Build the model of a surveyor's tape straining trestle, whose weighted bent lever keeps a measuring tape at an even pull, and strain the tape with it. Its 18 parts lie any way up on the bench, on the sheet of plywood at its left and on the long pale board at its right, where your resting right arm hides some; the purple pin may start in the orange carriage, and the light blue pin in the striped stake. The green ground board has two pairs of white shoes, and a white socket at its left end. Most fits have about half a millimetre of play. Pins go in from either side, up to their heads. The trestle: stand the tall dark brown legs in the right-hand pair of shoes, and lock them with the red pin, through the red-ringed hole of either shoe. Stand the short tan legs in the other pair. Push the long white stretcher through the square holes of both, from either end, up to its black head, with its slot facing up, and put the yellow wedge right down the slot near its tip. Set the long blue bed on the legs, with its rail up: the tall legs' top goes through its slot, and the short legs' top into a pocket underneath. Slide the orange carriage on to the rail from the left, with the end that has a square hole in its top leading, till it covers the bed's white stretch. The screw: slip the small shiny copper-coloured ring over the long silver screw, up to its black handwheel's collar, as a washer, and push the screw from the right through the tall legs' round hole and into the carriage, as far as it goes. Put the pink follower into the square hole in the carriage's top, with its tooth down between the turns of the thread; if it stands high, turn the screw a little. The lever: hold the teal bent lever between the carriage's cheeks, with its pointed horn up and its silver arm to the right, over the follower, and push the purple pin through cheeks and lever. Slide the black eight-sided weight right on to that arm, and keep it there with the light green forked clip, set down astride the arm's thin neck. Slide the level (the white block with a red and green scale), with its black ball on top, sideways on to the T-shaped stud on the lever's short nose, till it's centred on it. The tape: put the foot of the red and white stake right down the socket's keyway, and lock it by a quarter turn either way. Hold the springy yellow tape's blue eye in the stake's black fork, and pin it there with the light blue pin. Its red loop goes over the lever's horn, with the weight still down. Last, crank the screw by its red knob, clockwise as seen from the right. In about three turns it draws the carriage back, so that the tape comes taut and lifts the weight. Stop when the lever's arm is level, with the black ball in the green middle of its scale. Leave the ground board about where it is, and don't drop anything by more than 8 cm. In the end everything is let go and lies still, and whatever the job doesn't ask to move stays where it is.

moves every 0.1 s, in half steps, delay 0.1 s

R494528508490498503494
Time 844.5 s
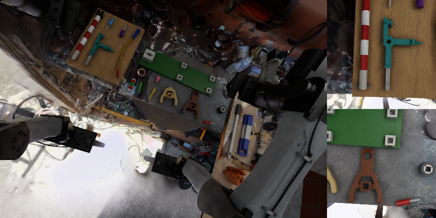C571 R585610295510590543596502474092 L457607334516587546595498470092

R491558516484498505494
R489564519481498506500
R492568524479500505490
R496568526480502503490
R494572528480502503500
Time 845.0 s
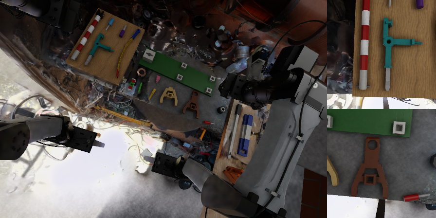C571 R583623299504595531597504476077 L457607334516587546595498470092

R496576526478504504492
R496576529479504502492
R496574529479504502500
R496576529479504502492
R496576532479504502492
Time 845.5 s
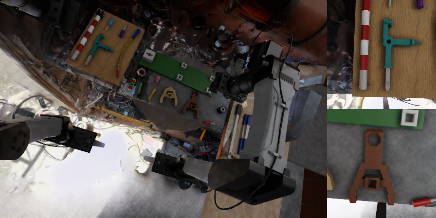C571 R582639305501599516597503474066 L457607334516587546595498470092

R498574530480504500500
R496576532480504500491
R495574534482504501491
R495570534482504501500
R498560530484504501500
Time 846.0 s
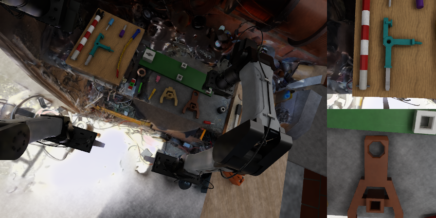C571 R581654310498600502596502473054 L457607334516587546595498470092

R499542532491502499500
R503526534497502498500
R503516537500502497500
R503512534
R503510530501500496500
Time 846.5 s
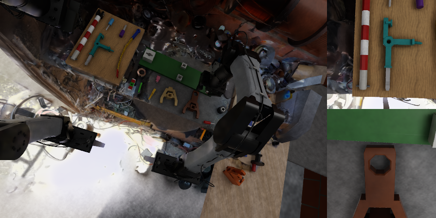C571 R580666313495599491596502471054 L457607334516587546595498470092

R503506527
R503506527501500496500
R503506527500502497500
R504508528
R502504524
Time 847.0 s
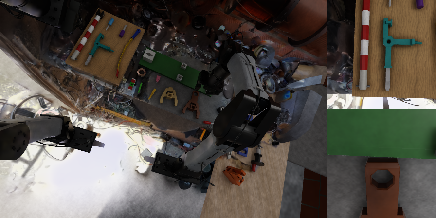C571 R580669315495599488595501470054 L457607334516587546595498470092

R501498518
R503492520
R503492520
R503492520
R503492520
R503494517
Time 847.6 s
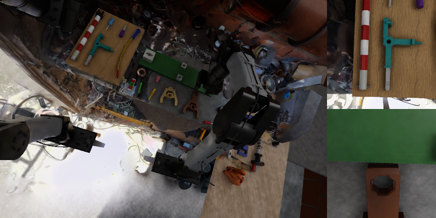C571 R580669316496599489595501470054 L457607334516587546595498470092

R500498510
R501500506
hold
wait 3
R497524490496500502500
R496544482493500503500
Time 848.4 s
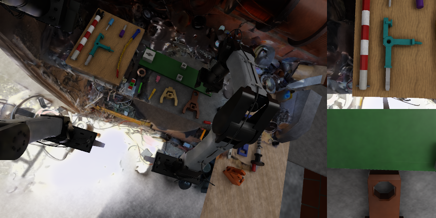C571 R580669318497600491595500470054 L457607334516587546595498470092

R493550473490500503500
R490556466488500503500
R493550473490500503500
R493546475492500501500
R493540475492500501500
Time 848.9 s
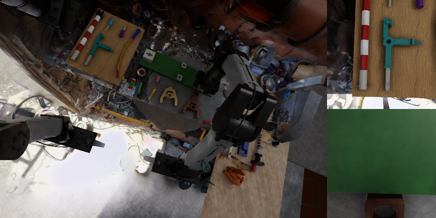C571 R580676318497599490595500470054 L457607334516587546595498470092

R493536475493500503500
R493532475493500503500
R493532475493500503500
R492526477492500504500
R492524480493500503500
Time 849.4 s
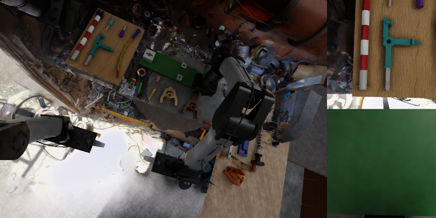C571 R580681318497600491595500470054 L457607334516587546595498470092

R495524484
R495522484496500502500
R494520481
R494516478493500503500
R492514477493500503500
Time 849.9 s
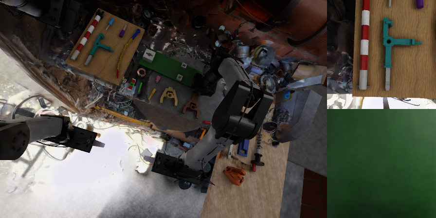C571 R580682319498600492595500470054 L457607334516587546595498470092

R492514477493500503500
R492514477493500503500
R495510484
R497504490
R498502496
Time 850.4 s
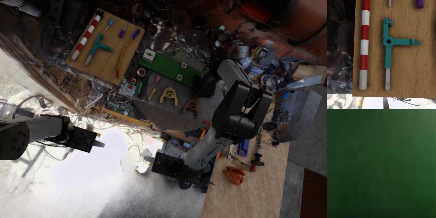C571 R579684316497599490595500470054 L457607334516587546595498470092

hold
hold
R500498500500500500460
R500498500500500500460
R500498500500500500468
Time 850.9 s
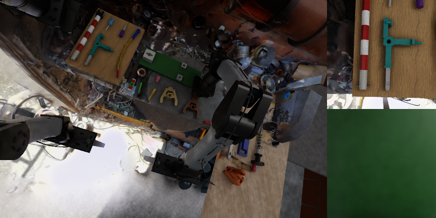C571 R579684316497599489595500470031 L457607334516587546595498470092

R500500500500500500472
R500498500500500500471
R500498500500500500471
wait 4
R501478506503500500490 L528504488501508496494
R503458512506500499490 L556506477501514491494
R505452516508500499490 L558502475504514491500
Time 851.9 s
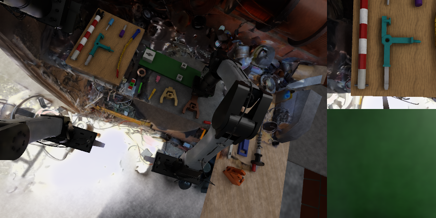C571 R579684315497599488595500470030 L458609334517588544595498468088

R506438522514500498490 L563490471508512486488
R504426518517500500490 L571486470511512481488
R503418517519500501490 L577490469508512479494
R499416522529498504490 L581492467506510478490
R494418522534496507490 L584492470506510478490
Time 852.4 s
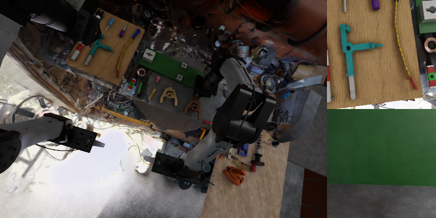C571 R579676314496599490595500470030 L475610329530585544589493455070

R488424516535494510490 L581492470506508478495
R483430510535492513490 L577492469505508476490
R481436509534490515490 L576492471504506478491
R480436510534490515490 L572492473505506479500
R479432512535488516490 L573494474505506479491
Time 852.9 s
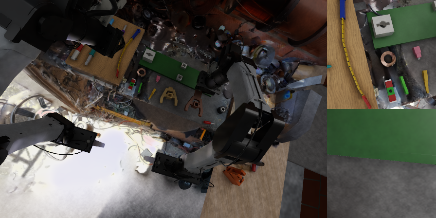C571 R576666316492599507596510473030 L492611324544579543582484445057

R479432512537488517490 L572494476504506481491
R480434510535488516490 L569494476504506481495
R477432511535488516490 L570494479506504482491
R477432511537488517490 L571498480505506484491
R477432511537488517490 L570498482505504484500
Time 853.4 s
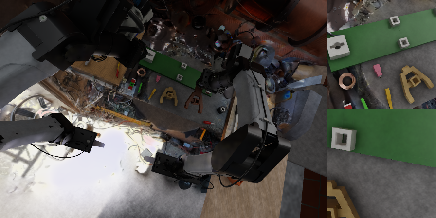C571 R572656318483595525596522481030 L510611319558571541573477436041

R476430510537488517490 L572502486503506482492
R474430508537488517490 L575506485502506484493
R474430508535488516490 L572508486502506487500
R474426508538488515490 L575504485503506485500
R471422509541486518490 L577500486505506484500
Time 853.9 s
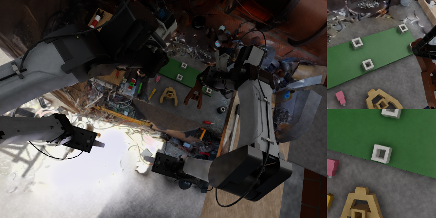C571 R568644320473586543594533492030 L529611315571560538563471428032

R475432504535488516490 L559500491502504487500
R472426504539486518490 L548492495503502485500
R468418506542486521490 L544478500506502482500
R464408506546484521490 L530480500505500486500
R460402503548482522490 L514494501
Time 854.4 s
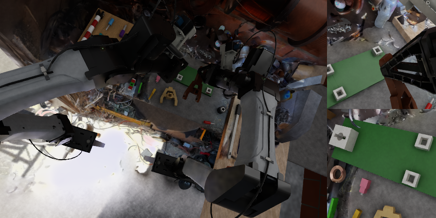C571 R565634322464573558591541504030 L540609313579550537556468423032

R460402501547482524490 L503498502
R461412499544484525490 L502498504
R466430495532488521490 L502498504
R470440490525488520490 L502498504
R475446494521490518490
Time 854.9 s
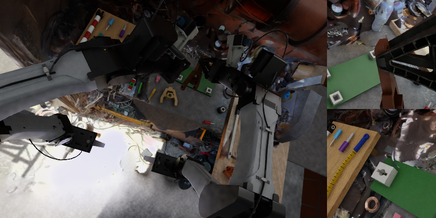C571 R559620324452550572585547524030 L541609313579549537556468424032

R478448494523490516490
R481454491519492514490
R483458490516492512490
R486460492515492511490
R487462493514492508490
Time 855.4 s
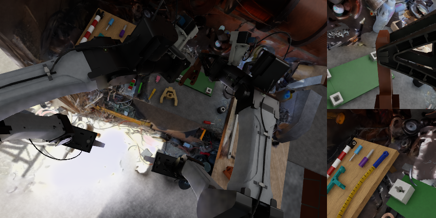C571 R557615325447541575582549531030 L541609313579549538556467424032

R487462493514494508490
R487464493514494508490
R489468492511494505490
R490474490509494504490
R493476490508496503490
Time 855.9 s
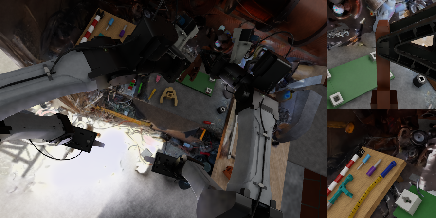C571 R556611326445535576580550534030 L541609313579549538556467424032

R494478491508496503490
R495478489508496503490
R495478489509496501490
R494482491507496500490
R497490493
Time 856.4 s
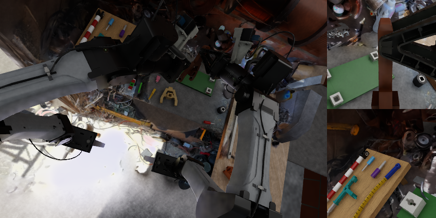C571 R555609326444533576579550537030 L541609313579549538556467424032

hold
hold
hold
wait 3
L520512507499500502500
L536520511499500504500
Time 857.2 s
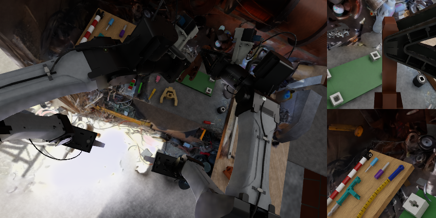C571 R555609325443532576578550538030 L541609314579548538556467424032

L539522511498500506500
L534508515
L530484517504498495500
L521470515504498491500
L519474514503498492500
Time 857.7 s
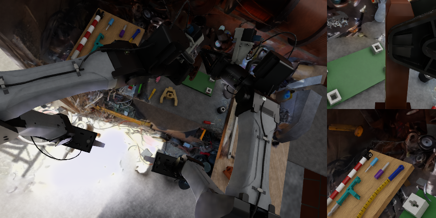C571 R555609325443532576578550538030 L547618315576554536557469424032

L518476513503498492500
L519478514502498494500
L518478513502498494500
L519476514503498492500
L519476514504498491500
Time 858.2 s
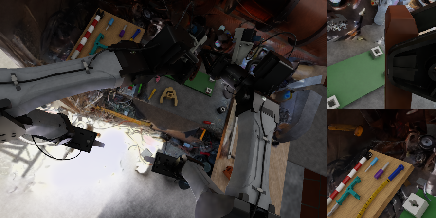C571 R555609325443532576578550538030 L551619317577553536557468424032

L516474512503498492500
L510474510504498495500
L507472507504498495500
L505472506502498494500
L505472506502498494500
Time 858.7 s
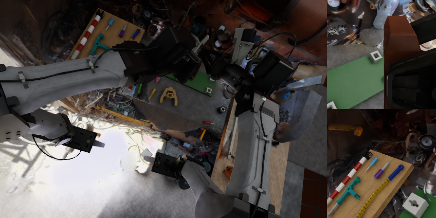C571 R555609325443532576578550538030 L552619318577552536557468424032

L505472506502498494500
L504478505
L500488503
L499496502
hold
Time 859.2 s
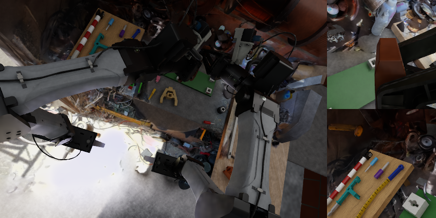C571 R555609325443532576578550538030 L553616318578550537557468424032

hold
L500498500500500500468
L500498500500500500468
L499500502502500501489
L500500500500500500489
L500500500500500500489
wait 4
R499500502500500500514
R499500502500500500511
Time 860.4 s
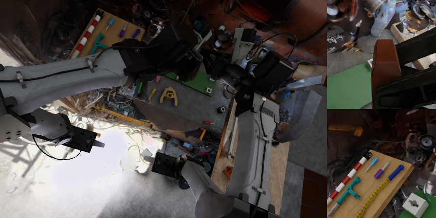C571 R555609325443532576578550538030 L553616318578550537557468424012

R500500500500500500509
hold
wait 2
R507494493 L483522485500500503490
R515488486501502498500 L467544474498500506490
R519482484 L455558470498500506490
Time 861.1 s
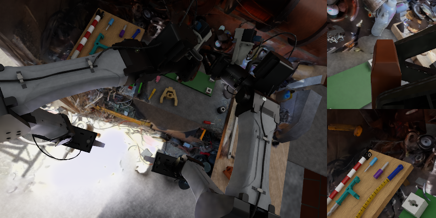C571 R555609325444533576578550537040 L552617318578551537557468424012

R516474482507500497500 L456560465502498504490
R513470482508498499500 L462558467507494500490
R510470480508496499500 L463568466509492501490
R503474485507494500500 L469556478508492503490
R508474486506494499500 L481560489513486502490
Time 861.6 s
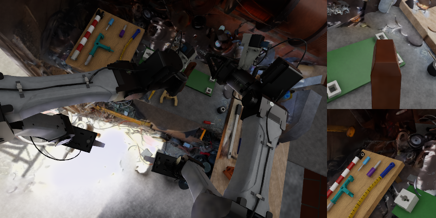C571 R560608321447533578580549534040 L546634311575554539560472425012

R513474482504494501500 L495560494520480500490
R517472483504494501500 L497576493520478502490
R535484506500494493500 L506592505522472506490
R552496528498496486500 L514598515524468508490
R552506538499496484500 L508580516521472508490
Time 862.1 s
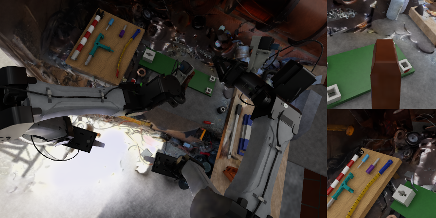C571 R566605320448536577581548532040 L553643309573542554566480427012

R557520537495498479500 L510568520520470507490
R565522537492500474500 L518552523523470502490
R575526542491500471500 L528548523524470500490
R581538539488498469500 L543538526526470499490
R582546533484496468500 L552522530528470496490
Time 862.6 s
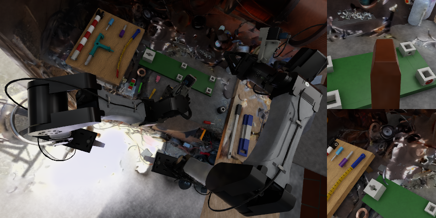C571 R577609326452547574586542529040 L560654311564534568575487436012

R577544526486494468500 L549516528528472496490
R575546522486490468500 L550516529527472497490
R573550516484488471500 L554516532526470499490
R572552513483486473500 L556512531526470499490
R570560506482484474500 L557506534524472500490
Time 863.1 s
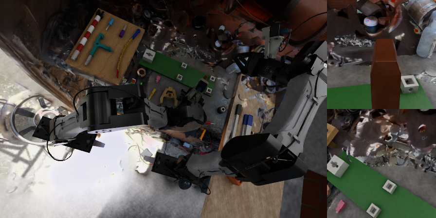C571 R592618330459565564591530528040 L577658318553516584585489448012

R567564499482480474500 L557500537524472500490
R561562497484480478500 L551496535522476501490
R557570492482478480500 L549492538519476504490
R557576487480476483500 L548486542518478506490
R543562489484480488500 L534490532513484507490
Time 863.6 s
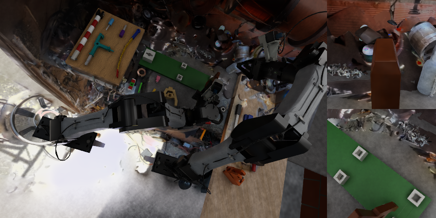C571 R602628328461577551591524534040 L590656323542502591590490459012

R541568485484478488500 L522496531509486511490
R537572480483476493500 L521502532505488514490
R535572479482476494500 L521504532506490512490
R530574480485478497500 L511516525505494511490
R520566480487482498500 L503530520502496514490
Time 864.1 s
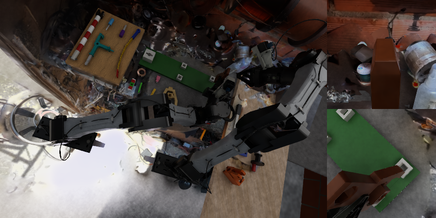C571 R610641324459584535587523544040 L598652327536497593593492464012

R511554481490484500500 L499536514502498514490
R506552482488488503500 L498532513502498511490
R503554482488490506500 L498526513500498510490
R500554483487492508500 L498520513501498508490
R501550486490494507500 L498514513501498506490
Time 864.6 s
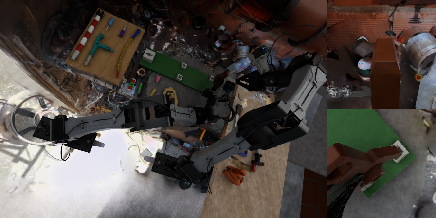C571 R612646322460587530584521550040 L599655327535499593593496465012

R500548490491494506500 L495516514501498506490
R500548493494496505500 L495518514501498506490
R501548496495496504500 L495518514501498506490
R499544494494496505500 L495518514501498506490
R497532493493498507500 L495514511501500506490
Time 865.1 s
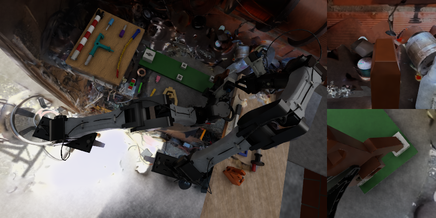C571 R612650321460588528583521552040 L599656328535499594594497465012

R496528495494500508500 L497506508
R498528496494500508500
R496528495494500508500
R496528495494500508500
R495524496495500506500
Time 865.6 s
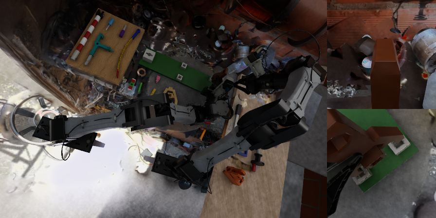C571 R612652321460588527582521553040 L598657329534499594594498466012

R497516498
R499506502
hold
hold
hold
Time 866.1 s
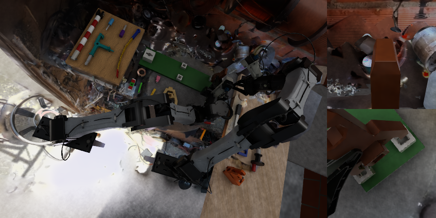C571 R612654320458587525582525552040 L598658329534500594594499466012

L501496498
L501496498
L501494498
L501492498
L501494498
L503492492
L505492489498500499490
L507492487
L505492489
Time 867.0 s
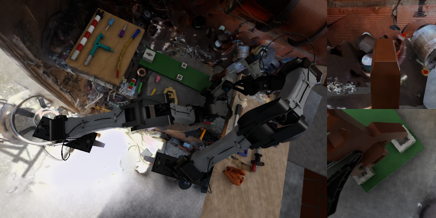C571 R612654320458587525582524552040 L598659329535500594594500465012

L503490492
L502490494
L504490495
L504490495
L502490494
L502490494
L502490494
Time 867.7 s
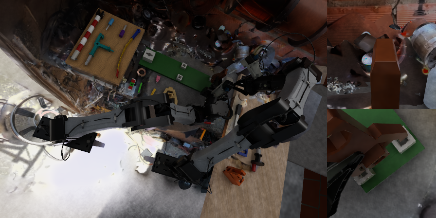C571 R612654320458587525581525552040 L598659329535501594594500465012

L502490497
L499488502
L499488504
L498490503
L499490502
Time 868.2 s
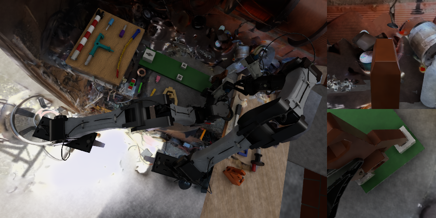C571 R612654320458587525582524553040 L599659328535501594594500465012

L499492502
L499492502
L499494502
L499494502
L500494500
L500494500
L500494500
L500496500
L500496500
L500496500
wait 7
L500504500
L499508502
L499512502
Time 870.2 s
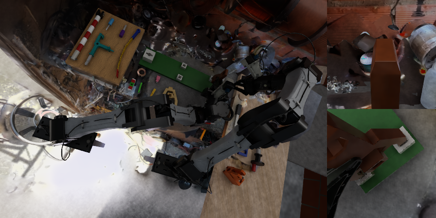C571 R612654321458587525582524553040 L598658328535500594594499465012

L499516502
L499518502
L500522503
L502522501
L502522501
L501522498
L501522498
L501522498
L502520501
L502522501
L501520498
L501520498
L500520500
L500520500
L500520500
L500518500
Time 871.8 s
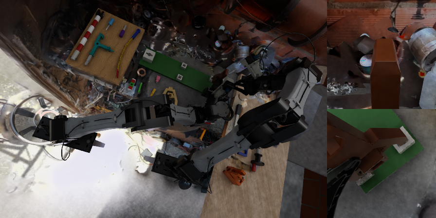C571 R612654321458587525582524553040 L598658328535500594594498465012

L500512500
L500504500
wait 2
L500504503
L501510506499500502490
L502512504
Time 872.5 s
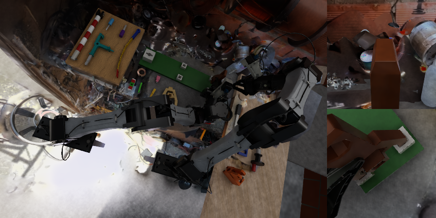C571 R612654321458587525582524553040 L598660328534500594594499466012

L503516502
L503520502499502504490
L503526502
L503530502
L502532501
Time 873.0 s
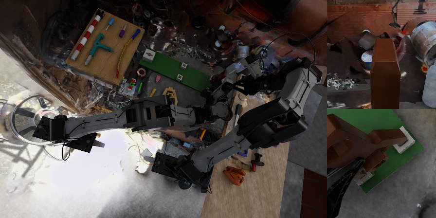C571 R612654321458587525582524553040 L598660328534500594594500466012

L500534503497504500490
L500534503
L502534501
L502534501
L500534503
L502534501
L502534501
L502532501
L502534501
L502534501
L502532501
L502532501
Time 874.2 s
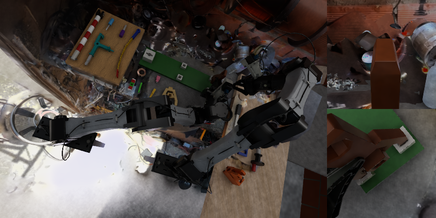C571 R612654321458587525582524553040 L598660328533499594594499467012

L502532501
L502532501
L500512503496504502490
L496494505494506501490
L497496500494506501490
L498500496496506499490
L497500500
L498502506
L501502506
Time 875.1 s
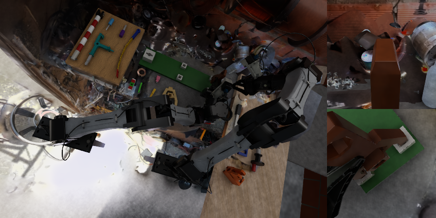C571 R612654321458587525582524553040 L598661329535501594594498465012

L503494507
L506492499
L506490495
L506490492
L503488490
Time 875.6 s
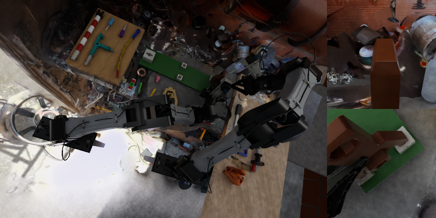C571 R612654321458587525582524553040 L598662329535502594594498465012

L499488494
L494490498
L496494502
L498498503500502503490
L499500504
L500500500
L502500497501500506490
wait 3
L502498497
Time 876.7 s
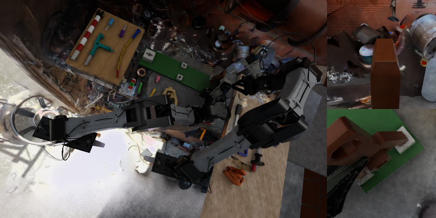C571 R612654321458587525582524553040 L598663329535502594594498465012

L502496497
L501496498
L500496500
L500496500
L500496500
L500496500
L500496500
L500496500
L499496502
L500502500
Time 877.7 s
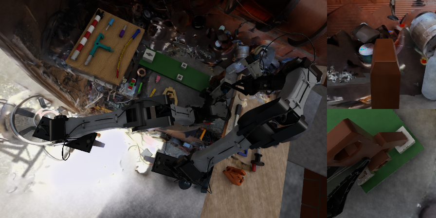C571 R612654321458587525582524553040 L599663329535502594594500465012

L501508496
L502512494502500501490
L500514497
L497514500502500497490
L497514500
L498514499
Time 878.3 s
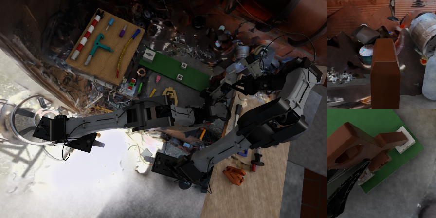C571 R612654321458587525582524553040 L599663329535500594594501465012

L498510499
L498510499
L498510499
L498510499
L498508499
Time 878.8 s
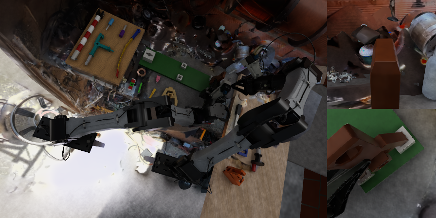C571 R612654321458587525582524553040 L599663328535500594594501465012

L498508499
L498508499
L498508499
L498508499
L498508499
L500508500
L499508502
L500508500
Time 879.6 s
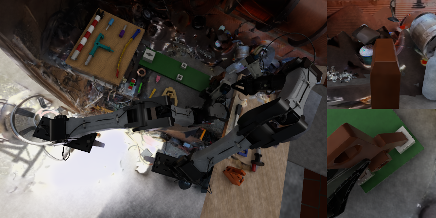C571 R612654321458587525582524553040 L599663328535500594594500465012

L499508502
L499508504497502500490
L499510504
L500512500499500502490
L501510498
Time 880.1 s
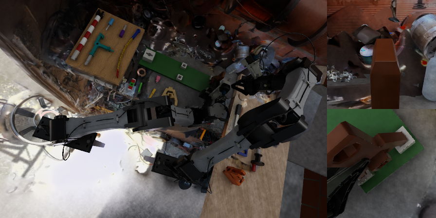C571 R612654321458587525582524553040 L598663329535500594594499465012

L501512498
L502510501
L502512501
L500512500
L500510500
L500510500
L500510500
L500510500
L500510500
L500510500
L500510500
L500510500
L502508501
L500508503498502503490
L500510503
L502510501
L502510501
L502512501
L502510501
L502512501
L502510501
L502510501
L502510501
L502512501
L502510501
L502510501
L502512501
L502510501
L502510501
L502508501
L502508501
L502510501
L502512501499502504490
L502512501
L502512501
L502512501
L502512501
L502512501
L502512501
L502512501
L502512501
L502512501
L502512501
L502512501
L502512501
L502512501
L502512501499502504521
L502512501499502504521
L502510501499502504516
L498484503
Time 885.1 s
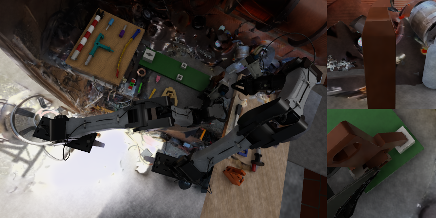C571 R612654321458587525582524553040 L598670328536503593593503464032

L499462504502498494500
L499462504503496492500
L496456485503498492500
L492450467503498492500
L486456458
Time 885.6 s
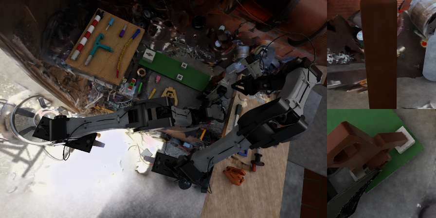C571 R612654321458587525582524553040 L598671328536503593593502464032

L484448451502498494500
L475442452502498494500
L465438457504498495500
L465438477503504500500
L468442494502512504500
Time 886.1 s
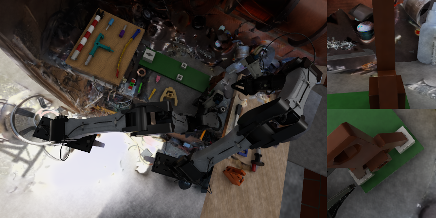C571 R612654321458587525582524553040 L592671318539504592592505460032

L483444493501522506500
L500446490501528506500
L508450489500534507500
L508456486500536510500
L507462480499540512500
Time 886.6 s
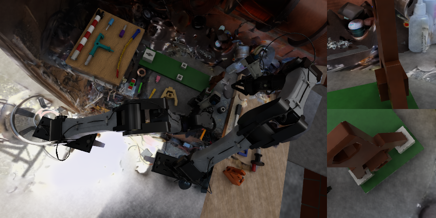C571 R612654321458587525582524553040 L589669315553510584583512446032

L508466476498542513500
L510470470497546515500
L509472467496546512500
L505474462495548511500
L502478460493548513500
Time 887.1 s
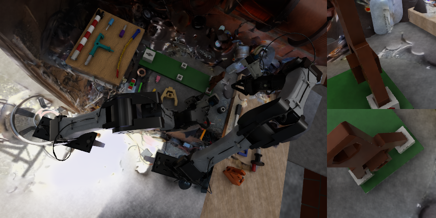C571 R612654321458587525582524553040 L588671310570521568566518427032

L500478456493548513500
L498476452493548510500
L495476449491548509500
L492480447489548509500
L488482445487548508500
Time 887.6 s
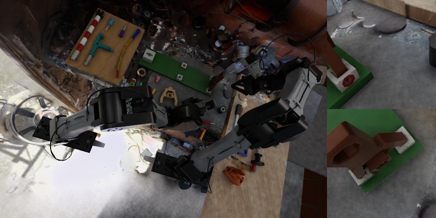C571 R612654321458587525582524553040 L585675302582536544540517410032

L485480442488548506500
L485478442486546505500
L486476445488542503500
L492472457490534500500
L494468464491532499500
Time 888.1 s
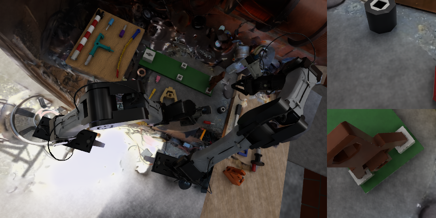C571 R612654321458587525582524553040 L581678290586549514512507401032

L498468469492528497500
L499466474494524495500
L501466478496520495500
L503470482498518496500
L505472486498516496500
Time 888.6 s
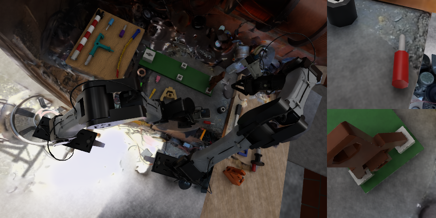C571 R612654321458587525582524553040 L580679285586551500500501400032

L508470489498514496500
L513468489498514496500
L516464495500510493500
L520456502503506490500
L520456507504504488500
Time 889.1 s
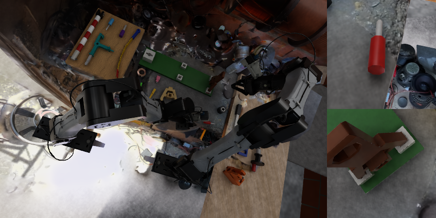C571 R612654321458587525582524553040 L578681282583555492493496400032

L520458510504502488500
L519458509505502489500
L520458510505502489500
L517464507504502491500
L511470505503502492500
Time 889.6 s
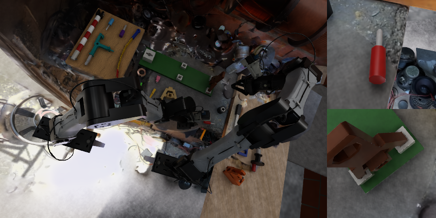C571 R612654321458587525582524553040 L580679283584553491491497400032

L506480502
L503488500
L503494500
hold
hold
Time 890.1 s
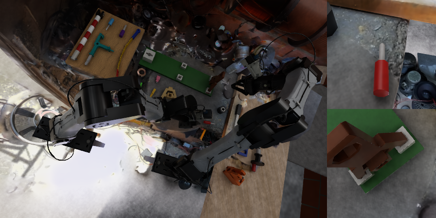C571 R612654321458587525582524553040 L581676283586551491491499400032

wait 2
L522510496
L540518492
L540528492502502501500
L528564488499502509500
L519586487498500516500
L519584484497500515500
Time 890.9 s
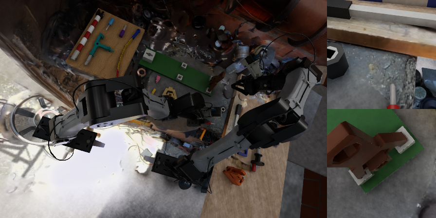C571 R612654321458587525582524553040 L589672285589545492490501400032

L512568484498500513500
L508566486499500512500
L505566489498498513500
L508572489498498513500
L507574487498498513500
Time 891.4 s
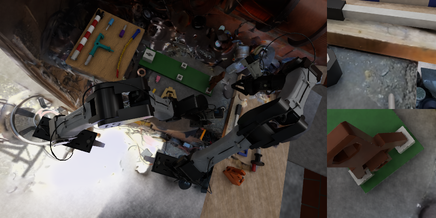C571 R612654321458587525582524553040 L593673284589545491489501401032

L501572488498498513500
L500572490497496515500
L503572492497496515500
L501570491497496515500
L496570492497496515500
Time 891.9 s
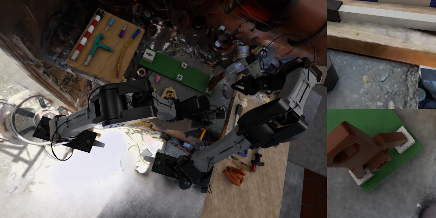C571 R612654321458587525582524553040 L595674284589545490489501401032

L491568491497496515500
L491566491498496513500
L491566491498496513500
L491566491497496515500
L492556494498496513500
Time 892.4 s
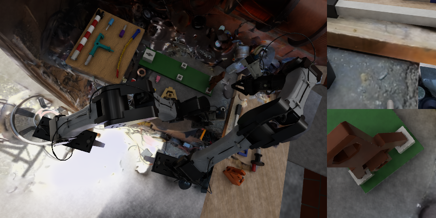C571 R612654321458587525582524553040 L595677283588546490489500401032

L494534498499496509500
L499510502
hold
hold
L500500500500500500468
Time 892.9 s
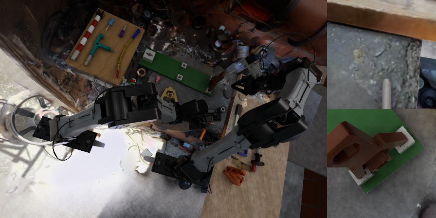C571 R612654321458587525582524553040 L594683282586550491491499400032

L501500498500502500468
L501500498500502500489
L501500498500502500489
L500500500500500500489
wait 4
R501502488498508506500 L501472498500500497490
R502506477496516512500 L504442498502500494490
R502508467494526522500 L501430498501496496490
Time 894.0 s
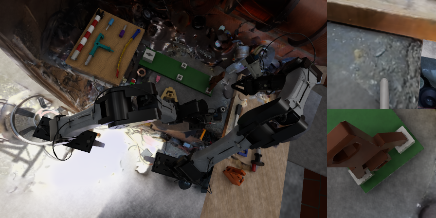C571 R612655320457587525582526551040 L595683283585551492491499400012

R499506460493534527500 L498418499501494496490
R497500463495538531500 L501426506500480493490
R493496465495540531500 L503436517500468490490
R494486468499542529500 L503446527500458490490
R494482468499542529500 L501452536501452488490
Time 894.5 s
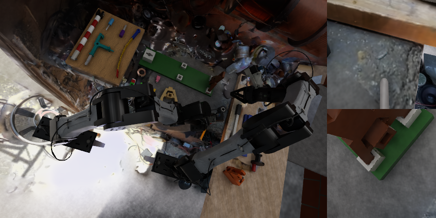C571 R613660311447579530584545529040 L594680282584554500501498400012

R495478469499542529500 L499452542501446488490
R496480472499542529500 L497456545501444488490
R496482472499542529500 L496456546500444490490
R494482471499542529500 L498454548501444488490
R497482470499542529500 L501454550501442488490
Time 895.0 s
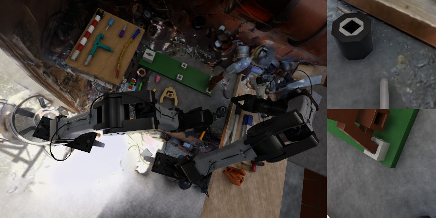C571 R613661305442571540579561507040 L594679287581553524528500404012

R497482470499542529500 L502456548501442488490
R497482470498542530500 L498466548501442488490
R496482472498540530500 L495480548500442490490
R497482473499540529500 L490494547500442493490
R500484473499542529500 L490496547500442493490
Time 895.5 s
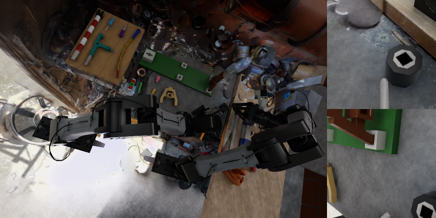C571 R614663297441561553563576483040 L595674295569550552560499420012

R500482473498540526500 L491490546500442490490
R500482476498538526500 L491484546501442488490
R501480486499532522500 L490484545501442488490
R502480494500526517500 L488486543502442487490
R498480499501518508500 L482494541502446487490
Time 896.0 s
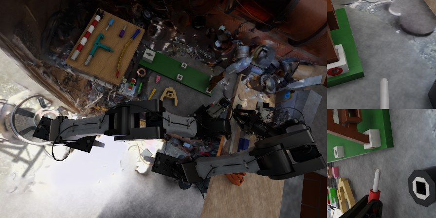C571 R615664292445553564544584468040 L595674302548551571583501444012

R497480500502510504500 L479500539504452488490
R496478499502506501500 L480502530504462491490
R498480499 L484504525504472491490
R498480499 L486504519504482491490
R497480500 L488506516505486494490
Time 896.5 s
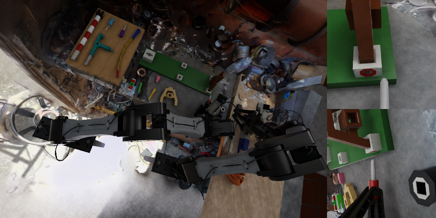C571 R615663292446553566541585466040 L592676305534550580592499461012

R496482499 L488512513504490498490
R496490499 L488516513503490500490
R497498498 L488518513504492501490
L491510513504492501490
L491502513506494499490
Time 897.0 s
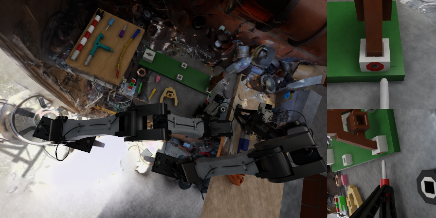C571 R615661292447552567541585467040 L591679306532550580593498464012

L493498513504494498490
L492496511504494498490
L492498511503494500490
L492498511504494501490
L493498510
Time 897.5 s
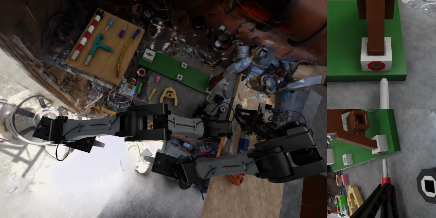C571 R615661292447552567541585467040 L591679306532549581593498465012

L494498508
L495500506
L498502506
L499502504
hold
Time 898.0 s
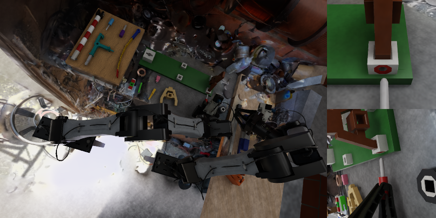C571 R615661292447552567541585467040 L591679307530548582594499466012

hold
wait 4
L498506499502502501490
L497510498503502502490
L494514498505502504490
L493514500509500504490
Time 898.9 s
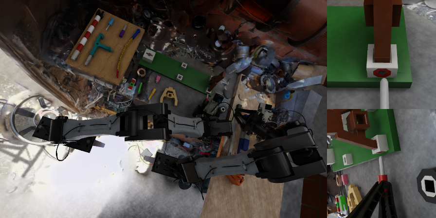C571 R615661292447552567541585467040 L591678307531547583594497467012

L494512501510500503490
L491514499509502504490
L488518496506502509490
L486520495505502511490
L489516495503502510490
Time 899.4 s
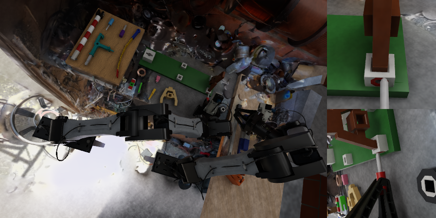C571 R615661292447552567541585467040 L592678308531543585594495468012

L489516495503504510490
L490516493503504510490
L493514493503504507490
L499504494
L499500494
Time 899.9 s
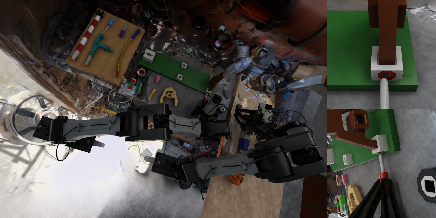C571 R615661292447552567541585467040 L590680308530543585594499467012

L501498496
L502496497
L503494500
L503494500
L501494498
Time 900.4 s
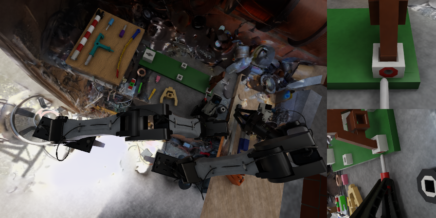C571 R615661292447552567541585467040 L590681308530543585594500466012

L500494500
L500494500
L500496500
L500494500
L500494500
L502494497
L505492494
L505492496
L505492496
L505492496
L505492496
L505492496
L507492497
L507492497
L506494499
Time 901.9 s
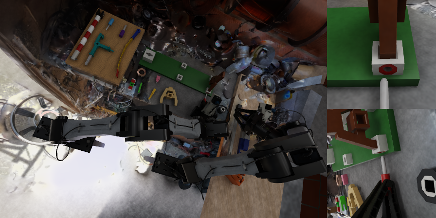C571 R615661292447552567541585467040 L590680308531543585594501466012

hold
hold
hold
hold
hold
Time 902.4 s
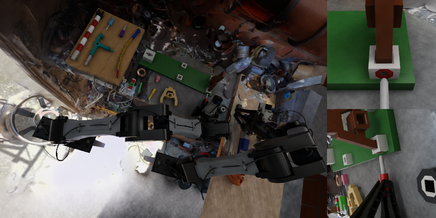C571 R615661292447552567541585467040 L591679308531542585594499466012

L500502507
L501504513
L501504513
L505504511
L506504512
L505504514
L503508517
L503512520
L505512521
L503514520
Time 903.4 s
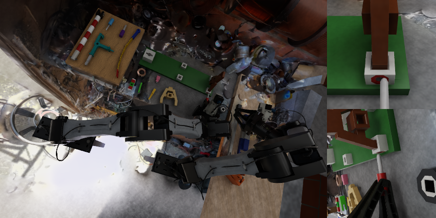C571 R615661292447552567541585467040 L592678308532542585594498466012

L501518518
L499522514
L499522514
L499522514
L499522514
L499520512
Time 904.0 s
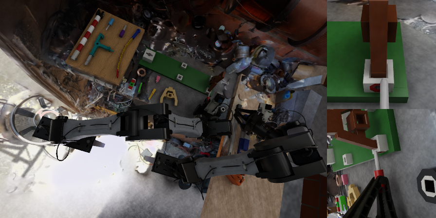C571 R615661292447552567541585467040 L592677309532541585594498466012

L497520508
L498520503
L498520503
L496518502
L496518502
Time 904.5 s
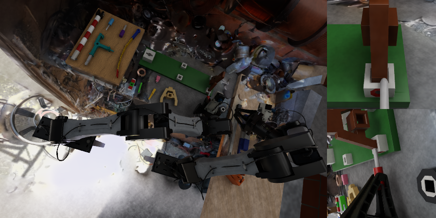C571 R615661292447552567541585467040 L593677310531541586594498466012

L496518502
L496516502
L496516502
L496516502
L496516502
L496516502
L496516502
L496516502
L496516502
L496516502
L497506490499502502490
L496496478500502500490
L494496474
L492498470
L491498469
L490500466500500500490
L489500467
L490498470
L490498473
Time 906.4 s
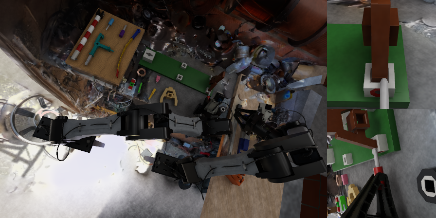C571 R615661292447552567541585467040 L593677310532540586594497467012

L490498473
L490498473
L490498473
L492498477
L497494483
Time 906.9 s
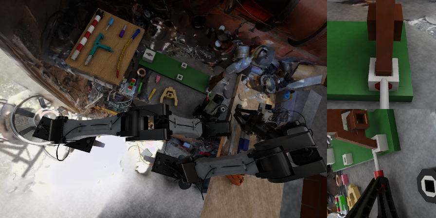C571 R615661292447552567541585467040 L591679308530541586594500467012

L508470496501500491490
L509464504503498490490
L508464506503498490490
L509466504504498491490
L506468502503498492490
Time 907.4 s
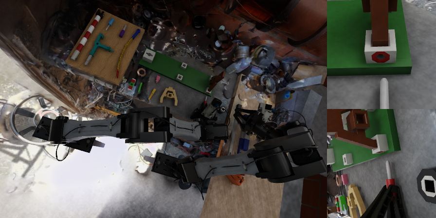C571 R615661292447552567541585467040 L591682305531543585594501465012

L505470504502498494490
L504470505504498495490
L501476506
L498484506504498498490
L495498506
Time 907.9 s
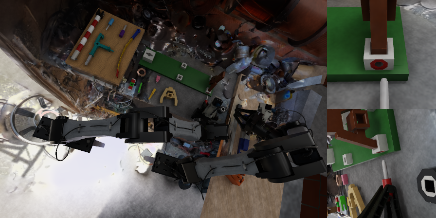C571 R615661292447552567541585467040 L591679306532541585594499466012

L495512511501498506490
L495516516501500506490
L495516516501500506490
L495518516500500507490
L492520514500500510490
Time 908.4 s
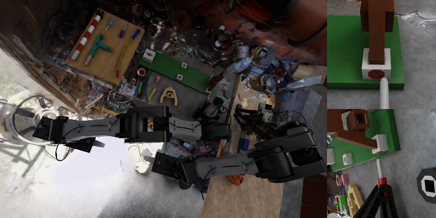C571 R615661292447552567541585467040 L592678306532540586594497466012

L493520513501500508490
L495520511500500507490
L495520511500500507490
L495520511500500507490
L495518506500500507490
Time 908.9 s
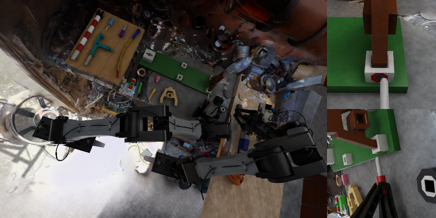C571 R615661292447552567541585467040 L591678307532540586594498466012

L496518502
L500518497
L500516497
L500516497
L500514497
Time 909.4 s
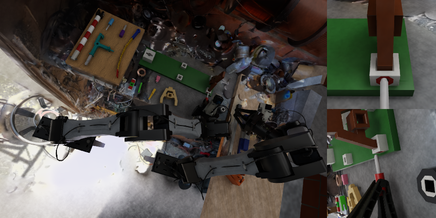C571 R615661292447552567541585467040 L591678308531540586594499467012

L500514497
L500514497
L502508497
L502502497
L504498498
L504496498
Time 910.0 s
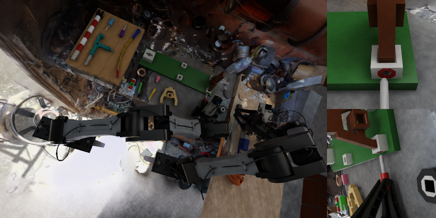C571 R615661292447552567541585467040 L591680308530541586594501467012

L502498497
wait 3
L502502501
L503502502
L503504502
L503504502
L500502503
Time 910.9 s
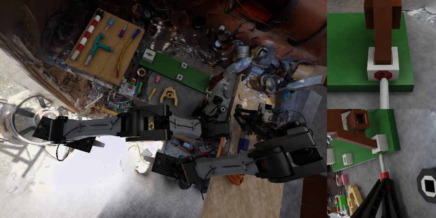C571 R615661292447552567541585467040 L591680308531541586594500466012

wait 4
L499502504
L500502507
L499502509
L500502510
L499504512
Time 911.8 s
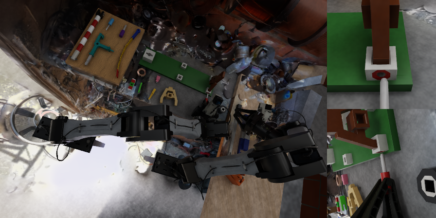C571 R615661292447552567541585467040 L592680308531541586594500466012

L499504512
L500502510
L503498510
L501498508
L503498507
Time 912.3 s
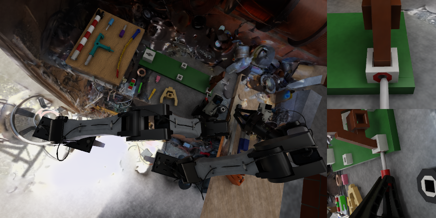C571 R615661292447552567541585467040 L592680309531541586594501466012

L500498507
L500498507
L501498506
L500498507
L500498507
L501498506
L501498506
L501498506
L501500506
L499500504
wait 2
L499502494
L497502490
L499502492
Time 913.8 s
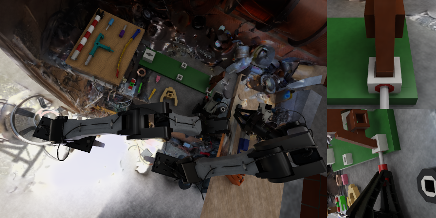C571 R615661292447552567541585467040 L592680311531541586594499466012

L497504500504500501490
L497506510506498499490
L496508509506498502490
L499504512503500502490
L502500511502500501490
L502500511
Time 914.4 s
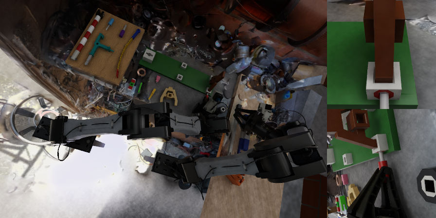C571 R615661292447552567541585467040 L593680312531539587594499467012

L505498514
L506498519
L506498519
L505498516
L507498515500502500490
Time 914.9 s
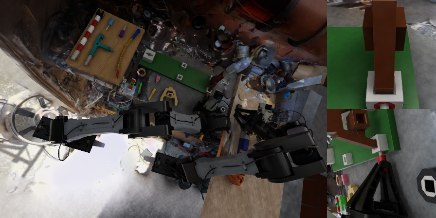C571 R615661292447552567541585467040 L593680315531539587594500467012

L506498512
L504498508
L504498505
L504498505
L504498505
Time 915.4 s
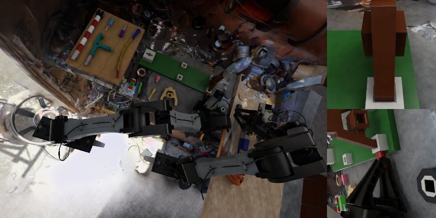C571 R615661292447552567541585467040 L594680316531539587594500466012

L504498505
L502498504
L502498504
L502498504
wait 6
L502500501498502499522
L502500501498502499522
L500500500500500500516
L497500490
L498502486
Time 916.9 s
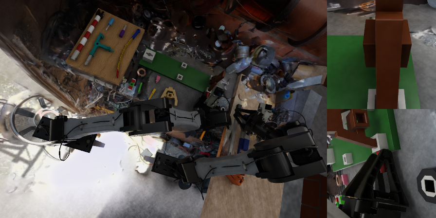C571 R615661292447552567541585467040 L594680318532539586594498466033

L498502486
L494494471
L489486457
L486476451
L484466451
L472454460499496494500
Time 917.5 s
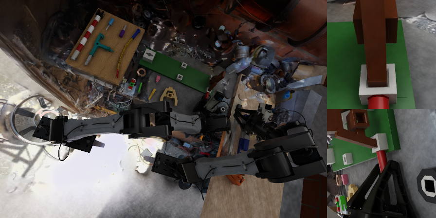C571 R615661292447552567541585467040 L593682311532541586593503464033

L466436468496494492500
L453428483484490491514
L444426499477486488514
L440430498466486485517
L435440495459486485511
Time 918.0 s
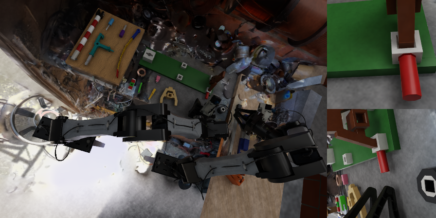C571 R615661292447552567541585467040 L584679307525549583594508467049

L431450497452484488515
L428460497451482489510
L429464493450482491513
L428468490450484491509
L428468487450484491514
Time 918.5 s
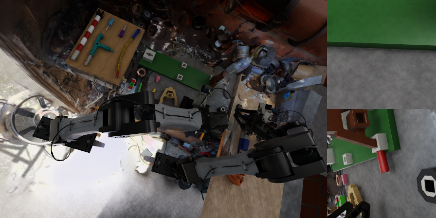C571 R615661292447552567541585467040 L568674306515573567597504475075

L426468486450484494510
L429468483451486496512
L437472481455486497507
L449476482464490496500
L456478483469490495500
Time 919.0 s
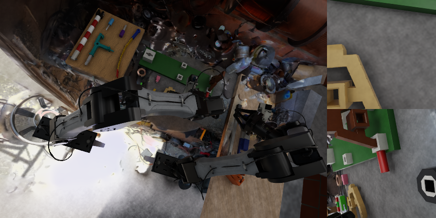C571 R615661292447552567541585467040 L556671304508588547598501482091

L459480485474492496500
L462478487478492496500
L467476488481492496500
L473476490485494497500
L474478488485494497500
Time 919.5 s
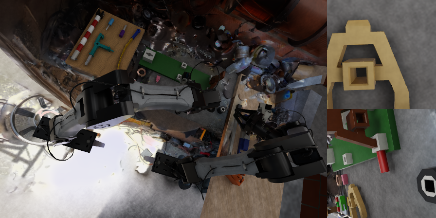C571 R615661292447552567541585467040 L551671302505594534599500485091

L473480490487494498500
L471478489487494498500
L473478490487494498500
L479476492491496496500
L484478495494496495500
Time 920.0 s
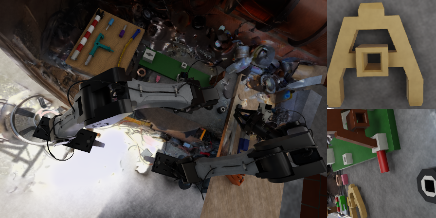C571 R615661292447552567541585467040 L548671300502596527599501486091

L485478497496496495500
L485478497496496495500
L486476499498496496500
L486476499498496496500
L492478501499496494500
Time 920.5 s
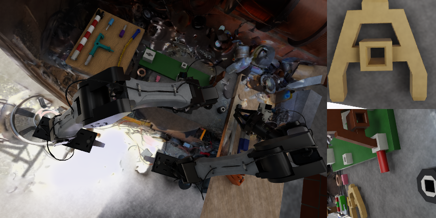C571 R615661292447552567541585467040 L547670300503597525599500486091

L493488500
L496500499
L497504498
L498504499
hold
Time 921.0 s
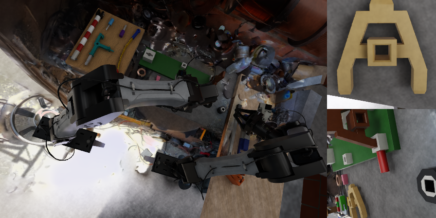C571 R615661292447552567541585467040 L546668300505597525599499487091

hold
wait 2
L495528506499500504500
L492548511500500507500
L492550511500500507500
L496554512500500507500
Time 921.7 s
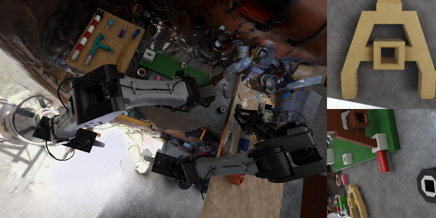C571 R615661292447552567541585467040 L544670301503597525599499489091

L499558512500502507500
L499562512500502507500
L497562510499502509500
L499556509499504509500
L500550507500504507500
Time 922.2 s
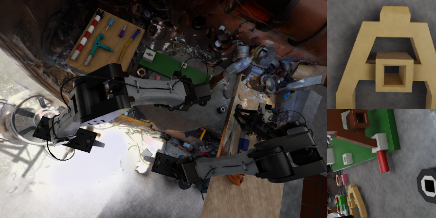C571 R615661292447552567541585467040 L545675303504597525600499490091

L499548504500506507500
L498542503500506507500
L502542504500506507500
L505542506499504504500
L506540505499504504500
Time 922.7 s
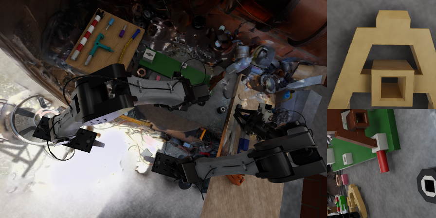C571 R615661292447552567541585467040 L546678304505597525599497490091

L502536504500504507500
L499534502500506507500
L500532500500506507500
L499532502500504507500
L499530502500504507500
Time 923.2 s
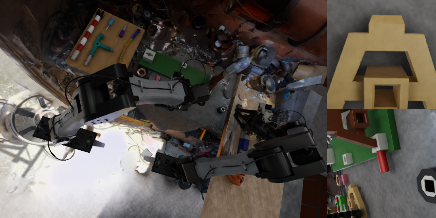C571 R615661292447552567541585467040 L546680304505597525599497490091

L499526502500504507500
L502512501
L503502502
L505496504
L505496504
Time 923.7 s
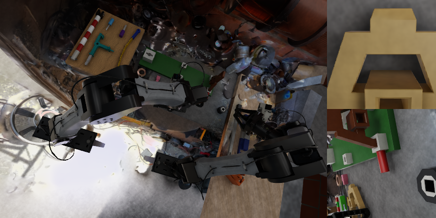C571 R615661292447552567541585467040 L545684304502597524599501488091

L505496504
L505496504
L505496504
L505496504
L503496502
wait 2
L502498501501500498460
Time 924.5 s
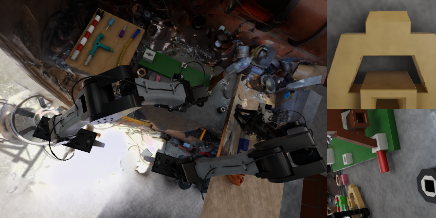C571 R615661292447552567541585467040 L546683304503597525599500488091

L500498500501500498460
L500500500500500500460
L497500500500500500460
L497500500500500500460
hold
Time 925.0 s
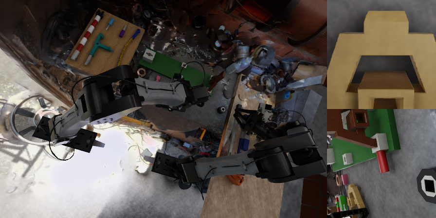C571 R615661292447552567541585467040 L546683304503597525599500488080

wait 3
L503474500500500497490
L508448499502500494490
L494430491504506495490
L482416484506510495490
R470492500503492500500 L462418477513520492490
R441484499503484500500 L445434470516528492490
R435480497504482498500 L447458471515528496490
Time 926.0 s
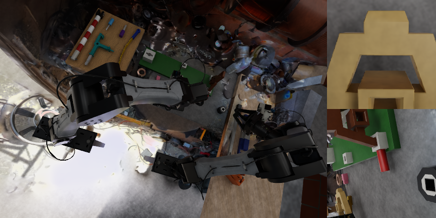C571 R612662291444551566539586467040 L539674303505596528598500483080

R428468500507478490500 L454468471516530499490
R422460498509474487500 L460468476518530496490
R413460494511472488500 L458464477519532494490
R410464494512470487500 L461458479519532491490
R410466491514468488500 L461458479520532492490
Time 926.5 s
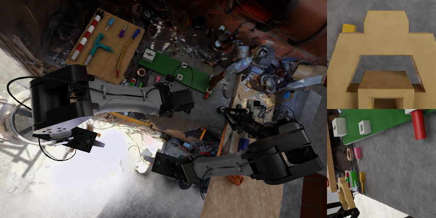C571 R598658291436549560542587474040 L531671299512593535594500467080

R410464491514468488500 L461462479519532494490
R438474494511476488500 L473472483515524496490
R438474494511478488500 L472472484515524496490
R427474491511476491500 L469472482516526495490
R411468490511472491500 L459468478517530493490
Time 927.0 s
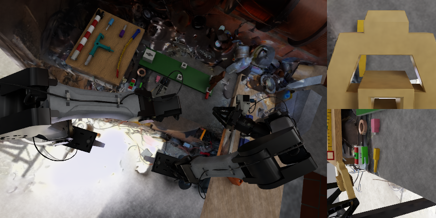C571 R583653290428547551548587486040 L525667296522589541588500453080

R439474493511478491500 L475470484515524493490
R439474493511478491500 L475472484514524495490
R430474491513476492500 L471474482516526495490
R412468488513472492500 L462472477519530494490
R439474493512482494500 L476474482514524495490
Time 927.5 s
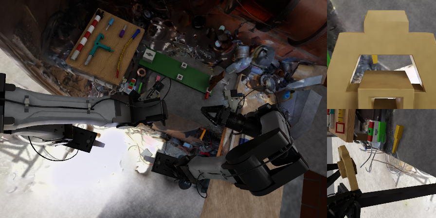C571 R567648288421548539552585500040 L517662293534583545579501439080

R439474493512482497500 L475476484515524496490
R429472493511480498500 L471478482516526495490
R413466491514474498500 L462474477519530494490
R438470494513484499500 L475476484514522495490
R438472494510486500500 L475478484515522496490
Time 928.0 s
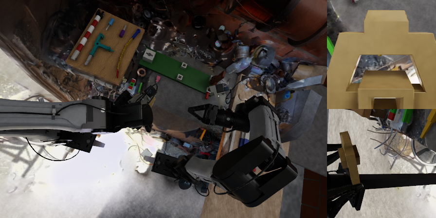C571 R554644286417548529554583515040 L512656291544576547570504428080

R429470493509484501500 L469482482515524496490
R413466491512478501500 L460478476518530496490
R442472495509488501500 L473482483514522498490
R440472494506488505500 L471486482516524499490
R430470494506486505500 L464490481517526500490
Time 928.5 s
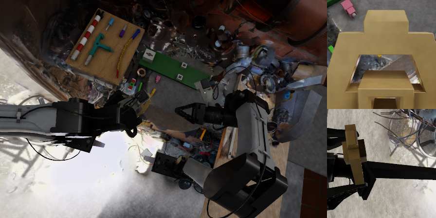C571 R542640285415549520552581525040 L507652289553570547561507421080

R418464490509480504500 L456486478518528499490
R441468492504490505500 L473488483514522498490
R449472495501492506500 L477494484512520501490
R452474498501494506500 L476498485511518505490
R449472495504492505500 L475500484511518505490
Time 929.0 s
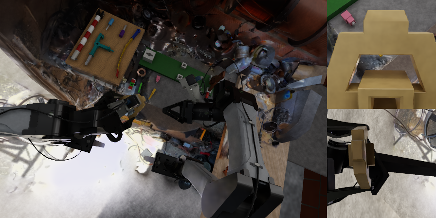C571 R530637284413548510549580535040 L501648286561565546551513415080

R456470495504494505500 L481496486509516501490
R464472496501496506500 L484500488509514501490
R472476497501498506500 L487504491506512502490
R477478501 L487508491506512505490
R478476504504498505500 L485510489505512506490
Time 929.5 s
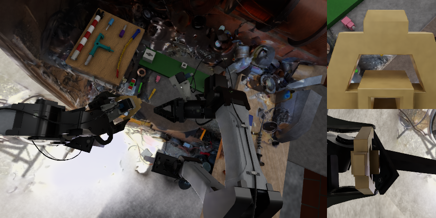C571 R523636283413548506547580537040 L498646285565561545545517412080

R476478502 L485510489504512508490
R476476505 L485510489504512508490
R476476505 L487508488505512506490
R480476503 L491506489504512505490
R487476501 L494506491502508504490
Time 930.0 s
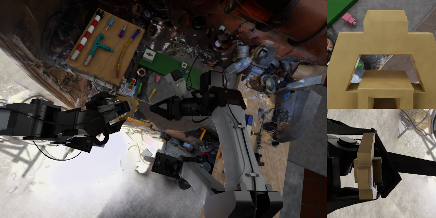C571 R520635284413548505547580538040 L496647285565562544540522411080

R491478499 L496508492500506503490
R491478499505498504500 L497506490
R491478499505498504500 L496506492
R493478500506498505500 L496506492
R494480501506500505500 L497506493
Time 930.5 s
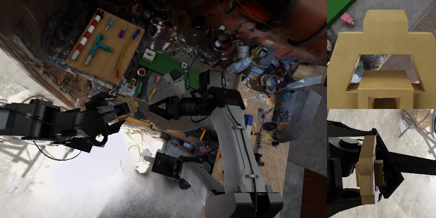C571 R519635284412548505546581537040 L495647284565562544538523411080

R497484500506500502500 L499506494
R497490500 L500504497
R499496502
hold
hold
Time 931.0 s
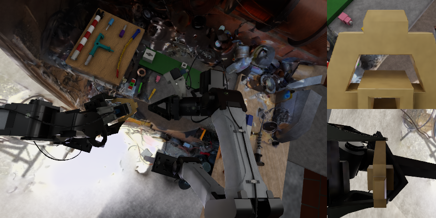C571 R518632284412547506545580538040 L495647284565562543537523410080

hold
R486506495501496498500
R469510488
R461516489497496498500
R461528486486502495500
R468542489479506495500
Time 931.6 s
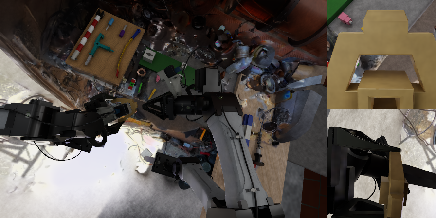C571 R512630285411545506542577549040 L495647283565562543537523410080

R477548491476508492500
R490544490479508492500
R493542493481508491500
R492542494486506492500
R492540494487506493500
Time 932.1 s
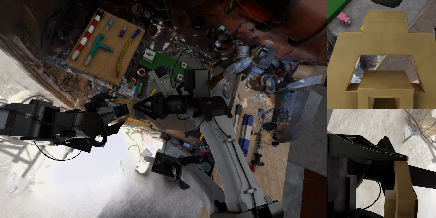C571 R507633285411545504542579544040 L495647283565563543537523410080

R495538494489506492500
R497536498489508492500
R496534502491508491500
R498534503491508491500
R502532501490508493500
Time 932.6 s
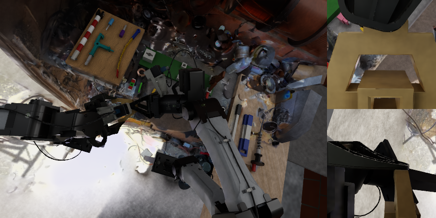C571 R504634286411545506543579543040 L495647283565563543537523410080

R504532498490506493500
R506532495491504491500
R506532495493504493500
R506532495493504493500
R506532495493504493500
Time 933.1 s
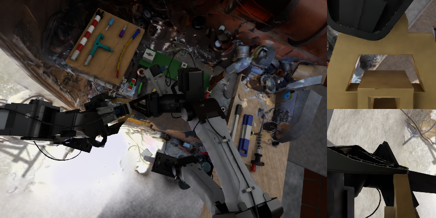C571 R504635286411546506544580541040 L495647283565563543537523410080

R507524497495502494500
R506516499
R503510500
R503508500
R502506501
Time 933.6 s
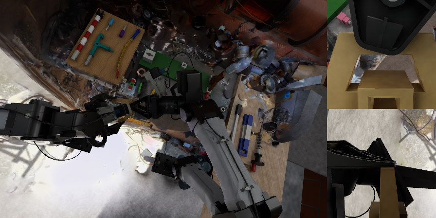C571 R504638286412548506546579539040 L495647283565563543537523410080

R500504500
hold
hold
hold
hold
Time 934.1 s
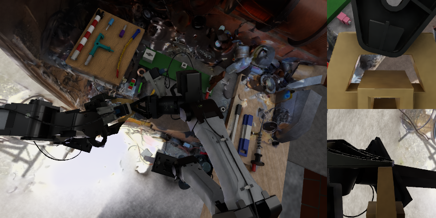C571 R504638286413548506546579540040 L495647283565563543537523410080

R500500500500502500460
R500500500500502500460
R500498500500500500486
R500498500500500500490
R500498500500500500490
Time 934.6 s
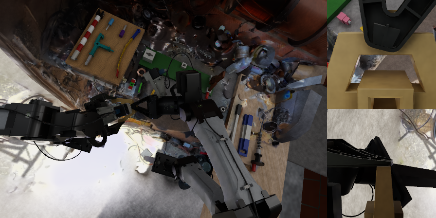C571 R504639285413548506546579539011 L495647283565563543537523410080

R500498500500500500490
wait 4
L500500500500500500514
L500500500500500500511
L500500500500500500509
R500496503
R499496502
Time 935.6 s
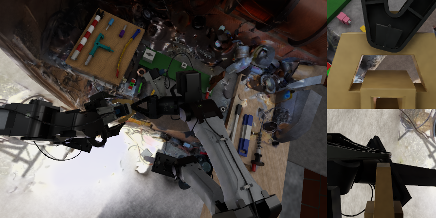C571 R505639285413549505547579538011 L495647283565563543537523410090

R499496502
R499496502 L497486490500504497500
R499496502 L492470480499506494500
R499496502 L486460475500506493500
R499496502 L486444478498500489500
R514488488506504499490 L482444484497494490500
R527482470510508497490 L477446491497486493500
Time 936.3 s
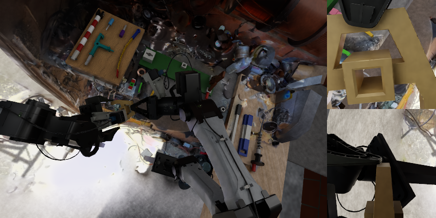C571 R504638284412548504546580538012 L491646279565565539528527408090

R547478460508514489490 L492464511495474506500
R559486456503520482490 L510478530494464515500
R565504485496524472490 L527472537483466513500
R568512512495526466490 L537462527471478506500
R570514536494526464490 L542452528467494491500
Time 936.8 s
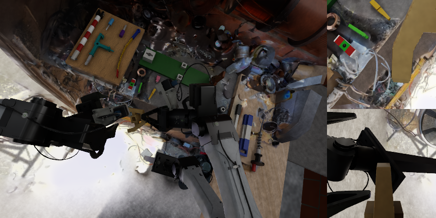C571 R514636277419557513558576531012 L490642282550573546540527413090

R572518547495526462490 L540454529469504485500
R573522553494526461490 L533458536477514481500
R575522557494528461490 L535456540482520477500
R575522560494528461490 L534452542490524473500
R577524561494526461490 L537446541495528469500
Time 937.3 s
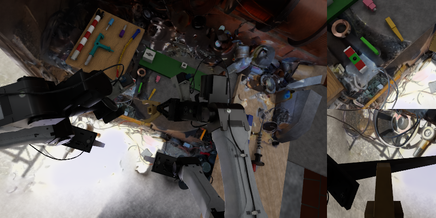C571 R529640287440576523580559513012 L494635296554574539551507415090

R559518545492520470490 L532452524497528473500
R558518547493522473490 L536460526499528474500
R560516554494524471490 L539464538500526470500
R557514551494522474490 L535468537500522473500
R558516557494524474490 L537494534495524476500
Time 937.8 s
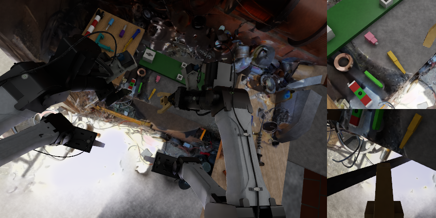C571 R538644296456586524589545502012 L498631305566567534546500411090

R560516561496524472490 L543516539490524480500
R559516562496524472490 L541530539487520483500
R562518565496526472490 L536550531483516490500
R563516570496526472490 L534552527484512491500
R563516573496526472490 L532552528484510491500
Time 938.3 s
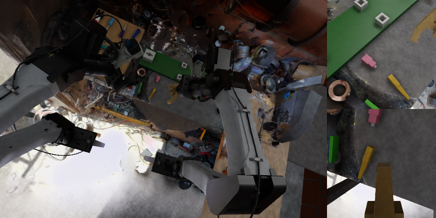C571 R549648309475593525595528490012 L506637317575561524537490408090

R559518575496526472490 L530554527483506493500
R554518579497524473490 L530554527484504495500
R552518582498524472490 L532552528484502495500
R545516585498524472490 L538552530484498495500
R542516585499524474490 L543550529485498494500
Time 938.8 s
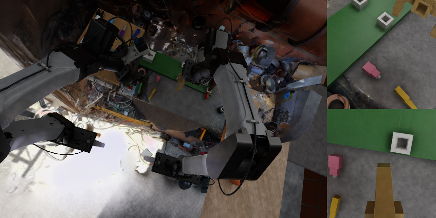C571 R557653325492597525597514478012 L513648325577561519536485408090

R536514583500522476490 L544550527484498495500
R524516572500518480490 L554548524485498494500
R513516564497514483490 L563542529486496492500
R507514555498514486490 L566534531489496492500
R505516534498512489490 L564522531491494491500
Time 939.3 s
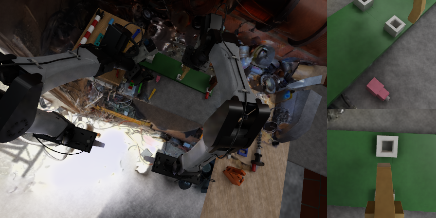C571 R561656339503597524596504471012 L521658329578560516536478409090

R505518516499510492490 L559508531494494491500
R506516509500508493490 L553500526496494492500
R504516508501506496490 L546498526497494493500
R502518504499506494490 L538498523497494493500
R501520498496506495490 L529496521499494494500
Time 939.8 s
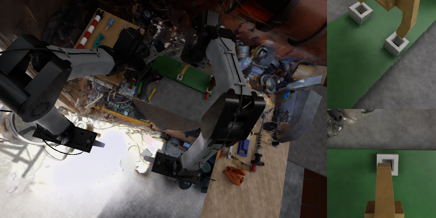C571 R562657343507596526595502468012 L531663333580558515536475410090

R501522496495504496490 L528494520499494494500
R502522494495504496490 L528490520500494493500
R502522494495504496490 L529490521500496493500
R501522491494504495490 L528490520500494493500
R501522491492504497490 L529490521502494494500
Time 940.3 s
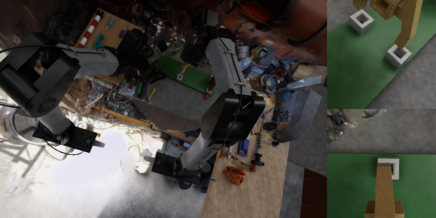C571 R562657344507596526595502467012 L535663334581556517537474411090

R500520493494504498490 L521490518501496496500
R502514494 L517490517
R501506496 L514490515
L512492514
L512492514
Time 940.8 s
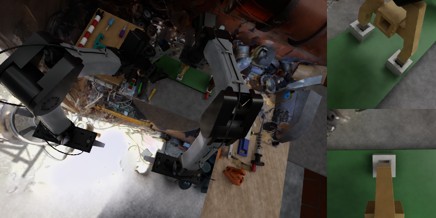C571 R562660343509597524594500466012 L536663335581556517537474411090

L512492514
L509494511
L505496506
L503498502
hold
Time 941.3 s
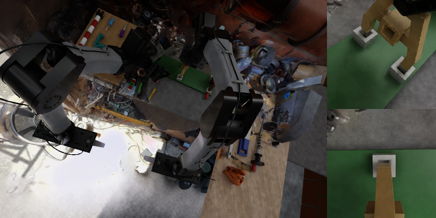C571 R562660343509597524594500466012 L537662336582555518538473411090

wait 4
R501504498
R502510497
R504510495497498500490
R504506501
R505502504502498501490
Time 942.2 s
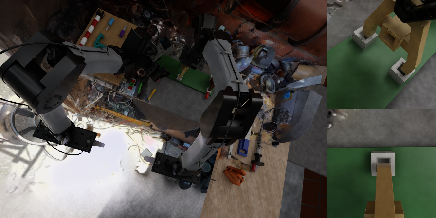C571 R562661342509597523594500466012 L538662337582555518538473411090

R505502504
R505500504
R503498502
R503498502
R503498502
hold
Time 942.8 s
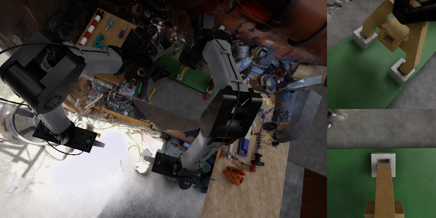C571 R562662342509597523594500466012 L538662337582555518538473411090

hold
hold
hold
R501502498
R504506498
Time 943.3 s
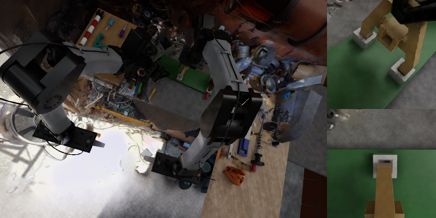C571 R562662343508597523594500467012 L538662337582555518538473411090

R505506496
R504504498
hold
R502500501503502500490
hold
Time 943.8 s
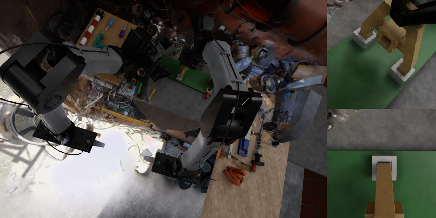C571 R562663343508597524594500467012 L538662337582555518538473411090

hold
R500494500
R500494500
R500494500
R500494500
R500494500
R500494500
R500492500
R500492500
R500494500
R500494500
R500494500
R501500498500500500490
R501508498497500500490
R501514498
R501514498
R502520497
R501524496496502502490
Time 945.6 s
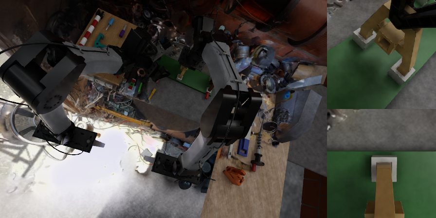C571 R562664343508597524594500467012 L538662337582555518538473411090

R501522498
R502518501499502502490
R500518503
R500516500
R500512500
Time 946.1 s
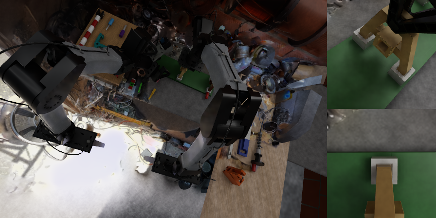C571 R562666343508597525594501466012 L538662337582555518538473411090

R500512500
R500512500
R500512500
R500512500
R500510500
R500510500
R500510500
R502510501
R502508501
R500506500
R500504500
R500504500
R500504500
R500504500
R500504500
R500504500
R500504500
R500504500
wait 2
R500504500498498499522
R500504500498498499522
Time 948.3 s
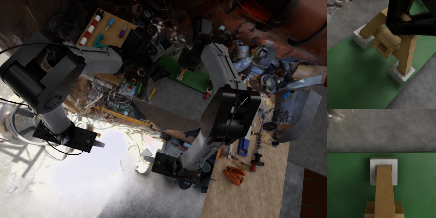C571 R562666343508597524594501466014 L538662337582555518538473411090

R500502500500500500516
R500486503
R500482503
R500482503
R496462502507498500500
R490440503510498500500
R493426500510498500500
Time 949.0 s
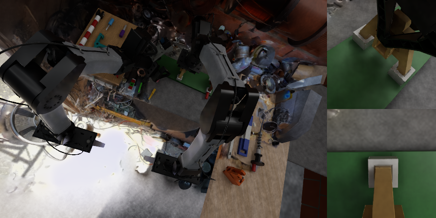C571 R562669342508597522594500466032 L538662337582555518538473411090

R494416501513500499500
R514418488511502498500
R528426471508504499500
R549444459508504499500
R564462450508502496500
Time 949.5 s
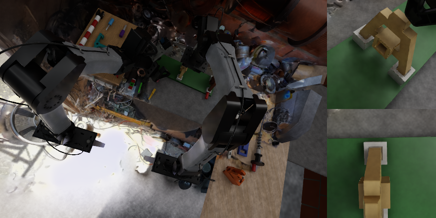C571 R565657338508596525593501464032 L538662337582555518538473411090

R569484439504500495500
R545494456
R545496459502494497500
R551496458508492496500
R563494447508492496500
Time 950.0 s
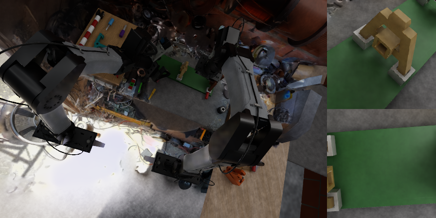C571 R577655329511596527592501461032 L538662337582555518538473411090

R544490460505492496500
R543492465505490496500
R547498462508490496500
R551500458505492496500
R557500452505492496506
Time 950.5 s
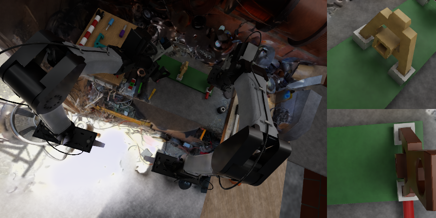C571 R590655321513594532592501460032 L538662337582555518538473411090

R557500455508490496506
R562502449508490496500
R536500464505488496500
R535502466505488496500
R543504465507488497500
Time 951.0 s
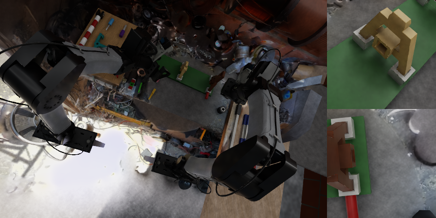C571 R604656312516592536591500460038 L538662337582555518538473411090

R556506454507490497500
R537504465505490496500
R532506469507486497500
R542508466507486497500
R550510462508488499500
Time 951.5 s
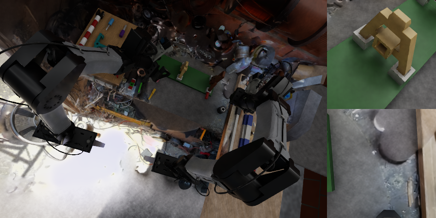C571 R615657305517590539592501460038 L538662337582555518538473411090

R533510472506488499500
R520518480504486501500
R516524482503486502500
R519528481502488504500
R515528483500488503500
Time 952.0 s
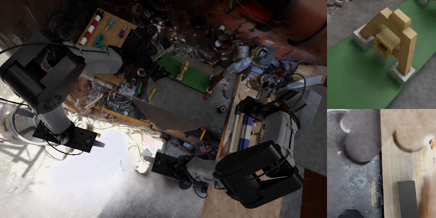C571 R625657298519588544592500461038 L538662337582555518538473411090

R508526489500488503500
R504522491500490503500
R505524494500490503500
R505524496503488502500
R505524496503488502500
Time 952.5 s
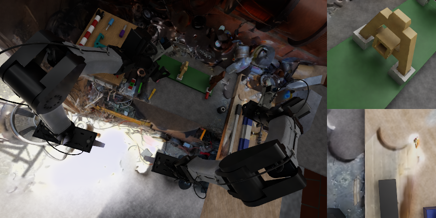C571 R629659296519587546593499464038 L538662337582555518538473411090

R504524495503488502500
R498522499500490503500
R493522500499492504500
R489520502499492504500
R489518502499494504500
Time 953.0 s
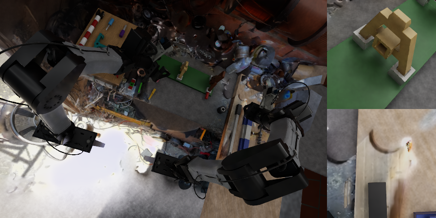C571 R631659296519585549594498467038 L538662337582555518538473411090

R490520500498494506500
R490520500498496506500
R491516499499496504500
R493508500
hold
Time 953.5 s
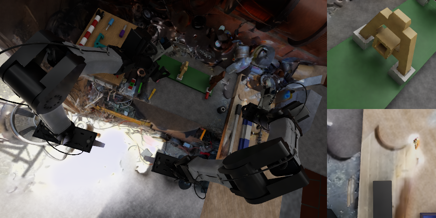C571 R630662296516586549595500469038 L538662337582555518538473411090

hold
hold
hold
R497524510498500503500
R494544518496498505500
R490548517495498506500
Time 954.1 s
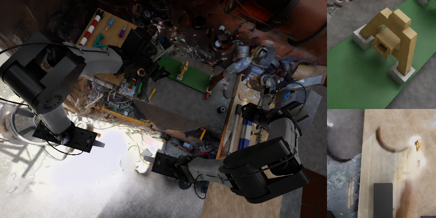C571 R631664297515586549595500470038 L538662337582555518538473411090

R490544517496500505500
R498532523
R500528520
R498528516
R498522513
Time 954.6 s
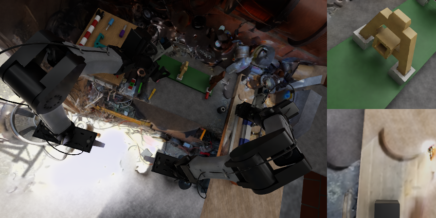C571 R631671300513586549596501471038 L538662337582555518538473411090

R498518513
R501516513
R503514512498504499500
R508510513500504497500
R506506512500504497500
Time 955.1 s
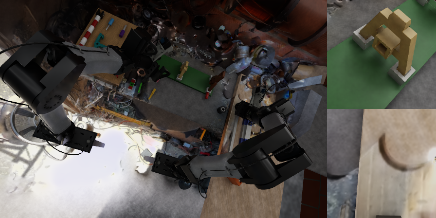C571 R631674302513586550596502471038 L538662337582555518538473411090

R503506507
R499504504
R499502504
R499502504
R499502504
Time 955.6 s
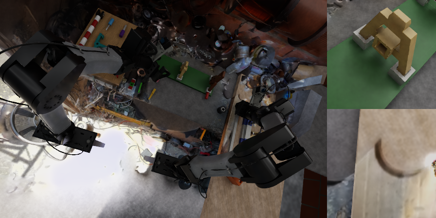C571 R632675303514585550596501471038 L538662337582555518538473411090

hold
hold
hold
R503498500498502499462
R502498501500500497462
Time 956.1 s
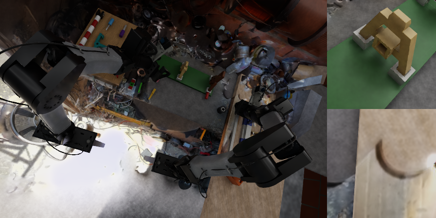C571 R632675303515586549595501469028 L538662337582555518538473411090

R502498501501500498483
R500498500501500498484
R498498499500500500484
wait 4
R504470505502500497490 L522468494508504499500
R510442510505500494490 L544434487517510497500
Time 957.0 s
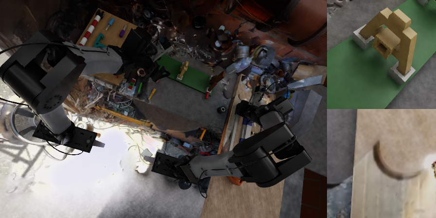C571 R632675303515586548595500469017 L538662336582555518538474411090

R515422511505502494490 L567432482526514502500
R524404515507506490490 L577440482534514505500
R529408518509506487490 L553462489528510506500
R536428519508518489490 L552486493530508510500
R540452517505532494490 L559504491532508514500
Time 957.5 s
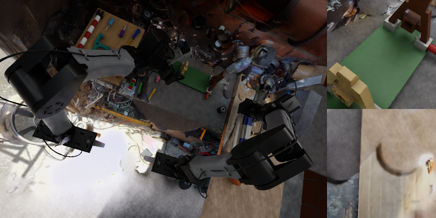C571 R632669303515587547594502467017 L552652331583553517527486405090

R533462512504528495490 L542510501525504513500
R542464511505534494490 L550512492529508514500
R551466512505542494490 L559512494535510513500
R545466513505534494490 L545510503529506511500
R549468514505538494490 L549518494531508512500
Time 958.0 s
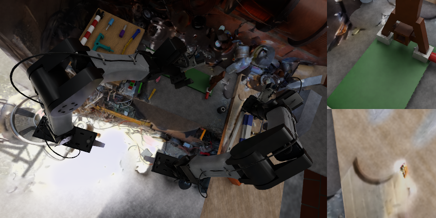C571 R636666304524587543586501450017 L563654328581555520521505402090

R552476513504542495490 L559518494535510513500
R546480511504534495490 L548516502530506510500
R549478511504538495490 L550526496532508511500
R552478510504542495490 L558530495533510512500
R546476511502536494490 L549522501530506510500
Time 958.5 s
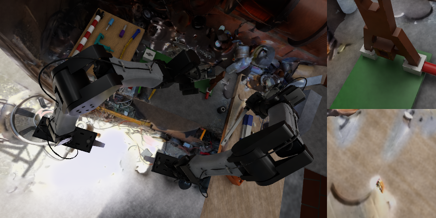C571 R642665305533587536572502431017 L576659324579556524511525404090

R546480509502540494490 L547534500532508511500
R547480507502544494490 L550544499535508510500
R542480506502536494490 L538536505527506510500
R544480505504540495490 L522536506523504509500
R548480505504546495490 L515526513522502504500
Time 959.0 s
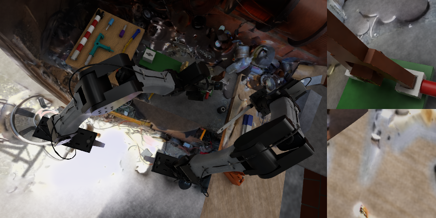C571 R647665306540587529557501418017 L584666322578557527502540408090

R552480506502552494490 L512512514517500500500
R552482506502556494490 L503510512510498503500
R554482504503558492490 L500506510506498502500
R555480503504558491490 L501502508
R553482502504558491490 L501502508
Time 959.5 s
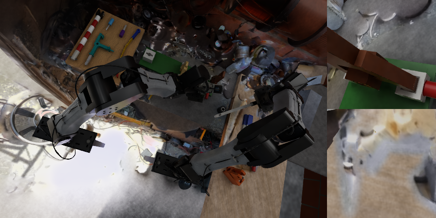C571 R653665307545588515530500405017 L586668323578555530501547412090

R552482503504558491490 L501504508
R550484502504560491490 L501504506
R548486502504560491490 L502502504
R544488500504556488490
R541490498504554488490
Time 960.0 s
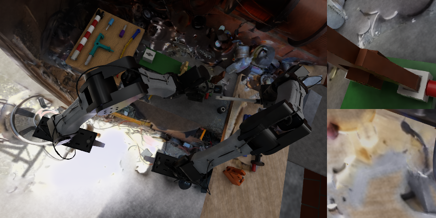C571 R660666308546588496494499400017 L586669323578555531501548412090

R532498494501548491490
R526504492500542490490
R520502492500532490490
R516502495500522490490
R516498499500514490490
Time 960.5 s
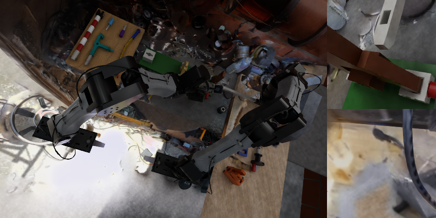C571 R661670306544588485473498404017 L586669323578555531501548412090

R516500499500510490490
R514504501499508492490
R511510498499506492490
R510512497497506493490
R507510493495504496490
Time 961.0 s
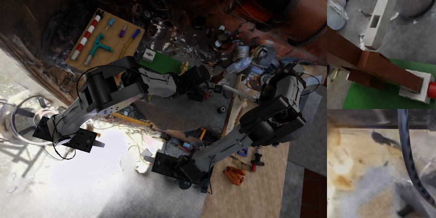C571 R662671307546588486468501405018 L586669323578555531501548412090

R506508492495504496490
R506506492495502496490
R506506492495502496490
R506504492495502496490
R507502493495502496490
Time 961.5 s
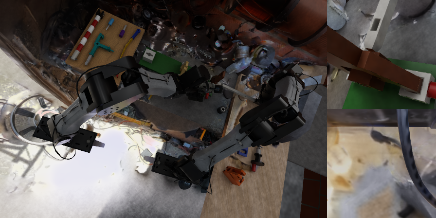C571 R662672307546587485467501406018 L586669323578555531501548412090

R506502495495502496490
R505504496
R504502498
hold
R502496501
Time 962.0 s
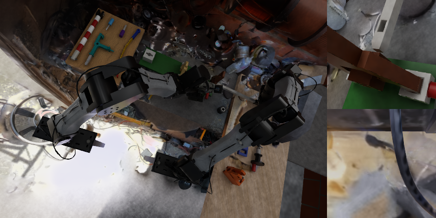C571 R663672306547586483466499406018 L586669323578555531501548412090

R502496501
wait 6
R495496504
R491494506504498498490
R490494507
R486496502
R486490499
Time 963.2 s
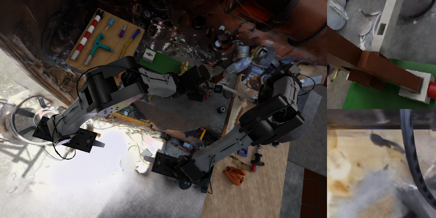C571 R662673307548586483467500406018 L586669323578555531501548412090

R486486499
R486486499
R486482502
R486480502
R485480504
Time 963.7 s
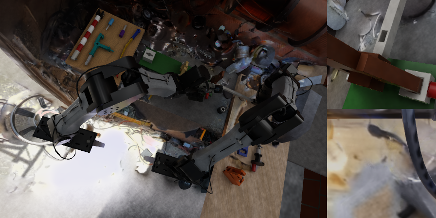C571 R661674307547586483467500406018 L586669323578555531501548412090

R482480504
R481480506
R483480507
R483478507
R481478509
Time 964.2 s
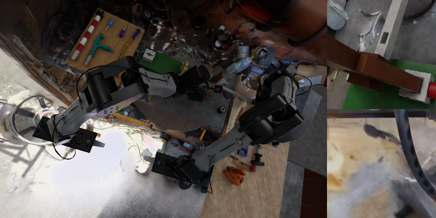C571 R661675306548586482466499406018 L586669323578555531501548412090

R483478507
R483476510
R490476507507498500490
R493476507507498500490
R494480508506498502490
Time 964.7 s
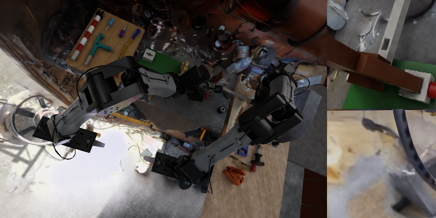C571 R660674306549585481466499406018 L586669323578555531501548412090

R497486508506498502490
R497494508
R498498506
R498500506
R498500506
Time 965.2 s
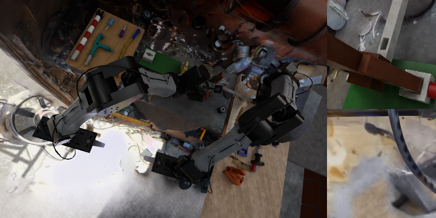C571 R660672307549585482466500406018 L586669323578555531501548412090

R501500506
R502498504
R503496502
R504496501
R506496499
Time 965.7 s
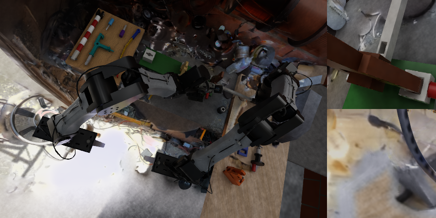C571 R659672307548586484467501406018 L586669323578555531501548412090

R506496499
R506496499
R512498494
R517502490
R521504488500502500490
R521506488
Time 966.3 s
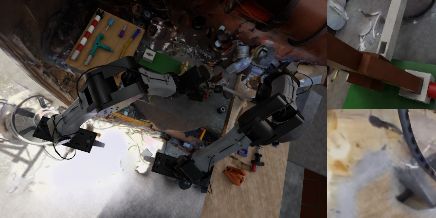C571 R659672308548586485467501406018 L586669323578555531501548412090

R524506488
R526512482
R527514480
R526518477
R524522478495502504490
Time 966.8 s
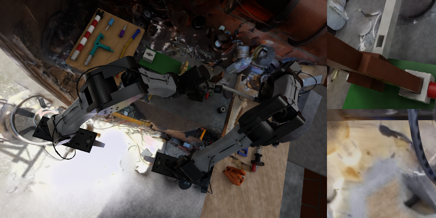C571 R661669308549586487468504405018 L586669323578555531501548412090

R517528480492502504490
R514532478490502503490
R512536474488502503490
R511540471488504503490
R513540472488504503490
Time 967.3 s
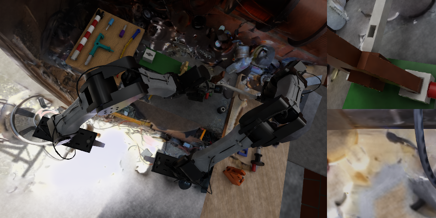C571 R662668309548587490468507405018 L586669323578555531501548412090

R513538472488504503490
R512538474488504503490
R507534480489502502490
R504522488490500500490
R500508493
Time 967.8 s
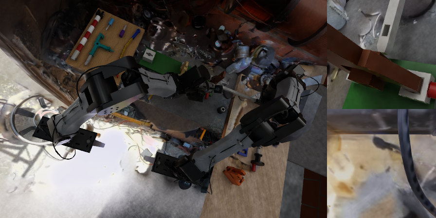C571 R664672306546588486467502406018 L586669323578555531501548412090

R501502496
hold
R497504500
R497504500
R497504500
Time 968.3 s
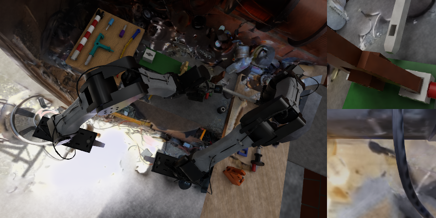C571 R664672306547587484467501406018 L586669323578555531501548412090

R497504500
R497504500
R498504499
R498504499
R497504500
R498504499
R498504499
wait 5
R506498502505502504490
R512494501507502507490
R506496505509500511490
R507490507512500511490
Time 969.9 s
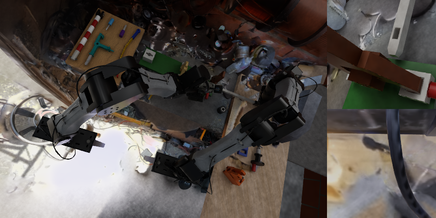C571 R664674304543588483467498406018 L586669323578555531501548412090

R501482516513500507490
R495480521510498503490
R491480523509498501490
R490480520507498500490
R491480519507498500490
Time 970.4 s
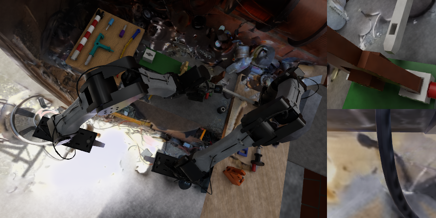C571 R663674304540590484466499406018 L586669323578555531501548412090

R491480519508500499490
R491480519508500499490
R493480517508500499490
R494480515507500500490
R494480515507500500490
R495480514507500497490
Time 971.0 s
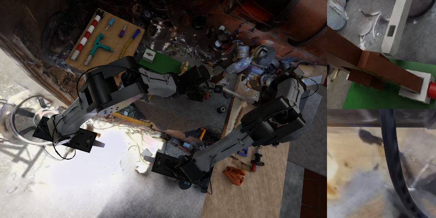C571 R662675305540590485467499406018 L586669323578555531501548412090

R501480513507500497490
R501480508
R504480505
R505478504
R505480504
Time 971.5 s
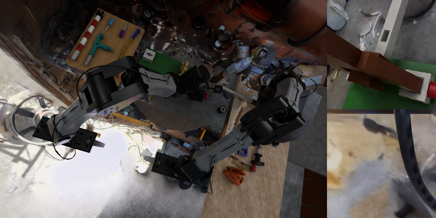C571 R661675306539591486467500406018 L586669323578555531501548412090

R505480504
R506484502
R503490500
hold
hold
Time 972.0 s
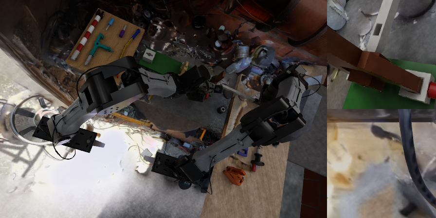C571 R662672307541591488467503406018 L586669323578555531501548412090

R500504497
R500504497
R500504497
R500504497
hold
R500504497
R500504497
R500504497
R500502497
R498500496
R498500496
R499500494
R499502494
R498502496
R498502496
R498502496
R498502496
R497502498
R497502498
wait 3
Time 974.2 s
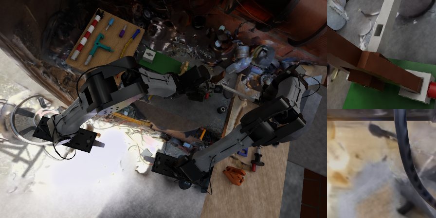C571 R662672307540591488467502406018 L586669323578555531501548412090

hold
R496500502
R492500504
R492500504
R494500505
R494500505
R493500507
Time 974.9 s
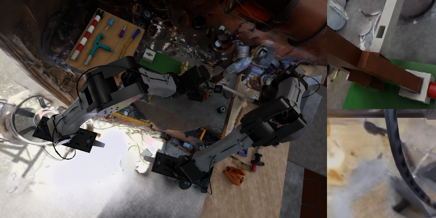C571 R661672306540591487467501406018 L586669323578555531501548412090

R494500508
R494500508
R494500508
R496500509
R497500508
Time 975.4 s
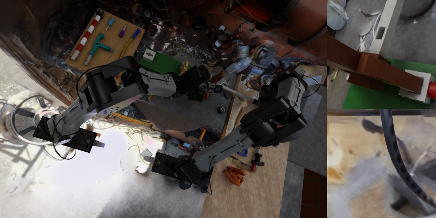C571 R660672306540591488467502406018 L586669323578555531501548412090

R499502504
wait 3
R498506503499500502490
R493510507498498503490
R486508509
R483506510
R480506508
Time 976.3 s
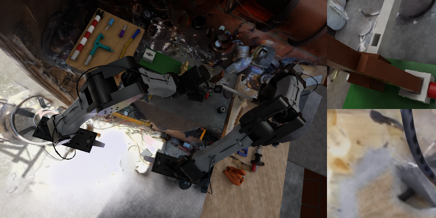C571 R659672308540591488468502405018 L586669323578555531501548412090

R479506505
R476506502
R476504502
R478502504
R480500503
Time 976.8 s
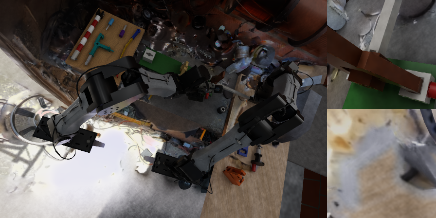C571 R655673310539591488468501405018 L586669323578555531501548412090

R484500501
R488498499
R494498498
R497498498
R497498498
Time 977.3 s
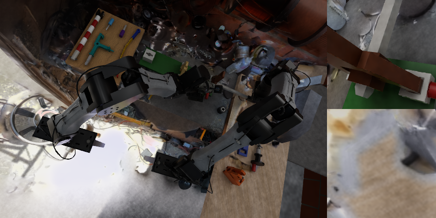C571 R653673310539591488468501405018 L586669323578555531501548412090

R497498498
hold
hold
hold
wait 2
R496500499 L487478515500498500481
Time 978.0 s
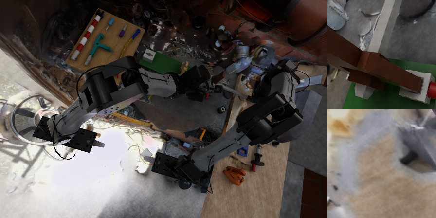C571 R653673310539591488468501405018 L586669323578555531501548412090

R493500500 L475456531502496501481
R492498501 L468438541502494501491
R490500503 L458408554503494500473
R489500505 L456378557507496497474
R489500505 L459360557508498496488
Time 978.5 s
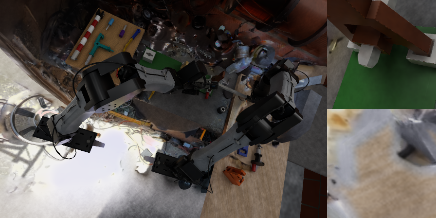C571 R651673310539591487467501406018 L578669329570564532501544410045

R495500504 L477380538509502491500
R493500503 L471396533507502497473
R490500503 L454414533503502507473
R488500503 L441412544501502508487
R489500505 L462406539507502497500
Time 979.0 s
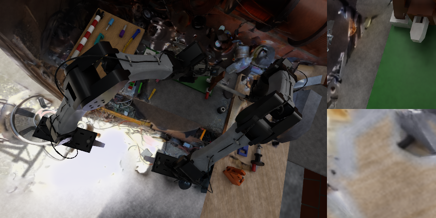C571 R649673311539591487467501405018 L570660336563570533499543410019

R488500506 L460422535504502501482
R486500505 L447448526500504510482
R484500505 L432468529497504518500
R484500505 L446488527499504512500
R483502507 L465506517501506506500
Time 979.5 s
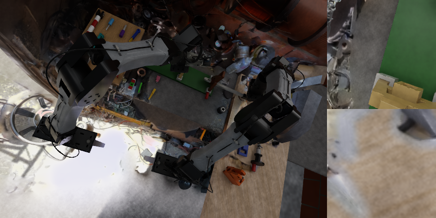C571 R646673312539591487468501405018 L557659344551580532496539408000

R484502505 L476532500499508504500
R488500503 L481536491496508505500
R485500507 L493536490499506502500
R480502508 L513528492502506497500
R474502508 L509528491
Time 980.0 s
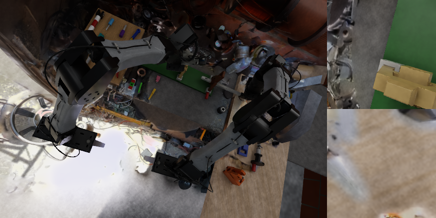C571 R643673313539591487468501405018 L557661345552579533495541409000

R471502509 L499532487495504504500
R473502510 L492530487495504504500
R473502510 L494524488495504504500
R473502510 L492522487495504504500
R473502507 L494520488495504504500
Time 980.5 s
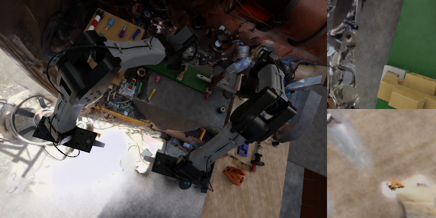C571 R637672316540591488468501405018 L558662346553578533495542409000

R473502507 L494520488495504504500
R473502507 L497512490
R473502507 L499508494
R475502507 L500506497
R482502504 L500504497
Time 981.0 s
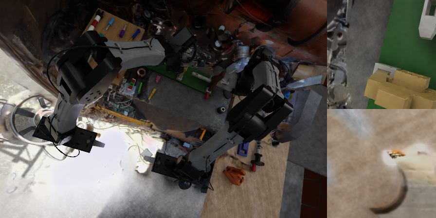C571 R631672318540591488468501405018 L557664344553579531494540409000

R482502504
R485502504
R481504506
R486502505
R489502502
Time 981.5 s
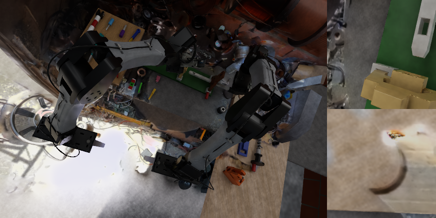C571 R628672319540591487468501405018 L557665344553579531493540409000

R492502501
R494502501
R497502500
hold
hold
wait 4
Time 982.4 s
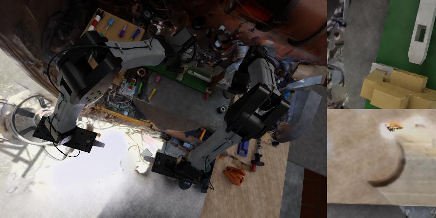C571 R627672319540591487468501405018 L557665344553579531493540408000

hold
R498502499503502502490 L504500498
R496504495 L508500496
R493504500 L511500495
R489504505 L512498497
R491504506 L509496501
R491502506 L508490506
R493502503 L510486507
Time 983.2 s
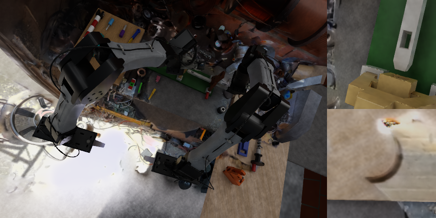C571 R626672319540591487466502406018 L557666343552580529492539408000

R496502502 L510486507
R496502502 L510486507
R496502502 L510486507
R496502502 L507486507
R496502502 L505490506
L502494504
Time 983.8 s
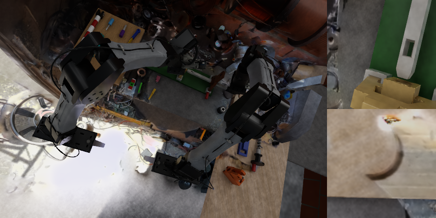C571 R626673319539591488467502406018 L558665343552580530492539408000

L500496503
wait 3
R497500500 L503498500
R493500503 L506498499
R492500501 L504498498
R493500503
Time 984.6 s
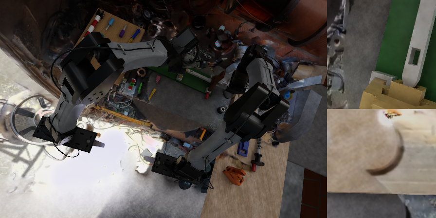C571 R625673320539591488467502406018 L559664344553579531494540409000

R490500503 L500504497
R489500505 L501504496
R486500505500498500490 L501504496
R485500507 L501504496
R486502505 L500504497
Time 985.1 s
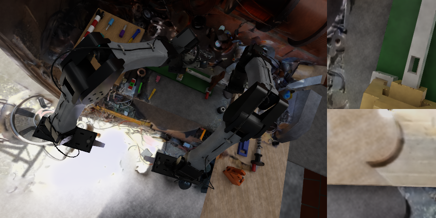C571 R623673320539591488467502406018 L559664343552579531494540409000

R489500502 L501504498
R494500501
R497500500
R498502499
hold
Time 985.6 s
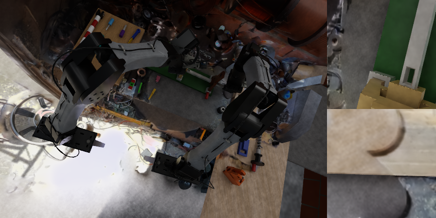C571 R622673321539591488467502406018 L559665343552580531493540409000

hold
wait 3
R500500500500500500522
R500500500500500500522
R500500500502500501517
hold
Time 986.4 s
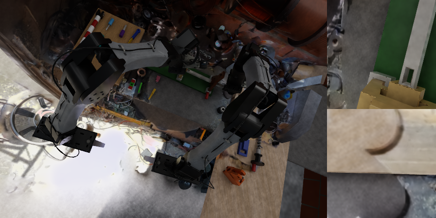C571 R621673321539591488467502406038 L559665343552580531493540409000

hold
R504498501
R504480505502502497500
R500460510505502496500
R503440500507502500492
R507420493512504504492
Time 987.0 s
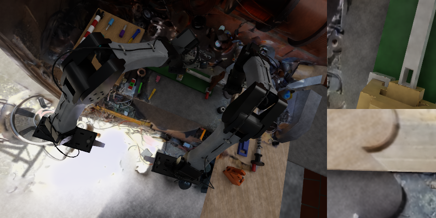C571 R620671320538592488467501406035 L559665343552579531493540409000

R509402474517504515483
R506392458520504524487
R509404447518502533483
R505418452518500540489
R511482485514496542490
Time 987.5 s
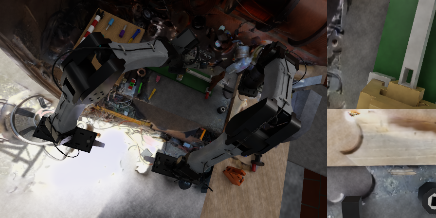C571 R620653310524597492463502407008 L559665343552579531493540409000

R521536515511492543496
R518558526506490536500
R515584533500490530500
R517586537502492521500
R521578540501494516500
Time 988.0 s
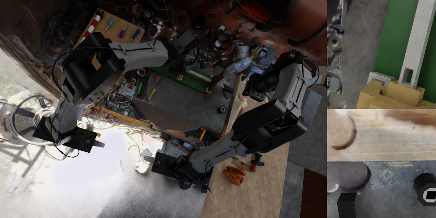C571 R623657310504600498464499407000 L559665343552579531493540409000

R520558530500496510500
R518554523500498507500
R518548523
R518550523
R514552518498498506500
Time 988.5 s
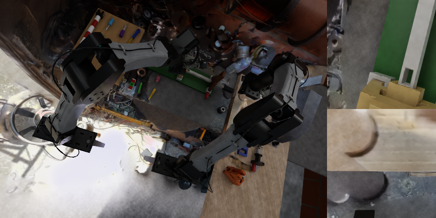C571 R625665315501600499466499406000 L559665343552579531493540408000

R512548514498498506500
R508540516
R507538517
R505540516500500503500
R505540516
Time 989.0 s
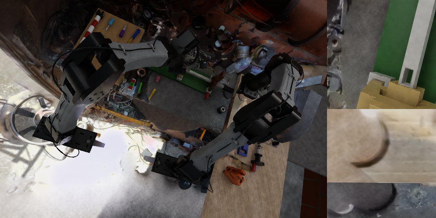C571 R626669317500600500466500406000 L559665343552579531493540408000

R499542512498500503500
R494542505496500505500
R492542501495500506500
R491538499493500507500
R493534500494500508500
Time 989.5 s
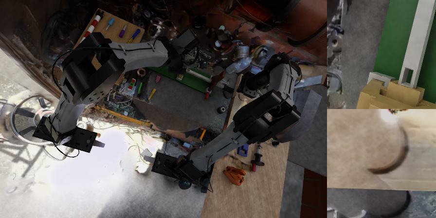C571 R627670319503600502467503406000 L559665343552579531493540408000

R493534500494500508500
R493534500494500508500
R496530499495500506500
R497518500
R499506502
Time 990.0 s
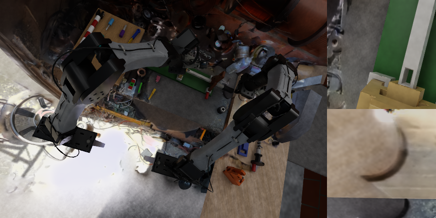C571 R626674319499600500467500406000 L559665343552579531493540408000

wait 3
R496498502 L500498500
R490496503 L501498498503500500500
R488496503
R488496503
R485496504
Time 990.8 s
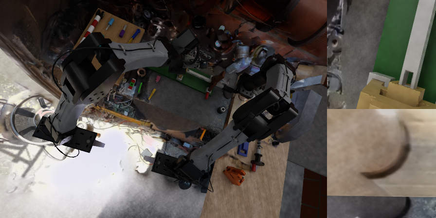C571 R626674319499600500467500406000 L559665343552579531493540408000

R480496503
R475496504
R470496503
R466494505
R464488509 L497500498
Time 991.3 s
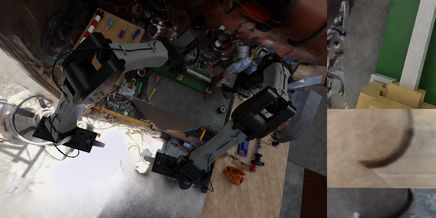C571 R623676320500600498466498406000 L560664343553579531493541409000

R459484509 L496502499
R452484512 L494502501
R447484516503496502500 L496500499
R449486515504496505500
R451488514505496506500 L497496500
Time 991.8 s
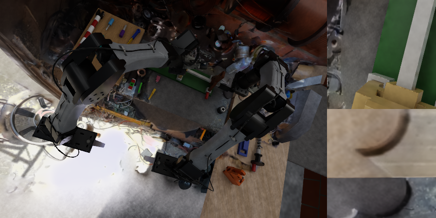C571 R621676321503600497466498406000 L560665343552579531493540409000

R460486511506498505500 L499496502
R469482505505500504500 L500494500
R470482503505500504500 L500494500
R470482508505500504500 L501494498
R467482508505500504500 L501494498
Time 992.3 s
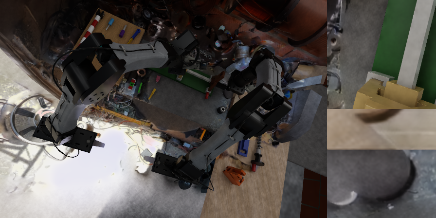C571 R617676322502600497465498406000 L559666343552580532493541409000

R467482508505498504500 L503494500
R469482509506498505500 L501494498
R466482510506496505500 L501494498
R467482508506496505500 L501494498
R467482508506496505500 L503494500
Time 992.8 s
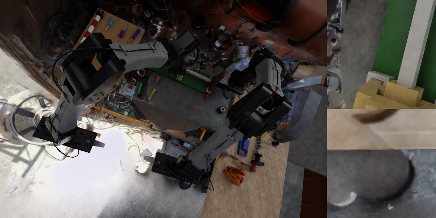C571 R617676322503600497464498407000 L559665343552579532493541409000

R470484510506496505500
R472490512505496506500
R476496510504496508500
R479498509504498508500
R479498509504498508500
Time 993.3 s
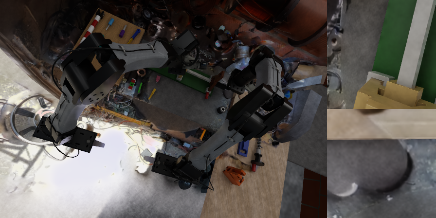C571 R617674322505600498465500407000 L559665343552579532493541409000

R479498509504498508500
R479500509504496508500
R479498509504496508500
R479500509504496508500 L502496501
R479500509504496508500
R479500509504496508500
R479500509504496508500
R479500509504496508500 L503496500
R505488504505500504500 L491482509
R532476496504502498500 L480464518502498497500
R537474497 L483462517504498495500
R535454493 L472450532505494496500
R537438487504502495500 L459450539503490500500
R533440472503502492500 L443460555502486501500
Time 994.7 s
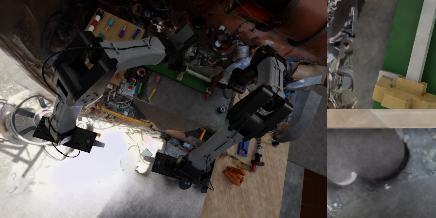C571 R614670322500600497465497406000 L557657344554578531493540409000

R531444461503500490500 L435462566501482498500
R532450446499500487500 L431470568501482498500
R513460435494494488514 L432472567500482500500
R499468430493488490506 L433472565500482500500
R490468429494484488500 L435468562501484498500
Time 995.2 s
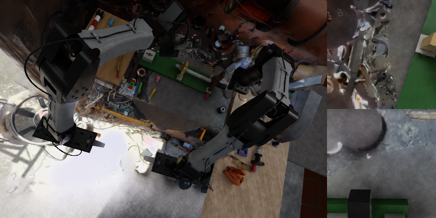C571 R610663318498600500468500405006 L546650354553577535503540408000

R480470439497476488500 L433466562501484498500
R469474448497470488506 L431466564498484499500
R471482459497468488506 L436470560498484499500
R467492466497466488506 L439476557498484499500
R466496473498464486500 L438484554497486500500
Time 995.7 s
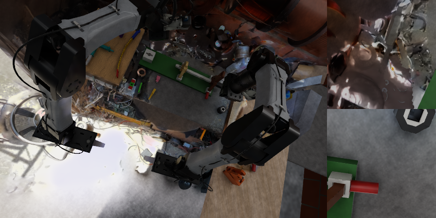C571 R594658307497600499488498401008 L532641366552576539514538409000

R481498479498470486500 L451492544499488502500
R479498485499470487500 L460498535498490503500
R473502486499466487500 L465508521494494505500
R481504486498472489500 L473510517495494504500
R479504492499470487507 L479516519496494505500
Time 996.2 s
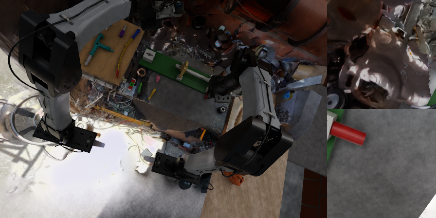C571 R581659305496600498510499401010 L526638371551576540518536409000

R474506496499468487507 L484520515496494505500
R481506496499474487500 L486520512496496505500
R480506500501472486500 L486522512498496506500
R475508504502470487500 L485522514498494506500
R483508503502474487500 L488522513498494506500
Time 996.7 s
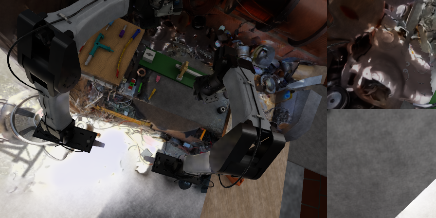C571 R568660304496600498532499405016 L525637371552576540518536408000

R479510505502472487507 L490522510498496506500
R475512507502470487507 L494520508498496506500
R481510509502474487500 L495520506496498505500
R477510511502474487500 L498518506
R473514513502472487500 L498514503
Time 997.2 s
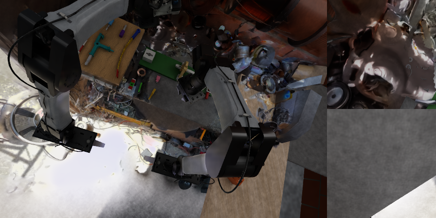C571 R554663305496600498552500415023 L524638372550577540519536409000

R481516513502474487500 L499506502
R478518516501474488507
R473522520501472488507
R480522520501476488500
R476522522501474488500
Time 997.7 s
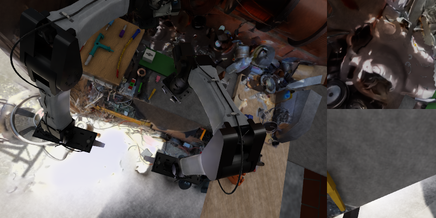C571 R540664305495600498569502428029 L524639373549577540519535408000

R478518526504474488500
R476518530504474488500
R483512534507478487500
R492506539508484489500
R498504540510486490500
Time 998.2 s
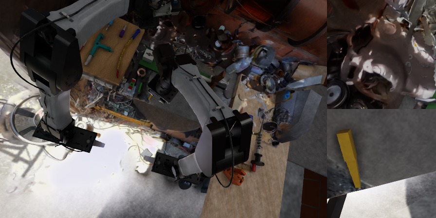C571 R529667303496600495582501442029 L524639373549577540519535408000

R503504540510490490500
R508504540510492490500
R513504539508494489500
R513504539508494489500
R512504538508494489500
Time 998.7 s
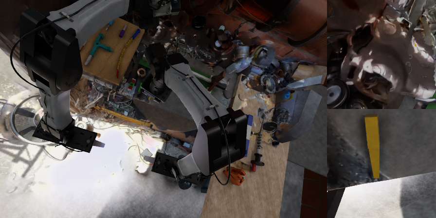C571 R524668303496600496586502450029 L524639373549577540519535408000

R510502537509494491500
R515502538509494491500
R519502539510498490500
R523502539510500490500
R525502540508500489500
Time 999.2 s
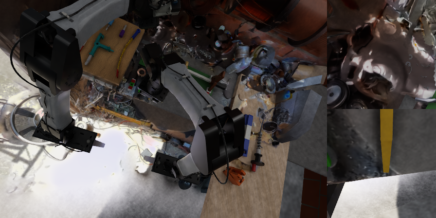C571 R522668303495600496588502453029 L524639373549577540519535408000

R528502540508502489500
R528502540508502489500
R528504530508502489500
R525502523507502490500
R521500515503502492500
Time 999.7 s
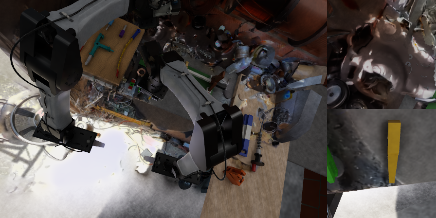C571 R523668307497600498589502454029 L524639373549577540519535408000

R513500509
R505500504
hold
hold
hold
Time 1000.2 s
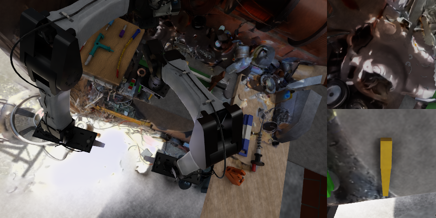C571 R525668308500600500589500454029 L524639373549577540519535408000

R504526491497502498500
R508546489495502496500
R512550484492502497500
R513556475491504496500
R511552481492504497500
R510548483494502498500
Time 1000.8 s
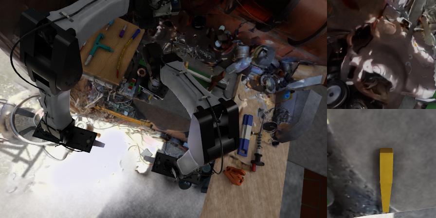C571 R525674309500600500589500454029 L524639373549577540519535408000

R509544481494502498500
R509538481494502498500
R507534483494502498500
R507534483495502496500
R507526480
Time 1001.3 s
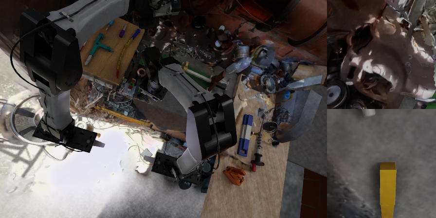C571 R525679309500600500588500453029 L524639373549577540519535408000

R506524485497502498500
R503524490498502499500
R503524490
R505522484
R506518482
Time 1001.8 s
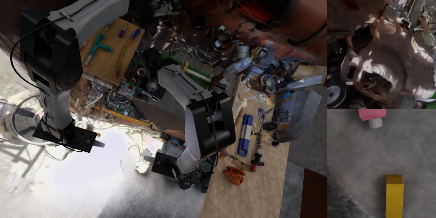C571 R525682310500600501588501453029 L524639373549577540519535408000

R506516482
R506516482
R503512485
R501506491
R501502496
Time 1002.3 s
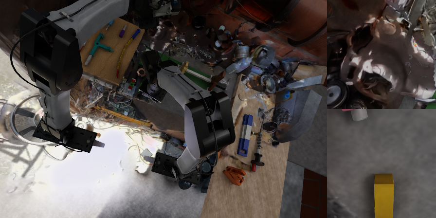C571 R526683309501600500588499453029 L524639373549577540519535408000

hold
hold
R500500500502500501471
R500500500502500501471
R500498500502500501491
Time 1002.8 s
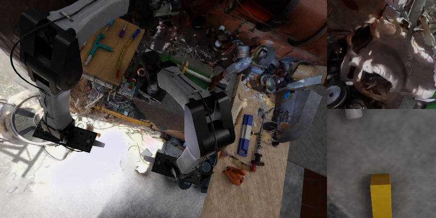C571 R526684308501600499588499453007 L524639373549577540519535408000

R498498499502500501494
R498498499500500500494
R500498497500500500494
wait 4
R498476503503500502494 L494486491497500493514
R496452509506500502494 L490470483492502487506
R501446491504498501494 L487454466484506478506
R505442479504498501494 L489436450478508472500
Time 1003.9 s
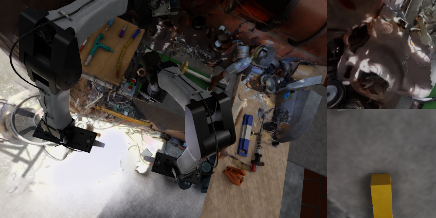C571 R527682306502600497588497452007 L522640371551579534518529406006

R511468464510496500494 L498418444480510466509
R520500445512496497494 L504400444484512461506
R519516447511494495494 L508400449487510463500
R515506469522492494494 L505402442484510464506
R511494491536490494494 L504406434478512462506
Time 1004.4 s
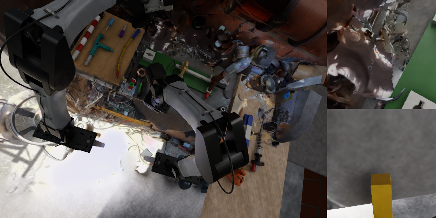C571 R531682296503600502589498454007 L520634364564575520517511402017

R510478507544490490494 L500408426475514460508
R511468515545490489494 L500406426473514458505
R510458527548490485494 L500406421472514457508
R510450530548490485494 L500410418472516457506
R510440534549490484494 L498420417470516456508
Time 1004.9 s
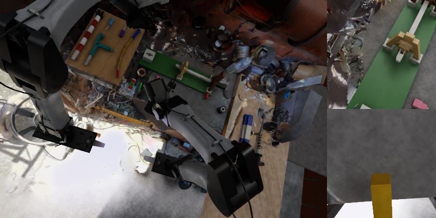C571 R532679296506595530591507460007 L520624353578562501511488401030

R510434537550490482494 L497430416469516458505
R509424541549490481494 L495450412464514461500
R509418541547490480494 L495460412463514463500
R510410544547490480494 L496476420466514465500
R510406544548490478494 L496484430471512469500
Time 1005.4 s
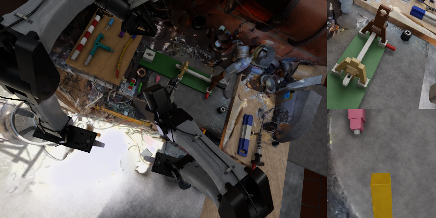C571 R533665303509578561594513469007 L519618339590540482497463407036

R508430533533492482494 L495484449480508476500
R508432530529494481494 L496486465490506480500
R506424536530494482494 L498488476499504484500
R502418538533494485494 L499490477501504486500
R501410543532494484494 L496488478500504490500
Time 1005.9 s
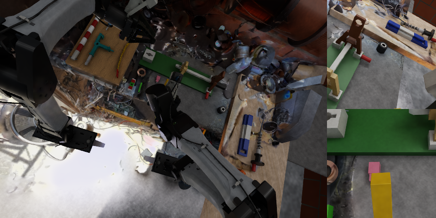C571 R534655309512564576596512474007 L519619336593529476490457410036

R501406550530494482494 L496484478500502493500
R500400554532494484494 L495482479
R497412545525496489494 L495484479
R498422543520498490494 L495484479
R494428545517498490494 L495484479
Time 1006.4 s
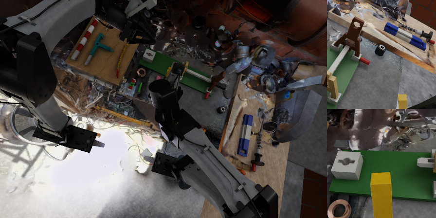C571 R534643316513550585598509480007 L519620335593527476489457410036

R491426550517498493494 L497484483
R490434545515498493494 L498490489
R493440537514498495494 L501500496
R494446532512498497494 L501504498
R495450531510498497494 L500504500
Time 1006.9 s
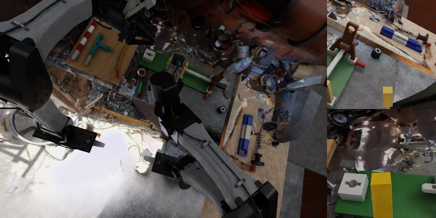C571 R533637321513545588598507481007 L519617333594526476488458410036

R492452531510498497494
R489452532510498497494
R488454531508496499494
R488452531508496499494
R490456527508498499494
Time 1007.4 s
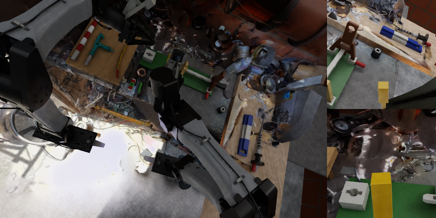C571 R532635324514544589598505482007 L519617333594526476488458410036

R488460523507498500494
R490464520507498500494
R491462519509498501494
R491462519509498501494
R493464517507498500494
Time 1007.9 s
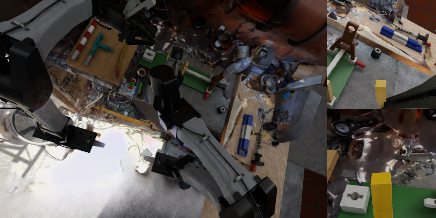C571 R532634325514543589598505482007 L519617333594526476488458410036

R495470514
R497484508
R499496504
hold
hold
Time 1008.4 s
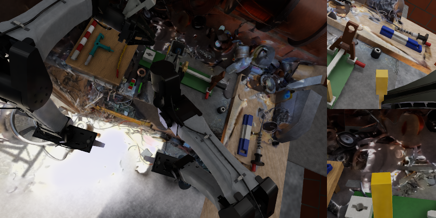C571 R531630327514540590598505483007 L519617333594526476488458410036

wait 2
L517508490499502502500
L532514479499506502500
L544518477
L548516478498502503500
L529510487495498506500
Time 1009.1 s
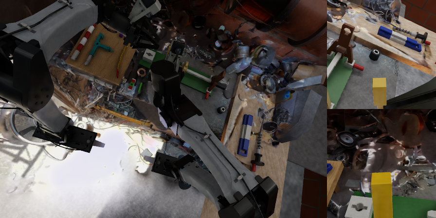C571 R531630327513541590598505483007 L525620331593524473483462409036

L523506489493496507500
L525502493496494505500
L519502494498494503500
L517502490495494506500
L516496492496494505500
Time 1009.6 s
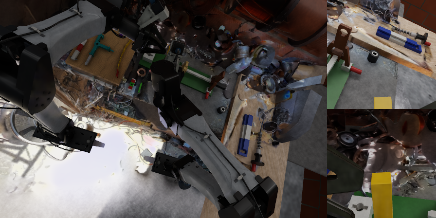C571 R531630327513541590598505483007 L530623330593525472484459410036

L517494493499496504500
L515496493
L516494499503494502500
L518492503504492501500
L516496502500492503500
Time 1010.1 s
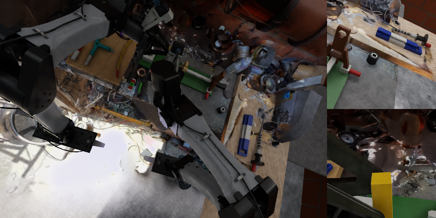C571 R531630327513541590598505483007 L533623330593525472484460410036

L510496500499494504500
L506494499499494504500
L503494500500494503500
L503494500
L503492500
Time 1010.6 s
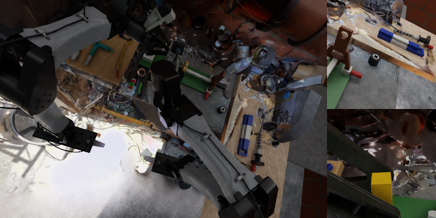C571 R531630327513541590598505483007 L534623330593525473485459410036

L503492500
L501492498
L501492498
L500494500
hold
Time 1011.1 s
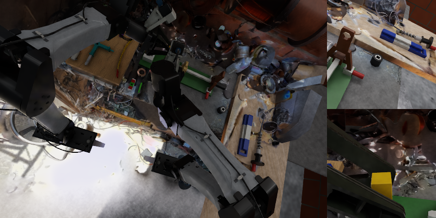C571 R531630327513541590598505483007 L534622330593526475487459410036

hold
hold
L500500500501502498464
L500500500501502498464
L500500500501502498488
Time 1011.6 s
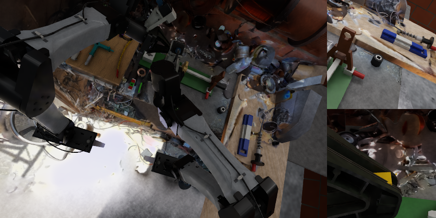C571 R531630327513541590598505483007 L534622330593526475488459410010

L500500500500500500491
L500500500500500500491
L500500500500500500491
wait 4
R500498500500500500514
R500498500500500500510
R500498500500500500507
hold
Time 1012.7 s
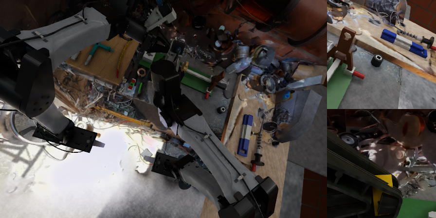C571 R531630327513540591598506483017 L534622330593526475488459409011

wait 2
R495494486502498501500 L507522517504502498490
R490486473 L513546537508504499490
R491486471 L514550535504506501490
R492482470 L521564542511510498490
R496482468503500502500 L522556551520512492490
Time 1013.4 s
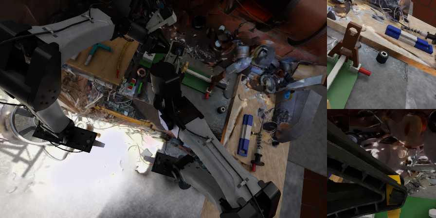C571 R530628324512540591599506485017 L536630333593528474486461409011

R498484469 L522544548523512489490
R509488467502504501500 L521550552527514487490
R517502466497508500500 L522554558531516485490
R518506469496508499500 L518546553529516487490
R531526488491508506500 L515548548527514487490
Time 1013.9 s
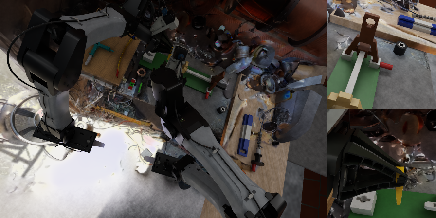C571 R531625319512541590598507484017 L541641342592528471477476406011

R545548506485506511500 L514542542528514486490
R549564514481504513500 L514538542528514486490
R544582515474494518500 L508534533524514488490
R533600516469486522500 L504530525520512490490
R524600515468484524500 L502522521518512489490
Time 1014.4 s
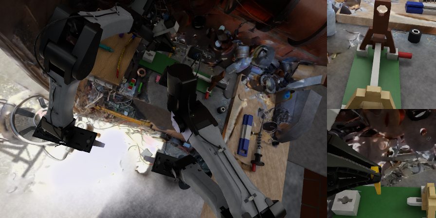C571 R542630323514547587596514477017 L544647347591528468470490405011

R515602516467478528500 L501516518513508489490
R516600519468476531500 L499512514507506493490
R509588514473476527500 L498508513502502494490
R503582512474474528500 L498508513
R501570513479474529500 L498510513
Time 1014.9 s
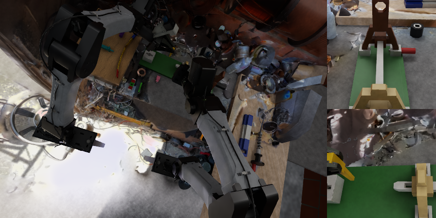C571 R551645328502563578594526476017 L544648348590528467466498406011

R502564514480476528500 L496512509
R492540511488478521500 L499510509
R488524513493478520500 L500506507
R491518513495480516500 L502498504
R495524511494482515500 L502494504
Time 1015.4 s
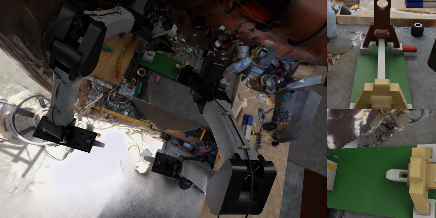C571 R555655331487571569591537480017 L544650349590526467466497406011

R494522508493484513500 L500496503
R493518507495486511500
R494516505495488511500
R492516501494490508500
R491520499492486511500
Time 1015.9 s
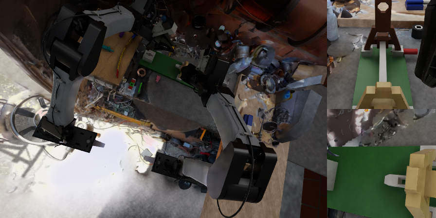C571 R556658333479572567589543482017 L544649349591526467466498406011

R488522496492482514500
R488520496493482513500
R484514495496486509500
R485508497498488506500
R488506496499492504500
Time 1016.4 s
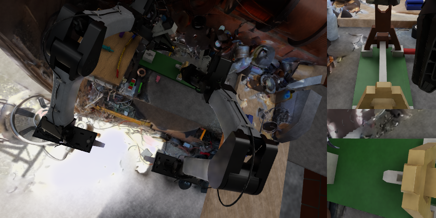C571 R556660334471572563587548486017 L544649349591526467466498406011

R491508496498492503500
R491508496498494503500
R494508495
R495504496
R497504498
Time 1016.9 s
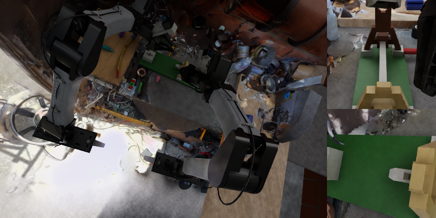C571 R555661333468572562586549488017 L544649349591526467466498406011

R500504497
R500504497
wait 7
L518514486499502502490
L537526473496504502490
L549534464495504504490
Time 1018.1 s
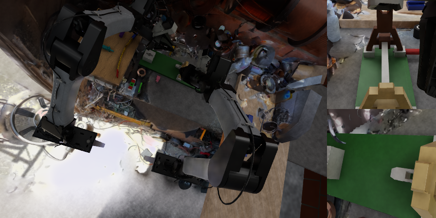C571 R555661333468572562586549488017 L545649350591525467466501406011

L552546456489502509490
L536542464486500512490
L530538472486498512490
L529532477490498507490
L528532478491496509490
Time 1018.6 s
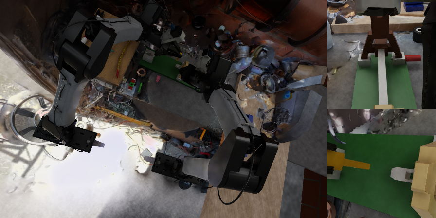C571 R555661333468572562586549488017 L554652346591524466464504407011

L518532479489496509490
L519530477490498510490
L517528480491498509490
L519528484493498507490
L520526482493498507490
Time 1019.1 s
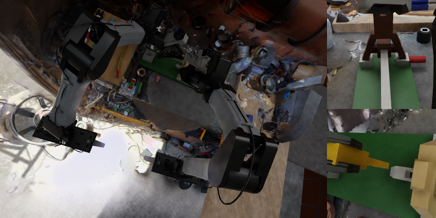C571 R555661333468572561586549488017 L557655345591525466465502406011

L519524481493498507490
L515522486495498506490
L511520491496498505490
L509520491496498505490
L507516490496498505490
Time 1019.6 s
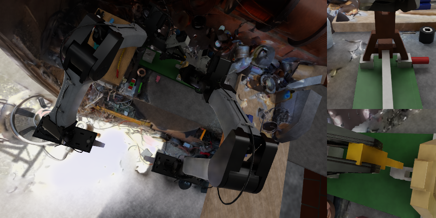C571 R555661333468572561586549488017 L559656345591525467465501406011

L505512489496498505490
L505512489496498505490
L505512489
L504512488
L501508491
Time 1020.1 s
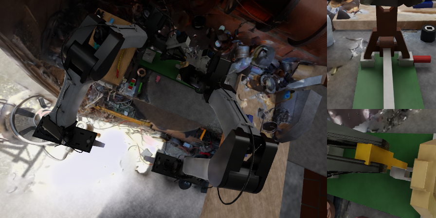C571 R555661333468572561586549488017 L559658344591526467466500406011

L501504496
hold
hold
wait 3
L500502497
L500508497499500502490
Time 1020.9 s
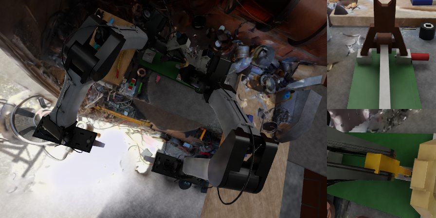C571 R555661333468572561586549488017 L560659343591527467467499406011

L500508497
L501504498
L500504500500500500490
hold
hold
hold
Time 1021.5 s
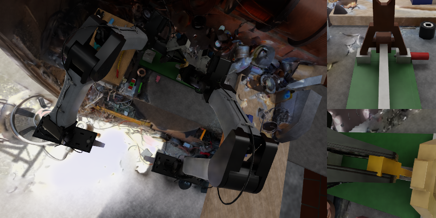C571 R555661333468572561586549488017 L560659343591527467466499406011

hold
L500506500
L500510497
L501512498
L501512498
L500512500
L500514500
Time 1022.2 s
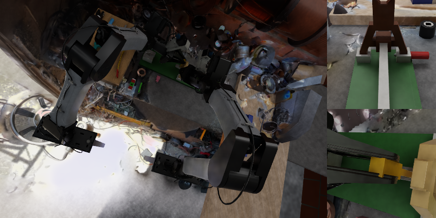C571 R555661333468572561586549488017 L560660343591527468467499406011

L500512500
L502510501
L502508501
L502506501
L502506501
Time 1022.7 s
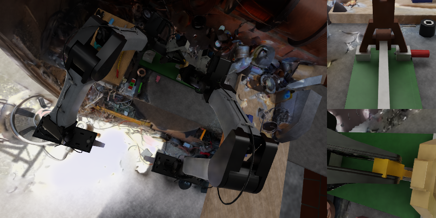C571 R555661333468572561586549488017 L560661343591527467467499406011

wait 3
L502496501
L502496501
L502496501
L502496501
L502496501
hold
L502496501
L498506499500500497490
L497516498498498496490
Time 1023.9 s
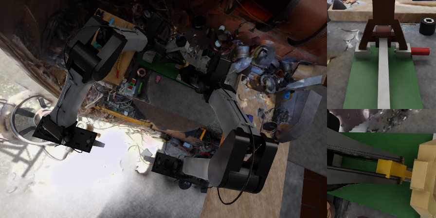C571 R555661333468572561586549488017 L560662343591526468467500406011

L494518495
L492524497493498503490
L494528498494498505490
L494534498495498504490
L493538500
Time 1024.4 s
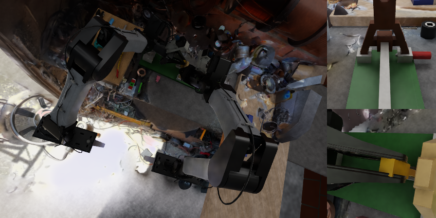C571 R555661333468572561586549488017 L560662343591524467467500406011

L491536499
L493542500498498506490
L493544500498496506490
L494536498499496504490
L494522498
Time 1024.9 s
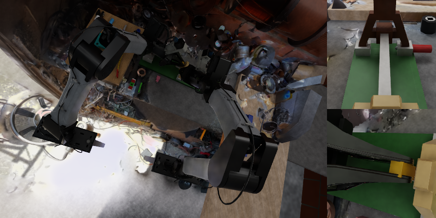C571 R555661333468572561586549488017 L560666343591523467466499406011

L494516501500498503490
L494516501
L496516499
L496516499
L494516501
L494516501
L496514499
L496514499
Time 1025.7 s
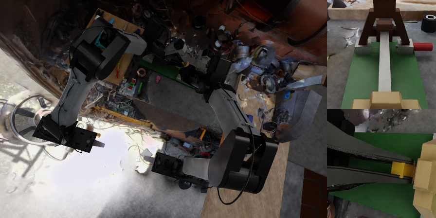C571 R555661333468572561586549488017 L560667343592524468467499406011

L497508498
L498502499
L498502499
L498502499
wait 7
L498502499500500500522
L500502497500500500521
L500500500500500500516
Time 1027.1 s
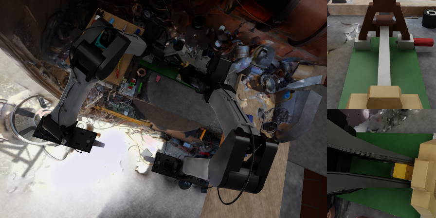C571 R555661333468572561586549488017 L559668343591524467467499406023

L502498504
L503498507
L502498504
R525492486498502496500 L491490513
R551486470496506495500 L480480518502498497500
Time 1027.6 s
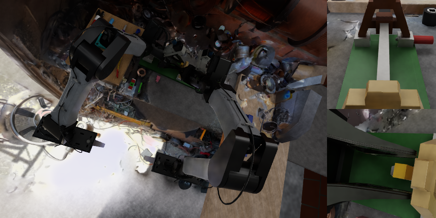C571 R555662333468573561586549487017 L559669343591526468468498405031

R551480478502504494500 L483474513505502494500
R553474474504500491511 L477470515505502494500
R552482459497496490511 L473464517505502494500
R557484452494496491505 L473458517507502490500
R559478456497494488507 L473452513508504489500
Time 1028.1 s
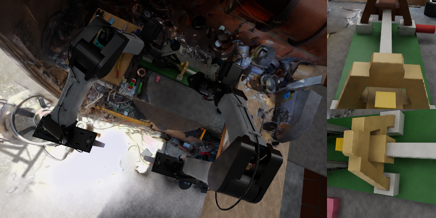C571 R566663323473579555586545477027 L556672345591528470470495405031

R559476459499492487507 L473450507505506489500
R563472461499492487500 L473446503507508487500
R545466486507490487500 L480440503508510486500
R547466487507490487506 L489436502509510484500
R553468474502490487506 L495432504509508484500
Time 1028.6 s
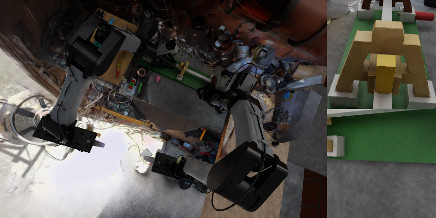C571 R577664311476586546588539472036 L551674345590530469469494405031

R567472462498492486500 L498434506509506484500
R571474460497492483506 L497434508509506484500
R574476460496490482506 L498434506506506485500
R573480457494490481500 L500438507508504486500
R576484456493490483506 L502450504505504489500
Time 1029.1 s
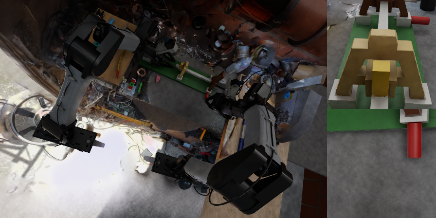C571 R588663299479590538588534468044 L551671346591527468468496405031

R576488454492490484506 L503470502505502494500
R575492451489490485500 L503488502
R575494451489490485506 L502498504
R576494449487488483506 L502500504
R575494448487488483500 L502500504
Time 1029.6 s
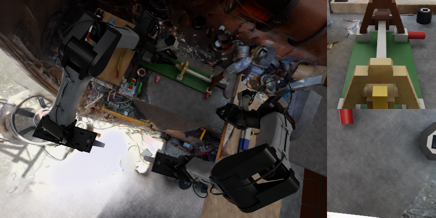C571 R602662286485595528590524465055 L551665346591524467467499406031

R576492446486490485507 L502500504
R576494444486490485507
R577494445485490487500
R577494442485490487500 L500504500
R578494440485490487500 L500504500
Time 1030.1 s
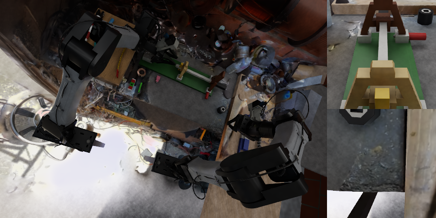C571 R615662273491598517592515464062 L551665346591524468467500406031

R574496440484490488500 L500504500
R553496462487490491500 L500504500
R546496467489490492500 L500504500
R545494469490492493500 L500504500
R549494466491494491500 L500504500
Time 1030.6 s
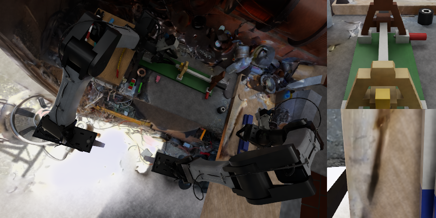C571 R624662264495599509593508465062 L551665346591524468467500406031

R544494470490494493500 L500504500
R536494477492494494500 L500504500
R528494486496494495500 L500504500
R525496486496494495500
R524496488495494496500
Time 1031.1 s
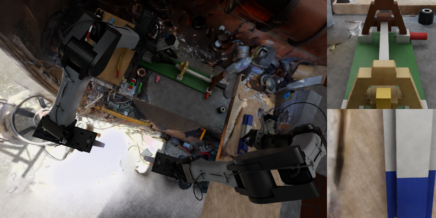C571 R628662259497600504594504466062 L551665346592524468467500406031

R525496486495494496500
R528496486495494496500
R526494484495494496500
R524494488495494496500
R520494492498494496500
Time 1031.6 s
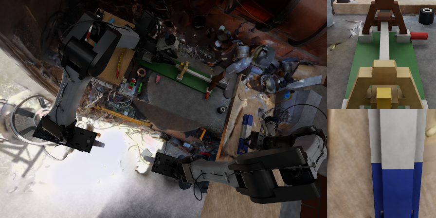C571 R631662257498600501595502468062 L551665346592525468467500406031

R517496497
R516496499
R514496501
R514496501
R512496501
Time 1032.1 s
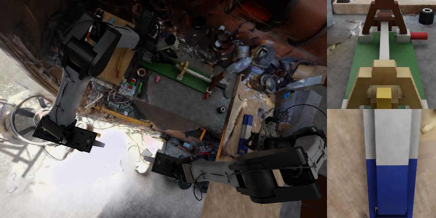C571 R632662256499600501595501469062 L551665346592525468467500406031

R507498500
R504498501
hold
hold
hold
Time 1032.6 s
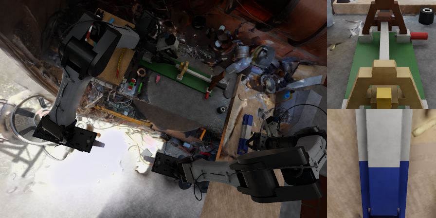C571 R633662256500600501595500470062 L551665346592525468467500406031

hold
R492526497498502503500
R487546493498502506500
R480550490497502508500
R475556490497502510500
R483550493498502506500
R485548494
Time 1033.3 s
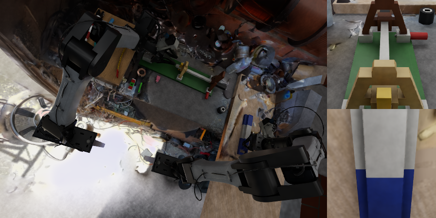C571 R633667256499600500595501470062 L551665346592525468467500406031

R482544494498500506500
R482538494498500506500
R484534495
R484532495
R484528495
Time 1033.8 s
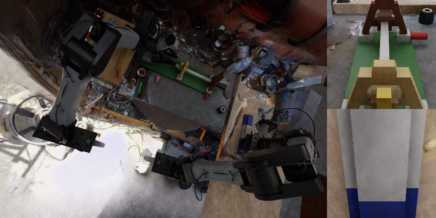C571 R633673256499600500595501469062 L551665346592525468467500406031

R487526498498500503500
R491526499500500500500
R491524499
R485520497
R484518495
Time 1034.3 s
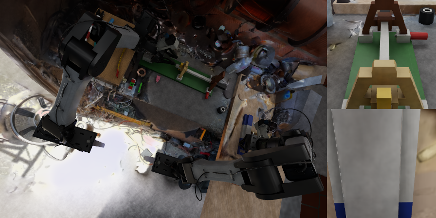C571 R634675256501600501595499469062 L551665346592525468467500406031

R484516495
R484516495
R482516497
R485512497
R494506498
R497502500
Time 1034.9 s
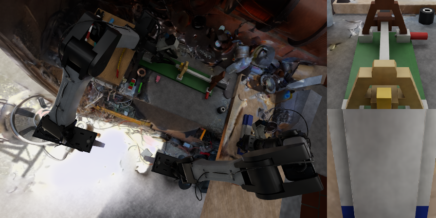C571 R632677255499600500595501469062 L551665346592525468467500406031

hold
R500500500500500500460
R500500500500500500460
R499500502500500500460
R500500500500500500460
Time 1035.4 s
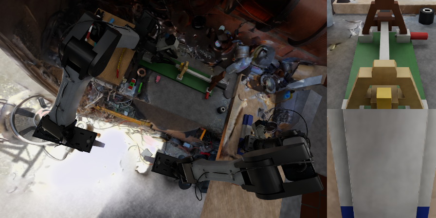C571 R632677255499600500595501470042 L551665346592525468467500406031

R500500500500500500460
hold
R500500500
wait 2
R506476502501500496490 L503472485497500500500
R513450502502500494490 L508440469496498499500
R509426501501498491490 L515428452488490499500
R509404504504498488490 L524414446486482495500
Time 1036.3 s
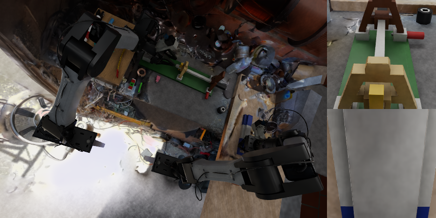C571 R630675254496600498595504470042 L551663343592524470469499405031

R503390520506484482490 L535430441475472497500
R495384534507470480490 L539456447462466502500
R499406532507472483490 L528480468461470506500
R498420550508464486490 L529484477462464505500
R496424564507458487490 L536474474468460499500
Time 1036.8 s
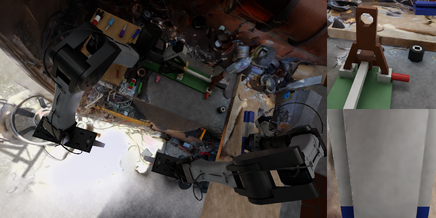C571 R627662257497600498598503481042 L558655331596517479481489402031

R490424579507450487490 L541468471469454495500
R489424586508448489490 L547468465468452494500
R486428587508450489490 L546470471468450494500
R485432588507450490490 L541472481469448492500
R491450563509466491490 L526470499479456492500
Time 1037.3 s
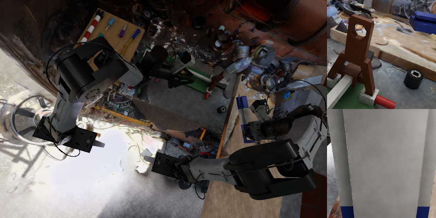C571 R622654270498600497599502510042 L567654321599514496500474404031

R489458563507466493490 L519466504480456490500
R481460570505464496490 L522462501481456489500
R486462564505468496490 L515460506487464488500
R481462570508466496490 L510460510488464489500
R475462571507464497490 L505462521488464489500
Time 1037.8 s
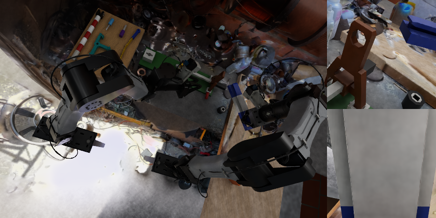C571 R618649282499600497594502534042 L573653316598513516519461410031

R480466562508470496490 L500464524491468489500
R473466567508466496490 L496464522494478491500
R470466572507464497490 L498466513499486492500
R462464586507458497490 L499466509502490494500
R457466590507456497490 L498468506503492492500
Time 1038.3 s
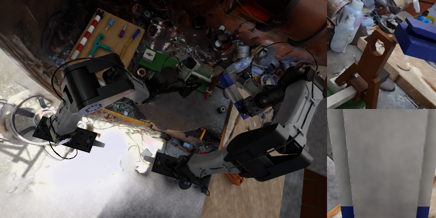C571 R612646294500600497585502553042 L573653319596512527529457415031

R466470567507466497490 L499466504503494492500
R466474567507466497490 L499472502502496494500
R462474569507464497490 L499482502
R467476563508468499490 L500492500
R461478563507466500490
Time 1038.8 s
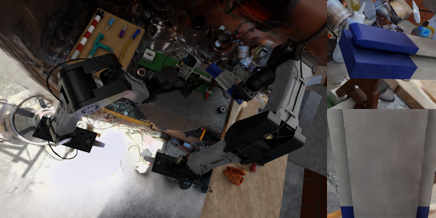C571 R605644307500600497570502572042 L573649320595509530531457415031

R458478568507464500490
R463480562508470499490
R459486564507468500490
R463486562507468500490
R465488561507470500490
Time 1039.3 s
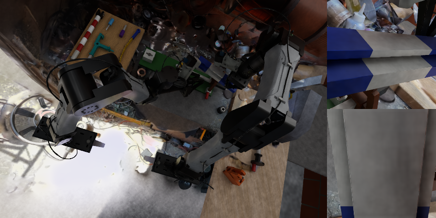C571 R597644320501600497553502585042 L573648320595509530531457415031

R470492552506472502490
R477492545506476502490
R482490539507480500490
R483490534507484500490
R482488531507486500490
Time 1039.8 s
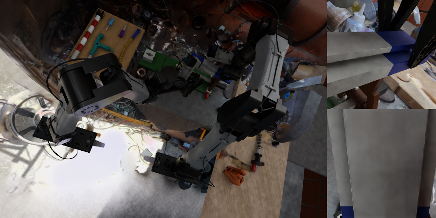C571 R594647327501600497541503591042 L573648320595509530531457415031

R490488527506488502490
R494490525506488502490
R496492522506490502490
R496492522506490502490
R496488519507492500490
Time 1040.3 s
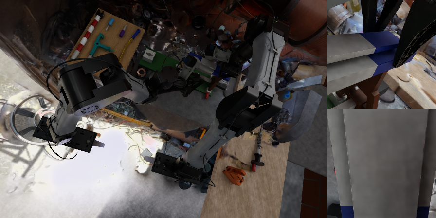C571 R594649330501600496536503593042 L573648320595509530531457415031

R494486515507494500490
R493484513506496502490
R493484510504496501490
R493486513506496502490
R493484510506498502490
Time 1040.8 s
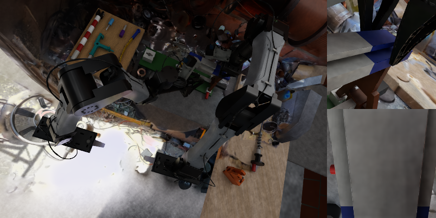C571 R594649331501600497535502594042 L573648320595509530531457415031

R493486510
R493490507
R492494504
R493500503
R494500501
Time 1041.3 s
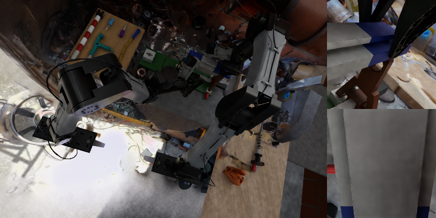C571 R594647332501600499534501594042 L573648320595509530531457415031

hold
hold
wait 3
R500502497
R497506493
R497508493
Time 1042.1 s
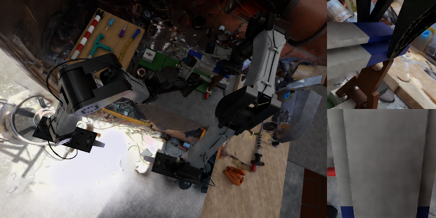C571 R593648332500600499534501594042 L573648320595509530531457415031

R498506496
hold
R500496500
R500496497
R500496497
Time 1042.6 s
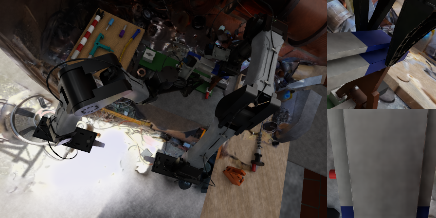C571 R593649331499600498534502594042 L573648320595509530531457415031

R500494497
R500492497
R500492497
R501492498
R500490500
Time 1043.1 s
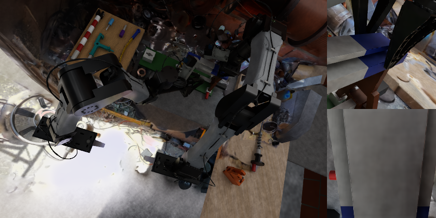C571 R593650331499600497534503594042 L573648320595509530531457415031

R500488500
R500490500
R500492500
R500496500
hold
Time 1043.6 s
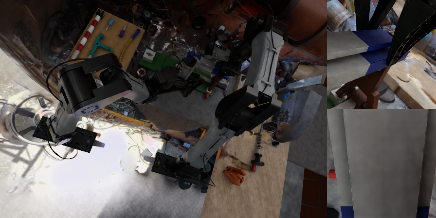C571 R593649331500600499534502594042 L573648320595509530531457415031

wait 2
R501504498
R501506496
R502508497
R501508498
R503508500
R504508498
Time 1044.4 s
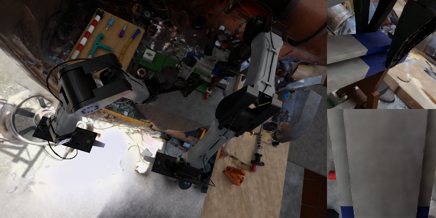C571 R593650331500600499534501594042 L573648320595509530531457415031

R504508498
R504508501
R503506500
R504504498
R504504498
R504504498
R506504499
R504504498
R503504500
R503504500
R503504500
R503504500
R502504501
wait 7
R503508500
R505514496497502500490
R502518494
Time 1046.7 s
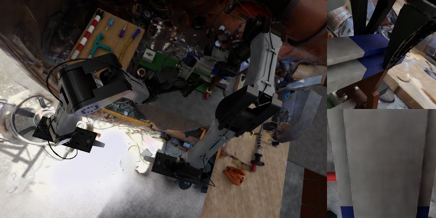C571 R593651332500600499534501594042 L573648320595509530531457415031

R500520493495500504490
R500520493
R500522493
R500528493
R500528493
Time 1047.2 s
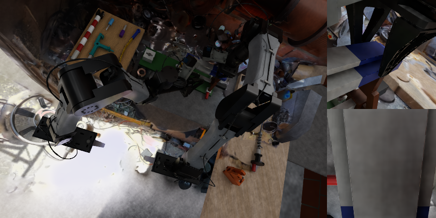C571 R593654331500600498534502594042 L573648320595509530531457415031

R499524494
R499522494
R499514494
R499514494
R499514494
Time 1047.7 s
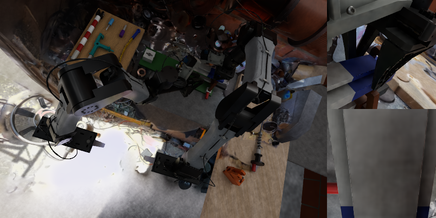C571 R593658331499600497534503594042 L573648320595509530531457415031

R499512494
R501508496500500500490
R502506501503500500490
R501504498
hold
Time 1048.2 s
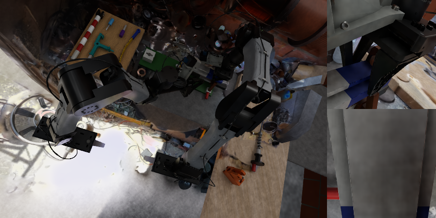C571 R593661332499600497533503594042 L573648320595509530531457415031

R501496498
R501494498
R501494498
R501494498
R501492498
R501492498
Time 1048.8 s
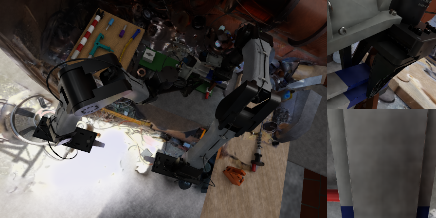C571 R593662331499600497533503594042 L573648320595509530531457415031

R501492498
R498492499
R500492500
R500494500
hold
hold
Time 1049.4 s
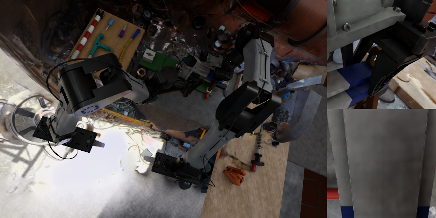C571 R593661331499600498533502594042 L573648320595509530531457415031

hold
R500504497
R501508496500502500490
R500510497
R500514497
R500516497
R500516497
R498514499
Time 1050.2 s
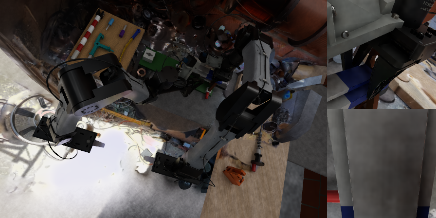C571 R593662331499600499534501594042 L573648320595509530531457415031

R500514500500502497490
R500512500
R500508500
R500506500
R500506500
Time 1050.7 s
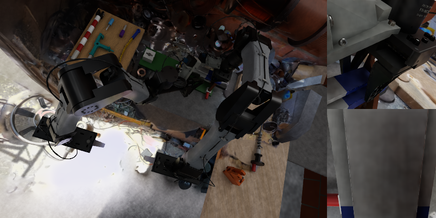C571 R593663331500600500534500594042 L573648320595509530531457415031

R500506500
R500506500
R500506500
R501506498
R501506498
R501506498
R501506498
R502504497
R501506498
R501504498499500502522
R501504498499500502522
R500504500499500502519
R498504499
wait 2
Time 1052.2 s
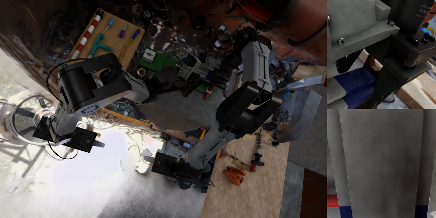C571 R593663331500600500535500594062 L573648320595509530531457415031

R499484504501498498500
R501466508504498498500
R503450512505498496500
R504438515508498496500
R494436505507498497500
R483436493
R478432472504508498500
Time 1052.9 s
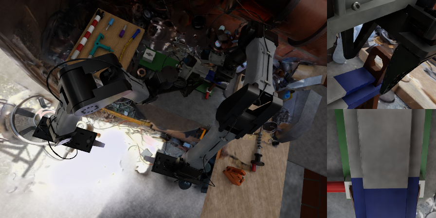C571 R593656330499600498535503594062 L573648320595509530531457415031

R479424460507518497500
R491430454508528499500
R502452450504536501500
R512472449500542503500
R520482448496546505500
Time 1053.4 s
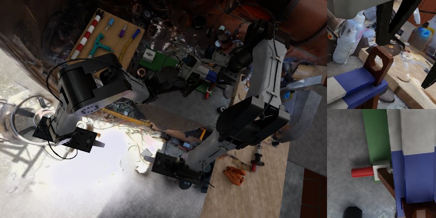C571 R591646322501600500549500587062 L573648320595509530531457415031

R524480446499548504500
R525478449500550503500
R526476447503552502500
R528478448503554502500
R529480447502554504500
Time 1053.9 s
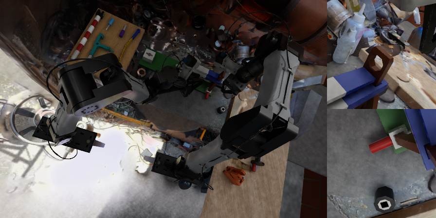C571 R597644312500600498571502570062 L573648320595509530531457415031

R528482448502554501500
R525484449502552501500
R525484449502552501500
R529484450502552501500
R529486450503552500500
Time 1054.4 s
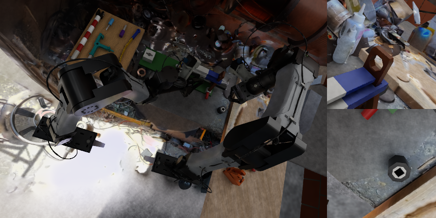C571 R605643302499600498590502543062 L573648320595509530531457415031

R525488449503552500500
R523488448503552500500
R523488448503552500500
R525490449503552500500
R524494450503552500500
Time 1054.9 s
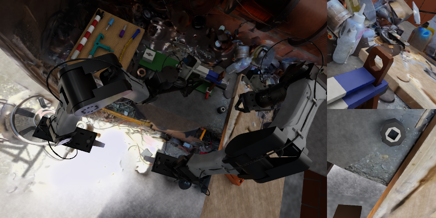C571 R611642290498600497599502510062 L573648320595509530531457415031

R522494452503552500500
R521494454503552500500
R521494454504552498500
R519494454504552498500
R517494453504552498500
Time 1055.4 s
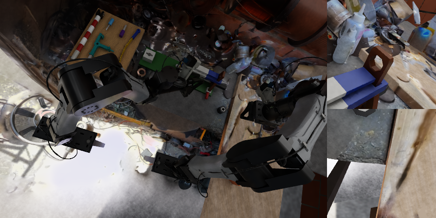C571 R616643279497600497596502474062 L573648320595509530531457415031

R517496453504552498500
R516496455502552497500
R516498455502552497500
R515498456502552497500
R514498453502552497500
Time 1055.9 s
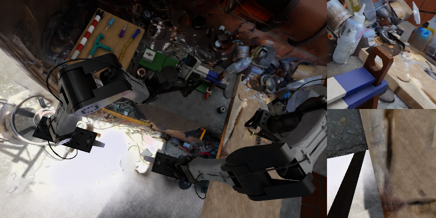C571 R619643270497600498584501446062 L573648320595509530531457415031

R511498454502552497500
R511498454502552497500
R510498455502552497500
R507500456502552497500
R506500458502552497500
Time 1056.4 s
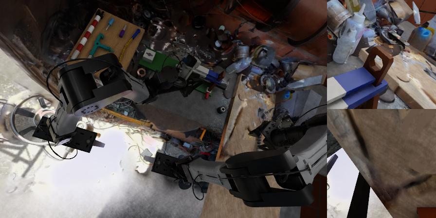C571 R622645259497600498559500419062 L573648320595509530531457415031

R505500456502552497500
R505502456502552497500
R503502458502552497500
R502502460502552497500
R499502460502552497500
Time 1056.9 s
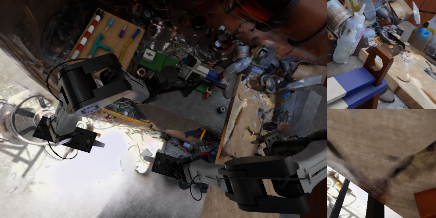C571 R622646249497600499530500405062 L573648320595509530531457415031

R497504460502552497500
R497504460501552496496
R495504462501552496500
R495502462501552496500
R494502461501552496500
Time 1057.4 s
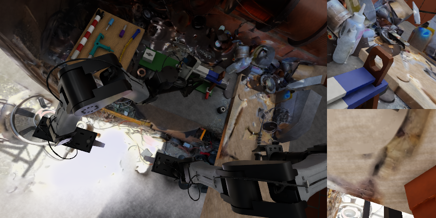C571 R621648241497600499501499400059 L573648320595509530531457415031

R494504464501552496500
R495504466500548497500
R496500478500536497500
R497500480501532496500
R497498480501528496500
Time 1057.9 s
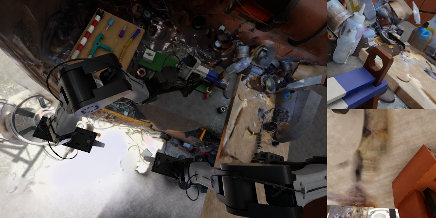C571 R620650235497600499472499404059 L573648320595509530531457415031

R495498479501528496500
R497498488500520497500
R498498489500520497500
R498498486501520496500
R496500482501524496500
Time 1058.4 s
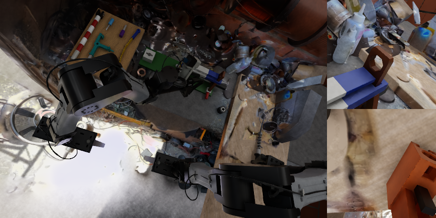C571 R619651232498600499459498409059 L573648320595509530531457415031

R496498485501520496500
R499496492500514497500
R501496496500508497500
R502496497
R502496497
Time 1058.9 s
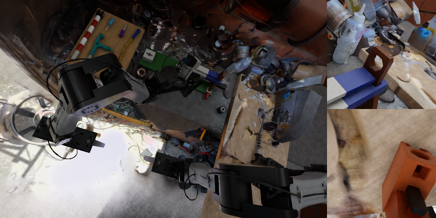C571 R618651230498600499451499413059 L573648320595509530531457415031

R501496498
R501496498
R501496498
hold
R497502490501510498500
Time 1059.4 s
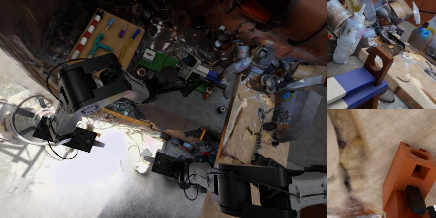C571 R618651230499600499450499414059 L573648320595509530531457415031

R494504481500522497500
R489506477500530500500
R489508482500532500500
R492506487500524500500
R491506489500522500500
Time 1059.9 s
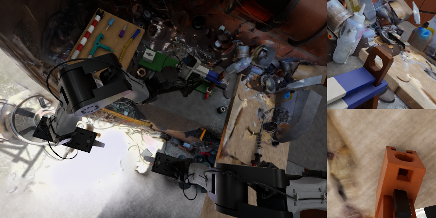C571 R617651226500600499437500422059 L573648320595509530531457415031

R491506489500522500500
R489506487502522501500
R490508490502522501500
R490508493502522501500
R492506497502516501500
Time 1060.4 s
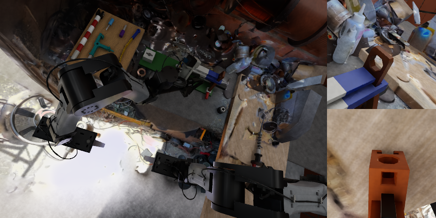C571 R615653224500600499426500433059 L573648320595509530531457415031

R497502500502510501500
R499502502
hold
hold
hold
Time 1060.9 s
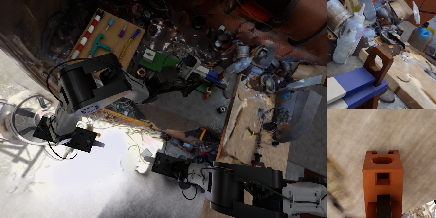C571 R615653223500600499423500436059 L573648320595509530531457415031

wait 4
R492526504502498504500
R486546502503498507500
R483544503503498507500
R490538503
R499536502
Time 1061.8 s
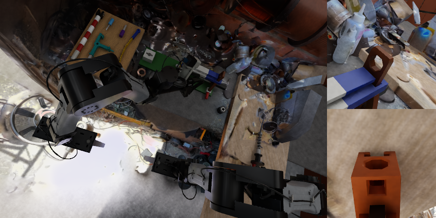C571 R613660224498600500423499437059 L573648320595509530531457415031

R499534502
R499532502
R499528502
R499528502
R499526502
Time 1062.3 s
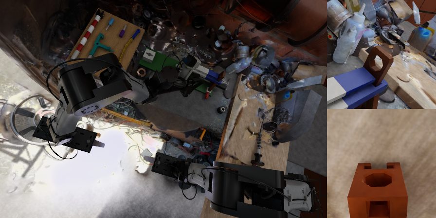C571 R614665224500600500423500437059 L573648320595509530531457415031

R502524501500496503500
R507520500500496500500
R507518500
R502514501
R499512502
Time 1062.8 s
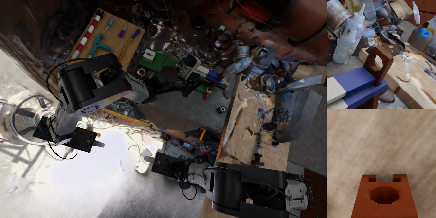C571 R615667223502600500423501437059 L573648320595509530531457415031

R498510503
R499508502
R499508502
R499508502
R499506502
hold
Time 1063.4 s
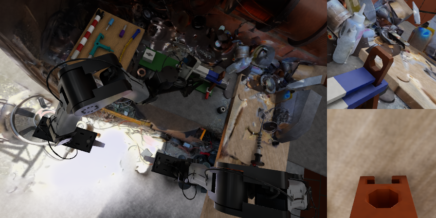C571 R615668224500600500423500436059 L573648320595509530531457415031

hold
R502500501501498498460
R502500501501500498460
R500500500500500500463
R500500500500500500466
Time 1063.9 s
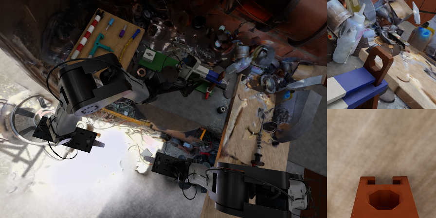C571 R615669224500600500424500435035 L573648320595509530531457415031

R500500500500500500466
R500500500500500500466
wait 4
R507476500501500496490 L487490488506502505500
R514452501499500492490 L470480476514504508500
R513430507500496490490 L454470464523508516508
R512412511499494487490 L449454458531510518508
R493422530504486488490 L453448459535512516508
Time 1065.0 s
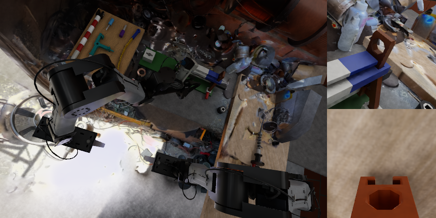C571 R613665224497600501424499435036 L568649317594516529533463413037

R476440547510480490490 L459460461535512516505
R463454557514476495490 L463476463533512516500
R456462564515474496490 L463482463531512518500
R449468567518472499490 L463480463530510517500
R443474568520474500490 L463476466530510517500
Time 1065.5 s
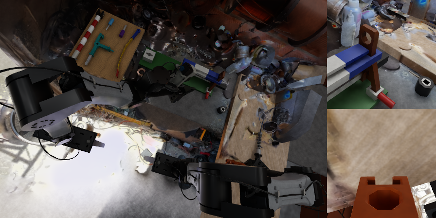C571 R606656233497600507434503425036 L560644311594523527531483407044

R441478568520474502490 L462476467530510517508
R438480571520472502490 L461478469531508518508
R441480568520474502490 L462480470530508517500
R441480568520474502490 L461482472531508518500
R438480569522474504490 L459484475531506518500
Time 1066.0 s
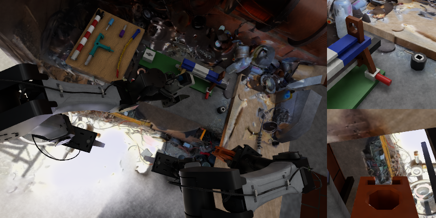C571 R595652246492598517449510414036 L553641304592531524525501403051

R437482566521478505490 L459486475530506517500
R435482566522480506490 L459484475531506518508
R433482568521480508490 L459486475530506520508
R435482566521482508490 L462486477529504518500
R433484565522482511490 L461486479530504517500
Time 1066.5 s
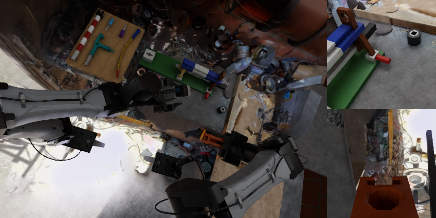C571 R582650260484595527471521407036 L544639297588540524517521404059

R431484564521482512490 L461486479530504520500
R434484561519484511490 L461486482529504518500
R434484563519484511490 L463486483530504517500
R431486564521484512490 L465484487528504516500
R435488559518486513490 L468484486527504514500
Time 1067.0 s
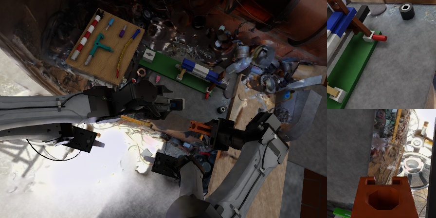C571 R569648273474591533488531406036 L537639291583550526507537407059

R433488558515488516490 L472490494524502515500
R433488558515488516490 L473494500521500515500
R437490553513488517490 L476494505519498514500
R443496545510490517490 L488484506514498505500
R452498539508494513490 L497476508511498498500
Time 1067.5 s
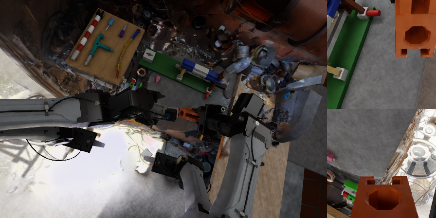C571 R559648284466586538498540408036 L531642289577557529500546411059

R459498532506494512490 L500476507508498496500
R465496524505496511490 L500476503505498496500
R473496517503498510490 L500476503
R478494516506498509490 L500476503
R483494517506500509490 L503478502
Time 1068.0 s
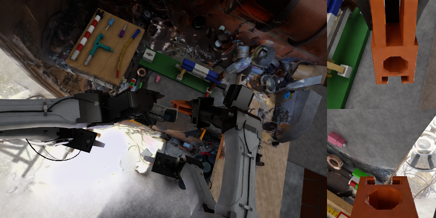C571 R553648291461583541502545411036 L531641290576556532500549413059

R484494518507500507490 L503486502
R484494515505498506490 L502494501
R484494515505498506490
R484494515505498506490
R486494509505498506490
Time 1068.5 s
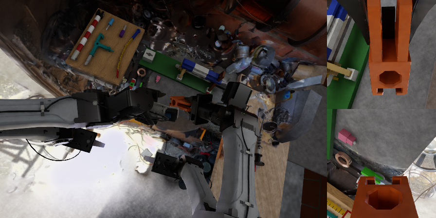C571 R552648294460580544502549413036 L531639290577555532501549413059

R488496503503500507490
R489494502
R490494503
R490492503
R490492500
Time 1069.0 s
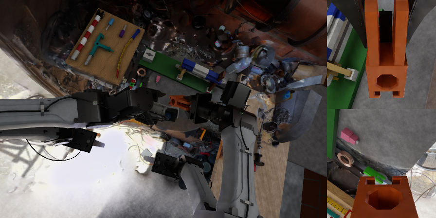C571 R552649295459580544502549413036 L531639290577555532501549413059

R492494501
R494494501
R497496500
hold
hold
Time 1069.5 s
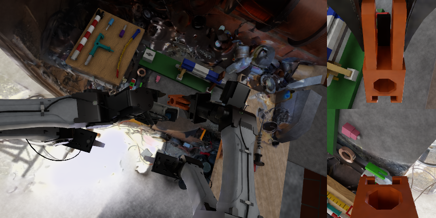C571 R551648295457579544501549413036 L531639290577555532501549413059

hold
L513520509498500503500
L524536518498498506500
L525538516497500508500
L524534518498500506500
L528520516
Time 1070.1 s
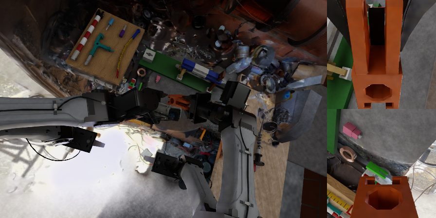C571 R551648295457579545501550413036 L534643292575558533500549413059

L532520514
L529524511
L521520508
L517516507
L517514507497502498500
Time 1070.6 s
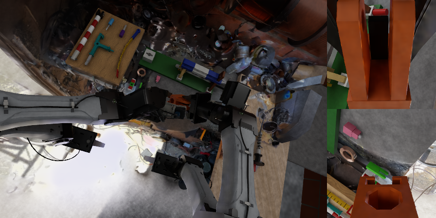C571 R551648295457579545501550413036 L539646293575557533500550413059

L519516509
L515518506
L515516506
L520510507497502498500
L517508507
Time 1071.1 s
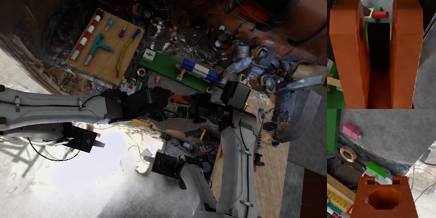C571 R551648295457579545501550413036 L542647294576556533501550413059

L509510504
L505512504
L505510504
L505510504
L505510504
L503510500
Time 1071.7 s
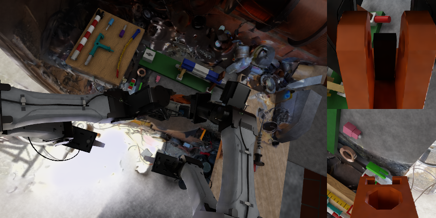C571 R551648295457579545501550413036 L543647295576556533501549413059

L503504500
hold
hold
hold
hold
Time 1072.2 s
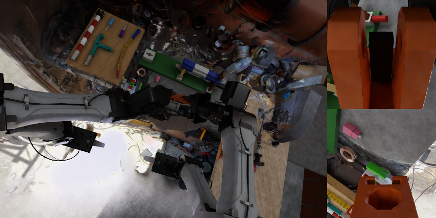C571 R551648295457579545501550413036 L543648295576556531501548412059

hold
L500500500501500498460
L500500500501500498460
L497504500500500500462
L497504498500500500465
L497504498500500500465
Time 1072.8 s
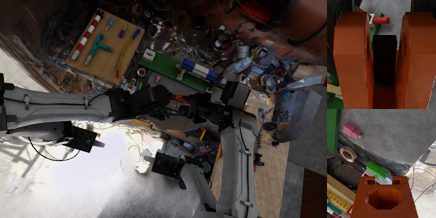C571 R551648295457579545501550413036 L543648295577556532501549413036

L497504498500500500465
L497504498
L496504499
L496506499
L497504498
L496504499
L496504499
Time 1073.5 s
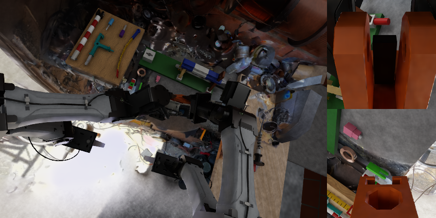C571 R551648295458579545501550413036 L543648295577555532501549413036

L496504499
L497504498
L498504499
L497504500
L497504500
L498504499
hold
L497504500
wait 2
R500498500500500500514
R500498500500500500511
R500498500500500500509
L506486502
L507484500
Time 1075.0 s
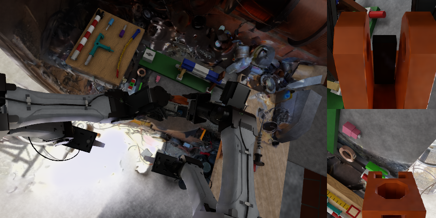C571 R550648295457579544501550413046 L542650295576557532500548412036

L507484500
R513484499503502500500 L483486517497500493490
R522470496504504498500 L459490532494498491490
R526458494507504497500 L451498554488502489490
R530450497511502495500 L459508559483512490490
R521458498508500496500 L479510539486516492490
R514464491505498496500 L491510533484526488490
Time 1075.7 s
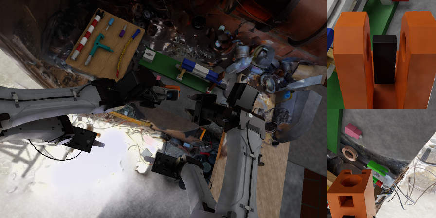C571 R554644293458579545499549413046 L534650307577556532507542410036

R510470483501496498500 L499514539481532486490
R509474484 L499518539480528490490
R508478496507496497500 L508508540481534486490
R506482502507498497500 L519484549482538477490
R506486502 L518480550485534477490
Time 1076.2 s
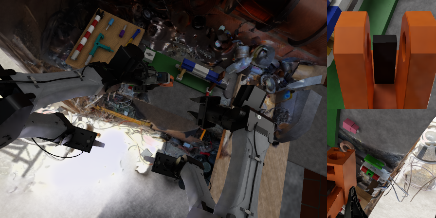C571 R555641290457579543501548412046 L530655320583554516501527404036

R506486502 L519484549485536477490
R506488502 L522486551483540475490
R503486502 L521486552486536475490
R503490502 L520486554486536475490
R502494501 L523486554484538474490
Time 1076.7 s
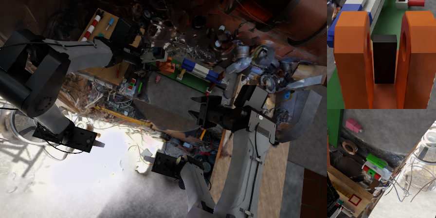C571 R555639290457579544501550413046 L532655334589546497490513401036

L523484556488534472490
L524486555490532473490
L523488546489532475490
L525486543492530474490
L516488526496522478490
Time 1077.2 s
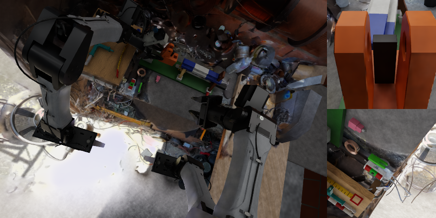C571 R555639290457579545501550413046 L536656348591536479476503403036

L521488515495522479490
L526488509491522481490
L529492511493520483490
L526496499493516485490
L525494489497512488490
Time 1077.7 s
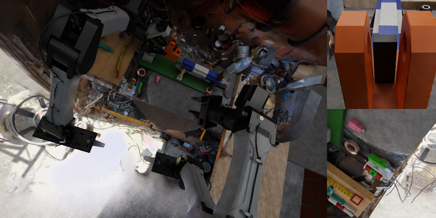C571 R555639290457579545501550413046 L539655352590531470469499405036

L525492483497510488490
L525492483495508489490
L525496479490508493490
L520498475489506495490
L515500479491506496490
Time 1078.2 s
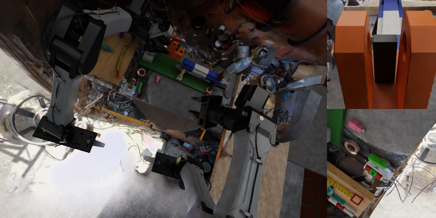C571 R555639290457579545501550413046 L542654352591529470468503405036

L508504479488506496490
L506502482491506496490
L505502484491506496490
L505502484492506497490
L505502484494506495490
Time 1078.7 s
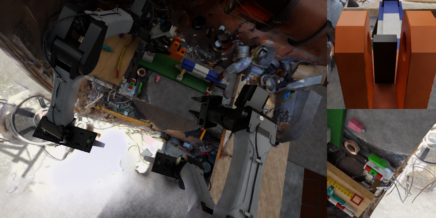C571 R555639290457579545501550413046 L543654351591528470468501405036

L505502484494506495490
L502502487495506496490
L502502494
hold
L500504503
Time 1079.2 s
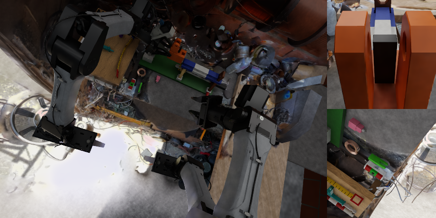C571 R555639290457579545501550413046 L543653349591525467466499406036

L500506503
L500504503
L502500504
L502496504
L502496504
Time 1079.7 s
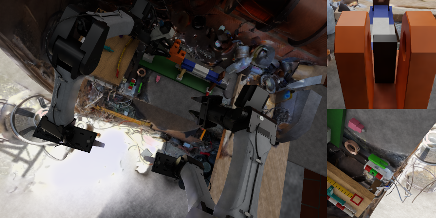C571 R555639290457579545501550413046 L543655349591525466465498406036

L501496506
L499496504
L500498503
hold
hold
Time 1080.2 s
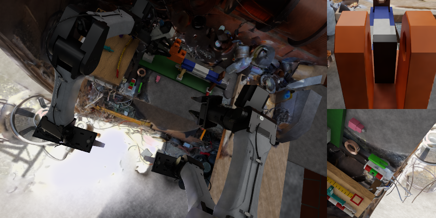C571 R555639290457579545501550413046 L543654349591525466465499406036

R488506506504500495500 L503502500
R476512512509500491500 L506502495
R474522523511508485500 L508502496
R475540524506516485500 L505504496
R486550532503526482500 L502504497
R496554536502532480500 L501504498
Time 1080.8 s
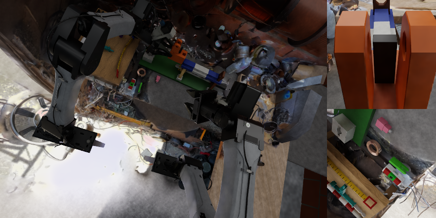C571 R550637297463574557506563423046 L544654349591525466465501406036

R502558541502536477500 L501504498
R508560540502540474500 L500504500
R514558542506542472500 L501504498
R519558541507542470500 L500504500
R526554526500536476500 L498504499
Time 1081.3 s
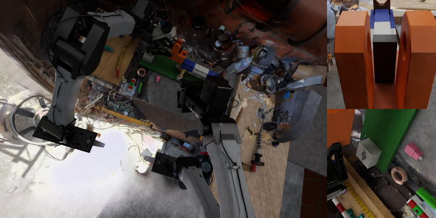C571 R546641308482568571505572431046 L545654349591525466465500406036

R529548518499534477500 L498506499
R528540520504530478500 L498504499
R520538520504526478500 L498504499
R521540508499522482500 L500504497
R522534504499518484500 L500504497
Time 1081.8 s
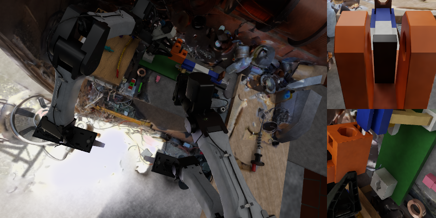C571 R547644316501564577502577436046 L545654349591525466465500406036

R522526504499516487500 L498502496
R519524504501514488500
R516524505501514488500
R515522503501514488500
R513528499498512489500
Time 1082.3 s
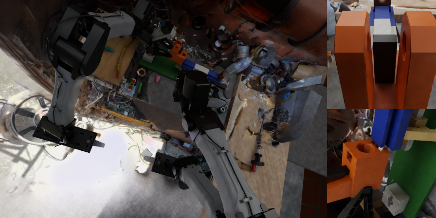C571 R549642319509559581501581441046 L545655349591525466465499406036

R512530497497510490500
R510532493493508493500
R510536490493506493500
R507534490492504494500
R505534489492504494500
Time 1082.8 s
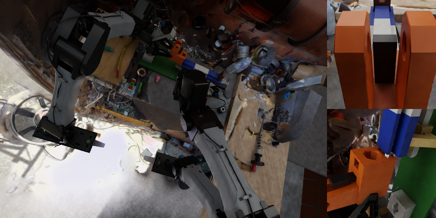C571 R550643319512557581501581442046 L545655349591526466465499406036

R505526494494502495500
R504516495
R502508497
hold
hold
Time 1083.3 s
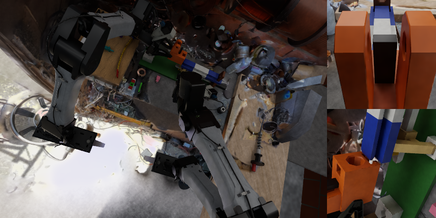C571 R550646318515560579502580439046 L545655349591526466465499406036

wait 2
L503496500
L504494498
L503494500
L503494500
L502494501
L502494501
L502494501
L502494501
L502494501
L502494501
L502494501
L502494501
L502494501
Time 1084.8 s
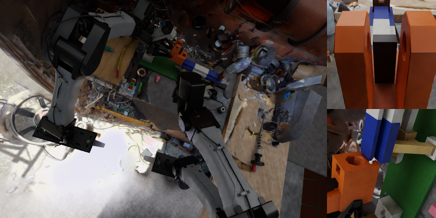C571 R550646318515560579502580440046 L545655348591525466465498406036

L502496501
L502496501
L500496500
L500496500
L500496500
L500496500
hold
L499496502
L500496503
L500496503
L500496503
L499496504
L500496503
L500496503
L500496503
L500496503
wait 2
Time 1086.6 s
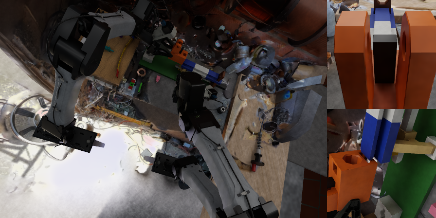C571 R550646318515560579502580440046 L545654349591525466465499406036

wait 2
L502502497
L505502494
L506502495
L507504493
L506504492
L507506490
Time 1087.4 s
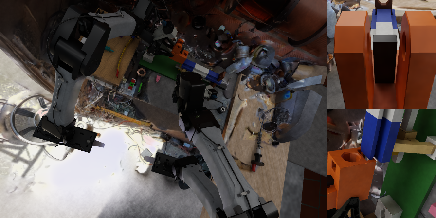C571 R550646318514560579502580440046 L546654349591526467465500406036

L506504492
L506504492
L506506492
L506506492
L506504492
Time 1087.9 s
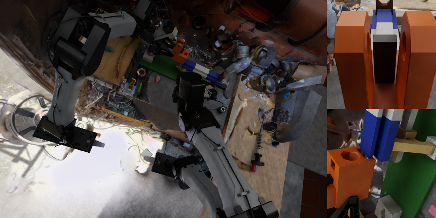C571 R550646318514560579502580440046 L546653349591526467466500406036

L506506492
L506506492
L504506491
L504506491
L501508491
L494506498
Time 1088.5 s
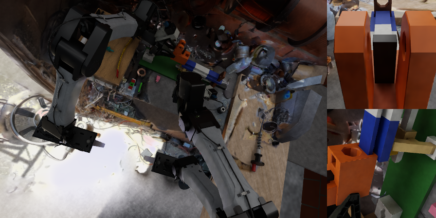C571 R550646318514560579502580440046 L548654348590526466465500406036

L490502503
L493500503
L493500503
L493500503
L494500501
L494500501
L494500501
hold
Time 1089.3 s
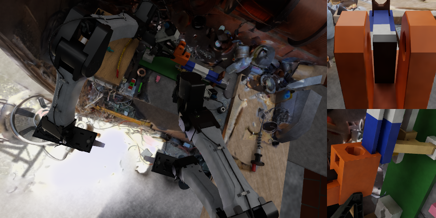C571 R550646318514560579502580440046 L548654347590526466465499406036

hold
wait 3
L504500495
L507504493
L513506492
L519506491
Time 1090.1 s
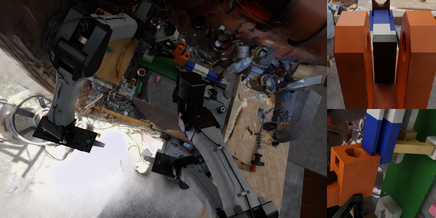C571 R550646318514560579502580440046 L547654347591525466465500406036

L524506488
L527506487
L533506485
L535506486
L538506485
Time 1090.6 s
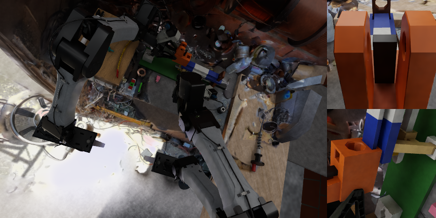C571 R550646318514560579502580440046 L550654346591524466465500406036

L537506487
L534508487
L533508489
L531508491
L535508489
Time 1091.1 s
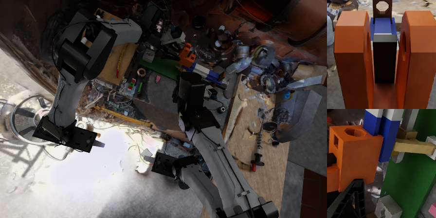C571 R550646318514560579502580440046 L553654345591525467466499406036

L534508487
L531508488
L531508491
L529506491
L524506495
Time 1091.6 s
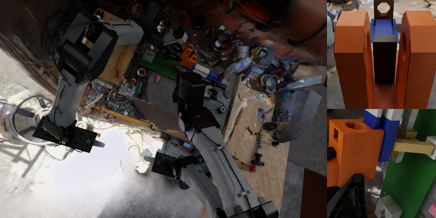C571 R550646318514560579502580440046 L556654344591526467466499406036

L516506502
L513506502
L513506502
L512506504
L512506504
L509508504
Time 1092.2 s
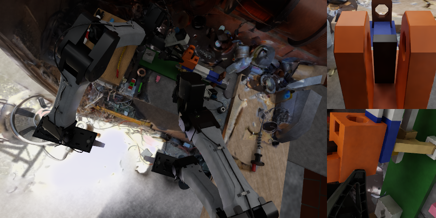C571 R550646318514560579502580440046 L557653344591526467466499406036

L506506502
L500506503
L496506505
L496504505
L496504505
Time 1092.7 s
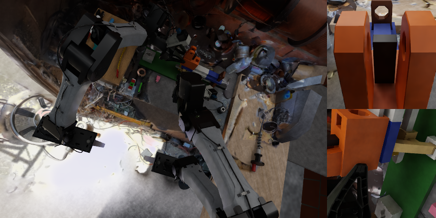C571 R550646318514560579502580440046 L558654343590526466465499406036

L498502503
L498502503
hold
L504502498
L509504491
L513502492
L515502493
L519502491
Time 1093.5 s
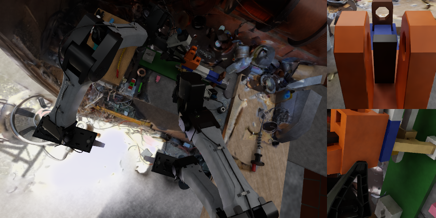C571 R550646318514560579502580440046 L559654343591525466465500406036

L521502491
L527502490
L531502488502500501490
L535502486
L539502484
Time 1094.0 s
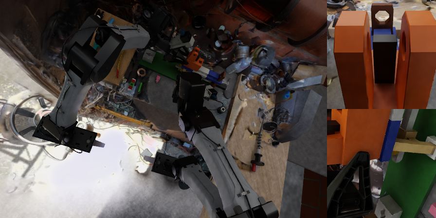C571 R550646318514560579502580440046 L563654342591525466465499406036

L539502484
L536502484
L532502486
L529502487
L528502488
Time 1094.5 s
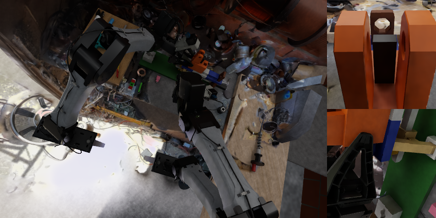C571 R550646318514560579502580440046 L568654340590525465464499407036

L528502488
L523502489
L519502491
L517502493502496501490
L515502496
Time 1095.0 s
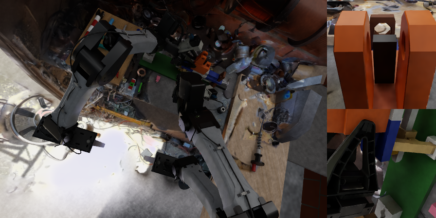C571 R550646318514560579502580440046 L571654339590525465464499407036

L512502497
L508502499
L507502497
L506502499
L504502501
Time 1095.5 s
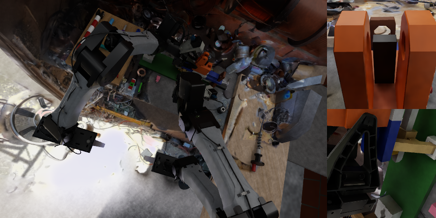C571 R550646318514560579502580440046 L572654339591525466465499406036

hold
hold
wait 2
L502500501
L504500498500500500490
L504500498
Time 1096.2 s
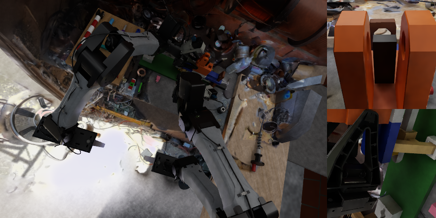C571 R550646318514560579502580440046 L572654338591525466465499406036

hold
hold
hold
L501500498500502500522
L500500500500502500522
L500500500500500500519
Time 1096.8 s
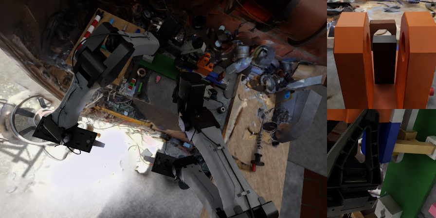C571 R550646318514560579502580440046 L573654338591525466465500406047

L497508500
L496510499
L496510499
R527492487497506498500 L481504509
R553486472492512497500 L465498517499498502500
R549484474495512496500 L469494512
R552484473492512497500 L462490515
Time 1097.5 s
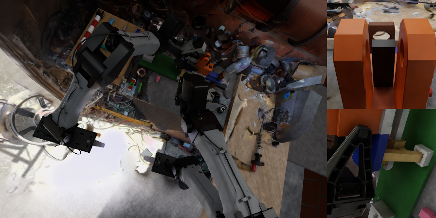C571 R555646314519562576500577437046 L572654339590525466465499406057

R559492464485512494500 L459484512
R567492459483514493500 L457478508
R565482461486512492493 L456466505502496497500
R564484460483512493493 L454456501504494498500
R566486457481512491500 L457446498504492498500
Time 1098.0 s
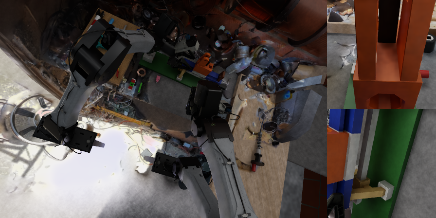C571 R568649302529573562496566425040 L566657340590527466467494406057

R545484476489508495500 L467446501505494496500
R544484473489506495500 L471458496503488500500
R551488463485508494500 L471470492499482504500
R564490453479510492500 L471474489496476509500
R544486473487506493500 L480470498498478506500
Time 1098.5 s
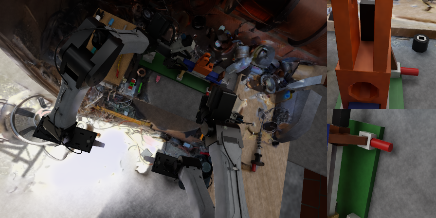C571 R578651293535580549491555417040 L561654338591528470471493405057

R544486473486504492500 L482468501498476506500
R553492462480506493500 L480474503497472508500
R565496451476510492500 L474478501496468509500
R547492470485506494500 L480476503498474506500
R545494469482504494494 L482474504498474506500
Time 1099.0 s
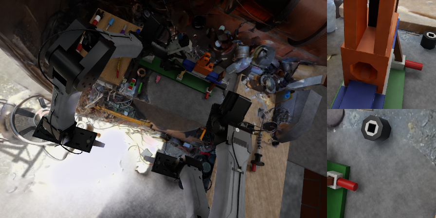C571 R588652284541584535486544411040 L557654337593532481485488402057

R554496460478506494494 L480478503497472508500
R566498447474510491500 L477480501496470509500
R547492465481504491500 L483476503501476506500
R550492462479504492500 L480474503501474506500
R561494453474506491500 L476478502500470507500
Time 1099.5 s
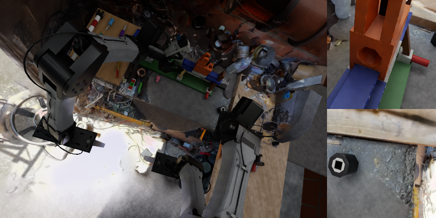C571 R597654275545587521482532407034 L555654337592538492498483401057

R571496443471510489500 L472480502497466508500
R574494440469510488500 L472480504497464508500
R576492439469510488500 L471482506496462509500
R579492439469510488500 L470484508496462509500
R580492437468508486495 L470486508497462510500
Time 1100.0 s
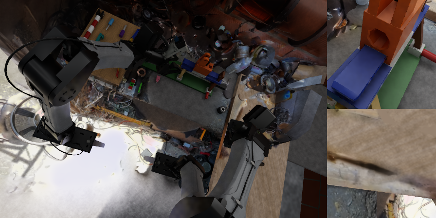C571 R608657264548588503474517405034 L551654335590544506516480403057

R579492436467508488495 L465488507495460511500
R576490436467508488500 L466492505495460511500
R577488435465508487500 L464494506493458513500
R580488434465510487500 L461496506493456513500
R568486443468508489500 L463494507495460511500
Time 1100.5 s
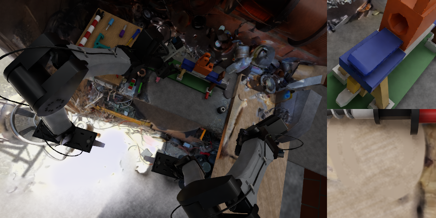C571 R621659252552584484469501405030 L547655335583552520536477410057

R561480450471506489500 L459494509495456511500
R561474457473504486500 L454496509492452514500
R548474468479504488500 L451498506493448517500
R529480477486504492500 L449494510494446515500
R518482486490504493500 L446494513495444514500
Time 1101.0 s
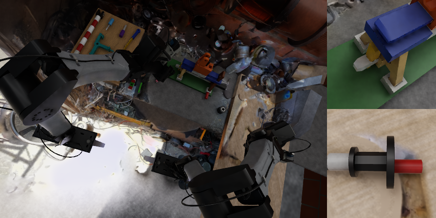C571 R630658245556578472467490406030 L541658333570563533558476422057

R518484489494504495500 L445496514495442514500
R515484489494504495500 L445500512495440514500
R514486491496504495500 L446498513495440514500
R512488494498504496500 L447492516498440513505
R508492496 L451484519499440512505
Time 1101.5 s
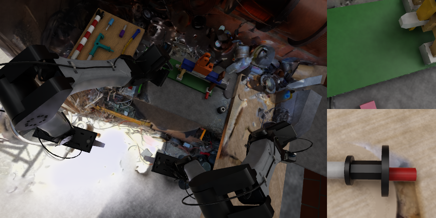C571 R632657244557576470466488407030 L532664330547577543581481445058

R506494499 L456480523503442510500
L458486521503442510500
L454498519501442513500
L455508517499442514500
L467502518503456510500
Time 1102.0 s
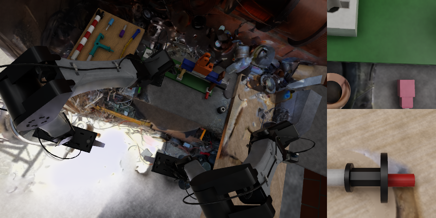C571 R633656244558576469465488407030 L524666329523585548596490473061

L473500517505462506500
L474498516505466506500
L473502513504470508500
L476500512505474506500
L479498512508478506500
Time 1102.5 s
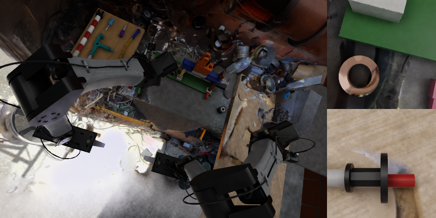C571 R633656244558576469465488407030 L519669329507588547600496493061

L482496511508480506500
L480498510508482506500
L479498512508482506500
L482496511508484506500
L486496512508488506500
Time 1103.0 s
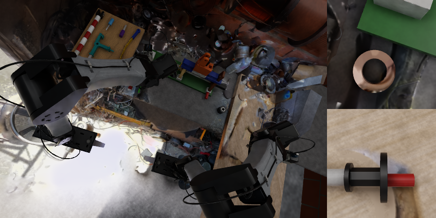C571 R633656244558576469465488407030 L516671328501588547600498502061

L491492513508492503500
L492490514508494503500
L492488514509494504500
L493488513509494504500
L493490513508496503500
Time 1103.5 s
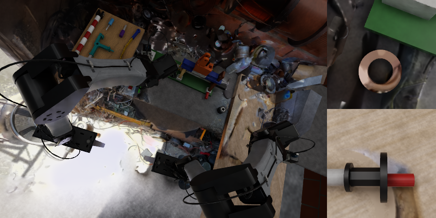C571 R633656244558576469465488407030 L516671329500588548600498504061

L494496508505498504500
L495498504
hold
hold
hold
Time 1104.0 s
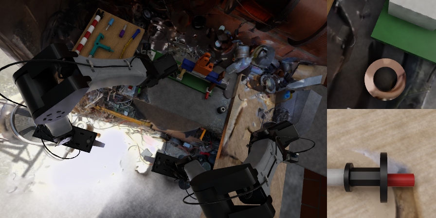C571 R633656244558576469465488407030 L515670330497586550600500505061

hold
L493524510499498502500
L489542519498498503500
L488546516496498505500
L481548516495500506500
L484544515
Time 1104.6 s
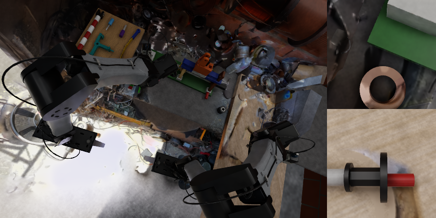C571 R633656244558576469465488407030 L516674333497586550600500507061

L485542514
L481544509494502505500
L482540504495502504500
L483538503493502503500
L484536501493504503500
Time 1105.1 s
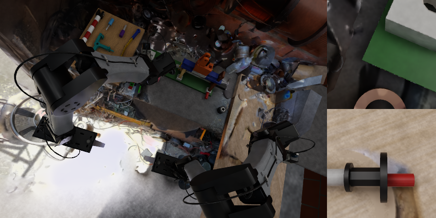C571 R633656244558576469465488407030 L516679337497586551600500507061

L484530498493504503500
L487528498493504503500
L493526500496504499500
L494526501496504499500
L491526496494504501500
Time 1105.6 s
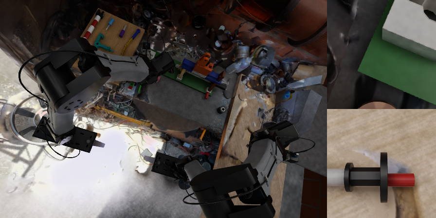C571 R633656244558576469465488407030 L517680339498585553600498507061

L486524492493504503500
L486522492493502503500
L484522491493502503500
L484522491492502501500
L489518492493502503500
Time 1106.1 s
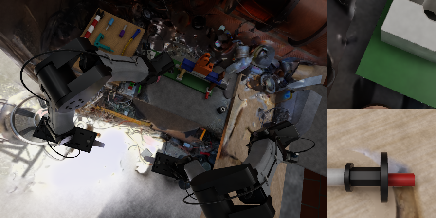C571 R633656244557576469465488407030 L515682338498586552600499506061

L496510495
L501504496
hold
hold
L498500499500500500460
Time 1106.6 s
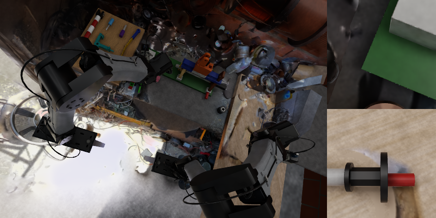C571 R633656244557576469465488407030 L515683338498587550600500505061

L500500500500500500460
L500498500500500500460
L500498500500500500463
L500498500500500500463
L500498500500500500463
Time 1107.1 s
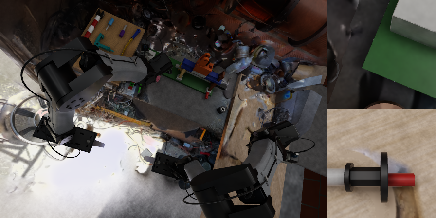C571 R633656244557576469465488407030 L515683338498587550600500505038

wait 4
R511492498502502504500 L505478504502500497490
R522486496504504508500 L508462506
R528482498507504507500 L511450508505500494490
R519488501506500505500 L518448513507500490490
R516492502508500513500 L516442512507500490490
R514494501509500519500 L513436509506500492490
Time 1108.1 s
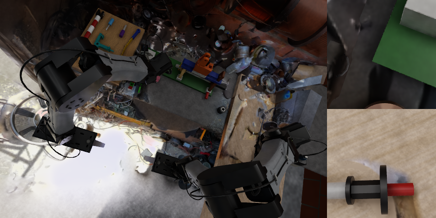C571 R636653242551580469462489408030 L513682336494588547600503505038

R520492502510500520500 L513436509506500492490
R518494503512498521500 L518442513508500489490
R516496505513496527500 L519450514508500489490
R513500507510496520500 L518456513507500490490
R503504510510494520500 L518458513507500490490
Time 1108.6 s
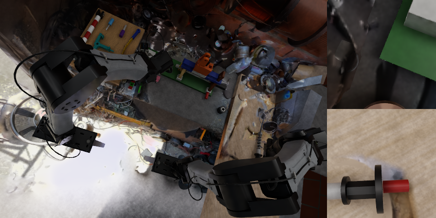C571 R639652241538588472460488409030 L512680336493588547600505505038

R489508509509492521500 L519458514508500489490
R490506507507492517500 L518460513508500489490
R497506508506492509500 L515466511507500490490
R500504507504494505500 L510478507505500494490
R499502504500494503500 L505492504
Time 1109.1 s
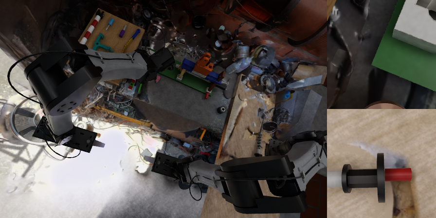C571 R638652242529593477463488408030 L514674337497587549600500505038

R500502503
hold
hold
R502526494499498504500
R502546487498502506500
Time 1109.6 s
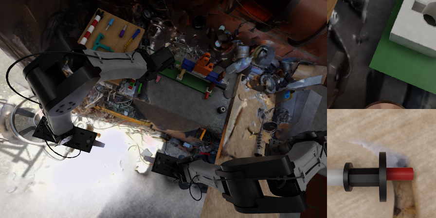C571 R639653242528593477465488407030 L515674337498587550600500505038

R501548486498502506500
R492556484499502509500
R494552488500500507500
R494550488500500507500
R493546490500498507500
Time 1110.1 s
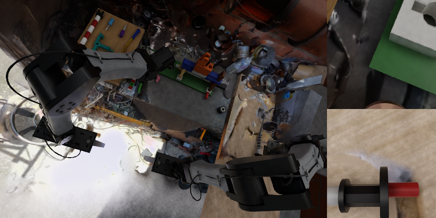C571 R642659240528593477464488408030 L515674337498587550600500505038

R491542491498498506500
R491538491
R489536492
R493532493499500504500
R496530495499500502500
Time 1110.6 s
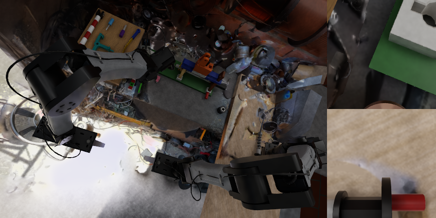C571 R643663239528593478465488407030 L515674337498587550600500505038

R496528495
R489524495
R485522494
R485520494
R485520494
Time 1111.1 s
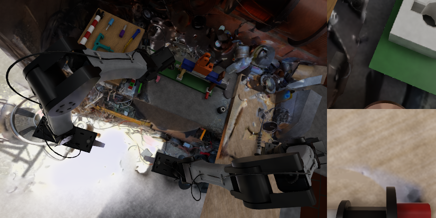C571 R645664240530593478465489407030 L515674337498587550600500505038

R485520494
R489514495
R494508498
hold
hold
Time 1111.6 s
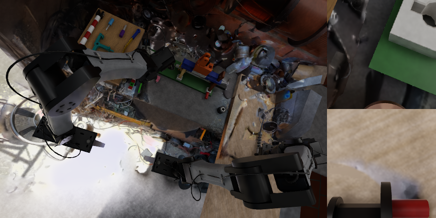C571 R643667239528593477465488407030 L515674337498587550600500505038

R500500500501500498471
R500500500501500498471
R498500499500500500492
R498498499500500500495
R498498499500500500495
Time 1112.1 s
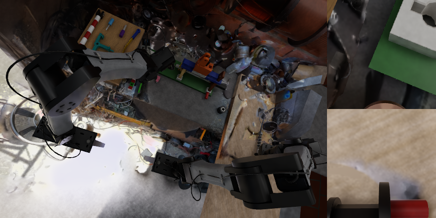C571 R643667239528593477465488407007 L515674337498587550600500505038

R498498499500500500494
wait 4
R506472502501500496494 L504464505502500497490
R514446505502498494494 L509428509506502492490
R516432512503498492494 L509402509507504490490
R522424521504496488494 L505388506507508490490
R527420527505496484494 L500396503505510494490
R515426538508496486494 L496406499502512497490
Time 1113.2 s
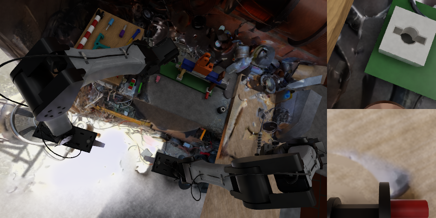C571 R641662238524594477466486407007 L516658339503585552600496502038

R506434554512496487494 L494410498501516498490
R496440564517496487494 L494406495501518498490
R504446552515498486494 L495428496502514497490
R489448556519500487494 L495428496504516498490
R475448566524500488494 L490428493502520501490
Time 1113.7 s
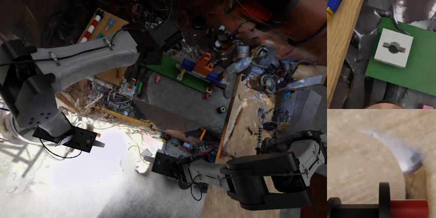C571 R638658245523595481469489406007 L516644338508585553600495494038

R458448575529498491494 L490416493500522503490
R465458561525498493494 L494428495501518498490
R455472559524498498494 L496428495502520497490
R445480562526498499494 L494430491500524500490
R434480571527496500494 L494420491499526502490
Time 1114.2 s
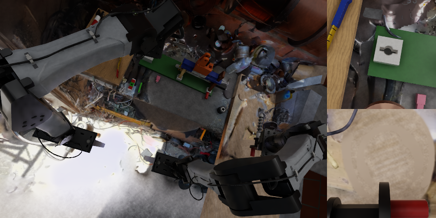C571 R629652256526597494472502404007 L514629338513585551598496482038

R450476558524498498494 L496432492501522498490
R449478557524498498494 L497436493501524498490
R440480558526498499494 L494440488498526503490
R429480567530496500494 L495428489499528504490
R448478554526500499494 L502448494500522503490
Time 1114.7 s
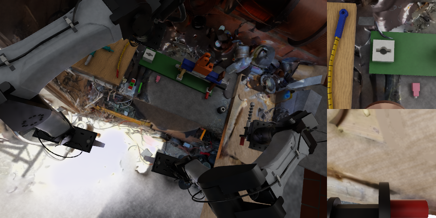C571 R618650265525597506476512404007 L513615336520584550595495469038

R448480554526500499494 L502472494496522505490
R442482556526500499494 L499490492490522510490
R429482564528498498494 L497486490489522512490
R447480553526500499494 L503490492491518509490
R446482550526502499494 L505506494493516507490
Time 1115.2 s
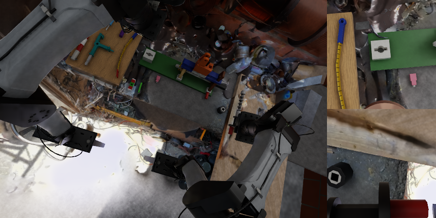C571 R604649275525595521481526405007 L511603334525584547590497457038

R440486553526500499494 L503524492491514509490
R426486558527498500494 L500532490487512511490
R445484544523502499494 L498532489487510511490
R445488542522502501494 L500530493489506509490
R438492544520502500494 L502526497491504506490
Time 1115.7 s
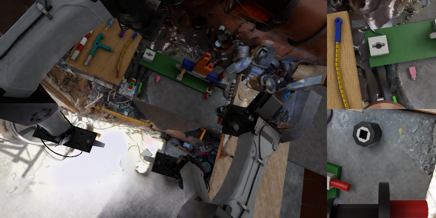C571 R592649284524591533485538409007 L511603333527585545587498451038

R428492549521500498494 L501526498493502507490
R450490535518504496494 L501526498493502507490
R454492533518506496494 L501526498493500507490
R449496537517506493494 L501526498493500507490
R435498542520504492494 L500522500494500505490
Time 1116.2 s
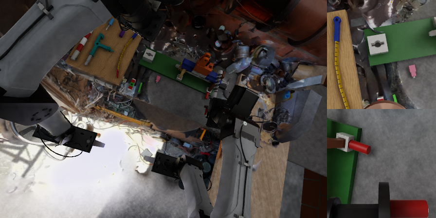C571 R578650292522587544492547412007 L511604333526586543587499451038

R459494529516508495494 L500516500
R463496527519512491494 L498506499
R456496537522510486494
R449500537521508485494
R450502538522510486494
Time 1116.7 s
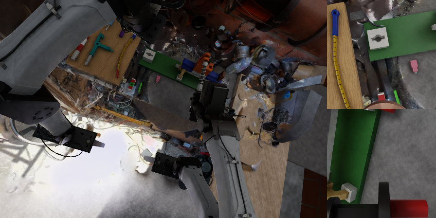C571 R564652299524581554498556417007 L511607332524588541587499451038

R451504541525512483494
R457504535523512485494
R459502537525512483494
R453500540529512484494
R445502544530508482494
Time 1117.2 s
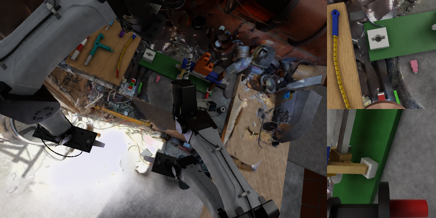C571 R553656307528572564503566425007 L511607333524588541587499451038

R445502542533508482494
R443500540533506482494
R445498539533506482494
R443494540535506483494
R442490539538506485494
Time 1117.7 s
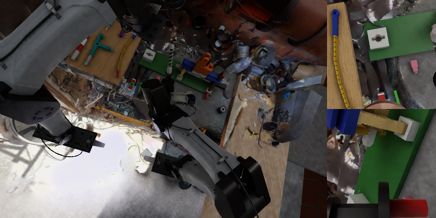C571 R537659317530555578511579440007 L511607333524588541587499451038

R447488536535506486494
R448484534538508488494
R445476539544512490494
R465480524530510490494
R469474519527514493494
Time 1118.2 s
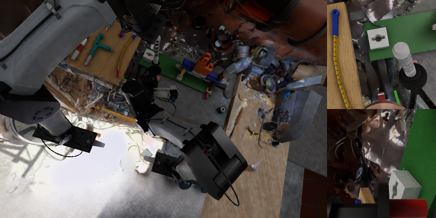C571 R524659325530532590511592463007 L511607333524588541587499451038

R461454526539516504494
R462460522532512504494
R463470510524510500494
R463466503523510502494
R456466503524508505494
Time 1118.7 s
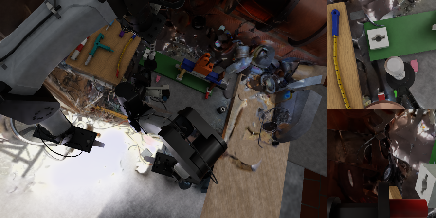C571 R518655329534515593506598482007 L511607333524588541587499451038

R462472502518506503494
R471474499513504502494
R474476496510504503494
R474474496509502504494
R472476494509502504494
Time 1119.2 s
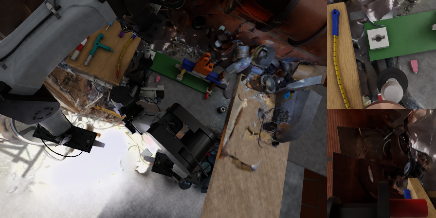C571 R514651328536507593503600492007 L511607333524588541587499451038

R472476494511502505494
R471476496511502505494
R475482497508502503494
R480486500
R482488501
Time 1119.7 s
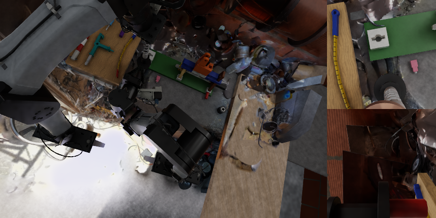C571 R512649327536503593501600496007 L511607333524588541587499451038

R480488503
R480488503
R480488503
R486490502
R492496501
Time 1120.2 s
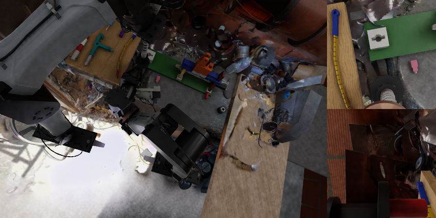C571 R510648327536502593500600497007 L511607333524588541587499451038

R497498500
hold
hold
hold
L500504497500506500490
L498510496500510500490
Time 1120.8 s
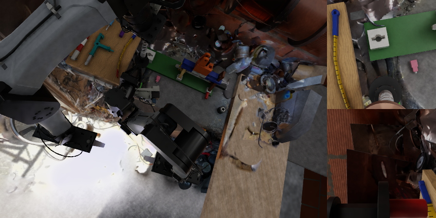C571 R509648327536502593500600498007 L511607332524588541587499450038

L502512497500510500490
L507510497501510498490
L507514497500506500490
L507522497
L505532496
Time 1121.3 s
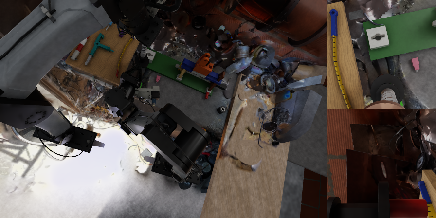C571 R509648327537502593500600498007 L510608332526587542585500448038

L505542496495504504490
R497496500 L506552495492504504490
R499494502 L506562495491504506490
R497492500 L507570493489504509490
R497490500 L509578494486504512490
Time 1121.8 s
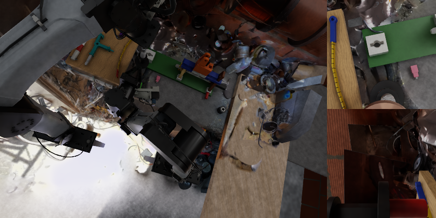C571 R510649327537502593501600497007 L510610332530584546585498448038

R499490502 L509588494485506514490
R497490500 L510596493483506517490
R499490502 L510596493479506519490
R499490502 L510602493478504521490
R500490500 L512606494478504521490
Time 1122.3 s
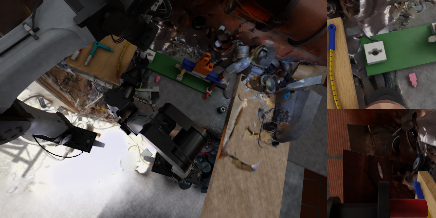C571 R510649327537503593501600497006 L510610332534580549585496447038

R500490500 L510612493476504522490
R500490500 L510614493474504526490
R497488500 L515614496475504524490
R497490500 L518616499476504522490
R497490500 L517616497476504522490
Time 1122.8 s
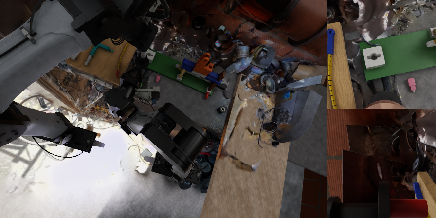C571 R510650327537503593502600496006 L510610333536577552585495447038

R496490499 L512610494475504524490
R496490499 L510610493474504526490
R496490499 L510608493473506527490
R496492499 L510608493473506527490
R496492499 L509610491473506527490
R496492499 L509614491473506527490
R496492499 L510612490471506526490
R497492500 L509608491473506527490
R497492500 L510608493473506527490
R497492500 L510610490473506527490
R497492500 L509614491473506527490
R497492500 L510612490471506526490
R497494500 L510610490471506526490
R497494500 L510608490471506526490
R497494500 L510610490471506526490
R497494500 L510612490471506526490
R498494499 L510612490471506526490
R497494500 L510612490471506526490
R499494502 L510610490471506526490
R499496502 L511610491471506526490
R499496502 L511612491471506526490
R500496500 L511614491471506526490
L510612490471506526490
L511612491471506526490
L500500500500500500490
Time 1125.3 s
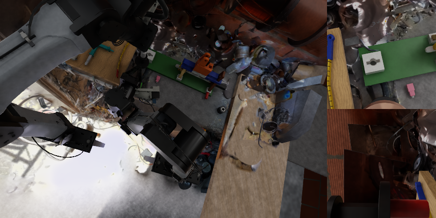C571 R510649327537502593501600497006 L511610333538576553585495447038

hold
L500522500494500505490
R509522501495502496495 L506542505490500510490
R516536502492504494495 L511556508487500515490
R516536502492504494495 L511558508487500515490
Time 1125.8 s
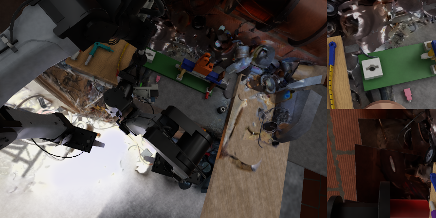C571 R507644327535500594498600500006 L509605332541572556585493447038

R516534502492504494495 L518546513485500517490
R513530499495502494495 L523532516484500518490
R508526499495502494495 L524524515484502518490
R510530497493502493495 L523494516492500511490
R511532495491502491495 L523468516498500506490
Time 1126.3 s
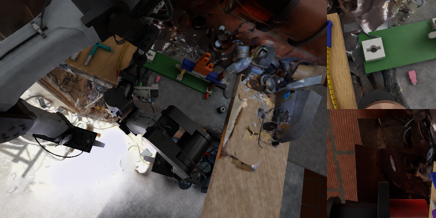C571 R507644327534500594497600501006 L511613333532583546585497447038

R508530496493502493495 L524466518497500508490
R508528496493502493495 L526470519496500509490
R508528496493502493495 L526470519495500511490
R506526495493500493495 L519470514498500506490
R505522496495500494495 L515468511504500501490
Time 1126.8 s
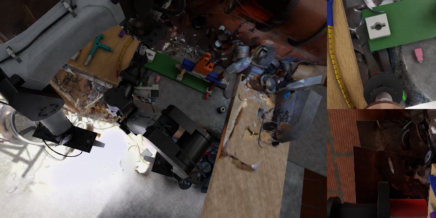C571 R508645327535501594497600500006 L512614333519592533585502447038

R502516497496500495495 L508466506508500496490
R501512498 L505462504511500495490
R501510498 L505460504512500494490
R500508500 L505458506513500492490
R500506500 L505456506513500492490
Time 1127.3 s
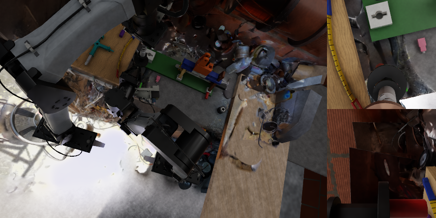C571 R509647327536502593498600499007 L512616332514595529584504447038

R500504500 L508456506514500491490
L508454506514500491490
L505454506515500489490
L505456506515498489490
R500504500 L504460508514498491490
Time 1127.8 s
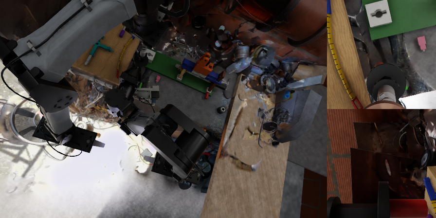C571 R509646327536501593498600500007 L512615332514595528584504446038

R498506499 L501462508514498491490
R500510500496500495494 L500468510513498492490
R501516498495500494494 L497476508511498495490
R501516498495500494494 L497476508509498494490
R501518498493500493494 L497478508508498496490
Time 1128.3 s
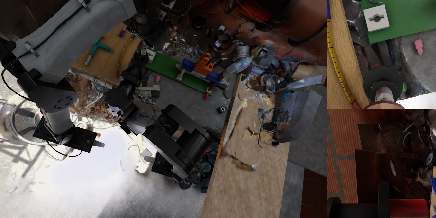C571 R509644328536500593495600502007 L513613332516594530584504446038

R502520497493498493494 L496482505508498496490
R501524496493498493494 L496484505507498497490
R501526496491498491494 L495490504
R499526494491498491494 L492490504
R499526494491498491494 L493490503
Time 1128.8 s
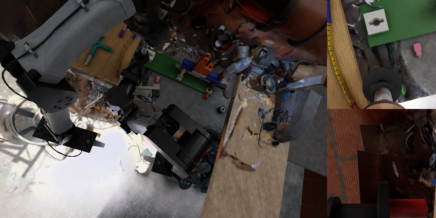C571 R509643328537500593495600502007 L513612332516593531584504446038

R499526494491498491494 L493490503
R500528493491498491494 L493490503
R500528493493498493495 L494492501
R500530493491498491495 L496494502
R500530493491498491495 L497494500
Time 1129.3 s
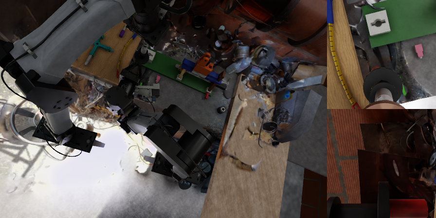C571 R509643328536499593495600503006 L513612333517593533584504446038

R502530494491500491495
R503532492491500491495
R503532492491500491495
R503532492491500491495 L498502496
R503532492491500491495 L494504491
R503532492491500491495 L494510491
R504536491490500490495 L494518491496500502490
R504540491490500490495 L494526491494500505490
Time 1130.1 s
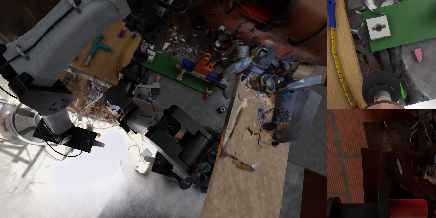C571 R508641329536499593494600504006 L513610333518592535585503447038

R504540491490500490495 L493530493493500507490
R504542491490500490495 L496532495493500507490
R507542490490500490495 L499534494493500507490
R507542490490502490495 L499534494493502507490
R507542490490502490495 L499534494493500507490
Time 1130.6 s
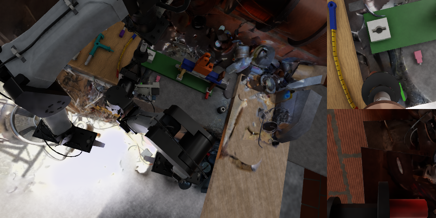C571 R508641329535499594494600504006 L512610333520591537585503447038

R507540490490502490495 L499534494490502507490
R505540489490502490495 L499534494490502507490
R507540490490502490495 L499534494490502507490
R507540490491502491495 L499532494490502507490
R504536491491502491494 L499528494491502506490
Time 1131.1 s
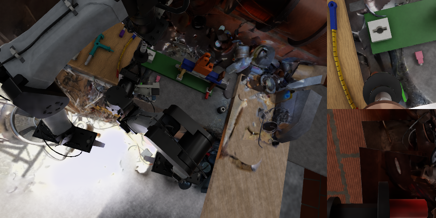C571 R508642329535499594495600503007 L512611333519591537585504447038

R504532491493502493494 L499522494492502504490
R506530492493502493494 L502516494493502503490
R506526492494502495495 L502512494493502503490
R506524492494502495495 L504510495
R506524492494502495494 L504508495
R506522492494502495494 L504508495
R507522493495502494494 L505508496
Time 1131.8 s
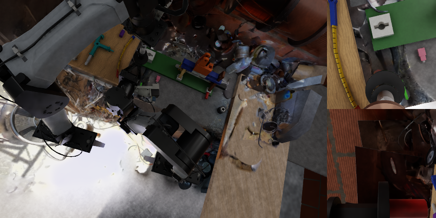C571 R508644328535500594496600501007 L512613333517592535585504448038

R507522493495502494494 L505508496
R509522494494502495494 L507506497
R509522494494502495494 L505506496
R506522495494502495494 L507506497
R506520495495502494494 L506504499
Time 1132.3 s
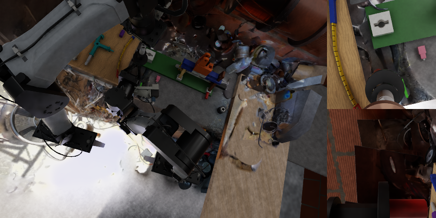C571 R508644328535500594496600501007 L511613333517592534585504447038

R508520496495502494494 L506504499
R508520496495502494494 L506502499
R506520495495502494494 L506502499
R505518496495502494494 L504502501
R505518496496502495494 L504500501
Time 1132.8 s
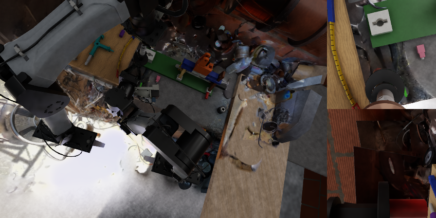C571 R508645327535500594497600501007 L512614332517593533585504447038

R504516498496502495494
R504516498495500494494
R504516498495500494494
R504516498495500494494
R504516498495500494494
R502516497495500494494
R502516497495500494494
R502516497495500494494
R504516498495500494494
R504516498495500494494
R504516498495500494494 L498502503504498495490
R502516497495500494494 L494506505504498491490
R502516497495500494494 L496516505500498493490
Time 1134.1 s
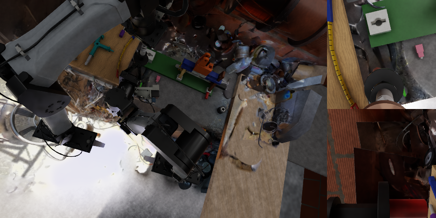C571 R509645328536500593497600501007 L513614333518593533585502447038

R495512494495498496494 L490522500
R491506496 L488522499
R488502496 L488524499
R488498496 L487524498
R487496498 L487528498
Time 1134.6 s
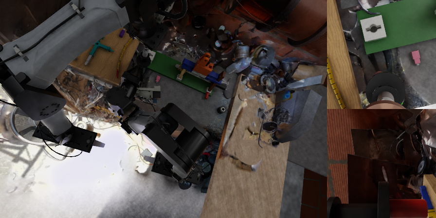C571 R511648328538502592499600498007 L514616333521592534584501446038

R487496498 L487532498
R487494498 L487536498495498504490
R488492499 L488540496495498504490
R488492499 L488546496494498505490
R490492500 L488548496494498505490
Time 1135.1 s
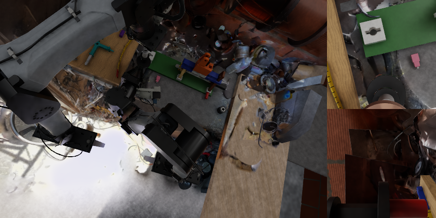C571 R511648327539503592500600497006 L514617333523590536584500446038

R490492500 L490554497493498507490
R492492501 L491558496490498507490
R492492501 L491564496489498509490
R493492503 L494566498489498509490
R493492503 L496568499489498509490
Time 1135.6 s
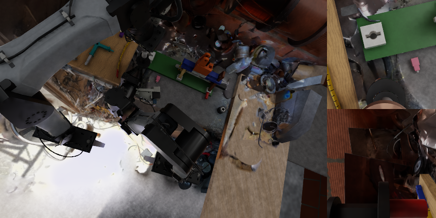C571 R511649327538503592500600497006 L513617333525589539584500446038

R494492501 L496566499487498511490
R494492501 L496566499486498512490
R494492501 L496566499486498512490
R494492501 L496566499486498512490
R494492501 L496566499486498512490
R496492502 L496566499486498512490
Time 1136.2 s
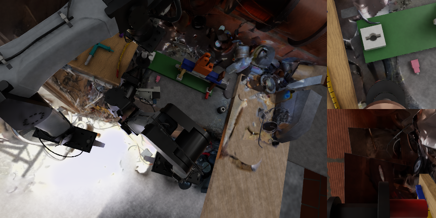C571 R511649327538503592500600497006 L513617333525588540585500447038

R496492502 L495566496485500511490
R496492502 L495564494485500511490
R497492500 L495564494485500511490
R497492500 L496564492483500513490
R497492500 L497564493483500513490
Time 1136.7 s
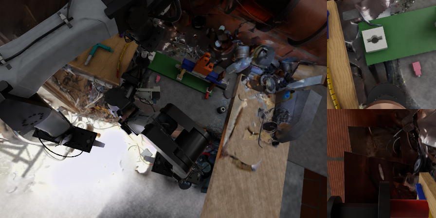C571 R510649327537503593501600497006 L513617334525588541585500447038

R497492500 L497564493483500513490
R499492502 L497564493483500513490
R499494502 L497564493483500513490
R499494502 L497564493483500513490
R499494502 L497564493483500513490
R499494502 L497564493483500513490
R499494502 L497564493483500513490
R499494502 L497564493483500513490
R499494502 L500500500500500500490
R499494502
R499494502
L500512500
R502508497 L503516500
R502508497 L503518500
R502508497 L503518500
R502508497 L501518496
R502508497 L497516490
R502508497 L495516489
R504508498 L494516488
R504508498 L494516488
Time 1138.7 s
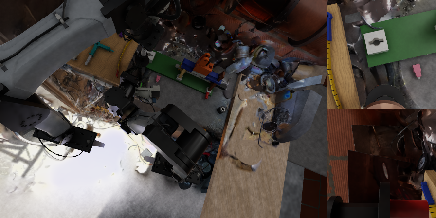C571 R509647327537502593500600498006 L513616334526587542585500447038

R506508499 L494516488
R506506499 L495516489
R507506500 L495516489
R507506500 L495514489
R507504500 L495514489
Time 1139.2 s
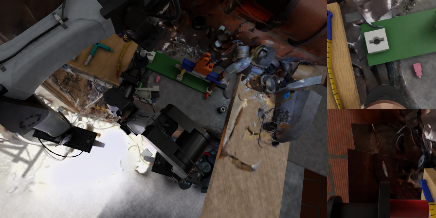C571 R509647327536502593499600498006 L512616334526587542585500447038

R506502502 L496512492
R503500502 L496508492
R505500504 L496506492
R505500504 L497506493
R505498504 L497506493
R505498504 L498506496
R506500502 L498506496
R506498502 L498506496
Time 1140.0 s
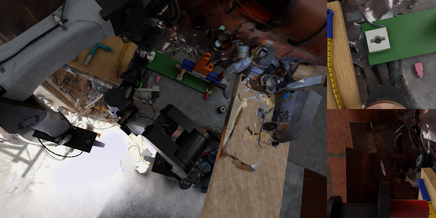C571 R509648327536503593500600497006 L512617333525587543586500448038

R505498504 L498506496
R506500502 L500506497
R506498502 L500506497
R503498502 L500504497
R504498501 L500504497
R503498502 L500504497
R503498502 L500504497
L500504497
L501504498
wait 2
L501502496
L500502493
L500502493
L502502494
L502502494
L502502494
L501502496
L502502497
L502502497
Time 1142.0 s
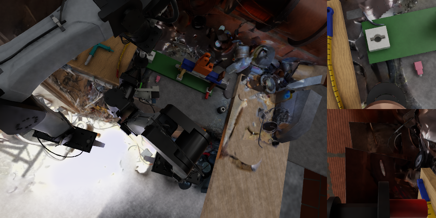C571 R509648327536503593500600497006 L512617333525587542586500448038

hold
hold
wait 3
L502502494
L500502490
L499502492
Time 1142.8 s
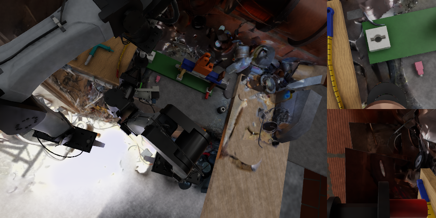C571 R509648327536503593501600497007 L512617333525587543586501448038

L497504493
hold
R504504498 L499498502
R504504498 L499500502
R504504498 L499502502
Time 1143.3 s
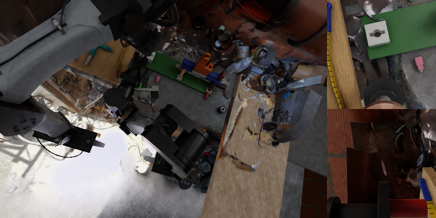C571 R509647327536502593500600498006 L511618331524587542585501448038

R504504498 L499506502
R504504498 L499508502
R504502498 L499510502
R504502498 L499512502
L500514503
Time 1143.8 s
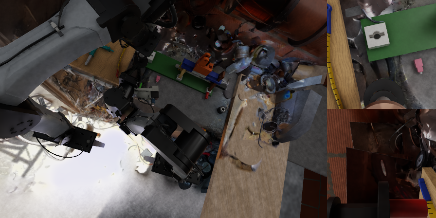C571 R509648327536502593500600497007 L511618331525587543585501448038

L502512504
L501512506
L501510506
L500510503
L500510503
L501510506
L500508503
L500508503
L500508503
L500508503
L500508503
L500508503
L500508503
L500508503
L498508506
L497506508
L496508505
L498508503
L499510502
L497512500
L497516500
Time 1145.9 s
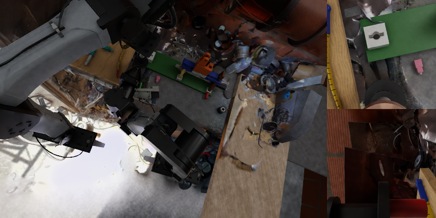C571 R509648327536503593501600497007 L511619331526586543585501448038

L496518502
L496520502
L498522503
L498526503
L498528503496502505490
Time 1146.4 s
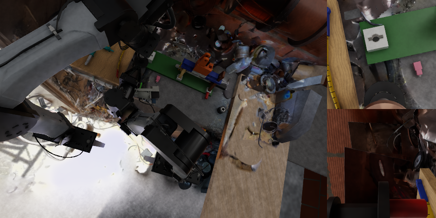C571 R509648327536503593501600497007 L511619331527585545585500448038

L498528503496500505490
R497498500 L499528504495500506490
R497496500 L498528506494500505490
R497496500 L499528504494500505490
R497496500 L498528503493500507490
R497496500 L498528503493500507490
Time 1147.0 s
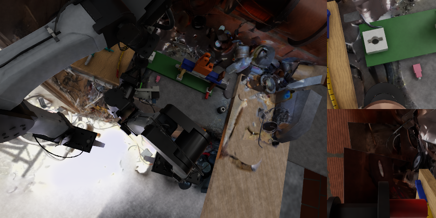C571 R509649327536503593502600496007 L511619332528584545585500448038

R497498500 L499528504495500506490
R497498500 L499528504493500507490
R497498500 L498528503493500507490
L499528504493500507490
L499528504493500507490
L499526504493500507490
L499528504493500507490
L499528504493500507490
L499528504493500507490
L498522506493500507490
L498516506493500507490
L500508507493500507490
L500504507494500505490
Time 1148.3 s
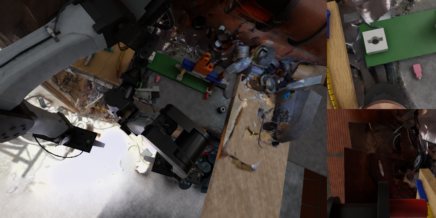C571 R509648327536503593501600497007 L511619331528585545585500448038

L501502508495502504490
L501500508
L501502508
L501502508
L501502508
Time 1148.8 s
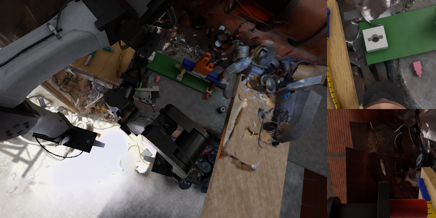C571 R509648327535502593500600497007 L512619331527586544585500447038

L501502508
L501502508
L501504506
L501504506
L500504507
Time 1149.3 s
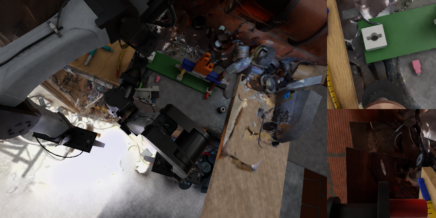C571 R509648327535502593500600498007 L512619331527586543585500447038

L500504507
L501504506
L501502506
L501502506
L501502506
L501502506
L501502506
L500502507
L500500510
L500500510
L499500512
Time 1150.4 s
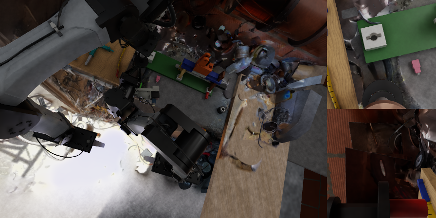C571 R509648327536503593500600497007 L512619332528586542584499446038

L497500510
L497500510
L497500510
L499500509
L499500509
L499500509
L499500509
L499500509
L497500510
L499500509
L499500509
L499500509
L499500509
L499498509
L497494508
L497492508
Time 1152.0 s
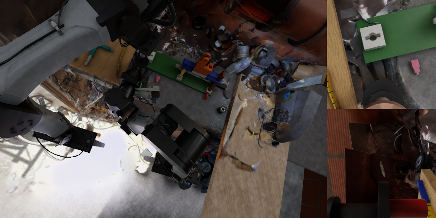C571 R509648327536503593501600497006 L512619332528587541584499446038

L498490506
L498490506
L497492508
L497492508
L498492506
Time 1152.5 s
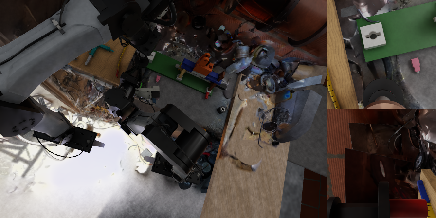C571 R509648327536503593500600497006 L512619332527587541584499446038

L498492506
L498492506
L498494506
L496494505
L496494505
L496494505
L498496503
L498496503
L498496503
L498496503
L498496503
L498496503
L498496503
L498496503
L499496502
L499496502
L498494503
L498492503
L498492506
L498490506
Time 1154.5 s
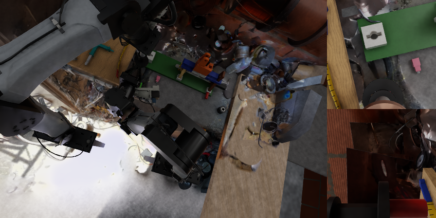C571 R509647327536502593499600498006 L511619332526588541585500447038

R501504498 L500488503
R501504498 L503486500
R501504498 L503486500
R501504498 L503486500
R501504498 L503486500
R501504498 L503486500
R503506500 L503488500
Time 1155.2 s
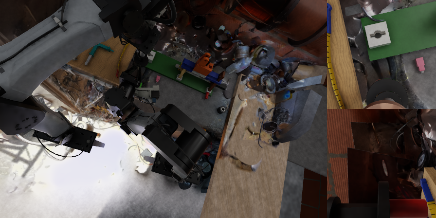C571 R509647327536502593499600498007 L511619333525588541585501447038

R503506500 L503490500
R503506500 L503490500
R503506500 L503490500
R503506500 L503490500
R503508500 L503492500
R503508500 L503492500
R501508498 L503492500
R501508498 L503492500
R503508500 L503494500
R501508498 L503494500
R501508498 L501494498
R501508498 L501494498
R501506498 L500494500
R501506498 L500494500
R501506498 L500494500
R501506498 L500494500
R501506498 L500496500
R501506498 L500494500
R501506498 L500496500
R501506498 L503494500
R501506498 L503494500
R501506498 L506494499
R501506498 L507494500
R501506498 L506494499
R501506498 L506494499
R501506498 L506494499
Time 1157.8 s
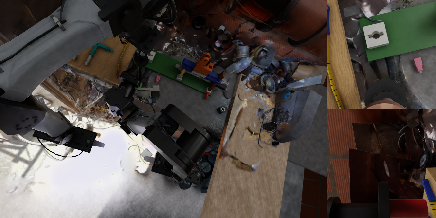C571 R509646327536502593499600499007 L511618333526588540584500446038

R501506498 L506494499
R501506498 L506494502
R501506498 L503496502
R501506498 L503496502
R500506500 L503496502
R501506498 L502496504
R500506500 L499496504
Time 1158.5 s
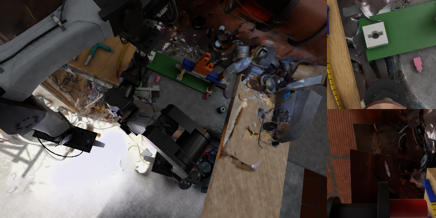C571 R509646327537502593498600499007 L512618332526588540584500446038

R500508500 L499498504
R500508500
R500508500
R500510500
R500512500
R500516500
R500518500
R500520500
R498520499496498495494
R498520499496498495494
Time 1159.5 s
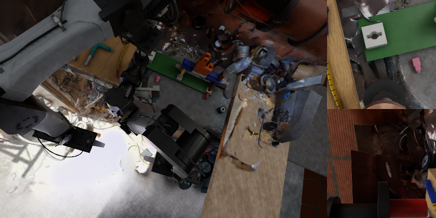C571 R509646327537501593497600500007 L512618332526588540584500446038

R500520500496498495494
R500520500496498495494
R500520500495498494494
R498520499495498494494
R498520499496498495495
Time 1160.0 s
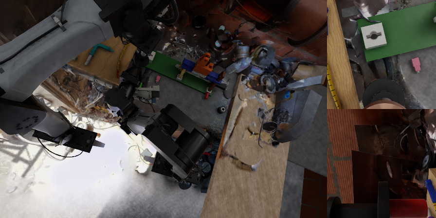C571 R509646327537501593497600500006 L512618332526588540584500446038

R498520499496498495495
R498520499495498494495
R498520499495498494495
R498520499496498495495
R498520499496498495495
R498520499495498494495
R498520499495498494495 L499504502
R498520499496498495495 L499506502
R498518499496498495495 L499510502
R498520499495498494495 L497514500
R497522498495498494495 L496516499
R495520496496496495495 L494518498
R494518495496496495495 L492518497
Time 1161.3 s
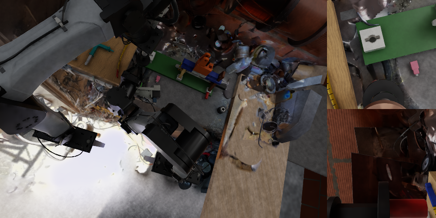C571 R510646328538501593497600500006 L513618333527587541584499446038

R491518496496496495495 L491518496
R491514496496496495495 L491516496
R489512495496496495495 L489514495
R489510495497494498495 L490514493
R489510495497494498495 L490516493
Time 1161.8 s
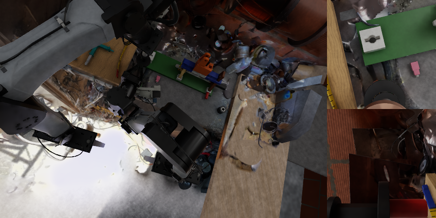C571 R511647328538501592498600499006 L513619333527587541584499446038

R489508495 L490516493
R488506496 L490512493
R488504496 L490512493
R488504496 L490512493
R488504496 L490512493
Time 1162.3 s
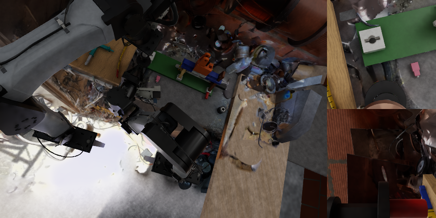C571 R511648328538502592499600498006 L513620333528587541584499446038

R487504498 L490510493
R488502499 L494508495
R493502500 L495508496
R494502501 L498508496
R496500499 L498508496
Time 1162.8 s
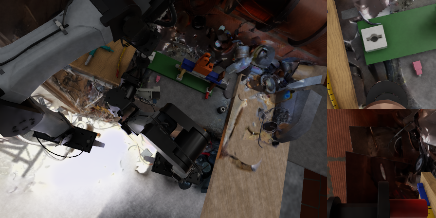C571 R510649327537502593499600498006 L512620333527587542584500446038

L500506497
L500504497
L501504498
L501504498
L501504498
L501504498
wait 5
L502502497
L504502495
L505502496
L506502495
L506502495
L506502495
L506502495
L506502495
L505502496
L505502496
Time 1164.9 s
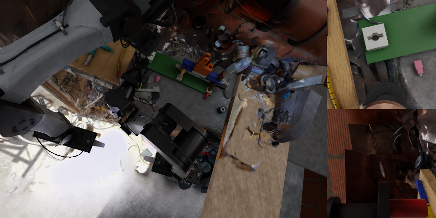C571 R510649327536502593499600498006 L512620333526587542585500447038

L504502498
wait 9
L504502498
L504502498
L505502496
L501504498
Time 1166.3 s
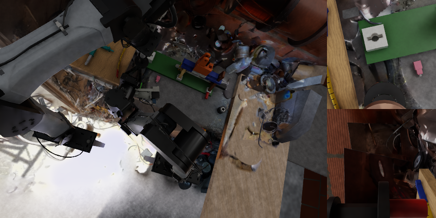C571 R509649327536503593500600497007 L512620333526587542585500447038

L501504498
L501506498
L501508498
L501510498
L501512498
L500514497
L500516497
L500518497
L500520497
L498520496
L498520496
L496520495
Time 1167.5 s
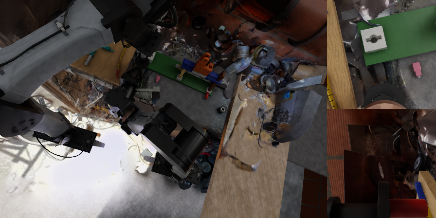C571 R510649327537503593500600497006 L513620333527586543585500447038

L495520496
R497498500 L495520496
R496498502 L495516496
R496498502 L495508496
R497498500 L495506496
R497498500 L495506496
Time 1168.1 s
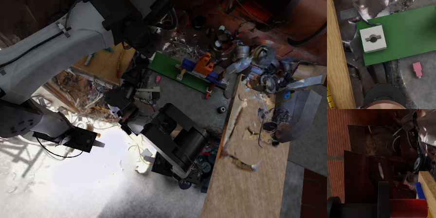C571 R510649327537503593500600497006 L513622333527586543585500447038

R497498500 L495506496
L497506498
L497504498
L498504499
L498504499
L498504499
L498504499
L498504499
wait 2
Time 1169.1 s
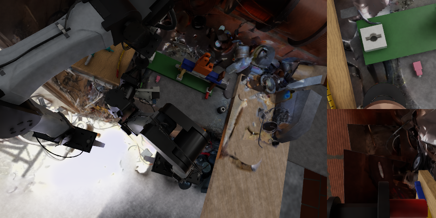C571 R510649327536503593500600497006 L512623332526587542585500447038

L505492504
L505490504
L505490504
L504490505
L504490505
L504492505
L505492504
L505494504
L504496505
L502500504
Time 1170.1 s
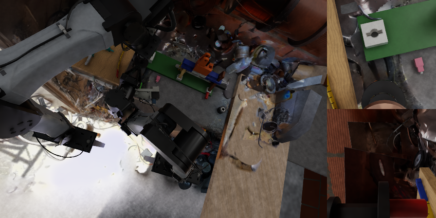C571 R509649327535502594500600497007 L512623332526587541585500447038

hold
L503504502
L503506502
L502510501
L500512500
L500516497
L500520497
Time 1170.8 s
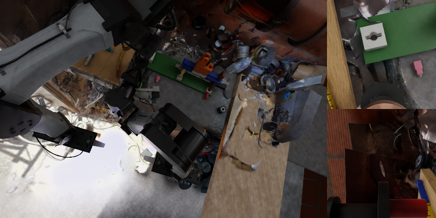C571 R510649327536502593500600498006 L513623332526587542585500447038

L497522498
R496500499 L495524496
R494498498 L494524495
R494498498 L495524494
R494498498 L495524494
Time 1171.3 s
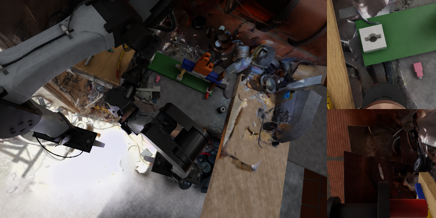C571 R510649327537503593500600497006 L513624333527587542585500447038

R494498498 L493524493
R494500498 L492524494
R494498498 L492524494
R496498499 L493526493
R496500499 L493530493
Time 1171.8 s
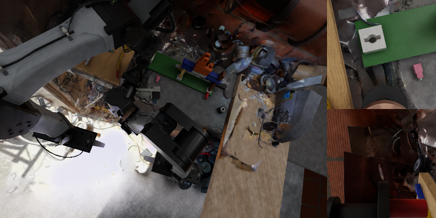C571 R510649327537503593500600497006 L513625333527586543585500447038

R496500499 L491530491496500505490
R496500499 L490530493495500506490
R496500499 L492530494495498506490
L492530494495500506490
L493530493495500506490
L493530493495500506490
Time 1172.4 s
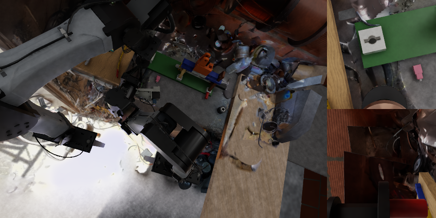C571 R510649327537503593500600497006 L513625333528586544585500447038

L495528494495500506490
L496526495495500506490
L496526495494500505490
L496526495494500505490
L496526495496500505490
L496526495495500506490
L495526494495500506490
L496526495494500505490
L496526495494500505490
L496526495494500505490
L495522494495500506490
L495516494495500506490
L495512494495500506490
L496508495495500504490
L496506495495500504490
R504498501 L498504496
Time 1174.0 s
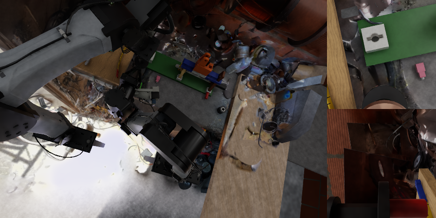C571 R509649327536502593500600497006 L512625333527586544585500447038

R504500501 L500502497
R506500502 L501500498
R508500503
R506500502 L501498498
R506500502
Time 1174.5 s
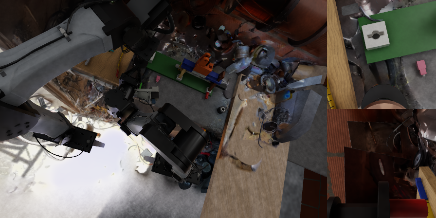C571 R509649327535502594500600498006 L512625332526587543585501447038

R506500502
R506500502
R506500502
R506500502
R506500502
R504500501
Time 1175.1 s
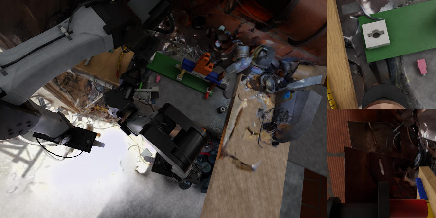C571 R509649327535502594500600497007 L512625332525587542585501447038

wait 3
L500498497
L498498496
L498498496
L496498495
L496498495
L496500495
L496498495
L496498495
L496500495
L496500495
L496500495
L496500495
L496500495
L496500495
L497500498
hold
hold
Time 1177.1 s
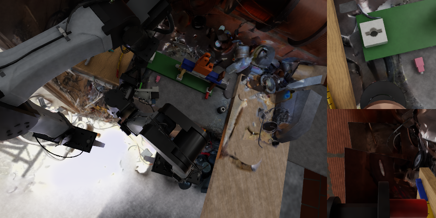C571 R509649327536502593500600497007 L512625331526587541585500447038

hold
hold
L496500502
L496500502
hold
L499500502502500501516
L499500502502500501516
L499500502502500501515
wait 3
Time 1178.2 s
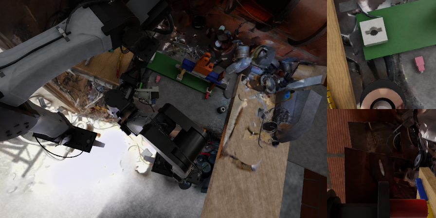C571 R509649327536502593500600497007 L512625331526587541585500447054

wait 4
R529492494497500498494 L504470508502500497500
R557484490494498495494 L511442513504500495500
R558482488494498498494 L517438515506502492500
R564484487492494497494 L520438520507502493500
R566492484487488493494 L515448516
R563496484487488493494 L514452518
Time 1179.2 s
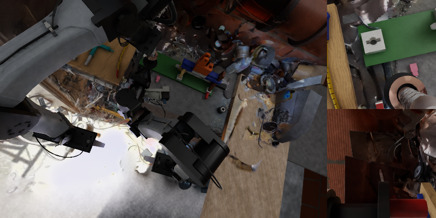C571 R521645325534507594505599491007 L512613331529585544585499447054

R562492486486486492494 L511458515499502502500
R563494484481482489494 L503468507495502504500
R559496484484482488494 L503476507494502505500
R559490484484480488494 L516512509494512501495
R561498485479478482494 L527550510497522498495
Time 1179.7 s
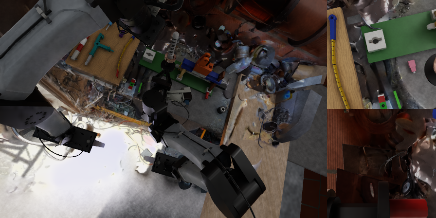C571 R535641322529514595510598483007 L511605331528586543584500446053

R554500487482480484494 L527568507494526498500
R550496489482476484494 L527560500495532496494
R554504487475474480494 L536538504499534487494
R548502488480476480494 L535524503501532486500
R545498489480474480494 L539530501501534486500
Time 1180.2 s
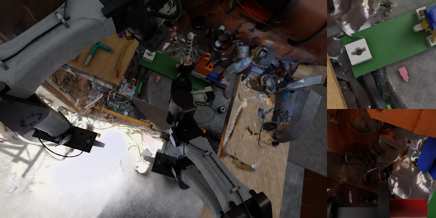C571 R551639319524525594521593470007 L518616334537585537575496434044

R548504488472472477494 L544536505502536484500
R543498492477474481494 L538534503501534486500
R530476502486472485494 L532530501500530490492
R524474505488472486494 L532524501500528490492
R528478503486474485494 L535528503501528488500
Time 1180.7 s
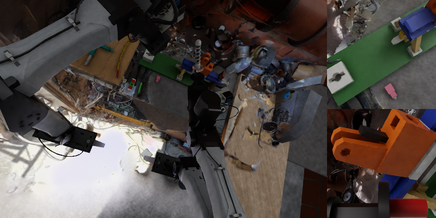C571 R566642314519543589535581454007 L526622335552579531559492420036

R530480502486474485494 L534534505498528489500
R532478504488474486494 L532540506497528490500
R532478504488474486494 L534542507497528490500
R532484504485474487494 L537550507496528492500
R532486504485472487494 L535556506495528494500
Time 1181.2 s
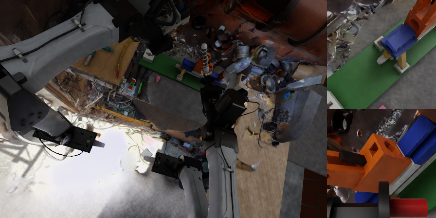C571 R576641311514554583544572446006 L532625336564573525546490412036

R548484502482470484495 L544560507497532490493
R562484500479466482494 L550562509498536489493
R551482505486468482495 L542558506497532490500
R552480506487464481495 L542560506495536489500
R558484502482462480495 L549558508498538486500
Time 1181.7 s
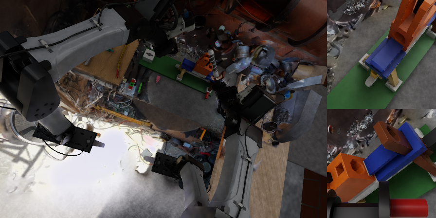C571 R587641308509566575554560441006 L540631338572568516530490405030

R555486506487468481495 L541552508499534487500
R560486506486466478495 L545552506499536487492
R566490501482466480495 L549548508502540484492
R562490506487470481495 L543542509501534486500
R567494507485470479495 L546538511503536482500
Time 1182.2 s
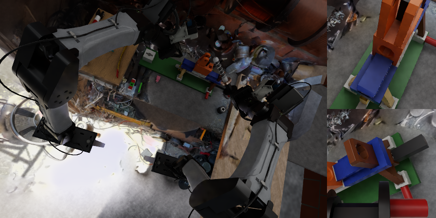C571 R602639305505577563569544442006 L549642339579562500508489401022

R572496503482468480495 L552526513506538478500
R570498506484474481495 L548520515506534478500
R574506507482474480495 L546530511505536479500
R579508503478472479495 L549532511504540478500
R576510504480478480495 L545526513505536479500
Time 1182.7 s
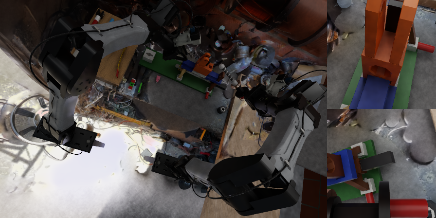C571 R614638305502584554581530449006 L558647341583553486487493401022

R582518506478478479495 L539530504504534481500
R584522507475476480495 L538530495504536481500
R579522508479480482495 L532526494502532484500
R577534509476478482495 L531528488501526486500
R571536515476478482495 L529526484499520487500
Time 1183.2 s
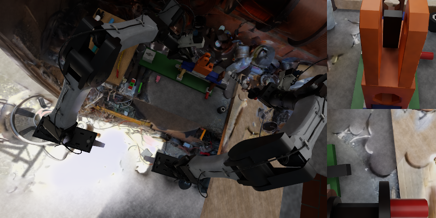C571 R628640306505590543589516456006 L564651342584547474472498404022

R564536517479482485494 L528522486498514489500
R545542520481486489495 L521516491499510492500
R530540524483488493495 L516516492496508495500
R524538525486490495495 L511516495495508496500
R516536529488490496494 L510516497495506496500
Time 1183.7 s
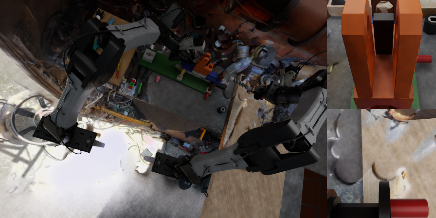C571 R638645309510594534593503464007 L566652341585545471468501405022

R511532525490492497494 L511516498495506496500
R502526521493496500494 L510518497495506496500
R494522518 L508514499497506498500
R489520519 L504506498
R484520518497500500494 L504498498
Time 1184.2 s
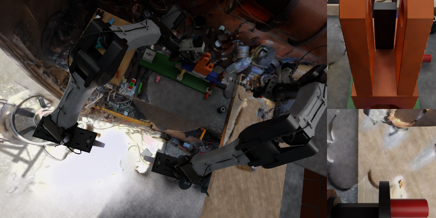C571 R638647312510594531594501467007 L567655341584544469466499406022

R485520517 L501496498
R489520509
R490518503496504502495
R493516503496504502494 L498504499
R493516503
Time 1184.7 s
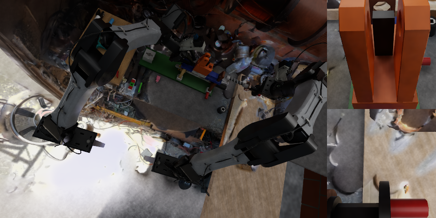C571 R637648314511594531595500468007 L567654340585543468465500406022

R492514504 L498504499
R495514504
R496510502
R500508500
R500506500
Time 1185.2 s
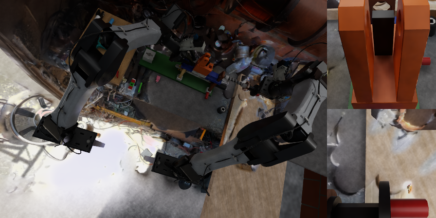C571 R636649314510595530594500467007 L567654340585543468465500406022

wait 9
R494502501 L502506497
R490502503 L505508494496498502500
R490502503 L505506496
R494502501 L507502500
L505498506
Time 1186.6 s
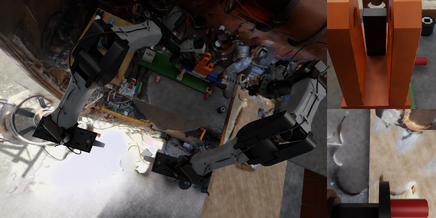C571 R635650315510595530595500468007 L568655339584543467464499407022

L504498508
R498498496 L504498508
R500498497 L504498508
R500496497 L504498508
R501494498 L504498508
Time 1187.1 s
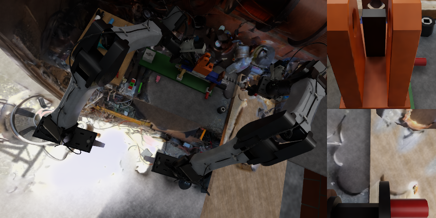C571 R635650315510595529594501467007 L568655339584543467464498407022

R501494498 L504498508
R500494500 L504498508
R500494500 L505494506
R500494500 L504492505
R500494500 L502492504
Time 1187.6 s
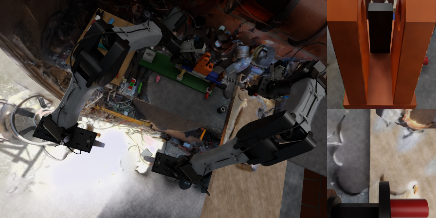C571 R635650315510595529594500467007 L568656339584543467465497406022

R500494500 L502494501
R500494500 L502496501
R500494500
R500494500
R500494500
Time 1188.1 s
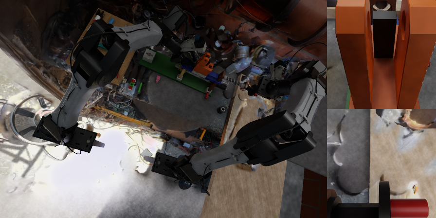C571 R635650315510595529594500467007 L569655340584543468465498406022

R500496500
R502494497
R505494494
R504494495
R502496497
R496496499
R492496501
R492496501
R490496503
R489496505
R489498505
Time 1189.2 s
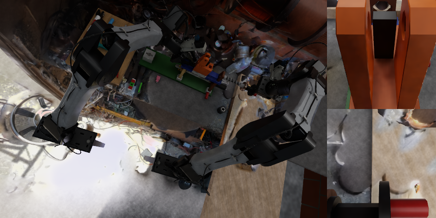C571 R634650315510595529594501467007 L569655340584543468465498406022

R489498505
R488498503503498500495
R484498505
R480500508
R483502507
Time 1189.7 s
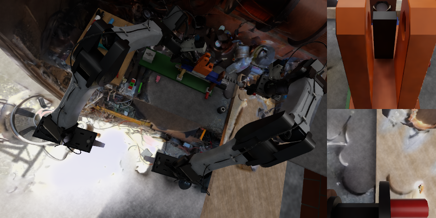C571 R632650315510595530594500467007 L569655340584543468465498406022

R488502506
R494500501
R496500502
R496502502
hold
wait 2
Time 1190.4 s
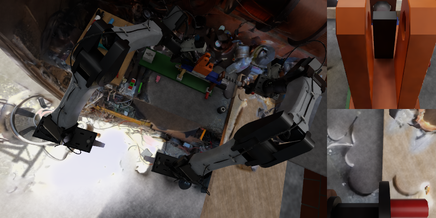C571 R631650316510595530594500467007 L569655340584543468465498406022

hold
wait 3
R494502498504500501494
R488502496507500500494
R483502500
R482502504502498501494
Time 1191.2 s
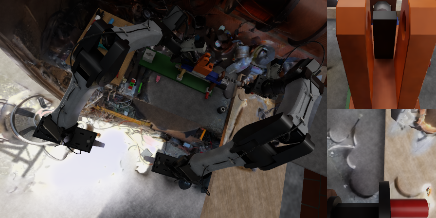C571 R630650316511594533594500467007 L569655340584543468465498406022

R485500507
R486500505
R488498503
R489498502
R485498504
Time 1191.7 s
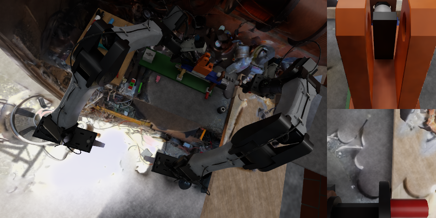C571 R628650317511594533595501468007 L569655340584543468465498406022

R484500505
R489500505
hold
hold
R504498498
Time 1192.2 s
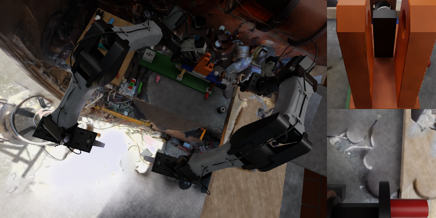C571 R625650318510594533595501469007 L569655340584543468465498406022

R504498498
R504498498
R504498498
R504498498
R504498498
R504498498
R504498498
R503498500
hold
R494498501
R487498501
R488498499
R483500503
R480502508
R476502510
R473502510
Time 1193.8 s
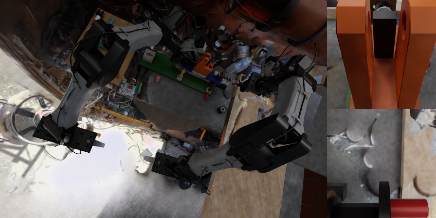C571 R624650318511594533594500467007 L569655340584543468465498406022

R477502508
R483502507
R486502505502500501494
R489504505
R489502505
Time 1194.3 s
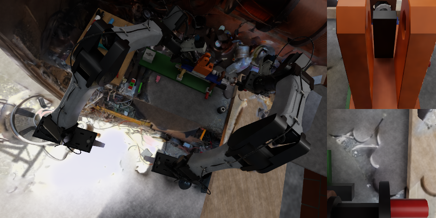C571 R622650319511594533594500467007 L569655340584543468465498406022

R489502505
R489502505
R492502504
R495502504
hold
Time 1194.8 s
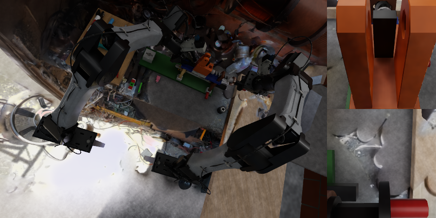C571 R621650319511594533594500467007 L569655340584543468465498406022

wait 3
R495500504
R492502504
R489500505
R490500503
R490500503
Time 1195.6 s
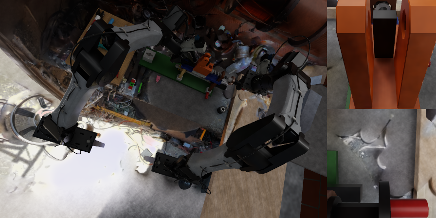C571 R620650320511594533595501467007 L569655340584543468465498406022

R493500503
R493498503
R493500503
R493500503
R492500501500498500494
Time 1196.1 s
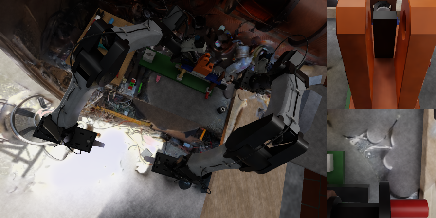C571 R618650321510594534595501468007 L569655340584543468465498406022

R490498503
R490498503500500500494
R490498503
R494498501
hold
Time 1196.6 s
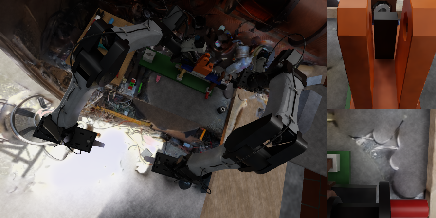C571 R616650322510594534595502468006 L569655340584543468465498406022

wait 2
R494498501
R487498501
R487500501
R489500502
R490500503
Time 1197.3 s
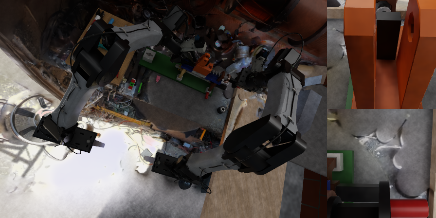C571 R614650322511594534594501467006 L569655340584543468465498406022

R490500503
R490500503
R490500503
R488500503
R488500503
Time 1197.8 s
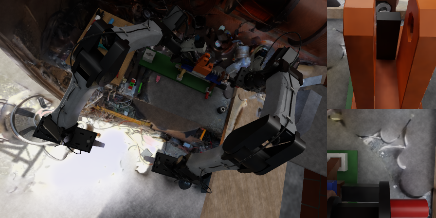C571 R613650322511594534594501467006 L569655340584543468465498406022

R486500505498500499495
R485500507
R489500505
R494500501
hold
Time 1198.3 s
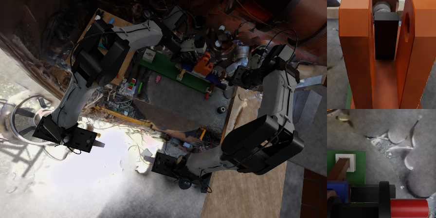C571 R610650323511594533595500468006 L569655340584543468465498406022

hold
hold
hold
R498500499500502500521
R498502499500502500521
R500502500500500500515
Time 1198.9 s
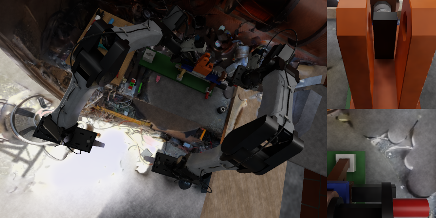C571 R610649323512593534594500467019 L569655340584543468465498406022

R504506498
R504508498
R504508498
R506492495 L480480508501498498500
R509476494501500498500 L459460515501496498500
R509462491 L460448501498488506500
R509448494506500495500 L463432493496482512500
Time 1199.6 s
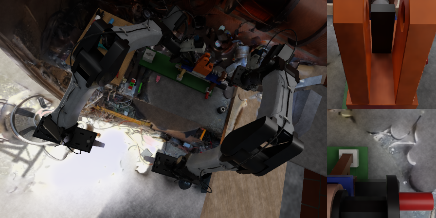C571 R609649322510594532594501467026 L567656340584544468466496406022

R507442493506500495500 L467428488495472516500
R505442489505498496500 L470434490495464521500
R506454495 L469454495490460527500
R510464503505498496500 L470472498488458531500
R511472505505498496500 L468482496488456531505
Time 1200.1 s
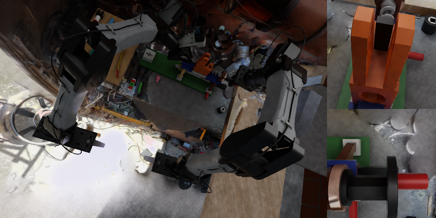C571 R608644319510595531594501467026 L561648339581555479484486402022

R511474505505498496500 L467482498488454531505
R511478505505498496500 L466478500489454529500
R511478505505498496500 L466474503490452527500
R509482504 L464476501490452527500
R503490502 L463480500490452530500
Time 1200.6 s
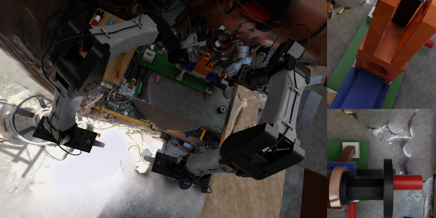C571 R609642320511594532595500467026 L557649338573568491509477403026

R500496500 L463484503492452529505
L467482508493452527505
L469474512497452525500
L472470512498452523500
L473474513498454523500
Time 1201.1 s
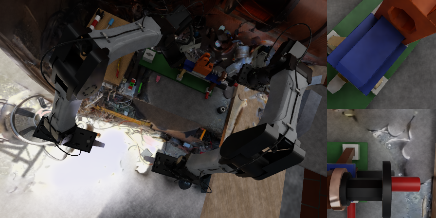C571 R609641320511594533595500468026 L551654336556583498538472412031

L472478512497454525500
L472486514497452525505
L472500514496452526505
L469518512493452530500
L467530511491452533500
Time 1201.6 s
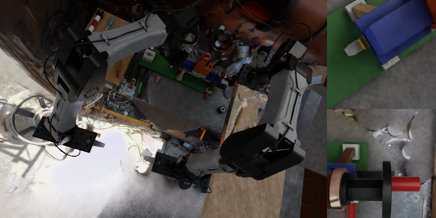C571 R609641320511594533595500468026 L546652335540591504563476426035

L467532511494452532500
L469528512495452531500
L469528509495452531500
L467530508495454531500
L475522511501466523500
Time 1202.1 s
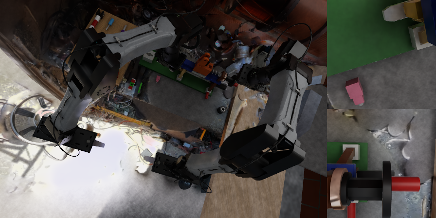C571 R609641320511594533595500468026 L540660333517599501585486449035

L477520511501470518500
L479516509501474518500
L478516506501476518500
L481518506501480516500
L481516506502482514500
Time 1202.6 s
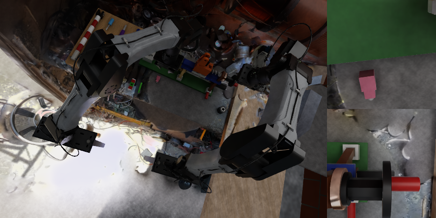C571 R609641320511594533595500468026 L538664333507600499591493460035

L483514507505484511500
L484512508505486511500
L481516506503486512500
L482516504503488512500
L484512505505490511500
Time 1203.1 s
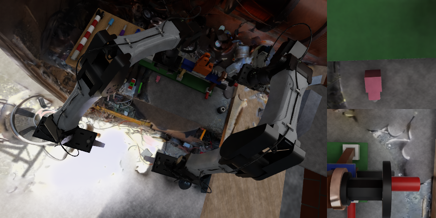C571 R609641320511594533595500468026 L536667333504600498594496467035

L485508504504494508500
L485506504504494508500
L485506504504496508500
L483506503504496508500
L486506502504496508500
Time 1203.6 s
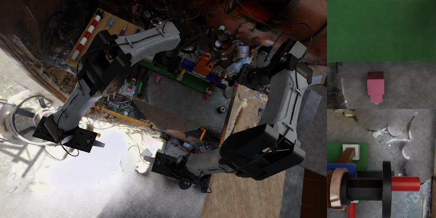C571 R609641320511594533595500468026 L536667333502600499595498469035

L490504500503498507500
L494500501
hold
hold
hold
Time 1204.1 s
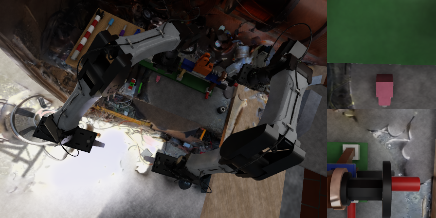C571 R609641320511594533595500468026 L535668334500600501595501469035

hold
L495524494496500502500
L490544493495500504500
L492544494495500504500
L500540500
L506538502
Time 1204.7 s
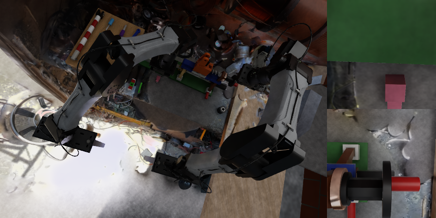C571 R609641320511594533595500468026 L532674332496600498595503469035

L504540501
L503538502
L505534504
L505530504498500496500
L506528502
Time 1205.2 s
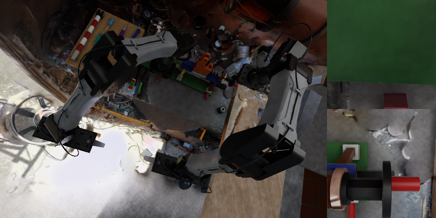C571 R609641320511594533595500468026 L532679332497600498595503469036

L504522501
L510518503500500497500
L515518506502500494500
L513518507
L508514503
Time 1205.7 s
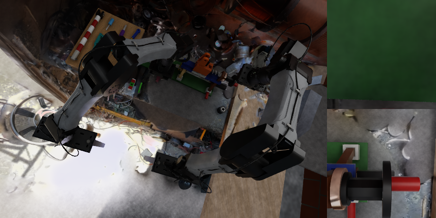C571 R609641320511594533595500468026 L533681333498600500595502469036

L506512502
L506510502
L506510502
L506510502
L504508501
L503506500
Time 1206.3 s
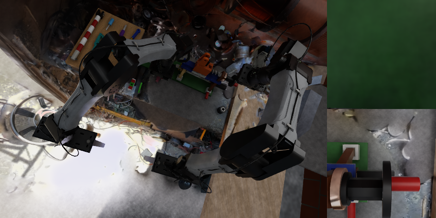C571 R609641320511594533595500468026 L534683333499600500595501470036

hold
hold
hold
hold
L501500498498500499464
L501500498498500499464
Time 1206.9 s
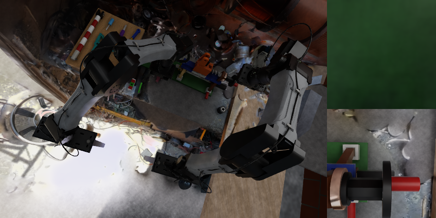C571 R609641320511594533595500468026 L534683333499600500595501470016

L500500500498500499485
L500500500500502500485
L500500500500502500485
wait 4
R498496496505504506500 L503474500501500498490
R493492493511506513500 L506450502504500495490
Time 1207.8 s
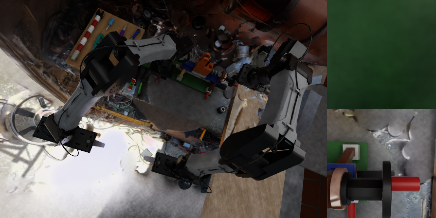C571 R609641320511594533595500468026 L534683333499600499595500470016

R484486491518508523500 L498432489505502496490
R473488493523510534500 L492414480508504496490
R464492499525510540500 L494408471521504488490
R459494502527510544500 L497408460536504481490
R455494504529510546500 L511412468545502479490
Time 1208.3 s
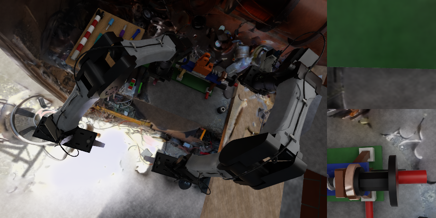C571 R607637318501590544591517463026 L531679328498600500594502467016

R454490506530510547500 L518418479551498480490
R452488505529510548500 L523424492553494482490
R452486505529508548500 L520426497553490482490
R454486506529508548500 L522422501553490482490
R455486507528508547500 L523418502554488480490
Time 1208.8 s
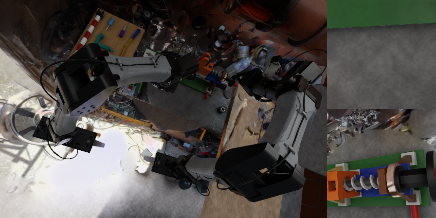C571 R601633318484576563579548462026 L539671320513595529593499462016

R460484511524506542500 L526416504555488478490
R466484513522504538500 L525416506555488478490
R475490511514500528500 L524414508555488478490
R480500503508500520500 L523412509555488478490
R486506502502498514500 L525412510557488480490
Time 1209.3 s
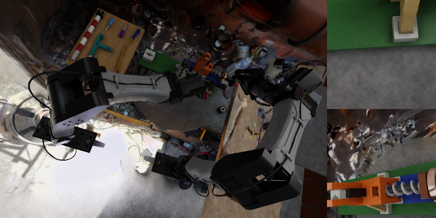C571 R597629320474563573568566467026 L548664317524580555592500461015

R490510500500498510500 L525414510557488480490
R491510499500498507500 L525414510557488480490
R493512500500498507500 L523416509556488481490
R494512498 L522422511556488484490
R497510500 L523430509555488488490
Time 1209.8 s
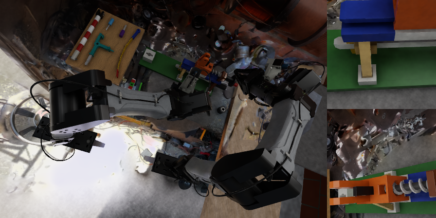C571 R596629320472562573566568468026 L559653315536554577592494461015

R499506502 L523444509555488496490
R500506500 L524456508554488500490
R502506501 L526458509552486500490
R502506501 L522458511546486504490
R502504501 L507470510535486510490
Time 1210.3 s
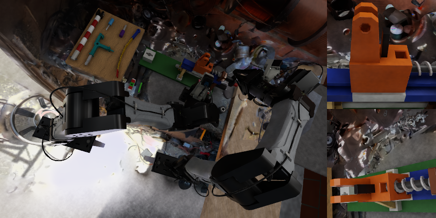C571 R595629320471561573565569468026 L570644315540521589592491461015

R502504501 L509468511529488511490
R502504501 L515460511525490503490
R502504501 L519458509522490501490
R502504501 L516462509518492503490
L513460507514492501490
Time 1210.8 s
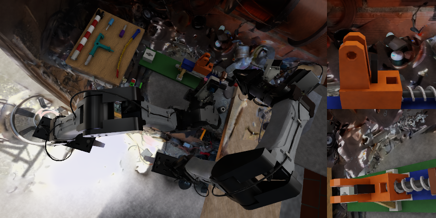C571 R596629320471561573565569468026 L573641317537508593593498463015

L511460508511494498490
L510458510510494497490
L512458511508494496490
L513458509509494494490
L511460508507494493490
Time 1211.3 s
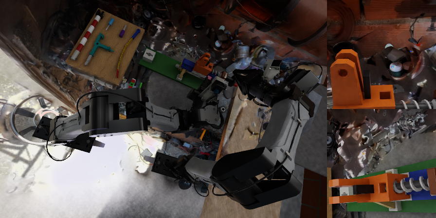C571 R596630320471562573565569468026 L576639317537503593593500463015

L507468507505496496490
L503472507502496497490
L503472507502496494490
L503472507502496494490
L503472507502496494490
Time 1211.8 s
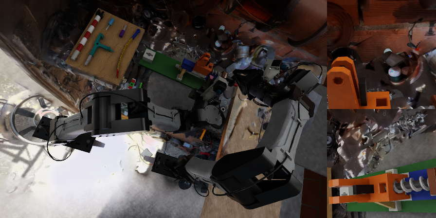C571 R596630320471562573565569468026 L576638317537502593593501463015

L503472507502496494490
L501476506502496494490
L496486505501496496490
L496492505
L498496503
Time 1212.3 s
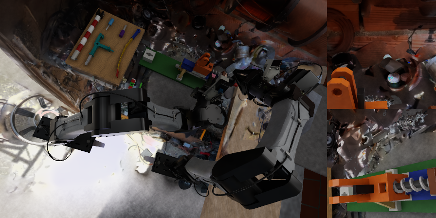C571 R596630320471562573565569468026 L577635318536500593593499464015

L498496503
hold
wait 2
L504502525
L509504549501496498490
L516508559
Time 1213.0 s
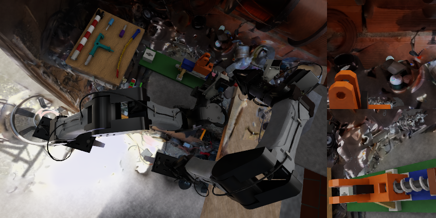C571 R596630320471562573565569468026 L577634320534499594594498466015

L522516555
L527518542499506504490
L529514531499508504490
L527512524499510502490
L524514518500510503490
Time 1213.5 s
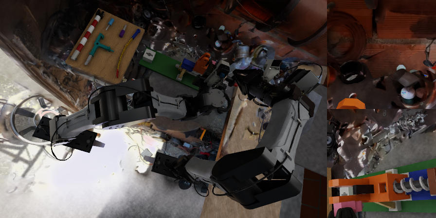C571 R596630320471562573565569468026 L579634332529499596596497471015

L522518514499510504490
L522520511499508504490
L521518512499508504490
L519518509499508504490
L518520503499508504490
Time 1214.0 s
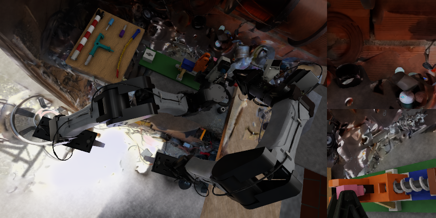C571 R596630320471562573565569468026 L580635336530499595595497470015

L515522496499510504490
L515522493499508504490
L514520495499508504490
L512518494499508504490
L512516494499508504490
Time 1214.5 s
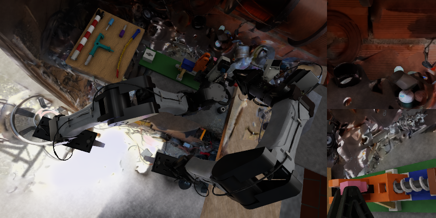C571 R596630320471562573565569468026 L581636336531499595595498469015

L512516494498508503490
L511516495498506503490
L509514494498506503490
L506512495
L504508498
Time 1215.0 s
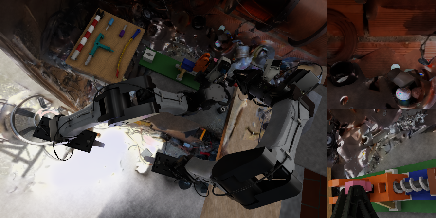C571 R596630320471562573565569468026 L582637336533500594594499467015

L501506498
L500506497
L498504499
L498504499
L498504499
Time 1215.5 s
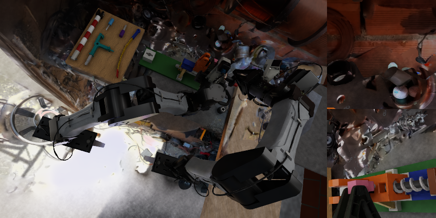C571 R596630320471562573565569468026 L582638335534500594594498466015

hold
hold
L498504499
L498504499
L498504499
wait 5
L501506498
L502510494
L503514492
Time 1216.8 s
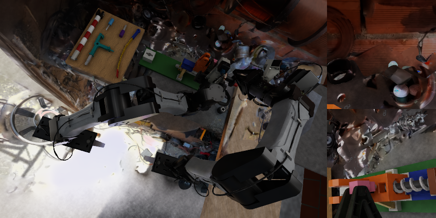C571 R596630320471562573565569468026 L582638335534501594594499466015

L502514494
L501512496
L501506496
L501500496
L501498496
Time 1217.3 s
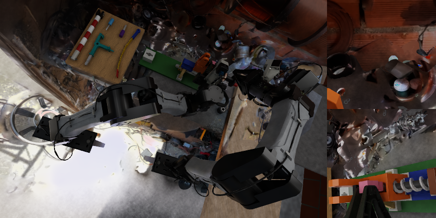C571 R596630320471562573565569468026 L582642335534501594594500466015

L500496497
L500496497
L500496497
hold
hold
hold
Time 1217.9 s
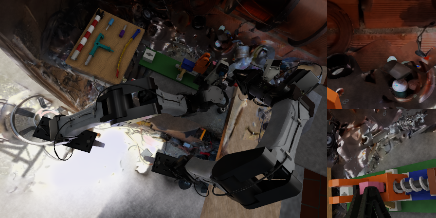C571 R596630320471562573565569468026 L583641335534501594594499466015

hold
hold
L500504500
L501510498500502503490
L501512498
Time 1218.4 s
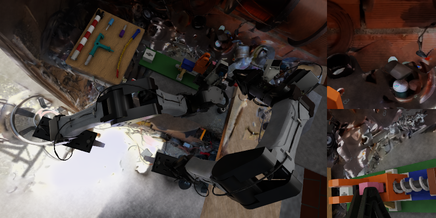C571 R596630320471562573565569468026 L582642335534500594594499466015

L501512498
L501508498
L501506498499500502490
L503504500
L503504500
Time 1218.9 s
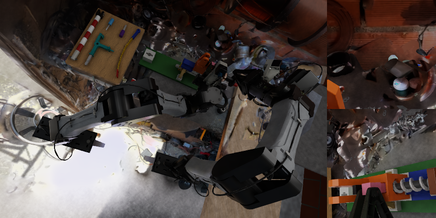C571 R596630320471562573565569468026 L582643335534500594594499466015

L503504500
L501504498
L501504498
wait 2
L501494498
L500492500
L500492500
L500492500
L501492498
L502492501
L503498500
L503504500
L503504500
L503504500
L503504500
L503504500
hold
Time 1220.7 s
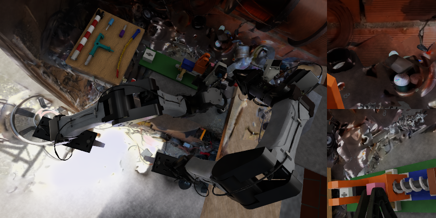C571 R596630320471562573565569468026 L582644335534502594594500466016

hold
hold
hold
L503500500499500502514
hold
hold
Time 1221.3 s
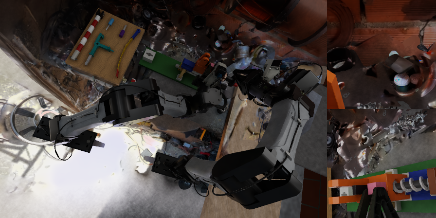C571 R596630320471562573565569468026 L583645334534501594594499466023

L499500502500500503489
L496500505500500503488
L496500505500500503494
hold
hold
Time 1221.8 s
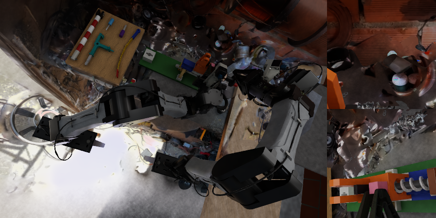C571 R596630320471562573565569468026 L583644334534501594594499466017

hold
L495500484
L488498469
L478496462
L472486453
L454476464496498499500
L433458481492494497500
L416438506484492491500
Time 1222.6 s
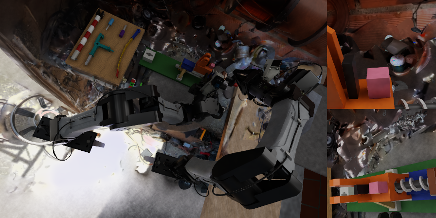C571 R596630320471562573565569468026 L580650326536506593593506464017

L406430523481492486500
L408438535480492480500
L410456539474494481505
L412476533469496488505
L421478524471498486500
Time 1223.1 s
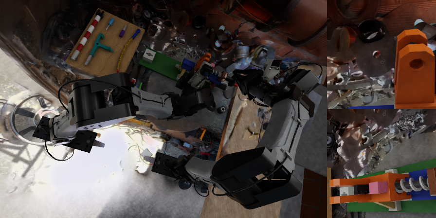C571 R596630320471562573565569468026 L561646330530524592594509467022

L421474524470498483500
L418478524469500485500
L424482524469500488500
L425484522469500488500
L423488518469500492500
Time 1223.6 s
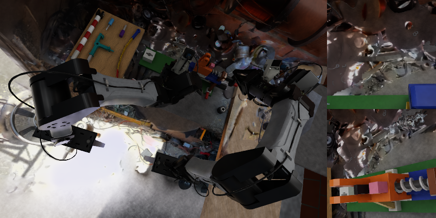C571 R596630320471562573565569468026 L546645335527541587595504468022

L425492518470500493500
L424488519471500492505
L423490518470500493505
L425490515471500496500
L427490516471502496500
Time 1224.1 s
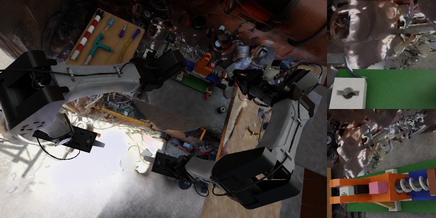C571 R596630320471562573565569468026 L527646340522562575595502470026

L427490516471502496500
L433486518474502496500
L435480517474504496500
L437474519476506495500
L440468521479506495500
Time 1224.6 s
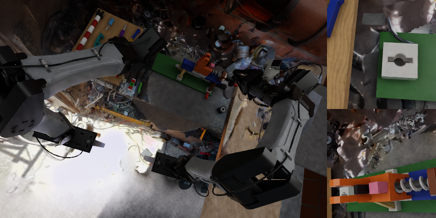C571 R596630320471562573565569468026 L509651343515580558596501473026

L439468523479508495506
L438472524478508496506
L441476524478508496500
L441482524477510498500
L438490524474510501500
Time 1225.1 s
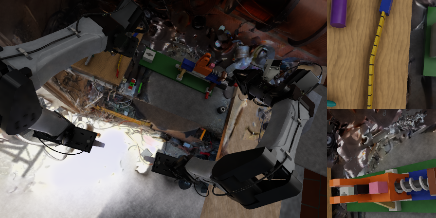C571 R596630320471562573565569468026 L493649346512590541597499474032

L439500523474510501500
L439502523474510501500
L435500522474510501500
L438498524477510501500
L445498522482510501500
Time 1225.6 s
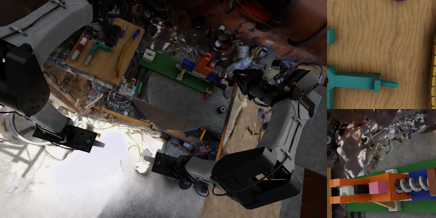C571 R596630320471562573565569468026 L477651349507598518597498474032

L455498517484510501500
L463498513487510501500
L468496514490508500500
L476496512494506498500
L481496509494506498500
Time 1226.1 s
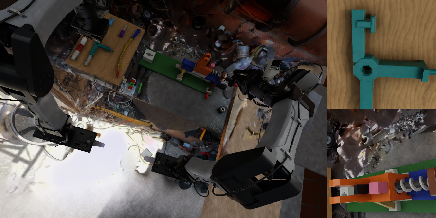C571 R596630320471562573565569468026 L469652350505600507596497471032

L483496503494506498500
L484496501493506500500
L484498501494504501500
L483498503494504501500
L484498501
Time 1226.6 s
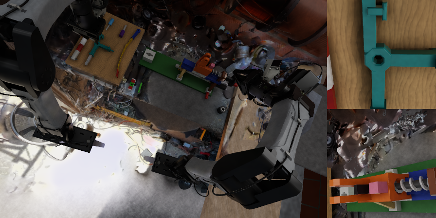C571 R596630320471562573565569468026 L466652349504600501595497468032

L486496505
L491496506
L494496505
L494496505
L494496505
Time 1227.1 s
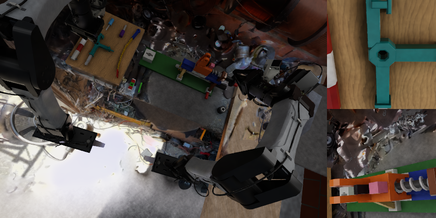C571 R596630320471562573565569468026 L465652349503600499594497467032

L494496505
L495496506
L499496504
hold
hold
hold
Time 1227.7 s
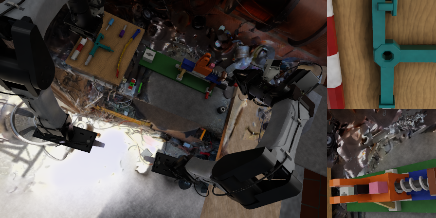C571 R596630320471562573565569468026 L464651349504600500594497467032

L502526494496500499500
L502546487493500500500
L503552482490502500500
L504556478487502501500
L506554485491502499500
L508550486493502500500
L508546486493500500500
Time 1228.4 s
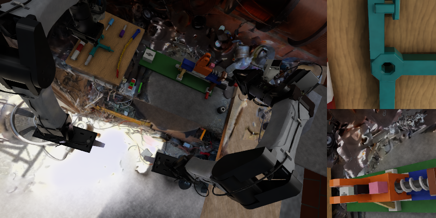C571 R596630320471562573565569468026 L464659349504600497594496467032

L507540487
L507538487
L507536487
L506530485
L507528490498502499500
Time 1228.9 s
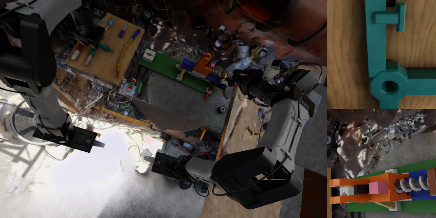C571 R596630320471562573565569468026 L464663349504600497594495467032

L508528496
L507526493500500500500
L505522489
L506520485
L505516486
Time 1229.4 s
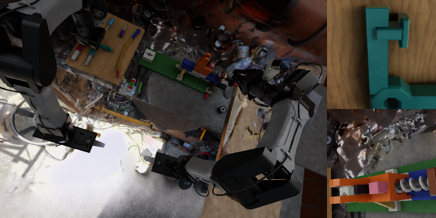C571 R596630320471562573565569468026 L465665350504600500594496467032

L505516486
L505516486
L504512488
L502506494
L502502497
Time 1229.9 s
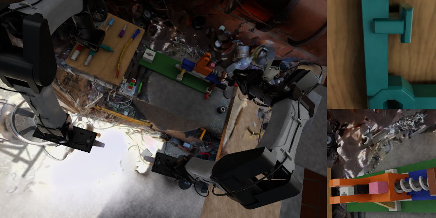C571 R596630320471562573565569468026 L464667349504600498594495467032

hold
hold
L502498501500500500468
L502498501500500500468
L500498500500500500490
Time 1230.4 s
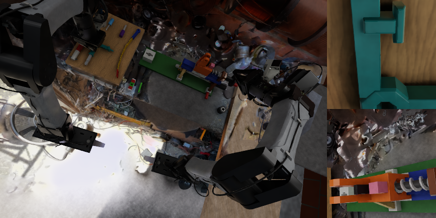C571 R596630320471562573565569468026 L465667349504600498595495468011

L500498500500500500489
L500498500500500500489
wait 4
R474486506497498500500 L501478506503500500490
R447474511495494504500 L502460511506500499490
R443468510494494505500 L503452517508500499490
R432460512493496507500 L506444512511500498490
R427458511490500507500 L506440499510500497490
R418460507487502511500 L507436493508500496490
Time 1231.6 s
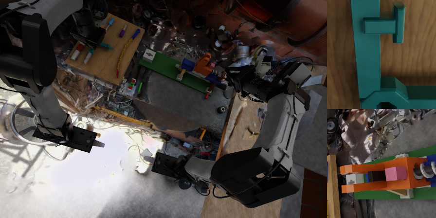C571 R586630322464565567563570466026 L465664348504600496595495468011

R416464506485504511506 L520436490515498489490
R416466506482508514506 L533442485522494484490
R418470507481508513500 L541450471520492480490
R419474506479510515500 L544466463516488477490
R419476506478510516500 L547476465516486475490
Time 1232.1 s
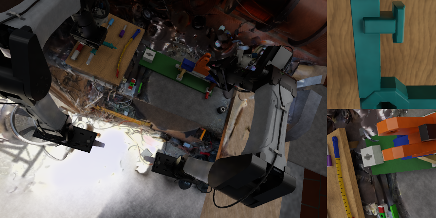C571 R566629323455571555556570456032 L470656343511599504595491470012

R422478505478510516500 L548480468516486475490
R421482507478510516500 L548478468516486472490
R417488509475510517500 L550478469516486472490
R420494508475510517500 L547480470514486473490
R420500508474510518506 L550482469514486473490
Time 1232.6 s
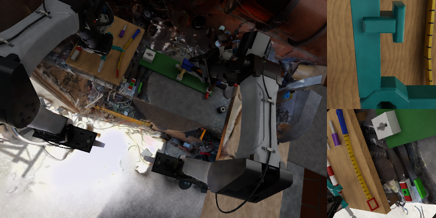C571 R550629323449573545549568446032 L479654339523596516595481474012

R420502508473512517506 L550484469516484472490
R423500511475510517500 L546484471514484473490
R422502512474512518500 L545486469514484473490
R422506512474512518500 L547488470514484473490
R436504510477510515500 L536490474511486478490
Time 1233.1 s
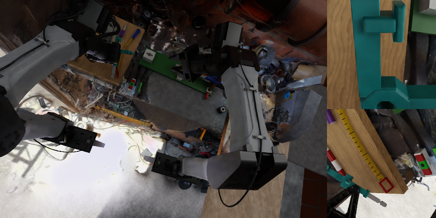C571 R532633324441574532540561432037 L490653333538587531592467478012

R449500512482512514500 L540492472510482475490
R458494517488514516500 L548494471516480472490
R468488514493510513500 L552498466518478471490
R478492504493506510500 L543500472516476475490
R486494499495504506500 L525502483511476481490
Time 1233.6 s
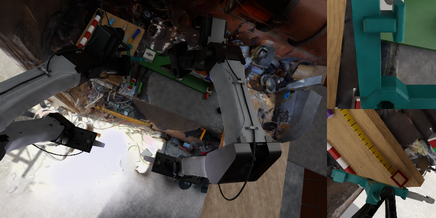C571 R526634326439573530533558425037 L502653327551575541586454478012

R487494501 L515502493510474483490
R487494501 L512498501512476484490
R487494498 L509498501512478487490
R490494497 L506498502510480490490
R494496501 L496494505509484494490
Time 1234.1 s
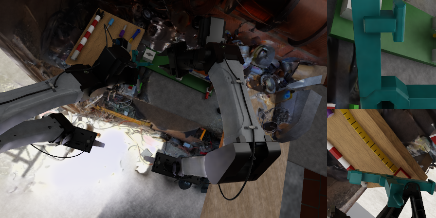C571 R524634326438573530530557424037 L509655323555566550582445483012

R497496500 L496488512510484493490
L498484516511484491490
L503482517513486489490
L503484517513484489490
L497490515510486493490
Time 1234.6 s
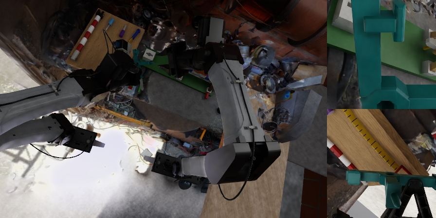C571 R524633326437572530530557424037 L511654325556560556579440485012

L492498511507490497490
L489502509504492501490
L491500509503494502490
L491498509504494501490
L491498509504494501490
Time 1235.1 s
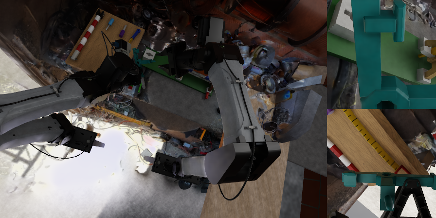C571 R524633326437572530530557424037 L511653325556558559578439486012

L494498505503496502490
L495500504
hold
hold
hold
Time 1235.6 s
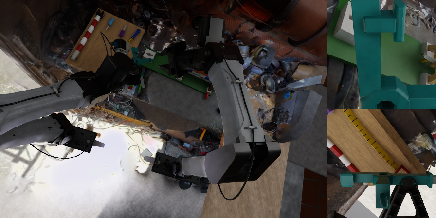C571 R524633326437572530530557424037 L511653326554557561579440487012

hold
R488518503497498500500
R474534506496498499500
R476538502491498499500
R481550499487502498500
R486556502487504498500
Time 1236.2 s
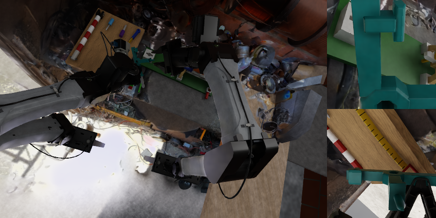C571 R519634328436571530532560426037 L511653326554557561579440487012

R486556502487504498500
R488558499485506497500
R495552496486506495500
R498548496489506495500
R500546497489506495500
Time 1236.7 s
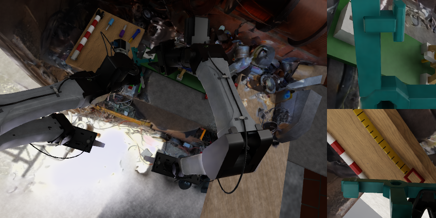C571 R515638329435570530531560426037 L511653326554557561579440487012

R500548497489506495500
R501548496487504493500
R500544500489506495500
R500542503492506494500
R503538502492506494500
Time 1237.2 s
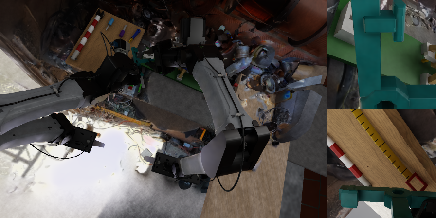C571 R513640331435570530531560426037 L511653326554558561579440487012

R507538497491506496500
R507536497491506496500
R508534496491504496500
R509532494491504496500
R509532494492504494500
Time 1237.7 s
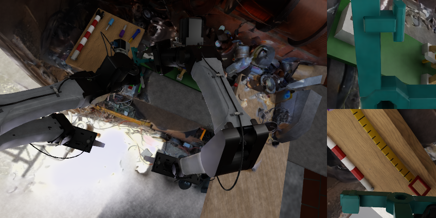C571 R513641331435570530530560426037 L511653326554558561579440487012

R508528496492504494500
R507518497495502496500
R504510498
R502504497
hold
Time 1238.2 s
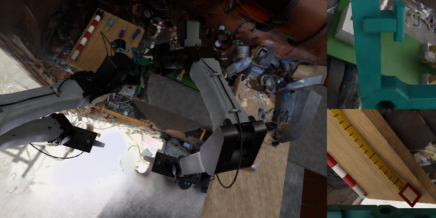C571 R514645331437572529530557423037 L511653326554558561579440487012

hold
hold
R500498500500500500463
R500498500500500500463
R500498500500500500487
R500498500500500500490
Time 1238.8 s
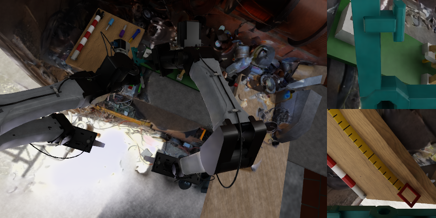C571 R514645330437572529530557423011 L511653326554558561579440487012

R500498500500500500489
R500498500500500500489
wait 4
L500498500501500498514
L500498500501500498511
L500500500501500498508
R499496502
R499496502 L500504500
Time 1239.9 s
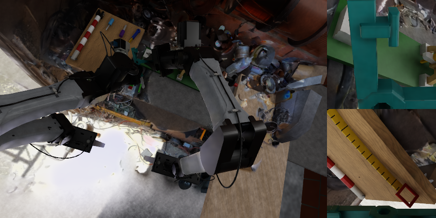C571 R514645330438573528530556423012 L511652326555557562578439486022

R499496502 L498506499
R499496502 L493494493
R499496502 L487482483501500498500
L481472479
L480470476
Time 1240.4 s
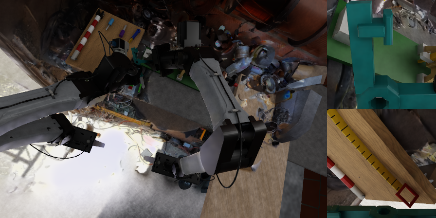C571 R514645330438573528530556423012 L509649325556555562577438485022

R511470513506500499490 L475478477
R521444522511500495490 L472480480500496500500
R519436529515500496490 L476482485
R538434530518496489490 L466494493501494506500
R555442520514492481490 L452508498499492512500
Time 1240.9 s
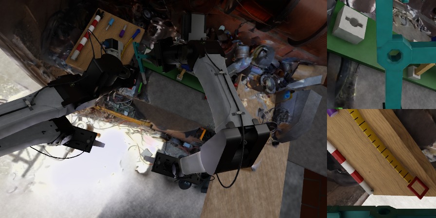C571 R516637332439573530532557424012 L505645320557555562577438484022

R554448522515492479490 L454510501501492513500
R561450525520488472490 L447520528502496524505
R569456518518484469490 L440536548501498536505
R564466517517486470490 L451536546500502534500
R569468518518484469490 L467526553503510534500
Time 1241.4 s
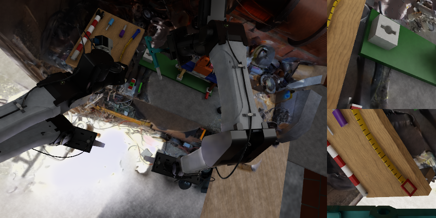C571 R526627333447579531543556429012 L495648324546561564584448489026

R571472512516482465490 L471514563506514536500
R564476514515484469490 L476508560506514532500
R567478514516484467490 L482506566508516530507
R570480509514484468490 L485504575509516531507
R566482508512484469490 L486502577509514529500
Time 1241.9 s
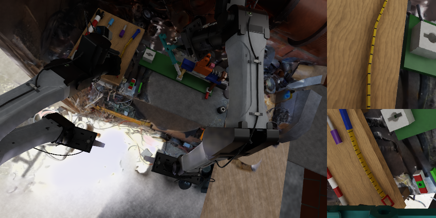C571 R539621334459586532559551438012 L488654336535570562593468483033

R569484511512484467490 L490502579510514530500
R569486508512484467490 L489500586510514530500
R569488508509484467490 L488502588510514530500
R578488505509482464490 L490502592510512530500
R585488505509480460490 L496500594513512529500
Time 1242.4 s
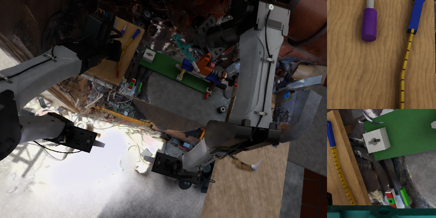C571 R550617335471589534571544445012 L487656350528573562596484475033

R569494503509484467490 L499498573511508523500
R573498499507482466490 L496496556509504519500
R578502495507480463490 L495494548508502516500
R564500494505484469490 L495492541506500512500
R562508500505484469490 L492496529504498508500
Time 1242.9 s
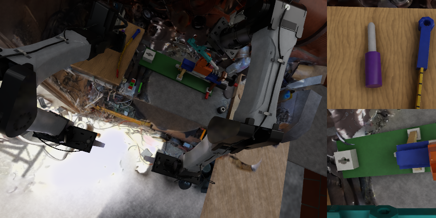C571 R563617335485592536583531455012 L489656360526573563594495467033

R556512504506484472490 L489498522504496505500
R558516502504486474490 L489498519504494505500
R545510496504490478490 L487500518502494504500
R531506498499490484490 L487500518501494506500
R522502501497492490490 L489500515502494504500
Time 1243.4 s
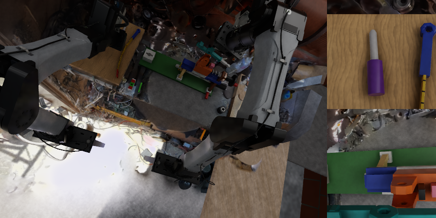C571 R572621338494593537591520463012 L488656362524573564594498467033

R520502507497494493490 L493498510
R519508514499496494490 L495500504
R518514513495496496490
R516510512495498496490
R510506503492496497490
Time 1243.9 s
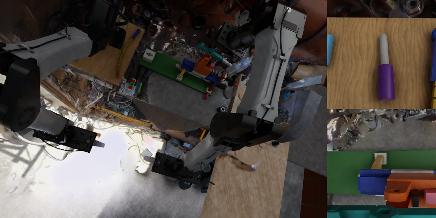C571 R574622339494593535592519466012 L487656363522572565595499469033

R505504494487496501490
R506502495493496500490
R508502503
R508500503
R508500503
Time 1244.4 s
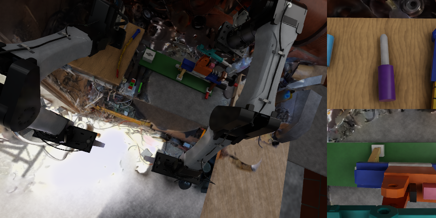C571 R574622338493595530593517467012 L487656363522572565595499469033

R508500503
R508500503
R506500502
R503500502
hold
hold
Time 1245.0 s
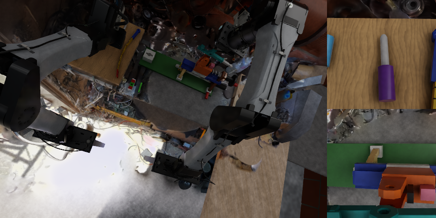C571 R574622338493595530593517467012 L487656363522572565595499469033

hold
L513516517494500501500
L522528528490498503500
L521530525490496503500
L514534515488494503500
L509530511489494502500
L509528511490494503500
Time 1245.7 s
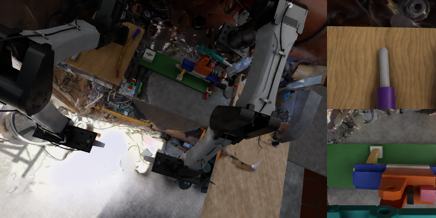C571 R574623338493595530593517467012 L490660370520575563596500470033

L508528506492494501500
L505524504494496501500
L503522502
L502518504
L502514504
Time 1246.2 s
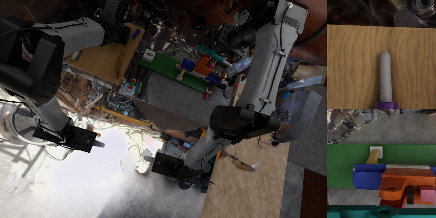C571 R574622338493595530593517467012 L491665372518578560596500472033

L504510505
L506508509501498498500
L505506506
L503506502
L501504498
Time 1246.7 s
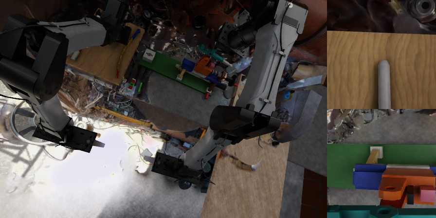C571 R574622338493595530593517467012 L491666373518577561596500472033

hold
hold
hold
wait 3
L501502498500500500467
L501502498500500500467
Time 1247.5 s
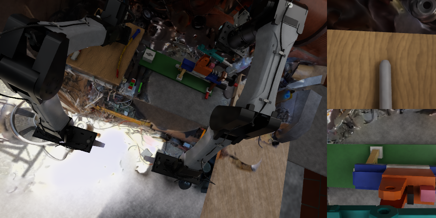C571 R574622338493595530593517467012 L491666374518577561596499473014

L501502498500500500487
L501502498500500500487
L501502498500500500487
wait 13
L503472502503502500490
L508440506507502497490
L521422495505502494490
L532406486505504489490
L553408472507504480490
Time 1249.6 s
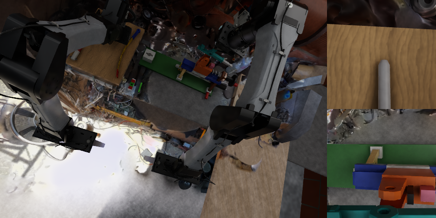C571 R574622338493595530593517467012 L492665371517580557596499473014

L567418462507504473490
L574436450501504468490
L552456459499502474490
L551464453494502474490
L557466445492502470490
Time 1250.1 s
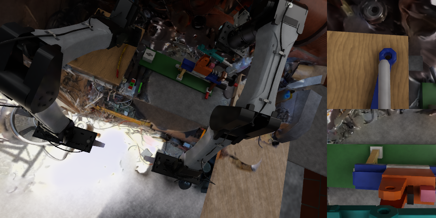C571 R574622338493595530593517467012 L504658365527577558595488471014

L567460438493502465490
L554460450496502472490
L554458453495502469490
L559460449494502468490
L566458439491502464490
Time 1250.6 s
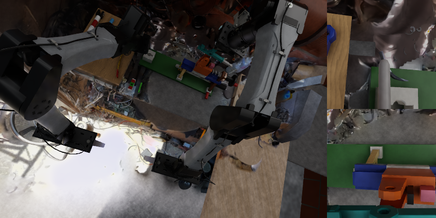C571 R574622338493595530593517467012 L514656357537575555593475472014

L552460452494504471490
L551460450494502471490
L558460448494502468490
L565458441493502465490
L549462449493502473490
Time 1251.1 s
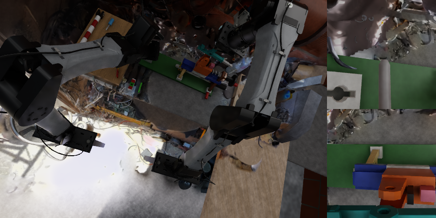C571 R574622338493595530593517467012 L528653347550569552586458473014

L546464450491502471490
L555462448492502470490
L562460441492502467490
L570460435489502467490
L567464435487500466490
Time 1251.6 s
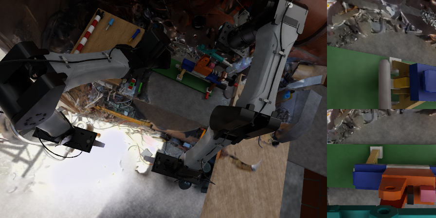C571 R574622338493595530593517467012 L541650337562562548578443474014

L566466439487500466490
L539480459489498477490
L537486463490498480490
L547486460489498477490
L555486458489496477490
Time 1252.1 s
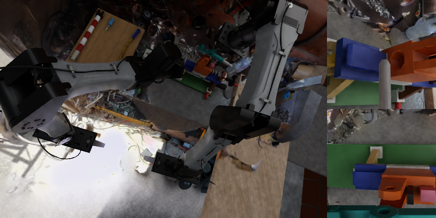C571 R574622338493595530593517467012 L553643328574550545564427476014

L541498463489498485490
L536494474491496486490
L533482482495496484490
L532480486495496484490
L532480486496496485490
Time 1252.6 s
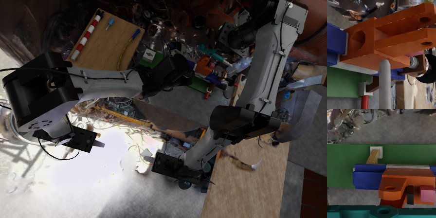C571 R575622338493595530593517467012 L561643322578545543556420480014

L528480488498496486490
L522478494498498489490
L525470506499498487490
L530462517499496482490
L527464514501498486490
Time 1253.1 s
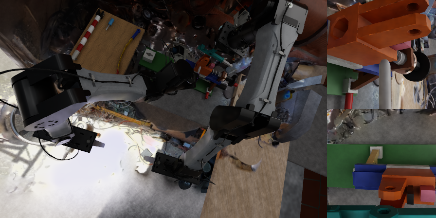C571 R575622338493595530593517467012 L566642320581539543550415483014

L516470509500498490490
L511474505502500494490
L511474505
L512474504
L510474503
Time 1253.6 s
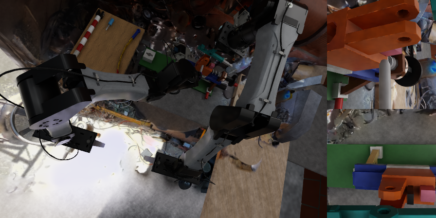C571 R575622338493595530593517467012 L567641320582538543548414484014

L508480503
L503488502
L503494500
hold
hold
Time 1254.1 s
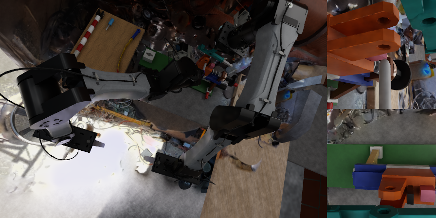C571 R575622338493595530593517467012 L568638321583536544546413483014

hold
R500504497
R499506494
R499510492
R498510486
R498502489
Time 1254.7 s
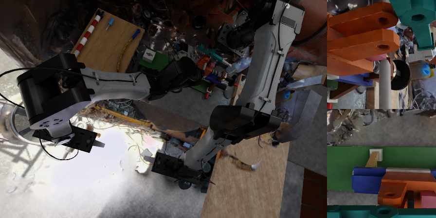C571 R575624339493595530593517467012 L568638321583536544546413483014

R498496489
R498496486
R498496486
R498496486
R498496486
R498496486
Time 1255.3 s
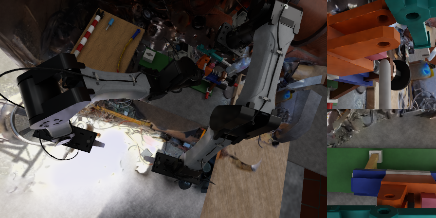C571 R575625340494595530593517467012 L568638321583536544546413483014

R498496489
R499496492
R499496494
R499496494
R500496497
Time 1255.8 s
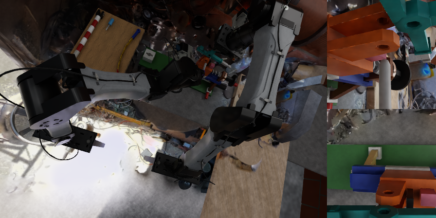C571 R575625338493595530593517467012 L568638321583536544546413483015

R498494499
R498494499
R500494500
R500496500
R500496500
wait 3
R498502499
R498506496
R498510496
R497512500
R499514504
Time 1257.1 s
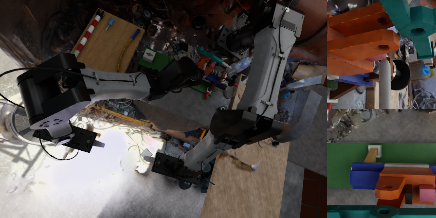C571 R575624337494595530593517467012 L568638321583536544546413483015

R500514507
R500512507
R498512506
R498512506
R499512504
R498512503
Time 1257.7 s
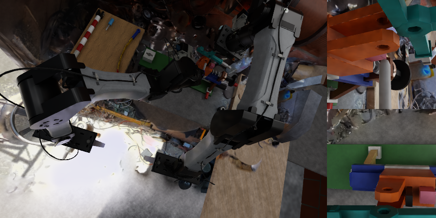C571 R575625338494595531593517467012 L568638321583536544546413483015

R499510502
R499508502
R499506502
R499504502
R499504502
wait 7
R498506499 L498500506
R497508498 L499502512
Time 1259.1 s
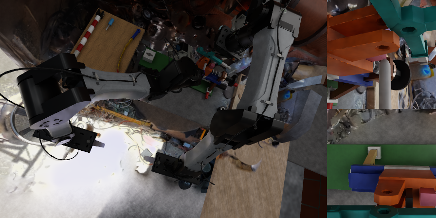C571 R575626338494595531593517467012 L568638321583536544546413483015

R497510498 L500502510
R497504498 L501502513
R498500496 L501504513
R498498496 L501506513
R498496496 L500506510
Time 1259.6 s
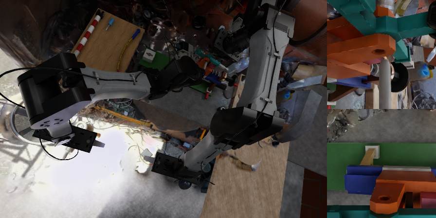C571 R575630338493596528593517466012 L569638322583535544546413483015

R499494494 L499506509
R497492493 L499506509
R497496493 L499506509
R498498496 L498506506
R498498499 L499504502
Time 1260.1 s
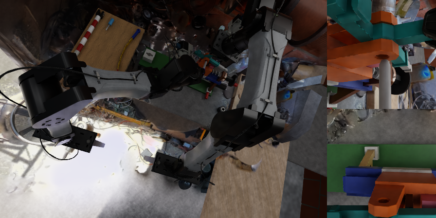C571 R575631338493595530593517467012 L569638323582535544546413483015

hold
hold
hold
hold
R500500500 L502502504
L503500507
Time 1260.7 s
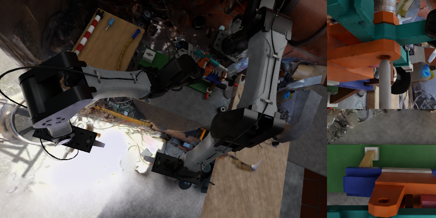C571 R575631338494595530593517467012 L569638323583536544546413483015

L504500508
L504498508
L504498508
L504498508
L504498508
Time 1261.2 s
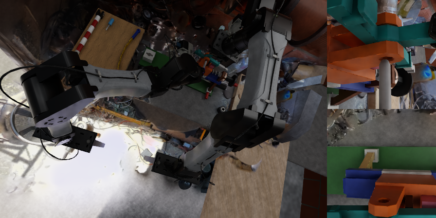C571 R575631339494595531593517467012 L569639324583536543547413483015

L504500508
L504500508
L504500508
L504500508
L503500507
L503500507
L503500507
L503500507
L503500507
L503500507
L503500507
L503500507
L503500507
L503500507
L500498503
L500496497
L496496495500500500490
L497494493
L497494493
L497494493
L497494493
L497494493
L497494493
L497494493
L497494493
L498496496
L497492498
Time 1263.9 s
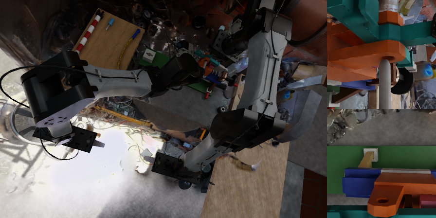C571 R575631338494595530593516466012 L569639323583537543547413483015

L498492499
L498492499
L497492500
L497492500
L498494499
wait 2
L497504500
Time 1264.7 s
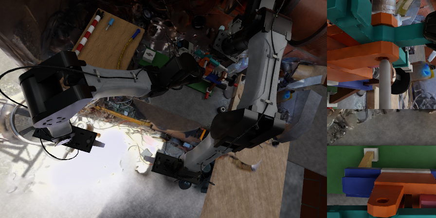C571 R575631338494595530593516466012 L569638323583536543547413483015

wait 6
R499500502 L498498506
R496500502 L497496510
R496500502 L500498510
R496500502 L503498510
R496500502 L503500512
R496500502 L504498515
R496500502 L504500515
R496500502 L505500514
L507500510
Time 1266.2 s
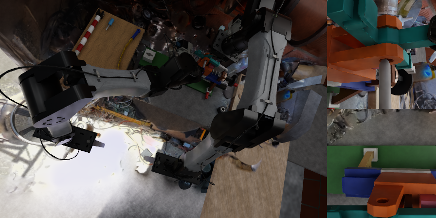C571 R575631338495595530593516466012 L568638324583536543547413483015

L507498510
L507498510
L506498509
L507500507
L505502506
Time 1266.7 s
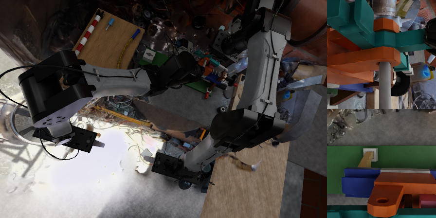C571 R575631338495595530593516466012 L568638324583536543546413483015

L505502506
L504502505
hold
hold
hold
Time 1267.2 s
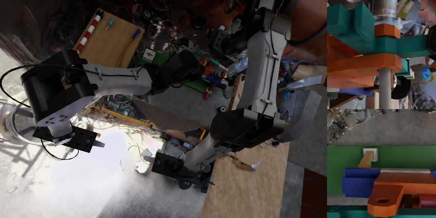C571 R575631338495595530593516466012 L569638325583536543546413483015

hold
L500500503
R498500503 L501500506
R498500503 L503500507
R499500502 L501500506
L501500506
L501500506
L503500507
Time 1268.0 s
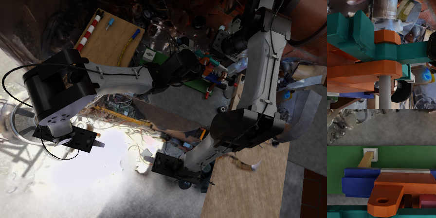C571 R575631338495595530593516466012 L570638326583536543546413483015

L501500508
L501500508
L501500508
L501500506
L500500503
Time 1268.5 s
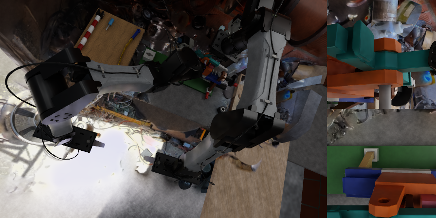C571 R575631338495595530593516466012 L570638328583536543546413483015

hold
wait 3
L502500504500500500508
L503500507
L503500510
L503500507
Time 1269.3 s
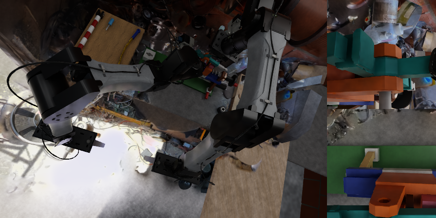C571 R574631338494595530593516466012 L570638329583536543547413483015

L503500507
L503500507
L503500507
L503500507
L504500508
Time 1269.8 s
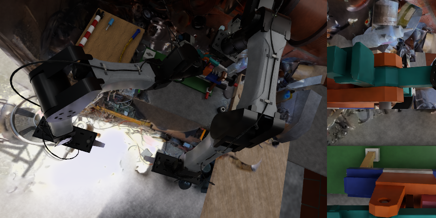C571 R574631338494595530593516466012 L571638331583536543547413483015

L503500510
L505500511
L503500510
L504500508
L503500507
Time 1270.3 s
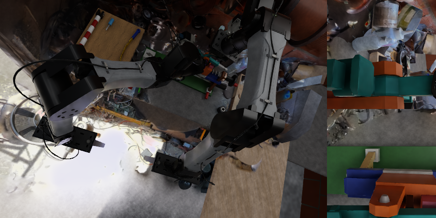C571 R574631339494595530593516466012 L571638332583536543547413483015

L502500504
hold
hold
hold
R500500500498500499522 L502500501500500500522
R500500500498500499522 L502500501500500500522
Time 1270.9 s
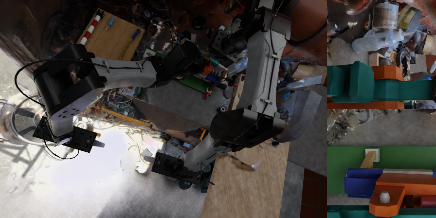C571 R574631338494595530593516466016 L572637333583536543546413483025

R502498501501500498516 L500504500500500500511
R502492501 L498514496
R502490501 L498514496
R502492501 L498516496
R509476501506502499500 L485510489
R512460501508502499500 L471504482
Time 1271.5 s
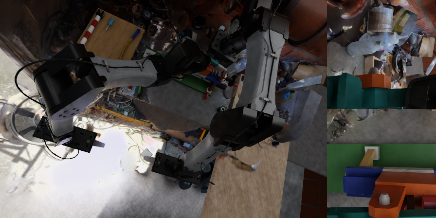C571 R574632339494595529593516466032 L572636333583534544545413482036

R512446494508502499500 L462498477
R511446485 L459472475
R501452461500502500500 L459456475
R497460443498502499500 L459460478
R495478422498506496500 L469470482
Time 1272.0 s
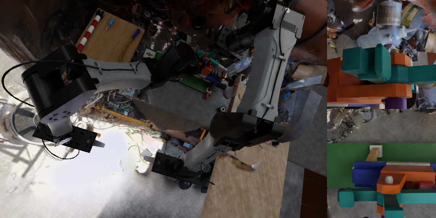C571 R573623335494595530593516467032 L566637330583536543547413483036

R492486405501510491500 L478478486
R494494409503512490500 L484482491
R506512413507518483506 L484482491
R513530418508524479506 L484482491
R515530429504522481500 L489480495
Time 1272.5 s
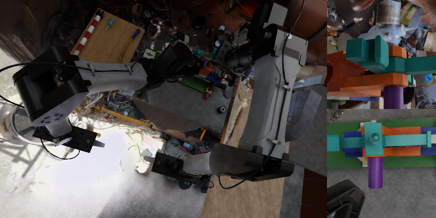C571 R572622321500594535592514463036 L565637329583537543547413483036

R522534432506528478500 L495486496
R530542435513532472500 L497498498
R535556424512538469507 L498504499
R541556423514540468507
R546562427514542468506
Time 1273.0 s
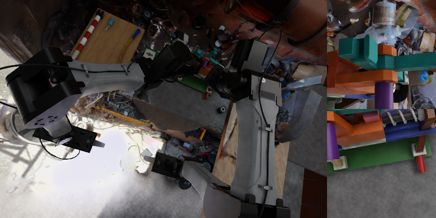C571 R575631307522587545585505448044 L564635328583536543546413483036

R546566430512544467500
R548572434512544467500
R551572436513544465500
R544550450507534473500
R544548450507534473505
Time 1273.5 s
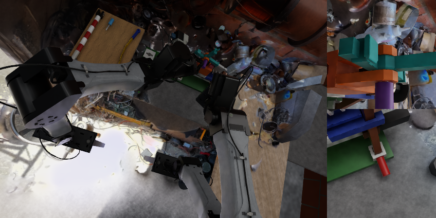C571 R580644298544577546574498433046 L564635328583536543546413483036

R545554456511536471505
R537550455506530475500
R541556453504532474500
R543558457507532470500
R540558455502530474500
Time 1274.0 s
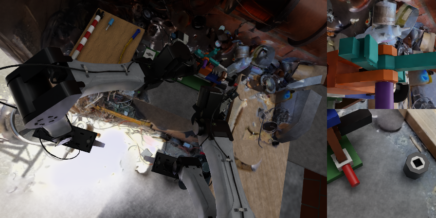C571 R585654293561566544562495422051 L564635328583536543546413483036

R544564453500532473500
R548566458505534469500
R540562455500530473500
R541558458499530474500
R542546473505528476500
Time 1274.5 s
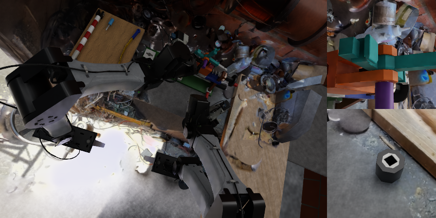C571 R591666290576554537548493412051 L564635328583536543546413483036

R536538471500524480500
R531534471496520482500
R530526480502520484500
R529526481501518486500
R524522473495514489500
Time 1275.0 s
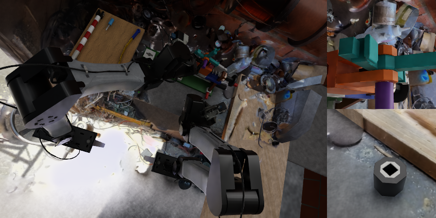C571 R595673293583544534539497408051 L564635328583536543546413483036

R520510475497512490500
R517504480499510492500
R516504485499510492500
R518502486499510492500
R518500489500510493500
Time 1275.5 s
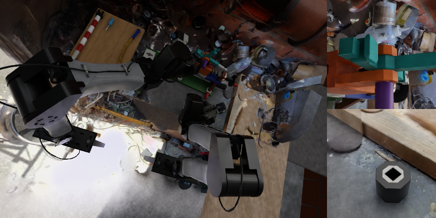C571 R596674295585541534537500407051 L564635328583536543546413483036

R517498490500508493500
R514498488497508493500
R513500485495508494500
R512498484495508494500
R512498484495506494500
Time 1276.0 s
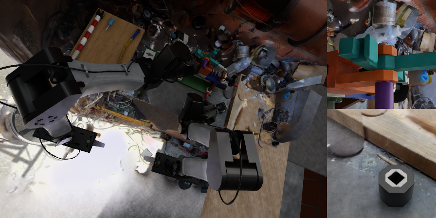C571 R597674295585540534536503407051 L564635328583536543546413483036

R513498485495506494500
R512498484495506494500
R511500485495506494500
R507500487496504495500
R504502491
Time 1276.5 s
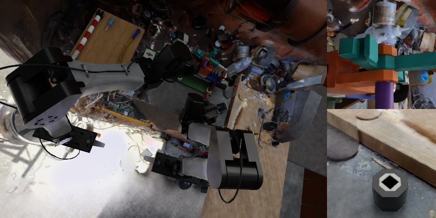C571 R598673294587538531534501406051 L564635328583536543546413483036

R502502494
R500504493
R499504494
R498504496
hold
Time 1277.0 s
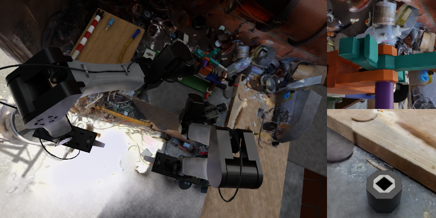C571 R598674294588537531533499406051 L564635328583536543546413483036

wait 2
R517512500496502502500
R534526497493506503500
R545532503493504503500
R538530515494496505500
R529524521494492505500
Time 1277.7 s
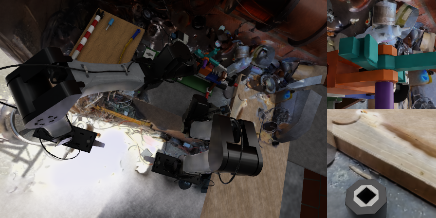C571 R606677292590537525527499404051 L564635328583536543546413483036

R522518528496490505500
R516512532499490504500
R515506533500490503500
R515502533502490504500
R512502531502492504500
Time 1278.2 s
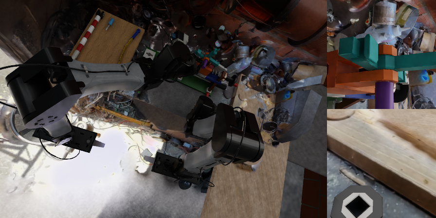C571 R609680293589538525528497404051 L564635328583536543546413483036

R511498533503490502500
R511496535507490500500
R511496535507490500500
R508498530503492502500
R503496527503492502500
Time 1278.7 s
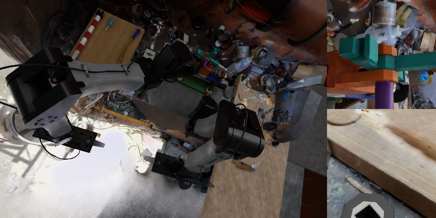C571 R612680295588538527530498405051 L564635328583536543546413483036

R501496526503492502500
R501496523503494502500
R501496523503494502500
R501494523506494502500
R501496518504496501500
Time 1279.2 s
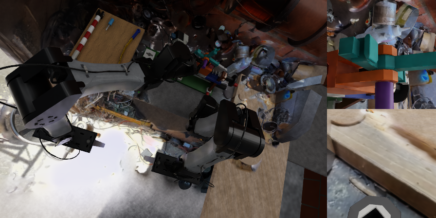C571 R612680297588538529532499405051 L564635328583536543546413483036

R502498511
R500498507
hold
hold
R500500500500500500460
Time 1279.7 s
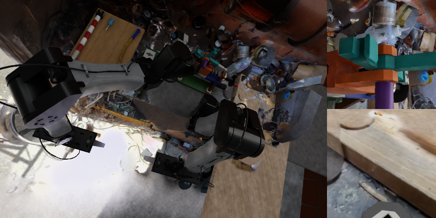C571 R612680298587538530533500406051 L564635328583536543546413483036

R500500500500500500460
R500500500500500500468
R500500500500500500468
R500500500500500500468
hold
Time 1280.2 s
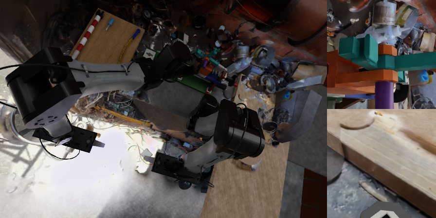C571 R612680298587538530533500406033 L564635328583536543546413483036

hold
hold
hold
R500500500500500500514
R500500500500500500514
R500500500500500500512
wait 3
R503498507502504501500
R503494512503506500500
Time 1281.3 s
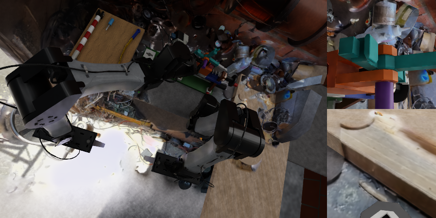C571 R612680298587539530533499406045 L564635328583536543546413483036

R505492516506508499500
R506490509507510497500
R505496496503516500500
R507502487500520500500
R505500486501520498500
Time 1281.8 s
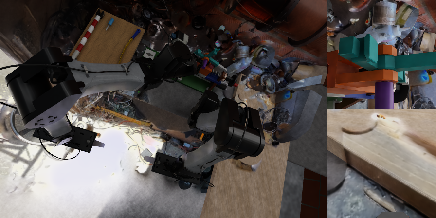C571 R613681300588540525528498404045 L564635328583536543546413483036

R504494491505516496500
R501494491505510496500
R500496493502506497500
R497498493
R497498493
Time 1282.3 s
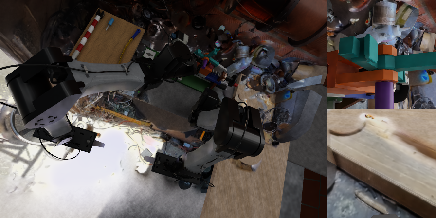C571 R614680299589539522524499403045 L564635328583536543546413483036

R497496493
R499498494
R498500496
hold
hold
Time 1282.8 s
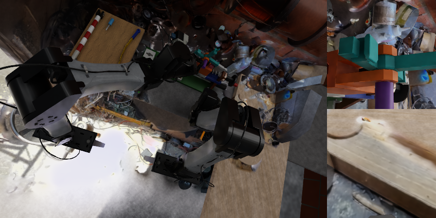C571 R614680299590538520522500402045 L564635328583536543546413483036

hold
hold
R500502497499500502487
R500502497499500502487
R500500500500500500494
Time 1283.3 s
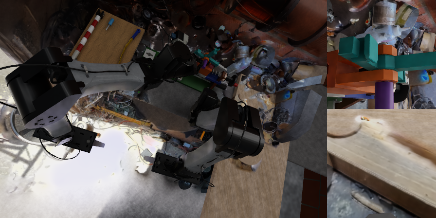C571 R614680299590538520522499402036 L564635328583536543546413483036

hold
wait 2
R500500500500500500494
R500500500500500500494
R500500500500500500495
R500500500500500500505
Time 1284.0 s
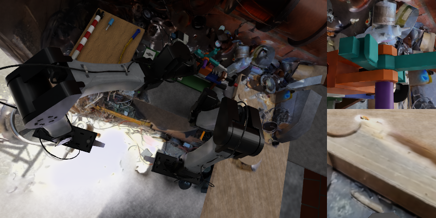C571 R614680299590538520522499402033 L564635328583536543546413483036

hold
R500500500500500500490
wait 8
R501470506506500499490
R502440511512500497490
R502438514512500497490
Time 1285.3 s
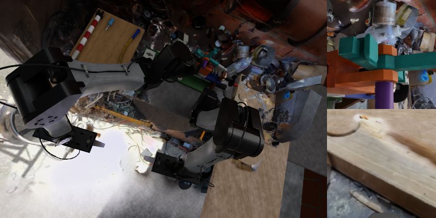C571 R614679298590540519522497402033 L564635328583536543546413483036

R501422513520500497490
R498416503518500499490
R494414501527500510490 L499520477503500502500
R491424499532500521490 L496540455509498504500
R497446508531500518490 L493540463508498506500
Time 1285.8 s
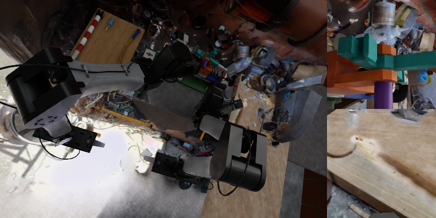C571 R612669295589542519522499402033 L564635327583534543545413482036

R499446522537498524490 L511546468515492506500
R501448523535498530490 L534540477526486502500
R500440524537498537490 L546558477533478502500
R498434533543496539490 L553594472532476511500
R499438536542496538490 L548604475532472514500
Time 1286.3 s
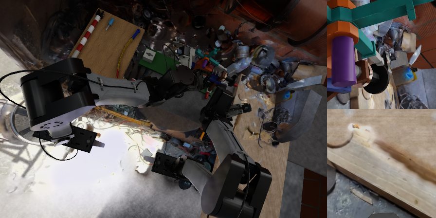C571 R610665293578558523520512403033 L572636317585521549538412471036

R497442535539494538490 L544592480536468511500
R497450535533494529490 L534566490530472510500
R497446535535494530490 L536554494532470506500
R497442535534494535490 L543542492536470499500
R499436536536494539490 L541536505532470501500
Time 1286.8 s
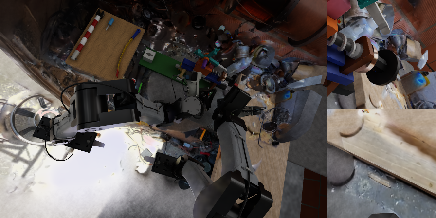C571 R609661294560574531513529405033 L584645309577503563538418458036

R498432543541492539490 L529540514526472509500
R495432544539492541490 L513528519519478509500
R493434544538490543490 L503520517511484508500
R493434547540490544490 L498530513507490510500
R492440549540490544490 L499534509505494511500
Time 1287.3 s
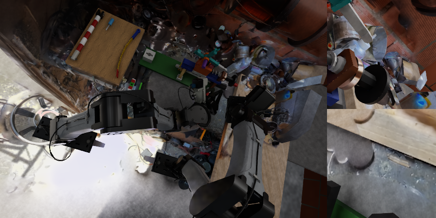C571 R609654297538582542502545411033 L588646309571496570542422453036

R492440549537488544490 L501534506503496510500
R489438549537488544490 L501534506503496510500
R492434551540488544490 L501530506503496507500
R492434551540488544490 L500520503
R492432551539488545490 L500506503
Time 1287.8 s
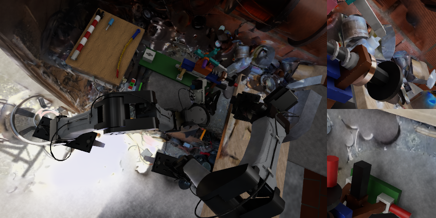C571 R609649301516583553489555417033 L588650310570498571546425453036

R494432552539488545490
R496428554541490545490 L502496501
R496428554541490542490
R494436542534490532490
R493440540532490528490
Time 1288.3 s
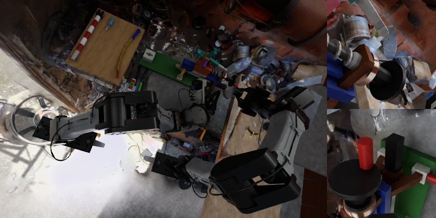C571 R609644308492576564473560425033 L588650310570498572546425453036

R496442536530492524490
R500444534528494523490
R499446529526494519490
R497448528523494516490
R497450528522494514490
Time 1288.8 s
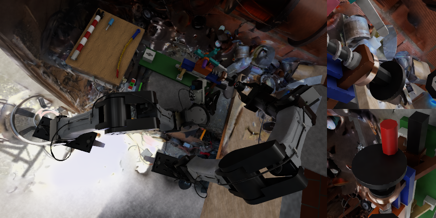C571 R609641312481569569466562429033 L588650310570498572546425453036

R499450529522494514490
R497452528522494514490
R496456522520494510490
R495458516519496509490
R496458512516496505490
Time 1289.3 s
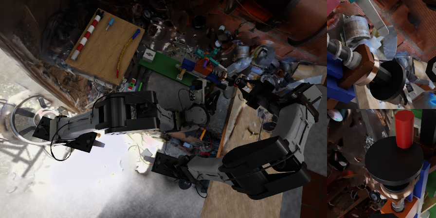C571 R609639315476565572462562431033 L588650310570498572546425453036

R498460513516496505490
R499460512516494502490
R499460512516494502490
R499466509513496502490
R496480505510496503490
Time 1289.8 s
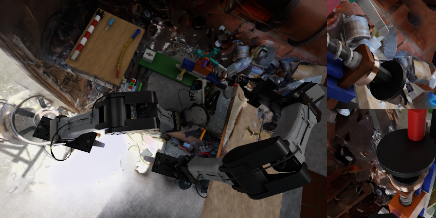C571 R609636316475563574462564433033 L588650310570498572546425453036

R496488502506498502490
R499494502
hold
hold
hold
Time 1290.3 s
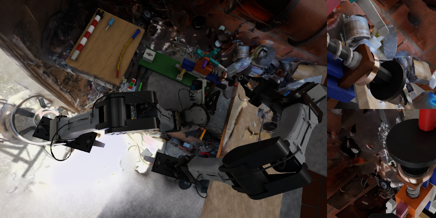C571 R609634317473560576461565435033 L588650310570498572546425453036

hold
R489518512498498499490
R475536524498496503490
R474538518495496506490
R465554517490498510490
R472560522490500507490
R475556514489500509490
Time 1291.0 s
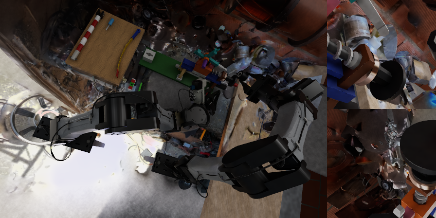C571 R608635321474557578466570437033 L588650310570498572546425453036

R476558512487502511490
R482558511488502506490
R481558513488502506490
R481554506487502508490
R482550504488504506490
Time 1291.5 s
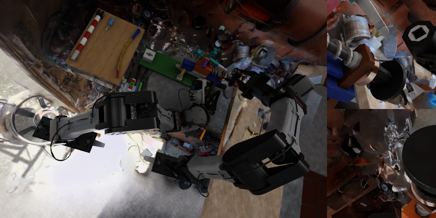C571 R606639325473557577466570437033 L588650310570498572546425453036

R484546505489504505490
R483546507489504505490
R484544505489504505490
R483538503489504505490
R483532500489506505490
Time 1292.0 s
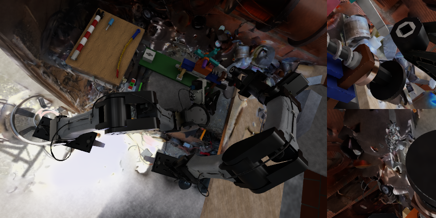C571 R605641328473556578466571438033 L588650310570498572546425453036

R484532498489504505490
R486530495489504505490
R487528493490504503490
R489528495490504503490
R487528493490504503490
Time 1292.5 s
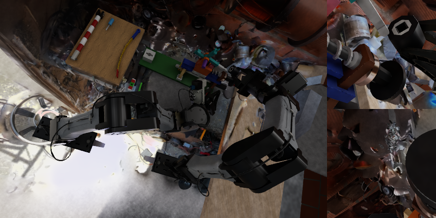C571 R604641329474557578465570438033 L588650310570498572546425453036

R487528493490502503490
R489522495492502501490
R497510498
R498506499
hold
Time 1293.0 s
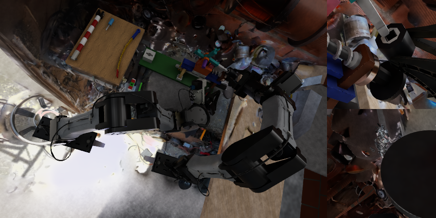C571 R603644328474560576464567435033 L588650310570498572546425453036

hold
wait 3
R496500499
R491500499
R493500500
R496494502
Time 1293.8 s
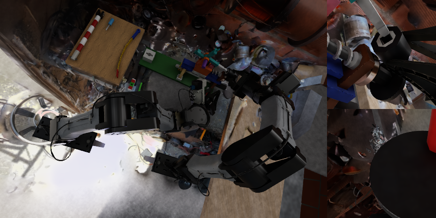C571 R602646328473561575463565434033 L588650310570498572546425453036

R500490503
R502490501
R502490501
R502488501
R502490501
R502490501
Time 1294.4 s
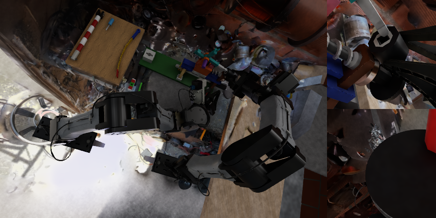C571 R602646328473560575463566434033 L588650310570498572546425453036

R502492501
R500494500
hold
hold
hold
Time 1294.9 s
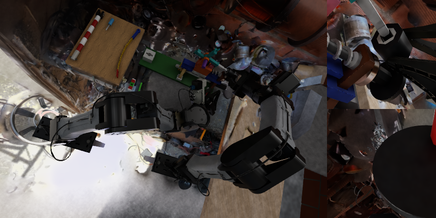C571 R602645328474560576464567435033 L588650310570498572546425453036

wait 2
R499498502
R496496502
R493496503
R492496501
R492498501
R490502500
R490504500
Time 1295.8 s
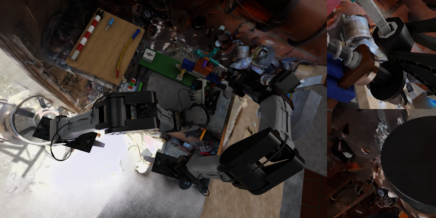C571 R601644329474560576464567435033 L588650310570498572546425453036

R489504502
R492502501
R494504501
R496504499
R497504498
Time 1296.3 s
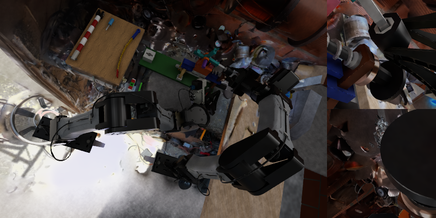C571 R599644329474560576464567435033 L588650310570498572546425453036

R497504498
R497504498
R498504499
hold
hold
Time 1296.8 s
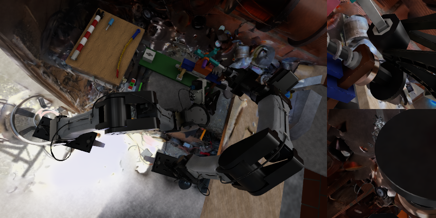C571 R599644329474560576464567435033 L588650310570498572546425453036

hold
R494500501503498500490
R489500502506496499490
R483496503
R480494503
R485494504
R488496503
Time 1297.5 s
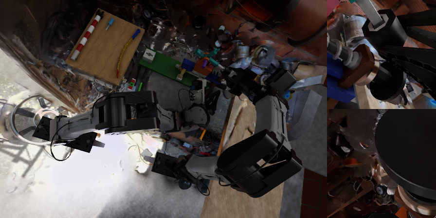C571 R596644330474559577466569436033 L588650310570498572546425453036

R486496505
R488498503
R490498503
R495498504
R498498503
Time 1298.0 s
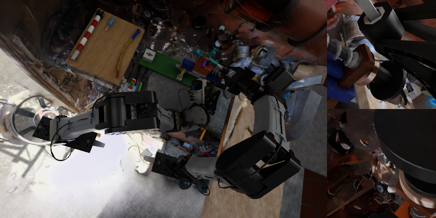C571 R595643330474558577465569436033 L588650310570498572546425453036

R498498503
R498498503
R498498503
R498498503
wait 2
R493500503
R489500502
R485500504
R484500501
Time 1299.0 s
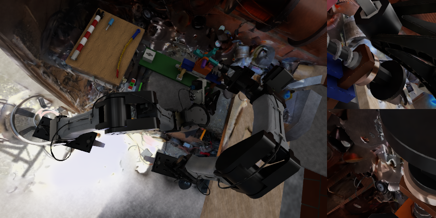C571 R594643331473558577466569436033 L588650310570498572546425453036

R484498501
R483498500
R487500501
R487500501
R487500501
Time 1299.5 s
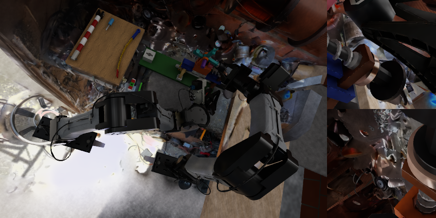C571 R591642332472558577466569436033 L588650310570498572546425453036

R488500499
R494500498
R498502499500504500490
hold
hold
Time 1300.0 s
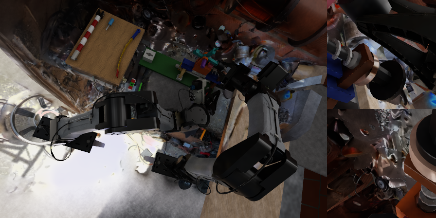C571 R589642333474558577465569437033 L588650310570498572546425453036

R498500496
hold
hold
hold
hold
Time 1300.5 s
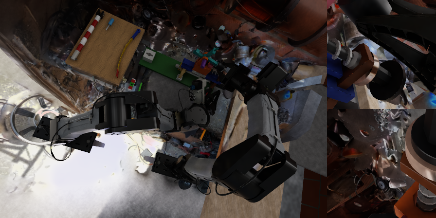C571 R589642333474558577465569437033 L588650310570498572546425453036

hold
R500500500500500500522
R500500500500500500522
R500502500500500500513
R503510500
R503512500
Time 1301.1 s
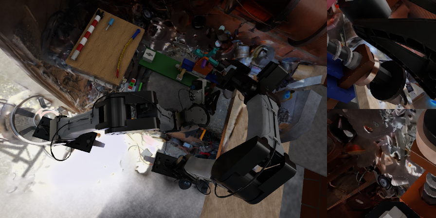C571 R589641333474557578466570438053 L588650310570498572546425453036

R503512500
R513502489 L480492508495500506500
R523490482500504500500 L458484514490500510500
R523480475 L437480519483502517500
R526468472504502495500 L429458515479506515500
R517466470504498495500 L431450509475510514500
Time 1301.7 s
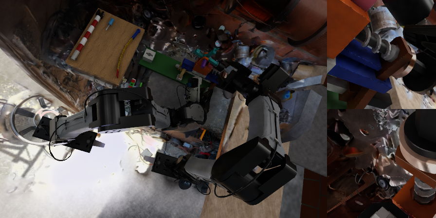C571 R590641330474558577463568436053 L581655313567512573558430458036

R511466471504496495500 L434464506473512517500
R512468484505496494500 L435482505470512520500
R512468497509496491500 L436492503470512520500
R512468504509498491500 L437492501469512522500
R513470502509498491500 L439492503469512522500
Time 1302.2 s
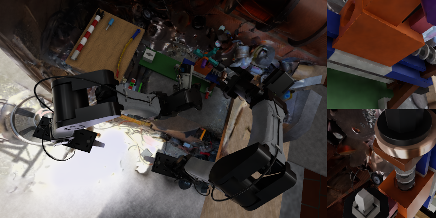C571 R590641325472560575462565434053 L567654317563541566572438469036

R513472502509500491500 L439490503470512520495
R513470502507500493500 L443486503470512520495
R510476503506500495500 L446484503470514520500
R506484502 L450476504471514519500
L450476504474514518500
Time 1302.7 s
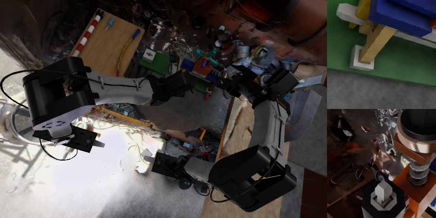C571 R592637326474558577464569437053 L551662320549570551586454480032

L450478504475516521500
L448482504474516523500
L448484507474516523500
L448490507475516524500
L446500506474518526500
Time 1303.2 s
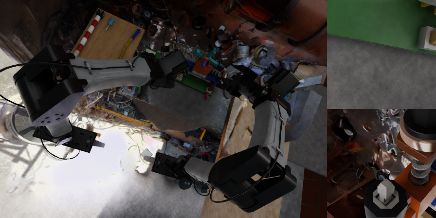C571 R592637326474557578465569437053 L535662323531590530595473486032

L443514503472518529500
L444520502473518530500
L464514499481516519500
L472508497484514515500
L471504496484512515500
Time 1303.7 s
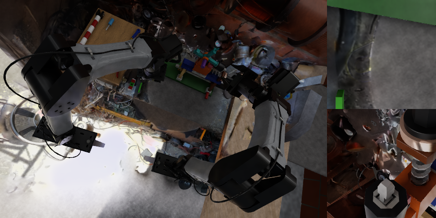C571 R592637326474557578465569437053 L524665324514598514598488484032

L471506499485510514500
L476506500489510512500
L480504493490510510500
L483502490491510509500
L483500490491508509500
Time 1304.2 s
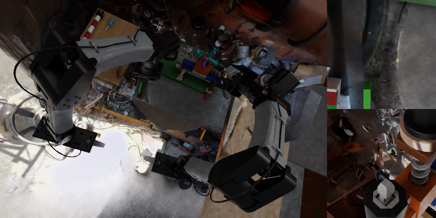C571 R592637326474557578465569437053 L518667324505600506598496481032

L481500491491508509500
L483502493493506507500
L486502492494506505500
L490500493495506504500
L495500494495504504500
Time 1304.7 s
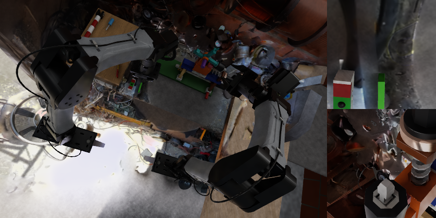C571 R592637326474557578465569437053 L515667323500600502598500478032

L496500495496504502500
L498498496
L496498495
L498498496
L500498497
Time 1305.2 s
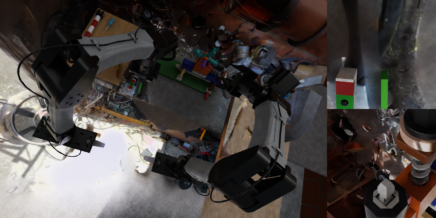C571 R592637326474557578465569437053 L515667323499600501597501477032

hold
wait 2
L495524494498500503500
L490546490495500504500
L487552488494500505500
L483560485493500507500
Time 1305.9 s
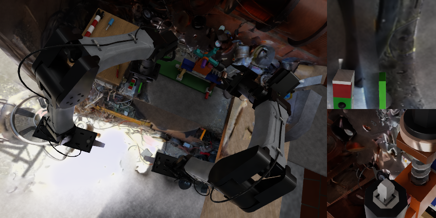C571 R592637326474557578465569437053 L515670323499600500597501476032

L487556488495500506500
L488550489
L488544489
L490540490
L491536491498500503500
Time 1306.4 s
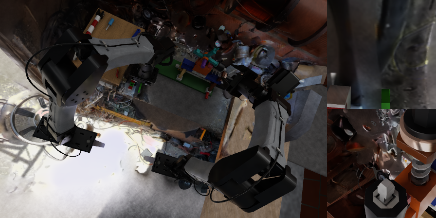C571 R592637326474557578465569437053 L515676322499600499597501476031

L490536490
L488530489
L491528491499500502500
L496528495
L495526494500500500500
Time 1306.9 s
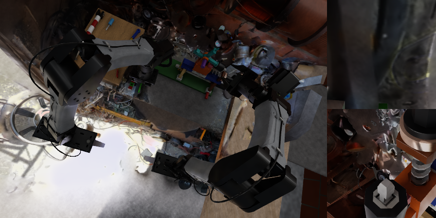C571 R592637326474557578465569437053 L515679323500600500597500476032

L491522491
L488520489
L490516490
L490516490
L490516490
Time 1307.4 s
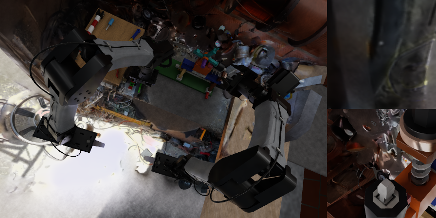C571 R592637326474557578465569437053 L515681323501600500597500476031

L491512491
L496506495
hold
hold
hold
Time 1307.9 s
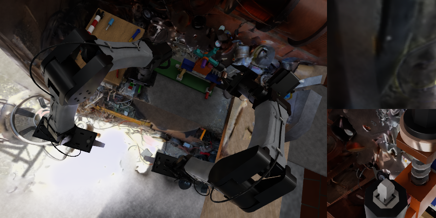C571 R592637326474557578465569437053 L514682322500600500597500476032

L500500500499500502469
L500500500500500500469
L500500500500500500490
hold
hold
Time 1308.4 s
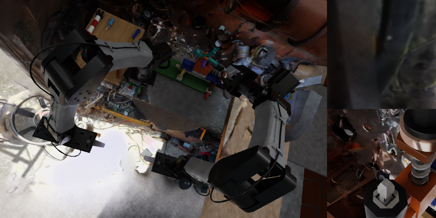C571 R592637326474557578465569437053 L514682322499600499597500476005

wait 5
R507502493505498494500 L508474503502500497495
R515502483508496489500 L514448505505502494495
R520502475512488479500 L524428500510504493495
R517508470516480472500 L538408498515506489495
R514514468519474467500 L561404495529508484495
R511518468520470465500 L579406493543508482495
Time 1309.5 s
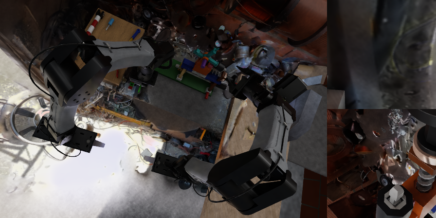C571 R597635323477554581473576441053 L515678320498600499597501474005

R510516470523470462500 L584410497550504482495
R508514471523468462500 L585410505555500483495
R499516477516474472500 L557422517543494485495
R501514478517474470500 L557420520546494484495
R502516477518472469500 L564416517550494482495
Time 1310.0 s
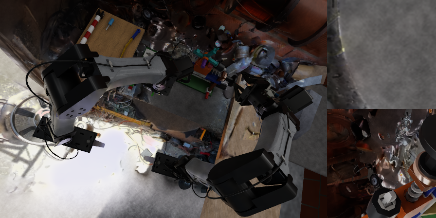C571 R602634318477548585501587451053 L530670315504598522594503466005

R508518471520470465500 L579406518558496478495
R510518470521468464500 L585404510558498478495
R512520474521466464500 L579404513560496479495
R515518476524466463500 L577406516559494481495
R521508481528466458500 L575412515559494484495
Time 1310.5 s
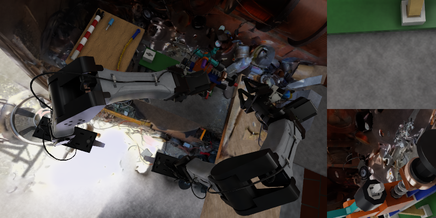C571 R606634312474544586522589461053 L545660314516587547593504463005

R523500482531466454500 L572422513559496486495
R523500482531466454500 L571428512559496486495
R521502481531466454500 L567424509558496488495
R520504482531468454500 L567420509560496489495
R519504484534468453500 L566418508560498489495
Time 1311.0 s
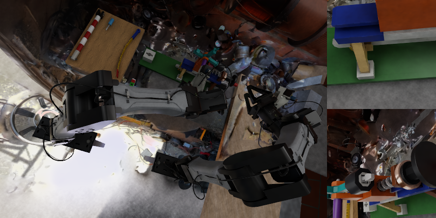C571 R611634306467538586548585481053 L563649314526563573592506462005

R507502487529470460500 L562420506560498492495
R499504492527474463500 L558424502560498496495
R497504498521482471500 L556426501557496500495
R499506502516488482500 L554428500558496502495
R502508504510492493500 L548430498554496504495
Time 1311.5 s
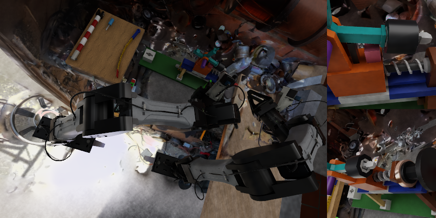C571 R611633303463535586566575498053 L580638313536530588592506461005

R502508504507496497500 L536440499547494510495
R502510504504498501500 L518456499533494516495
R500510503 L517462497527494514495
R499510502 L518458496522494506495
R500510500 L520458492520496502495
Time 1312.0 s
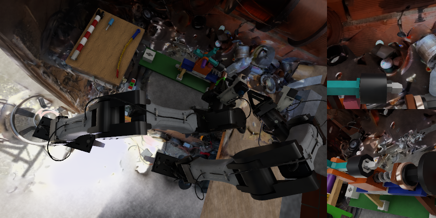C571 R612633304462533586566575501053 L587631314536510593592514463005

R500506500 L516468492515496506495
R498506499 L512472494514496505495
R498504499 L509470494512498501495
R498504499 L507466493510498500495
R498504499 L507466493510498500495
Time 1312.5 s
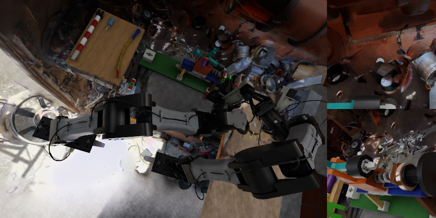C571 R612634304461532586566575502053 L589628313536503593592518464005

R498504499 L509466494510498497495
R498504499 L507474493507498500495
R498504499 L505482494
L505482494
L505482494
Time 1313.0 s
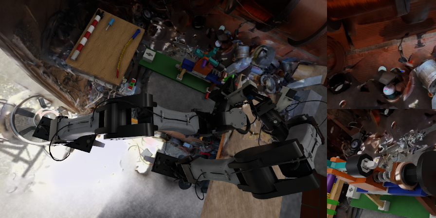C571 R611634304461532586566575501053 L590626314536500593591521465005

L505482494502498494495
L503482492500498493495
L502486494
L501490496
hold
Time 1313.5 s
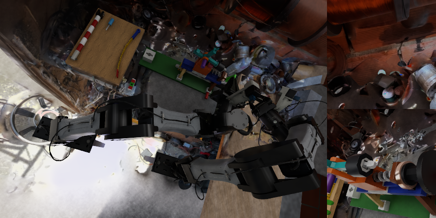C571 R611634304461532586566575501053 L591624313536498593592519465006

hold
hold
hold
L506504526
L511506550498496499495
L516510559
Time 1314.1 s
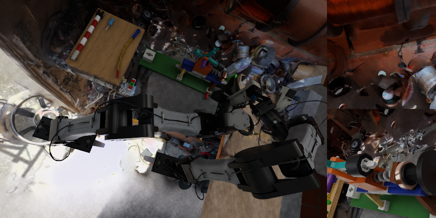C571 R611634304461532586566575501053 L592623313535498594592519466006

L515510571
L515510568
L518506557498504496495
L516504539498506496495
L515506533498506496495
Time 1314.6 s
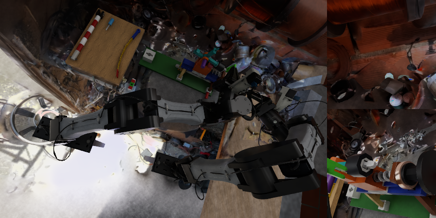C571 R611634304461532586566575501053 L594626325531499595593519470005

L515508531497506498495
L514510532497506498495
L510506527498506496495
L506508519498506496495
L503512512
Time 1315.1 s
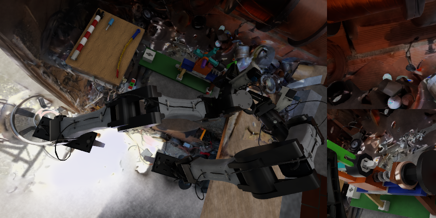C571 R611634304461532586566575501053 L595627329532500595593520469005

L503518510498504499495
L501524508
L501526508
L500526507498504499495
L499524509
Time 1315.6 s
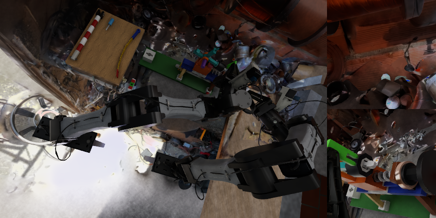C571 R611634304461532586566575501053 L595627329532500595593519468005

L499524509
L500522507
L500522507
L499516509
L499508509
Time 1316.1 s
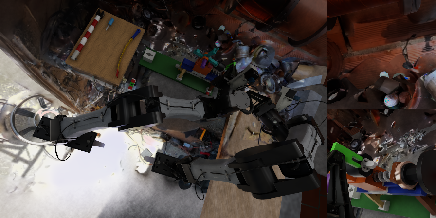C571 R611634304461532586566575501053 L595630329534501594592519467005

L499502504
hold
hold
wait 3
L498502499
L498508499
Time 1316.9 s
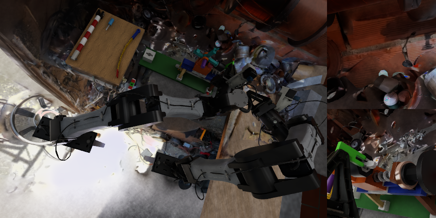C571 R611634304461532586566575501053 L595631330534501594592518466005

L500510500
L499508502
L499510502
L500512500
L500510500
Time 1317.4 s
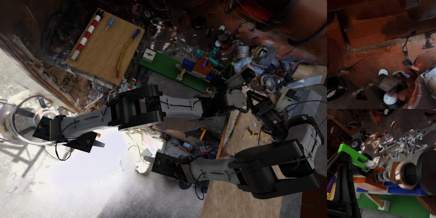C571 R611634304461532586566575501053 L595632330534501594592518466005

L499510502
L499510502
L499508502
L502506501
L502506501
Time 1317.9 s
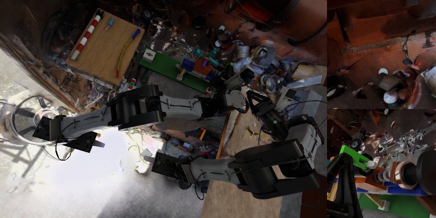C571 R611634304461532586566575501053 L595633330534501594593518466005

L502506501
L502504501
L500504500
L500504500
L502504501
L502504501
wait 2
L500506500
L500510500
L500512500
L501510498
L500510497
L498510499
L498514499
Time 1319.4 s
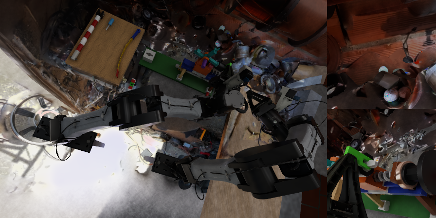C571 R611634304461532586566575501053 L595634330534501594593518467005

L496516499
L497516498
L498514499
L500506497
hold
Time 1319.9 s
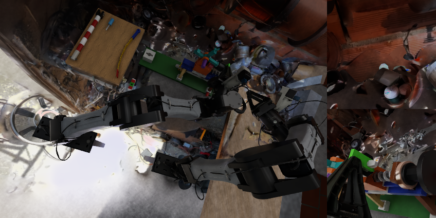C571 R611634304461532586566575501053 L594636330534501594593518467005

hold
hold
L500500497500500500514
L500500497500500500511
L500500497500500500507
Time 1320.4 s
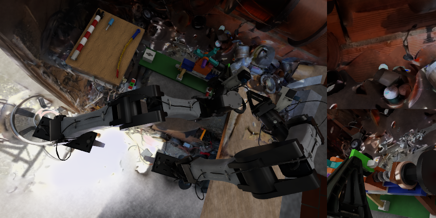C571 R611634304461532586566575501053 L595636330534501594592518466017

hold
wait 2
L493500483
L490500466499500502500
L483496458
L477486456
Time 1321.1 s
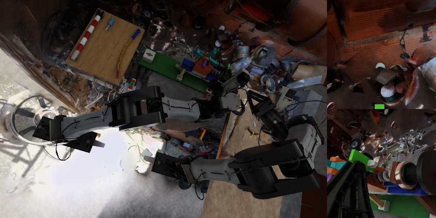C571 R611634304461533586566575501053 L594640326536502593591520464016

R471504489497498498500 L464444474499496494500
R445506477492496494500 L455398490501494486500
R439500475491496491500 L456374503501494478500
R436492483492494484494 L454360516499494477500
R431496492490492483494 L450370528497496480500
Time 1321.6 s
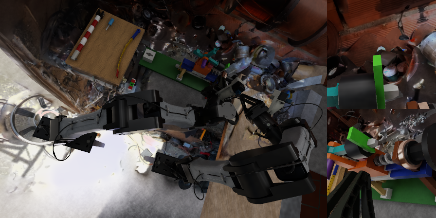C571 R605637300461536585565576498052 L590640322536505593590525464016

R422506498486490485500 L445380539496498482500
R420510498482492487500 L443382545496500482500
R418514497479494488500 L444380543495504484500
R414518499476494485500 L445376539495506484500
R413522501473494486500 L444372536493510483500
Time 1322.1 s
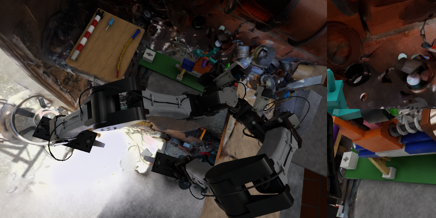C571 R590640300460547578573568496048 L580628329534509594590525465016

R441514499479498492500 L458392524494508481500
R444518499478502494492 L458394524496508482500
R439520503477502491492 L454398526495510486500
R420522504475498487500 L444392533494510488500
R447514501480502490500 L453394528496508482500
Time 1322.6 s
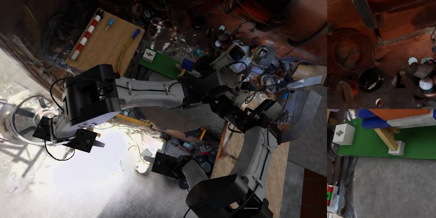C571 R573644301460562568580560493040 L570617336537516591588526460016

R452518502477506491500 L452388525497508480500
R445522504477504488500 L450392525496510485500
R428524507473502486500 L442386532495510486500
R453516503479506488500 L451386526497508483500
R458518507479510488493 L452372525500510480500
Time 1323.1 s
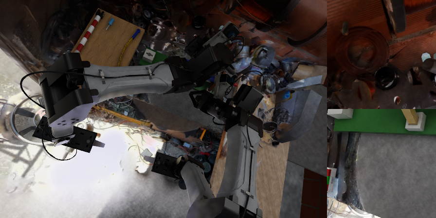C571 R560648302461572557583554489040 L562611342538523589586526456016

R452520512479510485493 L448366524499512482500
R435524515476508482500 L438360531499512482500
R463518510481510486500 L452368522504510478500
R492506511488514489500 L469382505506508478500
R483498520491512486500 L465390504503510485500
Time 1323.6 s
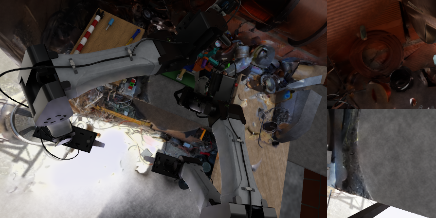C571 R549654303467583545587545480034 L553601349542527587585523452016

R454500529487506483500 L448390517500512490500
R438502534486504482500 L432372532501512488500
R439504537484510481493 L432366529502512487500
R437504539485512479493 L440372518503516490500
R435504542485512479500 L447386511501516491500
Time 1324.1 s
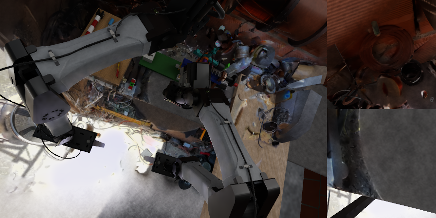C571 R537658306473591532591535478029 L544596356542537583582523448016

R460496535492512484500 L462402502505514489500
R459496537493512485500 L474418496505514489500
R449496540492510484500 L478440489504516495500
R429500547490506483500 L475444490501516498500
R449498537495506486500 L477438491505514494500
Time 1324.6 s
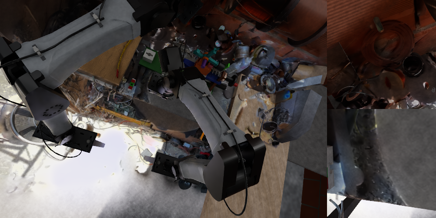C571 R525662311483596520593522472028 L539594359546544577577522441016

R450498538497506488500 L484432491508510489500
R449496540494506488500 L488434489510508490500
R439498543495504489500 L488434489510504490500
R447500536495504489500 L485432489510502490500
R467494525500504493500 L484432491511502488500
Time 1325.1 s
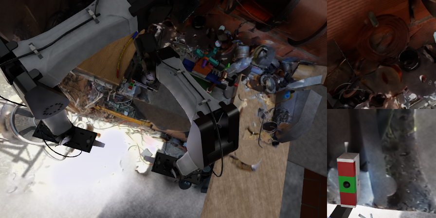C571 R513666316490599510594513469028 L538594358549546574575522437016

R471492526502504494500 L486440492510502490500
R474490526500502493500 L487456493507500493500
R471492526500500493500 L494470495506500495500
R472494522500500493500 L495486496
R476492520502500494500
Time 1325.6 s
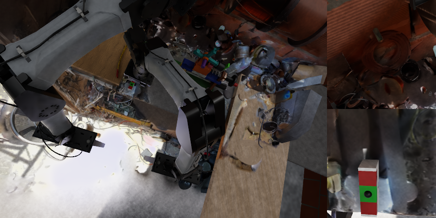C571 R508667319493600506594508468028 L537586357552541575575521437016

R478492521502500494500 L502504501
R479492519502500494500 L502504501
R480492518502500494500 L502506501
R486492512499500492500 L502506501
R492492511495500489500 L502508501
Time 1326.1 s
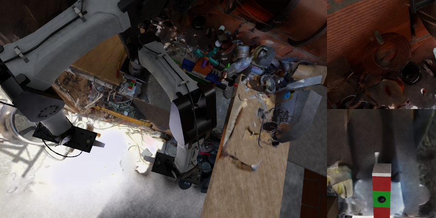C571 R505668321496600501594504467028 L537585357552540576575521438016

R493490513499500492500 L502508501
R492492514504500495500 L502508501
R493490510505500496500 L502508501
R493488510505500496500 L502508501
R493488510505500496500 L500508500
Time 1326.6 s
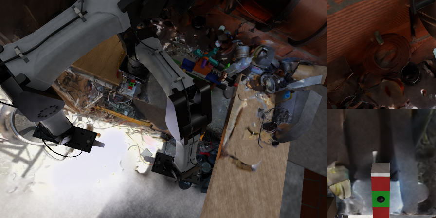C571 R505668322498600498594501466028 L537585357552539576575521438016

R494492508505498496500 L502508501
R498496503 L502506501
L500504500
hold
hold
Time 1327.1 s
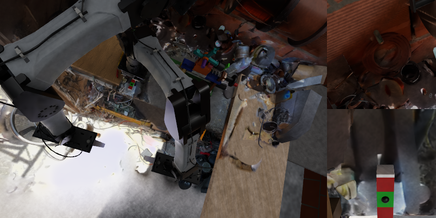C571 R505667323500600500594501467028 L537585357552540576575521437016

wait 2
R503526492497500498500
R507546487494500498500
R509552481492500497500
R510558480491500496500
R508554486492500497500
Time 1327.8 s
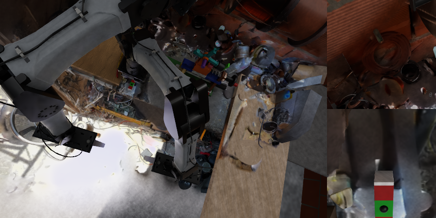C571 R505671322500600500594500467028 L537586357552540576575521437016

R507548487
R506544485
R505538486496502499500
R505536489
R507534487
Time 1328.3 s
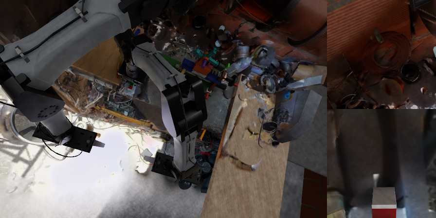C571 R505677322500600499594499467028 L537586357552540576575521437016

R506528485
R505526489497500500500
R502526494500500500500
R502524494
R505520489
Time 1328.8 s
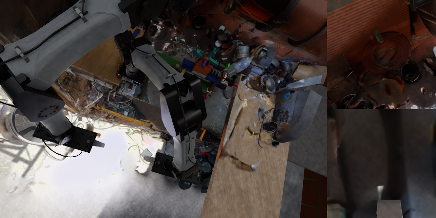C571 R504680323500600501594501466028 L537586357552540576575521437016

R507518487
R505516489
R505516489
R505514489
R505512489
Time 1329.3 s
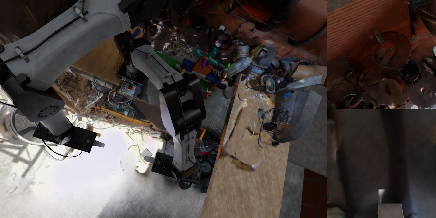C571 R504681323500600500594500466028 L537586357552540576575521437016

R503508492
R502504497
hold
hold
R500500500502500501473
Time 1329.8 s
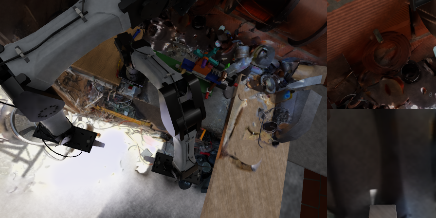C571 R505683322501600499594499467028 L537586357552540576575521437016

R500500500502500501473
R501498498500500500486
R501498498500500500486
R500498500500500500486
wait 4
R498482503502500501490 L470502503503502502500
R496464509505500504490 L441502506506502505500
R494450515506500505490 L420498504509504504500
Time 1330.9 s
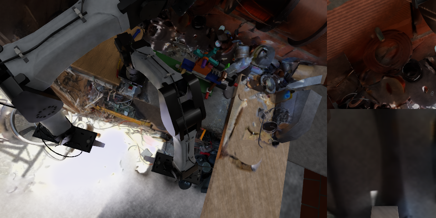C571 R505683322500600499594499466015 L534587358551541576575522438016

R494432518508502506490 L418478494515510503508
R493414527513502509490 L422470485519518504508
R492402531516504512490 L424470482522522506505
R493412530516504512490 L456482483515520506500
R490406530519508519490 L460486476516524509505
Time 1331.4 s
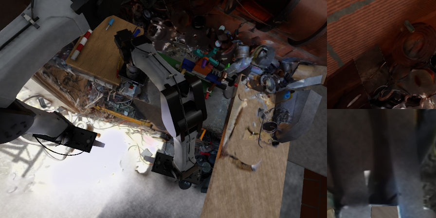C571 R506677321501600498594498466015 L514584359551534579573530439024

R492402529517512525490 L457490471517526510505
R493392527516516529490 L437488467522526511500
R491408526514514528490 L462482470518524506500
R487406525515514531490 L468484459520526507505
R484404523514514532490 L464496454519530509505
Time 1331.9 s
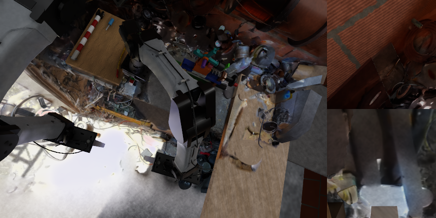C571 R506666323493600504591508460015 L501581355558526577565542437031

R484398523514516535490 L452506450519528511500
R482388524516518539490 L455504440523532512505
R484384523518518540490 L462510430523534512500
R482388521516518539490 L468516432523534512500
R481392523516518539490 L477528434522536511500
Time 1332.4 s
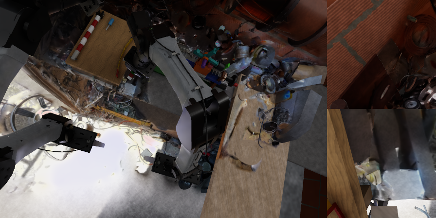C571 R505655325478597509584524452015 L487583345565521573554555436038

R481396523515516541490 L483542431519536511500
R482396521515516541490 L485552429519538511500
R485410517514512532490 L499532447514530508500
R487408515516512532490 L505536452513530507500
R485406517515512533490 L505550452513530507500
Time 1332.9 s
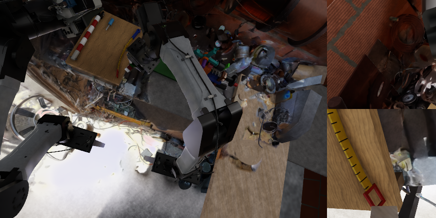C571 R503646327466593516575537445015 L481590335573517566543564436038

R488402516516516536490 L498570449513528507500
R493418510510512530490 L503550458509524504500
R491418506512512531490 L507552463509524501500
R491416506511514533490 L509560467509524501500
R491416506510514534490 L508572469504522501500
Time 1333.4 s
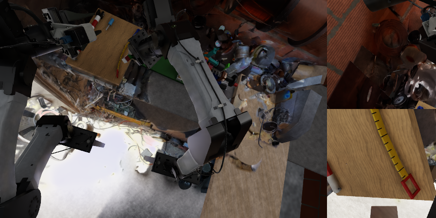C571 R501637330454585525564551442015 L479602327579515559533571438038

R492412504510516537490 L509554477506520502500
R492416504509516539490 L511534485509516501500
R493424500507514535490 L510522490509514501500
R494430498505514534490 L507514493503510500500
R496436499505512531490 L506508495500508497500
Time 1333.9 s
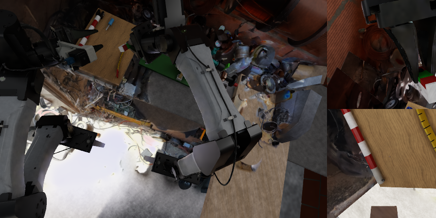C571 R499626333443574536547565440015 L480611324583513554527575440038

R498442496504510528490 L505504496498506499500
R500446497505508524490 L505504496497506498500
R500450497505506521490 L504504498497504498500
R497450500508506520490 L504504498494504498500
R498450503508504520490 L503504500494504498500
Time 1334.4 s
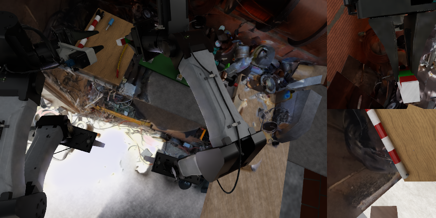C571 R497622335437566542533571438015 L481611324584512552526576441038

R499452502507504517490
R500456497507502515490
R503460492506500512490
R504462491506498509490
R503460492507498507490
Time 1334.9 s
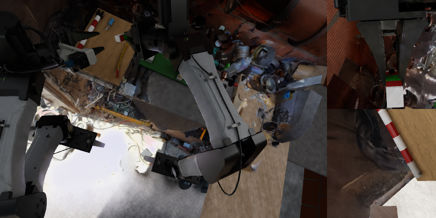C571 R496621336436563544528573437015 L481611323585512551525575439038

R505460494509498509490 L500496500
R505460494509498509490 L500494500
R505466494507498507490 L500494500
R501480496 L500494500
R498494499 L500494500
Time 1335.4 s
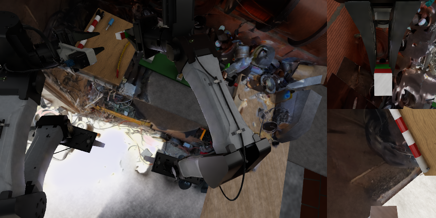C571 R497616335434559546526576440015 L481612323585513551525575439038

L500494500
L500494500
L500496500
hold
hold
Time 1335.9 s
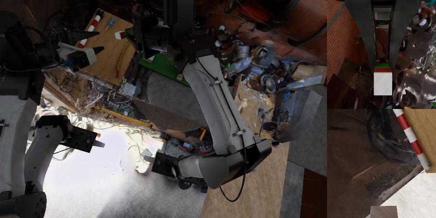C571 R497616335433559546525576440015 L481611323585512551526575439038

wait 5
L521508508499502502500
L542514513497504500500
L543518516494504501500
L533522526492496501500
L525520530494492501500
L517516525497492500500
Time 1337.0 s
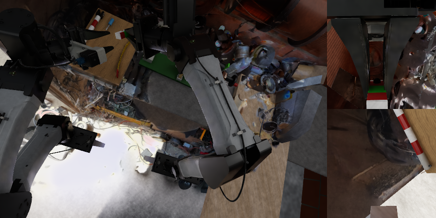C571 R497616335433558546525576440015 L488611325587512547522575438038

L514518522494492501500
L514516518497494500500
L517514517497494500500
L513514517497494500500
L511514518497494500500
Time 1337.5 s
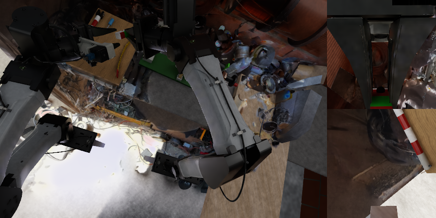C571 R497616335433558546525576440015 L492612329586513549524575438038

L509510519500492500500
L510508517500492500500
L505508514500494500500
L503510510
L501510506
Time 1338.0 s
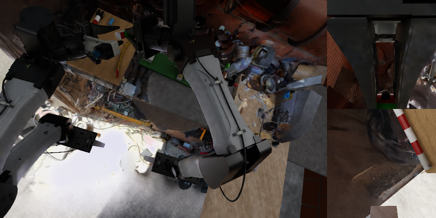C571 R497616335433558546525576440015 L494612331585512551525575439038

L502508504
L502508504
L503508502
L502510501
L502510501
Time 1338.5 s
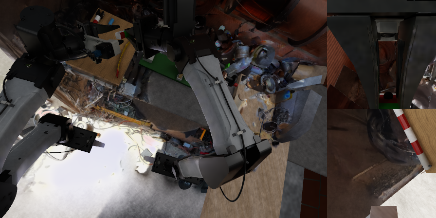C571 R497616335433558546525576440015 L494612331585512552526575440038

L500510500
L500512500
L500510500
L500508500
L500504500
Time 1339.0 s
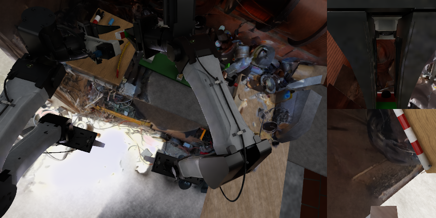C571 R497616335433558546525576440015 L494613332585512552526575439038

hold
hold
hold
hold
L500500500500500500462
L500500500500500500462
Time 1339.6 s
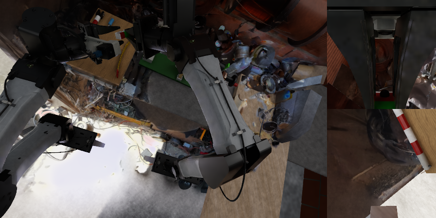C571 R497616335433558546525576440015 L494613332585513552526575439016

L500500500500500500485
L500500500500500500485
L500500500500500500486
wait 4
R500500500500498500514
R500500500500500500510
R500500500500500500508
hold
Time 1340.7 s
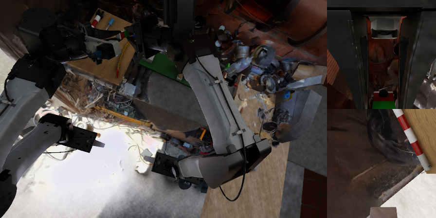C571 R497616335433559546525576440025 L494613332585513552526575439015

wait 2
R511488495
R519476491504502501500
R525466486
R527458480506500502500
R531446471509498501500 L520510502491508499490
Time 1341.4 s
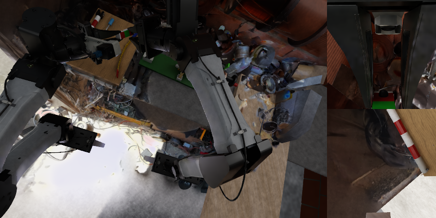C571 R500616335435560546525574437025 L494613331585513551526575439015

R534436467510496503500 L540518507484516498490
R546440471510500500500 L559526508474524496490
R558446475508506496500 L568516505471528492490
R571462480504512491500 L570496502475530487490
R581470484502514487500 L568488498476530485490
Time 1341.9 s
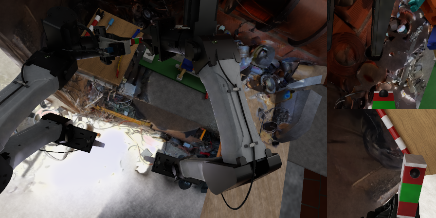C571 R509612332438563547523572435025 L503623334589520540519563425015

R573474489503514485500 L555484496481526486490
R576478491503516482500 L554486494479528488490
R580482492501518481500 L555486496479528488490
R582484493500518480500 L555484496482528487490
R585486492499518477500 L556488494479528488490
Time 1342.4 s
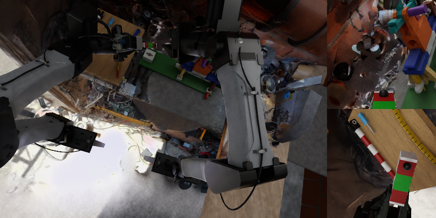C571 R525612330450571549521565427025 L514627335595520523511548413015

R586490491498518476500 L558488495478530486490
R584496494496518478500 L555488496479528488490
R585502495495520476500 L555492496477528488490
R588508495493520475500 L556492494477530488490
R582510496492518477500 L554492494479528488490
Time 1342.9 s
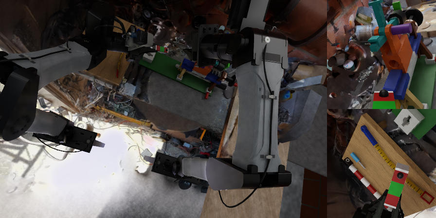C571 R543611328467580551517558420025 L526630335599516505500532405015

R585512495490518476500 L559498494474532488490
R587512492489518475500 L566500494469536488490
R564508494492512480500 L549496494475528490490
R549506494493508483500 L546500491474528491490
R537506490492506484500 L546496494475528490490
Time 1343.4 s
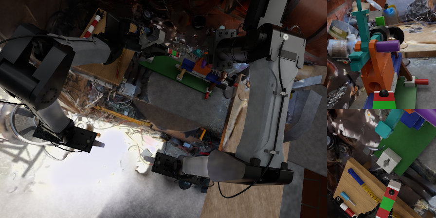C571 R557613327482586548514550415025 L537634336599509489487518402015

R534506490493506485500 L548500495476528492490
R525504493497504488500 L542506493474526496490
R516502495499502492500 L535498493478524496490
R511502495497500493500 L531494495481520496490
R508502496 L524494495484518495490
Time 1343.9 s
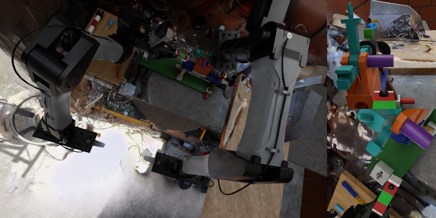C571 R561614326487588546514548413025 L544636336597502477477508403015

R505502496 L522496496485516497490
R505500496 L515496496487514501490
R504500498 L514490495490514500490
L514480495494514495490
L515478493493514493490
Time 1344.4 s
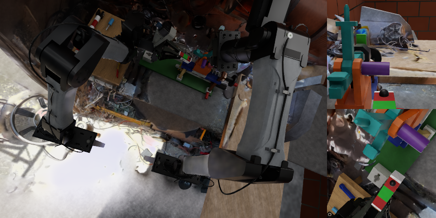C571 R562614326489588545515547413025 L547636335596497471471501404016

L511488495490512497490
L508496499490510503490
L507496500495508504490
L504492501
L504494501
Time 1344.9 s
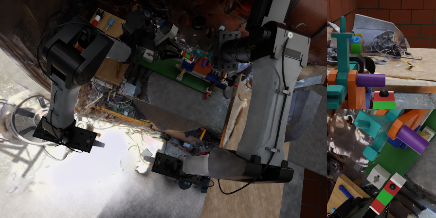C571 R562614326489589545515546413025 L549634335594494467467497406016

L504494501
L504496501
hold
hold
hold
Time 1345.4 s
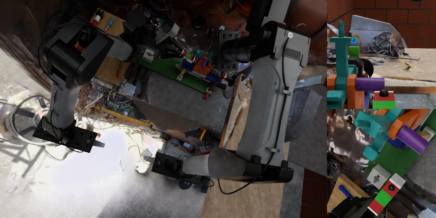C571 R562614326489589545515546413025 L549633335594494465465498406016

hold
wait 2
L517498500501498498490
L530498500
L536498499502498497490
L529498504505494496490
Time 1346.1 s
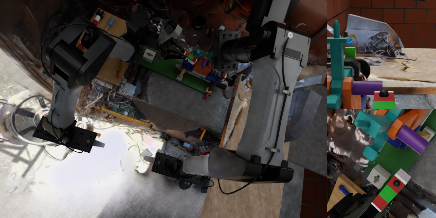C571 R562614326489589545515546413025 L553633333592495462462497408016

L523496512504490495490
L520496517504490495490
L521496518502490497490
L518496516502490497490
L517496517502490497490
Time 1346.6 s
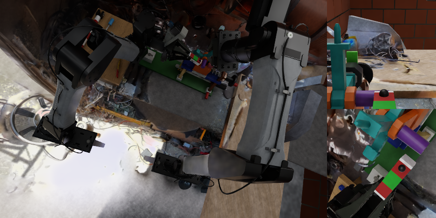C571 R562614326489589545515546413025 L557634334593494463463498407016

L515496521501490498490
L510498520501492498490
L507498515501492498490
L505498511501494498490
L503498510501494498490
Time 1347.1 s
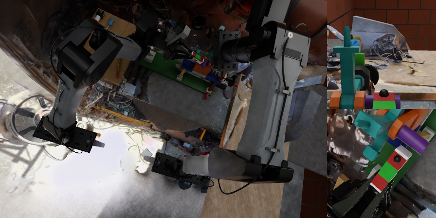C571 R562614326489589545515546413025 L558633335593494465464498407016

L503498510502494497490
L503498510501494498490
L501500508501494498490
L501496506
hold
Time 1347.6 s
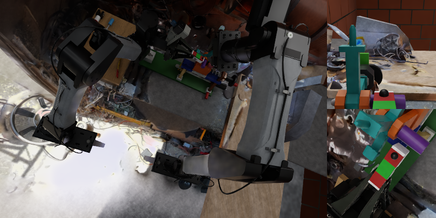C571 R562614326489589545515546413025 L559634336594494467466498406016

hold
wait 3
L498500503
L500500507
L499500509
L500500510
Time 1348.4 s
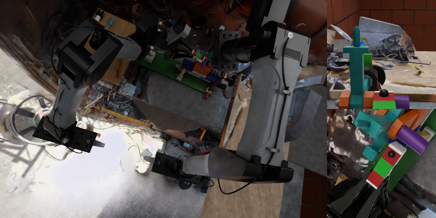C571 R562614326489589545515546413025 L559633337594494468467499405016

L500502507
L500504507
L498504506
L498504506
L499504504
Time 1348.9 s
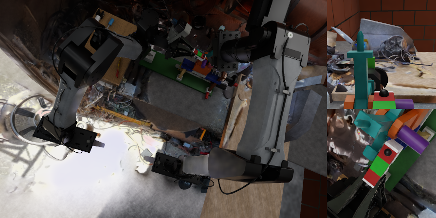C571 R562614326489589545515546413025 L560633337594493468467500405016

L498506503
L498506503
L498506503
L498506503
L496504502
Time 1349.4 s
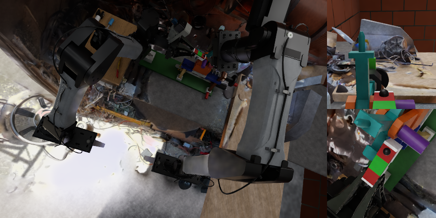C571 R562614326489589545515546413025 L560632338594493468467500405016

L496504502
L497502500
hold
hold
hold
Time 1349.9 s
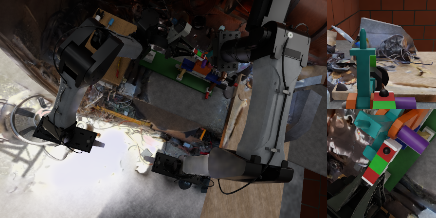C571 R562614326489589545515546413025 L560633338594494467467499406016

L499500502
L498502503
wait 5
L502498501
L502496501
L502498504
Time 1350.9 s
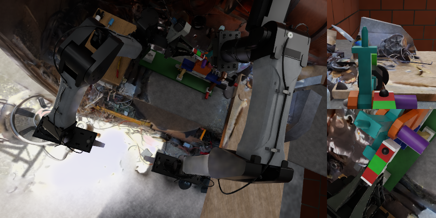C571 R562614326489589545515546413025 L559633339594494467467499406016

L501500506
L503502507
L501502506
L501502506
hold
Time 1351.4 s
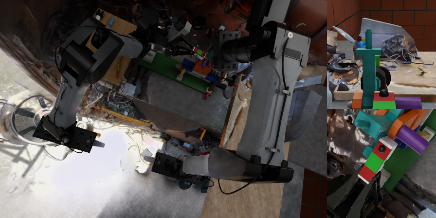C571 R562614326489589545515546413025 L560633339594493467467500406016

hold
hold
hold
hold
L499500504
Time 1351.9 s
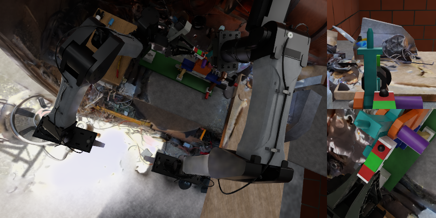C571 R562614326489589545515546413025 L560633340594493467467499406016

L501500508
L501500508
L501500508
L503500507
L503500507
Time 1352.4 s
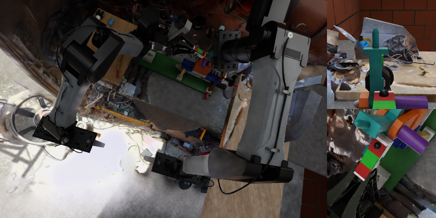C571 R562614326489589545515546413025 L560633341594494467467499406016

L503500507
L503500507
L501502506
hold
hold
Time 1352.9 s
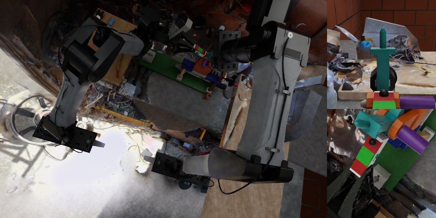C571 R562614326489589545515546413025 L561633342594494467467499406016

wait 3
L500502500500500500522
L500500500500500500522
L500500500500500500517
hold
hold
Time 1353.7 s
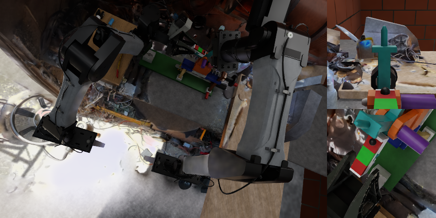C571 R562614326489589545515546413025 L561633343594494467467499406036

hold
L486500505
L473500510500498500500
L458500514
L452502512
L446500506498498503500
L444492499498498506500
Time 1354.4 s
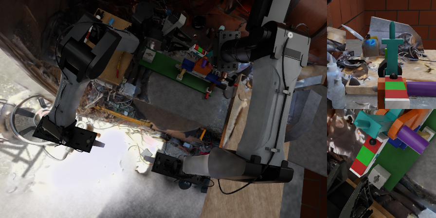C571 R562614326489589545515546413025 L555634347595494469469499405036

L445480494497494510500
L448460494503488512500
L446448496512484511500
L444452502519482511500
L442466512518478516500
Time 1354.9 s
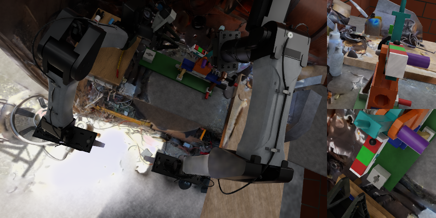C571 R562614326489589545515546413025 L544637349597504475476479405036

L439478520518476520500
L436482520518474523500
L435478525520474524500
L437472529521474525500
L438470531520474527500
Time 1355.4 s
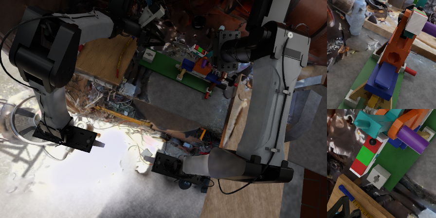C571 R562614326489589545515546413025 L531640352596524488497465407036

L438472531519474529500
L436474530515476531500
L434476529512476531500
L433476531511476533500
L432478529510476534500
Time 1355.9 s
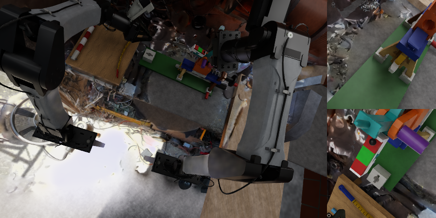C571 R562614326489589545515546413025 L518643356589546500521459411036

L432480529509476536500
L430482528506476536500
L427484529505476538500
L426484530505476538500
L426490530502476538500
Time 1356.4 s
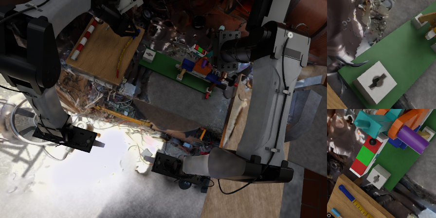C571 R562614326489589545515546413025 L504645360574567508545459421036

L427498529499476539500
L424506529496474539500
L424516529491472540500
L421522527488472541500
L420522528487472542500
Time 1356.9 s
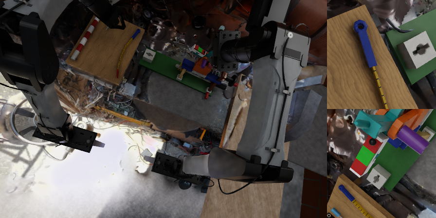C571 R562614326489589545515546413025 L490645365554583513566468432036

L420520528488470541500
L419518530489470542500
L418518527487470542500
L420516526488472541500
L426516523489474539500
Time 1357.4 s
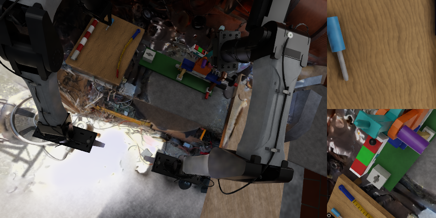C571 R562614326489589545515546413025 L474649370528596509584480450036

L438512517492478531500
L446508513494482528500
L454506509495484524500
L460504508496486522500
L464506506496488519500
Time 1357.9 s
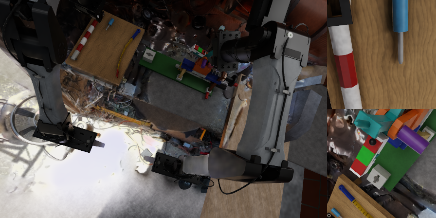C571 R562614326489589545515546413025 L466651372513599506591490459036

L472504504497492515500
L473502500497492515500
L474502496497492515500
L474502496494492515500
L474502496494492515500
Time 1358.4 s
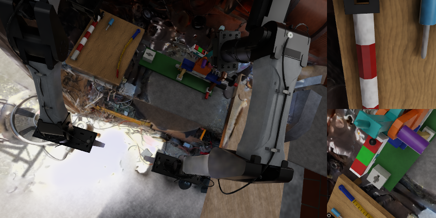C571 R562614326489589545515546413025 L462651372506600503593495464036

L478502499496494512500
L484502498500496510500
L488500499500498507500
L490500497500500507500
L491498499
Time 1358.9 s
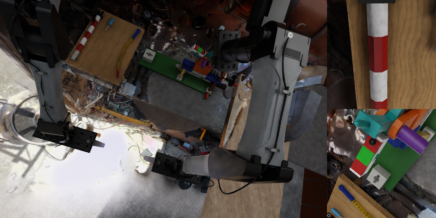C571 R562614326489589545515546413025 L460652372502600501594498467036

L491498499
L494498498
L496500499
hold
hold
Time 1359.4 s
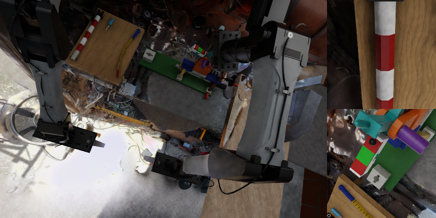C571 R562614326489589545515546413025 L459652372500600501594501467036

hold
hold
L500524490497500498500
L499544484494500498500
L500540480493500500500
L501526488
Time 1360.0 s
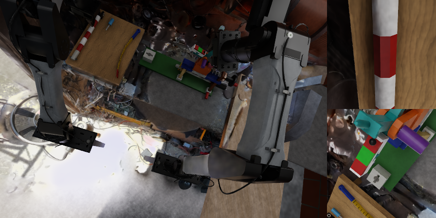C571 R562614326489589545515546413025 L459658370499600497594500467036

L503520500
L503516500505500496500
L503512500
L503506500
L503502500
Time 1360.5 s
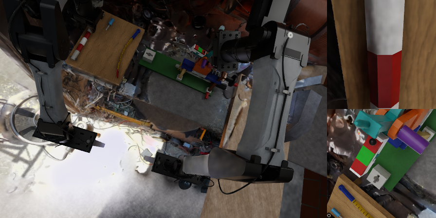C571 R562614326489589545515546413025 L459665370499600496594500467036

L502502501
L503498500
L503498502505500496500
L503500507508500496500
L503500507508500496500
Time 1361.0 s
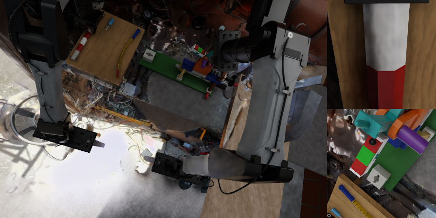C571 R562614326489589545515546413025 L459668370499600497594500467036

L502496501505500496500
L503492500
L503492500
L502492501
L503492500
L502492501
L503492500
L503492500
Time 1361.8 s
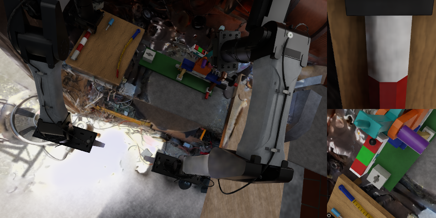C571 R562614326489589545515546413025 L459668371499600499594500467037

L502492501
L502492501
L502492501
L503492500
L503492500
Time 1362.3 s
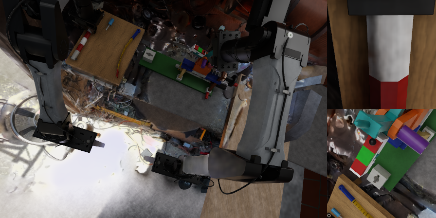C571 R562614326489589545515546413025 L459668371500600499594500467037

L500494500
hold
hold
L500502500499500502463
L500502500499500502463
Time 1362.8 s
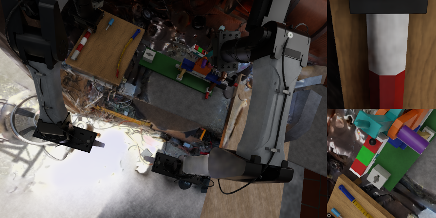C571 R562614326489589545515546413025 L459667371501600500594500467026

L500502500500500500486
L500502500500500500486
L500502500499500502486
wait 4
R484514491502492497500 L502476504503500500490
R467526484504486495500 L503450507506502499490
R456550478510478490500 L514432498510502497490
R452554478516472485500 L524424488512504497490
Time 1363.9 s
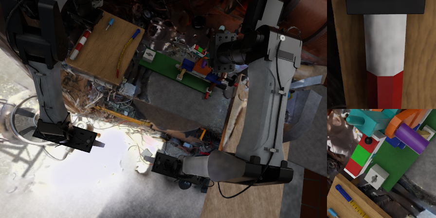C571 R559618326488588546518547414025 L459664371500600500594499467015

R455562480521468481500 L543430472523504492490
R461566486524468478500 L561438467532504486490
R461574489523468475500 L574444467537502483490
R461576492524468473500 L577448472539500481490
R463576493524468473500 L574452477538498478490
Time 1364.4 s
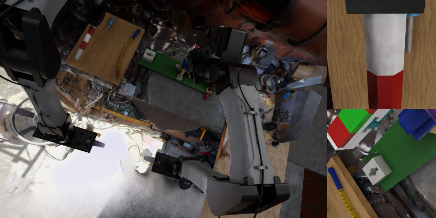C571 R549631326485579559538560429025 L467652367506598521593502464015

R466576493524468473500 L571452477537496480490
R469576492523470472500 L569450476535496479490
R469578492522472474500 L571450477537496480490
R470580490520472472500 L565454478536496481490
R471582489519472474500 L560460479533496482490
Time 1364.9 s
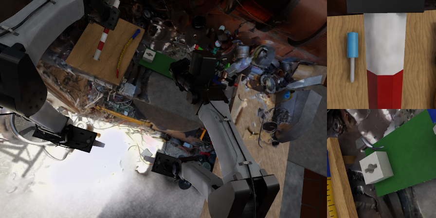C571 R540648328480567571559566454025 L485639364522583552592500462015

R479566488511478478500 L538474485523494489490
R478576489511478478500 L535476486523492489490
R474582496516476477500 L543472489528492488490
R478576489508480479500 L534478487521492491490
R481578486506482478500 L537476487525492489490
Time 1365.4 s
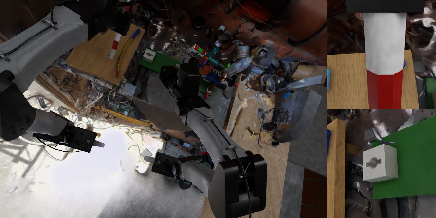C571 R534658330475559577570566472025 L495632362529569566592499461015

R477566498517480480500 L543474489531492488490
R479546505523482482500 L549476486537492487490
R485534504520486482500 L553478484537492487490
R490514500514490488500 L549490486535490489490
R495512494505494489500 L548500488534490490490
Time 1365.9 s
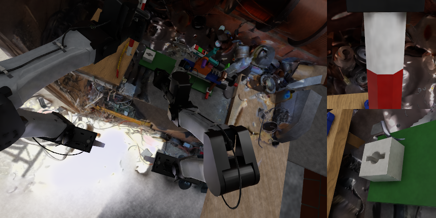C571 R530665333471547583577563491025 L509624360537542583591499459015

R498516489500496493500 L547514490533490492490
R498514489499498494500 L546530491532490494490
R499516487499498494500 L541560495526488502490
R499516487498498496500 L533580499519488509490
R500512490 L522578501513490509490
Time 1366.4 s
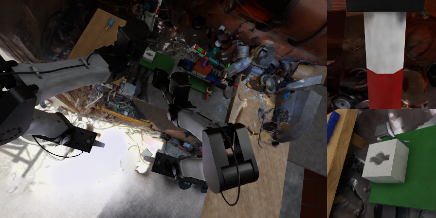C571 R529666333471548583578562492025 L520622358540514591592496460015

R501506496 L509568501509490509490
L504560501506492509490
L503558500503494510490
L503556500500496510490
L504552498499496509490
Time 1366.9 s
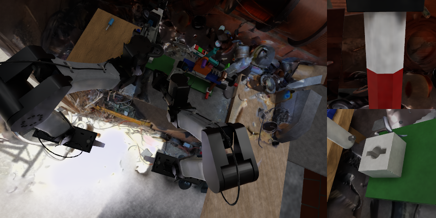C571 R529667332471548582579561492025 L522629358536506593593499464016

L506550499500498507490
L506546499501498506490
L503542500503498502490
L500536500506496499490
L500534500
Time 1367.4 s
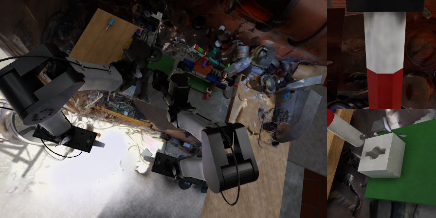C571 R529667332471548583579561492025 L523630358536500593593498464015

L500538500498498506490
L501534498495498506490
L501532498495498506490
L503532500495498506490
L503532500495498506490
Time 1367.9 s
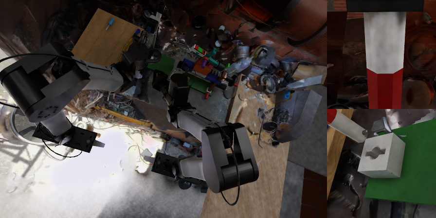C571 R529667332471548583579561492025 L522631359535498594594497465015

L502528497496500505490
L501516498
L501506498
hold
hold
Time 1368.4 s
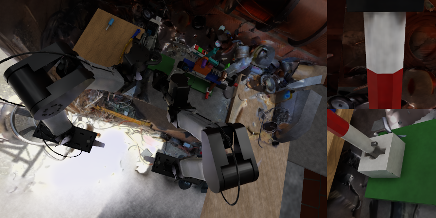C571 R529667332471548583579561492025 L523635358535501594594499465015

hold
L500506497
L498512496499500502490
L500512497
L500510497
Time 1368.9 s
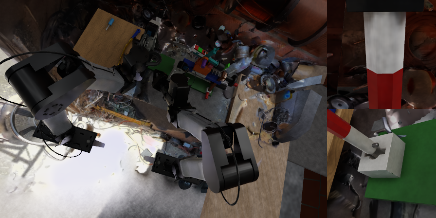C571 R529667332471548583579561492025 L523636358535501594594499465015

L500506497
L497504498
L498502499
hold
hold
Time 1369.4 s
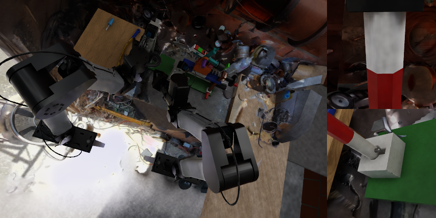C571 R529667332471548583579561492025 L523637358535501594594499465015

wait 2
L500504500
L500510500
L500516500498500503490
L500518500
L500514500
L502516501
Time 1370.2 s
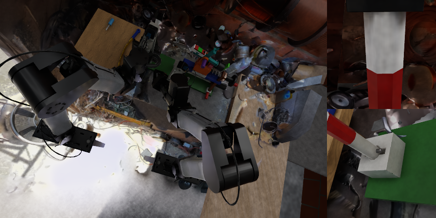C571 R529667332471548583579561492025 L522638358535501594594499465015

L502520501
L503516500
L503512500500500500490
L501508498
L500508500
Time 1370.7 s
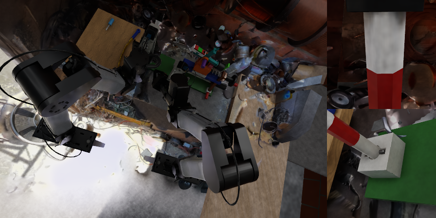C571 R529667332471548583579561492025 L523639358534501594594499466015

L500504500
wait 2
L500512500499500502490
L501520498
L501524498
L501524498
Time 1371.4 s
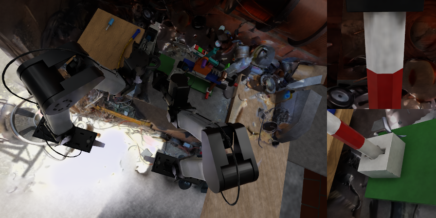C571 R529667332471548583579561492025 L523642358534501594594500466015

L501522498
L500516500
L500514500
L501514498
L500514500
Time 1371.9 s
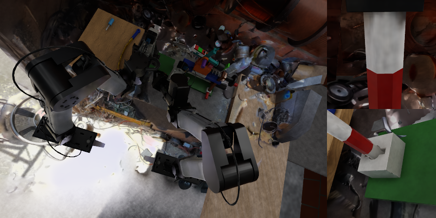C571 R529667332471548583579561492025 L523644358534501594594500466015

L500512500
L500508500
L500504500
hold
hold
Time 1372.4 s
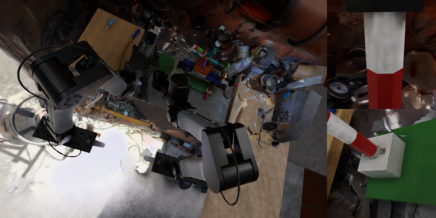C571 R529667332471548583579561492025 L523646358534502594594500466015

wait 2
L492504501501502498490
L484506505500504497490
L486506505500512500490
L488502506500518500490
L490500507499524502490
L491500509500528503490
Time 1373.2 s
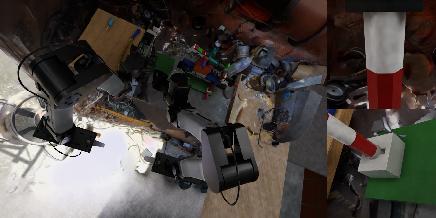C571 R529667332471548583579561492025 L522646357542500591591499458015

L491500509500532503490
L493500510500536503490
L495500511502538504490
L495498511502540504490
L495500511502540504490
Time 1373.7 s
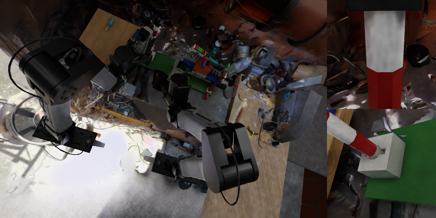C571 R529667332471548583579561492025 L523646358561499579579498439015

L495500511502540504490
L496500512504540505490
L497498510504542505490
L499498512504542505490
L499498512504542505490
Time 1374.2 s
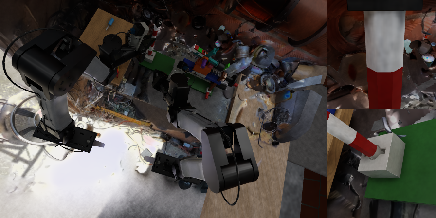C571 R529667332471548583579561492025 L523646358581500559559498419015

L499498512505542504490
L497496510508542503490
L499496512508542503490
L500498510506542505490
L500498510508542503490
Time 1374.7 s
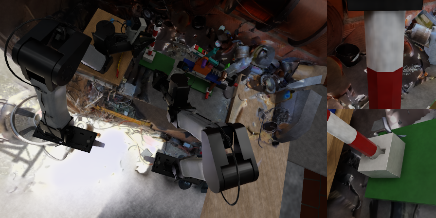C571 R529667332471548583579561492025 L523646358594500534534498406015

L499498509508542503490
L499498509506542502490
L500498507509540501490
L498498506507540500490
L499500504507540500490
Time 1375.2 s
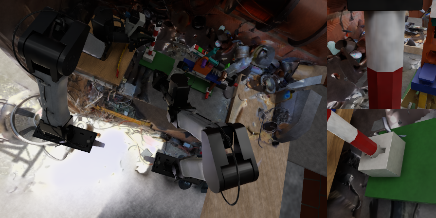C571 R529667332471548583579561492025 L524646357600500503503498400015

L498500503507536500490
L499500502507534500490
L497500500506530499490
L498502499506528499490
L498502499503522500490
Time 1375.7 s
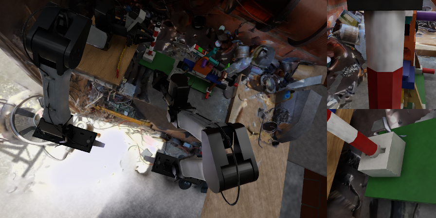C571 R529667332471548583579561492025 L524646357598500480480500402015

L498502499502520501490
L498502499499516502490
L497502498500514500490
L496502495503510500490
L497502498500508500490
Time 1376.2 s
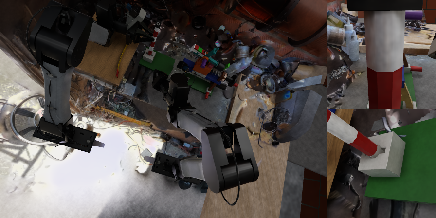C571 R529667332471548583579561492025 L524646357597500474474500403015

L497502498500508500490
L498502499500506500490
L498502499500506500523
L497502500499504502523
L497500500499504502517
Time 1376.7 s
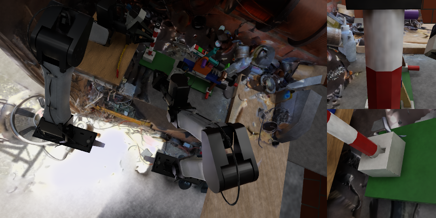C571 R529667332471548583579561492025 L524646356596500472472499404028

L499492502
L499488504507500497500
L499490502
L487492498503488500500
L474492496500478500500
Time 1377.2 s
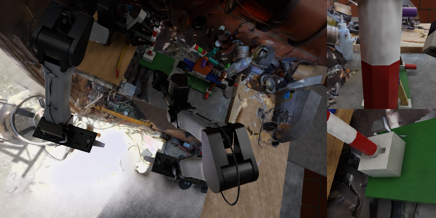C571 R529667332471548583579561492025 L523647356596500470470499404037

L461490496500466500500
L456476505501460498500
L457462515503456500500
L456460523500452503500
L465462531499456509500
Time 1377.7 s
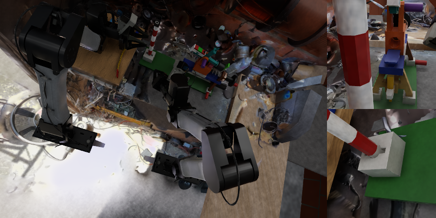C571 R529667332471548583579561492025 L516648354599501486486499401037

L472462539505462514500
L473470540509464519500
L472472542511466523500
L469470546513464527500
L466470547512464531500
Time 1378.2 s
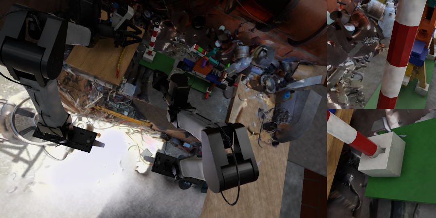C571 R529667332471548583579561492025 L510647359599515506509482402037

L463474547509464531500
L463478547507464535500
L460482548503464534500
L459482547501464536500
L459480547499464536500
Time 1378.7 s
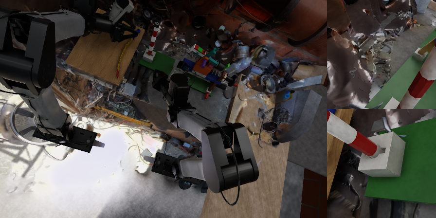C571 R529667332471548583579561492025 L505649365591537520530476408037

L458480544497464538500
L459480542496466536500
L462484539496466536500
L462484539496466536500
L460488538491466536500
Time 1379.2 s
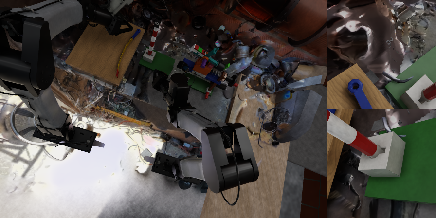C571 R529667332471548583579561492025 L498650371575559529551476417037

L459490539489464536500
L459498539486464537500
L460510538483462537500
L459522537480462538500
L457522535482462539500
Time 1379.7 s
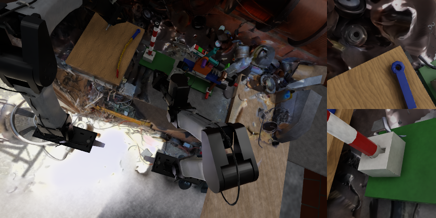C571 R529667332471548583579561492025 L491648376557575534568481429037

L456518537483462537500
L455514534483462537500
L456514533484462535500
L465512524490470530500
L469512519491474526500
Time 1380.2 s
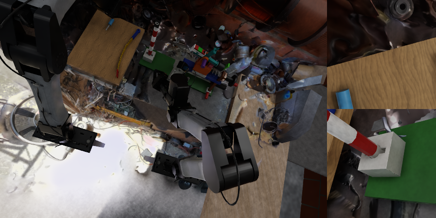C571 R529667332471548583579561492025 L484650382532590530584489447037

L471512513490476525500
L472510514491476523500
L474512506492480521500
L476512500493482520500
L475510497494484518500
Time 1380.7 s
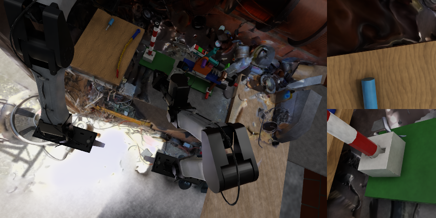C571 R529667332471548583579561492025 L480651383520594526589494455037

L478510496493484517500
L484508498495488514500
L489508502497490510500
L493506500500494507500
L493506500500494507500
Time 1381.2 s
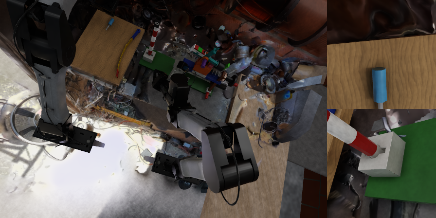C571 R529667332471548583579561492025 L478652382514596524591496459037

L494506498500494507500
L494506498500494507500
L496506499500496507500
L497506498
L497504498
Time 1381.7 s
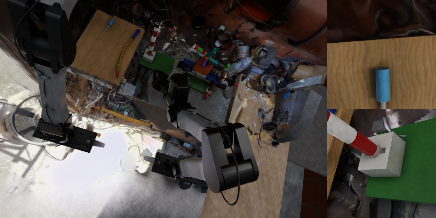C571 R529667332471548583579561492025 L478652383512596525592499461037

L497504498
L498504499
L500504497
L500504497
L500504497
L500504497
L500504497
L501504498
L501504498
L504530498496500499500
L506550499493500500500
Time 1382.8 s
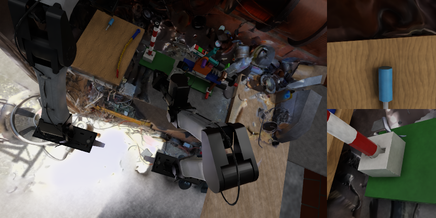C571 R529667332471548583579561492025 L477652382510596524592500462037

L504548501
L508542506
L509532511
L511528513
L507528510
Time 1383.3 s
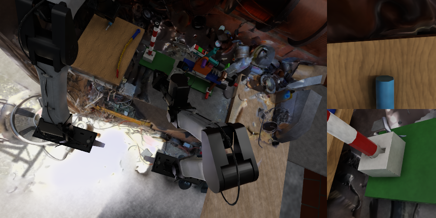C571 R529667332471548583579561492025 L478662383509597521592500462037

L507524510
L507520510
L507516510
L506510509
L506508512505500496500
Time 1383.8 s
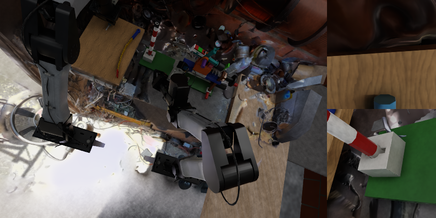C571 R529667332471548583579561492025 L478666384509597521592499462037

L507508517508498496500
L506506512505498496500
L504500508
L505498506
L505498506
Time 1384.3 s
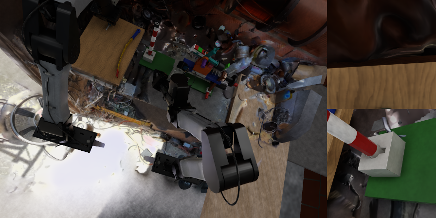C571 R529667332471548583579561492025 L479668385510597523593499462037

L505498506
L504498505
L504498505
L504498505
L503498502
L503498502
L503496502
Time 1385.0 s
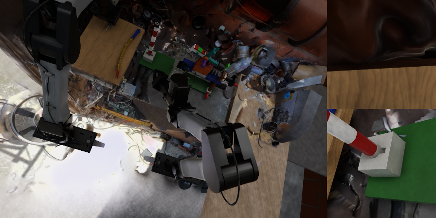C571 R529667332471548583579561492025 L479668386510597523593499463037

L503496502
L503496502
L502496501
L502496501
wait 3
L500498503502500501463
L500498503502500501463
L500498500502500501487
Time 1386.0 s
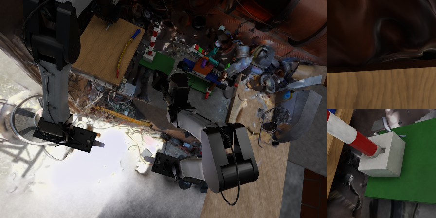C571 R529667332471548583579561492025 L479668386511597524593499462012

L499498502502500501489
L497498500500500500489
L498498499500500500489
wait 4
L501472506503500500490
L503446512508500499490
L502422511508500496490
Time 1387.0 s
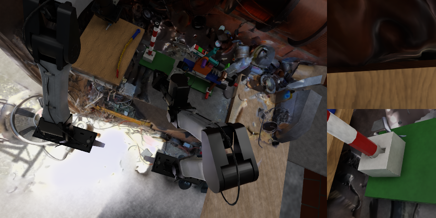C571 R529667332471548583579561492025 L479667386511597524593499462012

L501412506506500495490
R483468527504500495500 L509406487503498485490
R467436555507500490500 L519402477503498475490
R459398564510504480500 L532384459501496464490
R462376559510508473500 L540354455503496455490
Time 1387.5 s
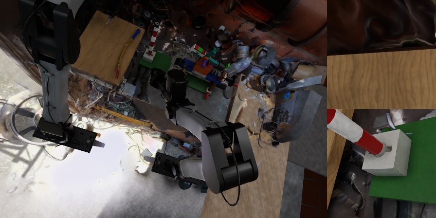C571 R525663336472552581581557491025 L482655382517597519593491463012

R469378529503514465500 L547332452506494448490
R486392522510512475500 L535366469508496459490
R488384516512514474500 L534374463503494458490
R492406504502516470500 L532390459499496460490
R479404502502514470500 L533388455498496459490
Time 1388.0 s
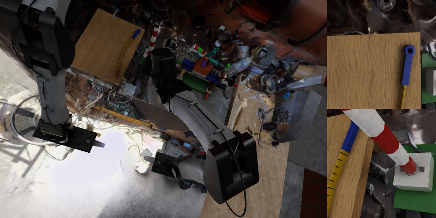C571 R518651336487565575591537484025 L490635375539590518589469466012

R481404506506514472500 L531382454501496458490
R485426511503516475500 L529382457503496462490
R484450518502518477500 L526390457501496464490
R483468520499518477500 L525398459502498467490
R483472517498516476500 L526404457499498467490
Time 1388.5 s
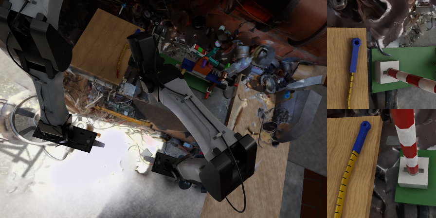C571 R513641336501568573596521480025 L495622369554583517583452470012

R477482535498518476500 L528396451499498464490
R471496553499518477500 L533386445498498462490
R470512562498518476500 L534382440498498462490
R482526566498516479500 L533378437498500462490
R489524573503514485500 L533380435497500460490
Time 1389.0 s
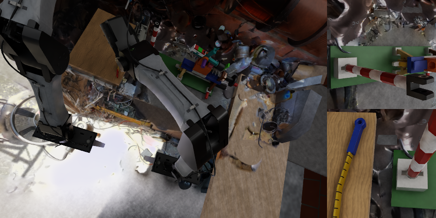C571 R506644343518573566596501472025 L500609363567572516573437475012

R494522572505514489500 L534388436497500460490
R498520568504512491500 L532398439494500464490
R500518562505510494500 L527412446494500468490
R504512555505508496500 L521428454493500473490
R506506546505506496500 L518440461495502476490
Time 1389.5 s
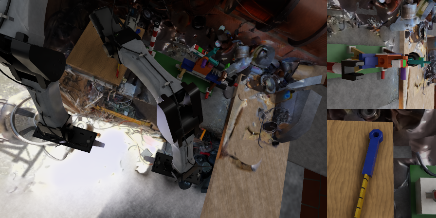C571 R501653355525572565595495469025 L506593356580558515560423479012

R505502541505506496500 L514448461496502482490
R508496530505504496500 L509460467498502486490
R508498526502504497500 L508462471499502487490
R511498525502504497500 L507462473498502486490
R510500527 L507462473498502486490
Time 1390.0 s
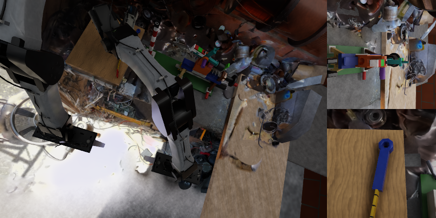C571 R499655359525572565595496468025 L508589354584553515555418482012

R508504526 L507462473498502486490
R508504526 L507462470499502487490
R508502526 L507462470499502487490
R510498520 L506466472500502490490
R513496517 L502472474500504493490
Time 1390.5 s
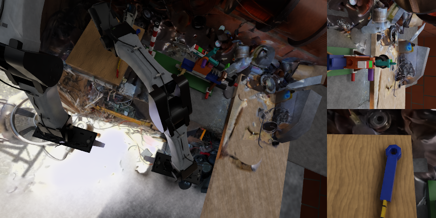C571 R499657362525572565594496467025 L509586354586549515550415484012

R511494513 L500476476502504494490
R512494511 L501476478502504494490
R512494511 L501478478502504494490
R512494511 L499476477504504495490
R512494511 L500478480504502495490
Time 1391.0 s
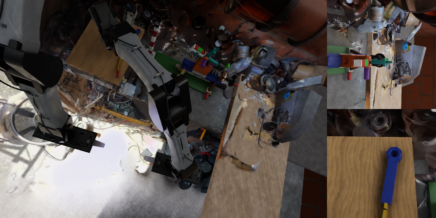C571 R499657363526572565594496467025 L509585353587548514549414485012

R510496507 L499482484
R505498504 L500492490
hold
L503510507
L503510507
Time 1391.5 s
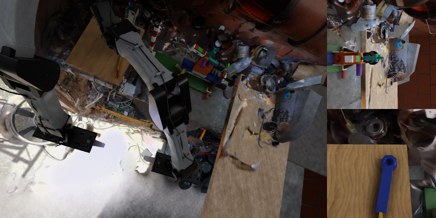C571 R500656364527571565594495466025 L509582350588545514547414483012

L501508506
L501508506
L499504504
L499502504
L499502504
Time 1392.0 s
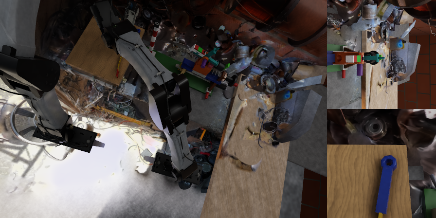C571 R500656364527571565594495466025 L509582350588546514547414483012

L499502504
L499502504
R508520513498500499500
R515536523
R517538525
R518536526
R515530523
R508526523
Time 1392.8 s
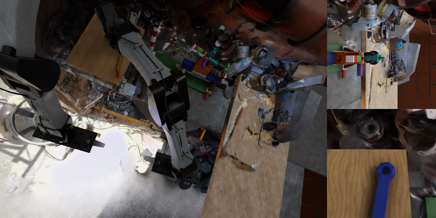C571 R503662368529571564594493465025 L509582350588545514547414483012

R503516517
R501512516
R500508517
R501510518
R501512518
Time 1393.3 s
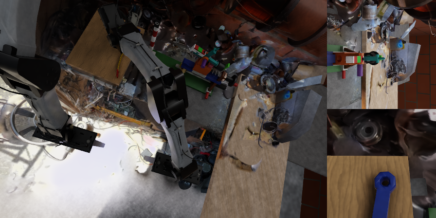C571 R504665370530570564593492465025 L509582350588545514547414483012

R499512514
R498510513
R497510515501496506500
R495506514501496506500
R496504509499496504500
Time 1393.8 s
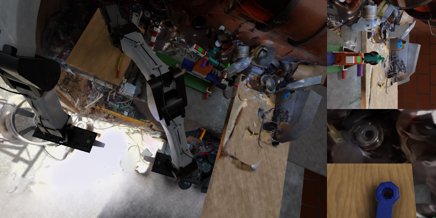C571 R505667373530570565594492465025 L509582350588545514547414483012

R497504508
R496502505
R498504503
R498504503
R498504503
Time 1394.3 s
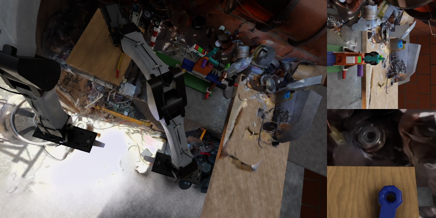C571 R505667374529570565594493466025 L509582350588546514547414483012

hold
hold
R498502499500500500475
R500500500500500500475
R501500498500500500493
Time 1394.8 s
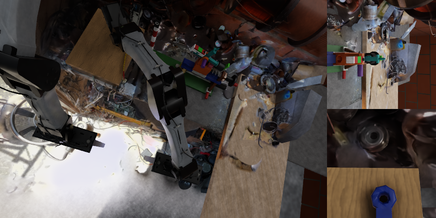C571 R504667374527571565594494467009 L509582350588546514548414483012

R501502498500500500492
R501502498500500500492
R502502497
R502502497
R502502497
R502502497
R502502497
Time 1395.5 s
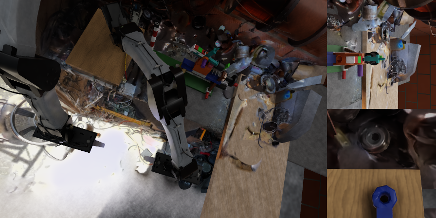C571 R504667374527571565594494467009 L509582350588546514548414483012

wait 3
R497472500502500501492
R494446501503498502492
R496440482501498498492
R496434465502496497492
R507440443505494489492 L502522494496502502490
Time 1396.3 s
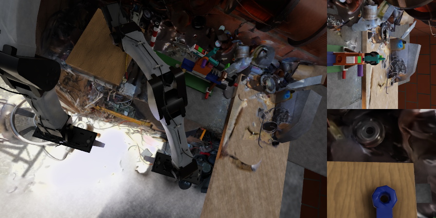C571 R505667372528573563594491468009 L509582350588546514548414483012

R519448430509494484492 L504546491492500504490
R513452445513494485492 L504550488490500503490
R519448454517492480492 L501552478
R527442460523492475492 L500546470503500500490
R525442469519494477492 L497530466
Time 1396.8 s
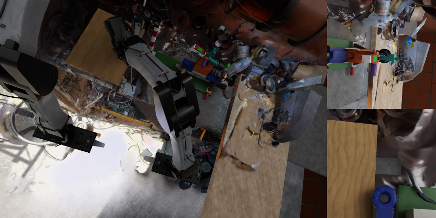C571 R511666360532568566594483472009 L511596352587548511550414488012

R520436465520488472492 L499536467
R514436461524482470492 L500548470
R509442450522476466492 L500544476507500497490
R504444451519474464492 L500526483512500497490
R501452454514472463492 L498504486511500495490
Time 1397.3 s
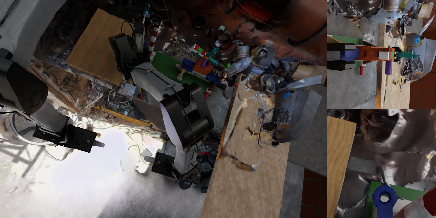C571 R514662352532554578594472481009 L512607350587548512549414486012

R502456457511472464492 L496492482507500497490
R505458459511472464492 L496486482507500497490
R507458463513474465492 L496486485507500497490
R517456470513476465492 L496486485
R524454478513478465492 L496488485
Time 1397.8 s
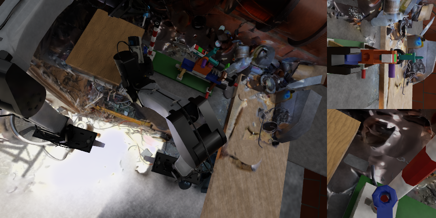C571 R516659345526542587590458493009 L512607349587547513549414485012

R528448486516478465492 L498488486
R529442491516478465492 L499494492
R531440498516476465492
R527438500517476466492 L499504502
R519438501516472467492
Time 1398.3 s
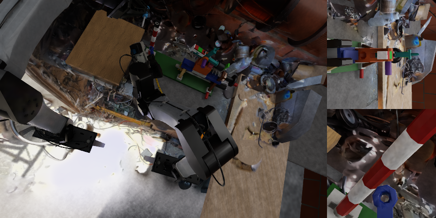C571 R523651342521526594581442498009 L511605347588546514548414482012

R513440502516472467492
R506438502518470469492
R502440501518468469492
R497440500518466469492
R494438501518464469492
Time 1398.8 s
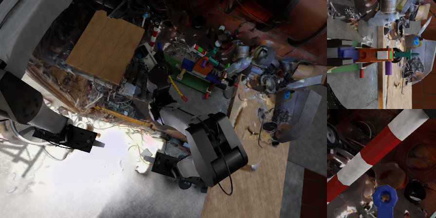C571 R529643342512512599569428501009 L511605347588546514548414483012

R490436500518464469492
R486434499520462470492
R483430503522462469492
R485428504524462470492
R484426505524462470492
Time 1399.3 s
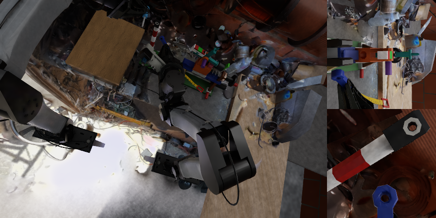C571 R531634343495502600553416505009 L511605347588546514548414483012

R482420504525462469492
R479412509527462470492
R476404512530462470492
R474398523528462471492
R471400526528464471492
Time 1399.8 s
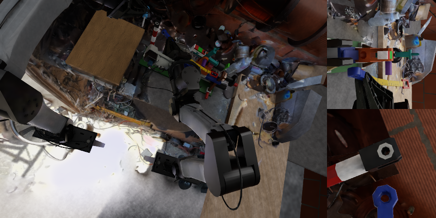C571 R532625347475496597534406505009 L511605347588546514548414483012

R473414517524472480492
R473432520519476484492
R477452525511480485492
R482452531512482487492
R485458531510486490492
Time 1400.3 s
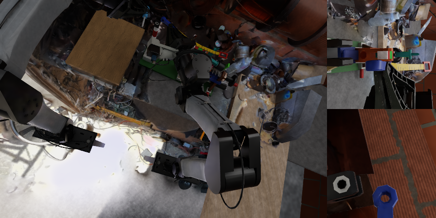C571 R530616351463491592524403500009 L511605347588546514548414483012

R486468522507488493492
R487478515506490495492
R487486511507492497492
R489492512506494499492
R489492512506496499492
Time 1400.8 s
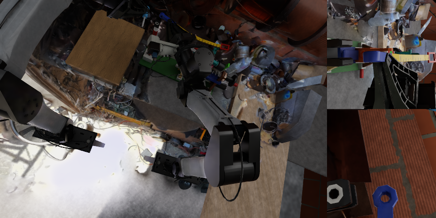C571 R529616353458491590519402500009 L511605347588546514548414483012

R490492510506496499492
R491488509506496499492
R490486507
R491484506
R491484506
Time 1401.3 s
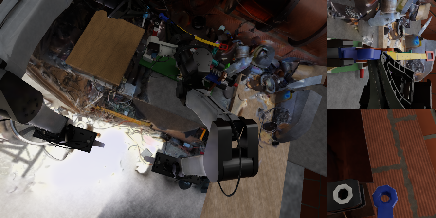C571 R529617354458491590518402499009 L511606347588546514548414483012

R491484506
R491484506
R491482506
R494482505
R498486503
R499494502
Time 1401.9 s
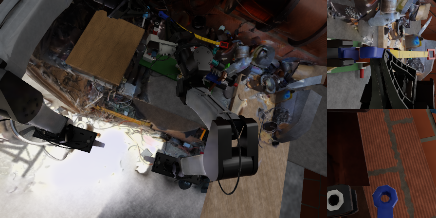C571 R528615355457490590518402498009 L511606347588546514548414483012

hold
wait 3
R497508500
R496512499497500500492
R496518499
R494518498
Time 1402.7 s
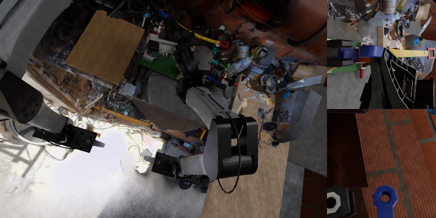C571 R528616355457489590519402497009 L511605347588546514548414483012

R492520497
R491522496
R491524496
R494522495
R496520495497500500492
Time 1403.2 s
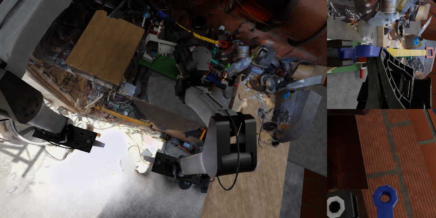C571 R527616356456488589519402496009 L511605347588546514548414483012

R496518495
R496520495
R496522495494500498492
R497520493
R497520493
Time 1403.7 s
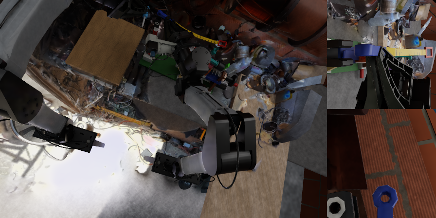C571 R527616356456488589519402496009 L511605347588546514548414483012

R496518495
R498510496
R501504498
hold
hold
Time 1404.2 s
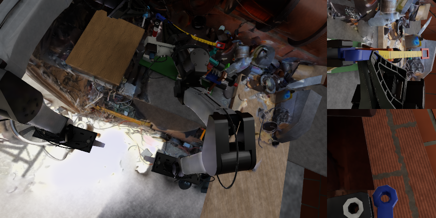C571 R527619355456490589518402498009 L511605347588546514548414483012

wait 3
R502502501
R503510502
R503512502
R505506504504504501492
R506500505507504500492
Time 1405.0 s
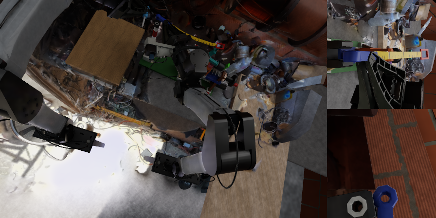C571 R527619355456489589518402497009 L511605347588546514548414483012

R506500505506504499492
R504504505
R502508504
R502506504
R502508504
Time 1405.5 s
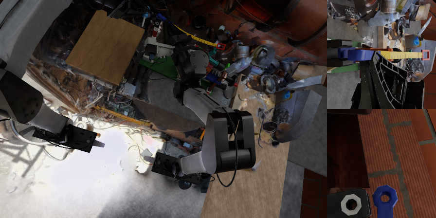C571 R527618355457487589517402494009 L511605347588546514548414483012

R502506504
R502506504
R502504501
hold
hold
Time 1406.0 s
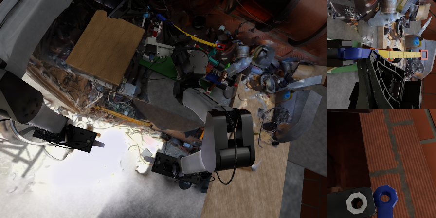C571 R527619355457487589517402494009 L511605347588546514548414483012

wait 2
R502506501
R502512501497500500492
R503514502
R503510500
R503508500
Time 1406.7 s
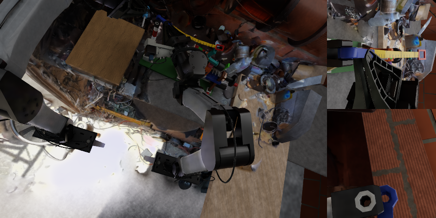C571 R527621355457488590517402495009 L511605347588546514548414483012

R500506500
R500506500
R500506500
R500506500
R500506500
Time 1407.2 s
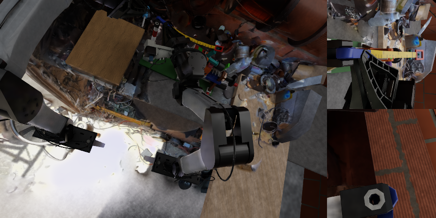C571 R527622355457488590517402495009 L511605347588546514548414483012

R502504501
R500500500502500501492
R500498500
hold
hold
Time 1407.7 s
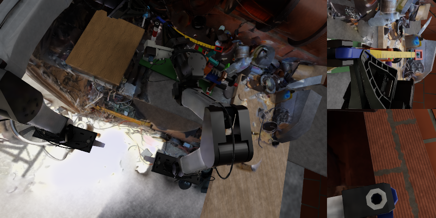C571 R527622355457487589517402494009 L511605347588546514548414483012

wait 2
R500506500
R500510500
R500510500
R502508501498500499492
R500500500
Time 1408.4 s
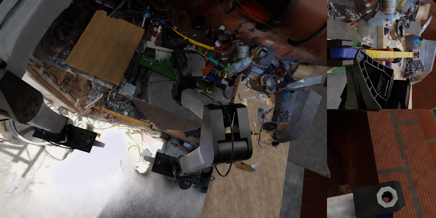C571 R527624355457487590517402494009 L511605347588546514548414483012

hold
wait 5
R501496498
R500494500
R500494500
R498494499
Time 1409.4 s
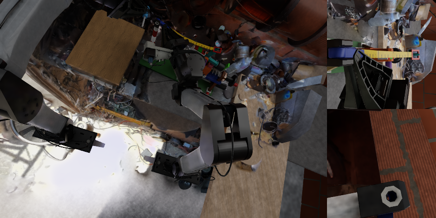C571 R527625355457488590517402495009 L511605347588546514548414483012

R498494499
R501494498
R501494498
R498494499
R498494499 L514514522495498494490
R500494500 L526528546488498489490
R500494500 L524534545485498489490
R498494499 L530538547480498483490
R498494499 L536520553483498475490
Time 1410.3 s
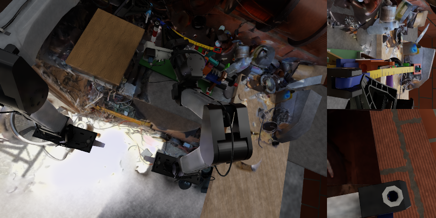C571 R527625355457488590517402495009 L515609357590541516543411484012

R500494500 L536522549480500473490
R500494500 L539542548470502470490
R500494500 L537546544467506471490
R498494499 L530546527465506477490
R498494499 L526546519465510477490
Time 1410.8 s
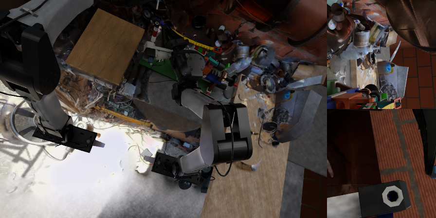C571 R527625355457488590517402495009 L523611371596523515525404488012

R500496500 L523538512471512479490
L521540508470514480490
L514544501471512489490
L512544497473512490490
L511538495478512489490
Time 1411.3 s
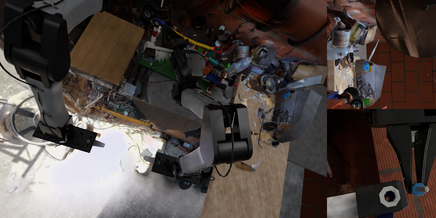C571 R527624355457488590517402495009 L527614375599510509511401494012

L510538493480512490490
L510546493477512491490
L508534489480514490490
L506524485483518490490
L505522484482514494490
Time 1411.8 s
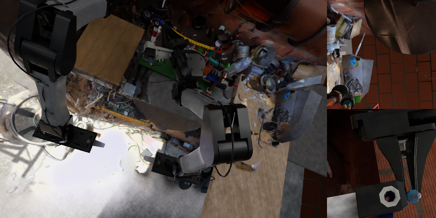C571 R527624355457488590517402495009 L528614376600500502500400493012

L501526486480510500490
L500528490483506503490
L500526493490504503490
L501526496492502501490
L501526496493500503490
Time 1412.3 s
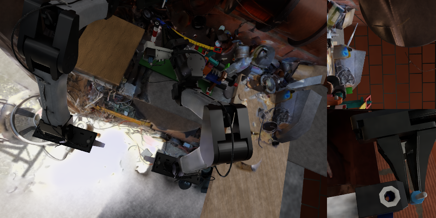C571 R527624355457488590517402495009 L529614374600499498499400498012

L500524497493500503490
L501516498
L501508498
hold
hold
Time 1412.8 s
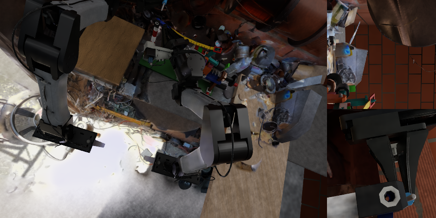C571 R527624355457488590517402495009 L529617374600499498499400502012

hold
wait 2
R500498500 L500506500
R502496501 L498512499499500502490
R502496501 L498512499
R502496501 L498510499
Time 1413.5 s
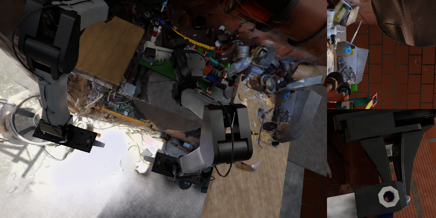C571 R527624355457488590517402494009 L529619374600500498500400504012

L497508500
L497510500
L497510500
L497510500
L497510500
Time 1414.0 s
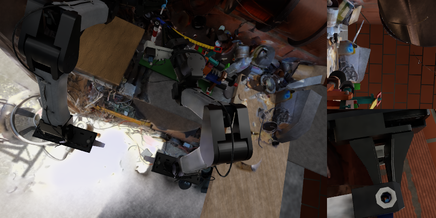C571 R527624355457487590517402494009 L528621373600501498501400505012

L497510500
L497510500
L497506500
L496502502507500497490
L496500502507500497490
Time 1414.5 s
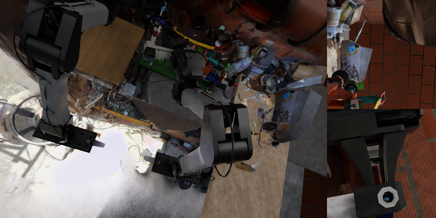C571 R527624355457488590517402495009 L528623373600501498501400504012

hold
hold
hold
hold
hold
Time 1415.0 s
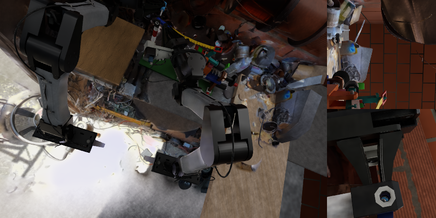C571 R528624355457488590517402495009 L528623373600500497500400502012

L500498497
L499498494
L497496493
L497492493
L497488493
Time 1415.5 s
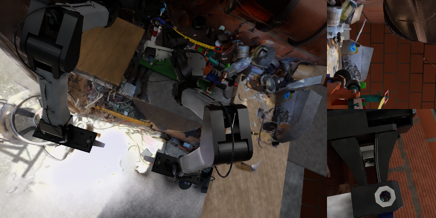C571 R528624355457488590517402495009 L528624372600500497500400503012

L497486490
L497484490
L497480490
L495474489
L495474489
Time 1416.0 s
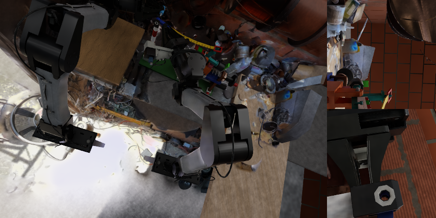C571 R527624355457488589517402495009 L528626372600501497501400504012

L497472488
L495468486
L495466486
L495464486507500497490
L496462485507502497490
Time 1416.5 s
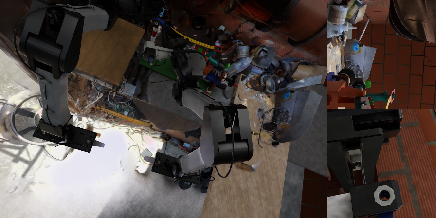C571 R527624355456488589517402495009 L528628372600501498501400506012

L496460485507502497490
L496458485507502497490
L496458485507502497490
L495458486507502497490
L497462488507502497490
R503502502 L498474486506504499490
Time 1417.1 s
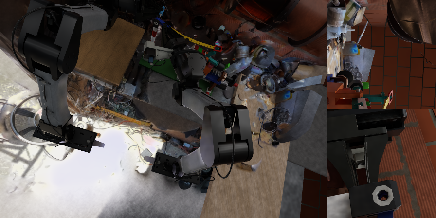C571 R527623355455487589517402494009 L527624371600500500500400503012

R503504502 L498488489503506500490
R506504502 L500498490503506500490
R506504502 L500498490503506500490
R506504502 L500498490503506500490
R506504502 L500498490503506500490
R506504502 L501498491501506498490
R506504502 L500498493
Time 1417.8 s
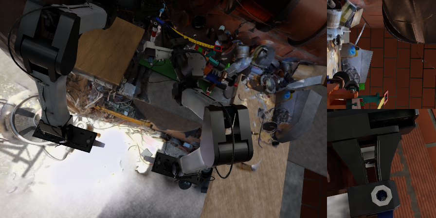C571 R526623355455487588517402494009 L527623371600500501500400502012

R506504502 L500502493
R506504502 L499504494
R506504502 L500504493
R506504502 L500504493
R506504502 L502504497
R506504502 L502504501
R504504501 L502504504
R504504501 L504504508
R504504501 L506504509
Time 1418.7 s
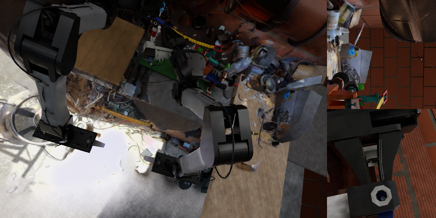C571 R527623355456487589517402494009 L527622371600499499499400501012

R497504498 L506504522
R497502498 L506504526
L508504530
L508504530497494500490
L508504530499494502490
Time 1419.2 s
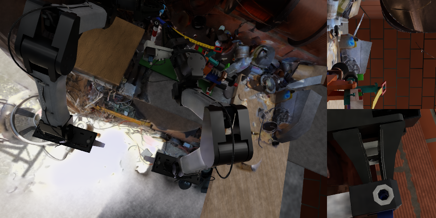C571 R527623355457488590517402494009 L527622369600500495500400502012

L506504532500492500490
L506502532501492498490
L505504531500490500490
R494502498 L504504528497488500490
R492502497 L500504527497488500490
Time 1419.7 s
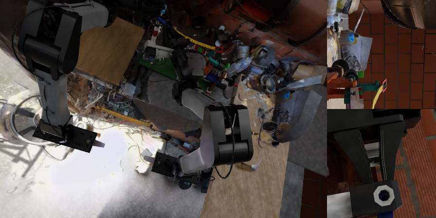C571 R528623355459488590517402494009 L528622369600500492500400501012

R492502497 L500504524498488499490
R491502496 L498504523497488500490
R490502497 L498504520497488500490
R490502497 L497504515497490500490
R490502497 L497504510498494499490
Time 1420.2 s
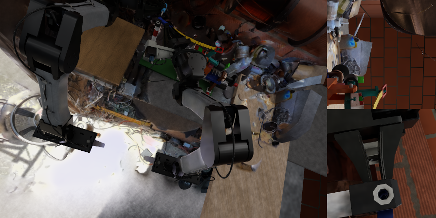C571 R529623356459488590517402494009 L529622371600500495500400501012

R490502497 L495504506
R490502497 L498506499
R491502499 L500512493
R492502497 L501512491
R494502498 L501512491
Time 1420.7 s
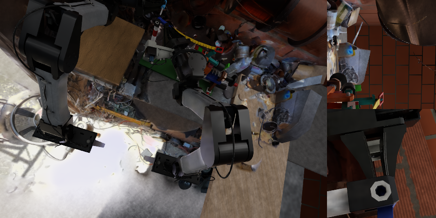C571 R528623355459487590517402494009 L528621373600499499499400502012

R496502499 L501512491
L500512493
L500512493
L500512493
L501512496
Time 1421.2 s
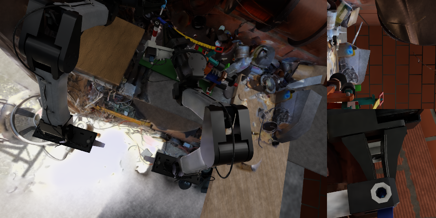C571 R528623355458487590517402494009 L528621373600499498499400501012

R499502502 L500510497
R499504502 L500508500
R499504502 L499506502
L499504504
L499502504
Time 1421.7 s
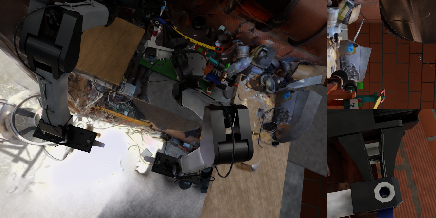C571 R528624355458488590517402495009 L528622373600499497499400502012

R499500502 L499500504
L498498506
L496496505
L498494503
L498494503
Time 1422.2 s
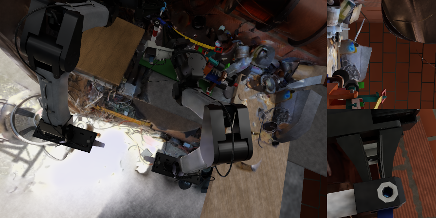C571 R528624356458488590517402495009 L528623373600500497500400503012

L498494503
L498494503
L499494504
L500494503
L502494501
L502496501
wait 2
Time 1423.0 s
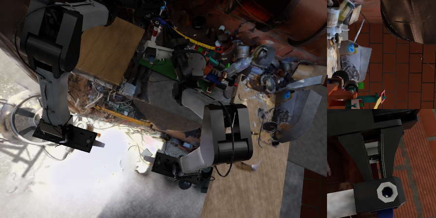C571 R528624356458488590517402495009 L528622373600499497499400502012

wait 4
L501500498
L500500497
hold
R498498499 L499500494
L499500494
R499498502 L499500494
R500498500 L499500492
L499500492
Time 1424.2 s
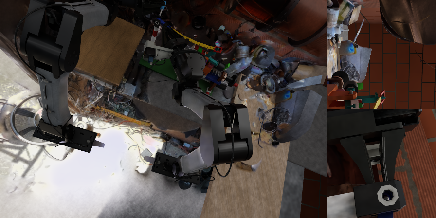C571 R528624355457488590517402495009 L528622373600499497499400502012

L497502490
L499502492
L499496492
L500492493
L499492494
L499490494
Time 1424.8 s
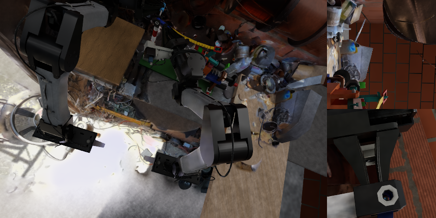C571 R527624355457488590517402495009 L528624373600500497500400504012

L499488494
L499488494
L501486496
L500486497
L500488497
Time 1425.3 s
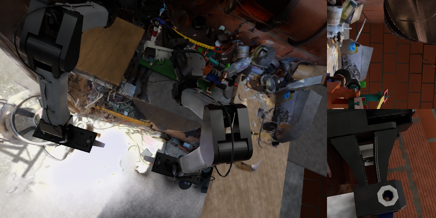C571 R527624355457488590517402495009 L528624372600500497500400503012

L501494498
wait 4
L501500498
hold
L500498497
L500498497
L499498494
L499500494
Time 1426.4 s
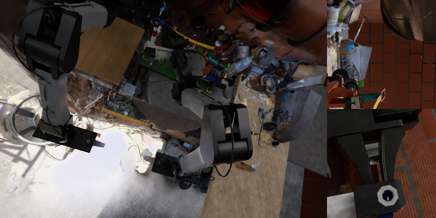C571 R527624355457488590517402495009 L527623372600499497500400503012

L499500494
L498500496
L498500496
L498500496
hold
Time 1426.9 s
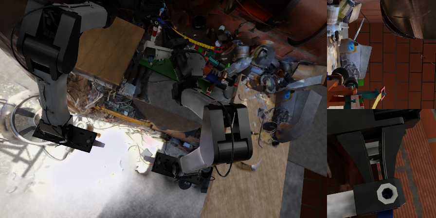C571 R527624355457488590517402495009 L527622371600499497500400502012

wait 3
R502498501
L500500497
L501500496
L499500494
L499500494
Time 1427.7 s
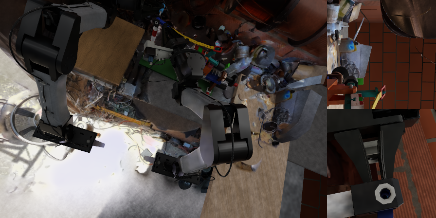C571 R527624355457488590517402494009 L527622370600500497500400503012

L499500494
L499500494
L497500493
L497500493
L497500493
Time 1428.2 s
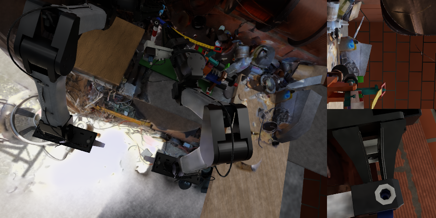C571 R527624355457488590517402494009 L527622369600499497500400503012

hold
hold
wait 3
L498500499
L498500496
L496500495
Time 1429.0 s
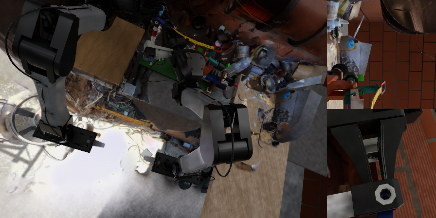C571 R527624355457488590517402495009 L526622368600499497500400503012

L497500493
L497498493
L497498493
L497498493
L496500492
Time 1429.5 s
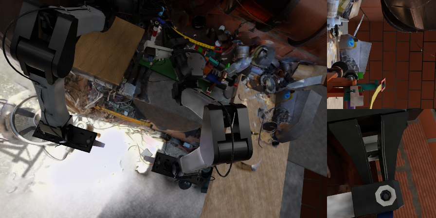C571 R527624356457488590517402495009 L526622367600500497500400503012

L496498492
L496498492
L497500490
L499500492
L499498492
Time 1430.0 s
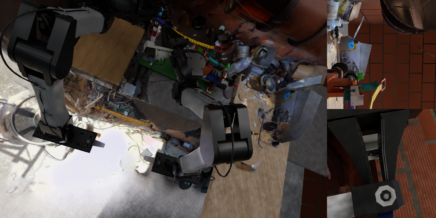C571 R527624355456488589517402495009 L525622366600499499499400502012

L499498492
L499498492
L500498493
L499500494
L499500494
L499500494
L500500493
L499500494
L499500494
L501500496
L501500496
L501500496
L501500496
L501500496
hold
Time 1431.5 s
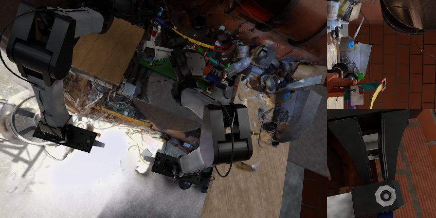C571 R526624355456488589517402495009 L525622366600499499499400502012

hold
hold
L500500497502502501508
L500498497
L500498497503504500500
L501498496506504499500
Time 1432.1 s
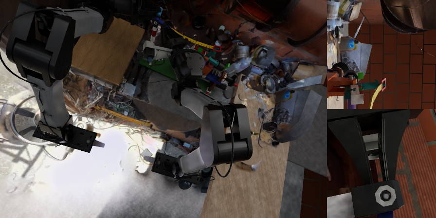C571 R526624355456488589517402495009 L525622366600500499500400502012

L501498496506504499500
L499498504
L498498503
L499498502
hold
L498498499
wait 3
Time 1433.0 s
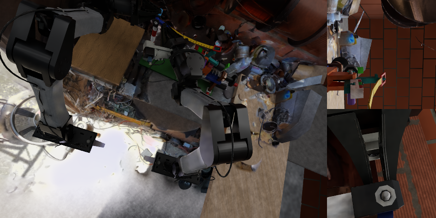C571 R527624355457488589517402495009 L525622364600500496500400502013

hold
hold
hold
hold
hold
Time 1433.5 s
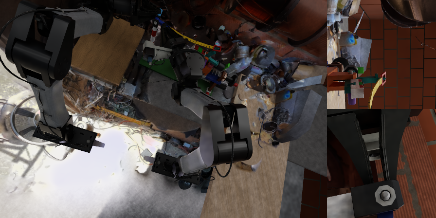C571 R526624355456488589517402495009 L524622364600499496499400500013

hold
L500500500
L498500499
L500500497
hold
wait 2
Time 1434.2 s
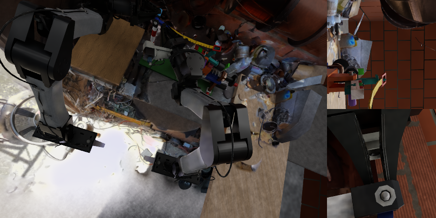C571 R526624355456488589517402495009 L524622364600499497499400500013

hold
L500500497498502499514
hold
L500502503496500502496
R490500497 L503508507493500503489
R488500496 L504504505
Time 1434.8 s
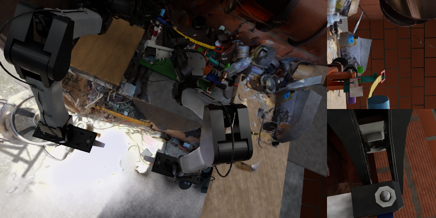C571 R528624356458488590517402494009 L524622364600500496500400500015

R488500496 L503498507500500500505
R490500497 L500498507500500500512
R492500497 L497498508500500500510
R494500498 L491498509500498500506
R494500498500498503492 L484498508
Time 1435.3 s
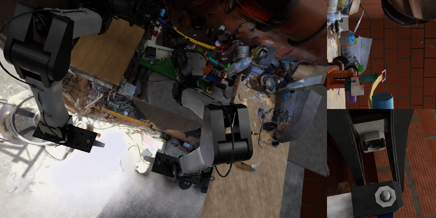C571 R528624356458488590517402494009 L524622364600500496500400500028

R494502498 L477500508
R494502498 L471502506
R496504499502498504492 L467504508
R494504498 L468506514
R494504498 L469506522498492499500
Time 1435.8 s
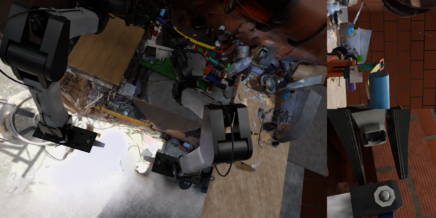C571 R528623356459487590518402494009 L520621361600499491499400499029

R495504496 L477506525498490499500
R498504499 L478508526496488499500
R500504497 L477510528493488500500
R500504497 L474510528494486501500
R501504498 L476508530494486501500
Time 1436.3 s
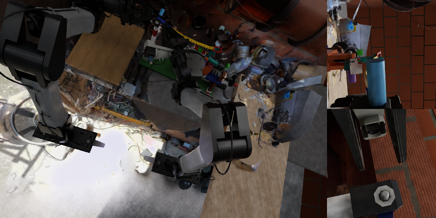C571 R527623356458486590519402493009 L517621361599499490499400498029

L484508528496486499500
L490508527497486500500
L493508527496486499500
L492508529496486499500
L492508529497486500500
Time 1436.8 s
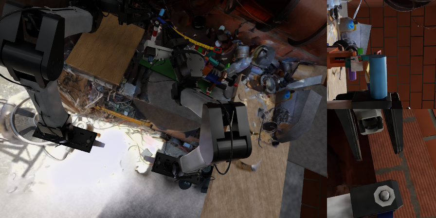C571 R528623356458485590519402493009 L515621361599499490499400498029

L493510527496486499500
L496508522497488500500
L500506517498492499500
L501508513
L501508508
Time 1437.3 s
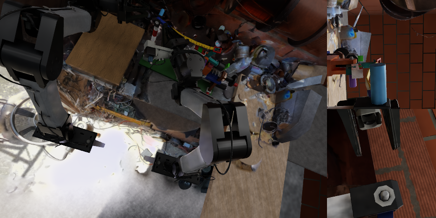C571 R528623356458485590519402493009 L514621363600499494499400499029

L501510506
L500510503
L500510503
L500510503
L500508503
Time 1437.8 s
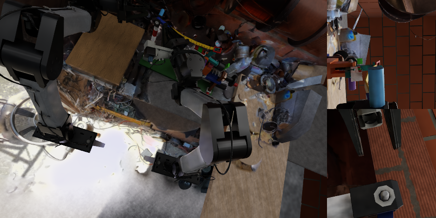C571 R528623356458485590519402493009 L514621364600499495499400499029

L500504500
hold
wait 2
R499502502499500502506
hold
hold
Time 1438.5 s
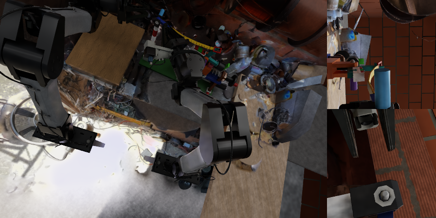C571 R527624356458485590519402493009 L514622364600499495499400500029

hold
hold
R500502500499500502509
hold
hold
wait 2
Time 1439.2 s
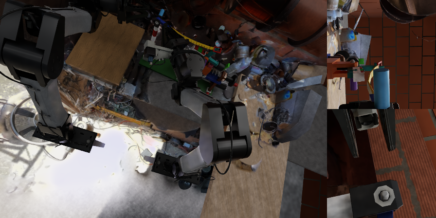C571 R527624356458485590520402493009 L514622364600499495499400500029

R500500500500500500514
hold
R500498500501500498494
R500498500501500498487
R500498500501500498494
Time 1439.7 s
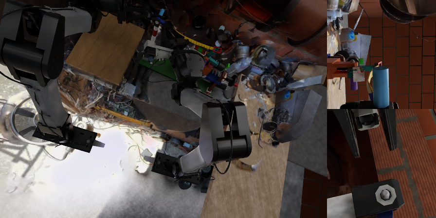C571 R527624356458486590521402494010 L514622364600499495499400500029

hold
hold
hold
hold
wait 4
R500498500501500498505
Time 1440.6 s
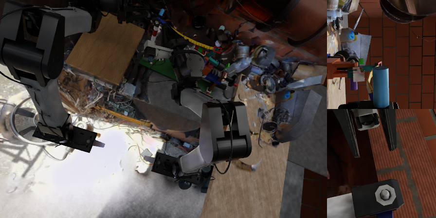C571 R527624356458486590520402494010 L514622364600499495499400500029

R500498500501500498505
hold
hold
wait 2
R501498498500500500506
R501498496500500500506
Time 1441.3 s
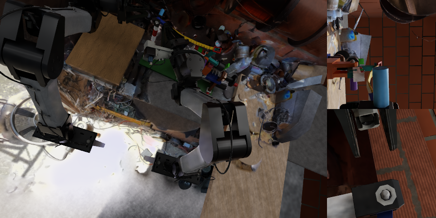C571 R527624356458486590520402494017 L514622364600499495499400500029

R504500491500500500508
R507502483500500500506
R509502474
R512496469
R512490474
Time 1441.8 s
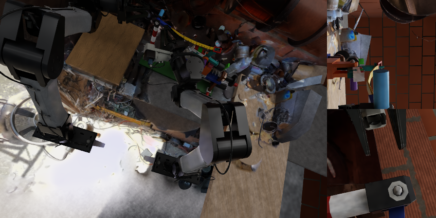C571 R528626353458487590520402495025 L514622364600499495499400500029

R513492475
R512492477
R513492475
R511490478
R511488478
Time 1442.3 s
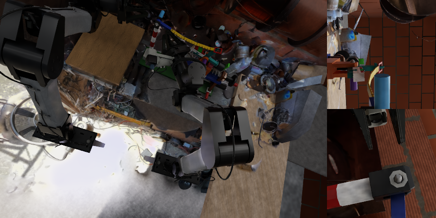C571 R529628350458488590519402496025 L514622364600499495499400500029

R512482477506500502500
R512480477506500502500
R509480484
R507480487
R504480491
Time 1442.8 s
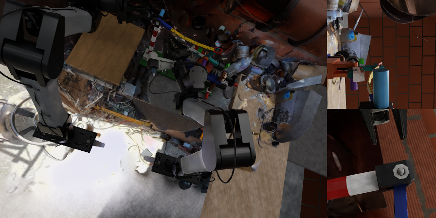C571 R530628348458488590519402496025 L514622364600499495499400500029

R504480491
R504480491
R504480491
R505484494
R504492495
hold
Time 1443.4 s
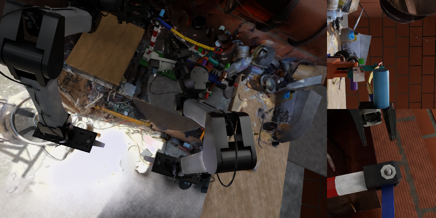C571 R531626347458486590519402494025 L514622364600499495499400500029

hold
hold
hold
R495478479502500501500 L490486490503500500500
R492458457503500502500 L478472479504498501500
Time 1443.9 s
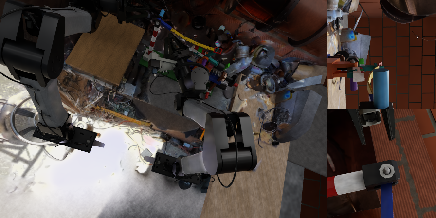C571 R531625346458486590520402494025 L514622364600499496499400500029

R488440442506498502500 L469460468507498500500
R489454457506498502500 L473458463508500499500
R497470463493502510500 L476444451520500500500
R508484461478504516500 L478442442523500499500
R512478467481506516500 L481446444524500500500
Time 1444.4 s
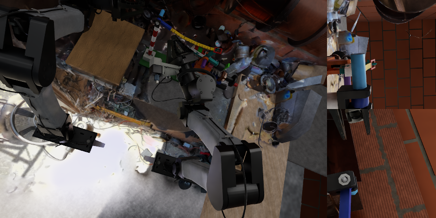C571 R531616335458487590523403496025 L509615360600499499499400495029

R525472476481508523500 L498450449536500501496
R537494490470512528500 L514462453541498505500
R545500493466512533500 L528474458551496505495
R551490495470514535500 L536472464561494507500
R550486496470514538500 L544480467563494509500
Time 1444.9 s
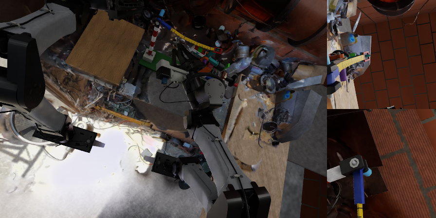C571 R536616330462498593536408513025 L509608353600502500502402480024

R548480498472514539500 L544482473566492511500
R547476497476514540500 L544480477569492511495
R547476497476514540500 L545478479568492512495
R544482497476512540500 L545480479567494514500
R544480497476512540500 L548484478565496515500
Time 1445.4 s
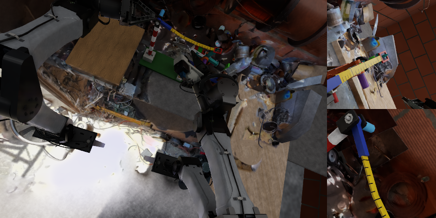C571 R549619327474515595561426528025 L519611348599512504512414450018

R542482496479512539500 L546488477566498518500
R541480495481512540500 L546492477564498517500
R541484495481512540500 L544494477564500517495
R541486495479512539500 L542496476563500519495
R541486495481512540500 L542500476559502521500
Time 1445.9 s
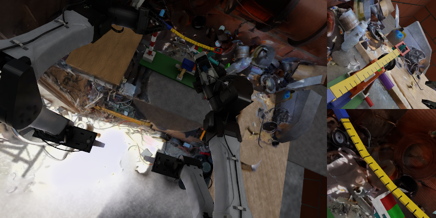C571 R559621324480526594579448531025 L528615344597522507520434428015

R539486494481512540500 L542500476559504521500
R539488494481514540505 L542500476559506521500
R538490495481514540505 L539504477558506522500
R540494497481514540500 L539506477555508523500
R541498495481516540500 L538508478555510523500
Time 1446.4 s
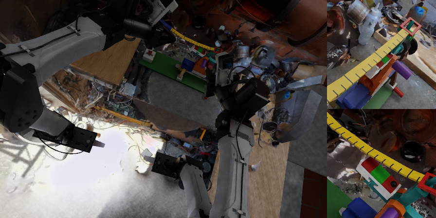C571 R570623320485538591594478525030 L537620338593535510523465409014

R541498495483516540500 L538512478552512523495
R538496495483516540500 L538520478551512525495
R538496495483516540500 L538526478548514525500
R538496495483518540500 L537532480547514527500
R539496494483518540500 L537536480546514529500
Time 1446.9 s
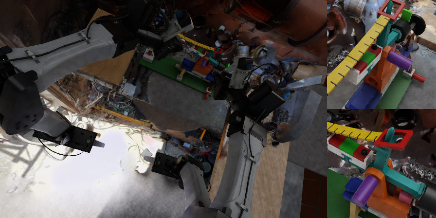C571 R579626316487548587599506511030 L544624332588545513516497401008

R541496495485518538500 L535538479546516529500
R541496495485520538500 L534536480544518527500
R538498495485520538500 L534536480543518529500
R538498495487520538500 L532536479542520528500
R538498495487522538500 L532534479542522528500
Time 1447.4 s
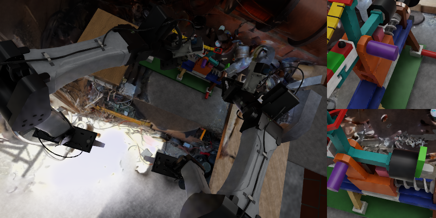C571 R587629312489556582594532491030 L551631327581556515502524403008

R537500493487522538500 L531534478542522528500
R536498494487522538500 L531534478542522528500
R538500495487522538500 L531536478540524529500
R537500497487522538500 L530536480539524528500
R537500497487524538500 L529536481539526528492
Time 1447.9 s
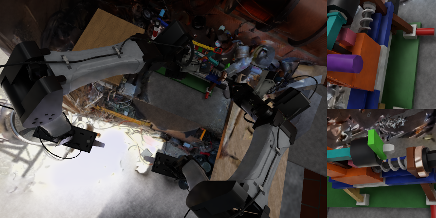C571 R594632308488562578582550472030 L556637323574565517483543411008

R537500497487524538500 L528536478539526528492
R537502497489524536500 L528536478539528528500
R537502497489526536500 L528536478536528529500
R536504499489526536500 L527536480536528529500
R534504500489526536500 L529536481536530529500
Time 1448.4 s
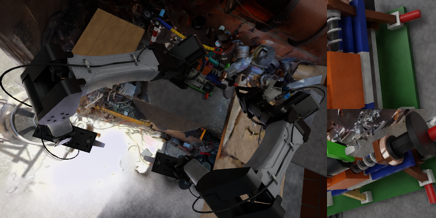C571 R600634305487567573560564452030 L561644318566573520460556427000

R534506500487526538500 L529538481536530529500
R533506502487528538500 L527538483536530529500
R535508503489528536500 L527540483533532529500
R534508505489528536500 L529540484533532529500
R532512506487530538500 L531540485533532529500
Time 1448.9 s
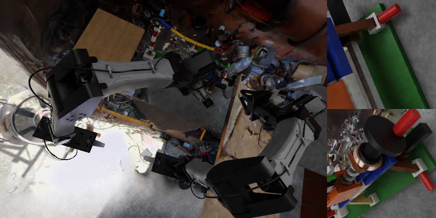C571 R606637303485571569533569436030 L567650315557579524438560450000

R533514509487530538500 L532542486533532529500
R532518514487530538500 L533544489532534531500
R534520515486530539500 L535546493530534530500
R530526524486530539500 L542552501530534530500
R529530531486530539500 L548556502530534530500
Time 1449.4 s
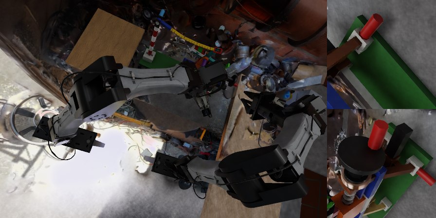C571 R611641304481573565502567426030 L574658314548583527420554475000

R528536543487526535500 L551562512529530528500
R526536549489524532500 L547562517524526525500
R522532548491518526500 L539554518520522520500
R514524545494512518500 L529546518514514515500
R514518542499508509500 L521536515507510510500
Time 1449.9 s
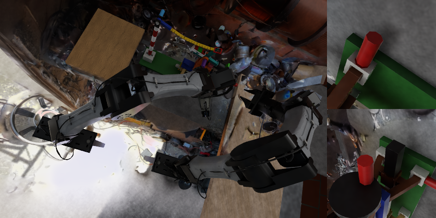C571 R616648309477574563476558423030 L584668318542585532411545497000

R512514538499504504500 L516532512504506508500
R508512533498502503500 L510532510503504507500
R509514529498502503500 L506532512501500506500
R510512524 L502528511500500507500
R508510520 L501528508500500507500
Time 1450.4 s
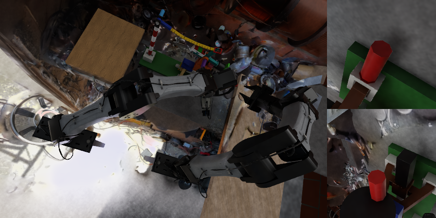C571 R618649313478573564469558424030 L588672320541585533410543502000

R507510517 L503528507
R505508516 L504530505
R505508516 L501534506498500506500
R505508516 L498530503498500506500
R503508512 L496524502
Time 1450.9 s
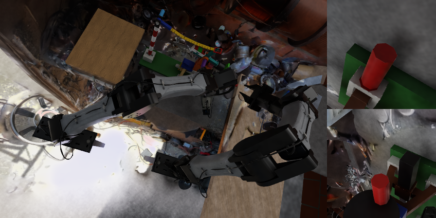C571 R618650315478573564469557424030 L589674322541585533410543503000

R503504507 L496518502
R503502502 L497516500
L496518499
L496518499
L496518499
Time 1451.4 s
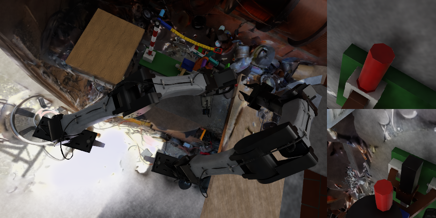C571 R618651315478574564470557423030 L589675322541585533409542503000

L496514499
L497504500
L500498500
hold
R492516511499498502500 L497514500
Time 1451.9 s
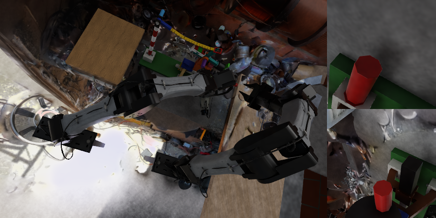C571 R618651315478574564470557423030 L589677322539586532409540503000

R483530520 L497526500502498501500
R479540522496498505500 L493536500
R475544514493502510500 L487540498498498506500
R478548506492504511500 L485538497497498508500
R482544504492506511500 L488532496497498508500
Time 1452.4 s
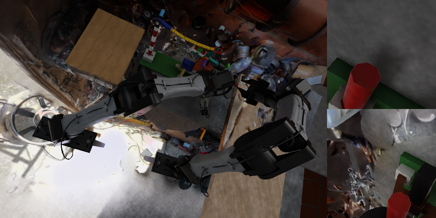C571 R617654322478573564475560424030 L589679322540586533409541503000

R484534498492506511500 L490528497498498506500
R484532495493506510500 L490524497498498506500
R485532497493506510500 L491520496
R485534497493504510500 L489520495496498505500
R487532501494504508500 L489522495496498505500
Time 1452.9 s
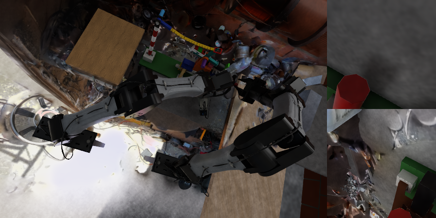C571 R617656324478573564474559424030 L589680322539586533408540503000

R488530503495504506500 L489520495496498505500
R488526499495506506500 L489522495496498505500
R486526492494506508500 L489520495496498505500
R487524488493506510500 L488520496496498505500
R488522486493504510500 L489520495
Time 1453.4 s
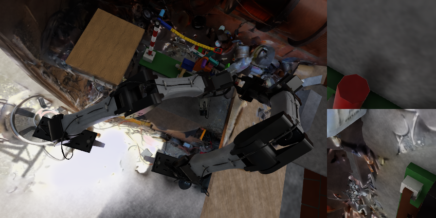C571 R617658326479573565475560424030 L589680322539586533409540502000

R488520486493504510500 L488520496
R488520486494504508500 L490520497
R488518489494504508500 L490520497
R493512493496502505500 L490518497
L491518496
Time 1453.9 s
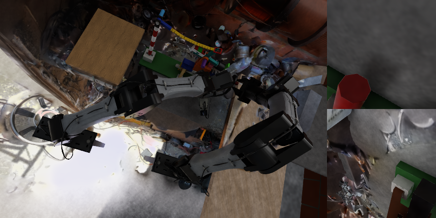C571 R615660325478574564471557423030 L589680322539586533409541502000

L490518497
L490518497
L491518496
L491518496
L492518497
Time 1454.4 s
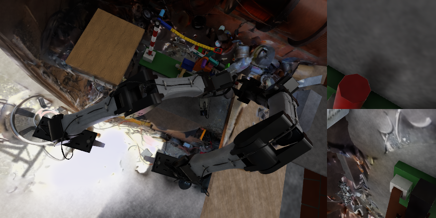C571 R615661324477574563471557423030 L589680322539586533409541501000

L492518497
L492518497
L492518497
L492518497
L492518497
R500498500500500500495 L492518497
R500500500500500500495 L492518497
R500500500500500500494 L492518497
R500498500500500500494 L492516497
R500500500500500500494 L492518497
R500500500500500500494 L492518497
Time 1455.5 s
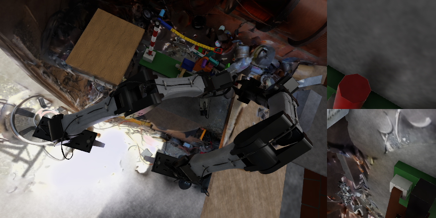C571 R615661324477574563471557423020 L589680322539586533409541501000

R500500500500500500494 L492516497
R500500500500500500494 L492518497
R501500498500500500495 L492516497
R501500498500500500495 L492516497
R501500498500500500495 L492518497
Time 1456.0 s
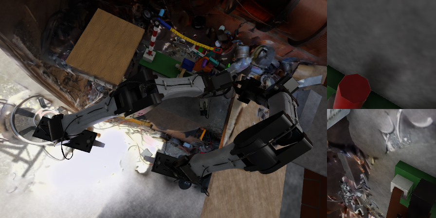C571 R615660325477574564471557423015 L589680322539586533409541501000

R501500498500500500507 L492518497
L492516497
L492518497
L492518497
L492518497
L492518497
L492518497
L492518497
L492518497
L492516497
L492516497
L492516497
L492516497
R497500490 L492518497
R496500482499502502500 L492518497
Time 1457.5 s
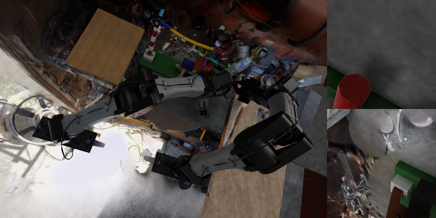C571 R615660324477574564471557423015 L589680322539586533409541501000

R492496480 L492516497
R492494480 L492518497
R494488481501500498500 L492518497
R494484481 L492516497
R496480482 L492518497
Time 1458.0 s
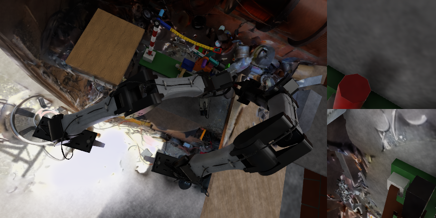C571 R614660323477574563471557423015 L589680322539586533409541501000

R498474486505500496500 L492516497
R498470489506500495500 L492516497
R500466490506500495500 L492518497
R500462493506500495500 L492516497
R501458496506500495500 L492516497
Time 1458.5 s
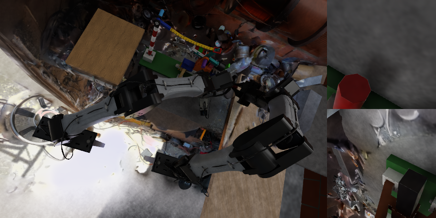C571 R614660321477574563471556423015 L589680322539586533409541501000

R503454500507500493500 L492516497
R502452504507498493500 L492516497
R504448508509498491500 L492516497
R503446512510498493500 L492516497
R505446516510498493500 L492518497
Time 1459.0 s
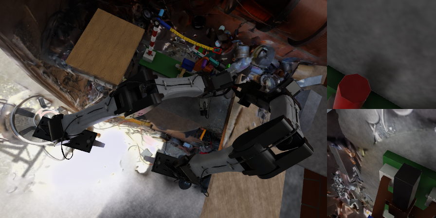C571 R613659320476575562470555422015 L589680322539586533409541501000

R506444519511498491500 L492518497
R511442523511498491500 L492518497
R511444525511498491500 L492518497
R512446528513498492500 L492516497
R512450531512500494500 L492516497
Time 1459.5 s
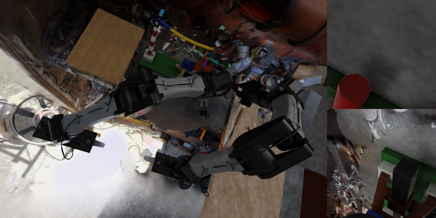C571 R613657319475576560470553421015 L589680322539586533409541501000

R512452531511500495500 L492516497
R513454534511502495500 L492516497
R514456532514502495500 L492516497
R512456531514502495500 L492516497
R512458531514502495500 L492516497
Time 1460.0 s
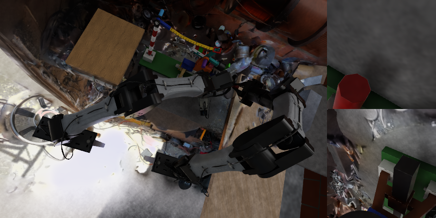C571 R613657320475577559471552420015 L589680322539586533409541501000

R512458531514502495500 L492518497
R510460527512502497500 L492516497
R508460526514500498500 L492516497
R508462523514500498500 L492516497
R506468519513500499500 L492518494
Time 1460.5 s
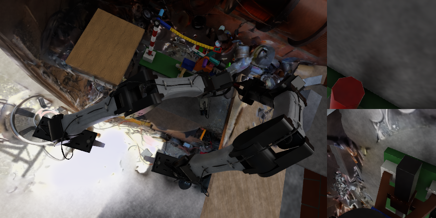C571 R614655321477577559471553420015 L589680323539586534409541501000

R500482510507500500500 L493516493496502505500
R494504495 L493516493496502505500
R492512487495500504500 L493516493496502505500
R492512487 L493516493496502505500
R492510487 L493516493496502505500
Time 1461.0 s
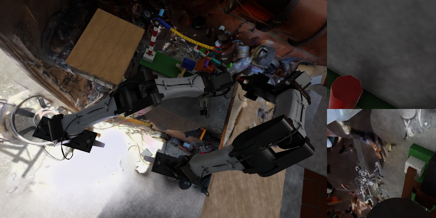C571 R616650325478573564472559424015 L589680323539586534409541501000

R492510487 L493516493496502505500
R494510488 L493516493496502505500
R493510490 L493516493496502505500
R491510491 L493516493496502505500
R493508493 L493516493496502505500
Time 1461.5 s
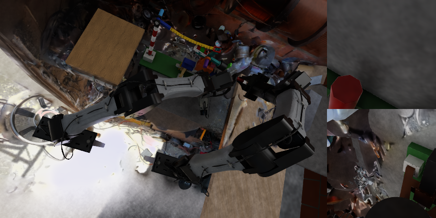C571 R615650325478573564472558424015 L589680323539586534409541501000

R495508494 L493516493496502505500
R496508495 L493516493496502505500
R498508496 L493516493496502505500
R500508497 L493516493496502505500
R501508498 L493516493496502505500
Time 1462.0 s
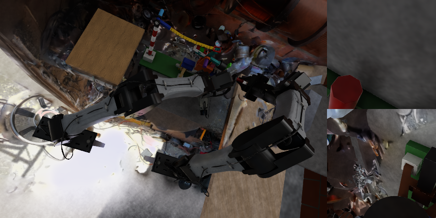C571 R615650324477573564471558424015 L589680323539586534409541501000

R501506498 L493516493496502505500
R503506500 L493516493496502505500
R503506500 L493516493496502505500
R503506500 L493516493496502505500
R503504500 L493516493496502505500
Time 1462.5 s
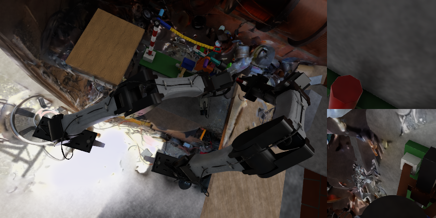C571 R615651324477573564472558424015 L589680323539586534409541501000

R503504500 L493516493496502505500
R503504500 L493516493496502505500
R503504500 L493516493496502505500
R503504500 L493516493496502505500
R503504500 L493516493496502505500
R503504500 L493516493496502505500
R505502511501500498500 L493516493496502505500
R508502523501498498500 L493516493496502505500
R508504523 L493516493496502505500
R508504526 L493516493496502505500
R506506526 L493516493496502505500
R506510526 L493516493496502505500
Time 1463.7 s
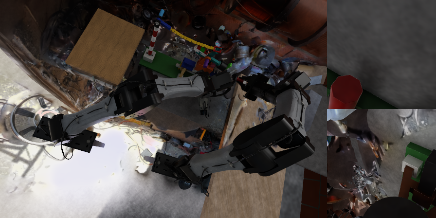C571 R615651325477573564472558423015 L589680323539586534409541501000

R506514526497500500500 L493516493496502505500
R504520528 L493516493496502505500
R506526526 L493516493496502505500
R501532523495500504500 L493516493496502505500
R500536520495500504500 L493516493496502505500
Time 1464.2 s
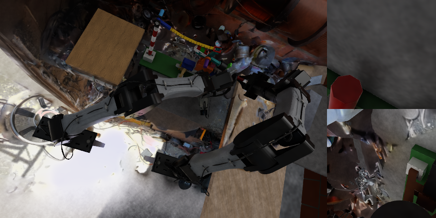C571 R616651327477573564473559424015 L589680323539586534409541501000

R500542520494502505500 L493516493496502505500
R500546517494502505500 L493516493496502505500
R498552516494502505500 L493516493496502505500
R497554510491502506500 L493516493496502505500
R495558506491502506500 L493516493496502505500
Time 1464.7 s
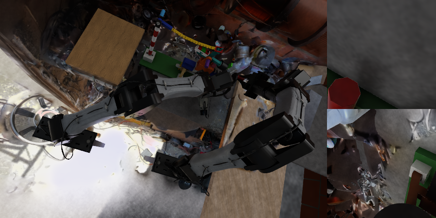C571 R617651328477572565474560424015 L589680323539586534409541501000

R496560502490504507500 L493516493496502505500
R495556494490504507500 L493516493496502505500
R493558490488504506500 L493516493496502505500
R492558484488502506500 L493516493496502505500
R490556480486502505500 L493516493496502505500
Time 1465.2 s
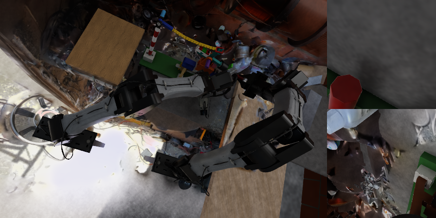C571 R617653329477570568473562426015 L589680323539586534409541501000

R489554477486502505500 L493516493496502505500
R489552477486502502500 L493516493496502505500
R489552477486502502500 L493516493496502505500
R489552477485502504500 L493516493496502505500
R489552477484502505500 L493516493496502505500
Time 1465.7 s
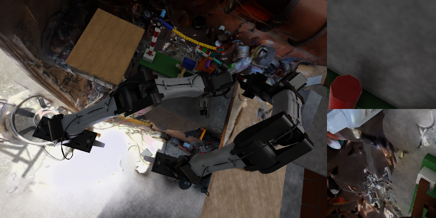C571 R617653329478568570474565428015 L589680323539586534409541501000

R492552477482502504500 L493516493496502505500
R491552479482502504500 L493516493496502505500
R491552479482502504500 L493516493496502505500
R491552479482502504500 L493516493496502505500
R492552477482502504500 L493516493496502505500
R492552477482502504500 L493516493496502505500
R491552479482502504500 L493516493496502505500
R491550479482502504500 L493516493496502505500
R492552477482502504500 L493516493496502505500
R492552477482502504500 L493516493496502505500
R491552479482502504500 L493516493496502505500
R500500500500500500500 L493516493496502505500
L493516493496502505500
L493516493496502505500
R501504498 L493516493496502505500
R501504498 L493516493496502505500
R501504498 L493516493496502505500
R502502501 L498504496499502502500
R502500504496500499500 L501492498500500500500
R504498505 L504486501501500498500
R504498505493500500500 L505480504
R504500508493498500500 L505474504
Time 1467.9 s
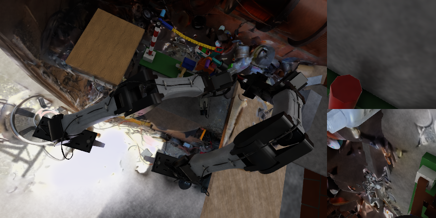C571 R617653329478569569473563427015 L589680323539586534409541501000

R505500511 L508474503
R505504511496498499500 L514472508502500494500
R503502510496498499500 L519470511503498492500
R503502510493498500500 L522470514503498492500
R503504510 L524472515504498491500
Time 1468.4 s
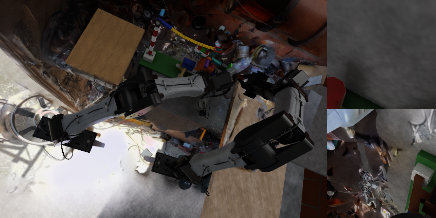C571 R617652328477572565473559424015 L587681322535588533407537500000

R501502508496500499500 L522476514504498491500
R501502506 L518484513503498492500
R501502506 L519484514504498491500
R502504504 L521482512504498491500
R502504504 L519484514504498491500
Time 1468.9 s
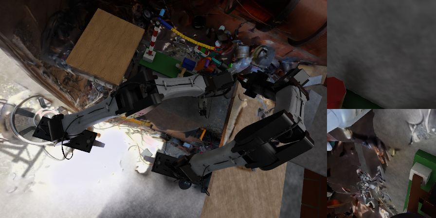C571 R617653329476573564472558423015 L587681322534588533407536500000

R501504506 L521484512504500491500
R501504506 L521484512504500491500
R502504504 L521484512504498491500
R502504504 L518484513504498491500
R502502504 L513486509503500492500
L507488507
L502488504
L502488501
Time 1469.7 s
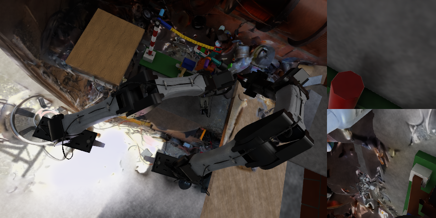C571 R617653329476574563473558423015 L589680324537586534408540500000

L503488500
L501488498
L501490498
L501490498
L501490498
L501490498
L501490498
L501490498
L501492498
L501492498
L500492500
L500492500
L500492500
L500492500
L500492500
L500492500
L500492500
L500492500
R500514500496500502500 L498502499499500502500
R502528501493500503500 L497512498
R500536500492500501500 L495516496498500503500
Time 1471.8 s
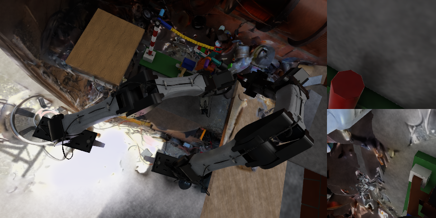C571 R617653329476574563472557423015 L589680324538586534408540500000

R499540494492502501500 L492520494498500506500
R498538489492502501500 L492522494496502505500
R497534488493502503500 L490522493495502506500
R498522486 L490522493495502506500
R499518487 L492522494495500506500
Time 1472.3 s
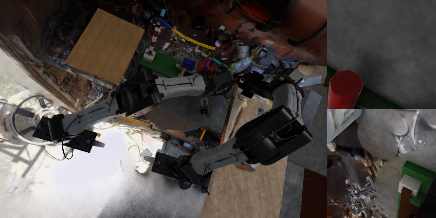C571 R617659329476577559471553420015 L589680324538586534408540501000

R499518484 L492522494496500505500
R499518482 L495520494
R498520479500502503500 L492522494495500506500
R496520478 L492522494496500505500
R496520475 L496520495
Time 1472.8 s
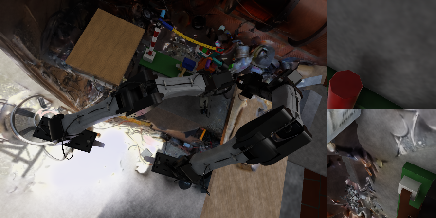C571 R617659329476576561471554421015 L589680324537586534408540501000

R494518474 L495520496
R496512475500502500500 L495518496
R496508475501500498500 L496518495
R495504476504500498500 L495518496
R494502478504498498500 L495518496
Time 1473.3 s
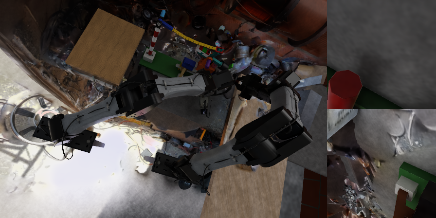C571 R616660328476575562471555422015 L589680324537586534408540501000

R495502476 L496518495
R495504476 L495518496
R495504476 L495516496
R494502478 L496516495
R494502478 L496516495
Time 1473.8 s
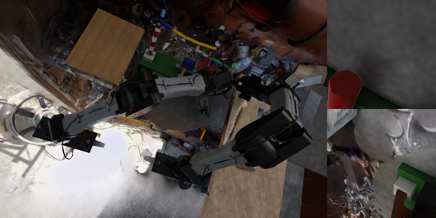C571 R616661327476575562472556422015 L589680324537586534408540501000

R494502481 L495516496
R494502481 L495516496
R496500485 L495516496
R498498489 L495516496
R499498494 L496516495
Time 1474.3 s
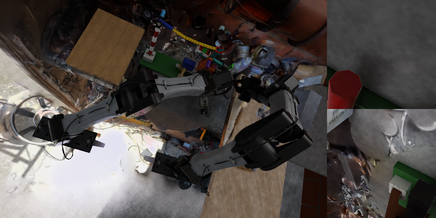C571 R616661326476574563472557423015 L589680324537586534408540501000

L495516496
L495516496
L496516495
L495516496
L495516496
L496516495
R500496493 L495516496
R498492486500502500500 L495516496
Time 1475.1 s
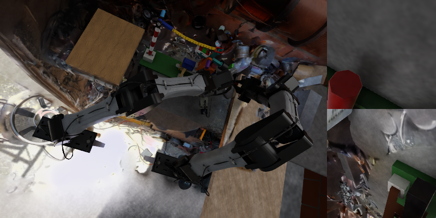C571 R616661325476574563473557423015 L589680324538586534408540501000

R495488484 L495516496
R496484485 L496516495
R499480492504500498500 L495516496
R501476496 L495516496
R501470498505500496500 L496516495
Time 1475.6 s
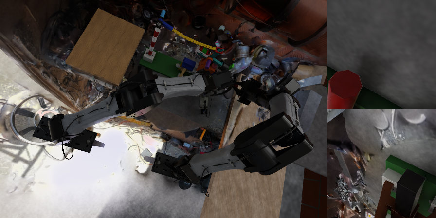C571 R615660323476574563472557423015 L589680324538586534408540501000

R503466502508500496500 L495516496
R505462504509498494500 L495516496
R505458506510498493500 L496516495
R506454509510498493500 L495516496
R506452512510498493500 L495516496
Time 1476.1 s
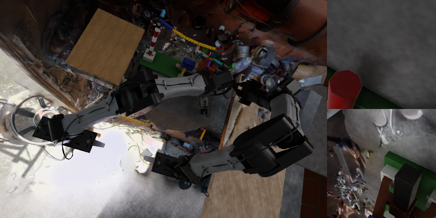C571 R614659322476574563472557422015 L589680324538586534408540501000

R507450515512498494500 L496516495
R509448519513498492500 L495516496
R508446523511498491500 L495516496
R508444526511496491500 L496516495
R509444529511496491500 L495516496
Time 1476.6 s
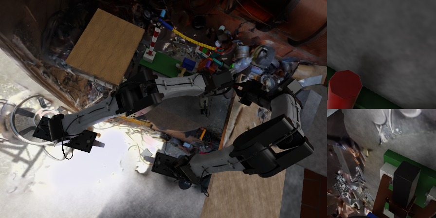C571 R614658321476575562472556422015 L589680324538586534408540501000

R511444533511496491500 L495516496
R514450532511498491500 L495516496
R517454535510500493500 L495516496
R515462533509500494500 L495516496
R514466535506500495500 L495516496
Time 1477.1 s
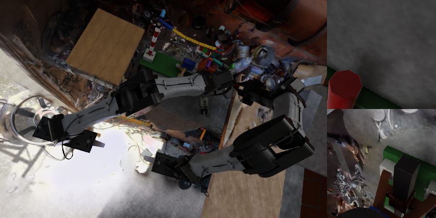C571 R614656321475576560472554421015 L589680324538586534408540501000

R515468533507500497500 L496516495
R514468535507502497500 L495516496
R514466535510502497500 L497516498
R514466535511502495500 L496516495
R514466535511500495500 L496516495
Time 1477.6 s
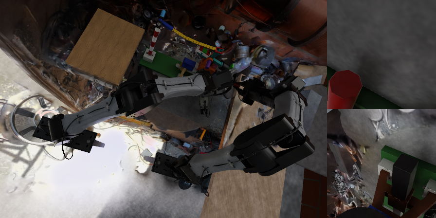C571 R614656321475577559471552420015 L589680324538586534408540501000

R514466535511500495500 L495516496
R513470529511502495500 L495516496
R511470525510502497500 L495516496
R508470523511502498500 L495516496
R509472521511502498500 L495516496
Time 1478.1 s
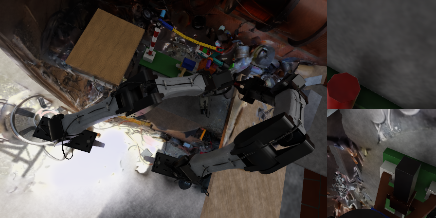C571 R615656322475578557472551419015 L589680324538586534408540501000

R509472521512500497500 L495516496
R508472523512500497500 L496516495
R508472523512500497500 L495516496
R508472520511500498500 L495516496
R508472520511500498500 L496516495
R508472520511500498500 L496516495
R505474516511500498500 L496516495
R505474516511502498500 L496516495
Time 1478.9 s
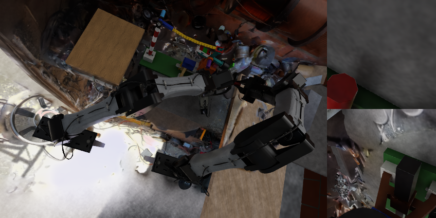C571 R615656322476578558472551419015 L589680324538586534408540500000

R505474516511500498500 L496516495
R505474516511500498500 L496516495
R505474516511500498500 L496516495
R505474516511500498500 L496516495
R505476516511500498500 L496516495
R505476516511500498500 L496516495
R504476515511500498500 L496516495
R504476515510500500500 L496516495
R504476515510500500500 L496516495
R504476515510500500500 L496516495
R505476514510500500500 L496516495
R504476515510500500500 L496516495
R504476515511500498500 L496516495
R504476515510500500500 L496516495
R503476512510500500500 L496516495
R505476514510500500500 L496516495
R505476514510500500500 L496516495
R505476514510500500500 L496516495
R503476512510500500500 L496516495
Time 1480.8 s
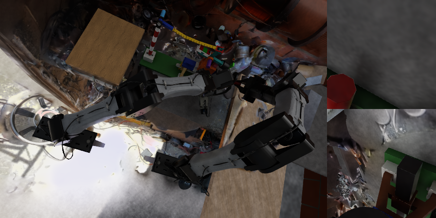C571 R615655323476578558472552419015 L589680324538586534408540500000

R503478512510500500500 L496516495
R503478512510500500500 L497516493
R503478512510500500500 L497516493
R503480512508500499500 L497516493
R502478504516500499490 L496516495
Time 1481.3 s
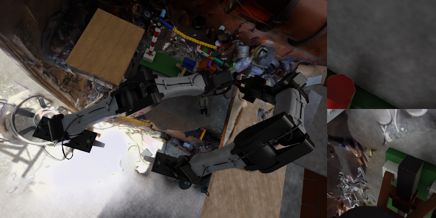C571 R615655323476578558472552419015 L589680324538586534408540500000

R501474498520498500490 L496516495
R499474504520496500490 L496514495
R493482500509496501490 L501510498
R490494490 L503508500
R491496491 L503508500
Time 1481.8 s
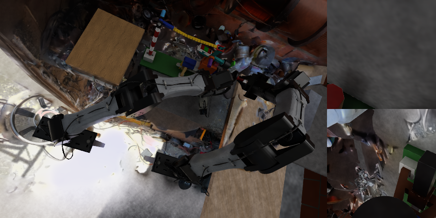C571 R617652327477572565475560424014 L588681323537587533408539500000

R491498491 L503508500
R491500491496500502490 L503508500
R493506490493500503490 L503508500
R494510488492500504490 L503508500
R495514486489500505490 L503508500
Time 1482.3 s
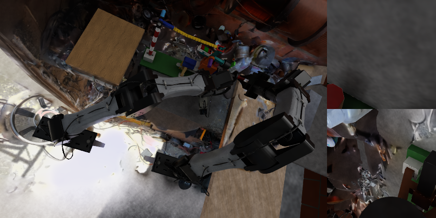C571 R617651327478572565476561424014 L588681323537587533408539500000

R494512488491500506490 L503508500
R493508490494500505490 L503508500
R493508490494500505490 L503508500
R494508488494500505490 L503508500
R494508488494500505490 L503508500
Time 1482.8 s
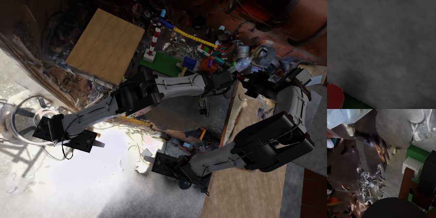C571 R617651328477574564475559423014 L588681323537587533408539500000

R494508488496500505490 L503508500
R494508488496500505490 L503508500
R492510487496500505490 L503508500
R491508489496500505490 L503508500
R493508490496500505490 L503508500
R493508490 L503508500
R494508491 L503508500
R494508491 L503508500
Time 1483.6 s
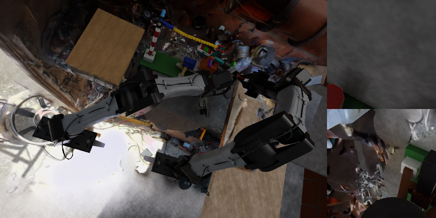C571 R617651328477574563475558423014 L588681323537587533408539500000

R496506492 L503508500
R495506494 L503508500
R496506495 L503508500
R496506495 L503508500
R496506495 L503508500
R496506495 L503508500
R495504496 L503508500
R497504498 L503508500
R497504498 L503508500
R497502498 L503508500
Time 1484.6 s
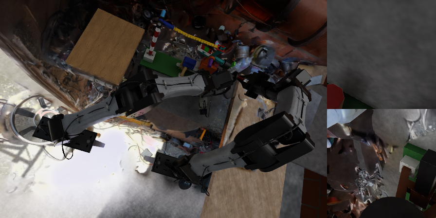C571 R617651327476574563474558423014 L588681323537587533408539500000

L503508500
L503508500
L503508500
L503508500
L503508500
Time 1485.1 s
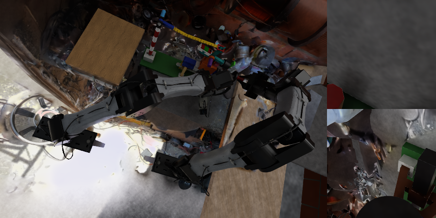C571 R616651327476574563474558423014 L588681323537587533408539500000

L503508500
L491484489
L480460476500502500500
L464450469500500500500
L461424472500496493500
L462428485499484482514
L468434496498472472506
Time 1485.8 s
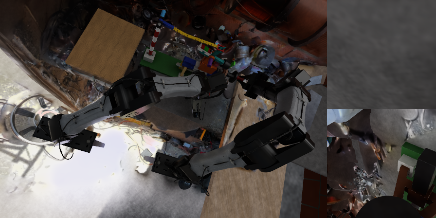C571 R616651327476574563474558423014 L578684319529591529405532497002

L482432504497462463505
L490432507495458459500
L496432509495456456506
L497432510495454456500
L496432512495452456505
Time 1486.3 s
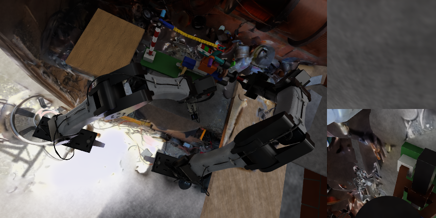C571 R616652327476574563474558423014 L571683316537587532415546473010

L497432515495452456500
L495432516495452459505
L497432518495452459500
L498432520496450458505
L499432519498450459500
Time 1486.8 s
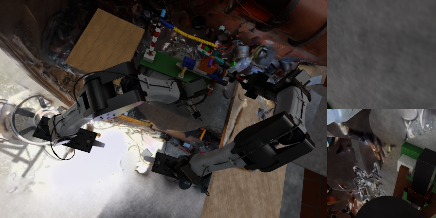C571 R616652327476574563474558423014 L567683316544583535436556448017

L496434519497450460505
L496434519498450459500
L498434520498448459500
L496436522497448460500
L497436525498448459505
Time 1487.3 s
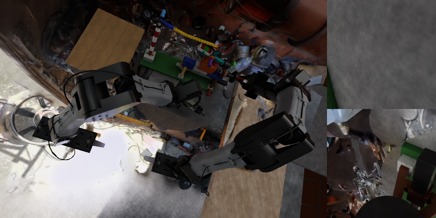C571 R616652327476574563474558423014 L564682317546578542463560429022

L495436524498448459505
L496436522496448458506
L495438524495448459500
L498438523496448458505
L498438523498448459500
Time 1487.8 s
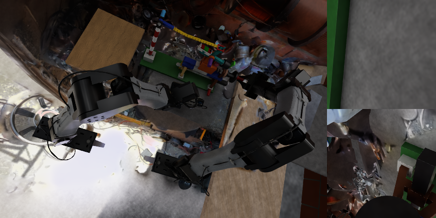C571 R616652327476574563474558423014 L561681318546574550496558418031

L495440524498448459500
L495440524497448460500
L497440525498448459505
L498440526498446459505
L498440526498446459506
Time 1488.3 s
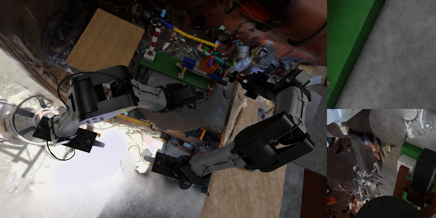C571 R616652327476574563474558423014 L559681319542570557529549418037

L500440527497446456500
L503438530499446457505
L505438531499446457500
L508436530500446456500
L513436534500446456500
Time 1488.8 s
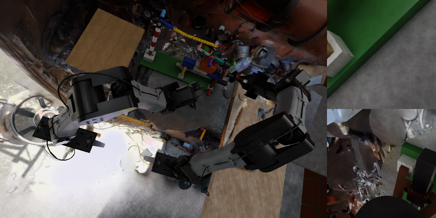C571 R616652327476574563474558423014 L556681320536570562556537426043

L519434536501446454500
L523432536502446452500
L526430539502446452500
L529428541504446451500
L532428538508460459500
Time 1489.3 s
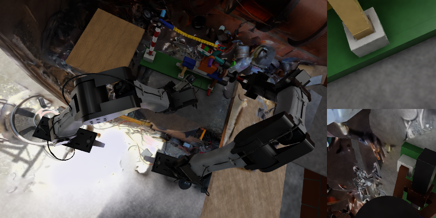C571 R616652327476574563474558423014 L553682323527570566582520446043

L533426536509464460500
L533424539508464461500
L535424540510466463500
L537426541510468465500
L535426543511468468500
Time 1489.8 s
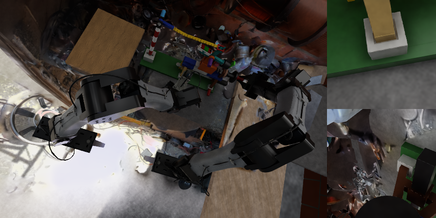C571 R616652327476574563474558423014 L554683323523571567591509459043

L535424540514474471500
L532424538517480473500
L529424536518486479500
L529424536519488481500
L529422536519490481500
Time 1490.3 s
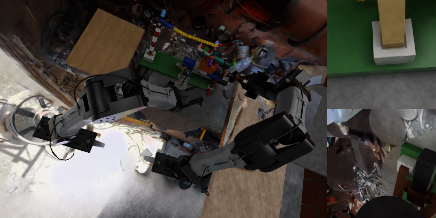C571 R616652327476574563474558423014 L555683324520572567594505467043

L530424534519490481500
L523432529516492485500
L515446521512494487500
L508462513509496491500
L505472506505498494500
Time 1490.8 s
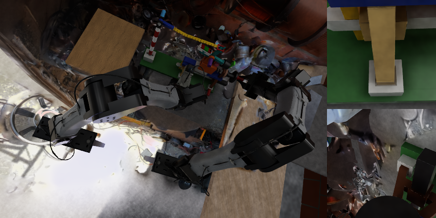C571 R616652327476574563474558423014 L558677328521566572596502470043

L505474504502500494500
L504478501502502494500
L506482499
L501490498
L498502496
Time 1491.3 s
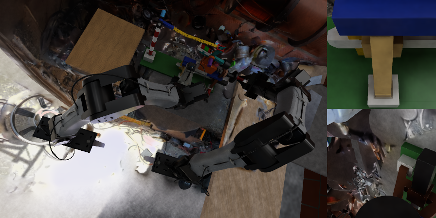C571 R616652327476574563474558423014 L559674329523564574596499471043

L498508496
L497508498
L497508498
L497508498
L497508498
L497508498
L497508498
L497508498
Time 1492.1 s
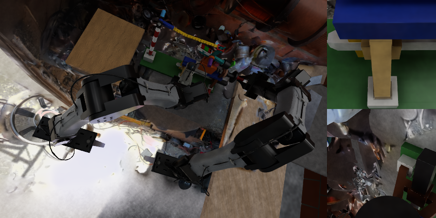C571 R616652327476574563474558423014 L559673329523563574596499471043

L500506497
L500504497
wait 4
L502512511
L505520521
L504526525498498503500
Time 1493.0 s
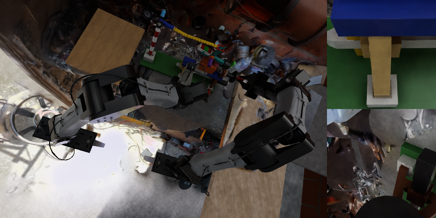C571 R616652327476574563474558423014 L559673329524563574596498471043

L502534524498498506500
L509536519498500506500
L513538517
L515536516
L517532517
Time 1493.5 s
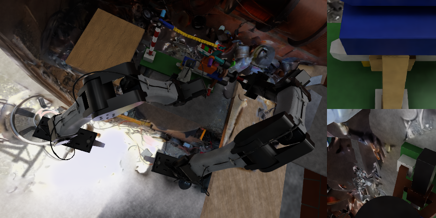C571 R616652327476574563474558423014 L559675333523564573596499471043

L517530517
L517530517499502502500
L515526513499502502460
L511526508499502502460
L508526506499500504481
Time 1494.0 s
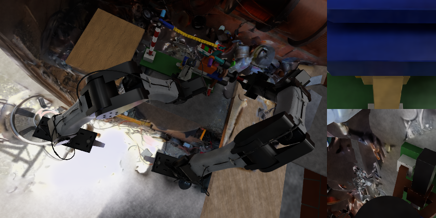C571 R616652327476574563474558423014 L560676335525564573596497471011

L505528506498500506490
L505528506499500504490
L505528506499500504490
L505526506
L505526506
L504526505
L504526505
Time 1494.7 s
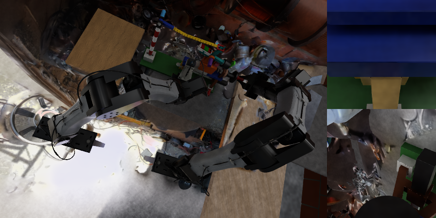C571 R616652327476574563474557422014 L560676335524563574596498470011

L504526505
L504526505
L504526505
L504526505
L504526505
L504526505
L504526505
L504526505
L504526505
L504522505498500503530
L504518505498500503530
L501518506498500503520
L500512503
L503504500
L503504500
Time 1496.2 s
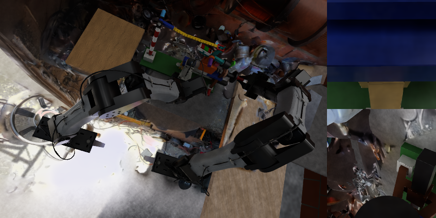C571 R616652327476574563474557422014 L561678336524564573595498470040

L503504500
L503504500
hold
hold
hold
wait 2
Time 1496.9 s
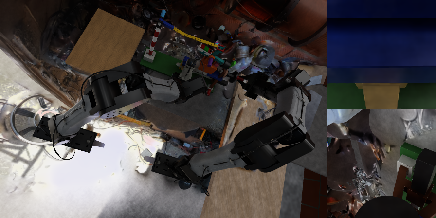C571 R616652327476574563474557422014 L561679336524564573595499470040

hold
L498506499
L498512499500498503500
L497514498
L498506499502498501489
L498496499501498498489
L498496499501500498481
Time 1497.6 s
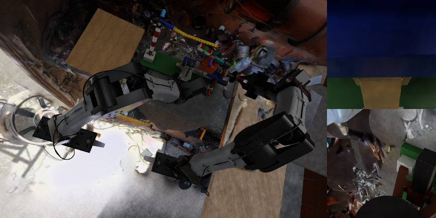C571 R616652327476574563474557422014 L561680336523565573595500470029

L498498499501500498486
L501498498501500498492
L500498497501500498492
L500498497501500498492
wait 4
R508496513503498500490 L500514483496506505490
R516490526505494496490 L501528468492512511490
R516496529504496498490 L504520474494510508490
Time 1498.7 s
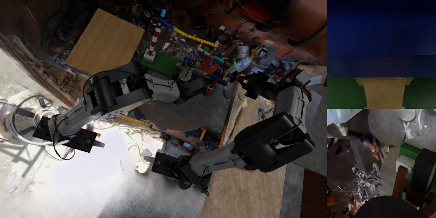C571 R616651327476575562474556421014 L561680336522565573596500471024

R514500528504496498490 L504514481494508505490
R512508521501498498490 L503514482495508506490
R512514521498498499490 L502514484495508504490
R513518519 L501512486495506504490
R514522518497500498490 L498512489496506505490
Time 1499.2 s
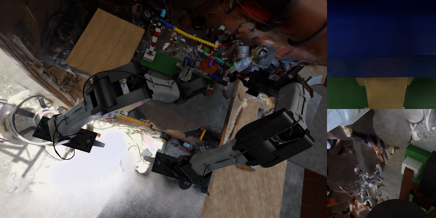C571 R617651329475575561475556421014 L561680336522565573596500471024

R514530515 L499512492496504505490
R514534515494500498490 L496512495496504505490
R512542514493500500490 L497510498498502503490
R511548513493500500490 L497508498
R508552506490500500490 L497508498
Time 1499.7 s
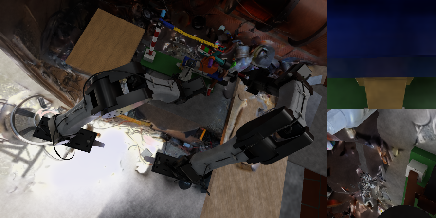C571 R618652331474575562475557421014 L561680336522565573596500471024

R508558503489500502490 L497506498499500502490
R504562501489500502490 L497506500
R504566498487500501490 L495504504499498502490
R502568494486502502490 L494502505
R500570490486502502490 L494502508500496500490
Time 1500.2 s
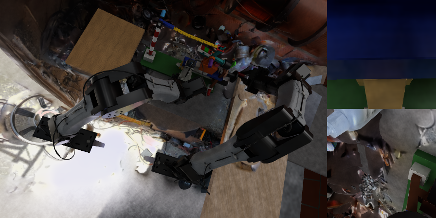C571 R618652332474574562476557422014 L561680336522565573596500471024

R501570486488502503490 L494500508
R500566483488500503490 L494500508501496498490
R499558484488500503490 L496500505
R498552489489500505490 L496500502500498500490
R497546493490500503490 L498500499
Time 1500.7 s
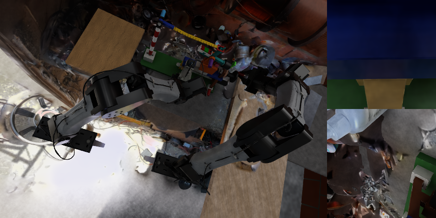C571 R618653333475573563476558422014 L561680336522565573596500471024

R498542496493500503490 L501500498
R498538499493500503490 L502500497500500500490
R500536500495500504490 L504500495
R502534501498500503490 L502502494500502500490
R502536501 L501500496
R502536501 L501502496
R500536500 L501502496
R501536498 L501502496
R503536500
R501536498
R501534498495502504490
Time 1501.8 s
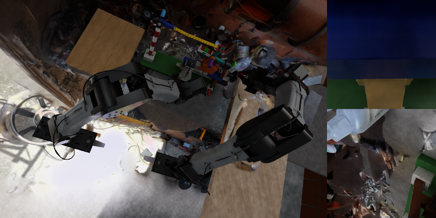C571 R618654333475573564476559423014 L561680336522565573596500471024

R500530497493502503490
R498522496493502503490 L501502496
R499520494493502503490 L501502496
R499518494493502503490
R499516494
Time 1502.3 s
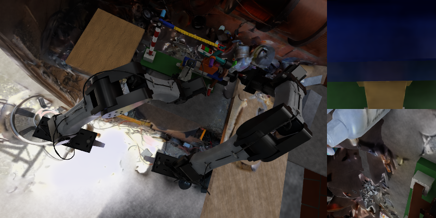C571 R619656334474573564476559423014 L561680336522565573596500471024

R499512494
R499512494
R499510494
R501508496
R501506496
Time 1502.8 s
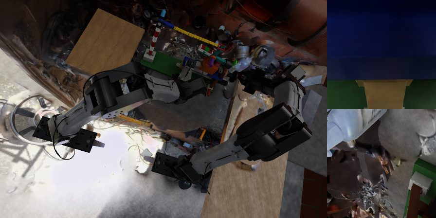C571 R619657334474573563475558423014 L561680336522565573596500471024

R501504496
hold
R502492501
R500492503
R500490503
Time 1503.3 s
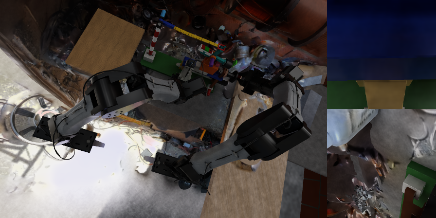C571 R618658333474574562474556421014 L561680336523565573596500471024

R502492501
R502492501
R499516484496498499490 L494502508500496500490
R495540466487500501490 L487502518501492498490
R494540468487498501490 L489502515501492498490
R497526473493500500490 L491502513501492498490
R499518477495498496490 L491500513501492498490
R499516474497498498490 L491500513501492498490
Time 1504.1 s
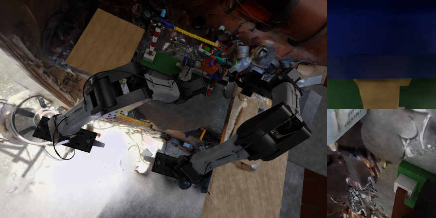C571 R617660331473575561474555421014 L561680336523565573596500471024

R497512473 L491500513501492498490
R496508472500498497490 L491502513501492498490
R494504474 L490502510501492498490
R496498475501498498490 L490506507500494500490
R496492478503498500490 L492508504499496502490
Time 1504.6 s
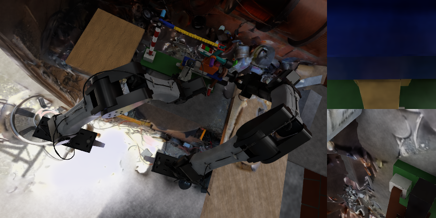C571 R617661330473575561474556421014 L561680336522565573596500471024

R495488479504498498490 L492510501499498504490
R495482479506498499490 L492514497
R495476479507498497490 L494516495498500506490
R495470479508498499490 L493518493498500506490
R497464483510498497490 L493518490497502508490
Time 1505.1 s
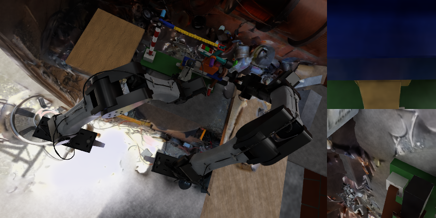C571 R616661328474574561474556421014 L561680336522565573596500471024

R499456487511498498490 L493520490496502509490
R500452490512498497490 L493522485496504509490
R501446491512498497490 L495524484496506509490
R502442494514498495490 L496524482495506511490
R505438496514498495490 L495526479495508511490
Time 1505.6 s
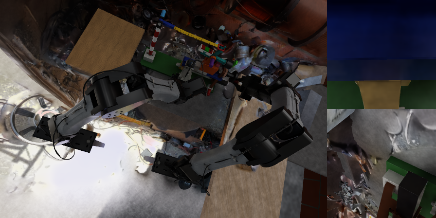C571 R616660327474575561474555421014 L561680336522565573596500471024

R506436499515498493490 L496526478495508511490
R508432503515498493490 L498526476493510513490
R508432506515498493490 L499524477495510511490
R509432509515498493490 L500520476495510511490
R507440507515498493490 L501516481496508509490
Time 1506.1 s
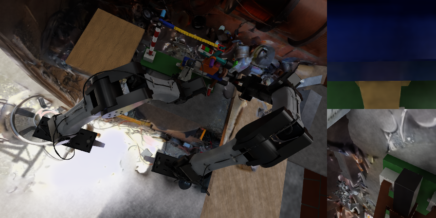C571 R616660326474576559474553420014 L561680336522565573596500471024

R508446506514498495490 L501512486495506506490
R508452503514498495490 L501510488496506505490
R507456500511498495490 L501506491498504503490
R506460499511498495490 L500504493
R507460497509498494490 L502502494499502502490
R505462496509498494490 L501500496
R505460496509496494490 L501500496
R505460496509496494490 L501502496
R505460496509498494490 L501500496
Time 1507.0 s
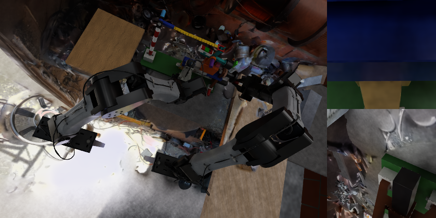C571 R616660326474577559474553419014 L561680336522565573596500471024

R507460497509498494490 L501500496
R505462496509498494490 L501500496
R506462499509498494490 L502500497
R506466502509498494490 L502500497
R508474506509498494490 L502500497
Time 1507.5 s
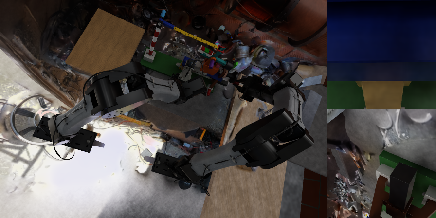C571 R615658325474577558474553419014 L561680336522565573596500471024

R507476507508498496490 L502500497
R507478507508500496490 L502500497
R505482506507500497490 L502500497
R504486505 L504500498
R504492505 L504498498
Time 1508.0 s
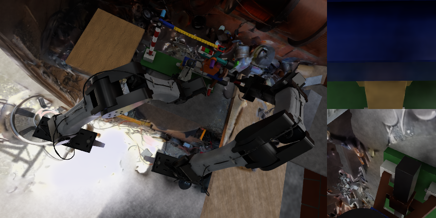C571 R616656324474576559476555420014 L561680336522565573596500471024

R504494505 L504500498
R504496505 L504500498
R502496504
R502496504
R502496504
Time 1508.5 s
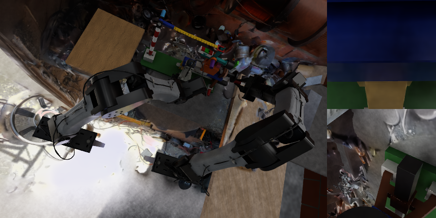C571 R616656325474576560477555420014 L561680336522565573596500471024

R502498504
hold
hold
hold
hold
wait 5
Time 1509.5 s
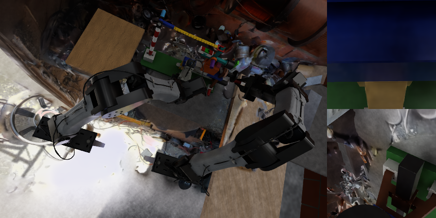C571 R616655325474576560476555420014 L561680336522565573596500471024

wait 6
R504480508508500499490 L495518486497504508490
R507462515516500499490 L492534477495508514490
R507462515516500499490 L491534479495508514490
R504464518513500499490 L494528481495508511490
R502466524511498498490 L497522480496508509490
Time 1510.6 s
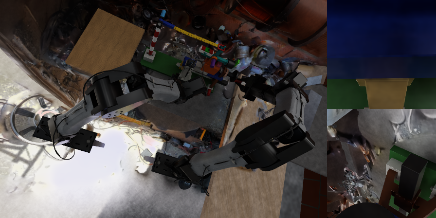C571 R616655325474574562476557421014 L561680336522565573596500471024

R504468525508500499490 L497522480496508509490
R506472526507500497490 L498520479496510509490
R501492518 L501518478496510509490
R498502513496498502490 L502518477496510509490
R499504514 L504516478495510506490
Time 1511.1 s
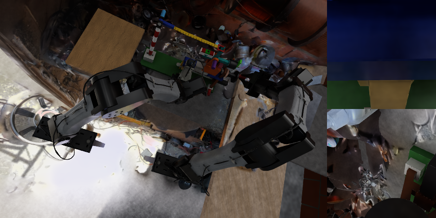C571 R618650329476573564476560423014 L561680336522565573596500471024

R501506516496498499490 L504514478495510506490
R501510513496500499490 L504512481496508505490
R502514511493500500490 L505510484496508505490
R501514506493500500490 L503508490498506503490
R500514500494500501490 L502504494499504502490
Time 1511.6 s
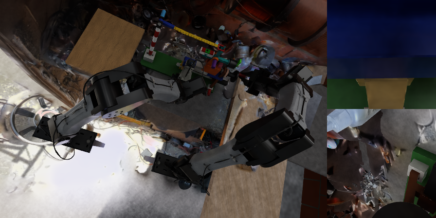C571 R618651330476573563476559423014 L561680336522565573596500471024

R497514493493498503490 L498504499499502502490
R494514491493498503490 L496502502499500502490
R494512491493498503490 L495502504500498500490
R493512493495498504490 L495500504
R493512493495498504490 L496500502
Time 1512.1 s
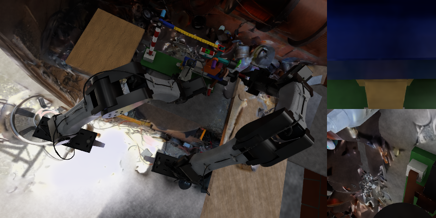C571 R618651330476574562476558422014 L561680336522565573596500471024

R495512494496498502490
R495512494496498502490
R493512493495498504490
R493512493495498504490
R495510494
R495510496
R497510498
R497510498
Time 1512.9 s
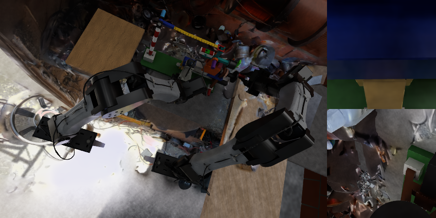C571 R618651329475575562475556421014 L561680336522565573596500471024

R496510499
R497508500
R498508499
R497508500
R497508500
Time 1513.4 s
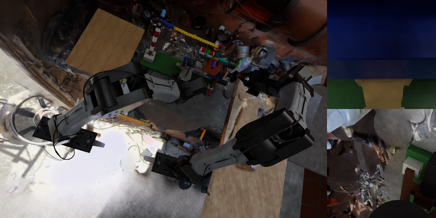C571 R617651329474575561475556421014 L561680336522565573596500471024

R498508499
R498506499
R498506499
R498506499
R498506499
R498506499
R498506499
R498506499
R498506499
R487504501499496502490
R479502502501494506490
R476502502501494506490
R482502501501496506490
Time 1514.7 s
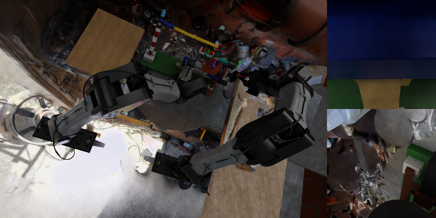C571 R617651329474574562475557421014 L561680336522565573596500471024

R486502499
R487500501
R488500499
R494500498500500503490
R500500497
R502502497500502500490
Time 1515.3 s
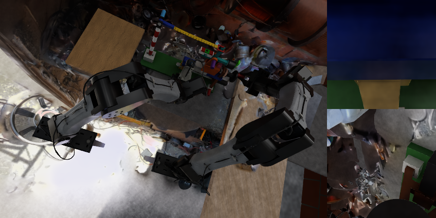C571 R617651329473574562476557421014 L561680336522565573596500471024

R504502498
R505502496
R505502496500502497490
R505502496
R505502496
R504502498
R504502498
R502502497
R501502496
R501502496
R501502496
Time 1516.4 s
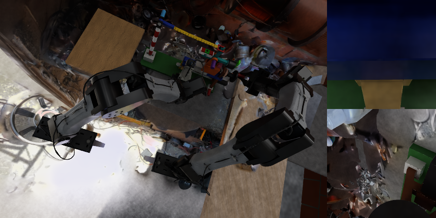C571 R617651330474574562476558422014 L561680336522565573596500471024

R501502496
R502502494
R501502496
R501502496
R501502496
R501502496
R502502497
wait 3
R501502498497502500518
R501502498497502500518
R501500498499500502514
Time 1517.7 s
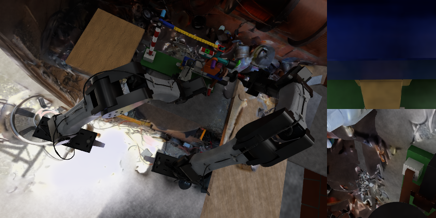C571 R618652329476575561476556421024 L561680336522565573596500471024

R490488510506496505500
R487486515509494504500
R487486515509494504500
R494476508510496503500
R504466498510496500500
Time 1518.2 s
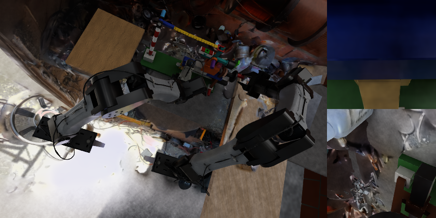C571 R619653328476576560475555420031 L561680336522565573596500471024

R509458491507498497500
R517450487509498494500
R522442484509498491500
R521436481510498490500
R520424480512496487500
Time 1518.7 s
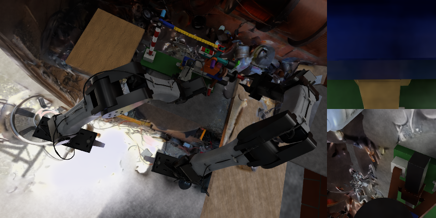C571 R619650324474576559472553420032 L561680336522565573596500471024

R514416478513494485500
R496396475516494485500
R482382474516494485500
R468376472516494485500
R466376473516494485500
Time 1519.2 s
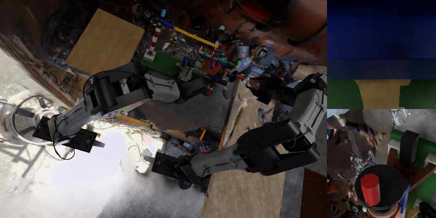C571 R618639317473576559472553420032 L561680336522565573596500471024

R474406478512496487500
R485434487510496490500
R491456491507496493500
R492464494505496496500
R492464494506498495500
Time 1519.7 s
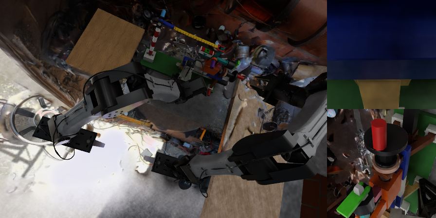C571 R613628313473576559474554420032 L561680336522565573596500471024

R497466498507498493500
R498470499507498493500
R498470499509498491500
R500468500509498491500
R500468500509498491500
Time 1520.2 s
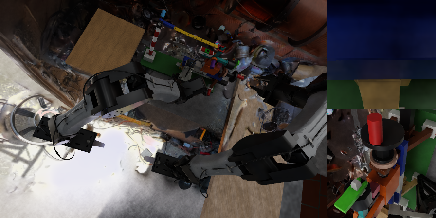C571 R612628312472576559473553419032 L561680336522565573596500471024

R500468500509498491500
R500472500509498491500
R499480502506498495500
R500490503
hold
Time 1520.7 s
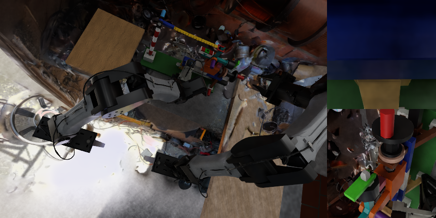C571 R612623312475575562476557421032 L561680336522565573596500471024

hold
R500506500
R500506500
R500506500
R500506500
R500504500
R500506500
R500504500
R500504500
R500504500 L505500489499504502490
R500504500 L511500478496510502490
R500504500 L510500475496512502490
R500504500 L508502476496512502490
R500504500 L506502475496512502490
R500504500 L505502476496512502490
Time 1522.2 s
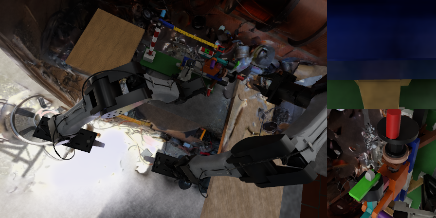C571 R612623312475575562477557421032 L560680336523565572595499470024

R500504500 L505502476496512502490
R500504500 L505502476496512502490
R500504500 L505502476496512502490
L505502476498512503490
R500504500 L506502478498512503490
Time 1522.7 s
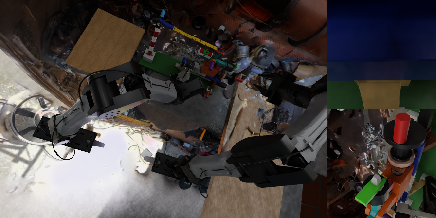C571 R612623312475575562477557421032 L559680334525565572595499468024

L506502478499512502490
L509502481499510502490
L509502484498508503490
L507502490499506502490
L505500496500504500490
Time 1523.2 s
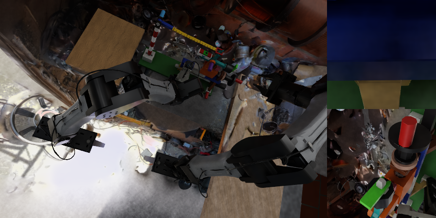C571 R612623312475575562477557421032 L559680334526565571594499466024

L503500500500502500490
L500502503499500502490
L500500503500498500490
L502498504
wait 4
L502498501502498501518
L503498500502498501518
L504498501501500498512
L506498502
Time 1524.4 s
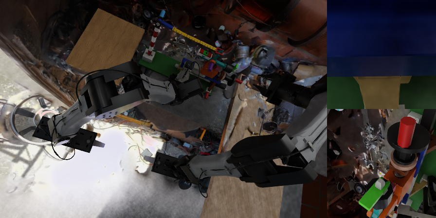C571 R612623312475575562476557421032 L559680334526565571594500466040

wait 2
L501486486
L498474469500504497500
L489462460
L489450455
L493432458507502490500
L497408463513504482500
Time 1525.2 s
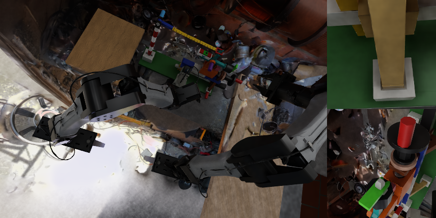C571 R612623312475575562476557421032 L554681327524569568593504463041

L497384466525508476500
L500370470534510470500
L498362472540512472500
L496362472543512475500
L493362473545514476500
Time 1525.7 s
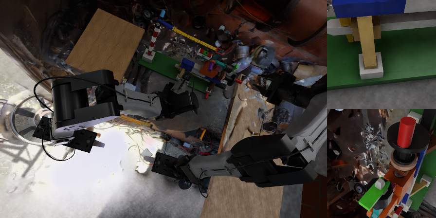C571 R612623312475575562476557421032 L554663316543553573588495452041

L491366471545514479500
L488368472546512481500
L488370469545512483500
L488378472541510485500
L489384475538510485500
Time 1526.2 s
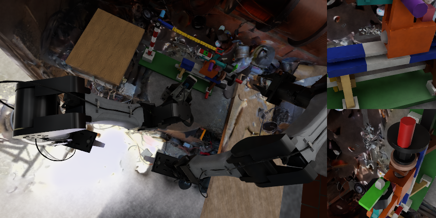C571 R612623312475575562476557421032 L555642308560526576579494439041

L493398483534506487500
L495412486530504490500
L495436494520500492500
L491454499514498495500
L490460503507496493500
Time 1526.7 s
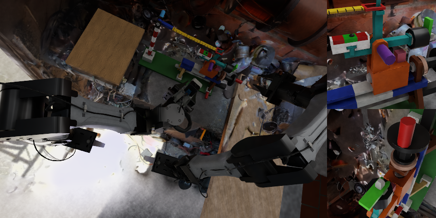C571 R612623312475575562476557421032 L555632305566513574575500434041

L492460504507496490500
L493458503505496489500
L493460503503496490500
L493468503501496491500
L496476502502496494500
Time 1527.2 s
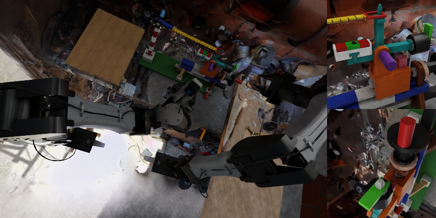C571 R612624312475575562476557421032 L554629305566510575575500434041

L499486502
L502492501
L503492500
L503492500
L503494500
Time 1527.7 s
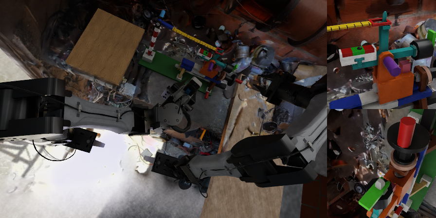C571 R612624312475575562476557421032 L554628305564509576576500435041

L504494501
L504494501
L503494500
hold
hold
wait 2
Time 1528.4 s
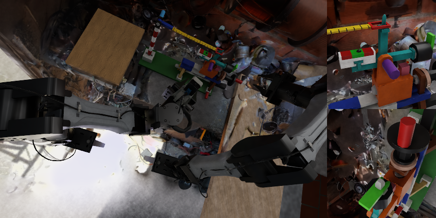C571 R612624312475575562476557421032 L554627305564508576576500435041

hold
hold
hold
hold
hold
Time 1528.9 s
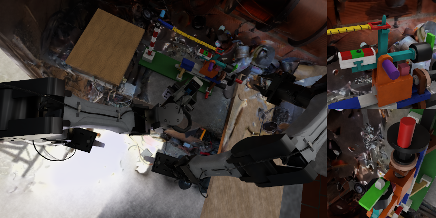C571 R612624312475575562476557421032 L554627305564508576576499435041

hold
hold
hold
hold
hold
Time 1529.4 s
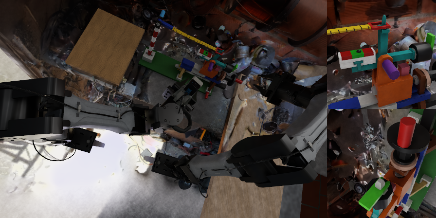C571 R612624312475575562476557421032 L554627305564508576576499435041

done
